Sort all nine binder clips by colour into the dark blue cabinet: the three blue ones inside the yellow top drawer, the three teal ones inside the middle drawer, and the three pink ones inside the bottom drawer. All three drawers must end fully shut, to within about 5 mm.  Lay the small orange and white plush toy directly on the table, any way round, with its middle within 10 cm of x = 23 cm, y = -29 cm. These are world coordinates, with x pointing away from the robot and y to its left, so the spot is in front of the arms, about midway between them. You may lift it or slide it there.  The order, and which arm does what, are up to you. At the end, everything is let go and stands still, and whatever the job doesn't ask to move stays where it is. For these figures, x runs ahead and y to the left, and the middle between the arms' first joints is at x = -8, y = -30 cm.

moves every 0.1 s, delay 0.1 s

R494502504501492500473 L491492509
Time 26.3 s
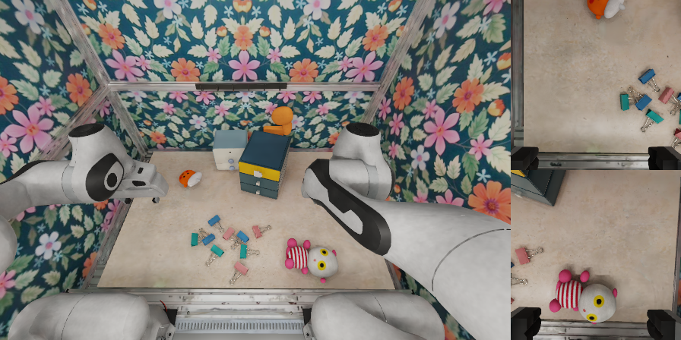C551 R559653339501600496600499502079e562565227 L407653338502600497600498502078e409564227

R488504508502484500473 L483484517501500501500
R484507512503481499489 L477479523
R486507512502481499510 L479481522
R487506511502482499500 L480481521500501500500
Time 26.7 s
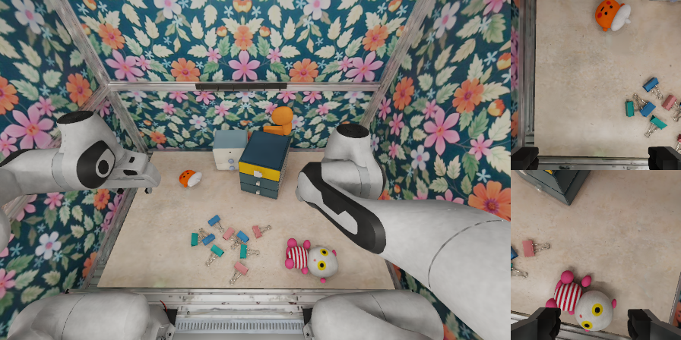C551 R553655343502600500596498528052e563564230 L400646346501600498600499503078e409563231

R487505511502482500500 L478481522
R486505512502481499500 L479481521501501501500
R486505512502481499500 L479481521
R486505512502482498500 L480481521
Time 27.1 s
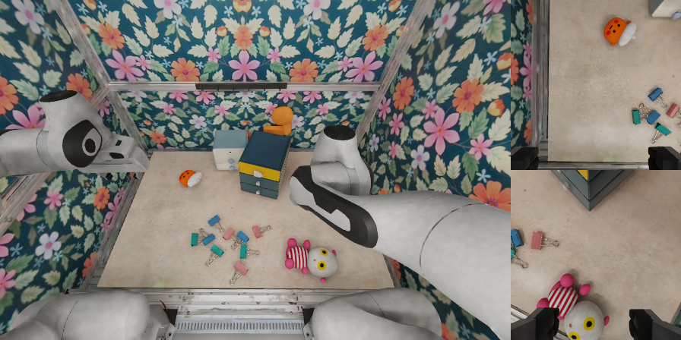C551 R547657347503600504584495553052e565562235 L391638355500600500600500501078e408560239

R486505511502482498500 L478480521500501501500
R486506511502481498500 L487489514
R486506512502481498500 L496497504
R487506512502482498500 L502502498
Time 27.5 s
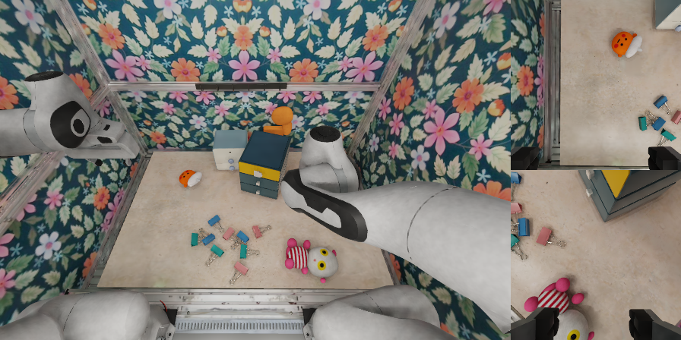C551 R541659351504600508566491575052e565560241 L386633360500600500600500501078e408559244

R486505512502482498500
R485505511502482498500
R486505511502481497500
R487506512501481497500
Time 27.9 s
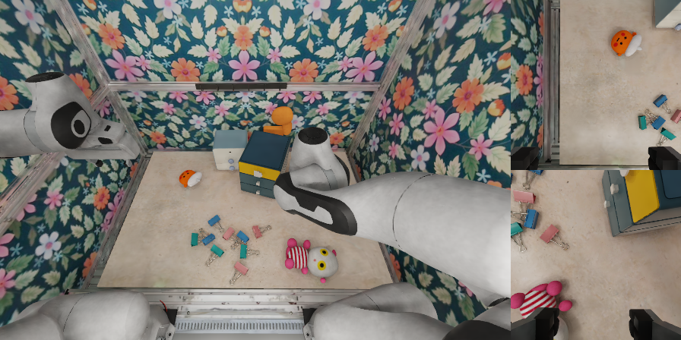C551 R535661355505599512542487590052e565559247 L386633360500600500600500501078e408559243

R486506512501482497500
R486505512502482497500
R485505512502482496500
R486505511501482496500
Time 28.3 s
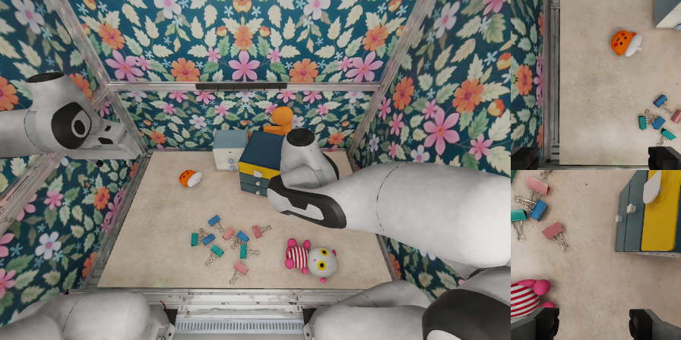C551 R529663359506598516516483597052e563558253 L386633360500600500600500501078e408559243

R485506512501482496500
R486506512502482496500
R486506512502482496500
R486505512501482495500
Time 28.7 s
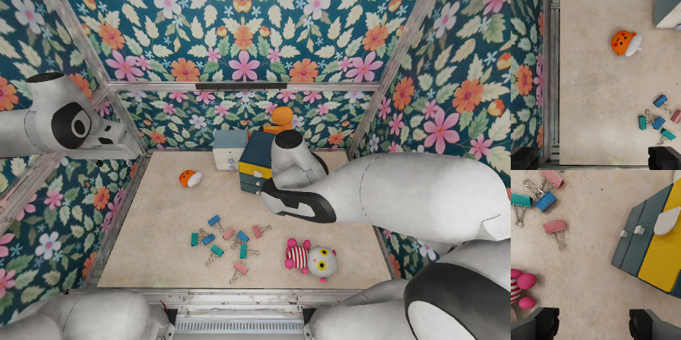C551 R523665364507598520488481597052e561558260 L386633360500600500600500501078e408559243

R485505512501481495500
R485505512501482495500
R485506511501482495500
R486506512501482495500
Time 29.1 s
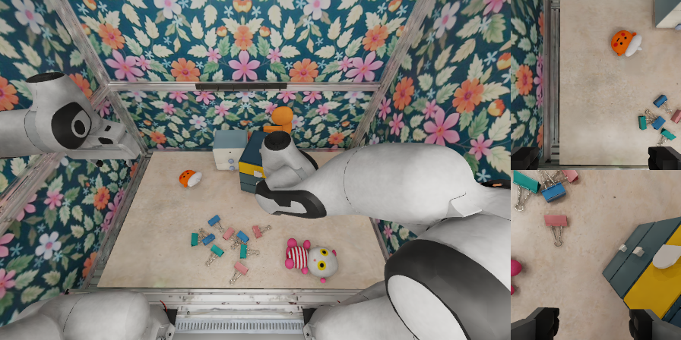C551 R517667368508597524460482590052e558559266 L386633360500600500600500501078e408559243

R485506512502482495500
R486506512501482494500
R485506511501482494500
R484505512501483494500
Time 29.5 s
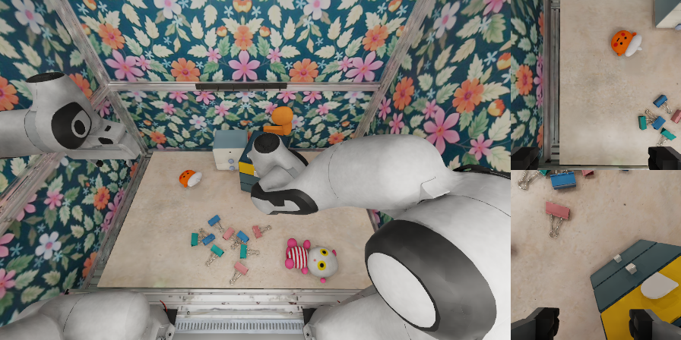C551 R511670372509596528436485575052e555559272 L386633360500600500600500501078e408559243

R485505512501482494500
R486506511501482493500
R485505512501483494500
R491503507501490496500
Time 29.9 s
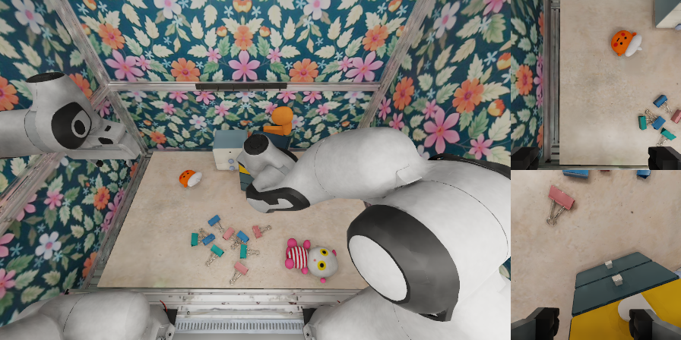C551 R505672376510594532417490555052e552561277 L386633360500600500600500501078e408559243

R492503507500491497500
R493503506500489496500
R490504508501490496500
R494504505501495497500
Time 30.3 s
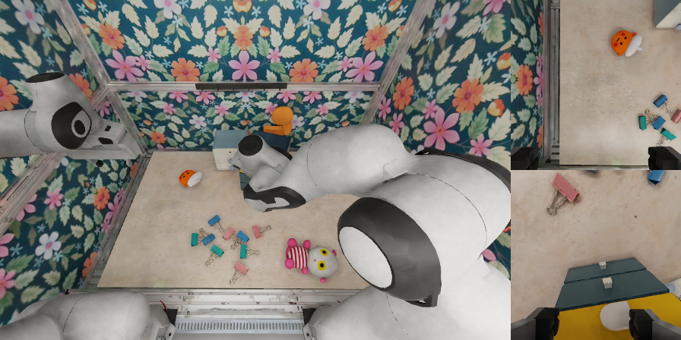C551 R502673379510594533410495543052e550562280 L386633360500600500600500501078e408559243

R495502504500495498500
R495502504500494498500
R493502506500493497500
R493504505500493497500
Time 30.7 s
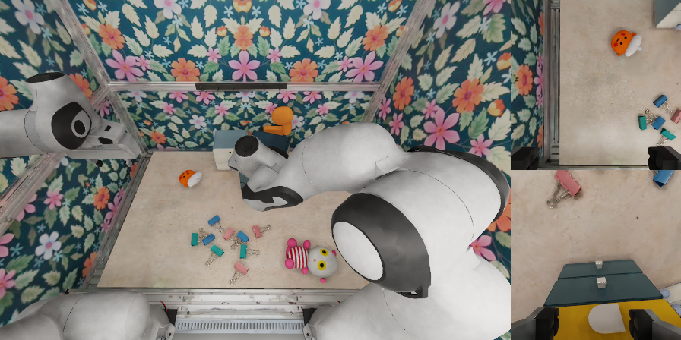C551 R500673380511593535407498536052e549562282 L386633360500600500600500501078e408559243

R493503505500493497500
R496502503500496498500
R499501502
hold
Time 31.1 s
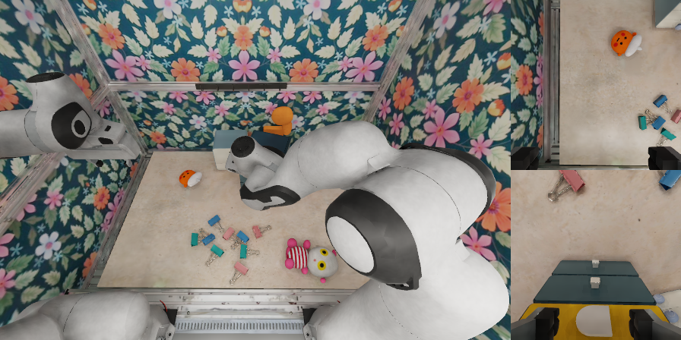C551 R498674381511593535405500530052e548563284 L386633360500600500600500501078e408559243

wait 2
R502506508
R504511514
R504514516
R501508509
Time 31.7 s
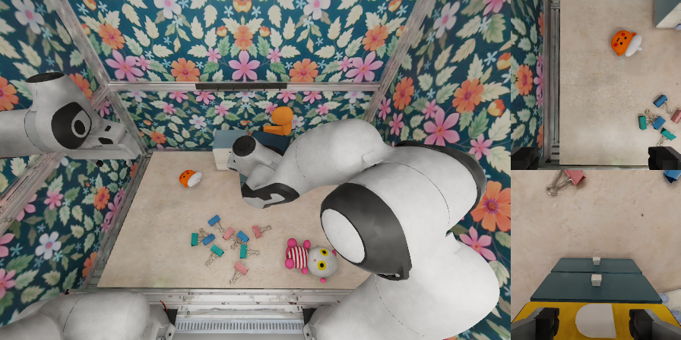C551 R500678385511593535405500530052e547564287 L386633360500600500600500501078e408559243

R500504505
R501504506
R502507507
R502507507
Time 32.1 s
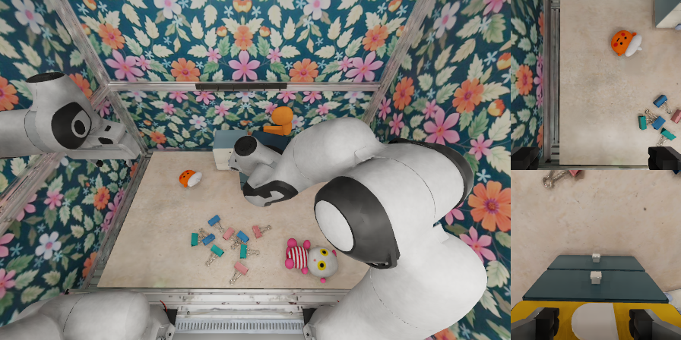C551 R501680387511593535405500530052e546566290 L386633360500600500600500501078e408559243

R501505506
R501504506
R501505507
R501504504
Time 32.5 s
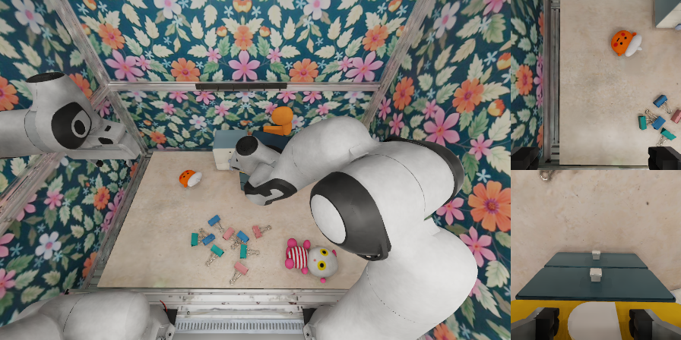C551 R501682389512593535405500530052e545567292 L386633360500600500600500501078e408559243

R500502502
hold
hold
hold
R500500500501500500460
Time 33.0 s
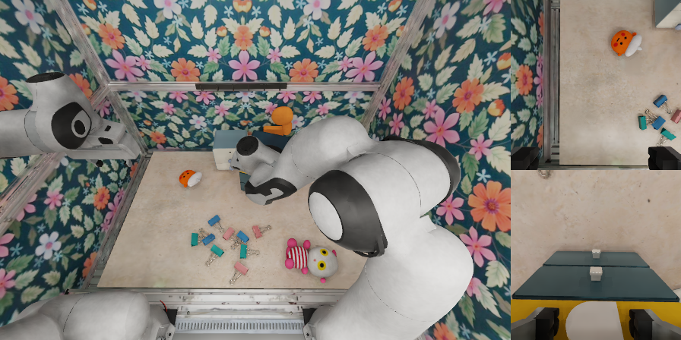C551 R501682390511593535405500530052e545567293 L386633360500600500600500501078e408559243

R500500500501500500460
R500500500500500500470
R500501500500500500492
R500500500500500500494
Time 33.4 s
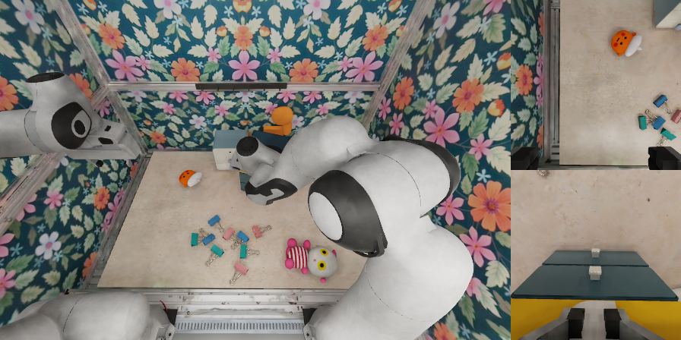C551 R501682390511593536405500530014e545567293 L386633360500600500600500501078e408559243

R500500500500500500494
R500500500500500500494
R496500488
R493500477
R490500468
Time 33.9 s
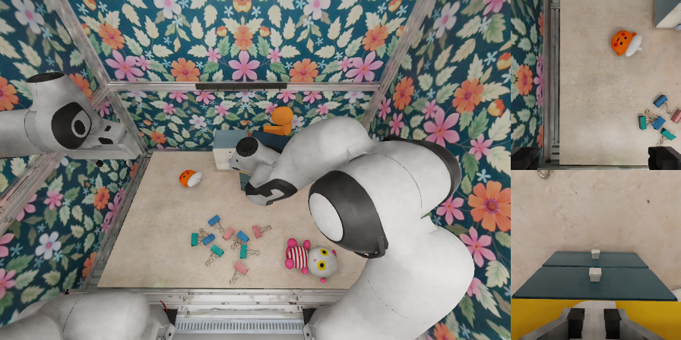C551 R500682386511593536405500530014e545566291 L386633360500600500600500501078e408559243

R490500469
R491500472
R491500472
R494500482
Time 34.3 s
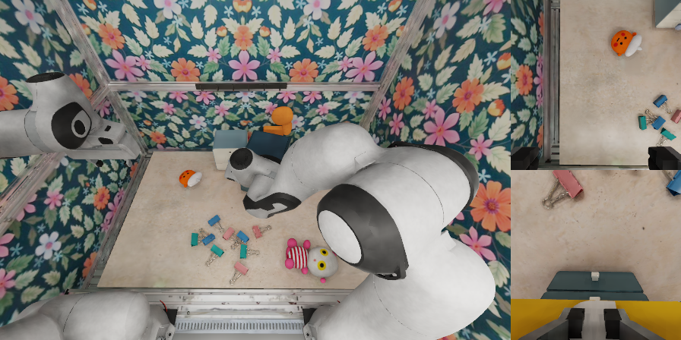C551 R496682374511593536405500530014e546564286 L386633360500600500600500501078e408559243

R495500485
R495500486
R494500481
R496500487
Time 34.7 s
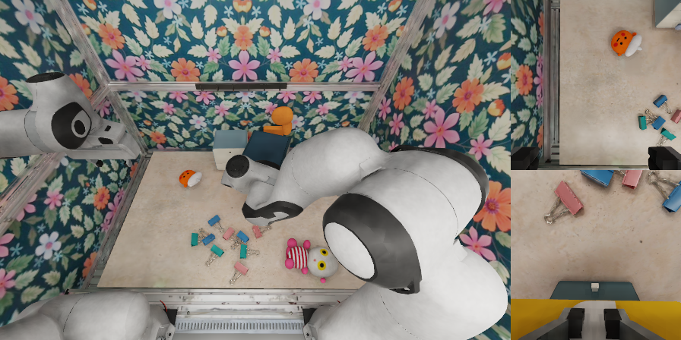C551 R494682368511593536405500530014e547563282 L386633360500600500600500501078e408559243

R498500492
R498500492
R497500490
R497500490
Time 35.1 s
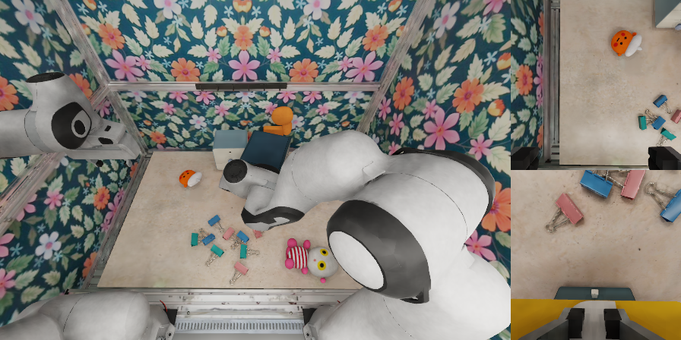C551 R493682365511593536405500530014e547562281 L386633360500600500600500501078e408559243

R498500492
R498500492
R498500491
R499500494
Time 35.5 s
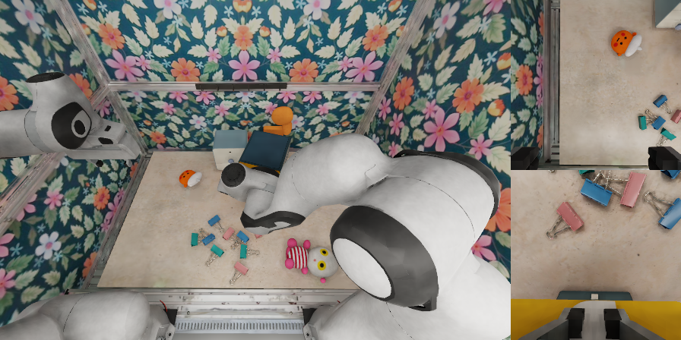C551 R492682362511593536405500530014e547562279 L386633360500600500600500501078e408559243

R499500497
hold
hold
hold
R500500500500500500540
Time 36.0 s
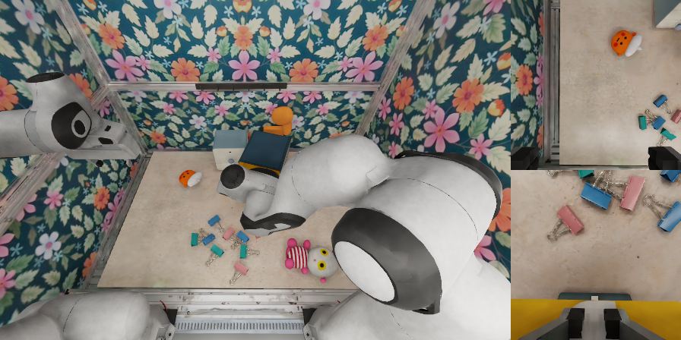C551 R492682362511593536405500530014e547562279 L386633360500600500600500501078e408559243

R500500500500500500540
R500500500500500500540
R501500500500500500521
R500500500500500500506
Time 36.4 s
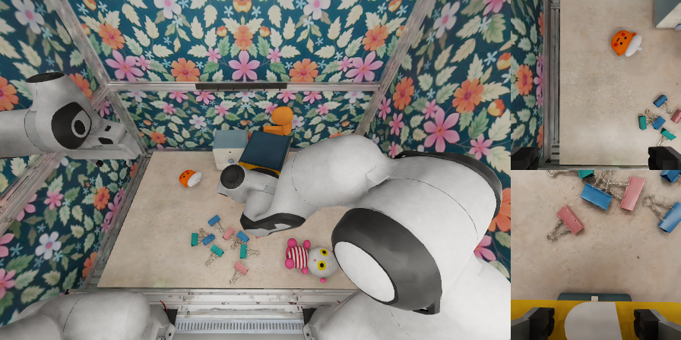C551 R492682361511593536405500530062e547562279 L386633360500600500600500501078e408559243

hold
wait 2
R496497489492500502500
R492495477484500505500
R486498472481497505500
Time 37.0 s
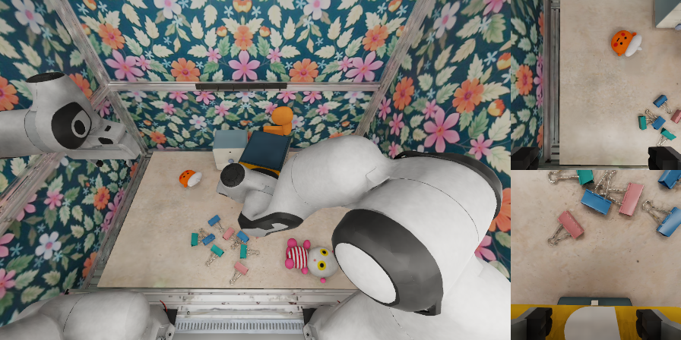C551 R491682357508596526405500530063e547562278 L386633360500600500600500501078e408559243

R482503476484495504500
R477515484490489501500
R474519489495483500500
R474521491497481499500
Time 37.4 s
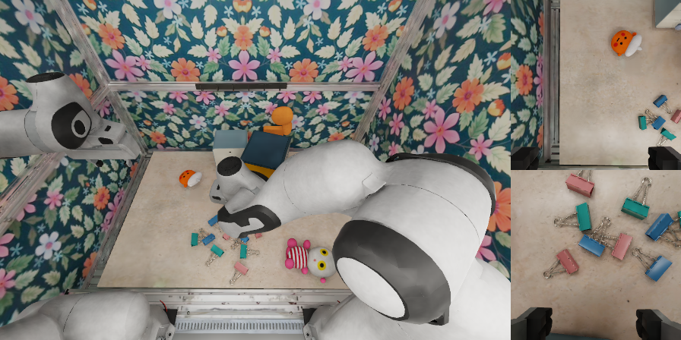C551 R482686349504599511401502514062e544562279 L386633360500600500600500501078e408559243

R475521491497481499500
R475519492497481499500
R474520491497481500500
R474520491497481500500
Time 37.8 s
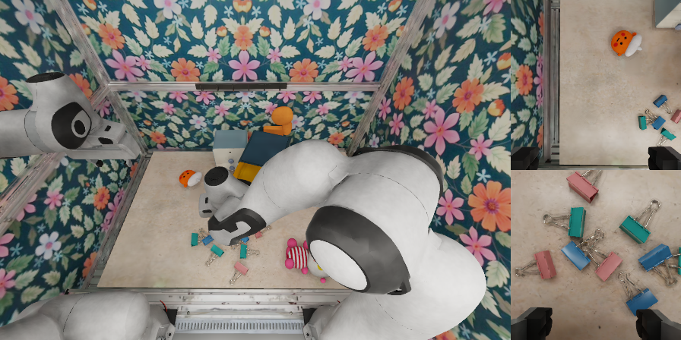C551 R472694345502600508401504485063e538566286 L386633360500600500600500501078e408559243

R474520492497481499500
R474520492497481499500
R474520491497481500500
R485511495498490500500
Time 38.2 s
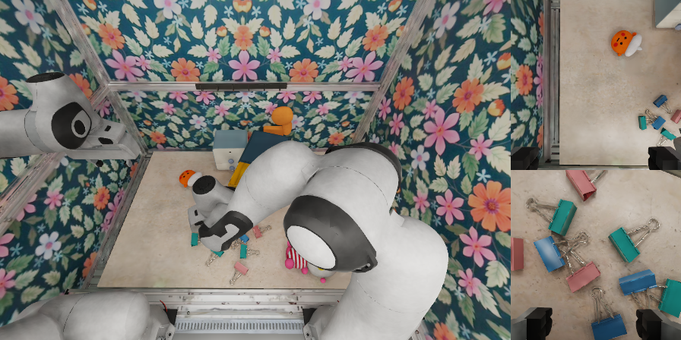C551 R461702341501600504410503457062e532571292 L386633360500600500600500501078e408559243

R488510496498491500500
R487509496499488500500
R483513493498489500500
R490509497499494500500
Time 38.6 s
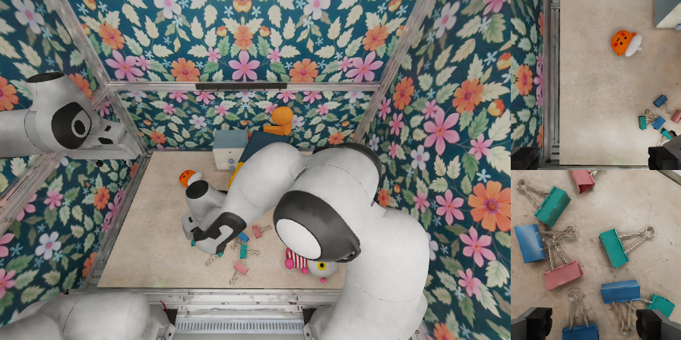C551 R455707338501600502417502445063e529575296 L386633360500600500600500501078e408559243

R493506499499495500500
R493505498499494500500
R491507497499494500500
R493506498499495500500
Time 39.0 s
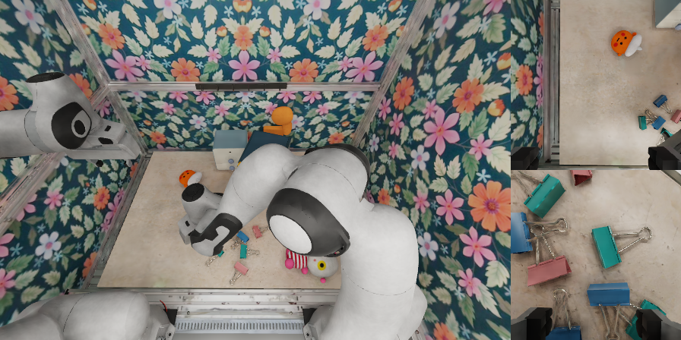C551 R452709337500600501421501438062e527577298 L386633360500600500600500501078e408559243

R495505499500496500500
R495505498499496500500
R494505498499495500500
R494505498499496501500
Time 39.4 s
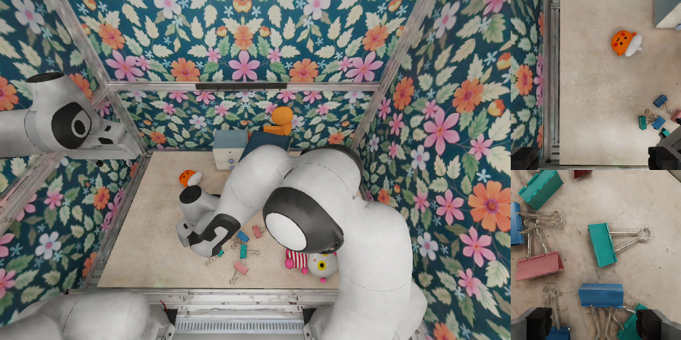C551 R450711336500600500426500433063e525579300 L386633360500600500600500501078e408559243

R497503500
hold
hold
hold
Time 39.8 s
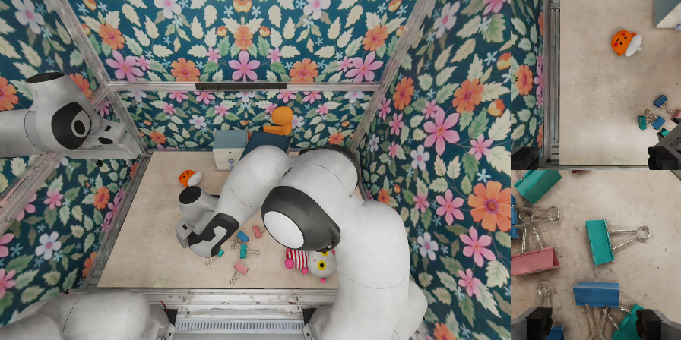C551 R450711336500600500426500432063e524580301 L386633360500600500600500501078e408559243

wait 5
R501511498500502499500
R502519496500503500500
R501523495500503500500
R500512498
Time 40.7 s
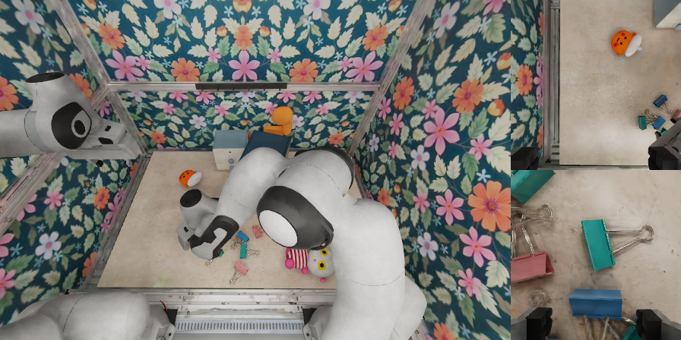C551 R450718335500600499424499435063e523582302 L386633360500600500600500501078e408559243

R500507500
R499507500
R500511499
R499510500
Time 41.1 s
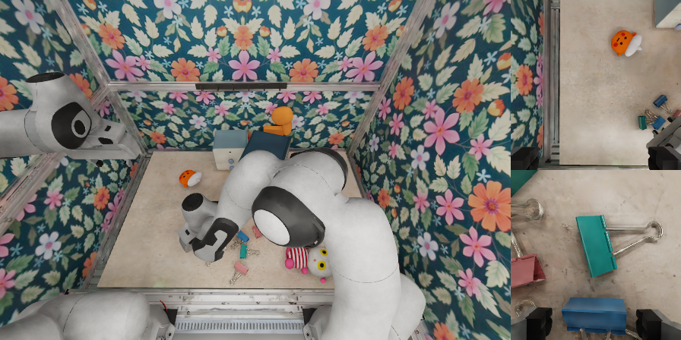C551 R450721335500600499424500435063e521585304 L386633360500600500600500501078e408559243

R499507501
R499506500
R500507500
R500507500
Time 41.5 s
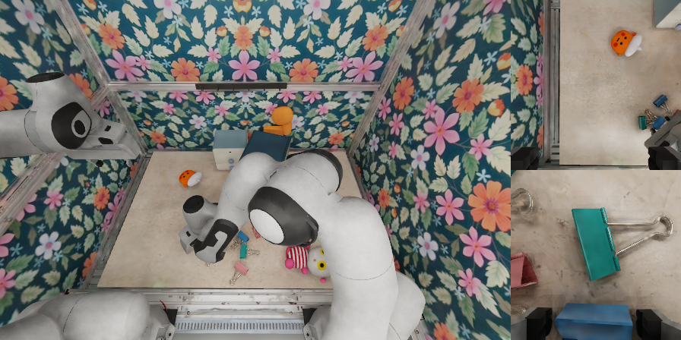C551 R450724335500600499424500435063e519587305 L386633360500600500600500501078e408559243

R500504500
hold
hold
hold
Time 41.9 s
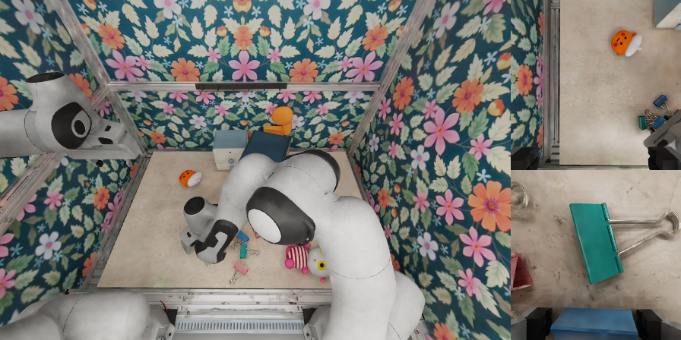C551 R450725335500600499424500435063e519587305 L386633360500600500600500501078e408559243

hold
R500499500501500500460
R500499500501500500460
R500500499500500500460
R500500500500500500460
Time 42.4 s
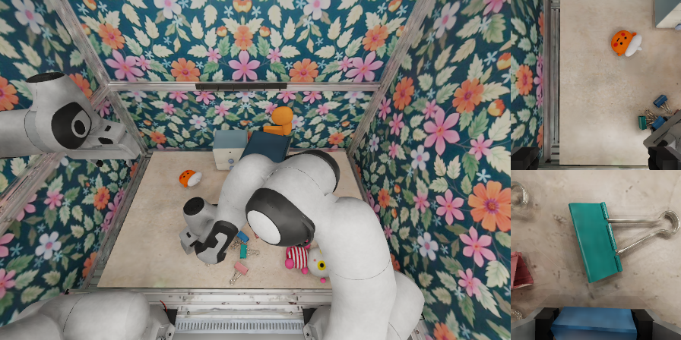C551 R450725335500600500424500435052e519587305 L386633360500600500600500501078e408559243

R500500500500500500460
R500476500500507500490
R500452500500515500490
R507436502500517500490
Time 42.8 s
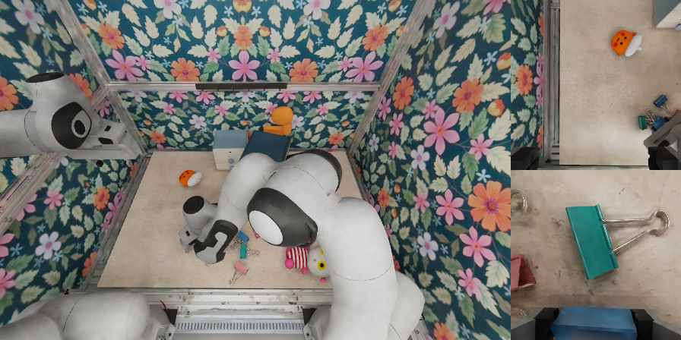C551 R450716335500600500417500444052e522583301 L386633360500600500600500501078e408559243

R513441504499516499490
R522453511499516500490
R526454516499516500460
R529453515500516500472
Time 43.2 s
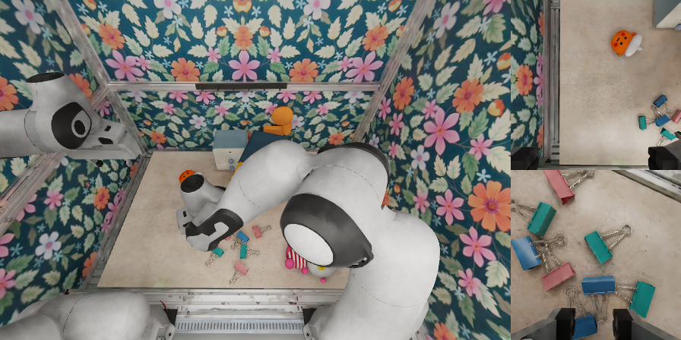C551 R457693340500600500406500466006e533570290 L386633360500600500600500501078e408559243

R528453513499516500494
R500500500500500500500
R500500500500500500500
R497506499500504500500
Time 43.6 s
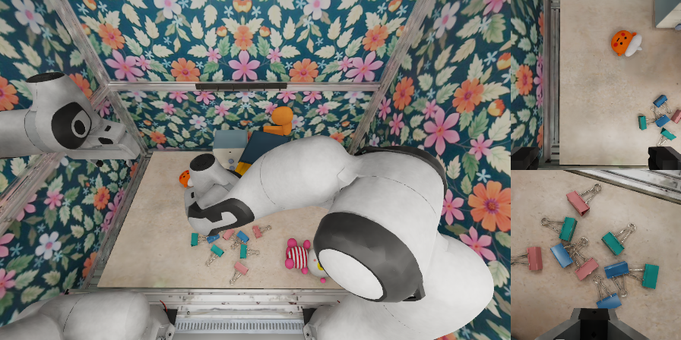C551 R461687341500600500403500475000e540564283 L386633360500600500600500501078e408559243

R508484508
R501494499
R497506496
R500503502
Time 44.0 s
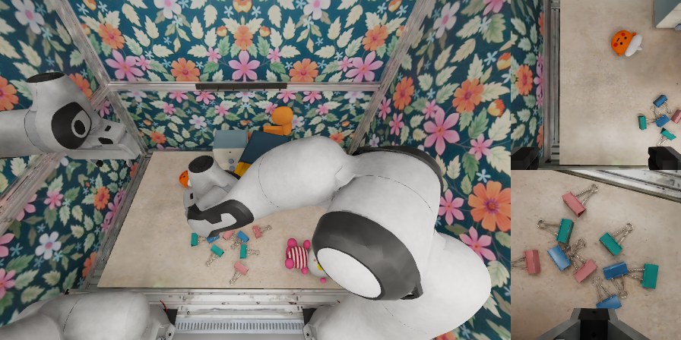C551 R463684343500600501403500477000e540565283 L386633360500600500600500501078e408559243

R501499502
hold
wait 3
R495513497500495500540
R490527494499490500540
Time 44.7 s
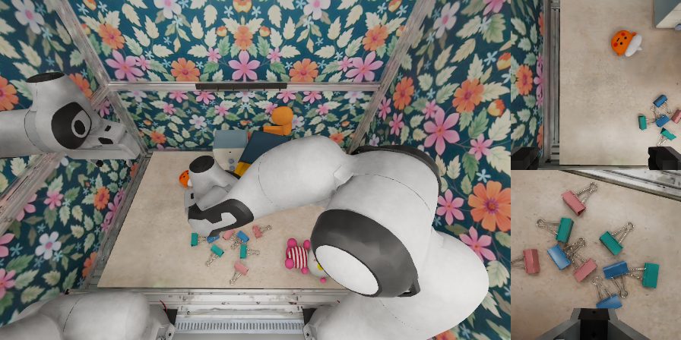C551 R463684343501600501403501475008e538566286 L386633360500600500600500501078e408559243

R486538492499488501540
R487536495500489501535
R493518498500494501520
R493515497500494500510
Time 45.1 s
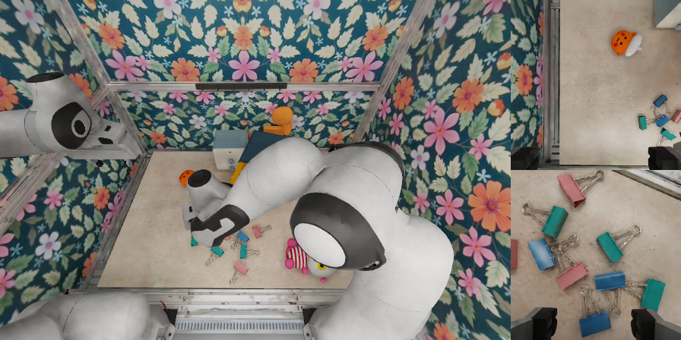C551 R459698340500600500408500461066e534571293 L386633360500600500600500501078e408559243

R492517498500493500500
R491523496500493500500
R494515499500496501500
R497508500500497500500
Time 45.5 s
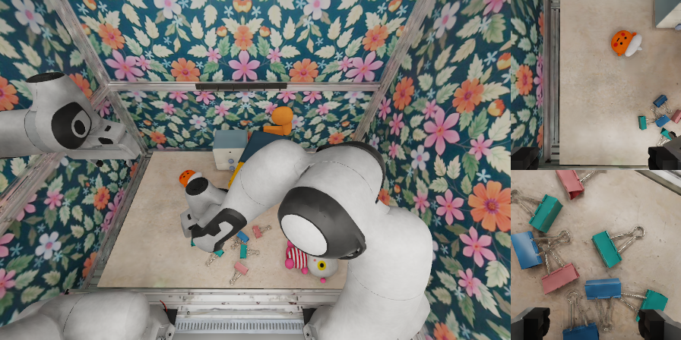C551 R456704339500600500412500453066e531574297 L386633360500600500600500501078e408559243

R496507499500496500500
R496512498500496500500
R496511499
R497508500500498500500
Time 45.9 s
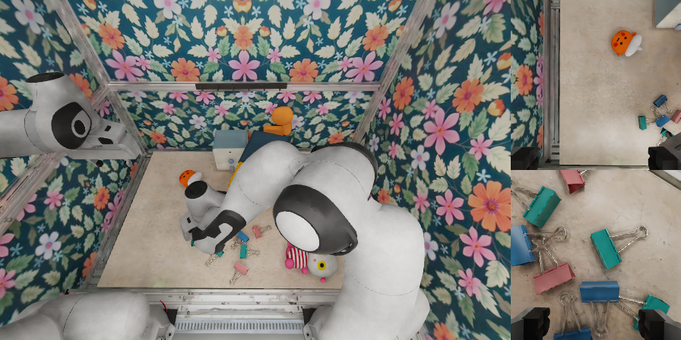C551 R455707338500600500414500449066e529576298 L386633360500600500600500501078e408559243

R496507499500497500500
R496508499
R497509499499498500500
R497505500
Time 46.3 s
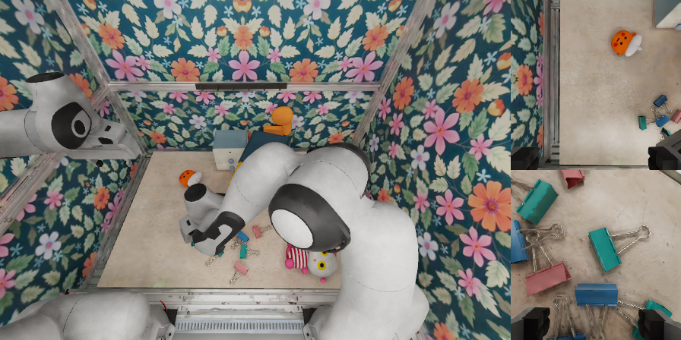C551 R454710337500600500416500446066e528577300 L386633360500600500600500501078e408559243

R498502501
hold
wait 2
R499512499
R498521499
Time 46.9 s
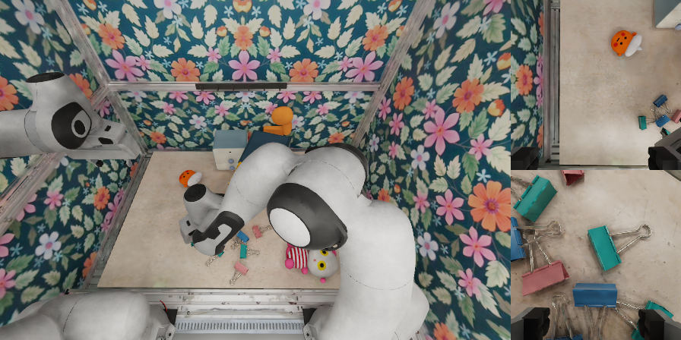C551 R454711337500600499416500446066e527579301 L386633360500600500600500501078e408559243

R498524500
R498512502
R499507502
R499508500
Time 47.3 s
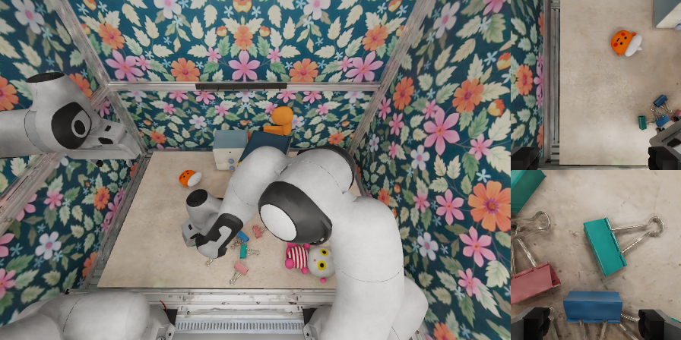C551 R453718337500600499416499446066e524583304 L386633360500600500600500501078e408559243

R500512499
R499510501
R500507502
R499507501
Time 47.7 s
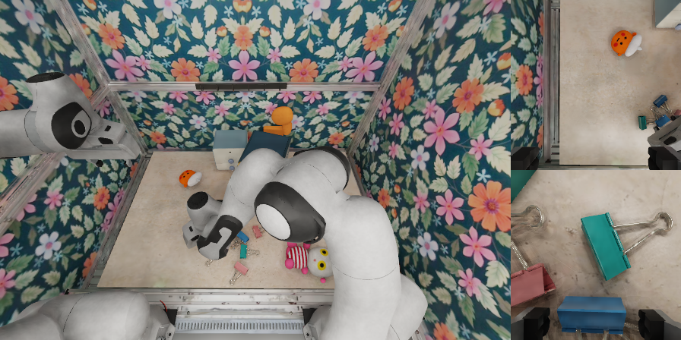C551 R454722337500600499416500446066e522585305 L386633360500600500600500501078e408559243

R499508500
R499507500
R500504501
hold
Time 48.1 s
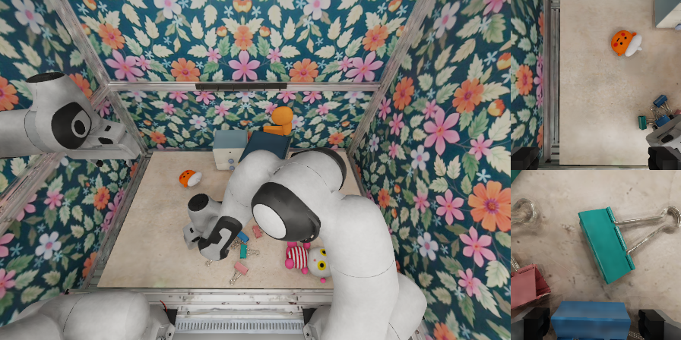C551 R454724337500600499416500446066e521586306 L386633360500600500600500501078e408559243

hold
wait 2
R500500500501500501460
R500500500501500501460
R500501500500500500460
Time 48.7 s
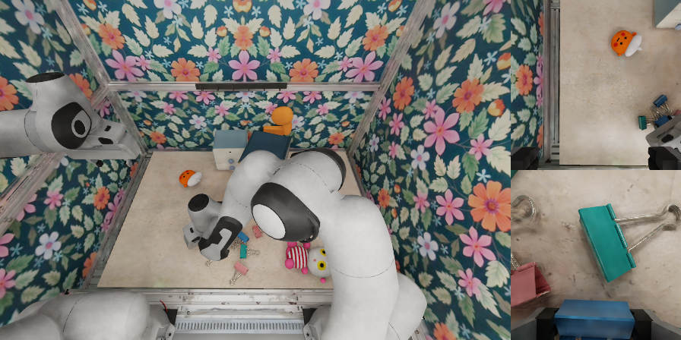C551 R453724337499600500416499446051e521586306 L386633360500600500600500501078e408559243

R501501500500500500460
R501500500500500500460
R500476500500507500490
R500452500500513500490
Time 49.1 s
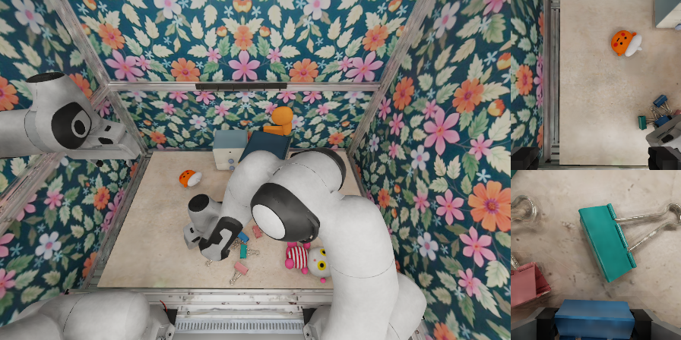C551 R453723337499600500414499449051e523583304 L386633360500600500600500501078e408559243

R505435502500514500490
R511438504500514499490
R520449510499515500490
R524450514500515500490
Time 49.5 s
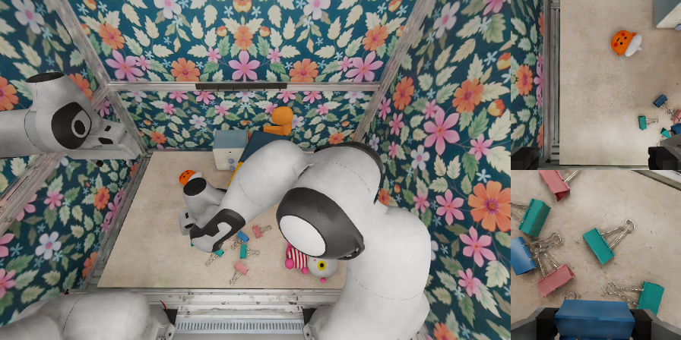C551 R457698340500600500405500470051e533571293 L386633360500600500600500501078e408559243

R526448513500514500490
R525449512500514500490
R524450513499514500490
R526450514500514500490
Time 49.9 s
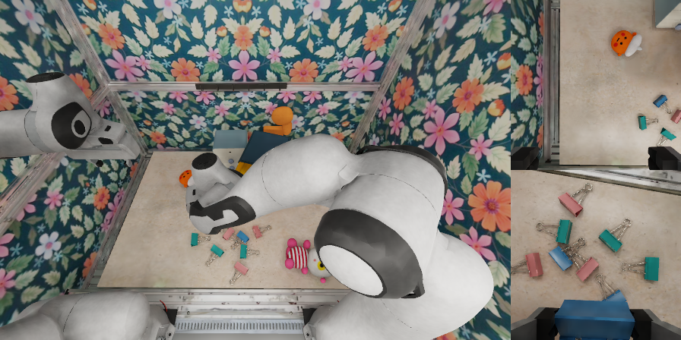C551 R467677346500600500400500491051e543563280 L386633360500600500600500501078e408559243

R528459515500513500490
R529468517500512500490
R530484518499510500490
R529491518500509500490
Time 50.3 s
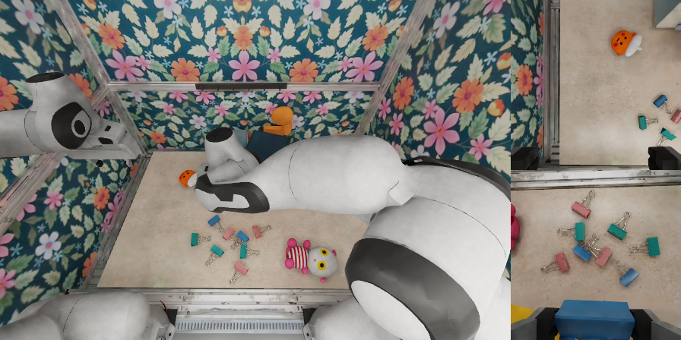C551 R480664354500600500400500509051e548560272 L386633360500600500600500501078e408559243

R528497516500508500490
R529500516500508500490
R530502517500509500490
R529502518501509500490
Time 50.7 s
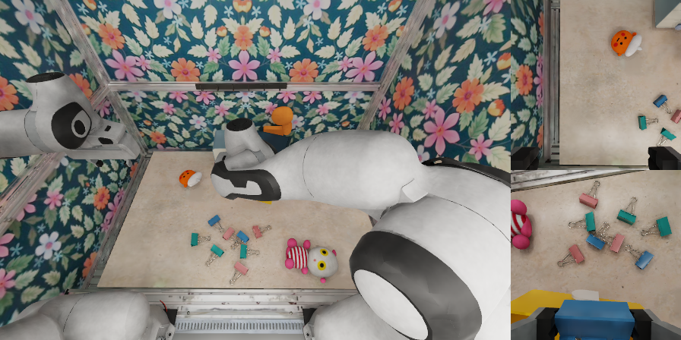C551 R492664361500600500403500522051e551560272 L386633360500600500600500501078e408559243

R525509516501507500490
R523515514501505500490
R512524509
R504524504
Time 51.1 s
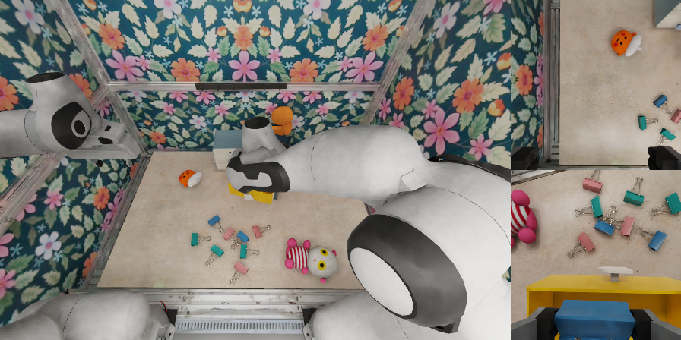C551 R501670367500600500405500530051e551560275 L386633360500600500600500501078e408559243

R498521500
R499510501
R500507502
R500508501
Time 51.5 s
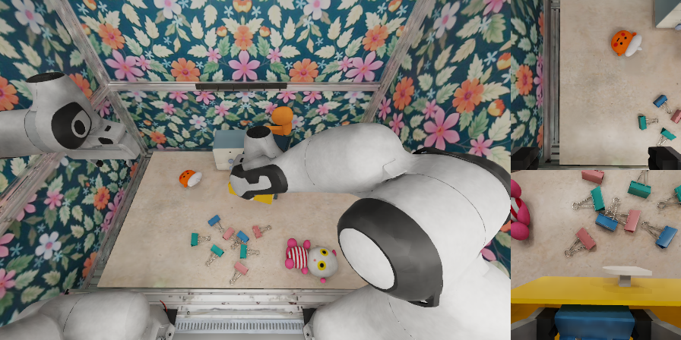C551 R501676367500600500405500530051e550562280 L386633360500600500600500501078e408559243

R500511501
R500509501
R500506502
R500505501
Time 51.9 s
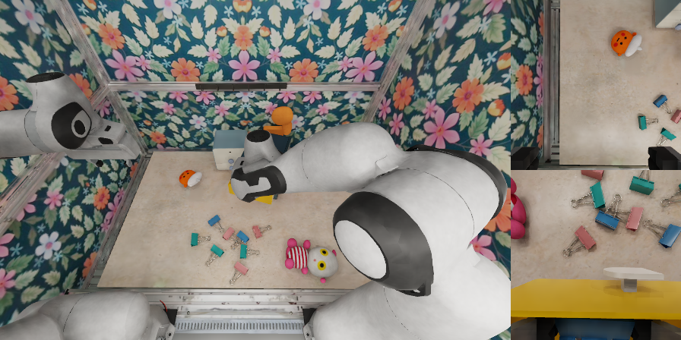C551 R501680367500600500405500530051e550562282 L386633360500600500600500501078e408559243

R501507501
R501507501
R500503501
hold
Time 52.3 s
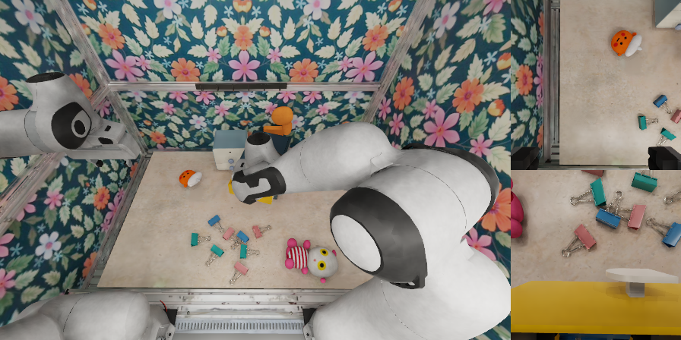C551 R501683367500600500405500530051e549563284 L386633360500600500600500501078e408559243

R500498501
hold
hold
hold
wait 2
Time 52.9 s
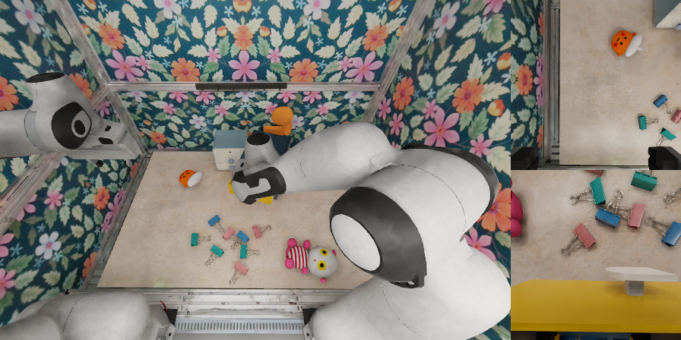C551 R501683367500600501405500530051e549563284 L386633360500600500600500501078e408559243

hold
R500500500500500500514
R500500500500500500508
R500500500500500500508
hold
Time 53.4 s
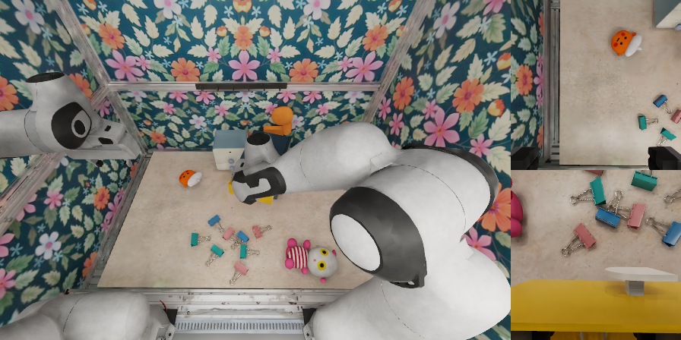C551 R501683367500600501405500530058e549563284 L386633360500600500600500501078e408559243

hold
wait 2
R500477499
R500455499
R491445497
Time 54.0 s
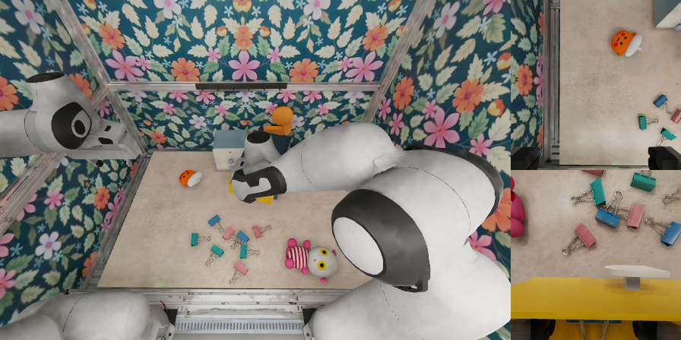C551 R501674368500600502405500530058e550562280 L386633360500600500600500501078e408559243

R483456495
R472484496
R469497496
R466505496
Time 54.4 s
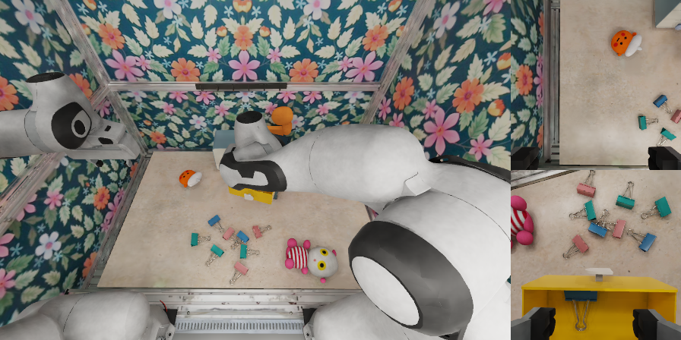C551 R492662365500600501405500530058e550560274 L386633360500600500600500501078e408559243

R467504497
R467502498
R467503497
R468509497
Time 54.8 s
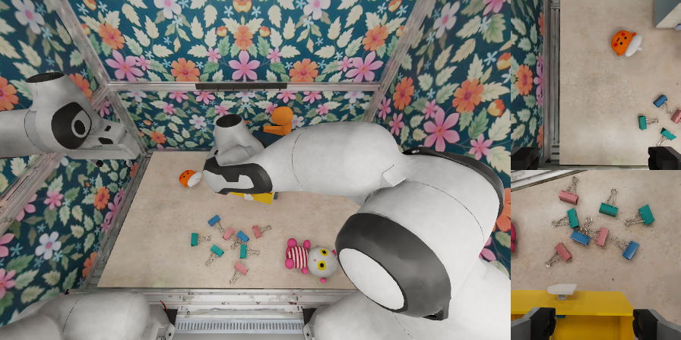C551 R478664363500600501405499530058e547562279 L386633360500600500600500501078e408559243

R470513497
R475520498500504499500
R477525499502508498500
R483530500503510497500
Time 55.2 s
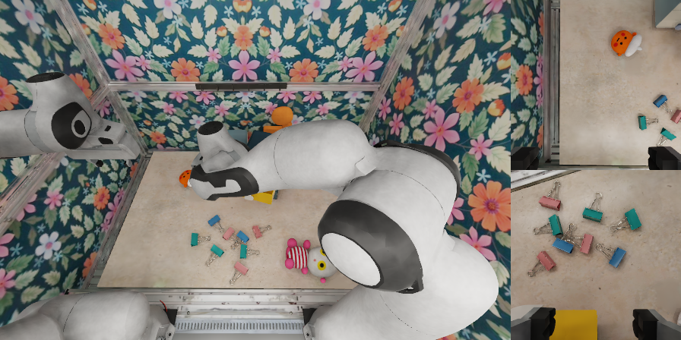C551 R468671362502600501407501536058e542565286 L386633360500600500600500501078e408559243

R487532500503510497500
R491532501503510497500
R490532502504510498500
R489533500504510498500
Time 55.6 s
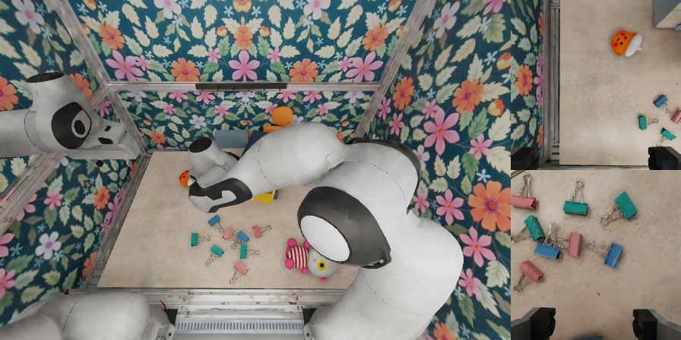C551 R463684361506600505413503550058e537570293 L386633360500600500600500501078e408559243

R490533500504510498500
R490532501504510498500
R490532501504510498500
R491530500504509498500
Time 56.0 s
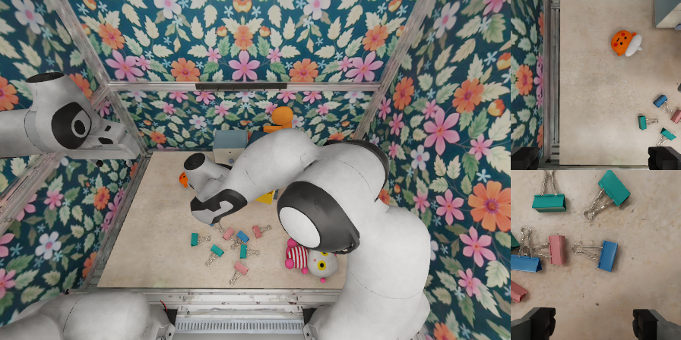C551 R460697361510599509422503563058e530576299 L386633360500600500600500501078e408559243

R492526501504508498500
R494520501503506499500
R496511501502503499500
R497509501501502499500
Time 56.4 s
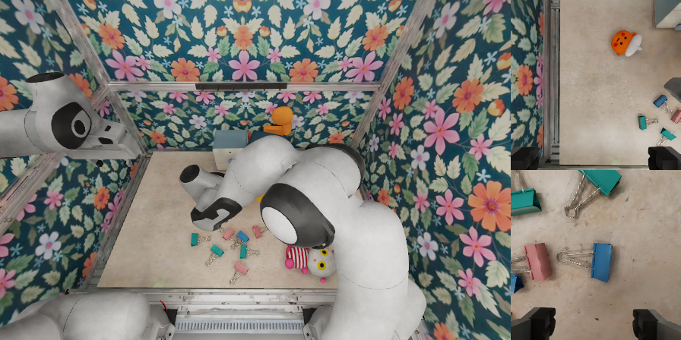C551 R457705360513598512428502569058e525580302 L386633360500600500600500501078e408559243

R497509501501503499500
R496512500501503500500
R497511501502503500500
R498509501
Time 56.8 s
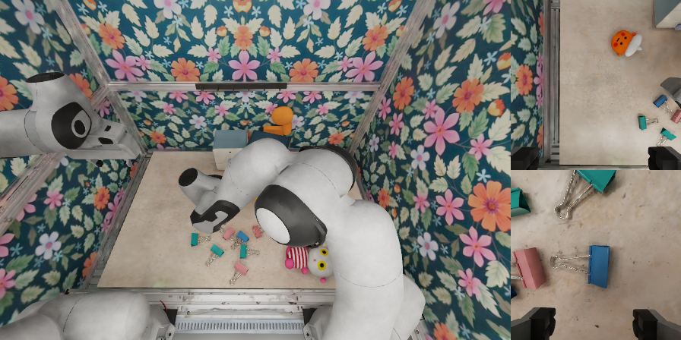C551 R456708360514598513431501572058e523583303 L386633360500600500600500501078e408559243

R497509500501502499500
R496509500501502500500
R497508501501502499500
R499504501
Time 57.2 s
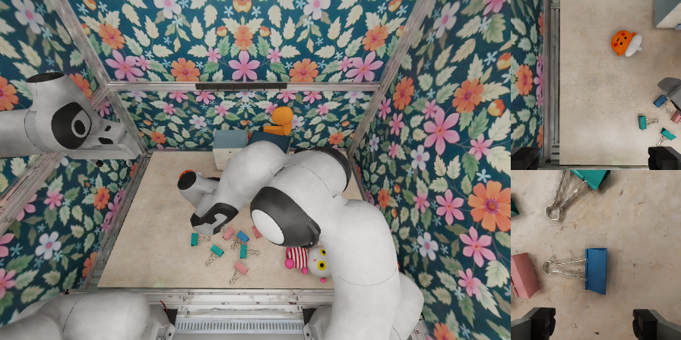C551 R455711360516598514433500574058e521584303 L386633360500600500600500501078e408559243

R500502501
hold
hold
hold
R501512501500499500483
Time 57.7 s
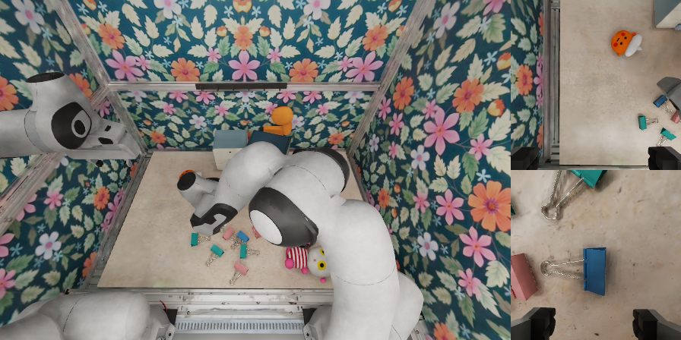C551 R455712361516598514434500575058e520585304 L386633360500600500600500501078e408559243

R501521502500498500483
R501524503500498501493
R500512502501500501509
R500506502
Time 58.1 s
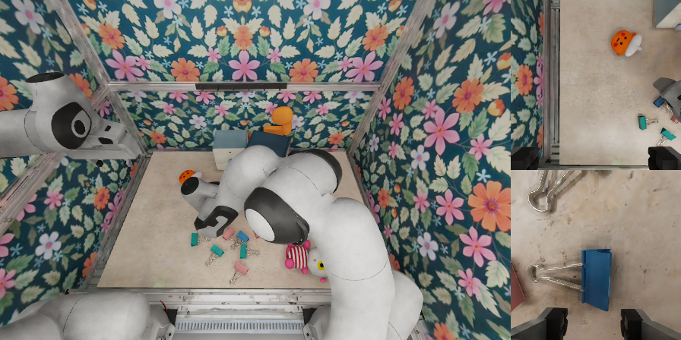C551 R456719361516598514432500574040e518589306 L386633360500600500600500501078e408559243

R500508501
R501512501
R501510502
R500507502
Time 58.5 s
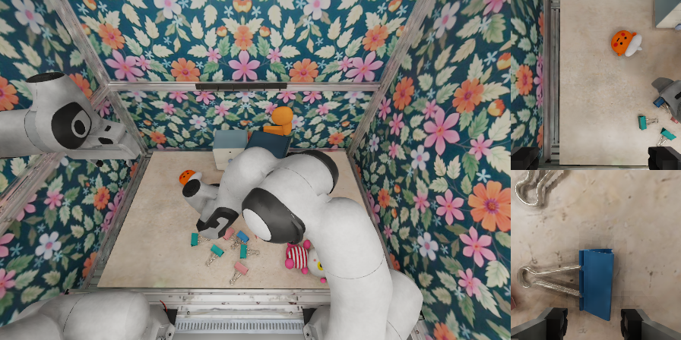C551 R457722361516598514432500574040e517591307 L386633360500600500600500501078e408559243

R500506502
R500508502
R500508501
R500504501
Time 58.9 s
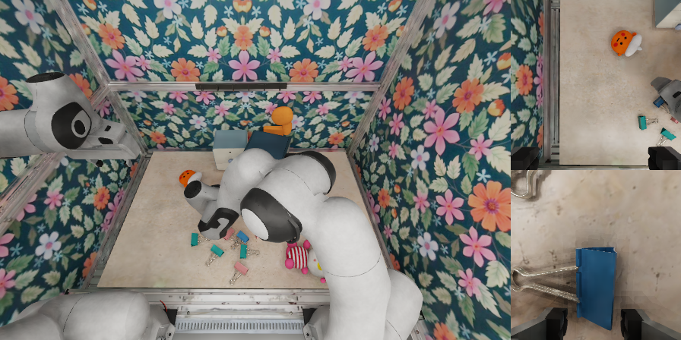C551 R457725362516598514432500574040e517592308 L386633360500600500600500501078e408559243

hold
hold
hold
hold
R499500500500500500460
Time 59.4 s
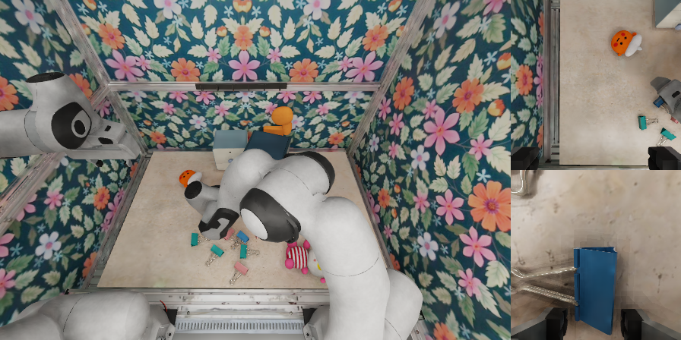C551 R457725362516598515432500574040e516592308 L386633360500600500600500501078e408559243

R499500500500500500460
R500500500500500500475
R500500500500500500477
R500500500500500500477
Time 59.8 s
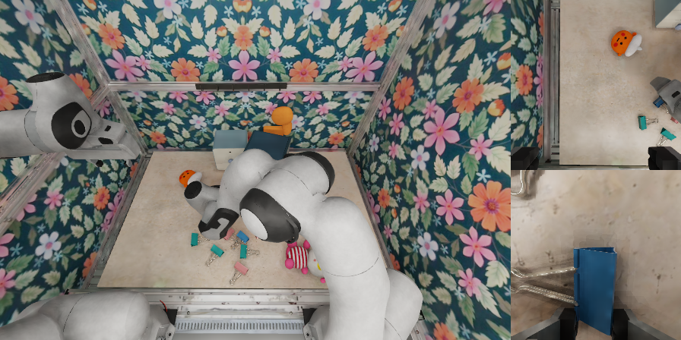C551 R457725362516598515432500574024e517590307 L386633360500600500600500501078e408559243

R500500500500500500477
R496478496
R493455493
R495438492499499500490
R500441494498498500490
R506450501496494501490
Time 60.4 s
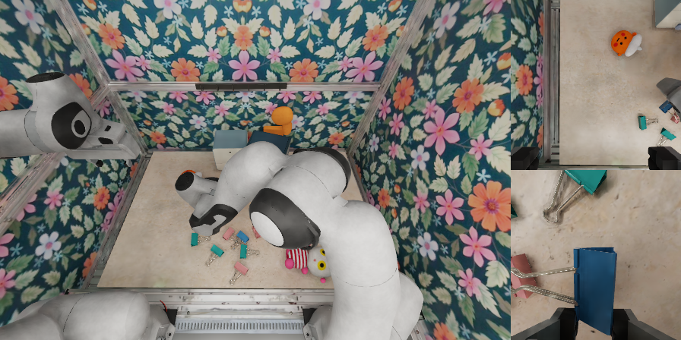C551 R454704360515598515431499573024e523581301 L386633360500600500600500501078e408559243

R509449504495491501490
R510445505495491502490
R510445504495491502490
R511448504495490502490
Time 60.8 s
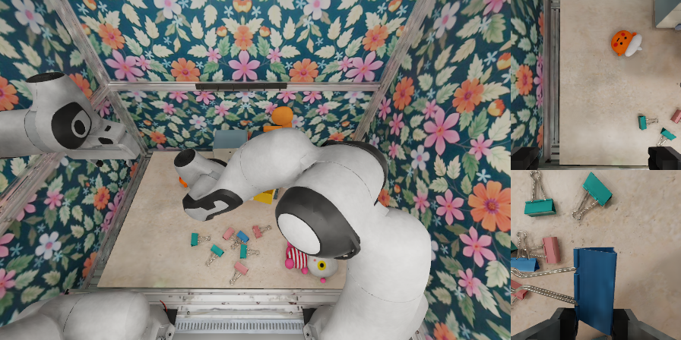C551 R458682363511599511422502563024e533572294 L386633360500600500600500501078e408559243

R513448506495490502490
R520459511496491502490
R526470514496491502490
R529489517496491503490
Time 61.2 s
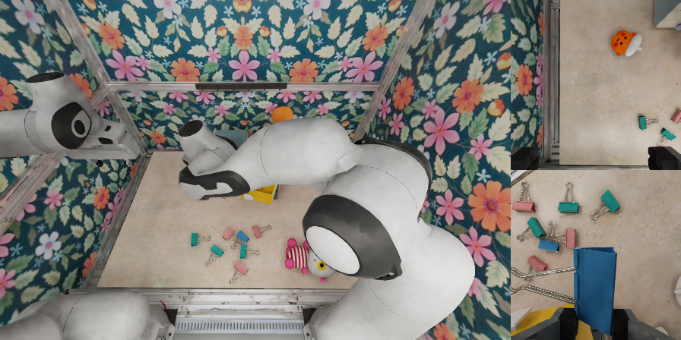C551 R465664368508599507414503551024e540566288 L386633360500600500600500501078e408559243

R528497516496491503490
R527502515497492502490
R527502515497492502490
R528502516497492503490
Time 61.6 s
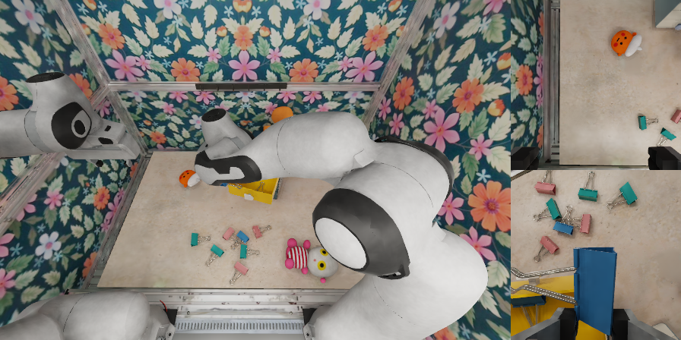C551 R477664375504600503408503540024e544565288 L386633360500600500600500501078e408559243

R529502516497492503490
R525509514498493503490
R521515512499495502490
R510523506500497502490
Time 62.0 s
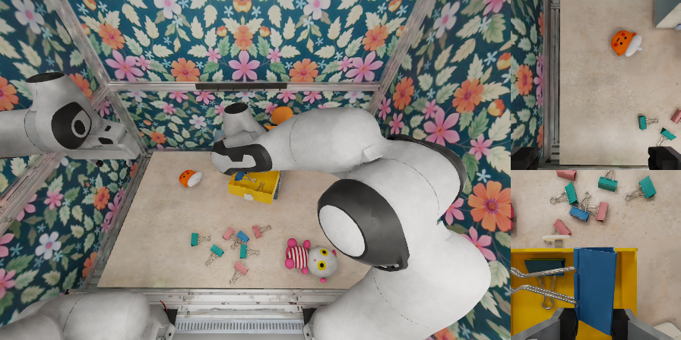C551 R488668381501600500405500531024e546566290 L386633360500600500600500501078e408559243

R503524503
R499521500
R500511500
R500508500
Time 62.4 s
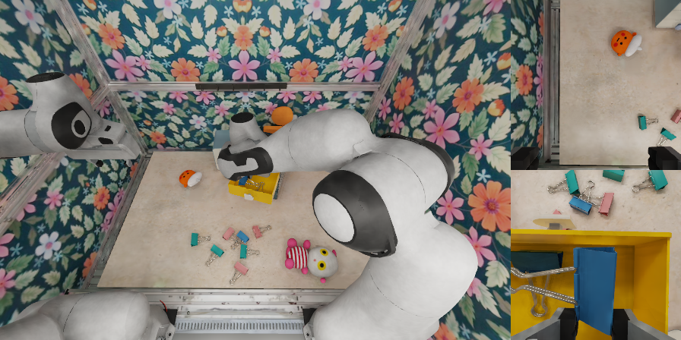C551 R489676382500600500405499530024e546568294 L386633360500600500600500501078e408559243

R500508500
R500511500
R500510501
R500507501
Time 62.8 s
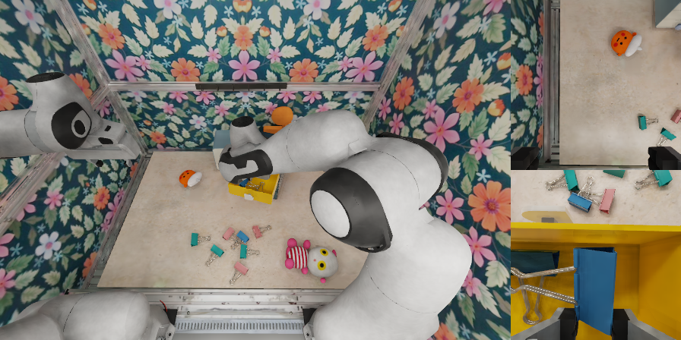C551 R489680382500600500405499530024e545569296 L386633360500600500600500501078e408559243

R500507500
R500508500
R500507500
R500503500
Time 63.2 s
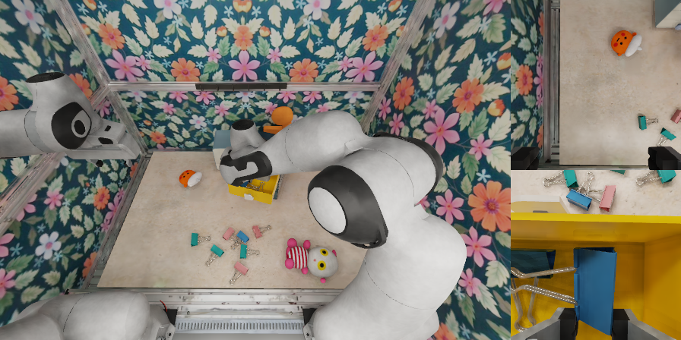C551 R489682382500600500405499530024e545569297 L386633360500600500600500501078e408559243

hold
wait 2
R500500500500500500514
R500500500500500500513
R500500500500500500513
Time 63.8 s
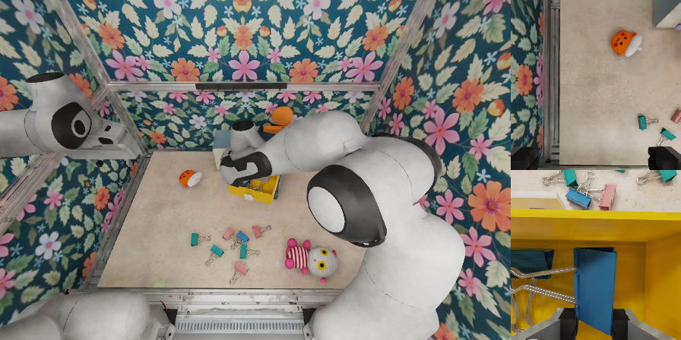C551 R489683382500600500405499530033e545570298 L386633360500600500600500501078e408559243

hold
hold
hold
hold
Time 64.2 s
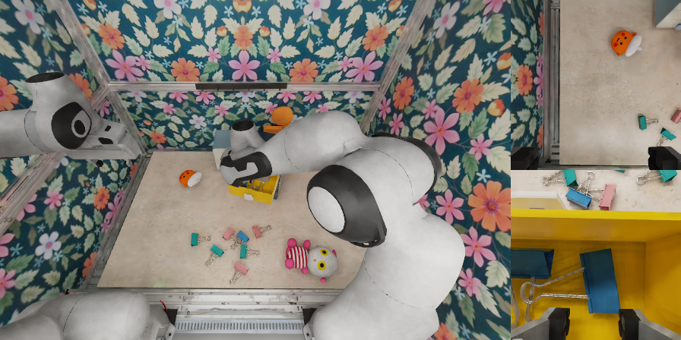C551 R489683382500600500405499530036e545569296 L386633360500600500600500501078e408559243

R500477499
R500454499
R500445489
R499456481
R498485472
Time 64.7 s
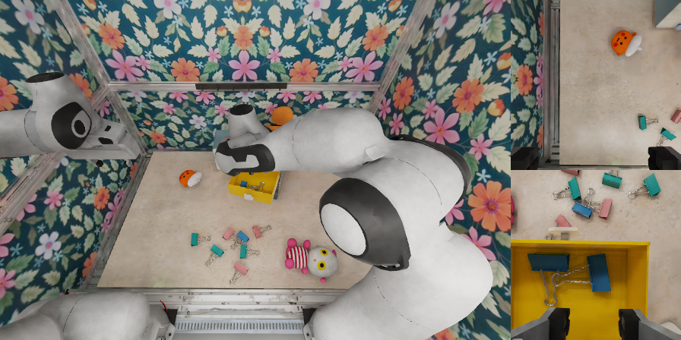C551 R489664379500600501405500530036e548564287 L386633360500600500600500501078e408559243

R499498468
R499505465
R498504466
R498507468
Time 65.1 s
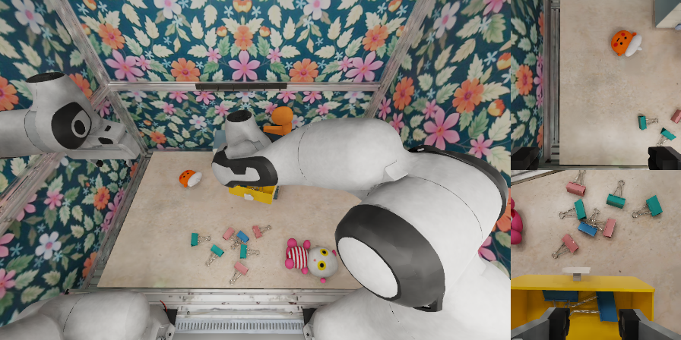C551 R488664365500600500405500530036e549561277 L386633360500600500600500501078e408559243

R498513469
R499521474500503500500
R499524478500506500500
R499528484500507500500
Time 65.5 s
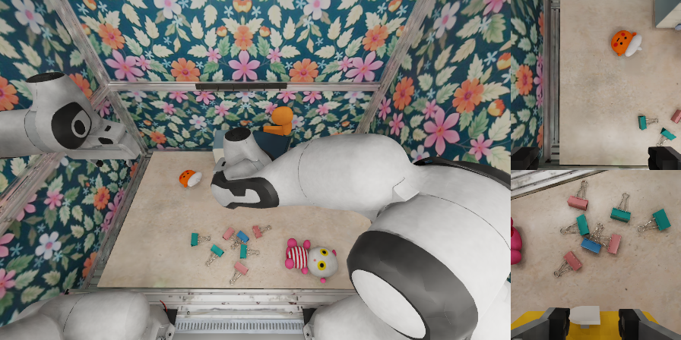C551 R488671354500600500406500534036e549560273 L386633360500600500600500501078e408559243

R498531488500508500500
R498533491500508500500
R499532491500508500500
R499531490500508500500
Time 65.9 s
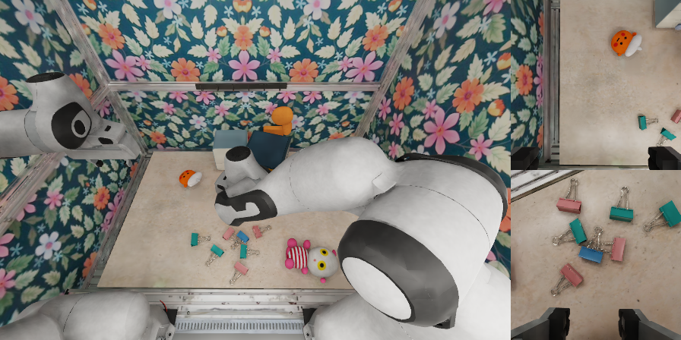C551 R488684349500600500411500545036e547562278 L386633360500600500600500501078e408559243

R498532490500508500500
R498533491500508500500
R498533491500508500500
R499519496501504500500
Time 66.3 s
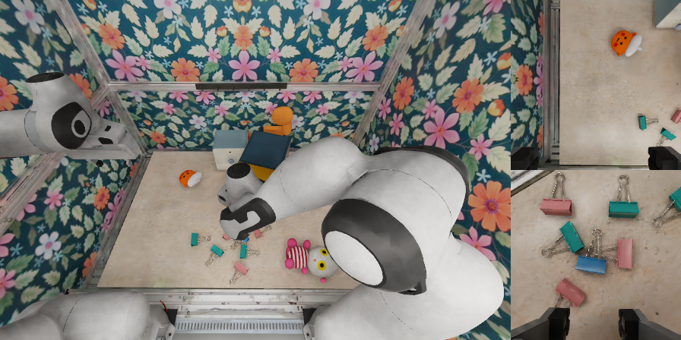C551 R487697345500600499417501556036e544564285 L386633360500600500600500501078e408559243

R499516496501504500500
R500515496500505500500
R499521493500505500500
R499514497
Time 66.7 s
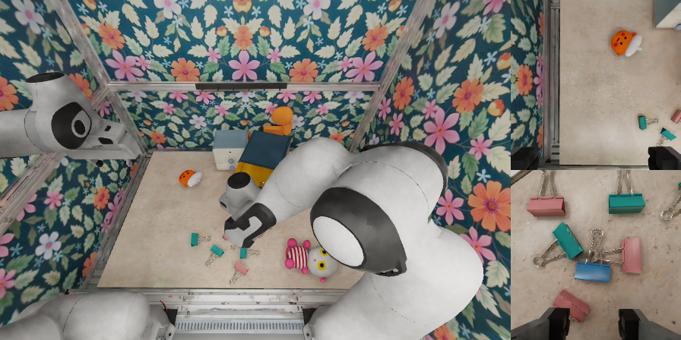C551 R487705342500600500421500561036e542567290 L386633360500600500600500501078e408559243

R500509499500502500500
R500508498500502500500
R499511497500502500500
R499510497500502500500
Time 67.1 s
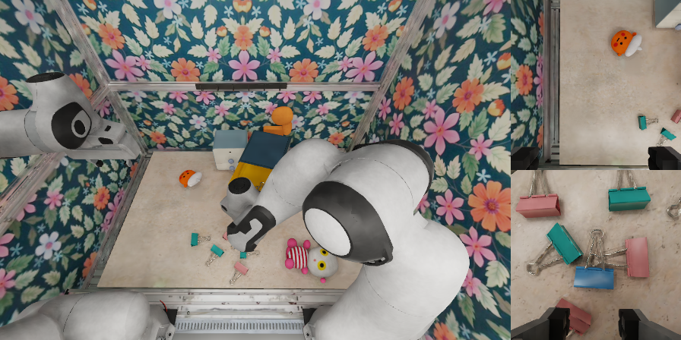C551 R487708341500600500423500563036e541568293 L386633360500600500600500501078e408559243

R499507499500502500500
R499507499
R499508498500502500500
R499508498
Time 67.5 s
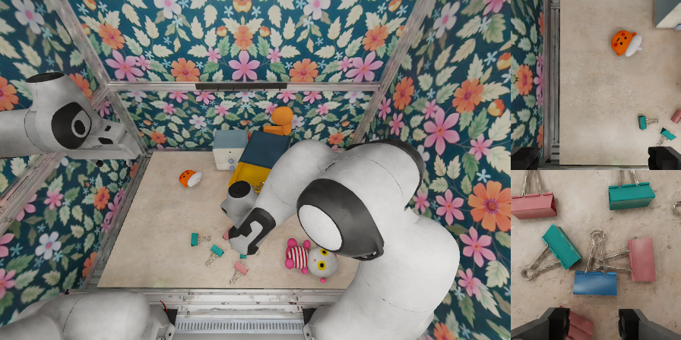C551 R487711340500600500424500566036e539570294 L386633360500600500600500501078e408559243

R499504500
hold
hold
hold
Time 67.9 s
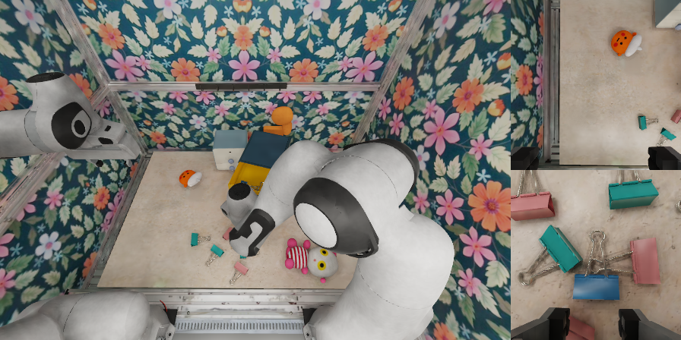C551 R487712340500600500425500566036e538571296 L386633360500600500600500501078e408559243

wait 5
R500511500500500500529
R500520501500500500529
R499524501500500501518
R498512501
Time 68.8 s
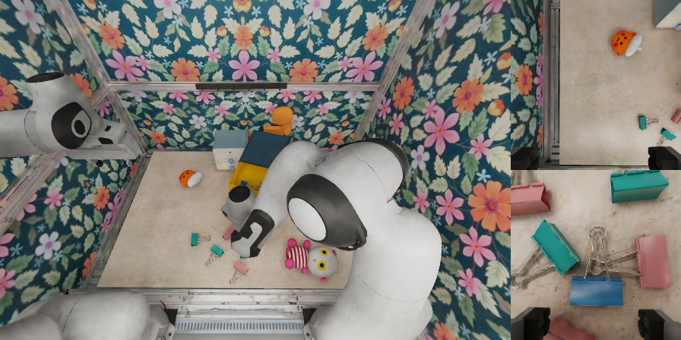C551 R487719340500600500425500566066e536573299 L386633360500600500600500501078e408559243

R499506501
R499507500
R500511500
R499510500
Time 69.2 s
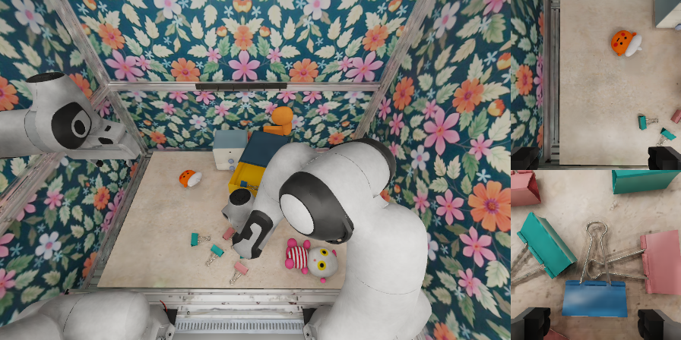C551 R487722340500600500425500566065e534576302 L386633360500600500600500501078e408559243

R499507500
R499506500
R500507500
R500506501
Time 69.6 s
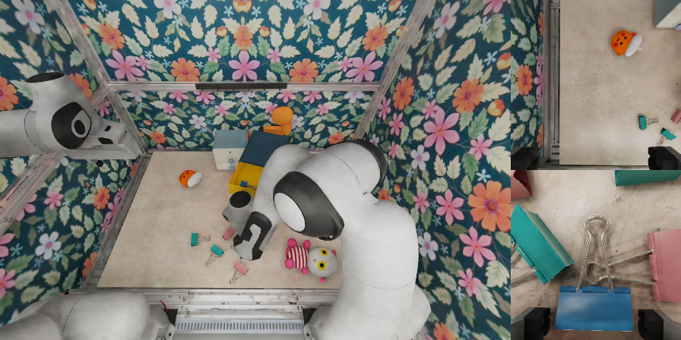C551 R487725340500600500425500566065e532578304 L386633360500600500600500501078e408559243

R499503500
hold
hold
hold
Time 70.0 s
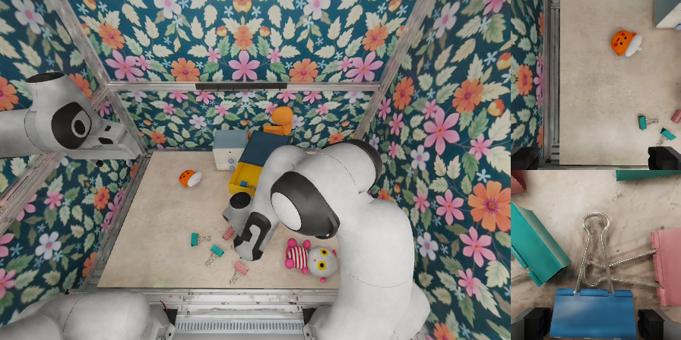C551 R486726340500600500425500566065e531579305 L386633360500600500600500501078e408559243

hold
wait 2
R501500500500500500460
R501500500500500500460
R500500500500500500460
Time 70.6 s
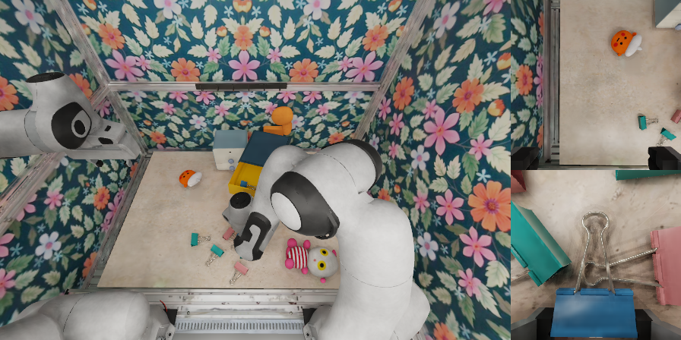C551 R487726341500600500425500566051e531579305 L386633360500600500600500501078e408559243

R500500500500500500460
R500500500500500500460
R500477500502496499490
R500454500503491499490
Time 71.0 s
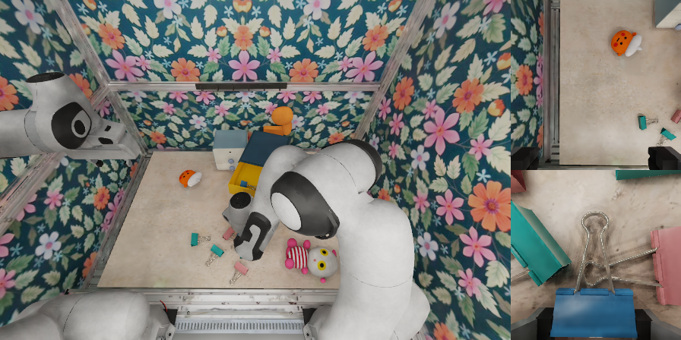C551 R486724341500600501423499564050e534576301 L386633360500600500600500501078e408559243

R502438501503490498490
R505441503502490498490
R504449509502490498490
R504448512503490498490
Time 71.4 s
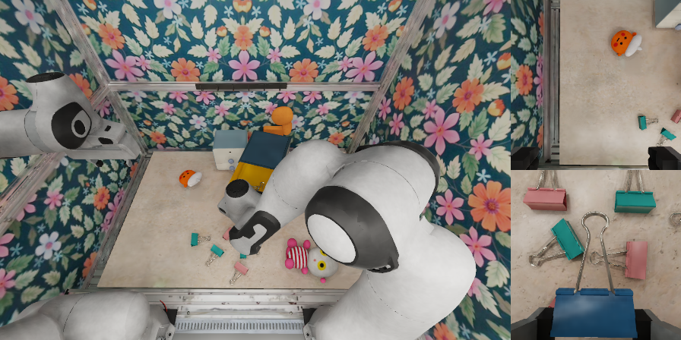C551 R487700343502600506414498551050e543565286 L386633360500600500600500501078e408559243

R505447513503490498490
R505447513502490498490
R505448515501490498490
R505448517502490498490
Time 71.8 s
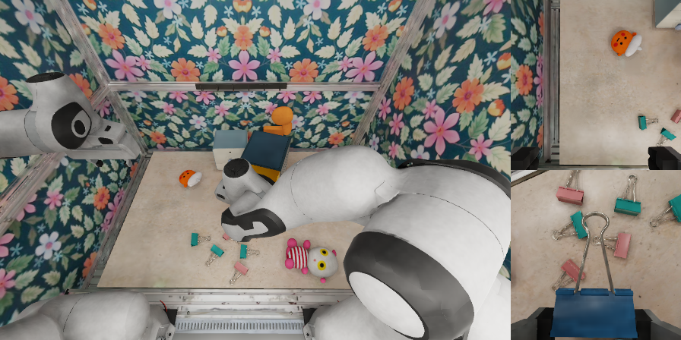C551 R489677349503599511407499537050e549560271 L386633360500600500600500501078e408559243

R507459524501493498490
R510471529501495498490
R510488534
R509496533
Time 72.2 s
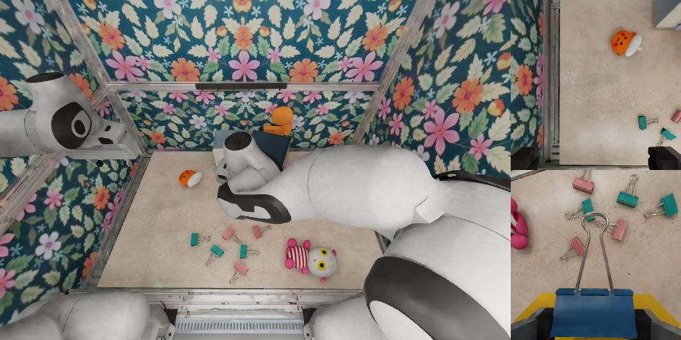C551 R493664360504599514405500530050e552559268 L386633360500600500600500501078e408559243

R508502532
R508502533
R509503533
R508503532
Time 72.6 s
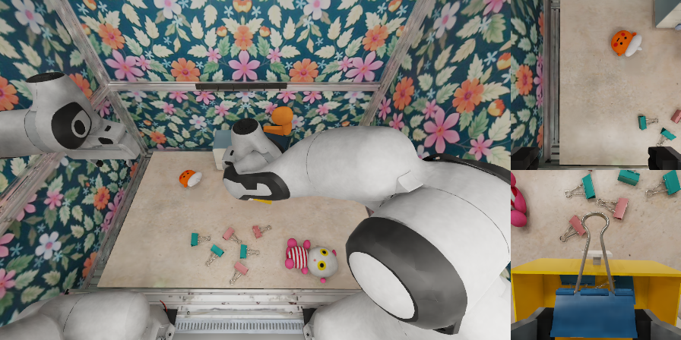C551 R497665373504599514405500530050e550561277 L386633360500600500600500501078e408559243

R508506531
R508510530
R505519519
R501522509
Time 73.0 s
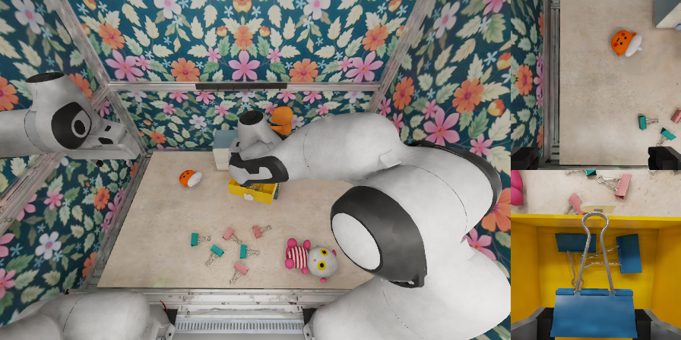C551 R500669385504599514405500530050e549563285 L386633360500600500600500501078e408559243

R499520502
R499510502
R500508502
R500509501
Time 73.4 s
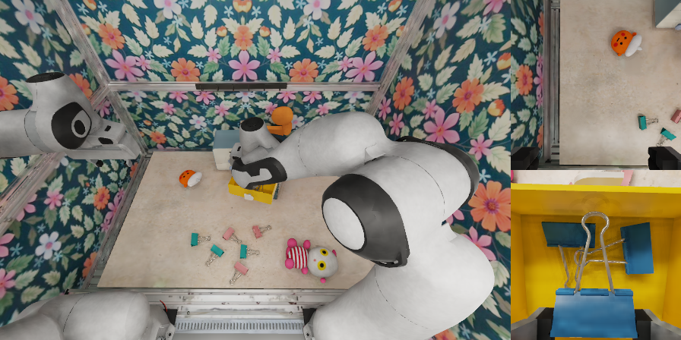C551 R500675385504599514404500530050e549565290 L386633360500600500600500501078e408559243

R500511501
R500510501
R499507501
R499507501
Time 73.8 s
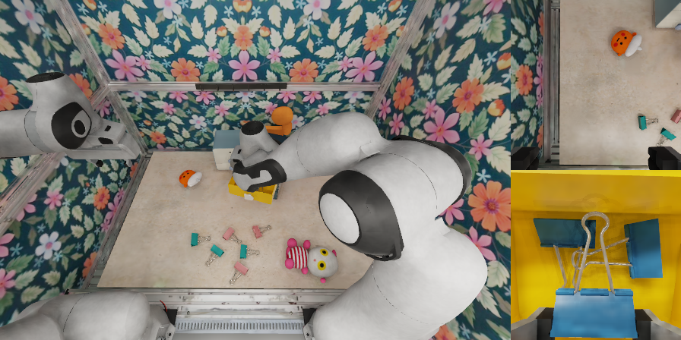C551 R500679385504599514404500530050e548566292 L386633360500600500600500501078e408559243

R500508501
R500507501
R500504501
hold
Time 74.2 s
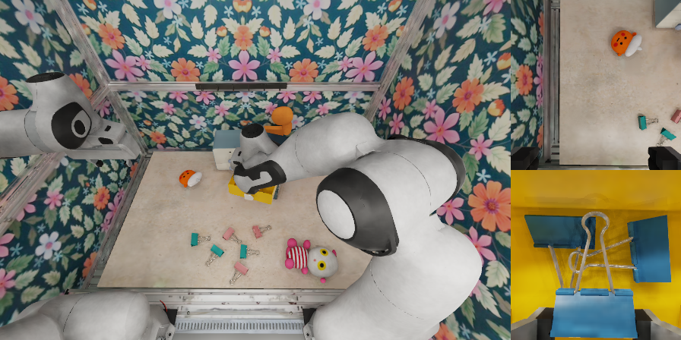C551 R500681385504599514404500530050e548567293 L386633360500600500600500501078e408559243

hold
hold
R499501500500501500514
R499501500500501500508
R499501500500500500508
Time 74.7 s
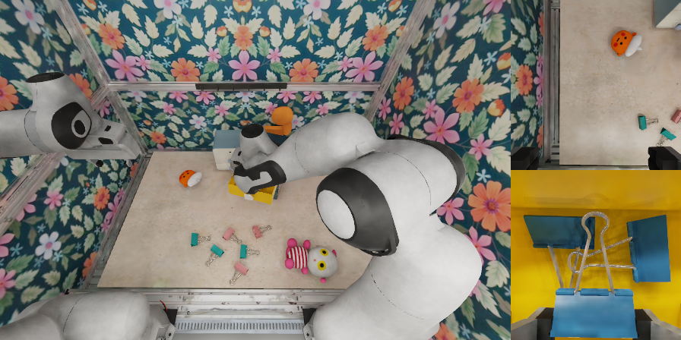C551 R500682385505599514405500530056e548567294 L386633360500600500600500501078e408559243

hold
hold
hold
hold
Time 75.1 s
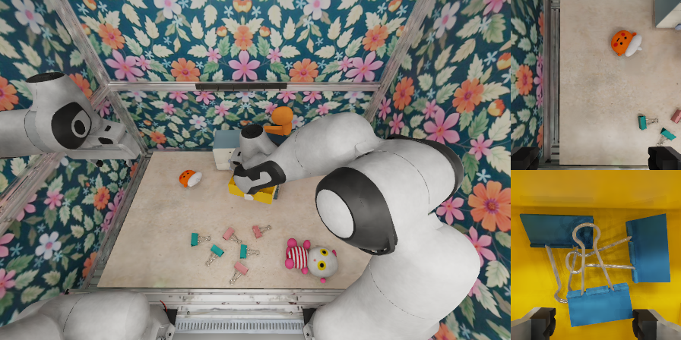C551 R500682385504599514405500530057e548567293 L386633360500600500600500501078e408559243

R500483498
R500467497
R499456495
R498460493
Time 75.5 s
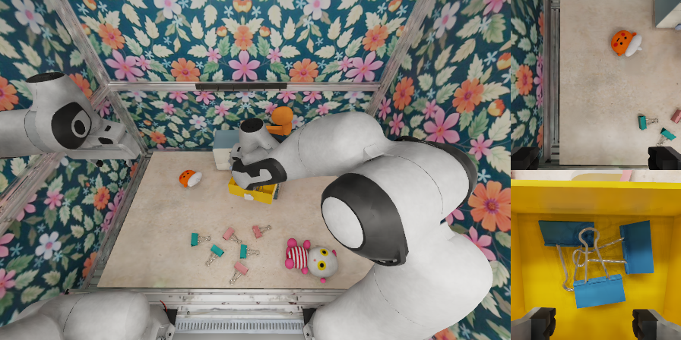C551 R499670384505599514405500530057e549565288 L386633360500600500600500501078e408559243

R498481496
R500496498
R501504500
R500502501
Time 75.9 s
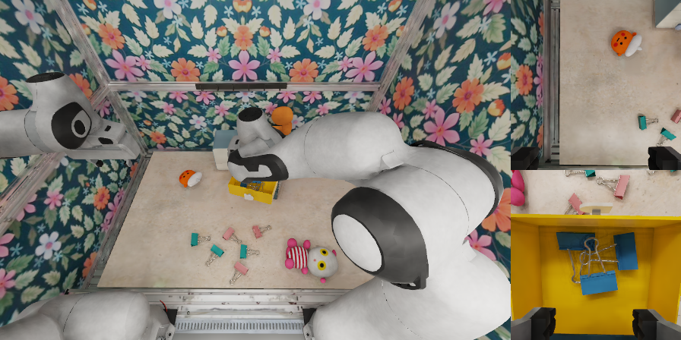C551 R499666383505599514405500530057e550563283 L386633360500600500600500501078e408559243

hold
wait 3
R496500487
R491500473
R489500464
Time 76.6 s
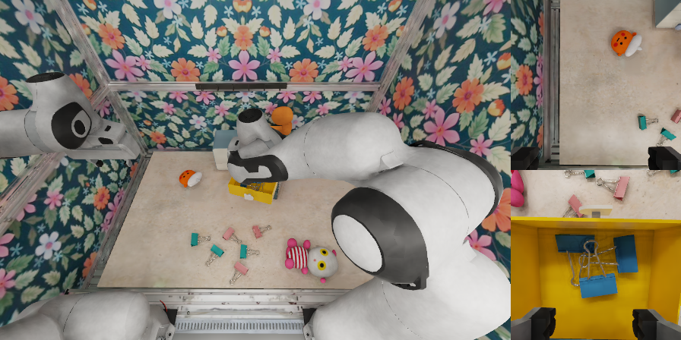C551 R497666379504599513405500530057e550562281 L386633360500600500600500501078e408559243

R490499466
R492500470
R491500469
R490503468
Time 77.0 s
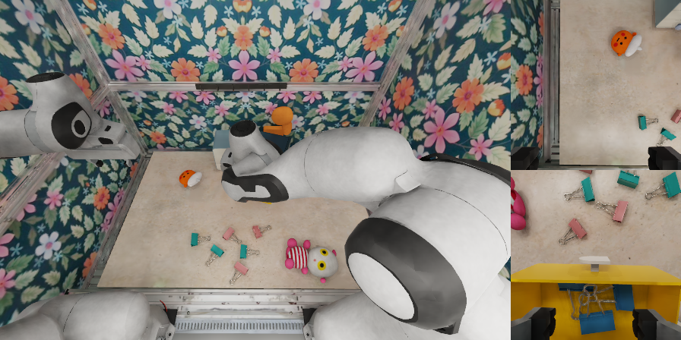C551 R493665365505599513405500530057e550560273 L386633360500600500600500501078e408559243

R491507469
R494519479
R497527487
R500532501
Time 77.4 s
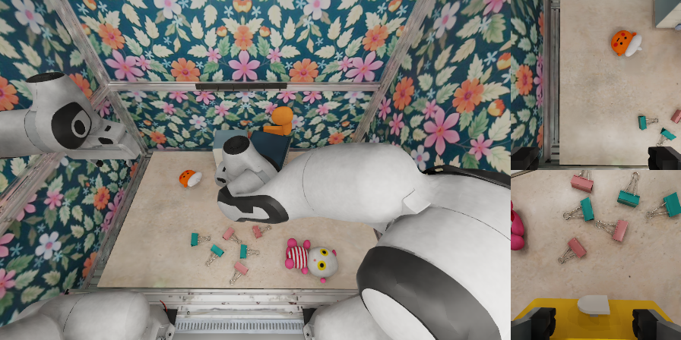C551 R490672355504599513405500530057e550560271 L386633360500600500600500501078e408559243

R502531508
R506518522504500499500
R509507530508500498500
R510500534509500497500
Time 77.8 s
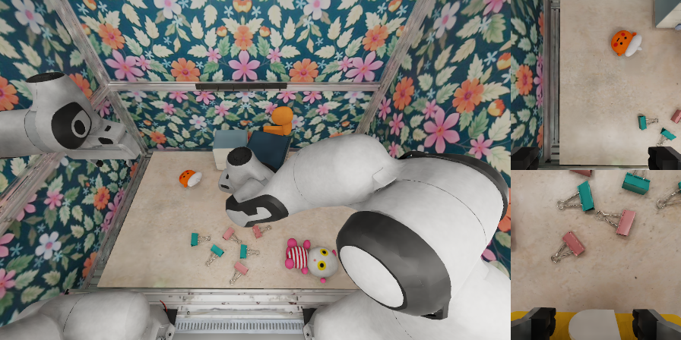C551 R493680363505598519405499530057e548562279 L386633360500600500600500501078e408559243

R510502532508500497500
R510503534509500497500
R510502534509500497500
R509502530507501497500
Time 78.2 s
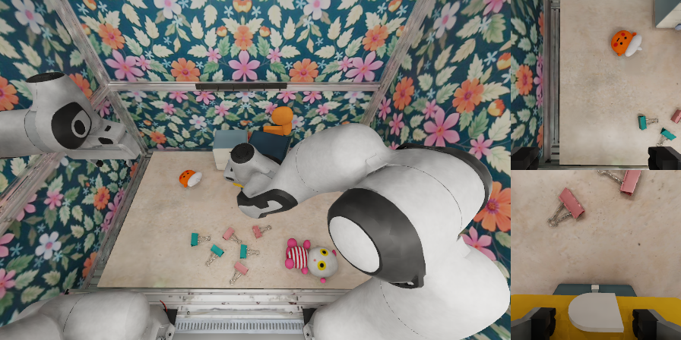C551 R497680376509595530404500530057e548564286 L386633360500600500600500501078e408559243

R507501525505501498500
R505501521504500499500
R502501512
R502501510
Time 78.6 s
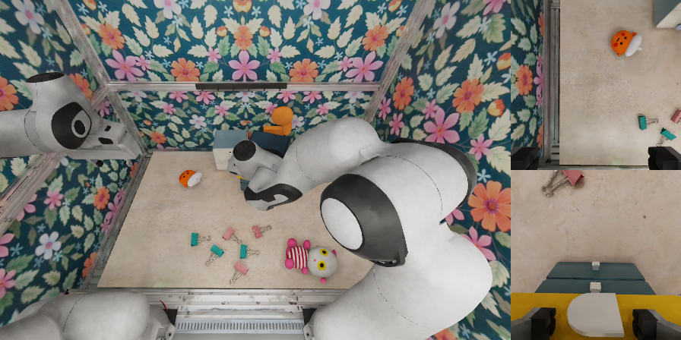C551 R499681384511593535405500530057e548566290 L386633360500600500600500501078e408559243

R503501509
R504501511
R503501510
R502501508
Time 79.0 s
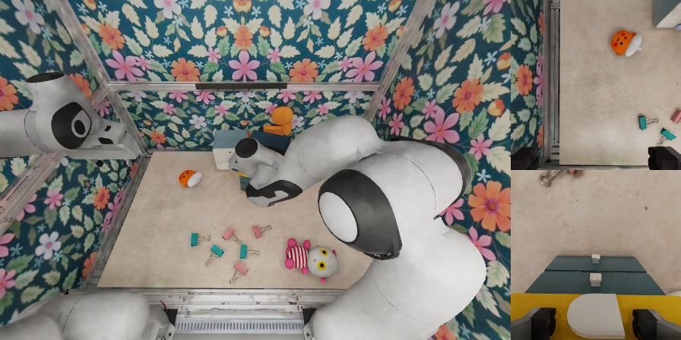C551 R501681388511593535405500530057e548566293 L386633360500600500600500501078e408559243

R502501508
R502501508
R502501507
R501501504
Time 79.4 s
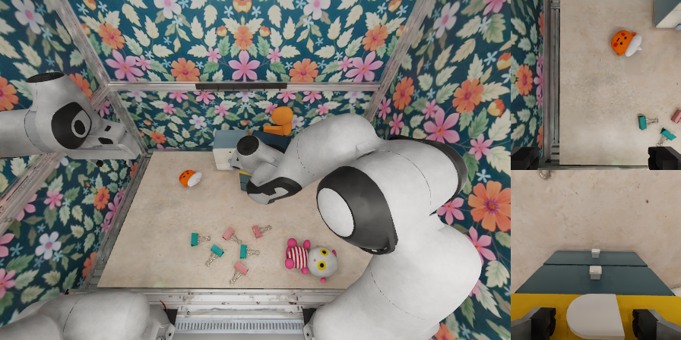C551 R501681390511593536405500530057e548567294 L386633360500600500600500501078e408559243

hold
hold
hold
R497506492504500498495
R494512483507500497495
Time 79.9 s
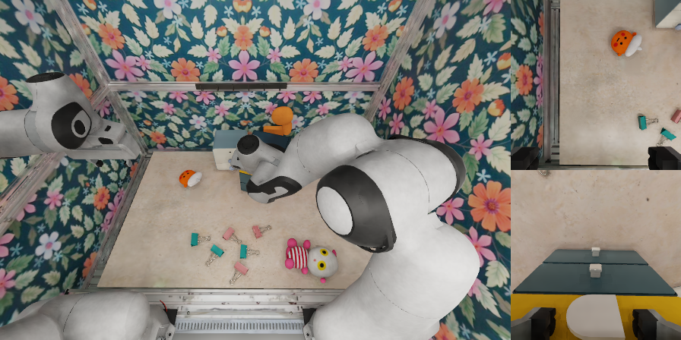C551 R501682390512592537405500530056e547568295 L386633360500600500600500501078e408559243

R493522482509500497500
R498525491509500498500
R502525504508500498500
R501522506506500499500
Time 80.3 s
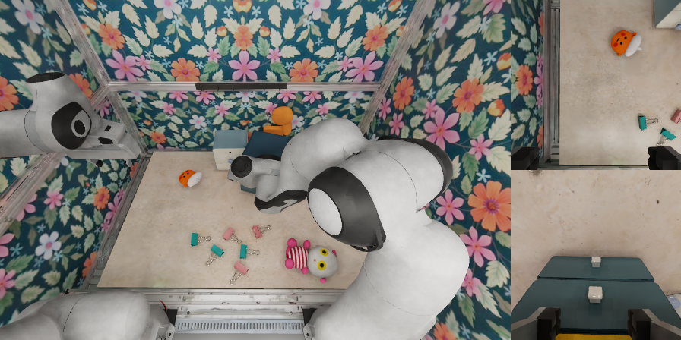C551 R500691385515587547405501530050e545569297 L386633360500600500600500501078e408559243

R500515506505500499500
R500507503
R501507503
R501506505
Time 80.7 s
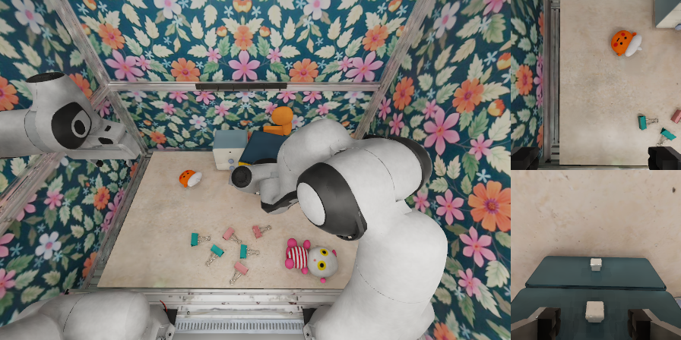C551 R500696387517585551405501530050e542572301 L386633360500600500600500501078e408559243

R501508505
R501507504
R501505504
R501506504
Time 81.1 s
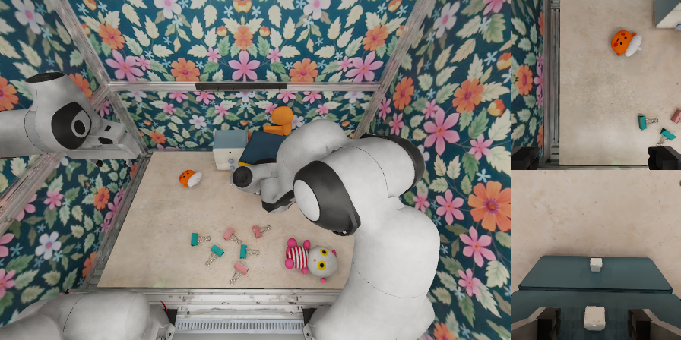C551 R501699389517585551405501530050e541574303 L386633360500600500600500501078e408559243

R501507504
R500504503
hold
hold
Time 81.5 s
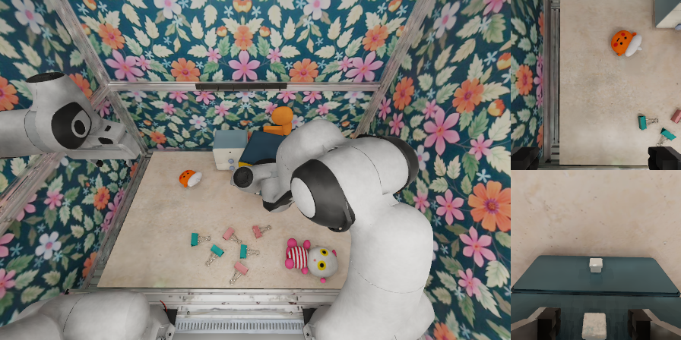C551 R501700390516585551405501530050e541575305 L386633360500600500600500501078e408559243

hold
hold
R500500499500500501460
R500500499500500500460
R501500500500500500471
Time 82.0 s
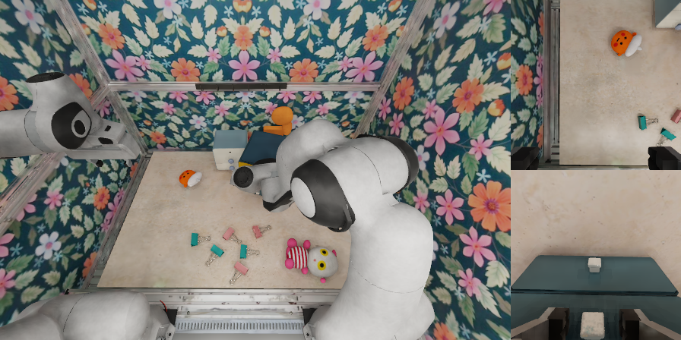C551 R501700390516585551405500530015e541575305 L386633360500600500600500501078e408559243

R501499500500500500492
R500499500500500500494
R500499500500500500494
R500499500500500500494
R496499487
R492499474
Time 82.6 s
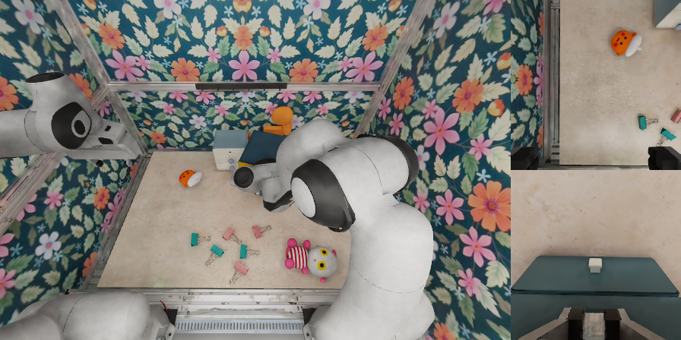C551 R501701389516585550405500530014e541574304 L386633360500600500600500501078e408559243

R489499465
R489499468
R490499471
R491499470
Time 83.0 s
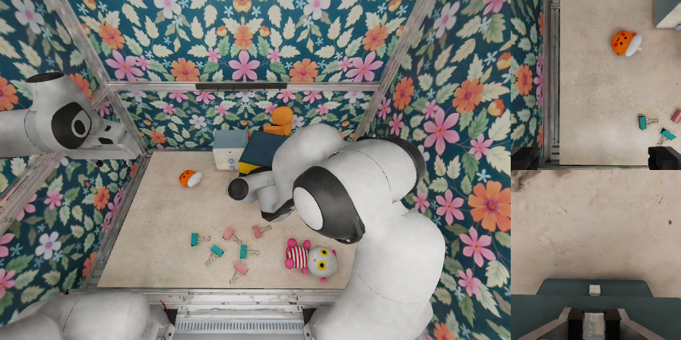C551 R496701375516585550405500530014e540572299 L386633360500600500600500501078e408559243

R494499481
R495499485
R495499486
R494499481
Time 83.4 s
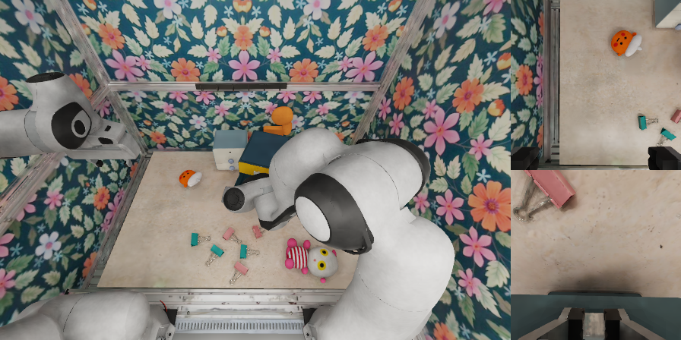C551 R494701368516585550405500530014e540570295 L386633360500600500600500501078e408559243

R496499487
R497499493
R497499493
R497499490
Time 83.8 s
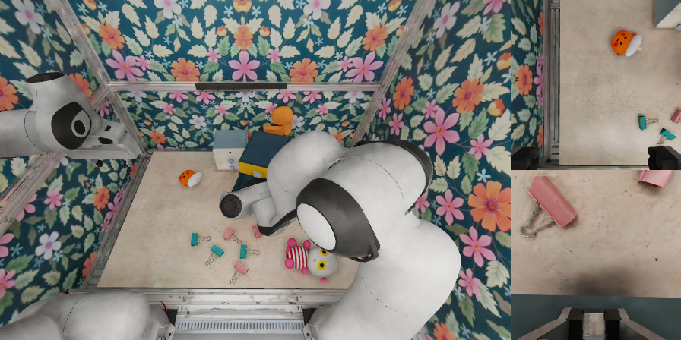C551 R493701363516585550405500530014e540569293 L386633360500600500600500501078e408559243

R497499491
R497499493
R497499494
R497499492
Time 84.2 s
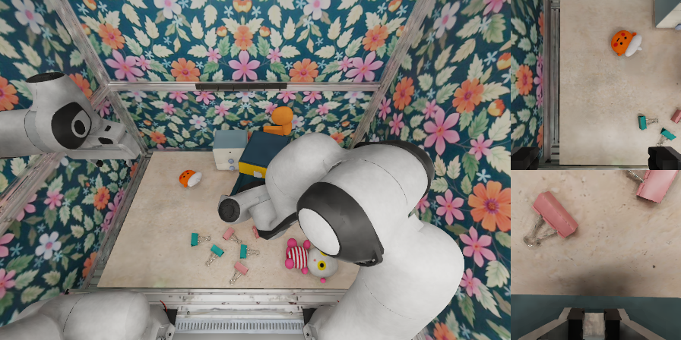C551 R492701359516585551405500530014e540568292 L386633360500600500600500501078e408559243

R498499494
R499499497
hold
hold
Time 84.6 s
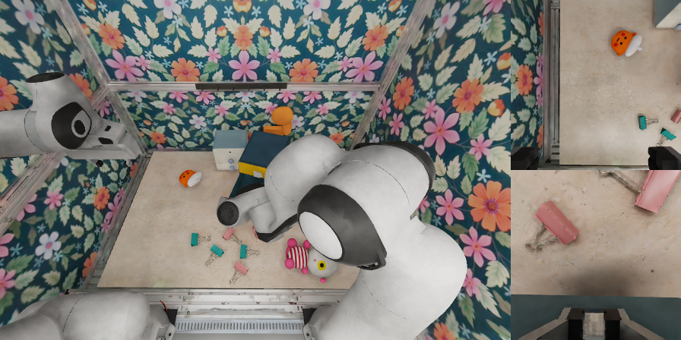C551 R491701358516585551405500530014e539568291 L386633360500600500600500501078e408559243

hold
R499499500500500500540
R499499500500500500540
R499500500500500500540
R500502499500500500521
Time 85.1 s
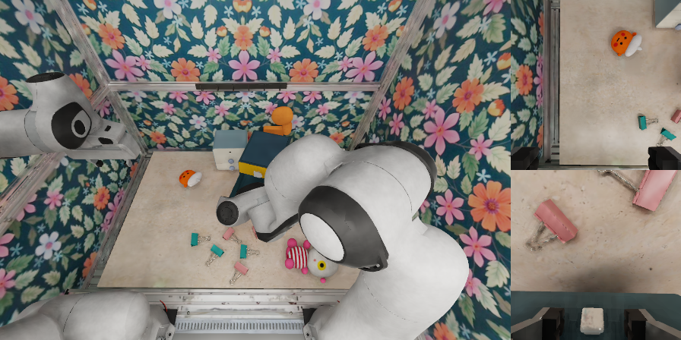C551 R491700358516585551405500530059e540568290 L386633360500600500600500501078e408559243

R500502500500500500506
hold
hold
hold
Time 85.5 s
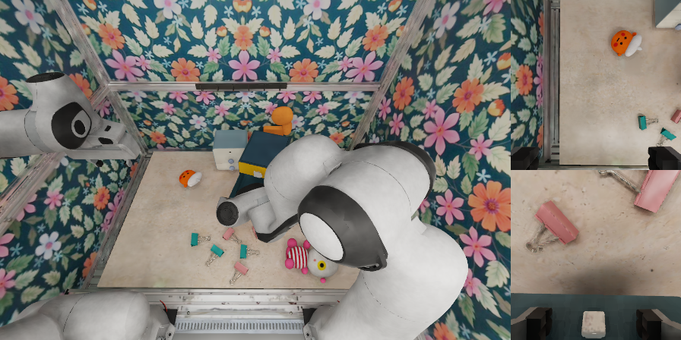C551 R491700358516585551405500530063e540568290 L386633360500600500600500501078e408559243

R496499489492500503500
R492498476484500505500
R491496470480500506500
R492494471481500505500
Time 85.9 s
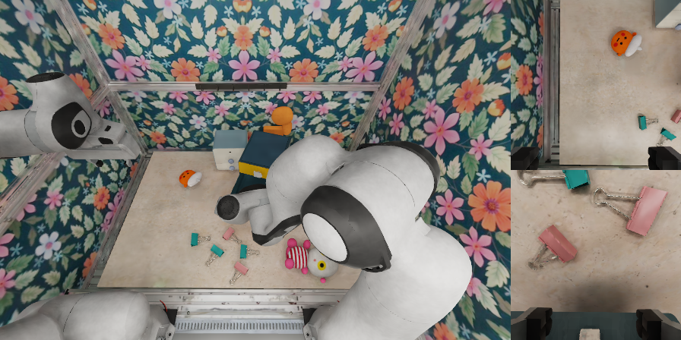C551 R488700351511593535405500530063e541567289 L386633360500600500600500501078e408559243

R488499472481500506500
R486501474481501506500
R480506476485504506500
R475510478488507506500
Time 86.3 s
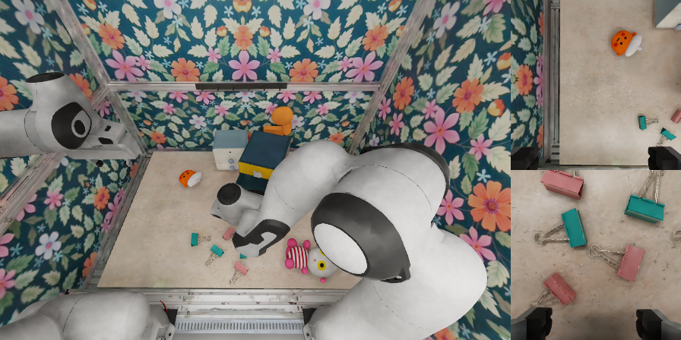C551 R482701340503599511406499533063e541566288 L386633360500600500600500501078e408559243

R471515481489509506500
R472515484489509506500
R484508492493505504500
R486506492494504503500
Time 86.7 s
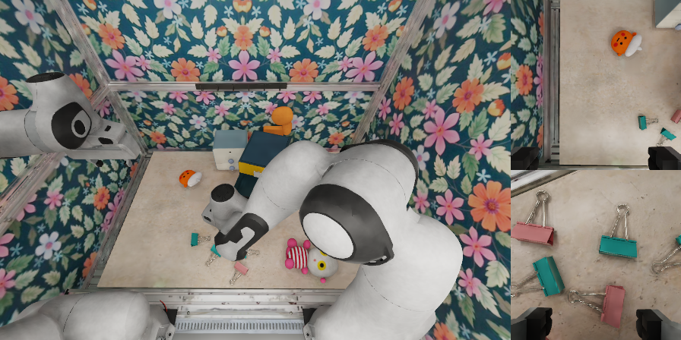C551 R472706333496600497410498544063e538570294 L386633360500600500600500501078e408559243

R486507491494505503500
R481510488493505503500
R489505494496503502500
R493502497497502501500
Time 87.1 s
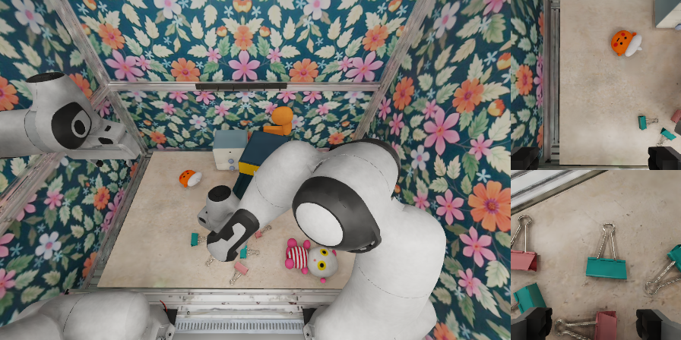C551 R466709330492599490413498550063e537573298 L386633360500600500600500501078e408559243

R493502495497503501500
R491505494496503501500
R492504495497502501500
R494503497497502501500
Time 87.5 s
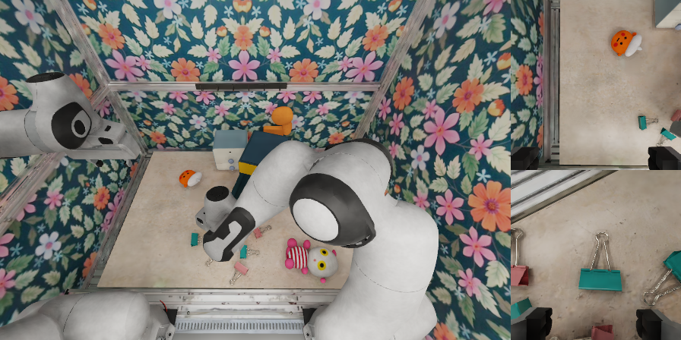C551 R463711328491599486415499553063e536574300 L386633360500600500600500501078e408559243

R494502496497502501500
R494502496497502501500
R494502497498501501500
R496501498
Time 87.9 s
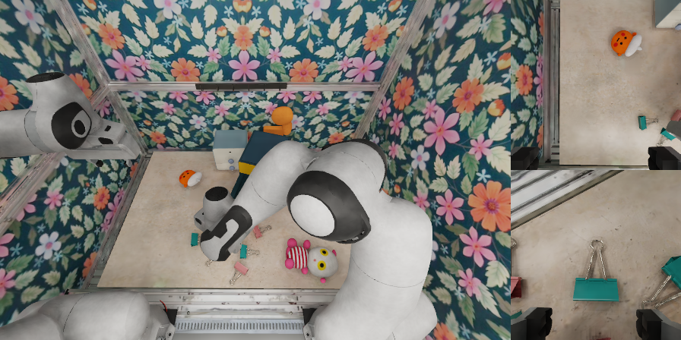C551 R461712327489598484417500555063e535576302 L386633360500600500600500501078e408559243

hold
hold
hold
R499510498
R498519496
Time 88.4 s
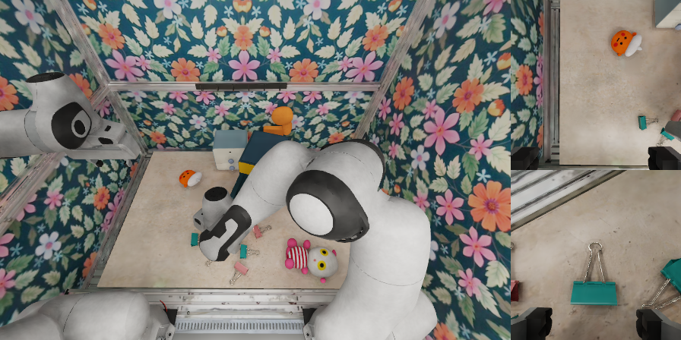C551 R461712326489598483417500555063e534577304 L386633360500600500600500501078e408559243

R497523496
R498513499
R499507501
R499508499
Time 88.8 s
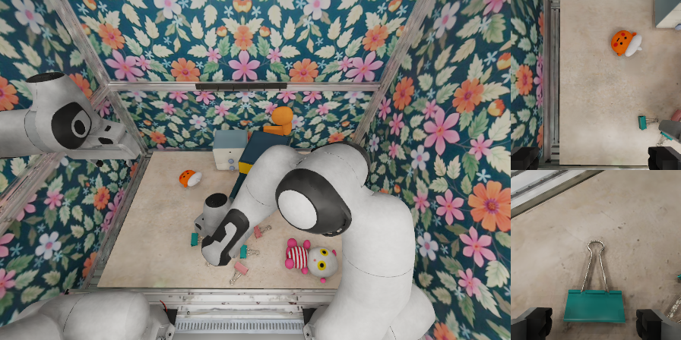C551 R460719325489598483417500555063e531581307 L386633360500600500600500501078e408559243

R499511498
R498510499
R499507500
R499507499
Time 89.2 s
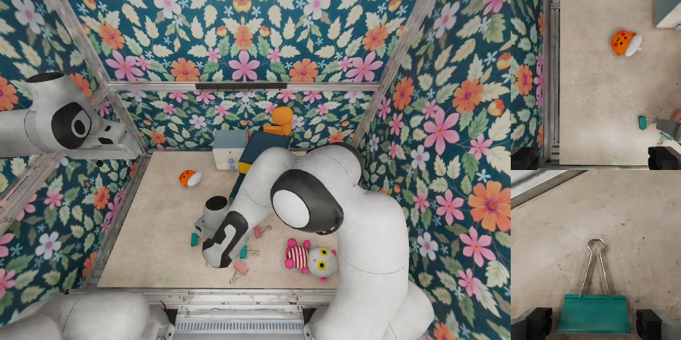C551 R460723324489598483417500555063e529583308 L386633360500600500600500501078e408559243

R499507499
R499507500
R499504501
R500501500
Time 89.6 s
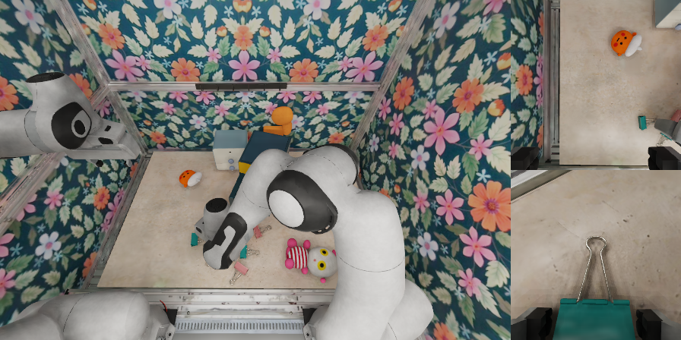C551 R459725324489598483417500555063e528584309 L386633360500600500600500501078e408559243

hold
hold
hold
R500499500500500500460
R500499500500500500460
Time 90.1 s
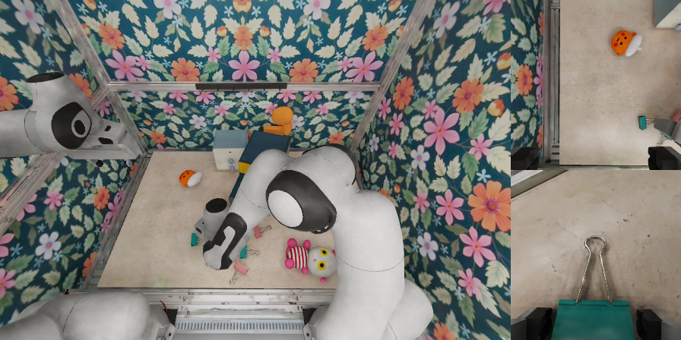C551 R459725324489598483417500555051e528585309 L386633360500600500600500501078e408559243

R500500500500500500460
R501500500500500500460
R501500500500500500460
R503477504503497499490
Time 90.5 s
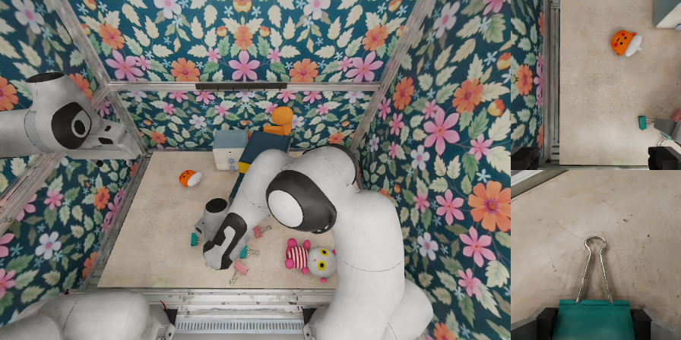C551 R459725324489598483417500555050e529582307 L386633360500600500600500501078e408559243

R505454508505493498490
R509438510507491497490
R511442510506491497490
R512449510505491497490
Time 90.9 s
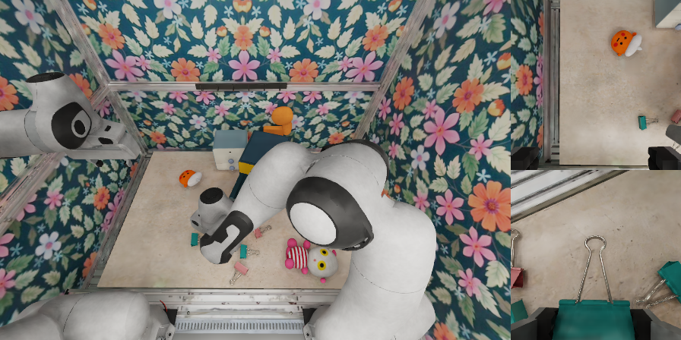C551 R462704328493599492411498545050e536571295 L386633360500600500600500501078e408559243

R512448511505491496490
R515449515505491496490
R519453518505491497490
R522471523502494498490
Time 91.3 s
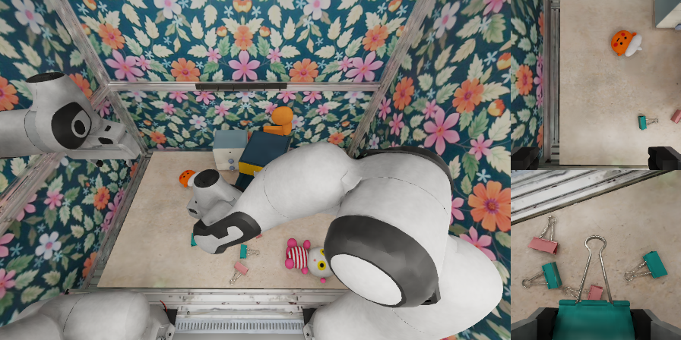C551 R468683335500600500405500532050e543563280 L386633360500600500600500501078e408559243

R521485524
R520498524
R521500526
R520501525
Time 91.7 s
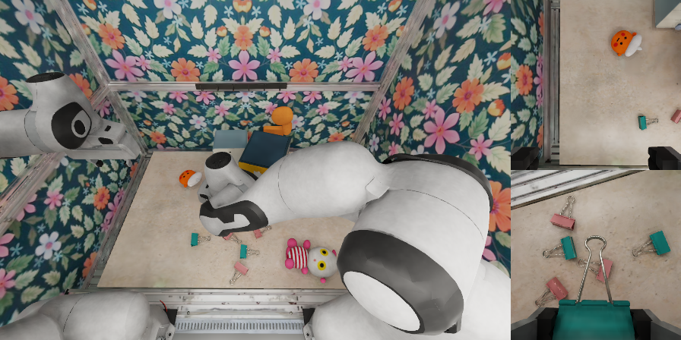C551 R478679345501600500405501531050e546561276 L386633360500600500600500501078e408559243

R519502525
R520502527
R521503527
R520502527
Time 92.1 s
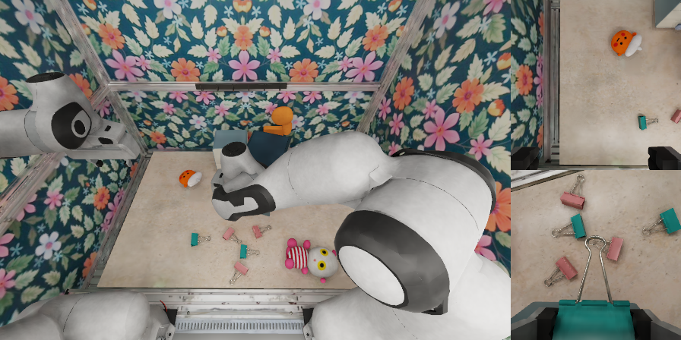C551 R487680356500600500405500531050e548562280 L386633360500600500600500501078e408559243

R520502526
R520502526
R521503526
R520503526
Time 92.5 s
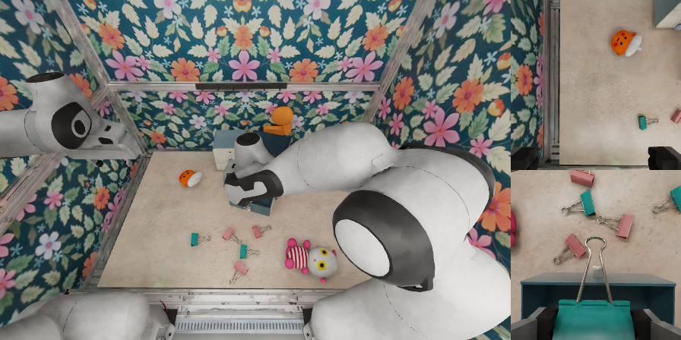C551 R496681367500600500405500531050e550563285 L386633360500600500600500501078e408559243

R520503527
R516512522
R512523517
R504530508
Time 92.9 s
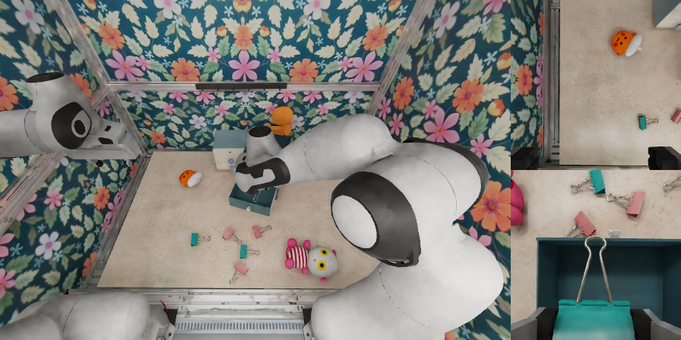C551 R504685375501600499405501530050e552566292 L386633360500600500600500501078e408559243

R500526504
R498520501
R498511501
R499510502
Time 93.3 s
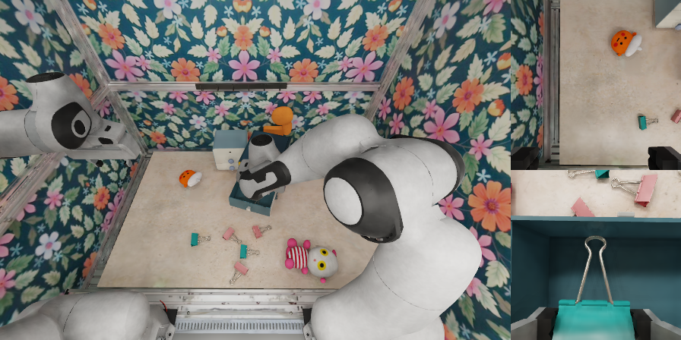C551 R504694376500600499405500530050e552569298 L386633360500600500600500501078e408559243

R499510502
R499512501
R499511502
R499508502
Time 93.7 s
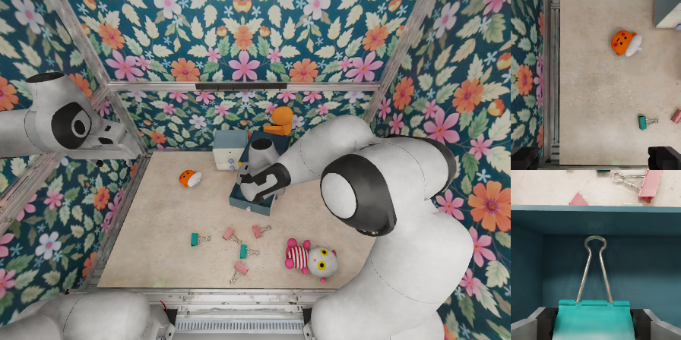C551 R504698376500600499405500530050e551571301 L386633360500600500600500501078e408559243

R499507502
R498508501
R499508502
R499506502
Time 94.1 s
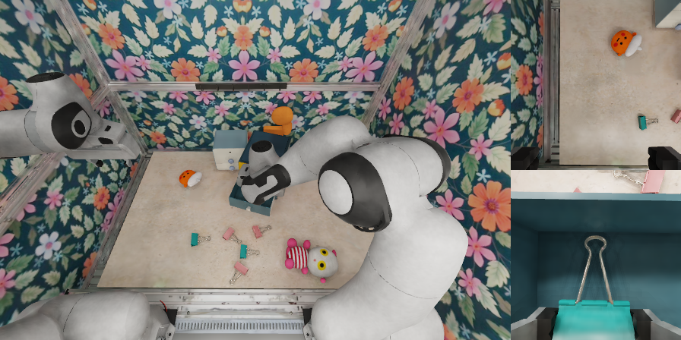C551 R504700376500600499405500530050e551572303 L386633360500600500600500501078e408559243

R499503502
hold
hold
hold
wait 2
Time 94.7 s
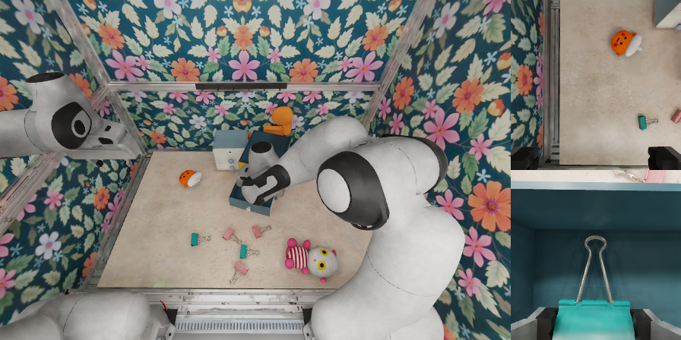C551 R504701376500600500405500530050e551572304 L386633360500600500600500501078e408559243

hold
hold
R500500500501500500514
R500500500501500500508
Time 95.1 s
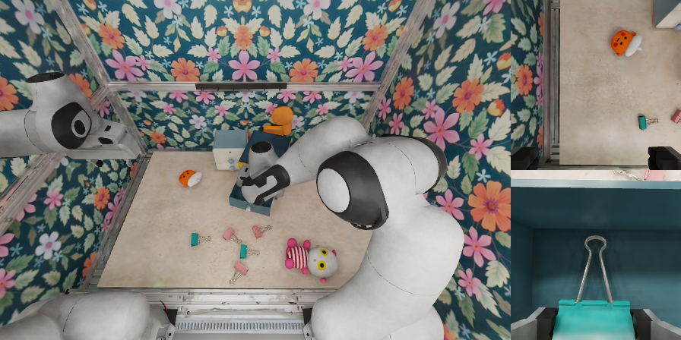C551 R504701377500600500405500530050e551572304 L386633360500600500600500501078e408559243

R500500499500500500508
hold
hold
hold
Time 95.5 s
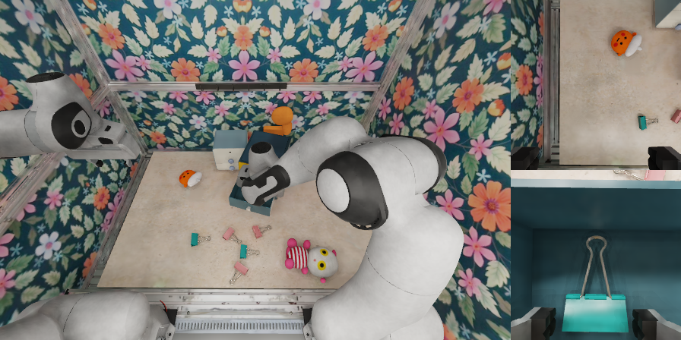C551 R504701376500600500405500530057e551571302 L386633360500600500600500501078e408559243

hold
R500475499
R500450499
R498444487500503500500
R495458476499506501500
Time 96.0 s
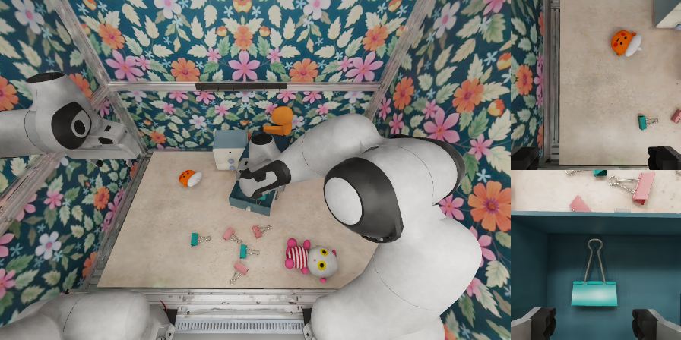C551 R503684376500600501405500532057e552567294 L386633360500600500600500501078e408559243

R492488467499512503500
R493498467500517503500
R491503465500519503500
R490502464500519503500
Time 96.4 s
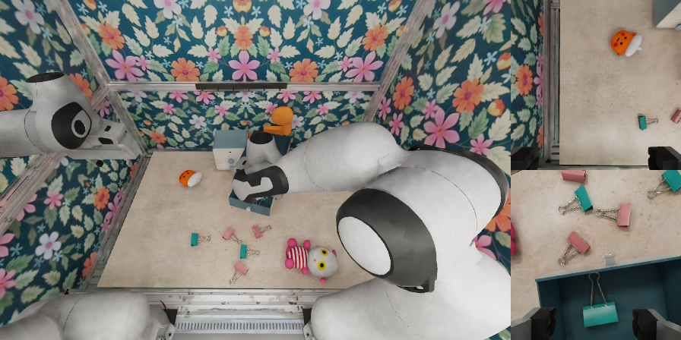C551 R500682362496600500415497552057e551562280 L386633360500600500600500501078e408559243

R491500465500518503500
R491501465500518503500
R491502464499518503500
R491502465499518503500
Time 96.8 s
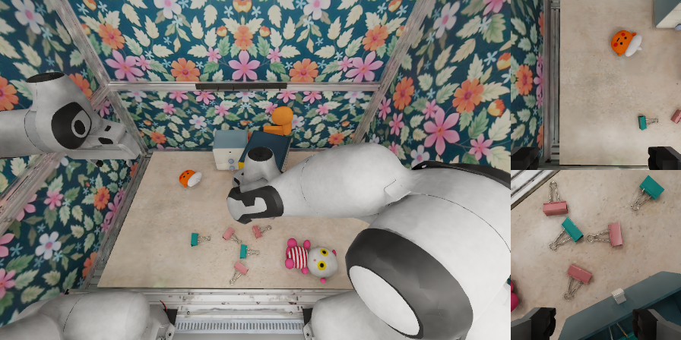C551 R496682347492600500432494574057e549560270 L386633360500600500600500501078e408559243

R492507467499518503500
R492512468499518503500
R493521472498518503500
R493525476498518503500
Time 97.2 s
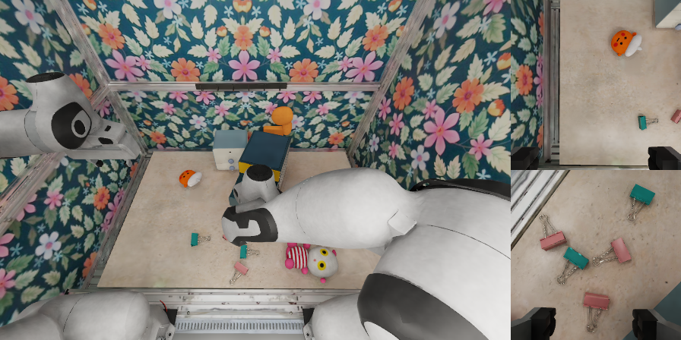C551 R493687334488599500455494589057e548560266 L386633360500600500600500501078e408559243

R494531482498518504500
R495534486498518504500
R496531489498517503500
R496526491498514502500
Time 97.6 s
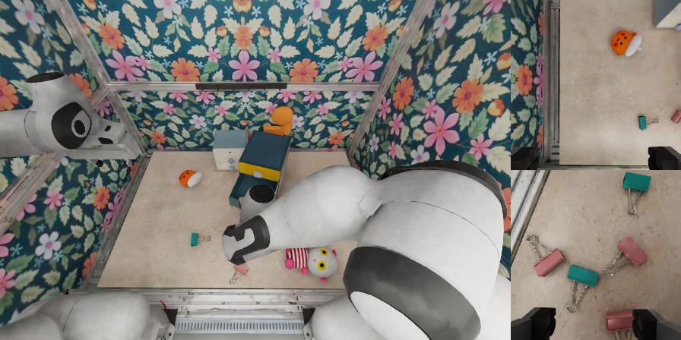C551 R491700328483599500481496598057e546561274 L386633360500600500600500501078e408559243

R496520493499511502500
R498511496499506501500
R499509497499504501500
R498509497499505501500
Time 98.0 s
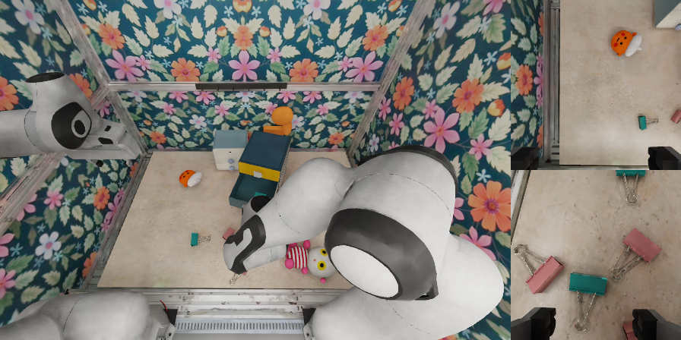C551 R491705326482598501492498600057e543564284 L386633360500600500600500501078e408559243

R498512496499506501500
R498510496499505501500
R499507498499504501500
R498507498500504501500
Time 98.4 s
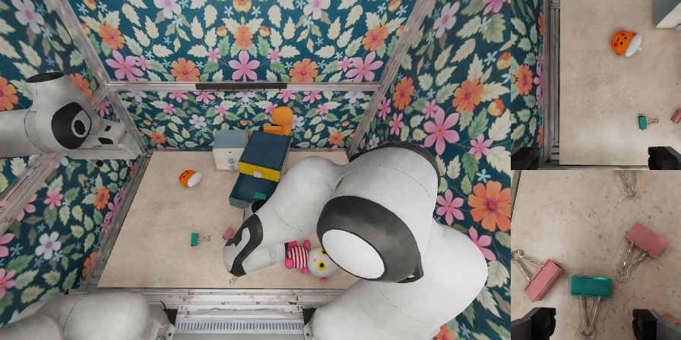C551 R490709324480598501499499600057e542566288 L386633360500600500600500501078e408559243

R498508498500504501500
R498508497499504501500
R499504498
R498502500
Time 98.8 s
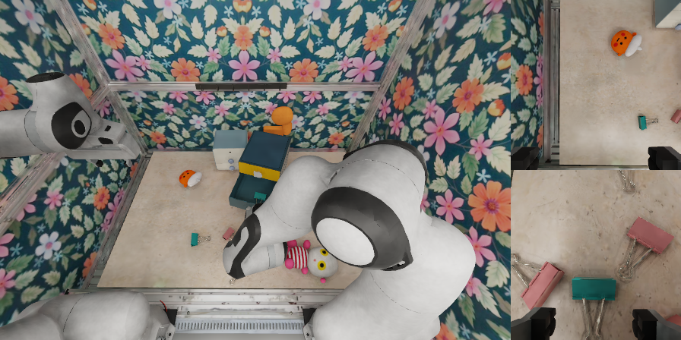C551 R490712323480598501504500600057e541567291 L386633360500600500600500501078e408559243

hold
hold
hold
hold
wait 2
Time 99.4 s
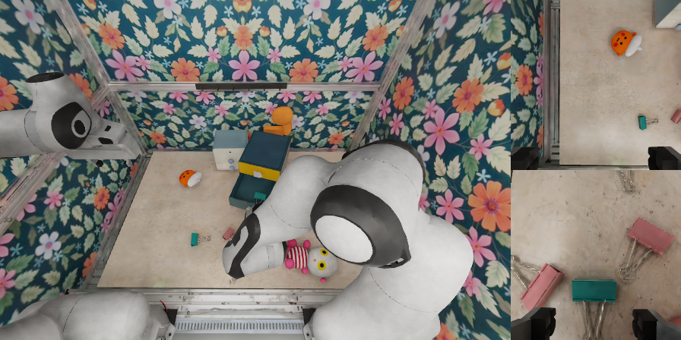C551 R490712323479598501504500600057e541568293 L386633360500600500600500501078e408559243

hold
R498510500500500500508
R496519500500500500508
R495523500500500500506
R497512501
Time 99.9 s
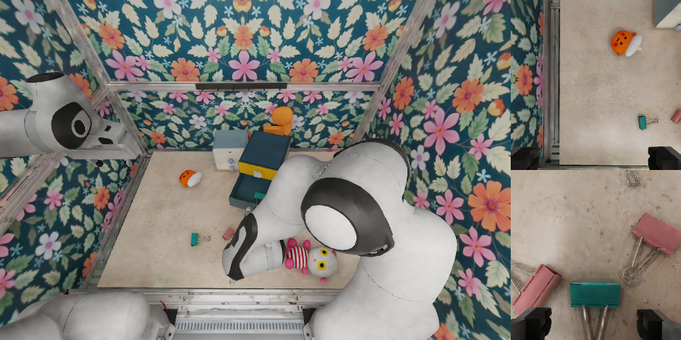C551 R489718323479598500504500600064e538571297 L386633360500600500600500501078e408559243

R498507502
R498507501
R498510500
R498509500
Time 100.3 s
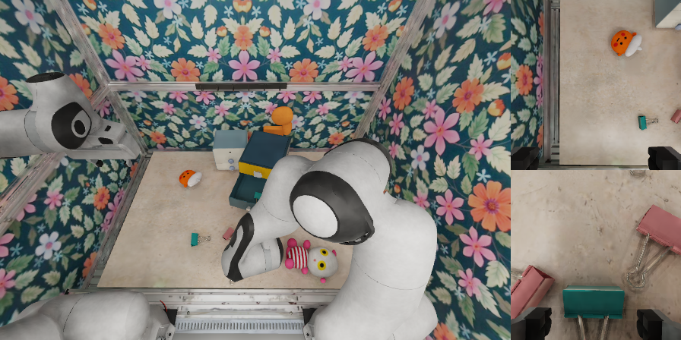C551 R488722323479598501504500600064e536575302 L386633360500600500600500501078e408559243

R498507500
R498507500
R498507501
R498506501
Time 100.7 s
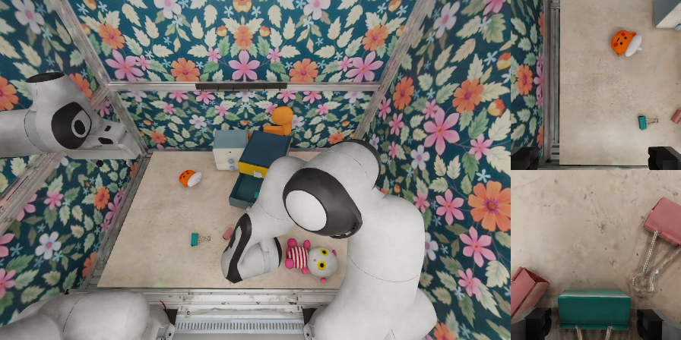C551 R487725323480598501504500600064e534578305 L386633360500600500600500501078e408559243

R498503501
hold
hold
hold
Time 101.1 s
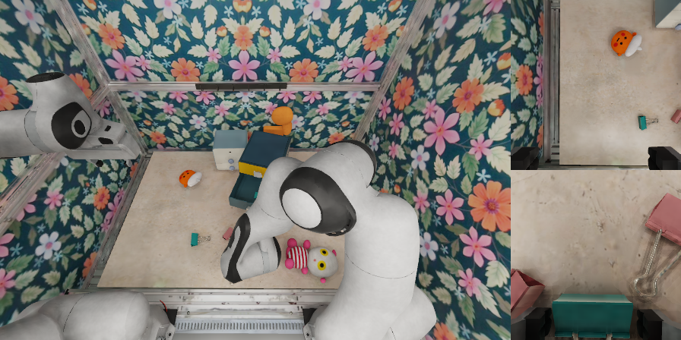C551 R487725324479598501504500600064e533579306 L386633360500600500600500501078e408559243

R500499500500500500460
R500499500500500500460
R500499500500500500460
R501499499500500500460
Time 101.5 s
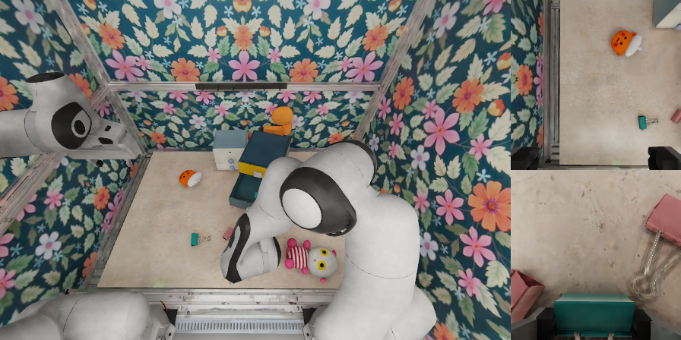C551 R487725324479598501504500600050e533579306 L386633360500600500600500501078e408559243

R501499499500500500460
R504484499502492499490
R506469500503485497490
R510459500503482496490
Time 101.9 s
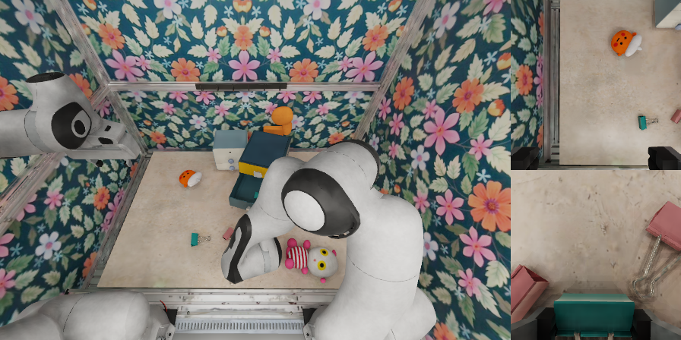C551 R488720324481598501492497600050e536575300 L386633360500600500600500501078e408559243

R508461499503482496490
R506467507503482497490
R504468514502482497490
R500470523502482496490
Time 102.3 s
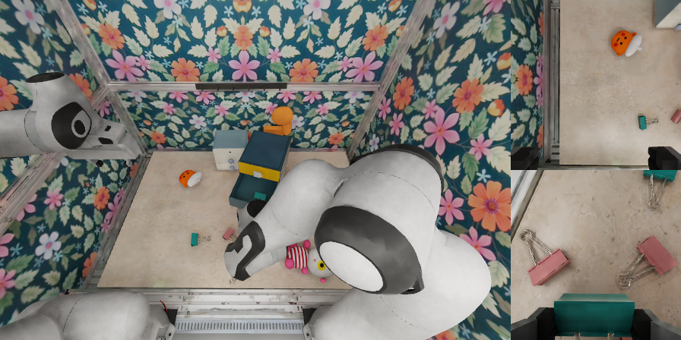C551 R490704326485599501465494594050e542564282 L386633360500600500600500501078e408559243

R498472525502481496490
R497475526502481497490
R497474526501482497490
R496473527501482497490
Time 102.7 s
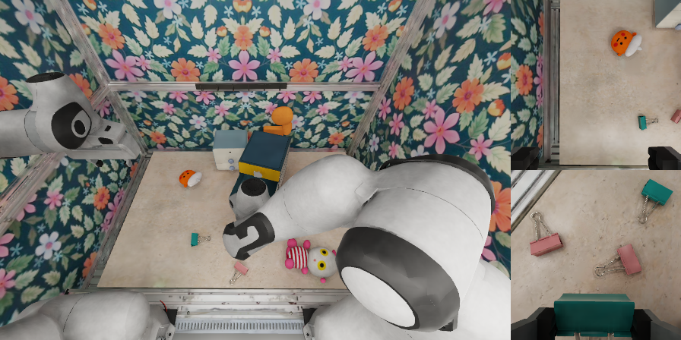C551 R489693337490599501441493580050e547561275 L386633360500600500600500501078e408559243

R496474527501481496490
R497478529501482497490
R498481530500483497490
R498488532500483497490
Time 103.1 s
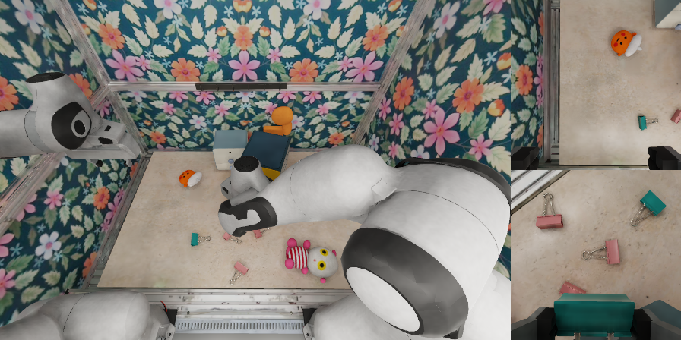C551 R488683348494600501421495561050e548561276 L386633360500600500600500501078e408559243

R498493534500483497490
R498501535500483497490
R499504534499483497490
R498513530499486498490
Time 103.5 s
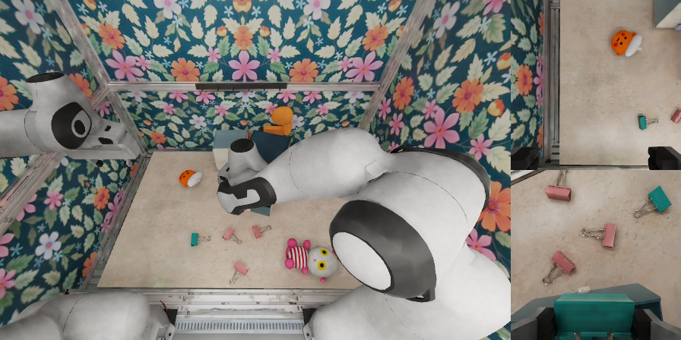C551 R488682362499600500408499539050e547564285 L386633360500600500600500501078e408559243

R499520526500489499490
R499527514500494499490
R499526506
R498521501
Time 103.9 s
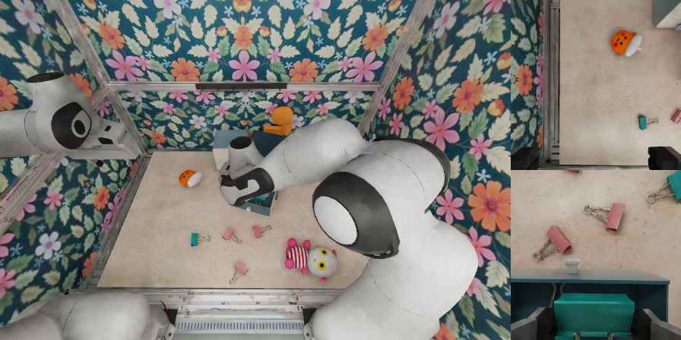C551 R488691369500600499405501530050e545568295 L386633360500600500600500501078e408559243

R498511501
R499510501
R499510501
R498513501
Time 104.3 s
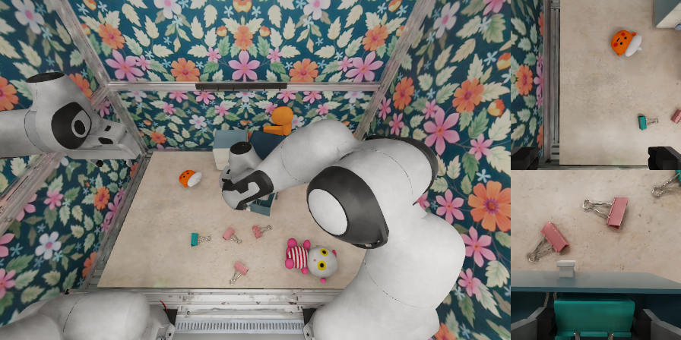C551 R488695369501600500405501530050e544570298 L386633360500600500600500501078e408559243

R499511501
R499508501
R499507501
R498508501
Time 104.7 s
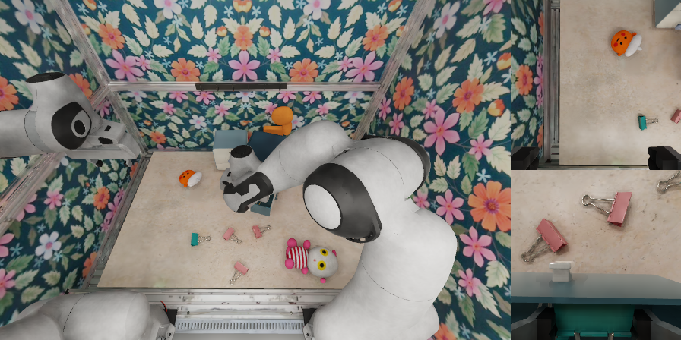C551 R488699369500600500405501530050e544572300 L386633360500600500600500501078e408559243

R498508501
R498505501
R499503501
hold
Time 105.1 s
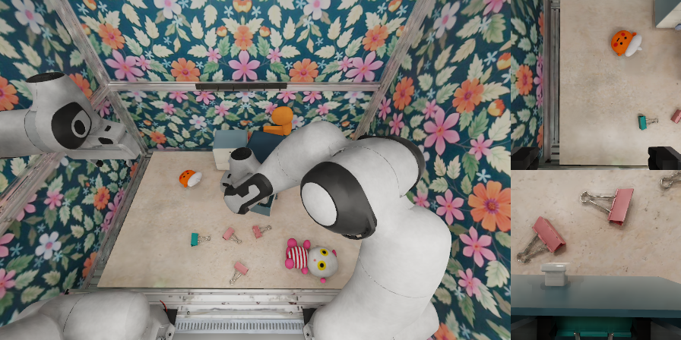C551 R488701369500600500405500530050e543572302 L386633360500600500600500501078e408559243

hold
hold
hold
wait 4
R500500500500500500514
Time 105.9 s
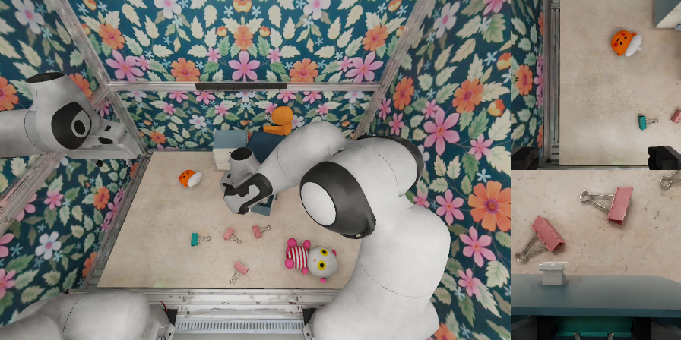C551 R488701369500600500405500530050e543573302 L386633360500600500600500501078e408559243

R500500500500500500508
R500500500500500500508
hold
hold
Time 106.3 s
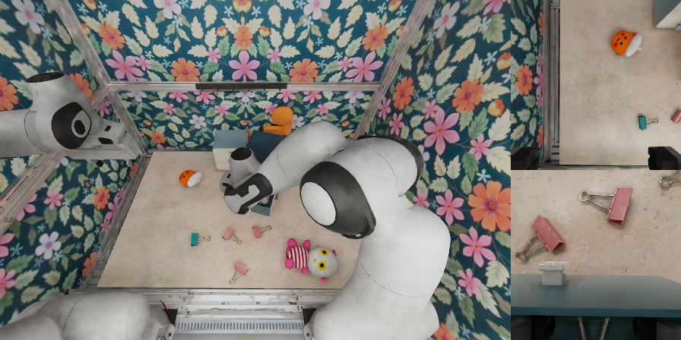C551 R488701369500600500405500530057e543573302 L386633360500600500600500501078e408559243

hold
hold
R499475499
R499451499
R492443492500503500500
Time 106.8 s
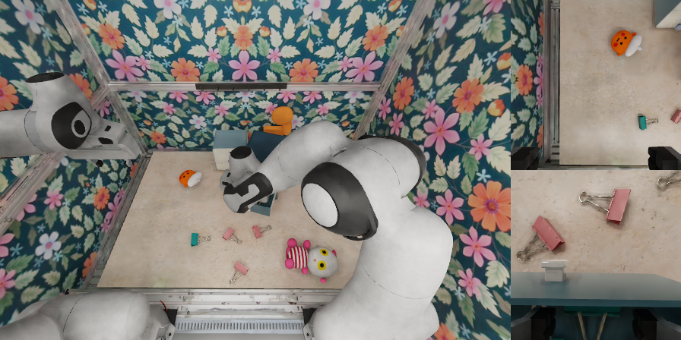C551 R487692370500600501405500530057e544570298 L386633360500600500600500501078e408559243

R484457486499507500500
R474488481499512500500
R471499482499515500500
R470505481500516500500
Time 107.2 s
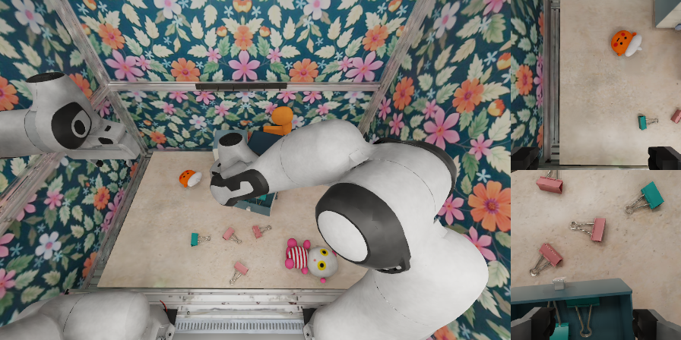C551 R478682363500600500411500545057e544566290 L386633360500600500600500501078e408559243

R470507483500516500500
R472511484500516500500
R472513484500516500500
R474517485500516500500
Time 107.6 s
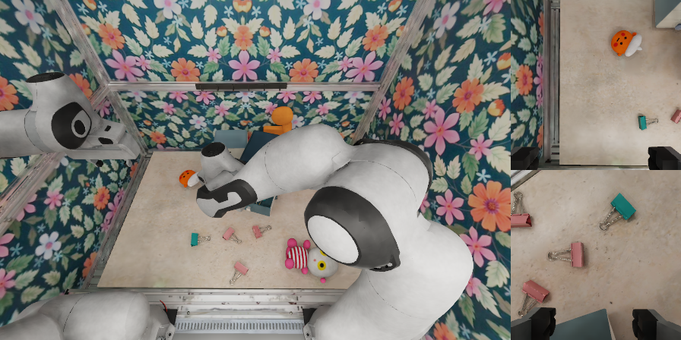C551 R466686355500600500424500565057e539568292 L386633360500600500600500501078e408559243

R475518485501516499500
R476520486501516499500
R475520486500516500500
R475520487500516500500
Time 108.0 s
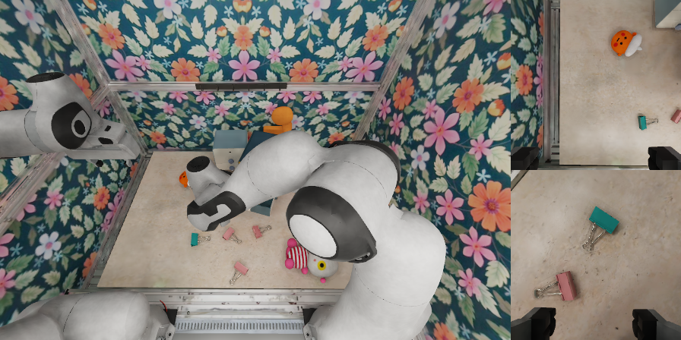C551 R455694349500600500442500581057e532573295 L386633360500600500600500501078e408559243

R476520488500516500500
R475520486501515500500
R475520486500516500500
R486511493500509499500
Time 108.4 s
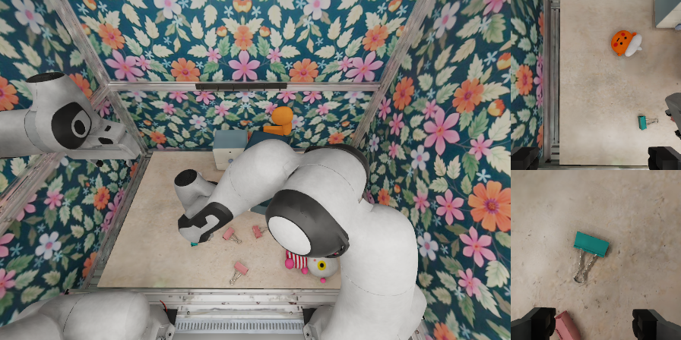C551 R445703342500600500463500593057e525578298 L386633360500600500600500501078e408559243

R487510494500508500500
R488509494501510500500
R483513489500509500500
R489508494500505500500
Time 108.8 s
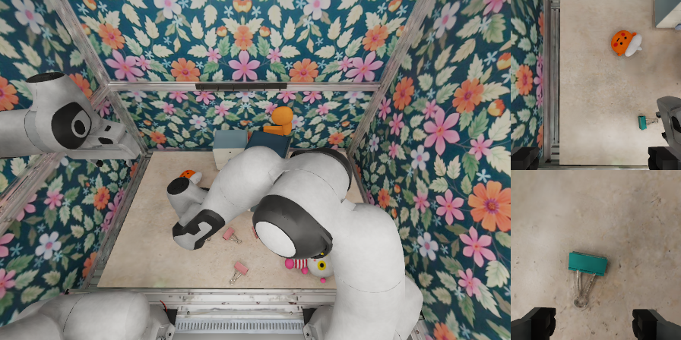C551 R439708339500600500474500597057e520581298 L386633360500600500600500501078e408559243

R494504499500505500500
R495504499500506500500
R491506494500505500500
R492505495500504500500
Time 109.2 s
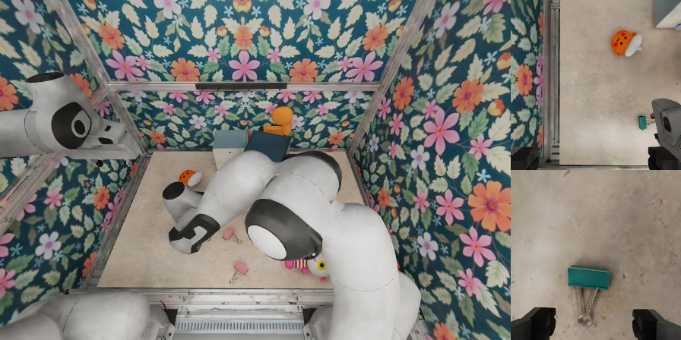C551 R436710338500600500481500598057e517583298 L386633360500600500600500501078e408559243

R495504498500504500500
R496504498500503500500
R494504497500503500500
R494504496500504500500
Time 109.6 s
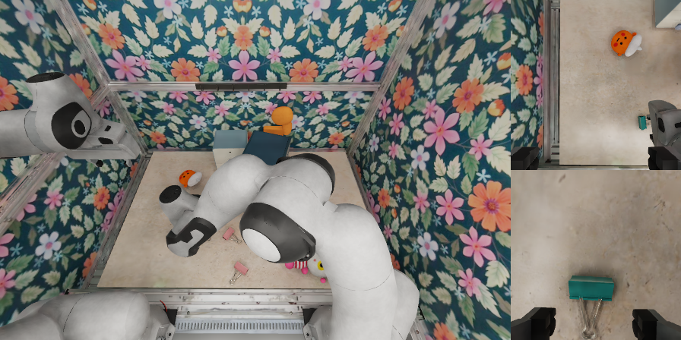C551 R435712337500600500486500599057e515585298 L386633360500600500600500501078e408559243

R496502498
hold
hold
hold
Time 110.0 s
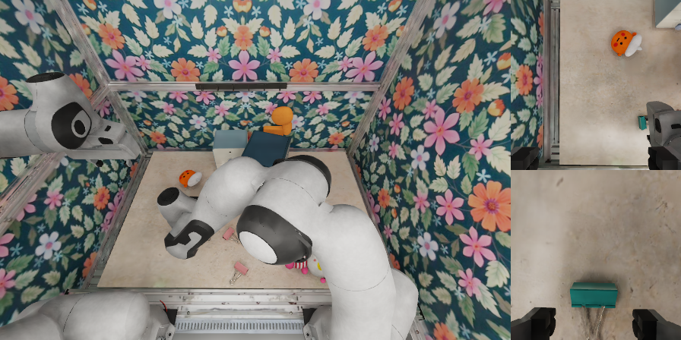C551 R434712336500600500488500599057e514586298 L386633360500600500600500501078e408559243

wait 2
R500510499500500500508
R499519499500500500508
R499524499500500500506
R498514501
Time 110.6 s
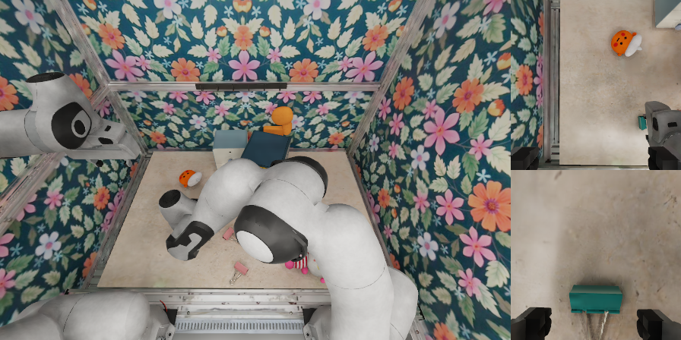C551 R434719335500600500488501599064e512588299 L386633360500600500600500501078e408559243

R499507501
R499507501
R500512500
R499511501
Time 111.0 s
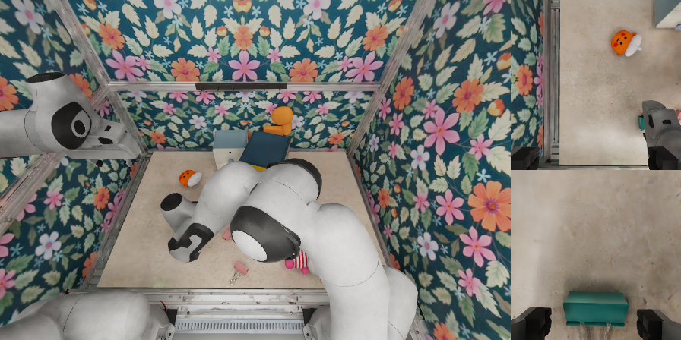C551 R433722335500600499488501599064e511591300 L386633360500600500600500501078e408559243

R499508501
R500507501
R500508500
R500508500
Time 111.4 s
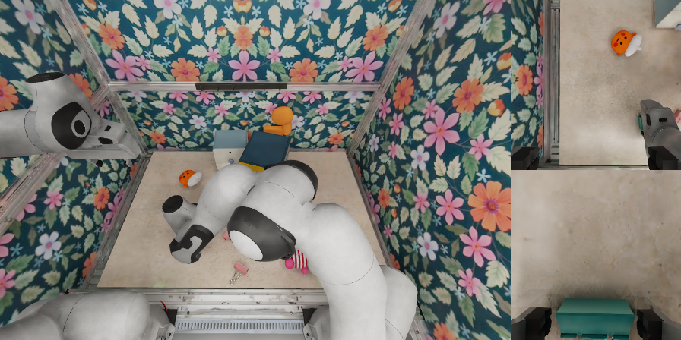C551 R433725336500600500488501599064e509593301 L386633360500600500600500501078e408559243

R499504501
hold
hold
hold
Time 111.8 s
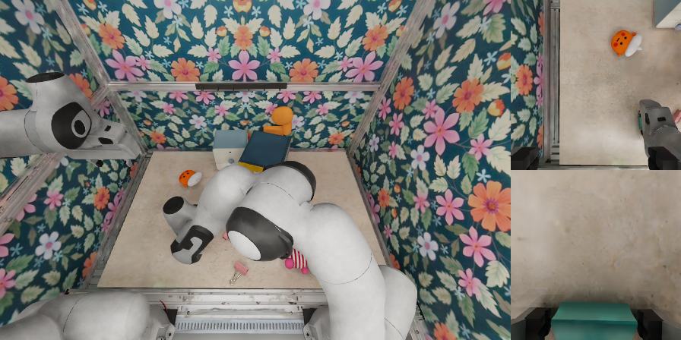C551 R433726336500600500488500599064e509594302 L386633360500600500600500501078e408559243

hold
R500501500500501500460
R500500500500500500460
R500500500500500500460
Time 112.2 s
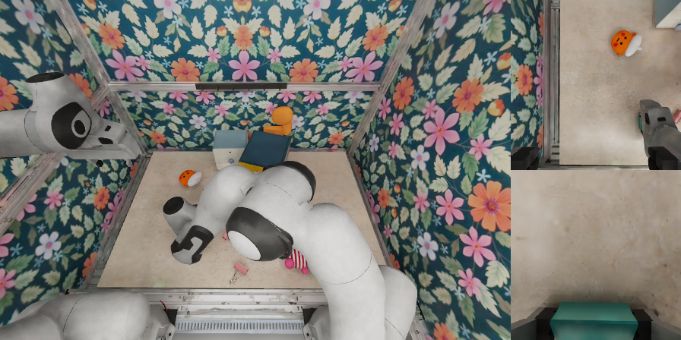C551 R433726336500600500488500599051e509594302 L386633360500600500600500501078e408559243

R500500500500500500460
R500500500500500500460
R504477502
R508453503
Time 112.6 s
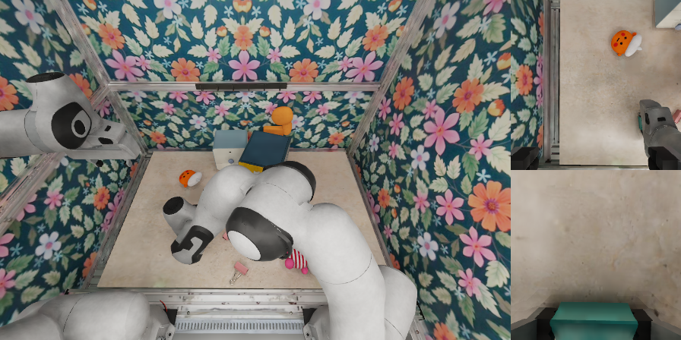C551 R433725336500600500488500599051e512591301 L386633360500600500600500501078e408559243

R524442508500492500490
R536452511499483500490
R543466514499481500490
R541465514499481500490
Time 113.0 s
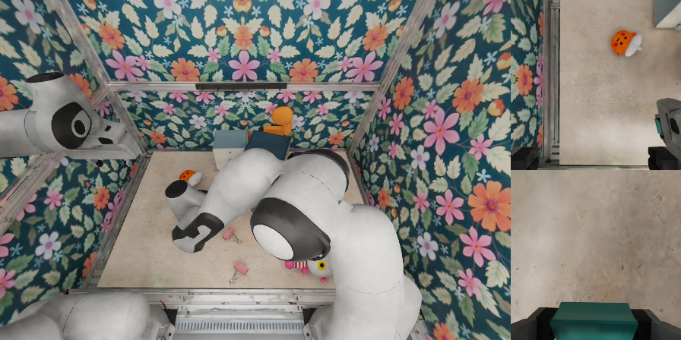C551 R445704342500600501469500595051e524578296 L386633360500600500600500501078e408559243

R538458511499480500490
R538459511499480500490
R539467513499483500490
R537474512499484500490
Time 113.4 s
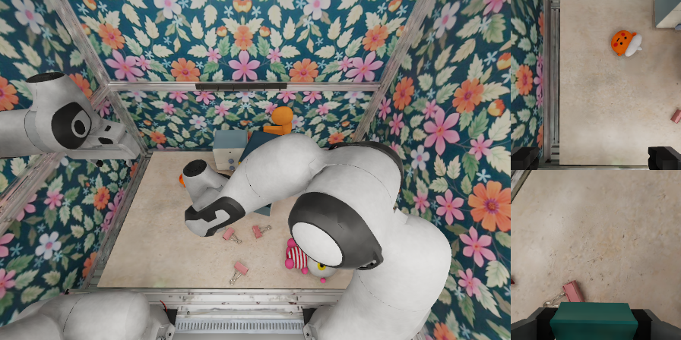C551 R461688348501600501444500583051e536569290 L386633360500600500600500501078e408559243

R534483510499484501490
R532488510500484501490
R533495510500484500490
R533498511500484500490
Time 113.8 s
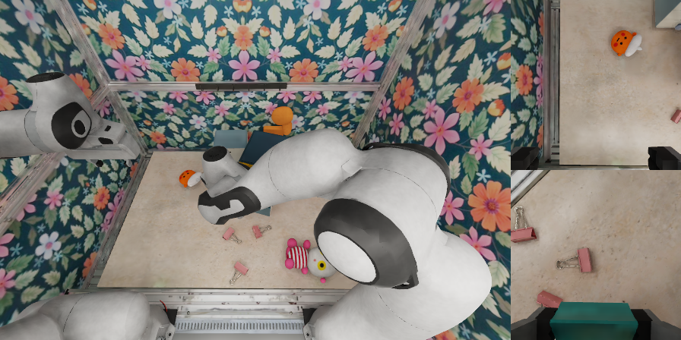C551 R474682353501600501425500566051e543565285 L386633360500600500600500501078e408559243

R533501512499484501490
R534503512499484501490
R534503511500484500490
R533502511500484500490
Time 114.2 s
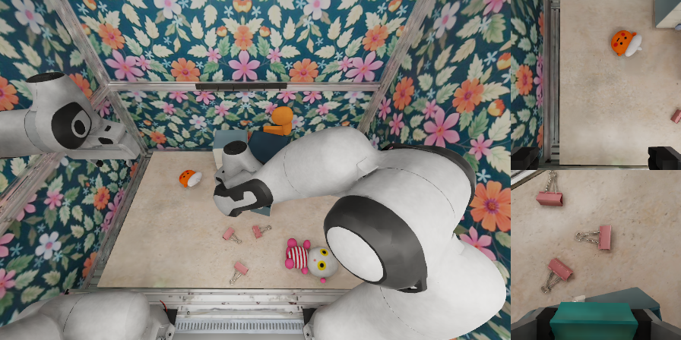C551 R488683359500600500411501547051e547563284 L386633360500600500600500501078e408559243

R531506511500485501490
R530511511500487501490
R518520506500493501490
R507524502
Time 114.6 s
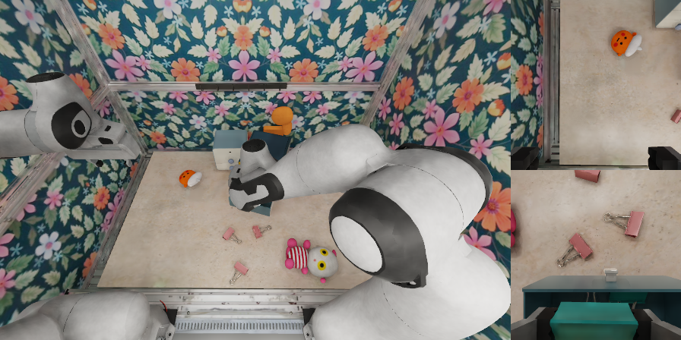C551 R500688363500600500405500531051e549564286 L386633360500600500600500501078e408559243

R499523500
R501512501
R502508501
R500509500
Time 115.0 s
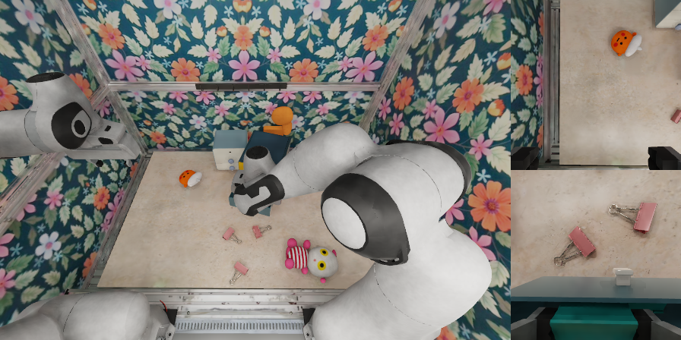C551 R500694363499600500405500530051e548566292 L386633360500600500600500501078e408559243

R500512500
R500511501
R501507501
R500507500
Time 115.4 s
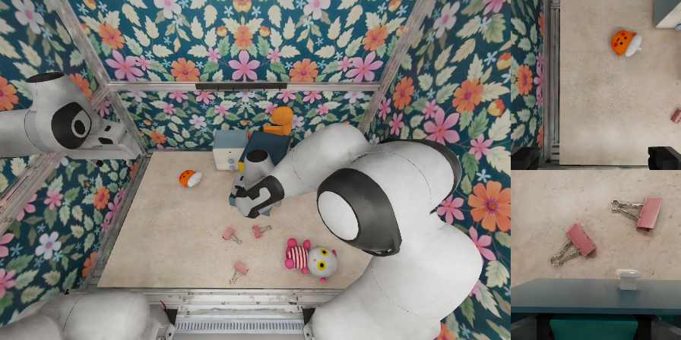C551 R500698364500600500405500530051e548567294 L386633360500600500600500501078e408559243

R500508500
R500508500
R500504500
hold
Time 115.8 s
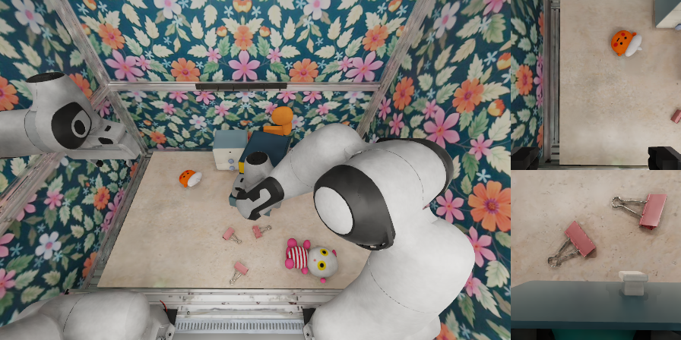C551 R500701364499600500405500530051e547568296 L386633360500600500600500501078e408559243

hold
hold
hold
R501500500500500499514
R501500500500500499508
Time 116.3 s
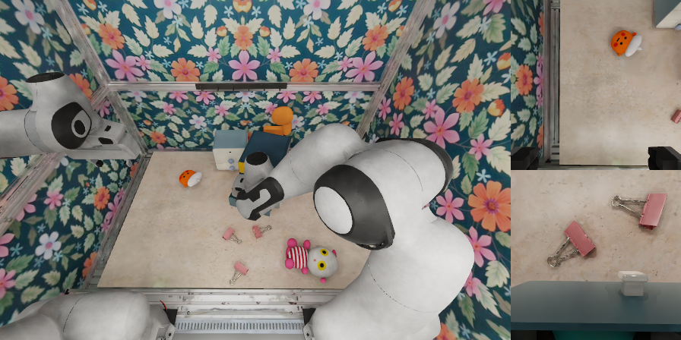C551 R500701364500600500405500530051e547568296 L386633360500600500600500501078e408559243

R500500500500500500508
hold
hold
hold
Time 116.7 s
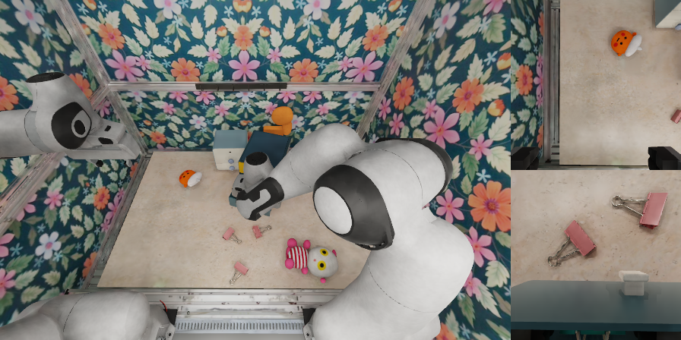C551 R500701364500600500405500530057e547568295 L386633360500600500600500501078e408559243

hold
R500483499
R499466498
R495454496
R491457493
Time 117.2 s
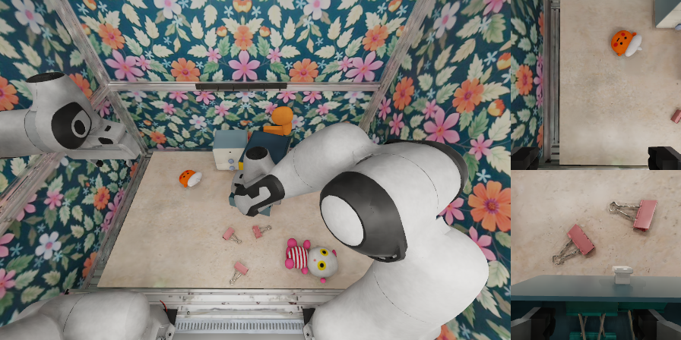C551 R499689363500600500405500530057e548565289 L386633360500600500600500501078e408559243

R494479496
R499494500
R501504501
R500502501
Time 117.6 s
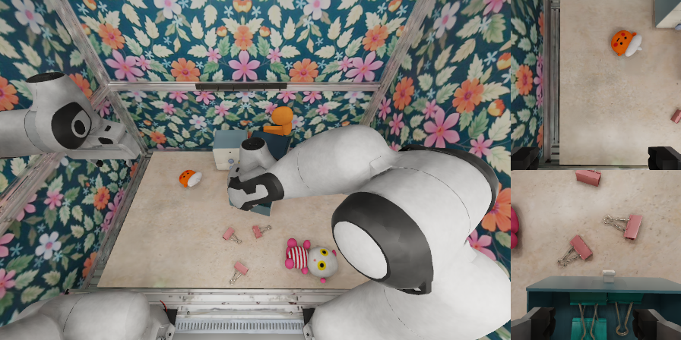C551 R497684362500600499405500530057e549563283 L386633360500600500600500501078e408559243

hold
hold
R492500489502500498500
R483500478504500496500
R479507472505500495500
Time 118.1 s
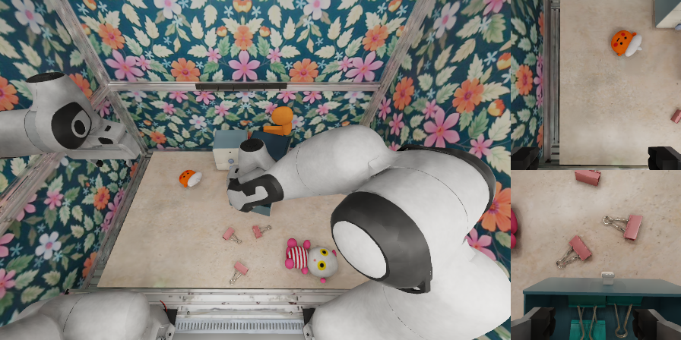C551 R494684358502600502405502530057e548563283 L386633360500600500600500501078e408559243

R483513476505500495500
R493526489505500496500
R496533497505500496500
R502531510506500496500
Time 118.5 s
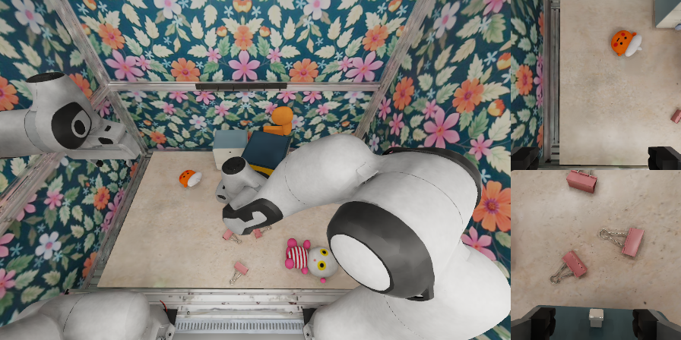C551 R489693351509599509405506530057e546564285 L386633360500600500600500501078e408559243

R506524521507500496500
R508511530511500495500
R509505532513499495500
R509501533514499495500
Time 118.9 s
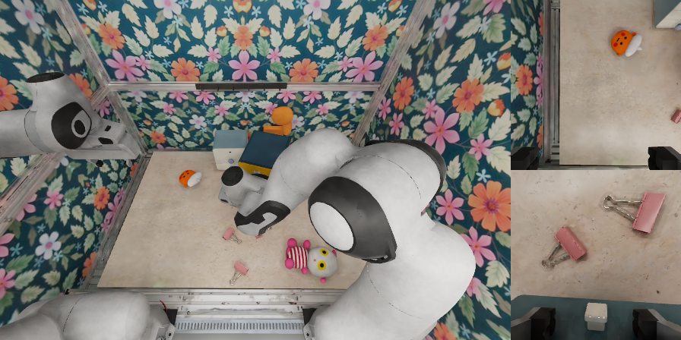C551 R492699362515596523405508530057e543568293 L386633360500600500600500501078e408559243

R511501534513499495500
R511502535513499494500
R510502534513499494500
R505502520508499497500
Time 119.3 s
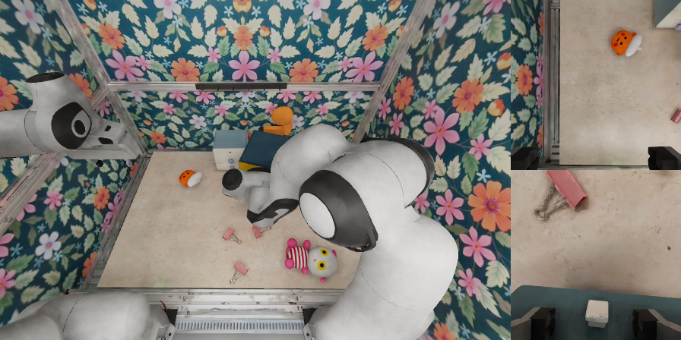C551 R497698376522589540405510530057e541570297 L386633360500600500600500501078e408559243

R504502517505500498500
R505501518505500498500
R506501523506500498500
R503502513503499499500
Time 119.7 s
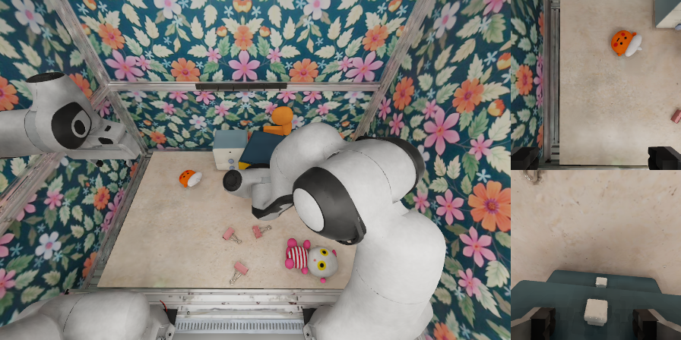C551 R499699383524585547405511530057e540572300 L386633360500600500600500501078e408559243

R502502509
R503500509
R504501512
R503502510
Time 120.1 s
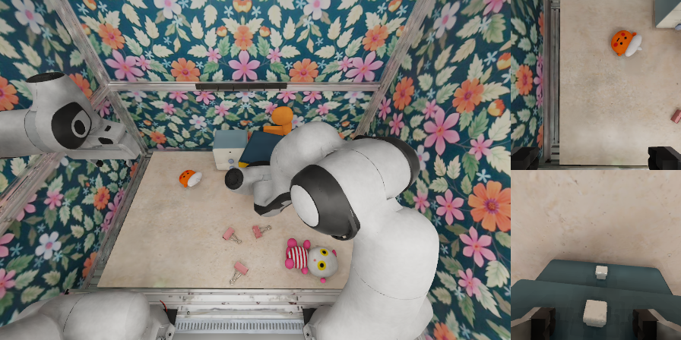C551 R501699387525584548405511530057e540574302 L386633360500600500600500501078e408559243

R502502507
R501502507
R502501508
R502502508
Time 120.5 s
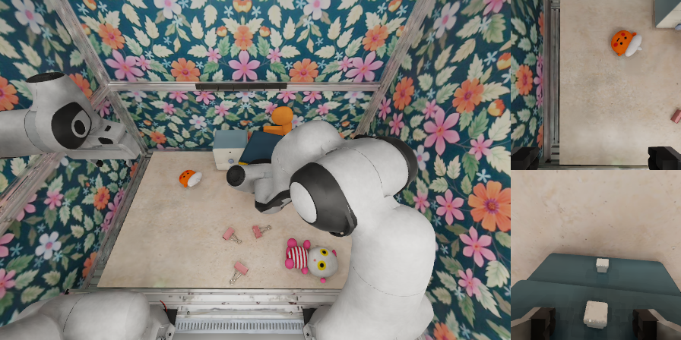C551 R501699390525584548405511530057e540575303 L386633360500600500600500501078e408559243

R501502504
hold
hold
hold
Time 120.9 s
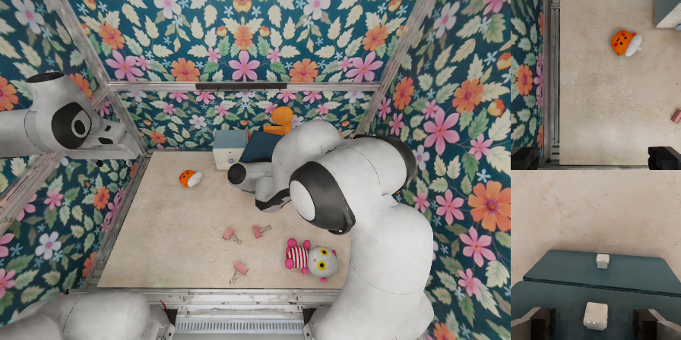C551 R502699391525584548405511530057e540575304 L386633360500600500600500501078e408559243

R497507491498501501478
R494513482497501501478
R494521483496501501490
R496525492496501501510
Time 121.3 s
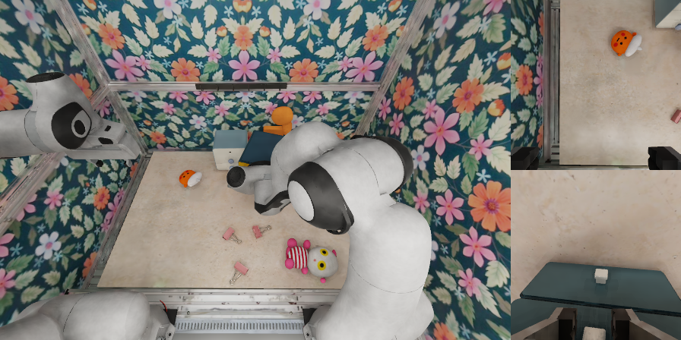C551 R500704385524586544405511530034e539577306 L386633360500600500600500501078e408559243

R501525502497501502500
R502521505498500502500
R502515506499500501500
R500508503
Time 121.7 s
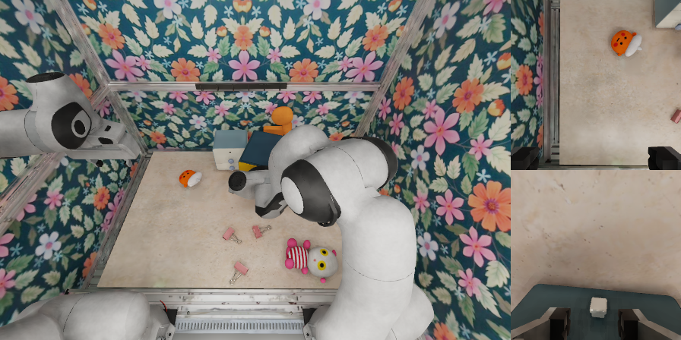C551 R501713386523588541405510530035e537581310 L386633360500600500600500501078e408559243

R500507504
R501505504
R502507505
R501507505
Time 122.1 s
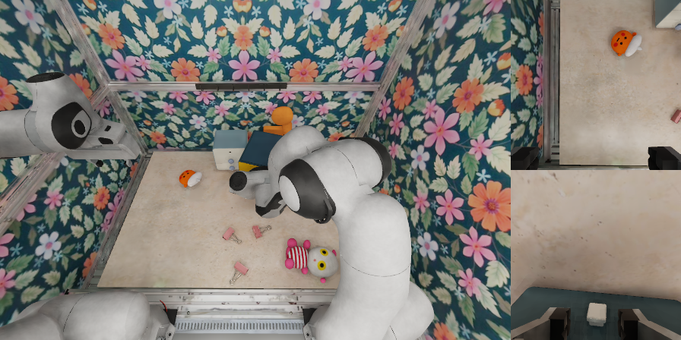C551 R501716388523589540405511530035e537583312 L386633360500600500600500501078e408559243

R501506505
R501506505
R501506504
R501503503
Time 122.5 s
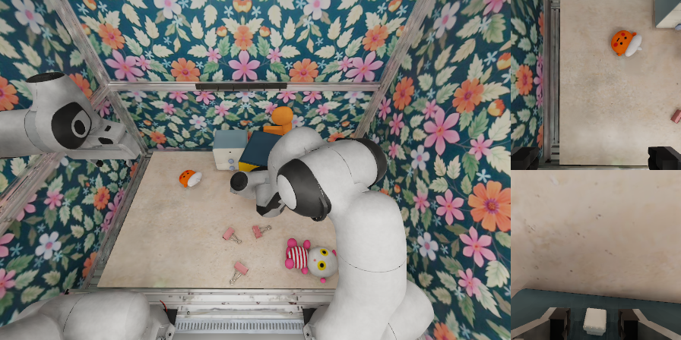C551 R501718390523589540405511530035e536585314 L386633360500600500600500501078e408559243

hold
hold
hold
R500500500500500500472
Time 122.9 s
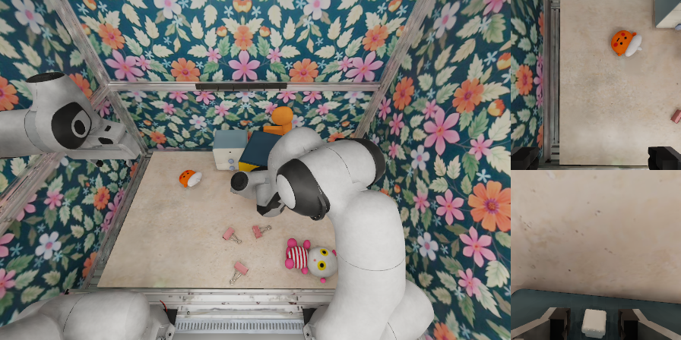C551 R501718390523589541405510530035e536586315 L386633360500600500600500501078e408559243

R500500499500500500472
R500500499500500500486
R500500499500500500493
R500500499500500500493
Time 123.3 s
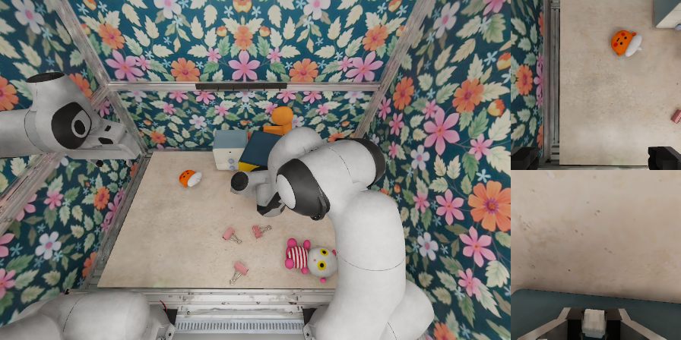C551 R501718390523589541405510530015e536585314 L386633360500600500600500501078e408559243

R500500499500500500493
R496500488
R493500477
R490500469
R491500471
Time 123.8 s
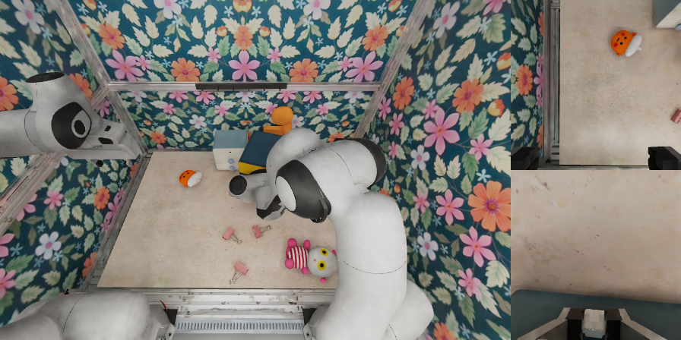C551 R499718382522589541405510530015e535583312 L386633360500600500600500501078e408559243

R492500474
R491500473
R492500474
R493500479
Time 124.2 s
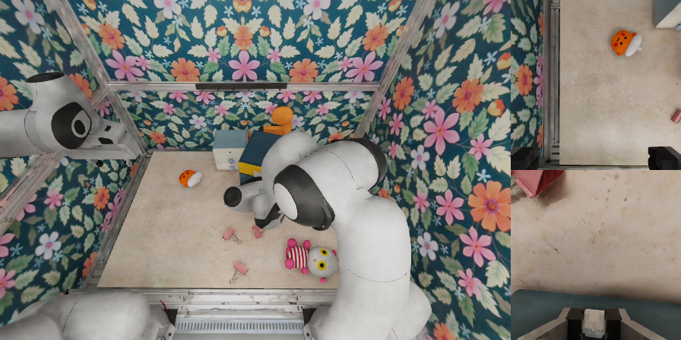C551 R495718371522589541405510530015e533581308 L386633360500600500600500501078e408559243

R495500485
R497500492
R497500492
R497500492
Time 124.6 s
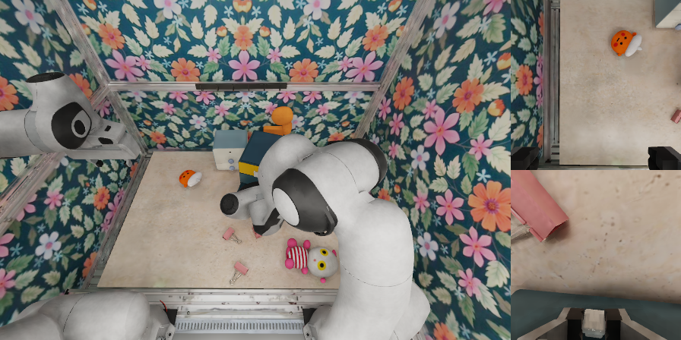C551 R494718366522589541405510530015e532579306 L386633360500600500600500501078e408559243

R497500491
R497500492
R498500494
R498500493
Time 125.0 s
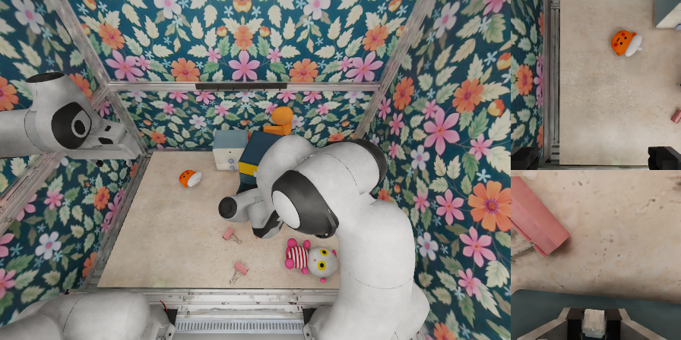C551 R493718363522589541405510530015e532579305 L386633360500600500600500501078e408559243

R497500493
R498500495
hold
hold
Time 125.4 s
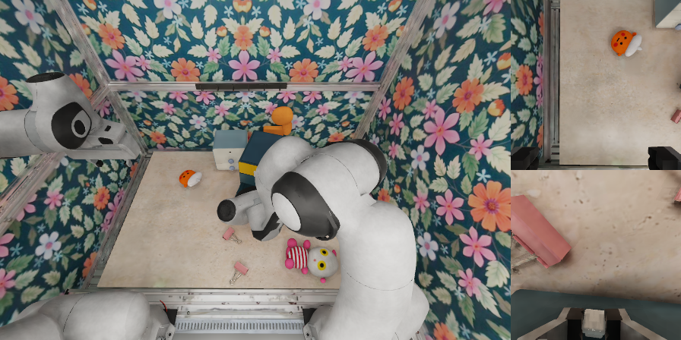C551 R492718361522589541405510530015e532578304 L386633360500600500600500501078e408559243

hold
hold
R500500501500500499540
R500500501500500499540
R499500501500500500540
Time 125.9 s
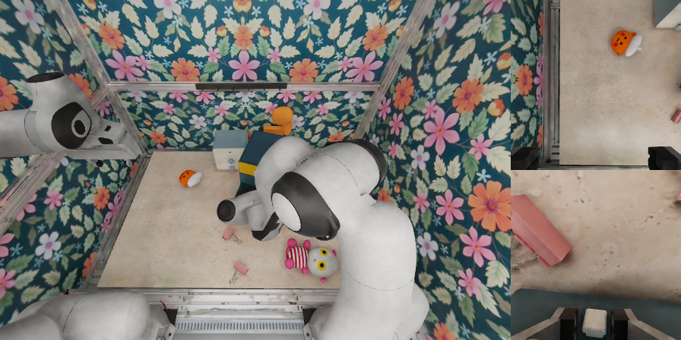C551 R492718361523588541405511530045e532578304 L386633360500600500600500501078e408559243

R499500500499500501520
R500500500499500500505
hold
hold
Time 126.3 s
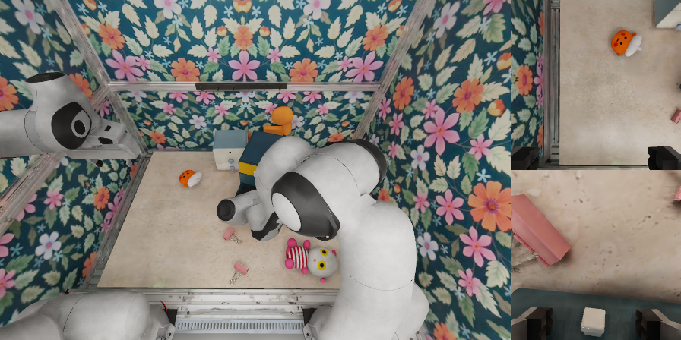C551 R492718361523589540405511530062e532578304 L386633360500600500600500501078e408559243

hold
R495486485
R491471471
R492472463499501502500
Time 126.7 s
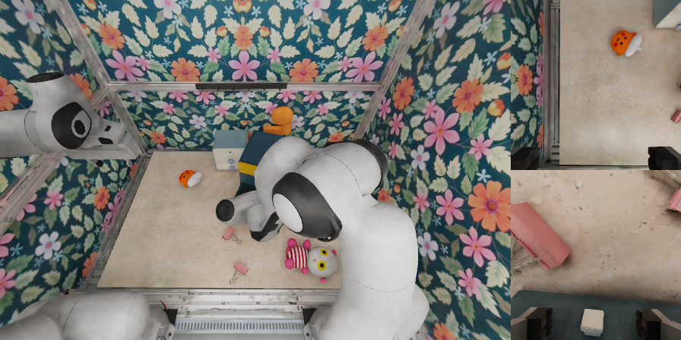C551 R490714356522589540405510530062e533576301 L386633360500600500600500501078e408559243

R496485466497503503500
R499502470493504505500
R497502470492505507500
R497499467493506507500
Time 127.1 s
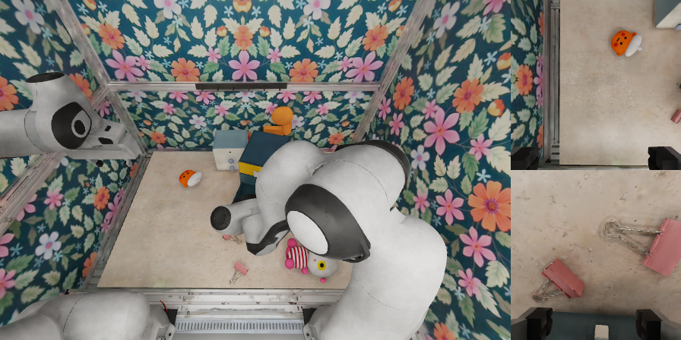C551 R488711343518593532406506535062e536570293 L386633360500600500600500501078e408559243

R499499467493506506500
R498500467492506506500
R497500468492506507500
R498500468492506506500
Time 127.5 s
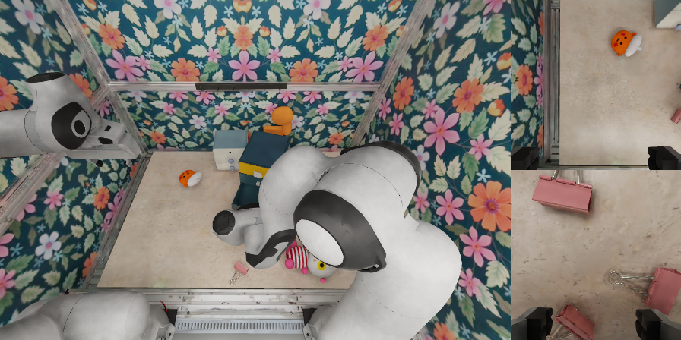C551 R487711329511597520410502543062e537568290 L386633360500600500600500501078e408559243

R498501468492505506500
R497500471492505505500
R498500476493504505500
R499499481495503503500
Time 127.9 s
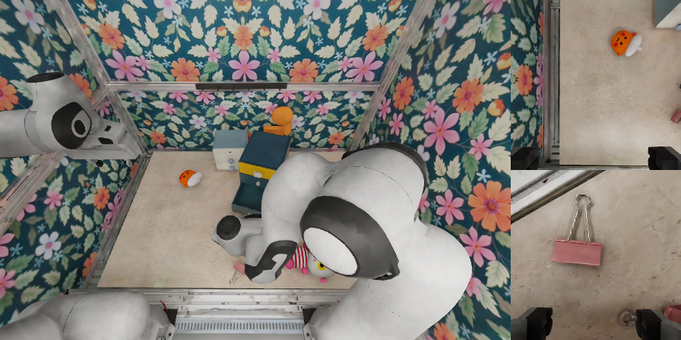C551 R485712317505599509413500550062e538567288 L386633360500600500600500501078e408559243

R500499489497502502500
R500499491498502502500
R500499492498502502500
R501500489497502502500
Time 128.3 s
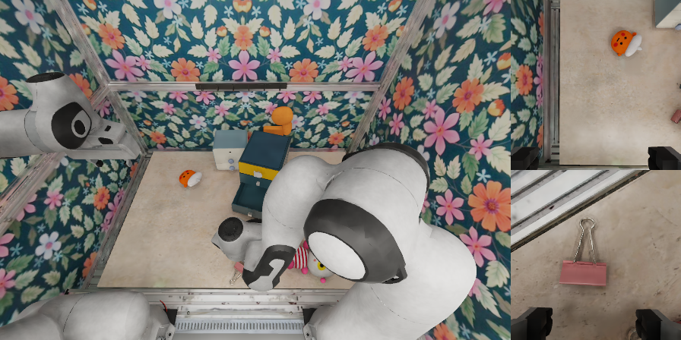C551 R485712312502600505415500553062e539566287 L386633360500600500600500501078e408559243

R500499491
R499499493498501501500
R500500493498501501500
R500500493498501502500
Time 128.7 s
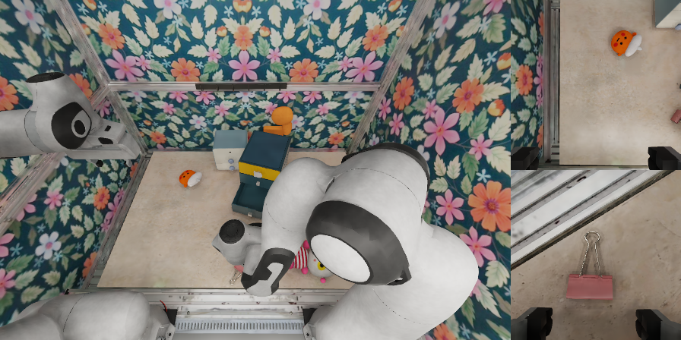C551 R484712309501600501416500554062e539566287 L386633360500600500600500501078e408559243

R501500494
R500499497
R500499499
hold
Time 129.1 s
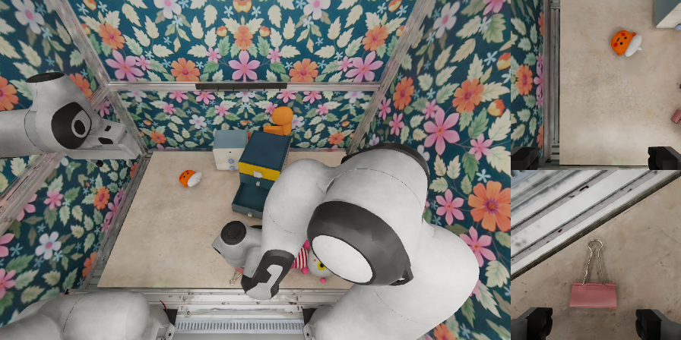C551 R484712307500600500416500555062e538567287 L386633360500600500600500501078e408559243

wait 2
R501510500500501500500
R502519500
R500524500
R499514502
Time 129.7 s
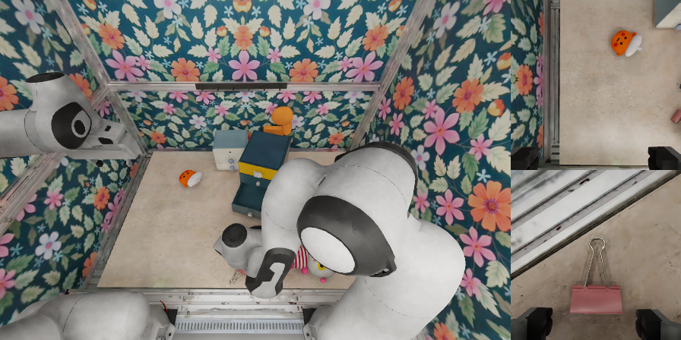C551 R485718307500600500417500555062e536569290 L386633360500600500600500501078e408559243

R498508502
R499508500
R500512500
R499511501
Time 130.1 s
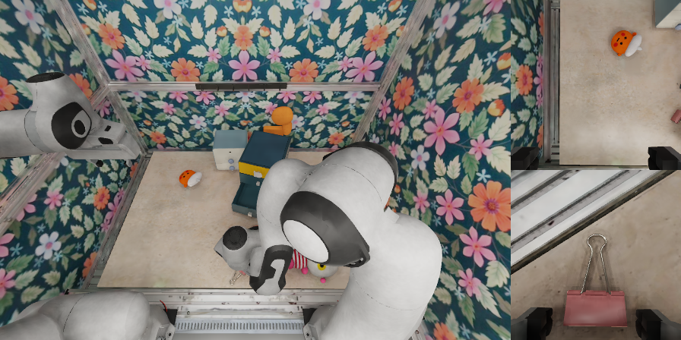C551 R485722307500600500417500555062e531572293 L386633360500600500600500501078e408559243

R499508501
R499507500
R500508500
R500508501
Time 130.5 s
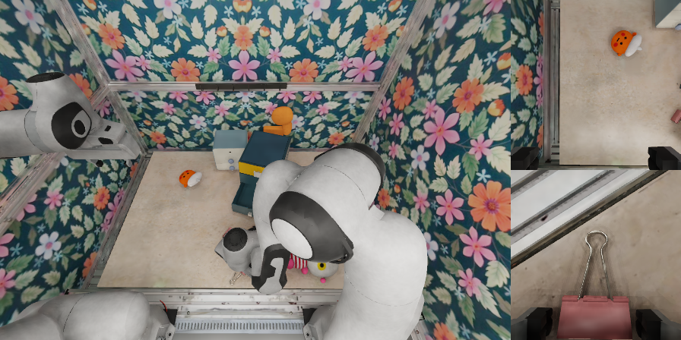C551 R485724307500600500417500555062e528574295 L386633360500600500600500501078e408559243

R499505500
R499502500
hold
hold
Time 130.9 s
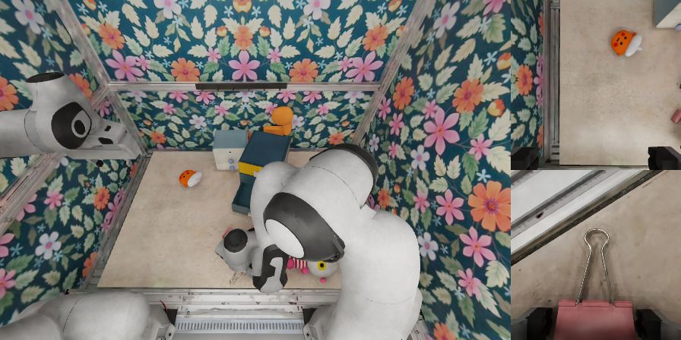C551 R485726307500600500417500555062e527575296 L386633360500600500600500501078e408559243

hold
R499500500500500500460
R500500500500500500460
R500500500500500500460
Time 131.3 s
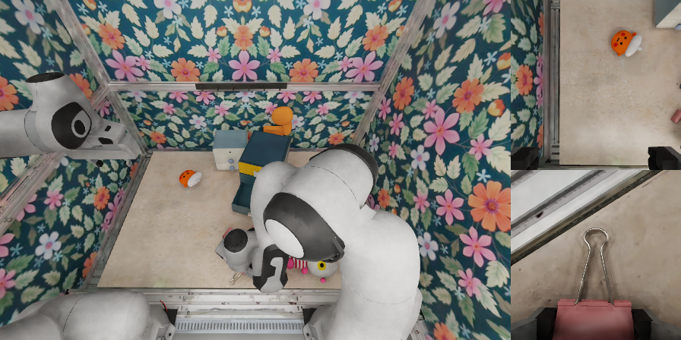C551 R485726307500600501417500555051e527575296 L386633360500600500600500501078e408559243

R500500500500500500460
R500500500500500500460
R500484502
R501468503
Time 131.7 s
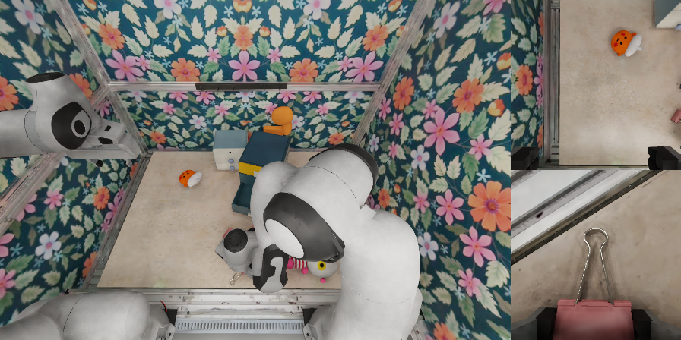C551 R484725307499600500417499555051e530573293 L386633360500600500600500501078e408559243

R507456517504496498490
R512459526507492496490
R511465533509489495490
R511468536510487495490
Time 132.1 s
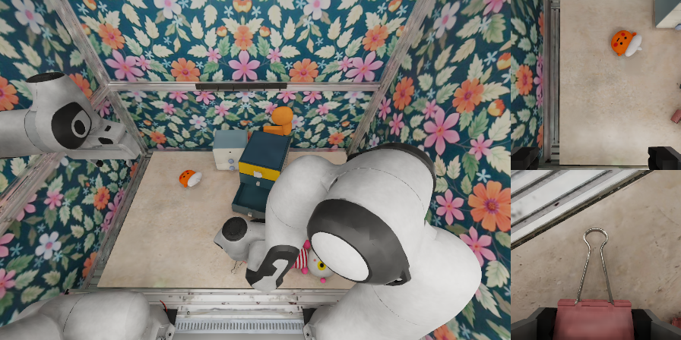C551 R487708318503600509411498546051e541565284 L386633360500600500600500501078e408559243

R511474535510489495490
R511480532509491495490
R507492517504495497490
R506493518503496498490
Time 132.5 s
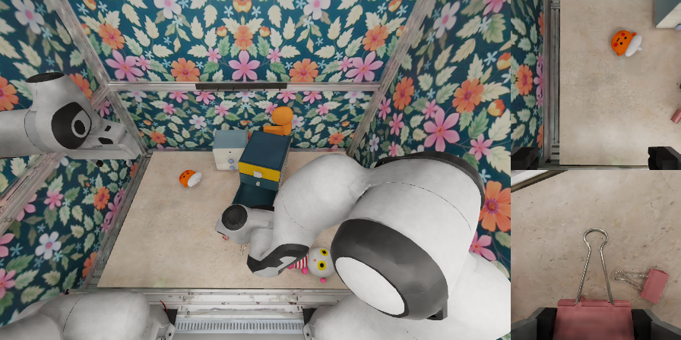C551 R491699330507597522406499534051e546562278 L386633360500600500600500501078e408559243

R507493524503495497490
R510493535503497498490
R511496534
R509501530
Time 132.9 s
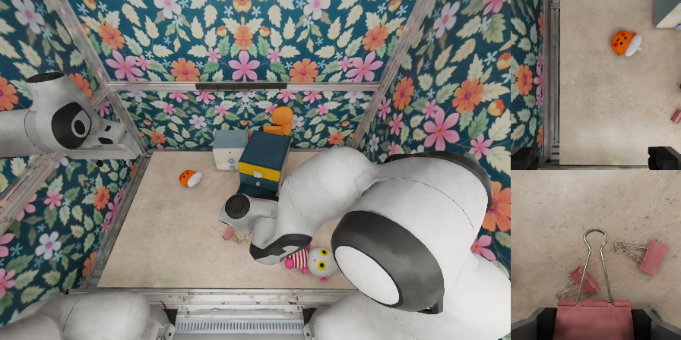C551 R494697341508596525405500530051e547562281 L386633360500600500600500501078e408559243

R508502531
R508503532
R509503532
R509502533
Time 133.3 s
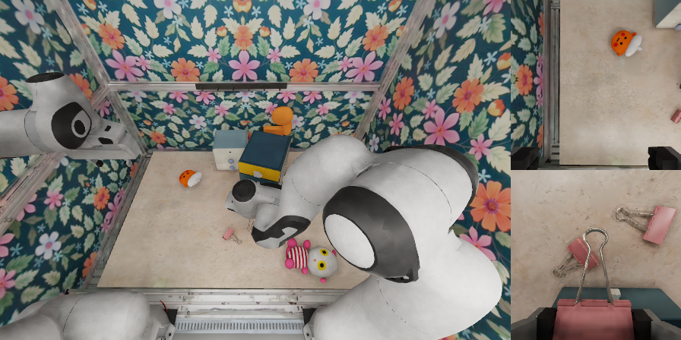C551 R498698355508597525405500530051e547565288 L386633360500600500600500501078e408559243

R509502532
R508502532
R509502532
R509502532
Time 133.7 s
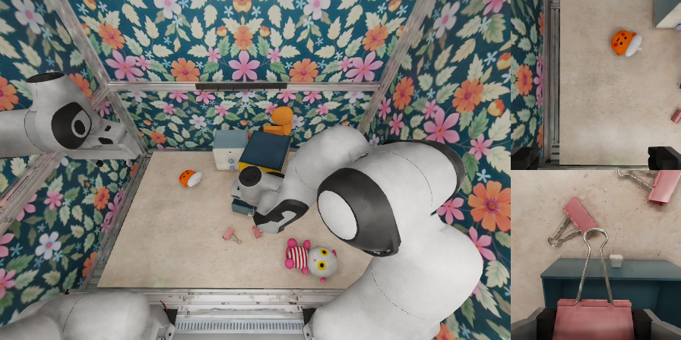C551 R502699368508596525405500530051e548568295 L386633360500600500600500501078e408559243

R509503531
R507511527
R505518522
R502525511
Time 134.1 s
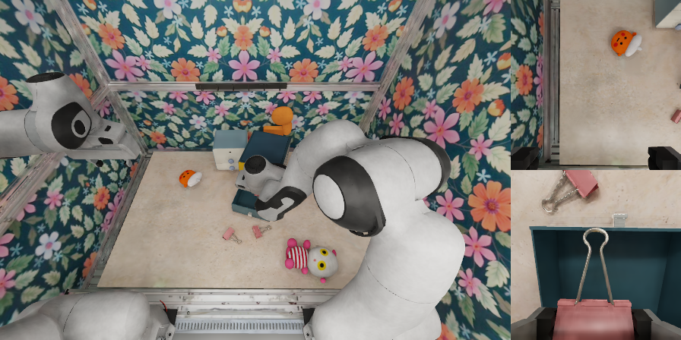C551 R505703379508597524405500530051e548572303 L386633360500600500600500501078e408559243

R500523505
R499519500
R499510501
R500508502
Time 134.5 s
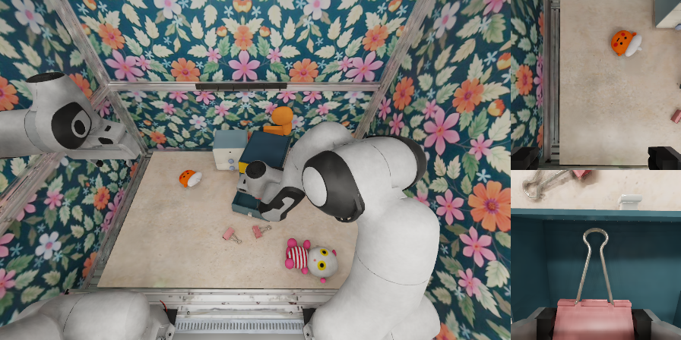C551 R505711380508597524405500530051e546577309 L386633360500600500600500501078e408559243

R500508501
R500510501
R500509501
R500507502
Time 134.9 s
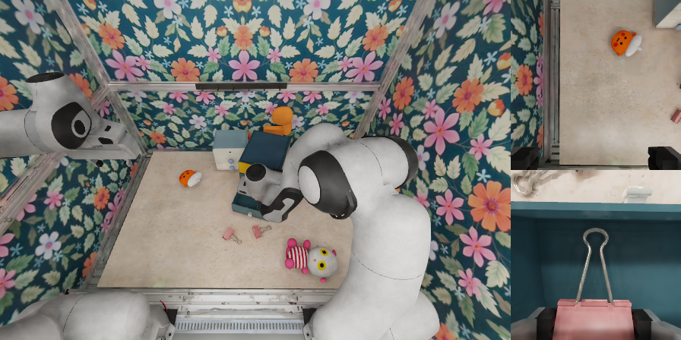C551 R505715380508597524405500530051e545579311 L386633360500600500600500501078e408559243

R500507501
R499507501
R500506501
R500503501
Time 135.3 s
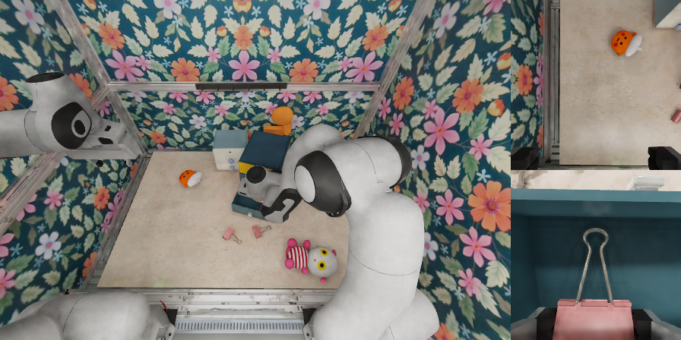C551 R505718380508597525405500530051e544581313 L386633360500600500600500501078e408559243

hold
hold
hold
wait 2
R500499500500500500514
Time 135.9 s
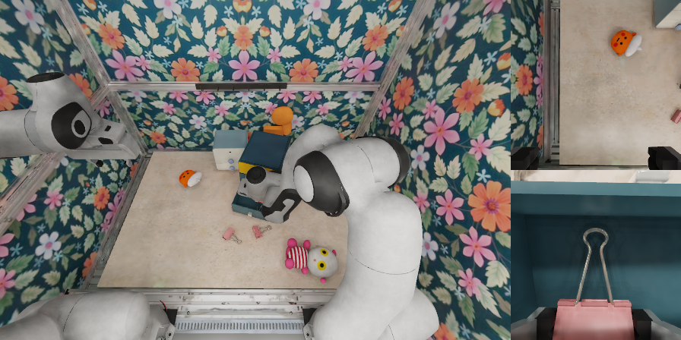C551 R505718380508597525405500530051e544581313 L386633360500600500600500501078e408559243

R500499500500500500508
R500499500500500500508
hold
hold
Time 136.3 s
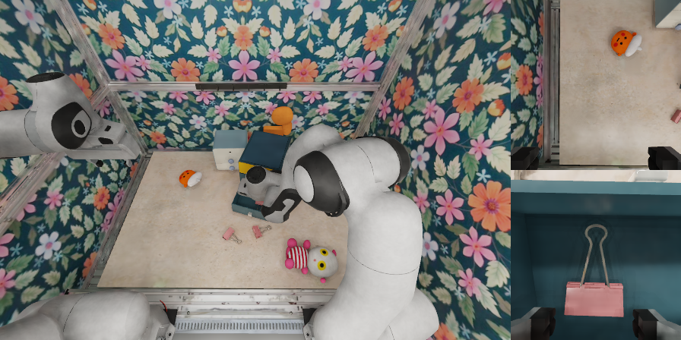C551 R505718381508597525405500530058e544581313 L386633360500600500600500501078e408559243

hold
hold
R500476499
R500453498
R500449486
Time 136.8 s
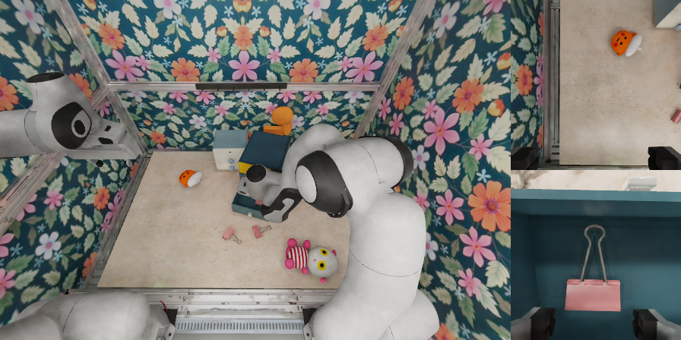C551 R505709381507596525405499530058e546577309 L386633360500600500600500501078e408559243

R499465473
R497491465
R499498467
R499503466
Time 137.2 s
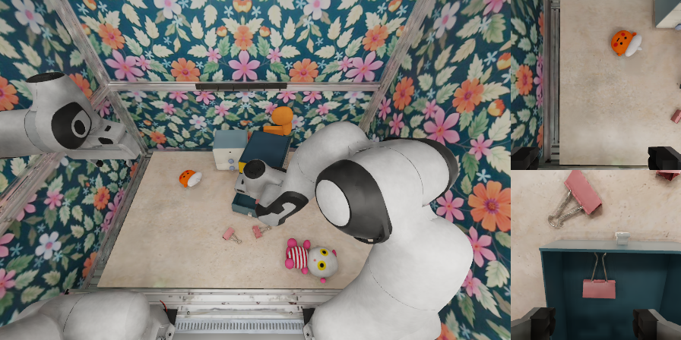C551 R504700369508597524405500530058e549568296 L386633360500600500600500501078e408559243

R498503466
R498502468500499500500
R498503469499498500500
R498504476496491499500
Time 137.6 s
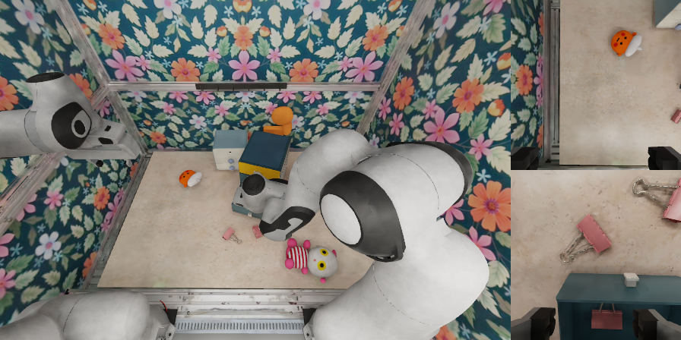C551 R503702354508597523404501528058e548566291 L386633360500600500600500501078e408559243

R499503484494485499500
R500502489492483499500
R500503487492483500500
R498503485493483500500
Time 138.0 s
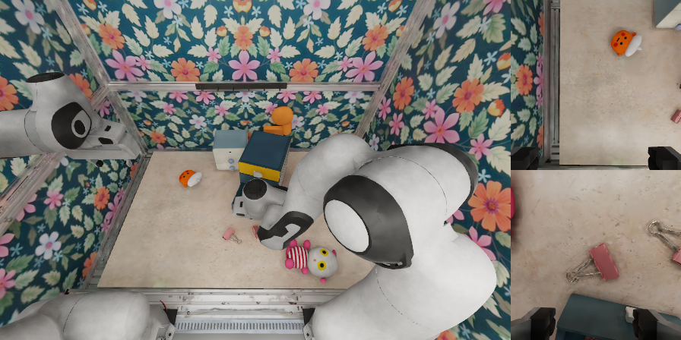C551 R503703348505599515400504504058e549565289 L386633360500600500600500501078e408559243

R499504486493483500500
R500502493496490500500
R500502494496492501500
R498503493496489501500
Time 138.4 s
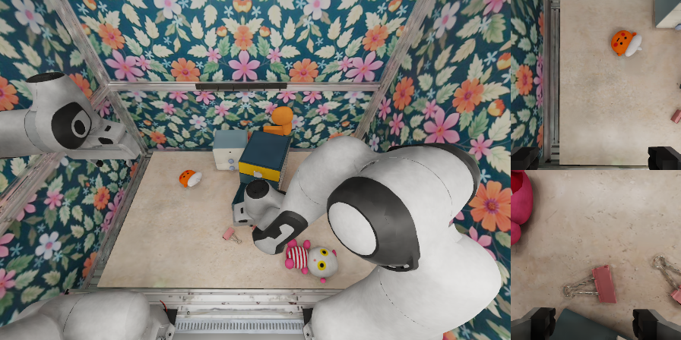C551 R503704344503600509401504485058e550565289 L386633360500600500600500501078e408559243

R499504491495490501500
R499502497497495501500
R499502497498495501500
R498503495497492501500
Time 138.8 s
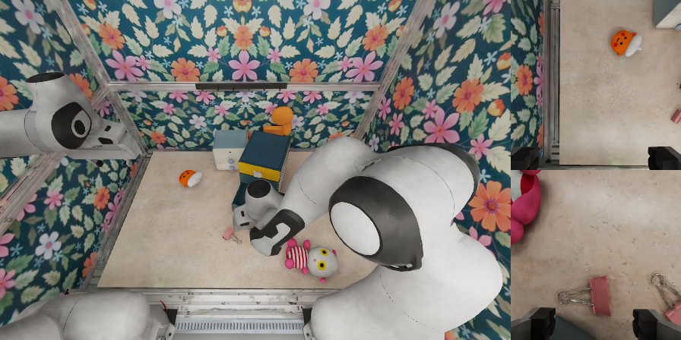C551 R503705341501600504404502474058e550565289 L386633360500600500600500501078e408559243

R499504493496491501500
R499503494496491501500
R499502497498495501500
R499501499
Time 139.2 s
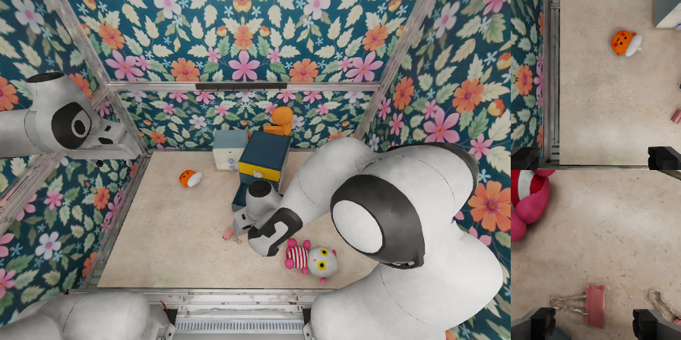C551 R502706339500600500407500463058e551565290 L386633360500600500600500501078e408559243

hold
hold
hold
hold
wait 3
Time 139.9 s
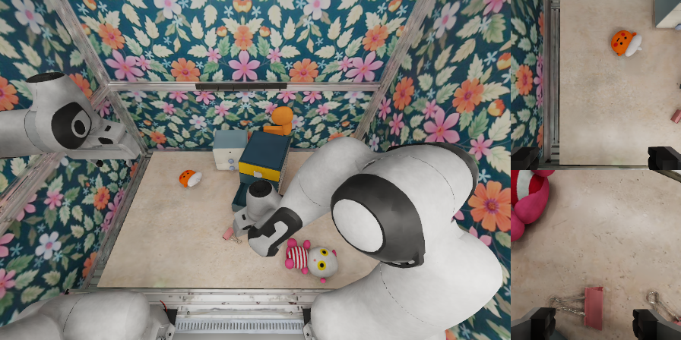C551 R502706339500600500407500463058e551566291 L386633360500600500600500501078e408559243

R500513500500500500483
R501526499500500500483
R500522499500500500493
R500517501500500500509
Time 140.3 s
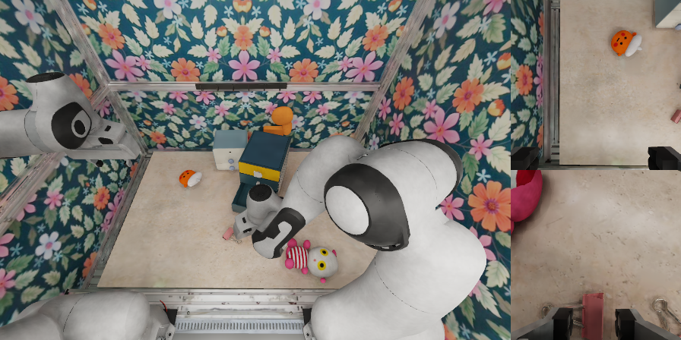C551 R503714338499600499407498463039e550569297 L386633360500600500600500501078e408559243

R500513502
R500519499
R500513501
R501507503
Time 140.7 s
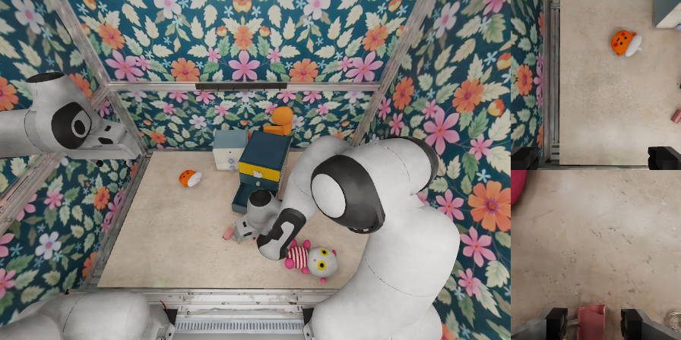C551 R503720338499600499407499463040e547573304 L386633360500600500600500501078e408559243

R500507500
R499510499
R500510501
R501507502
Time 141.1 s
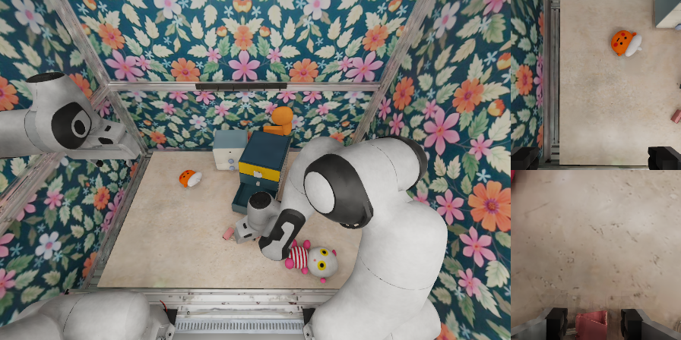C551 R503723338500600499407499463040e546575306 L386633360500600500600500501078e408559243

R500507501
R499507500
R499506501
R500502501
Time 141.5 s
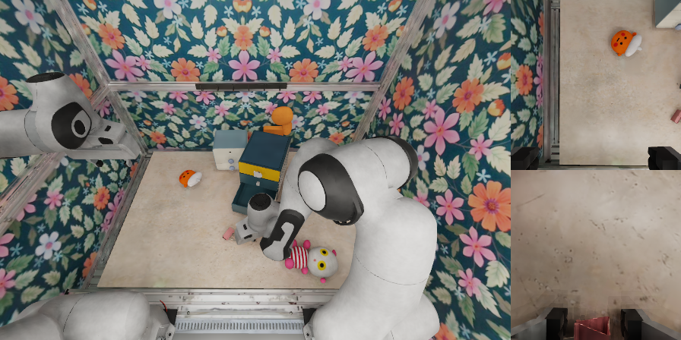C551 R502726338500600499407499463040e544577308 L386633360500600500600500501078e408559243

hold
hold
hold
R500499500501499500460
R500499500501499500460
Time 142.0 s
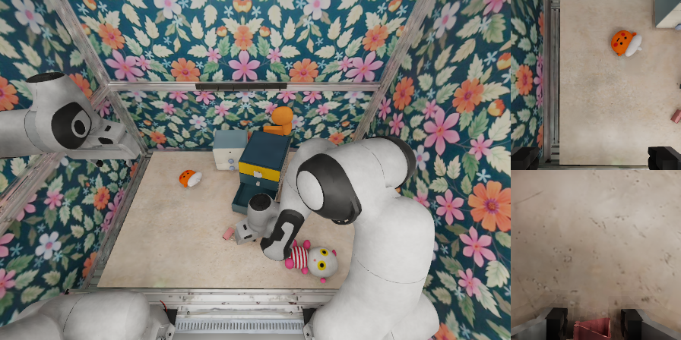C551 R502726338500600499407499462025e544577309 L386633360500600500600500501078e408559243

R501500500500500500475
R501500500500500500477
R501500500500500500477
R500500499500500500477
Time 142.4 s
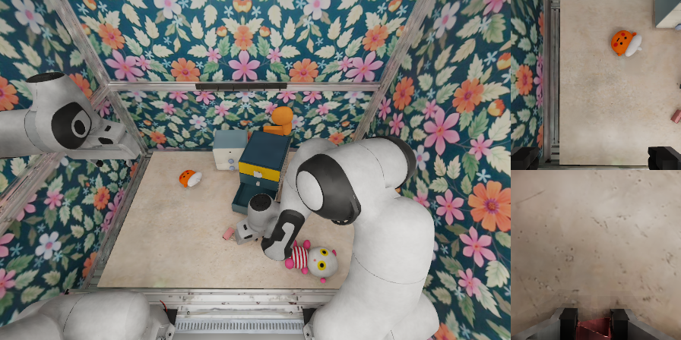C551 R503726338500600500407500462023e545576307 L386633360500600500600500501078e408559243

R500478500500508500490
R500456500500516500490
R498443507500518499490
R494449511500518499490
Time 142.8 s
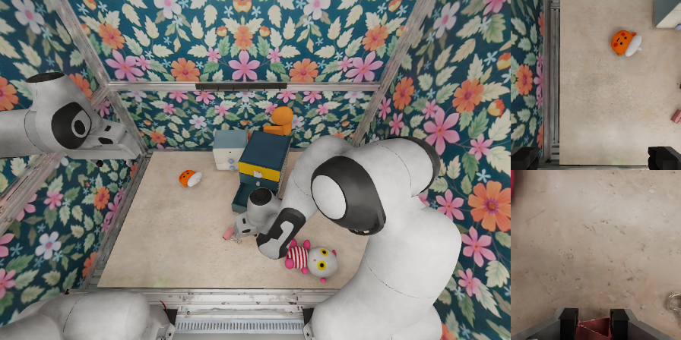C551 R503711340500600501402500481023e548570299 L386633360500600500600500501078e408559243

R486469520499515500490
R486481525499512500490
R485493529499512500490
R484496531499512500490
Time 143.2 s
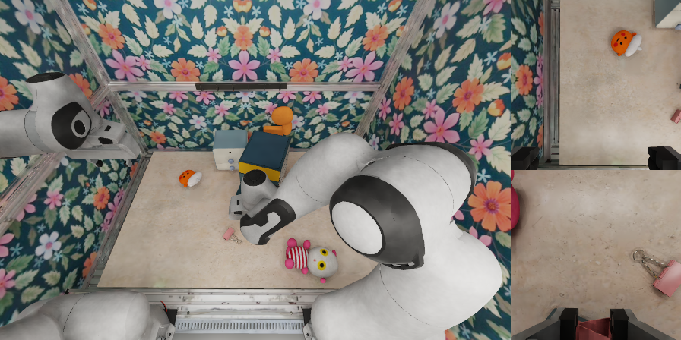C551 R497701349500600501400500501023e550566292 L386633360500600500600500501078e408559243

R483500530499512500490
R482501530499512500490
R484504531500511500490
R484505531500511499490
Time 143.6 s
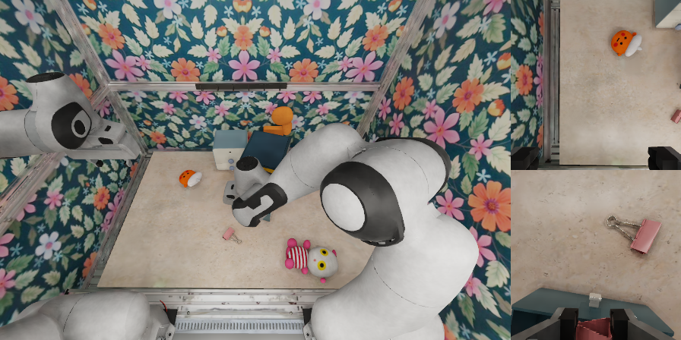C551 R490701361499600500402499519023e548570300 L386633360500600500600500501078e408559243

R485512528500510499490
R486517526500508499490
R492524516500504500490
R498525507
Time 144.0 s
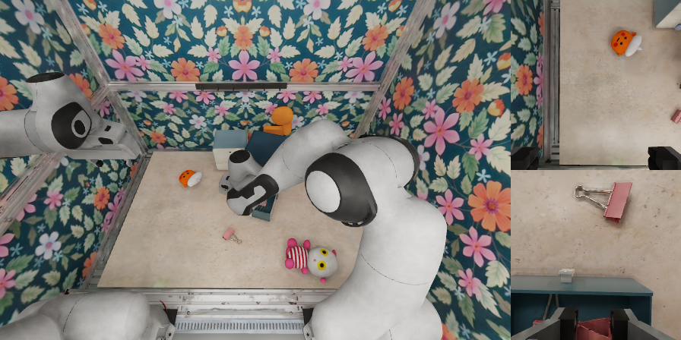C551 R485707371500600500405500530023e546577309 L386633360500600500600500501078e408559243

R500522501
R499511502
R499509502
R500509502
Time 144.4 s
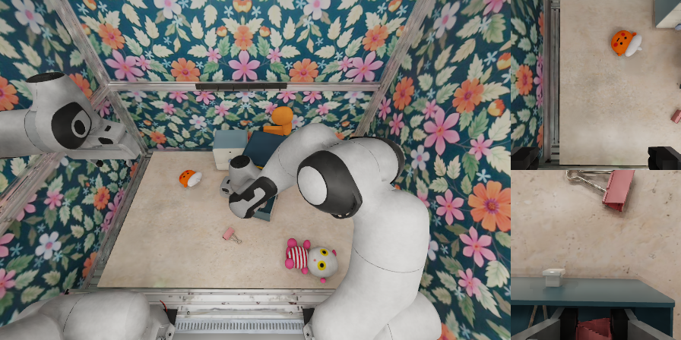C551 R485713371500600500405500530023e544581313 L386633360500600500600500501078e408559243

R500513501
R499511502
R499508502
R499508502
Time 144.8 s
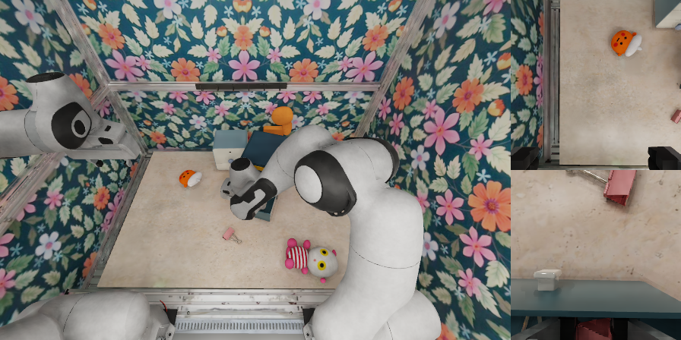C551 R486717371500600500405500530023e543583315 L386633360500600500600500501078e408559243

R499509502
R500509502
R500505501
R499502501
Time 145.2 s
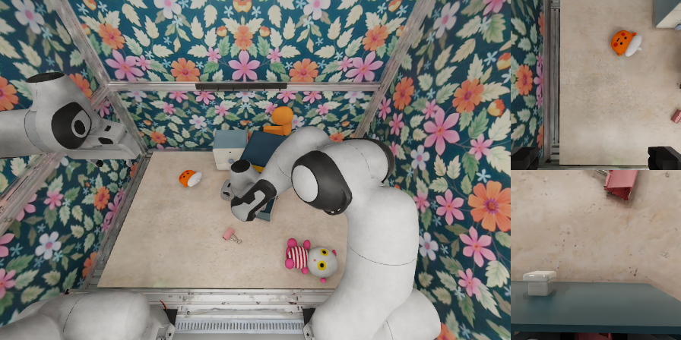C551 R486719371500600500405500530023e543585316 L386633360500600500600500501078e408559243

hold
hold
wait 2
R500501501500500500514
R500501501500500500513
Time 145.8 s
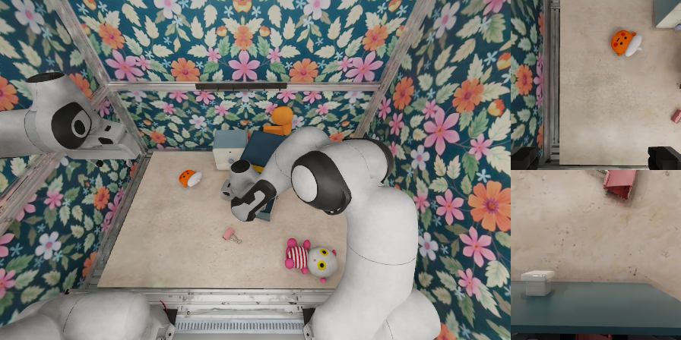C551 R485719371500600500405500530023e543585316 L386633360500600500600500501078e408559243

R500500500500500500513
hold
hold
hold
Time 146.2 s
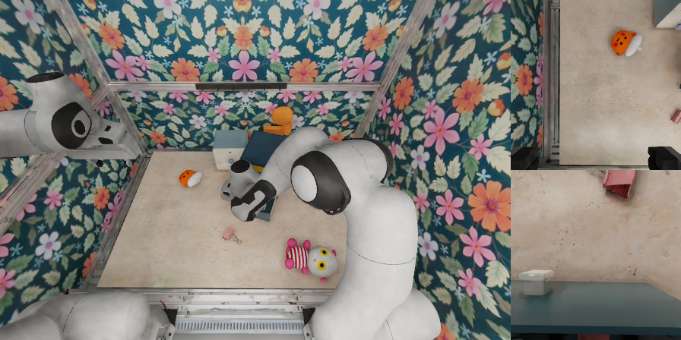C551 R485720371500600500405500530036e543583315 L386633360500600500600500501078e408559243

hold
R500478499
R500456499
R498446491
R495455483
R488483474
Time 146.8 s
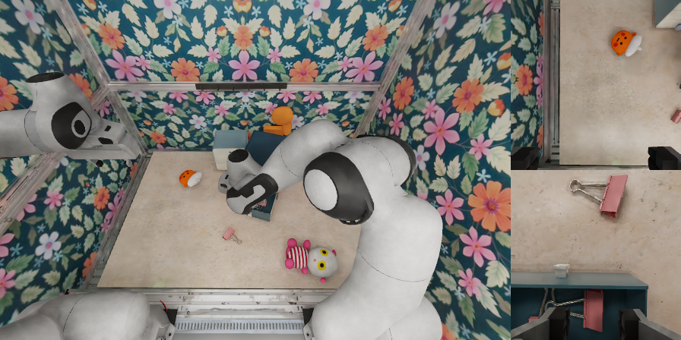C551 R484702369500600501405500530036e545576307 L386633360500600500600500501078e408559243

R487498473
R487510472500504500500
R487512474500506500500
R489514478500509500500
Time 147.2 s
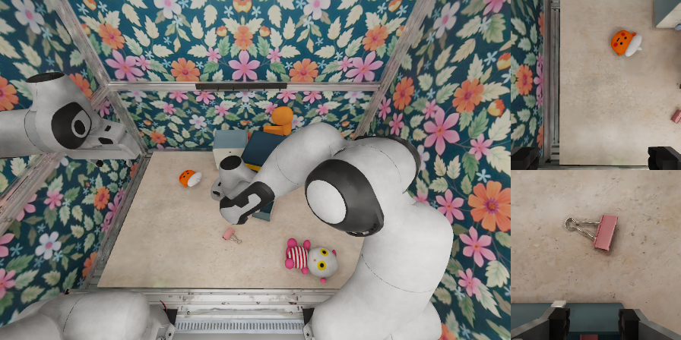C551 R478703357500600500406500534036e543573303 L386633360500600500600500501078e408559243

R491514483500511501500
R493512488501509500500
R496506493501505500500
R496505495501504500500
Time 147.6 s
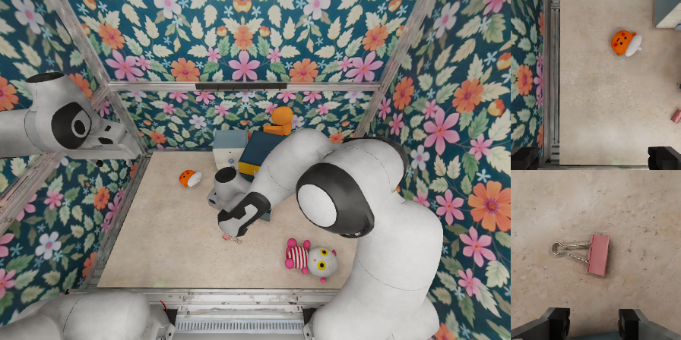C551 R475708351500600500411500546036e540574303 L386633360500600500600500501078e408559243

R497506495500505500500
R497508493500504500500
R496506494500504500500
R498505496500504500500
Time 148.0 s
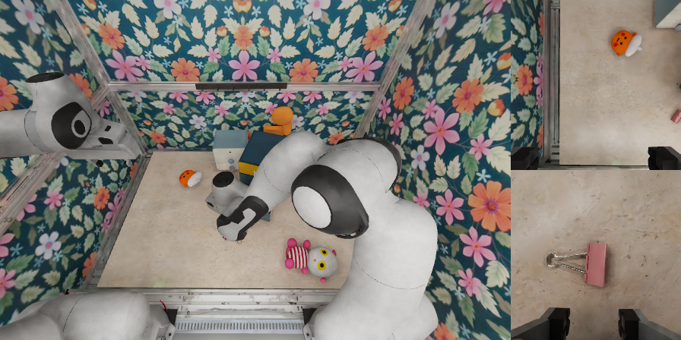C551 R474710349500600500414500552036e538575303 L386633360500600500600500501078e408559243

R498505496500503500500
R497505495500503501500
R497504495501503501500
R499502498
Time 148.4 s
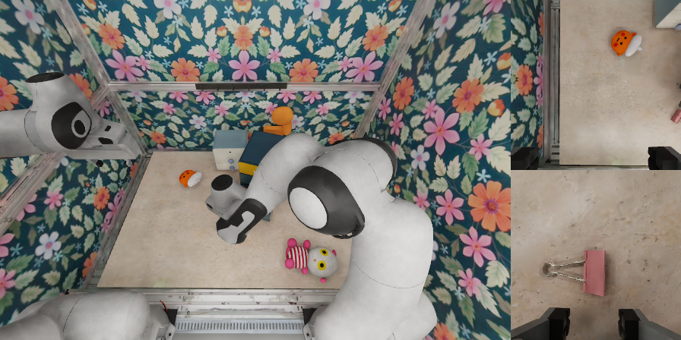C551 R473712347500600500417500556036e537576304 L386633360500600500600500501078e408559243

hold
hold
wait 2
R500511501500500500505
R500520501500499500505
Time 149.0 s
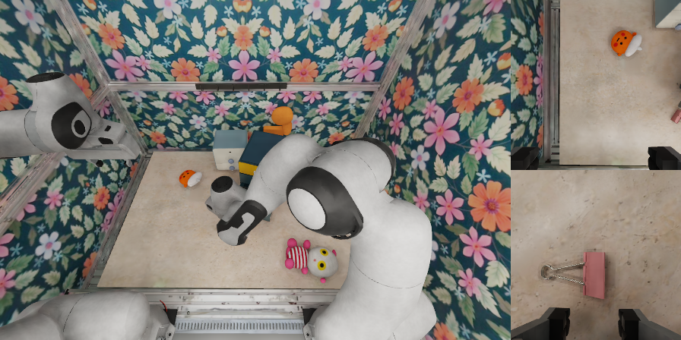C551 R473712347500600501417500556036e536577305 L386633360500600500600500501078e408559243

R500524501
R499513501
R499507501
R499508500
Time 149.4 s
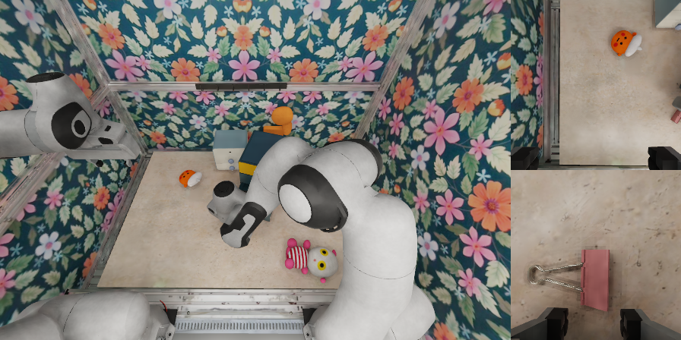C551 R473719347500600500417500555039e534581308 L386633360500600500600500501078e408559243

R500512500
R500510501
R499508501
R499507500
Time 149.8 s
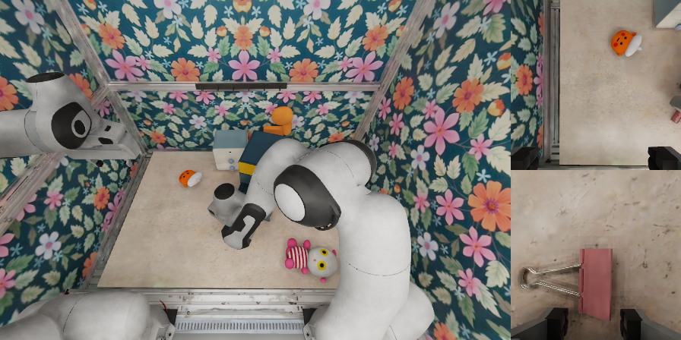C551 R473723347500600500417500555039e532583310 L386633360500600500600500501078e408559243

R499508500
R500507501
R500504501
hold
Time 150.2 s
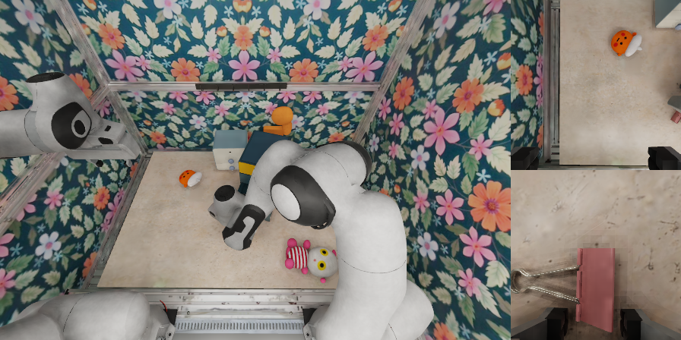C551 R473726347500600500417500555039e531584311 L386633360500600500600500501078e408559243

hold
hold
R499500500500500500461
R499500500500500500461
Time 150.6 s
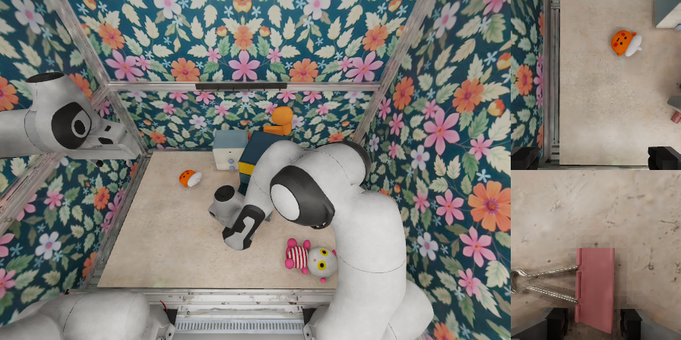C551 R473726347500600500417500555025e531584311 L386633360500600500600500501078e408559243

R500501500500500500475
R500501499500500500477
R500500500500500500477
R500500500500500500477
R502478502
R503456504
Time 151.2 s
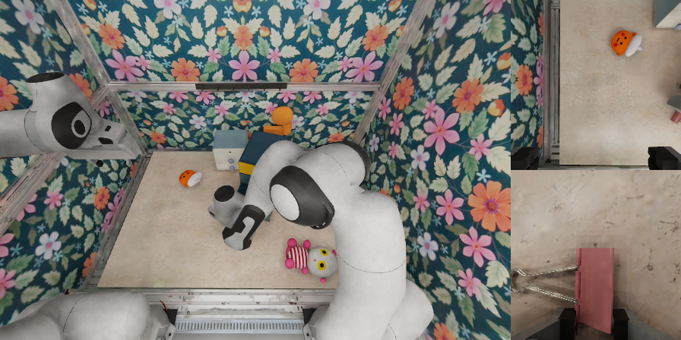C551 R473724348499600501417499555024e533582308 L386633360500600500600500501078e408559243

R510441512502495498490
R515446517504490497490
R518465522503490498490
R520475525503492499490
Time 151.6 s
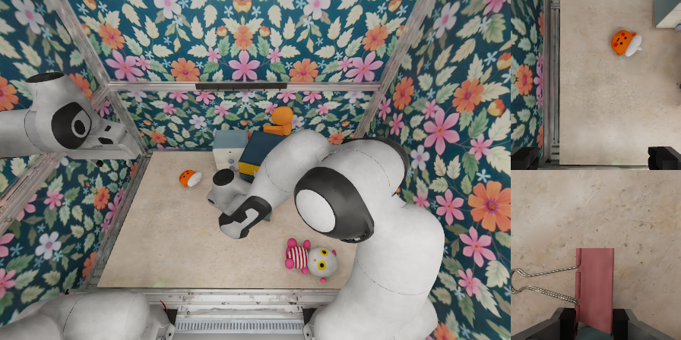C551 R477703355502600506411499546024e541573301 L386633360500600500600500501078e408559243

R520486526502493499490
R518492526502494499490
R518499526502495498490
R518502527502495498490
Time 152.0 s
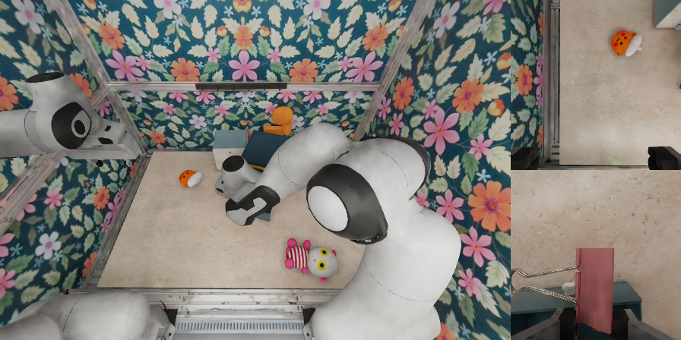C551 R486699366503600510408499538024e545571301 L386633360500600500600500501078e408559243

R518504527502495498490
R518503527502495499490
R516510524502496499490
R512518519501497500490
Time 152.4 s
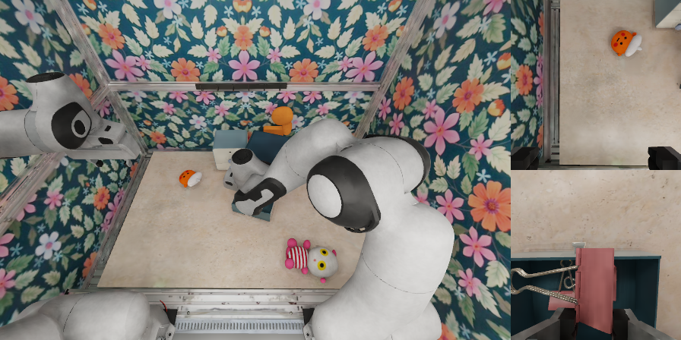C551 R493701377504599513405500532024e546575306 L386633360500600500600500501078e408559243

R505525510
R501523505
R499518501
R498509501
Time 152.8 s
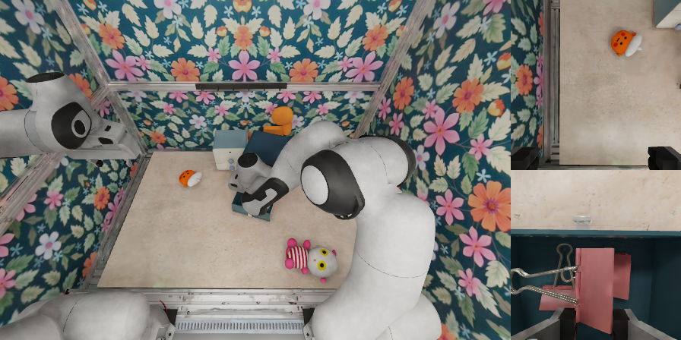C551 R495711380504599513405500531024e546579312 L386633360500600500600500501078e408559243

R500507501
R500507501
R500510500
R499509501
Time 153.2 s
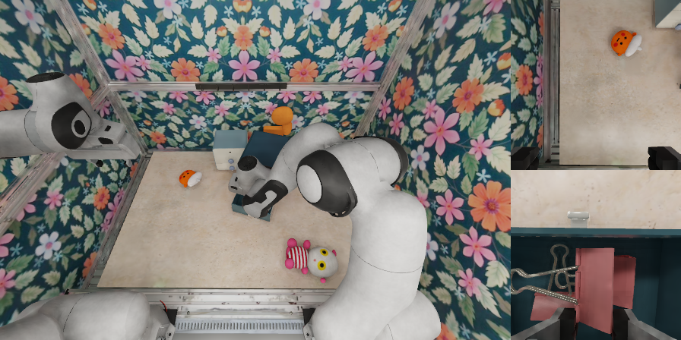C551 R495715380504599513405500531024e545582314 L386633360500600500600500501078e408559243

R500506502
R500505501
R500506501
R499506501
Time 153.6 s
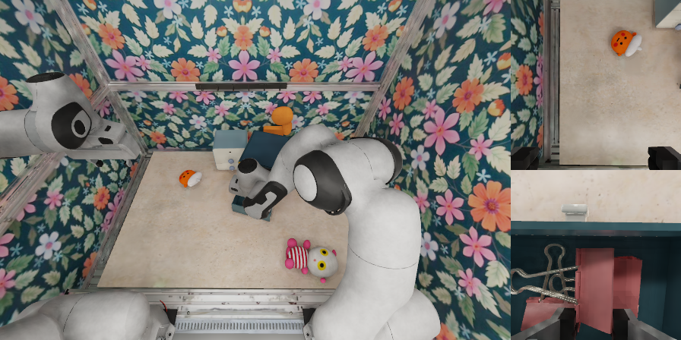C551 R495718380504599513405500531024e544584316 L386633360500600500600500501078e408559243

R499503501
hold
R500498500
R500498500
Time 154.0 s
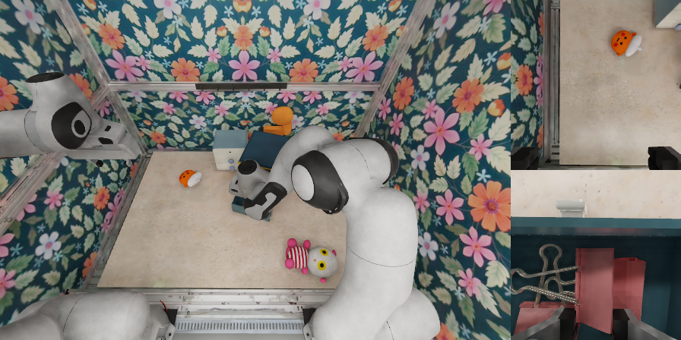C551 R495719380504599513405500531024e543584316 L386633360500600500600500501078e408559243

R500498500
hold
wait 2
R500499500500500499514
R500500500500500499513
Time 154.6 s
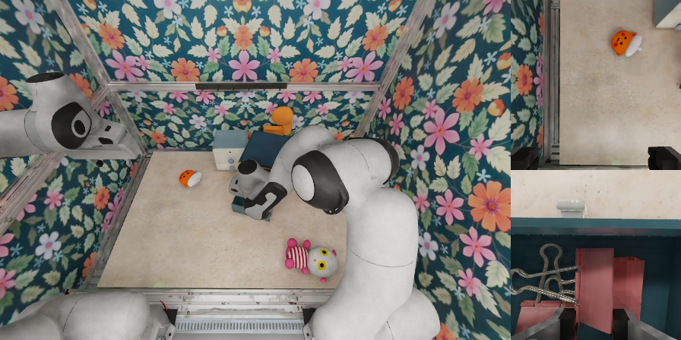C551 R495719380504599513405500531024e543584316 L386633360500600500600500501078e408559243

R500500500500500500513
hold
hold
hold
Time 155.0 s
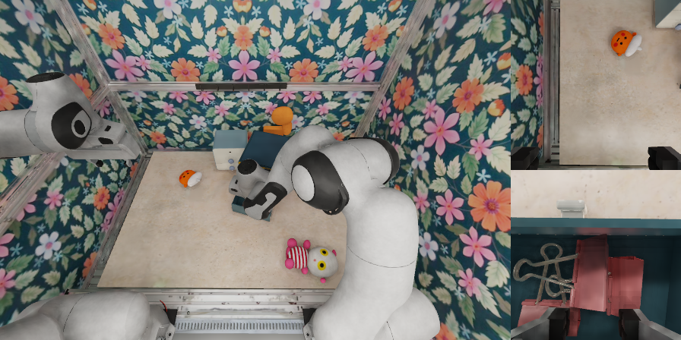C551 R495718380504599513405500531036e544583315 L386633360500600500600500501078e408559243

hold
R499484499
R499468498
R502456494
R504458490
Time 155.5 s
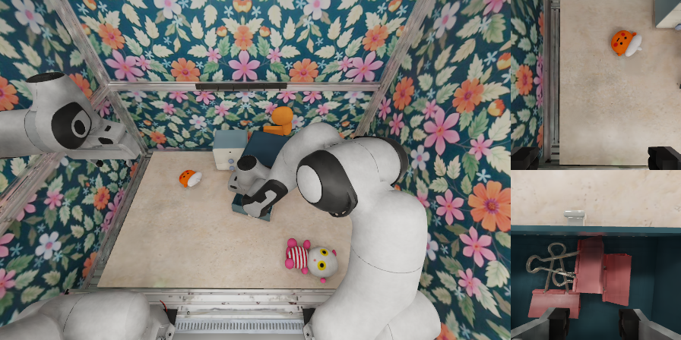C551 R494708380504599514405500531036e546579311 L386633360500600500600500501078e408559243

R502479492
R501494498
R500504500
R500502501
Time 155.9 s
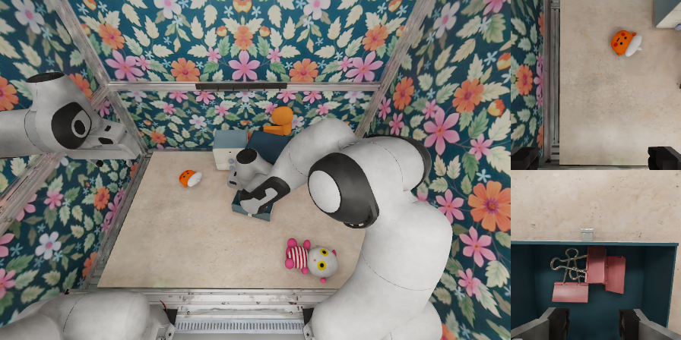C551 R495703378504599513405500531036e548574306 L386633360500600500600500501078e408559243

hold
hold
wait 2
R498499487502500498522
R495500473504500497522
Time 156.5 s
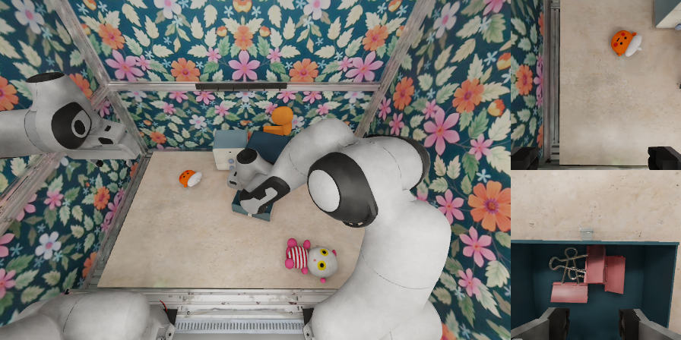C551 R495703377505599513405500530045e547574304 L386633360500600500600500501078e408559243

R492500463505500496513
R493500465504500497500
R495502471504500497500
R494504470504500497500
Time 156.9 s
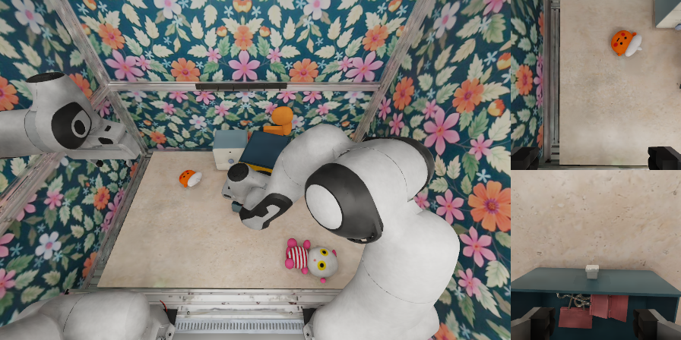C551 R492703363510598519405504530057e543571299 L386633360500600500600500501078e408559243

R495516476505500497500
R497525485505500497500
R501533500504500497500
R501533508504500497500
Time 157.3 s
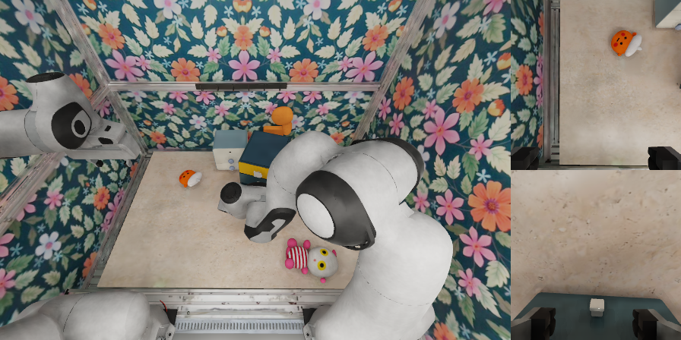C551 R491712355515596525405507530057e539573300 L386633360500600500600500501078e408559243

R504519522505500497500
R507509528505500497500
R510501534505500498500
R510502533505499498500
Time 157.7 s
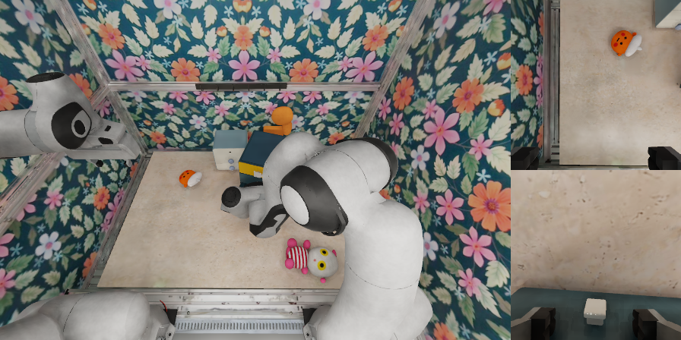C551 R494716366519593532405509530057e536578306 L386633360500600500600500501078e408559243

R510503532505499497500
R509503532505500497500
R508503529505500498500
R507503525504500499500
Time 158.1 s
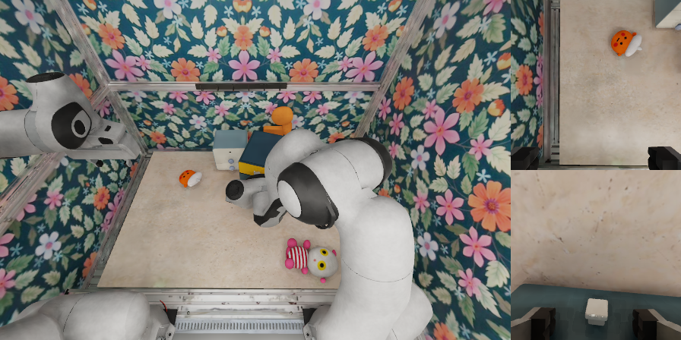C551 R498717379522590539405510530057e535581310 L386633360500600500600500501078e408559243

R505502519502500499500
R502502511
R502502509
R502502509
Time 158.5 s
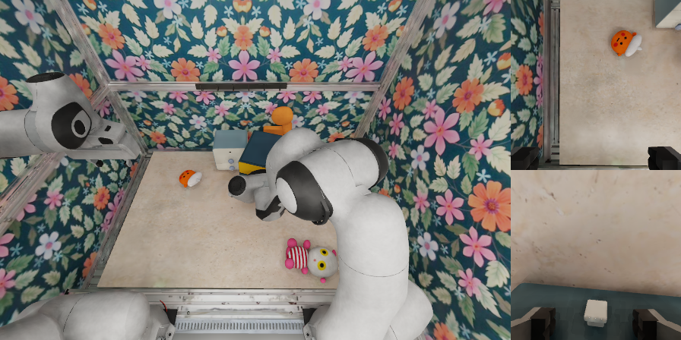C551 R500717385523589540405511530057e535583312 L386633360500600500600500501078e408559243

R503502511
R502502509
R501502507
R501502507
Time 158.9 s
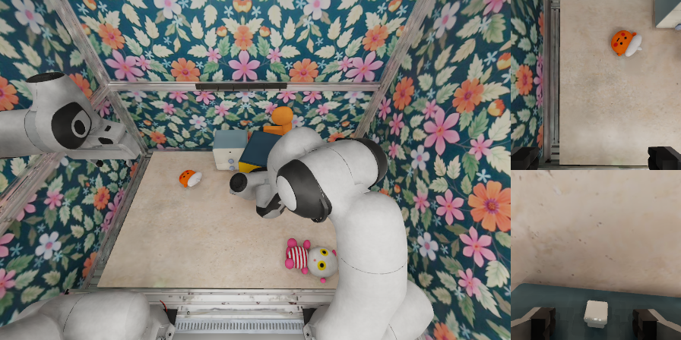C551 R501717388523589540405511530057e536584313 L386633360500600500600500501078e408559243

R502502508
R502502507
R500502503
hold
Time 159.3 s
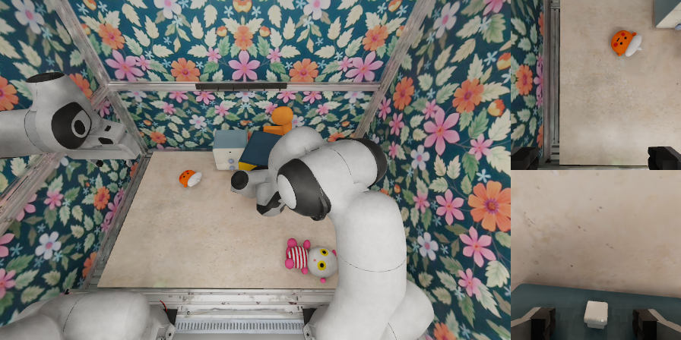C551 R502717391523589540405511530057e536585314 L386633360500600500600500501078e408559243

hold
hold
hold
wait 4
R499497494500500500520 L502510510500497500500
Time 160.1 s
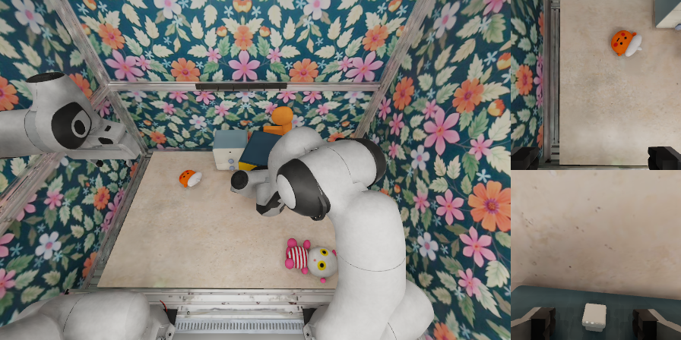C551 R501718390523589540405511530057e536585314 L386633360500600500600500501078e408559245

R497493488500500500520 L504521519500494500500
R497489483500500500513 L507528526500494500500
R498488483 L507526526500494500500
R502486483 L506521523501494500500
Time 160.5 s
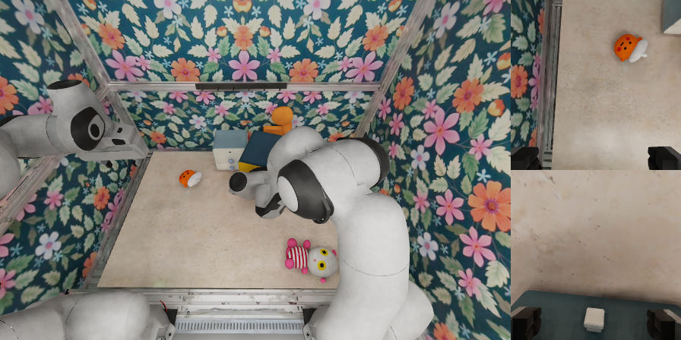C551 R500714385522589540405510530079e537581311 L388642368499600500600501509078e407558254

R505484481 L505523523500494499500
R509480481 L506525524500494499500
R511480482499500501500 L506525525500494500500
R516481487498500502500 L507523524501494500500
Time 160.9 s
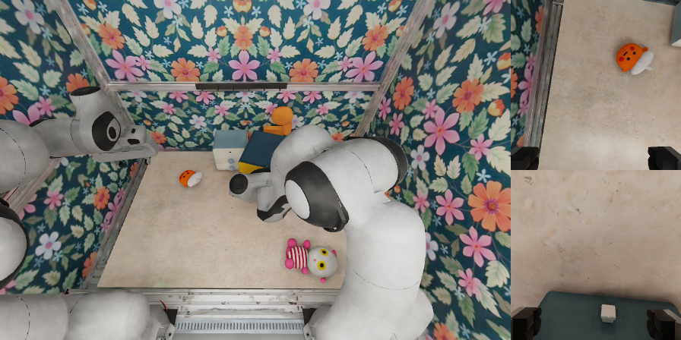C551 R502708379522589540405510530079e540575304 L390652378500600500598500518078e407559267

R520481490497500503500 L507524523500494500500
R522481492496500503500 L505524524500494500500
R520481491496500502500 L506524524500494500500
R520481491497500502500 L506524524501494500500
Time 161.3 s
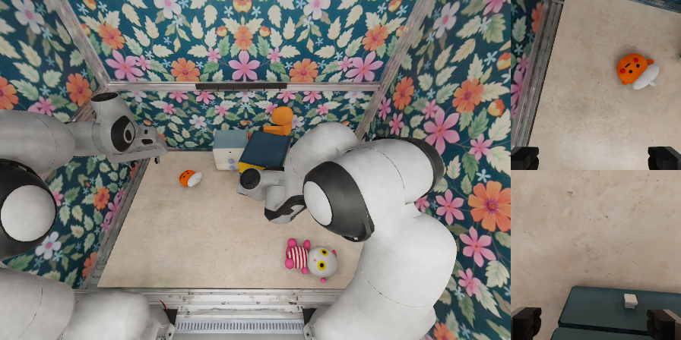C551 R511700376519592536405508530079e546569297 L392663387500600499596500527078e406561279

R520481491497500503500 L506524523500494500500
R521481491496500503500 L506524524500494500500
R521481492496500502500 L506524525500493500500
R520481492497500502500 L506524524501493500500
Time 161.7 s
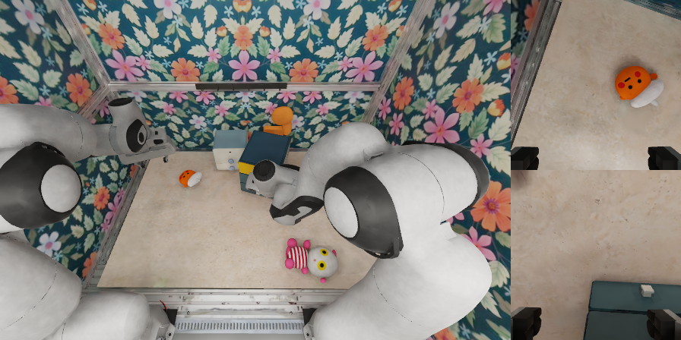C551 R519692373515594531405506530079e552565289 L395673396500600499593501536078e406566291

R520482491497501503500 L506524523500494500500
R521482492497500503500 L506524524500494500500
R520481492496500503500 L506524525500494500500
R520481491496500502500 L506525525501494499500
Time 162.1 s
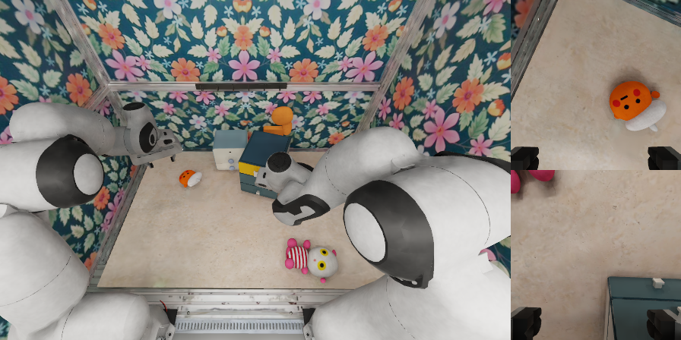C551 R527685371512595528405503530079e555561279 L397683405499600499590501544078e407572303

R521482491496500502500 L506525523501494499500
R521482491497500502500 L506524524500494500500
R521482492497500503500 L506524524500494500500
R520482492496500503500 L506524525500494500500
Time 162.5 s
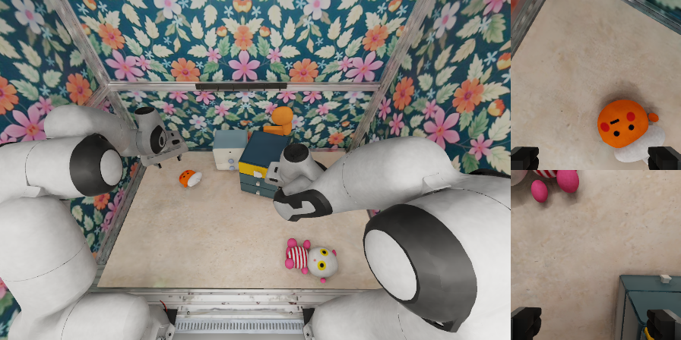C551 R536677369508597523405501530079e558559269 L400693415500600500586500552078e407580313

R520482491496500503500 L505524523500494500500
R512489494 L505522522500494500500
R503497496 L505518519500495500500
R497503498 L503514515500496500500
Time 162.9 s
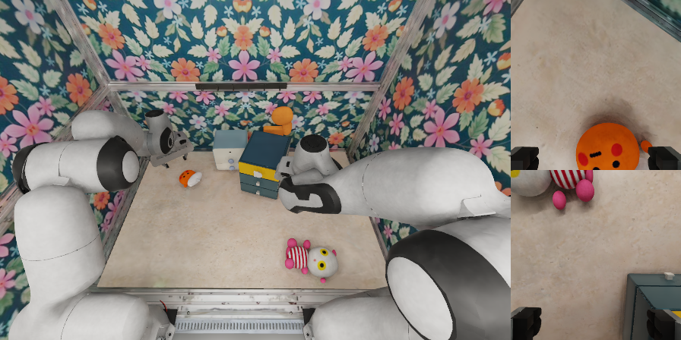C551 R541672367506598520405499530079e560558263 L402702423500600500581500559078e408589321

R499502499 L501507508
L501506507
L501507507500498500500
L502509508
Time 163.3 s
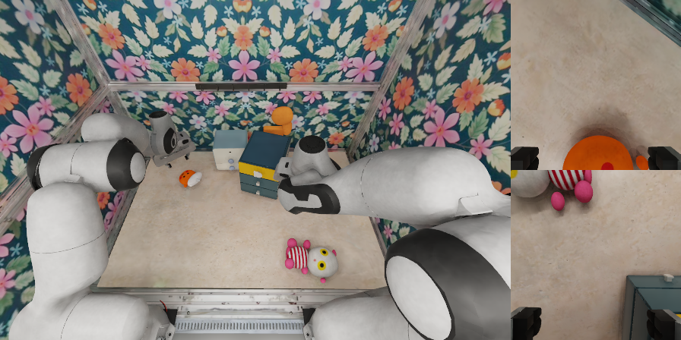C551 R541673367506598520405499530079e560558263 L402705426500600500579500561078e409593325

L502508507500498500500
L502505506
L501504506500498500500
L501506505
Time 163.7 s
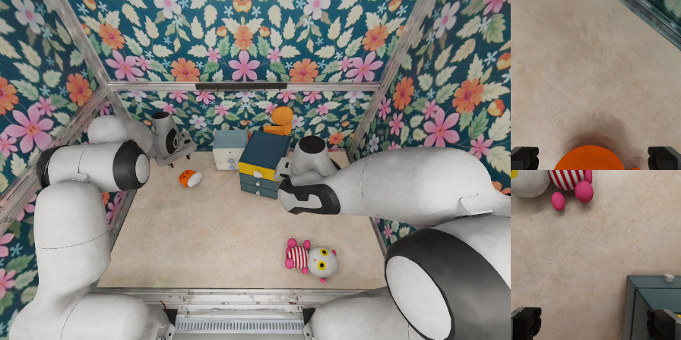C551 R541673367506598520405500530079e560558263 L403708429500600500578500563078e409596327

L501505505
L500503503
hold
hold
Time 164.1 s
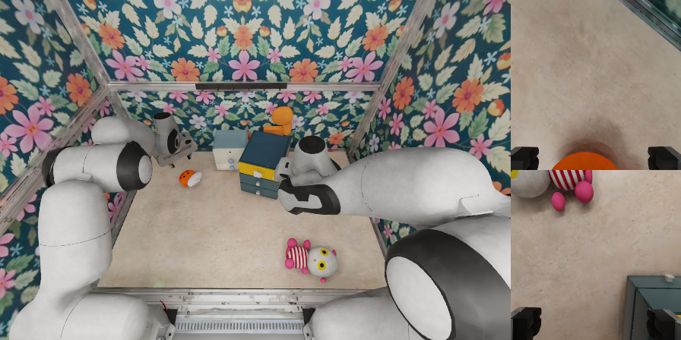C551 R541673367506598520405500530079e560558263 L403709430500600500578500563078e409598328

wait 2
L499513498500499500500
L497526497
L497534495500498500500
L499530494
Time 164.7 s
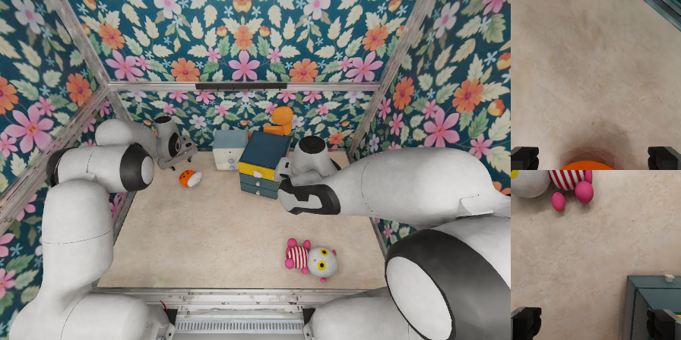C551 R541673367506598520405500530079e560558263 L402718428500600499576501565078e410601329

L506514489
L512505484
L517500480
L517499480
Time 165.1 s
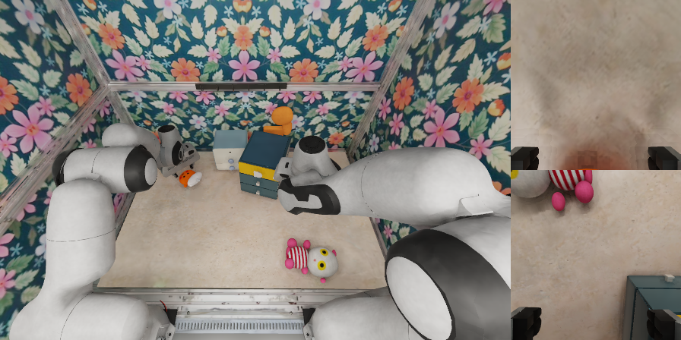C551 R541673367506598520405500530079e560558263 L406722423500600499576501565078e411601329

L517499478
L520499475
L523499472
L524499471
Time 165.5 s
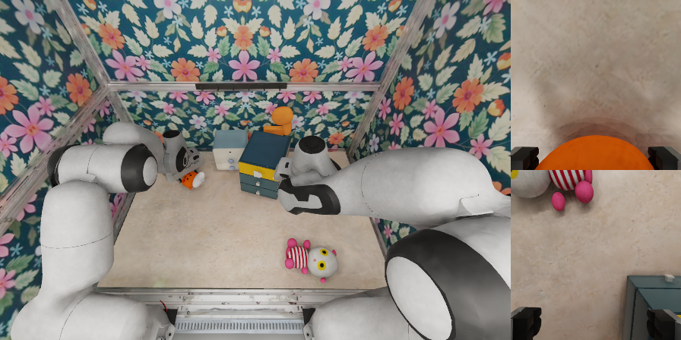C551 R541673367506598520405500530079e560558263 L415722413500600499576501565078e415595326

L523500472
L523499472
L523499472
L523499471
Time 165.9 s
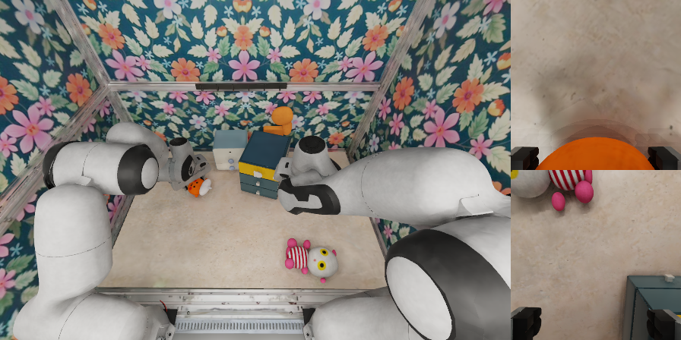C551 R541673367506598520405500530079e560558263 L424722402500600499576501565078e419589321

L523499471
L523499472
L523499472
L523499472
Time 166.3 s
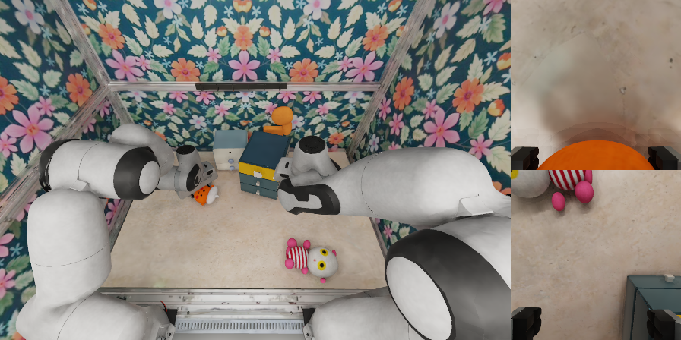C551 R541673367506598520405500530079e560558263 L434722391500600499576501565078e423585316

L523499471
L523499472
L523499472
L523499472
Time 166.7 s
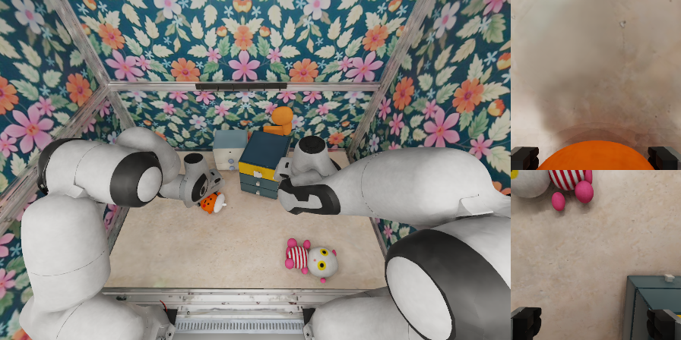C551 R541673367506598520405500530079e560558263 L443722380500600499576501565078e427581312

L523499472
L523499472
L522499472
L523499471
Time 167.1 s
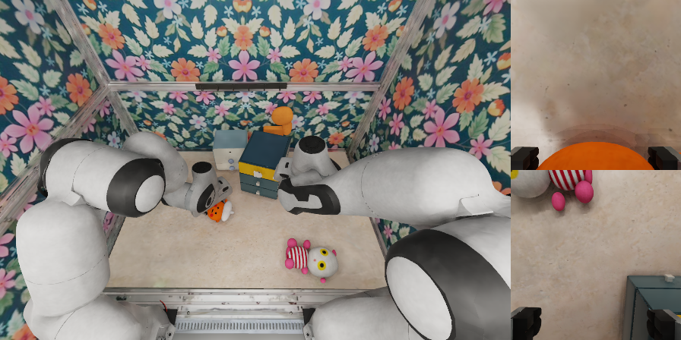C551 R541673367506598520405500530079e560558263 L453722369500600499576501565078e432579307

L523499471
L523499472
L513499484
L511499486
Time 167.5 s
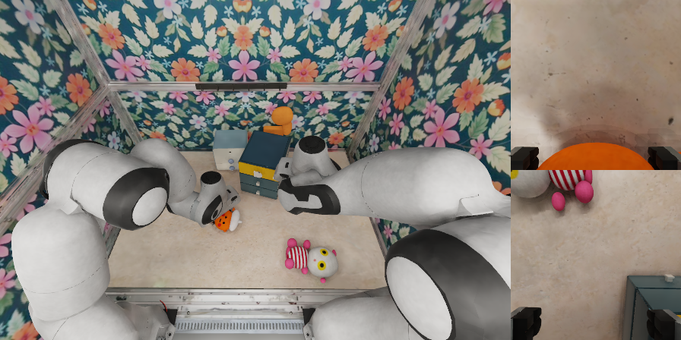C551 R541673367506598520405500530079e560558263 L462722358500600499576501565078e436577303

L511499486
L515499481
L510499488
L505499492
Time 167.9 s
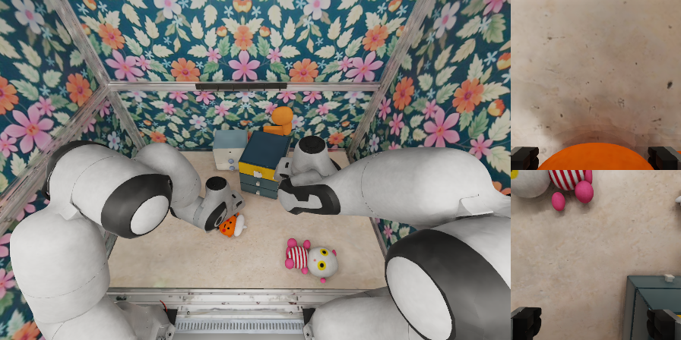C551 R541673367506598520405500530079e560558263 L467722353500600499576501565078e438576300

L504499492
L508499489
L507499491
L505499494
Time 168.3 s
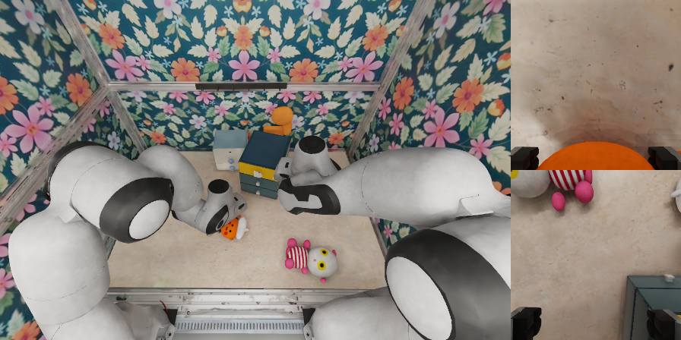C551 R541673367506598520405500530079e560558263 L469722350500600499576501565078e439576299

L504499494
L505499493
L506499492
L503499495
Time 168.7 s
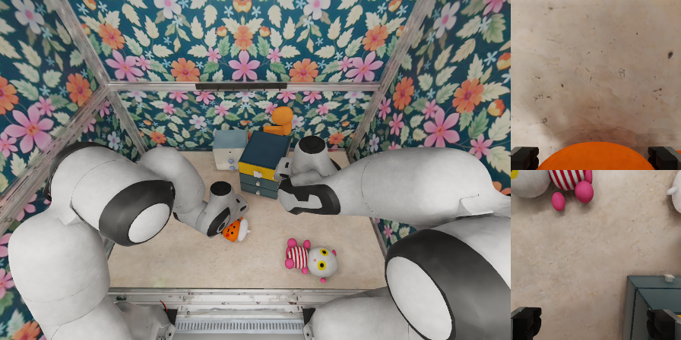C551 R541673367506598520405500530079e560558263 L470722348500600499576501565078e440576298

L501499497
hold
hold
hold
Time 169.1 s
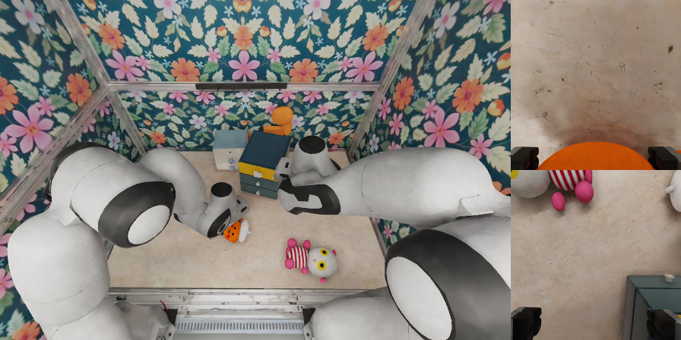C551 R541673367506598520405500530079e560558263 L471722347500600499576500565078e440576298

hold
L493494508
L486488517
L484472518
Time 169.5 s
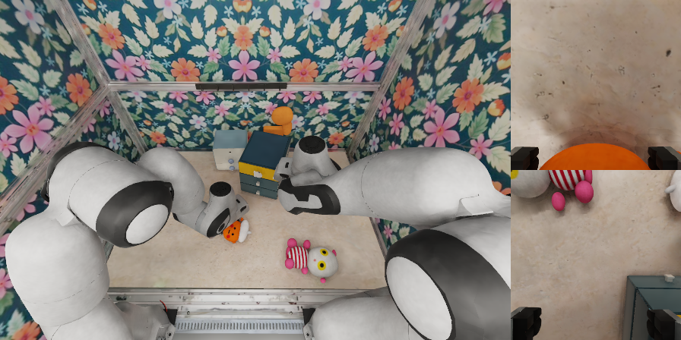C551 R541673367506598520405500530079e560558263 L468720350501600500576500565078e437573296

L489460513
L495451506
L494450505
L495472503
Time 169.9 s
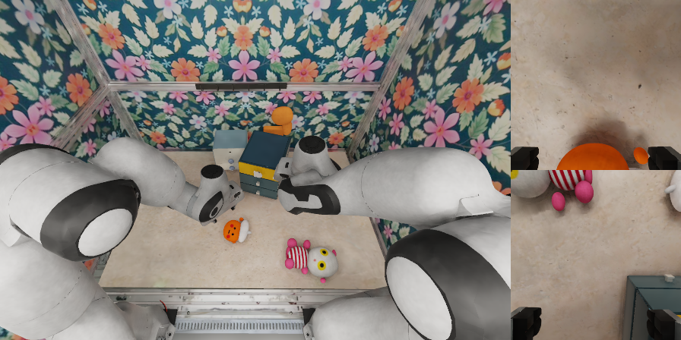C551 R541673367506598520405500530079e560558263 L465701355501600500576499565078e429567289

L499493500
L501507498
L501504500
hold
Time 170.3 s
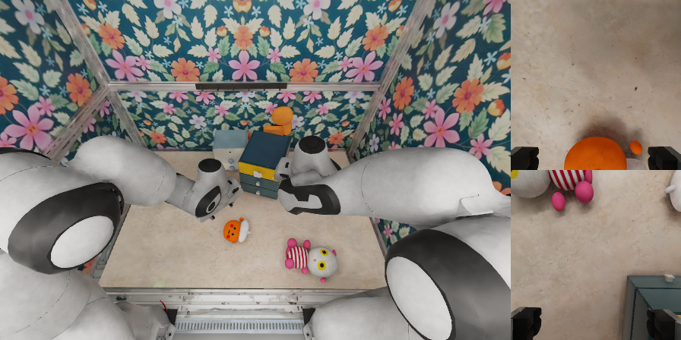C551 R541673367506598520405500530079e560558263 L464700355500600500576500565078e426565285

hold
hold
hold
hold
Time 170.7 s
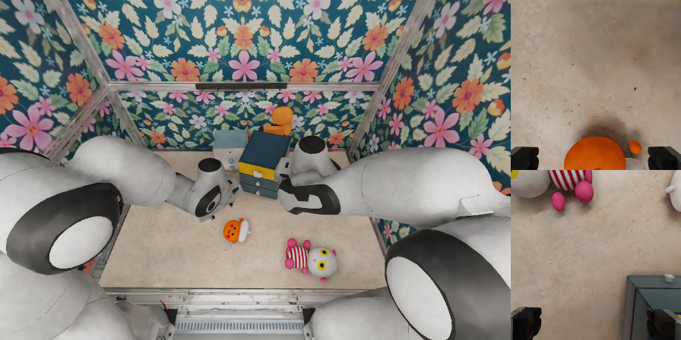C551 R541673367506598520405500530079e560558263 L464699355500600499576500565078e426565285

hold
hold
hold
hold
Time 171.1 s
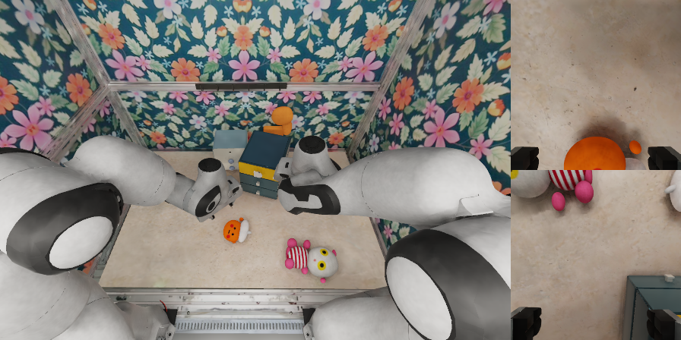C551 R541673367506598520405500530079e560558263 L464699355500600499576500565078e426565285

hold
hold
hold
hold
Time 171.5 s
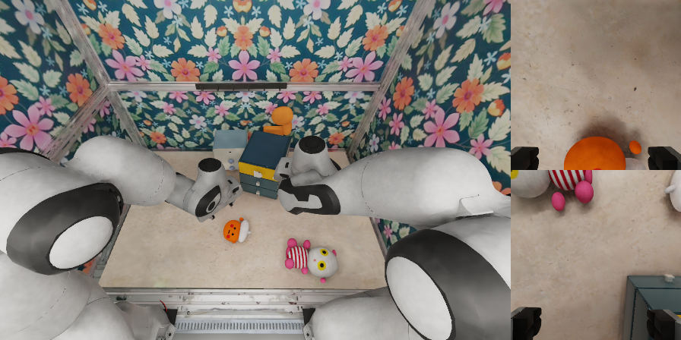C551 R541673367506598520405500530079e560558263 L464700355500600499576500565078e426565285

hold
hold
hold
hold
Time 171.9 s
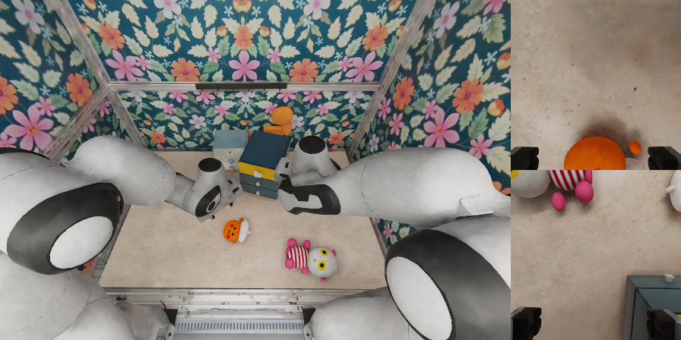C551 R541673367506598520405500530079e560558263 L464700355500600499576500565078e426565285

done
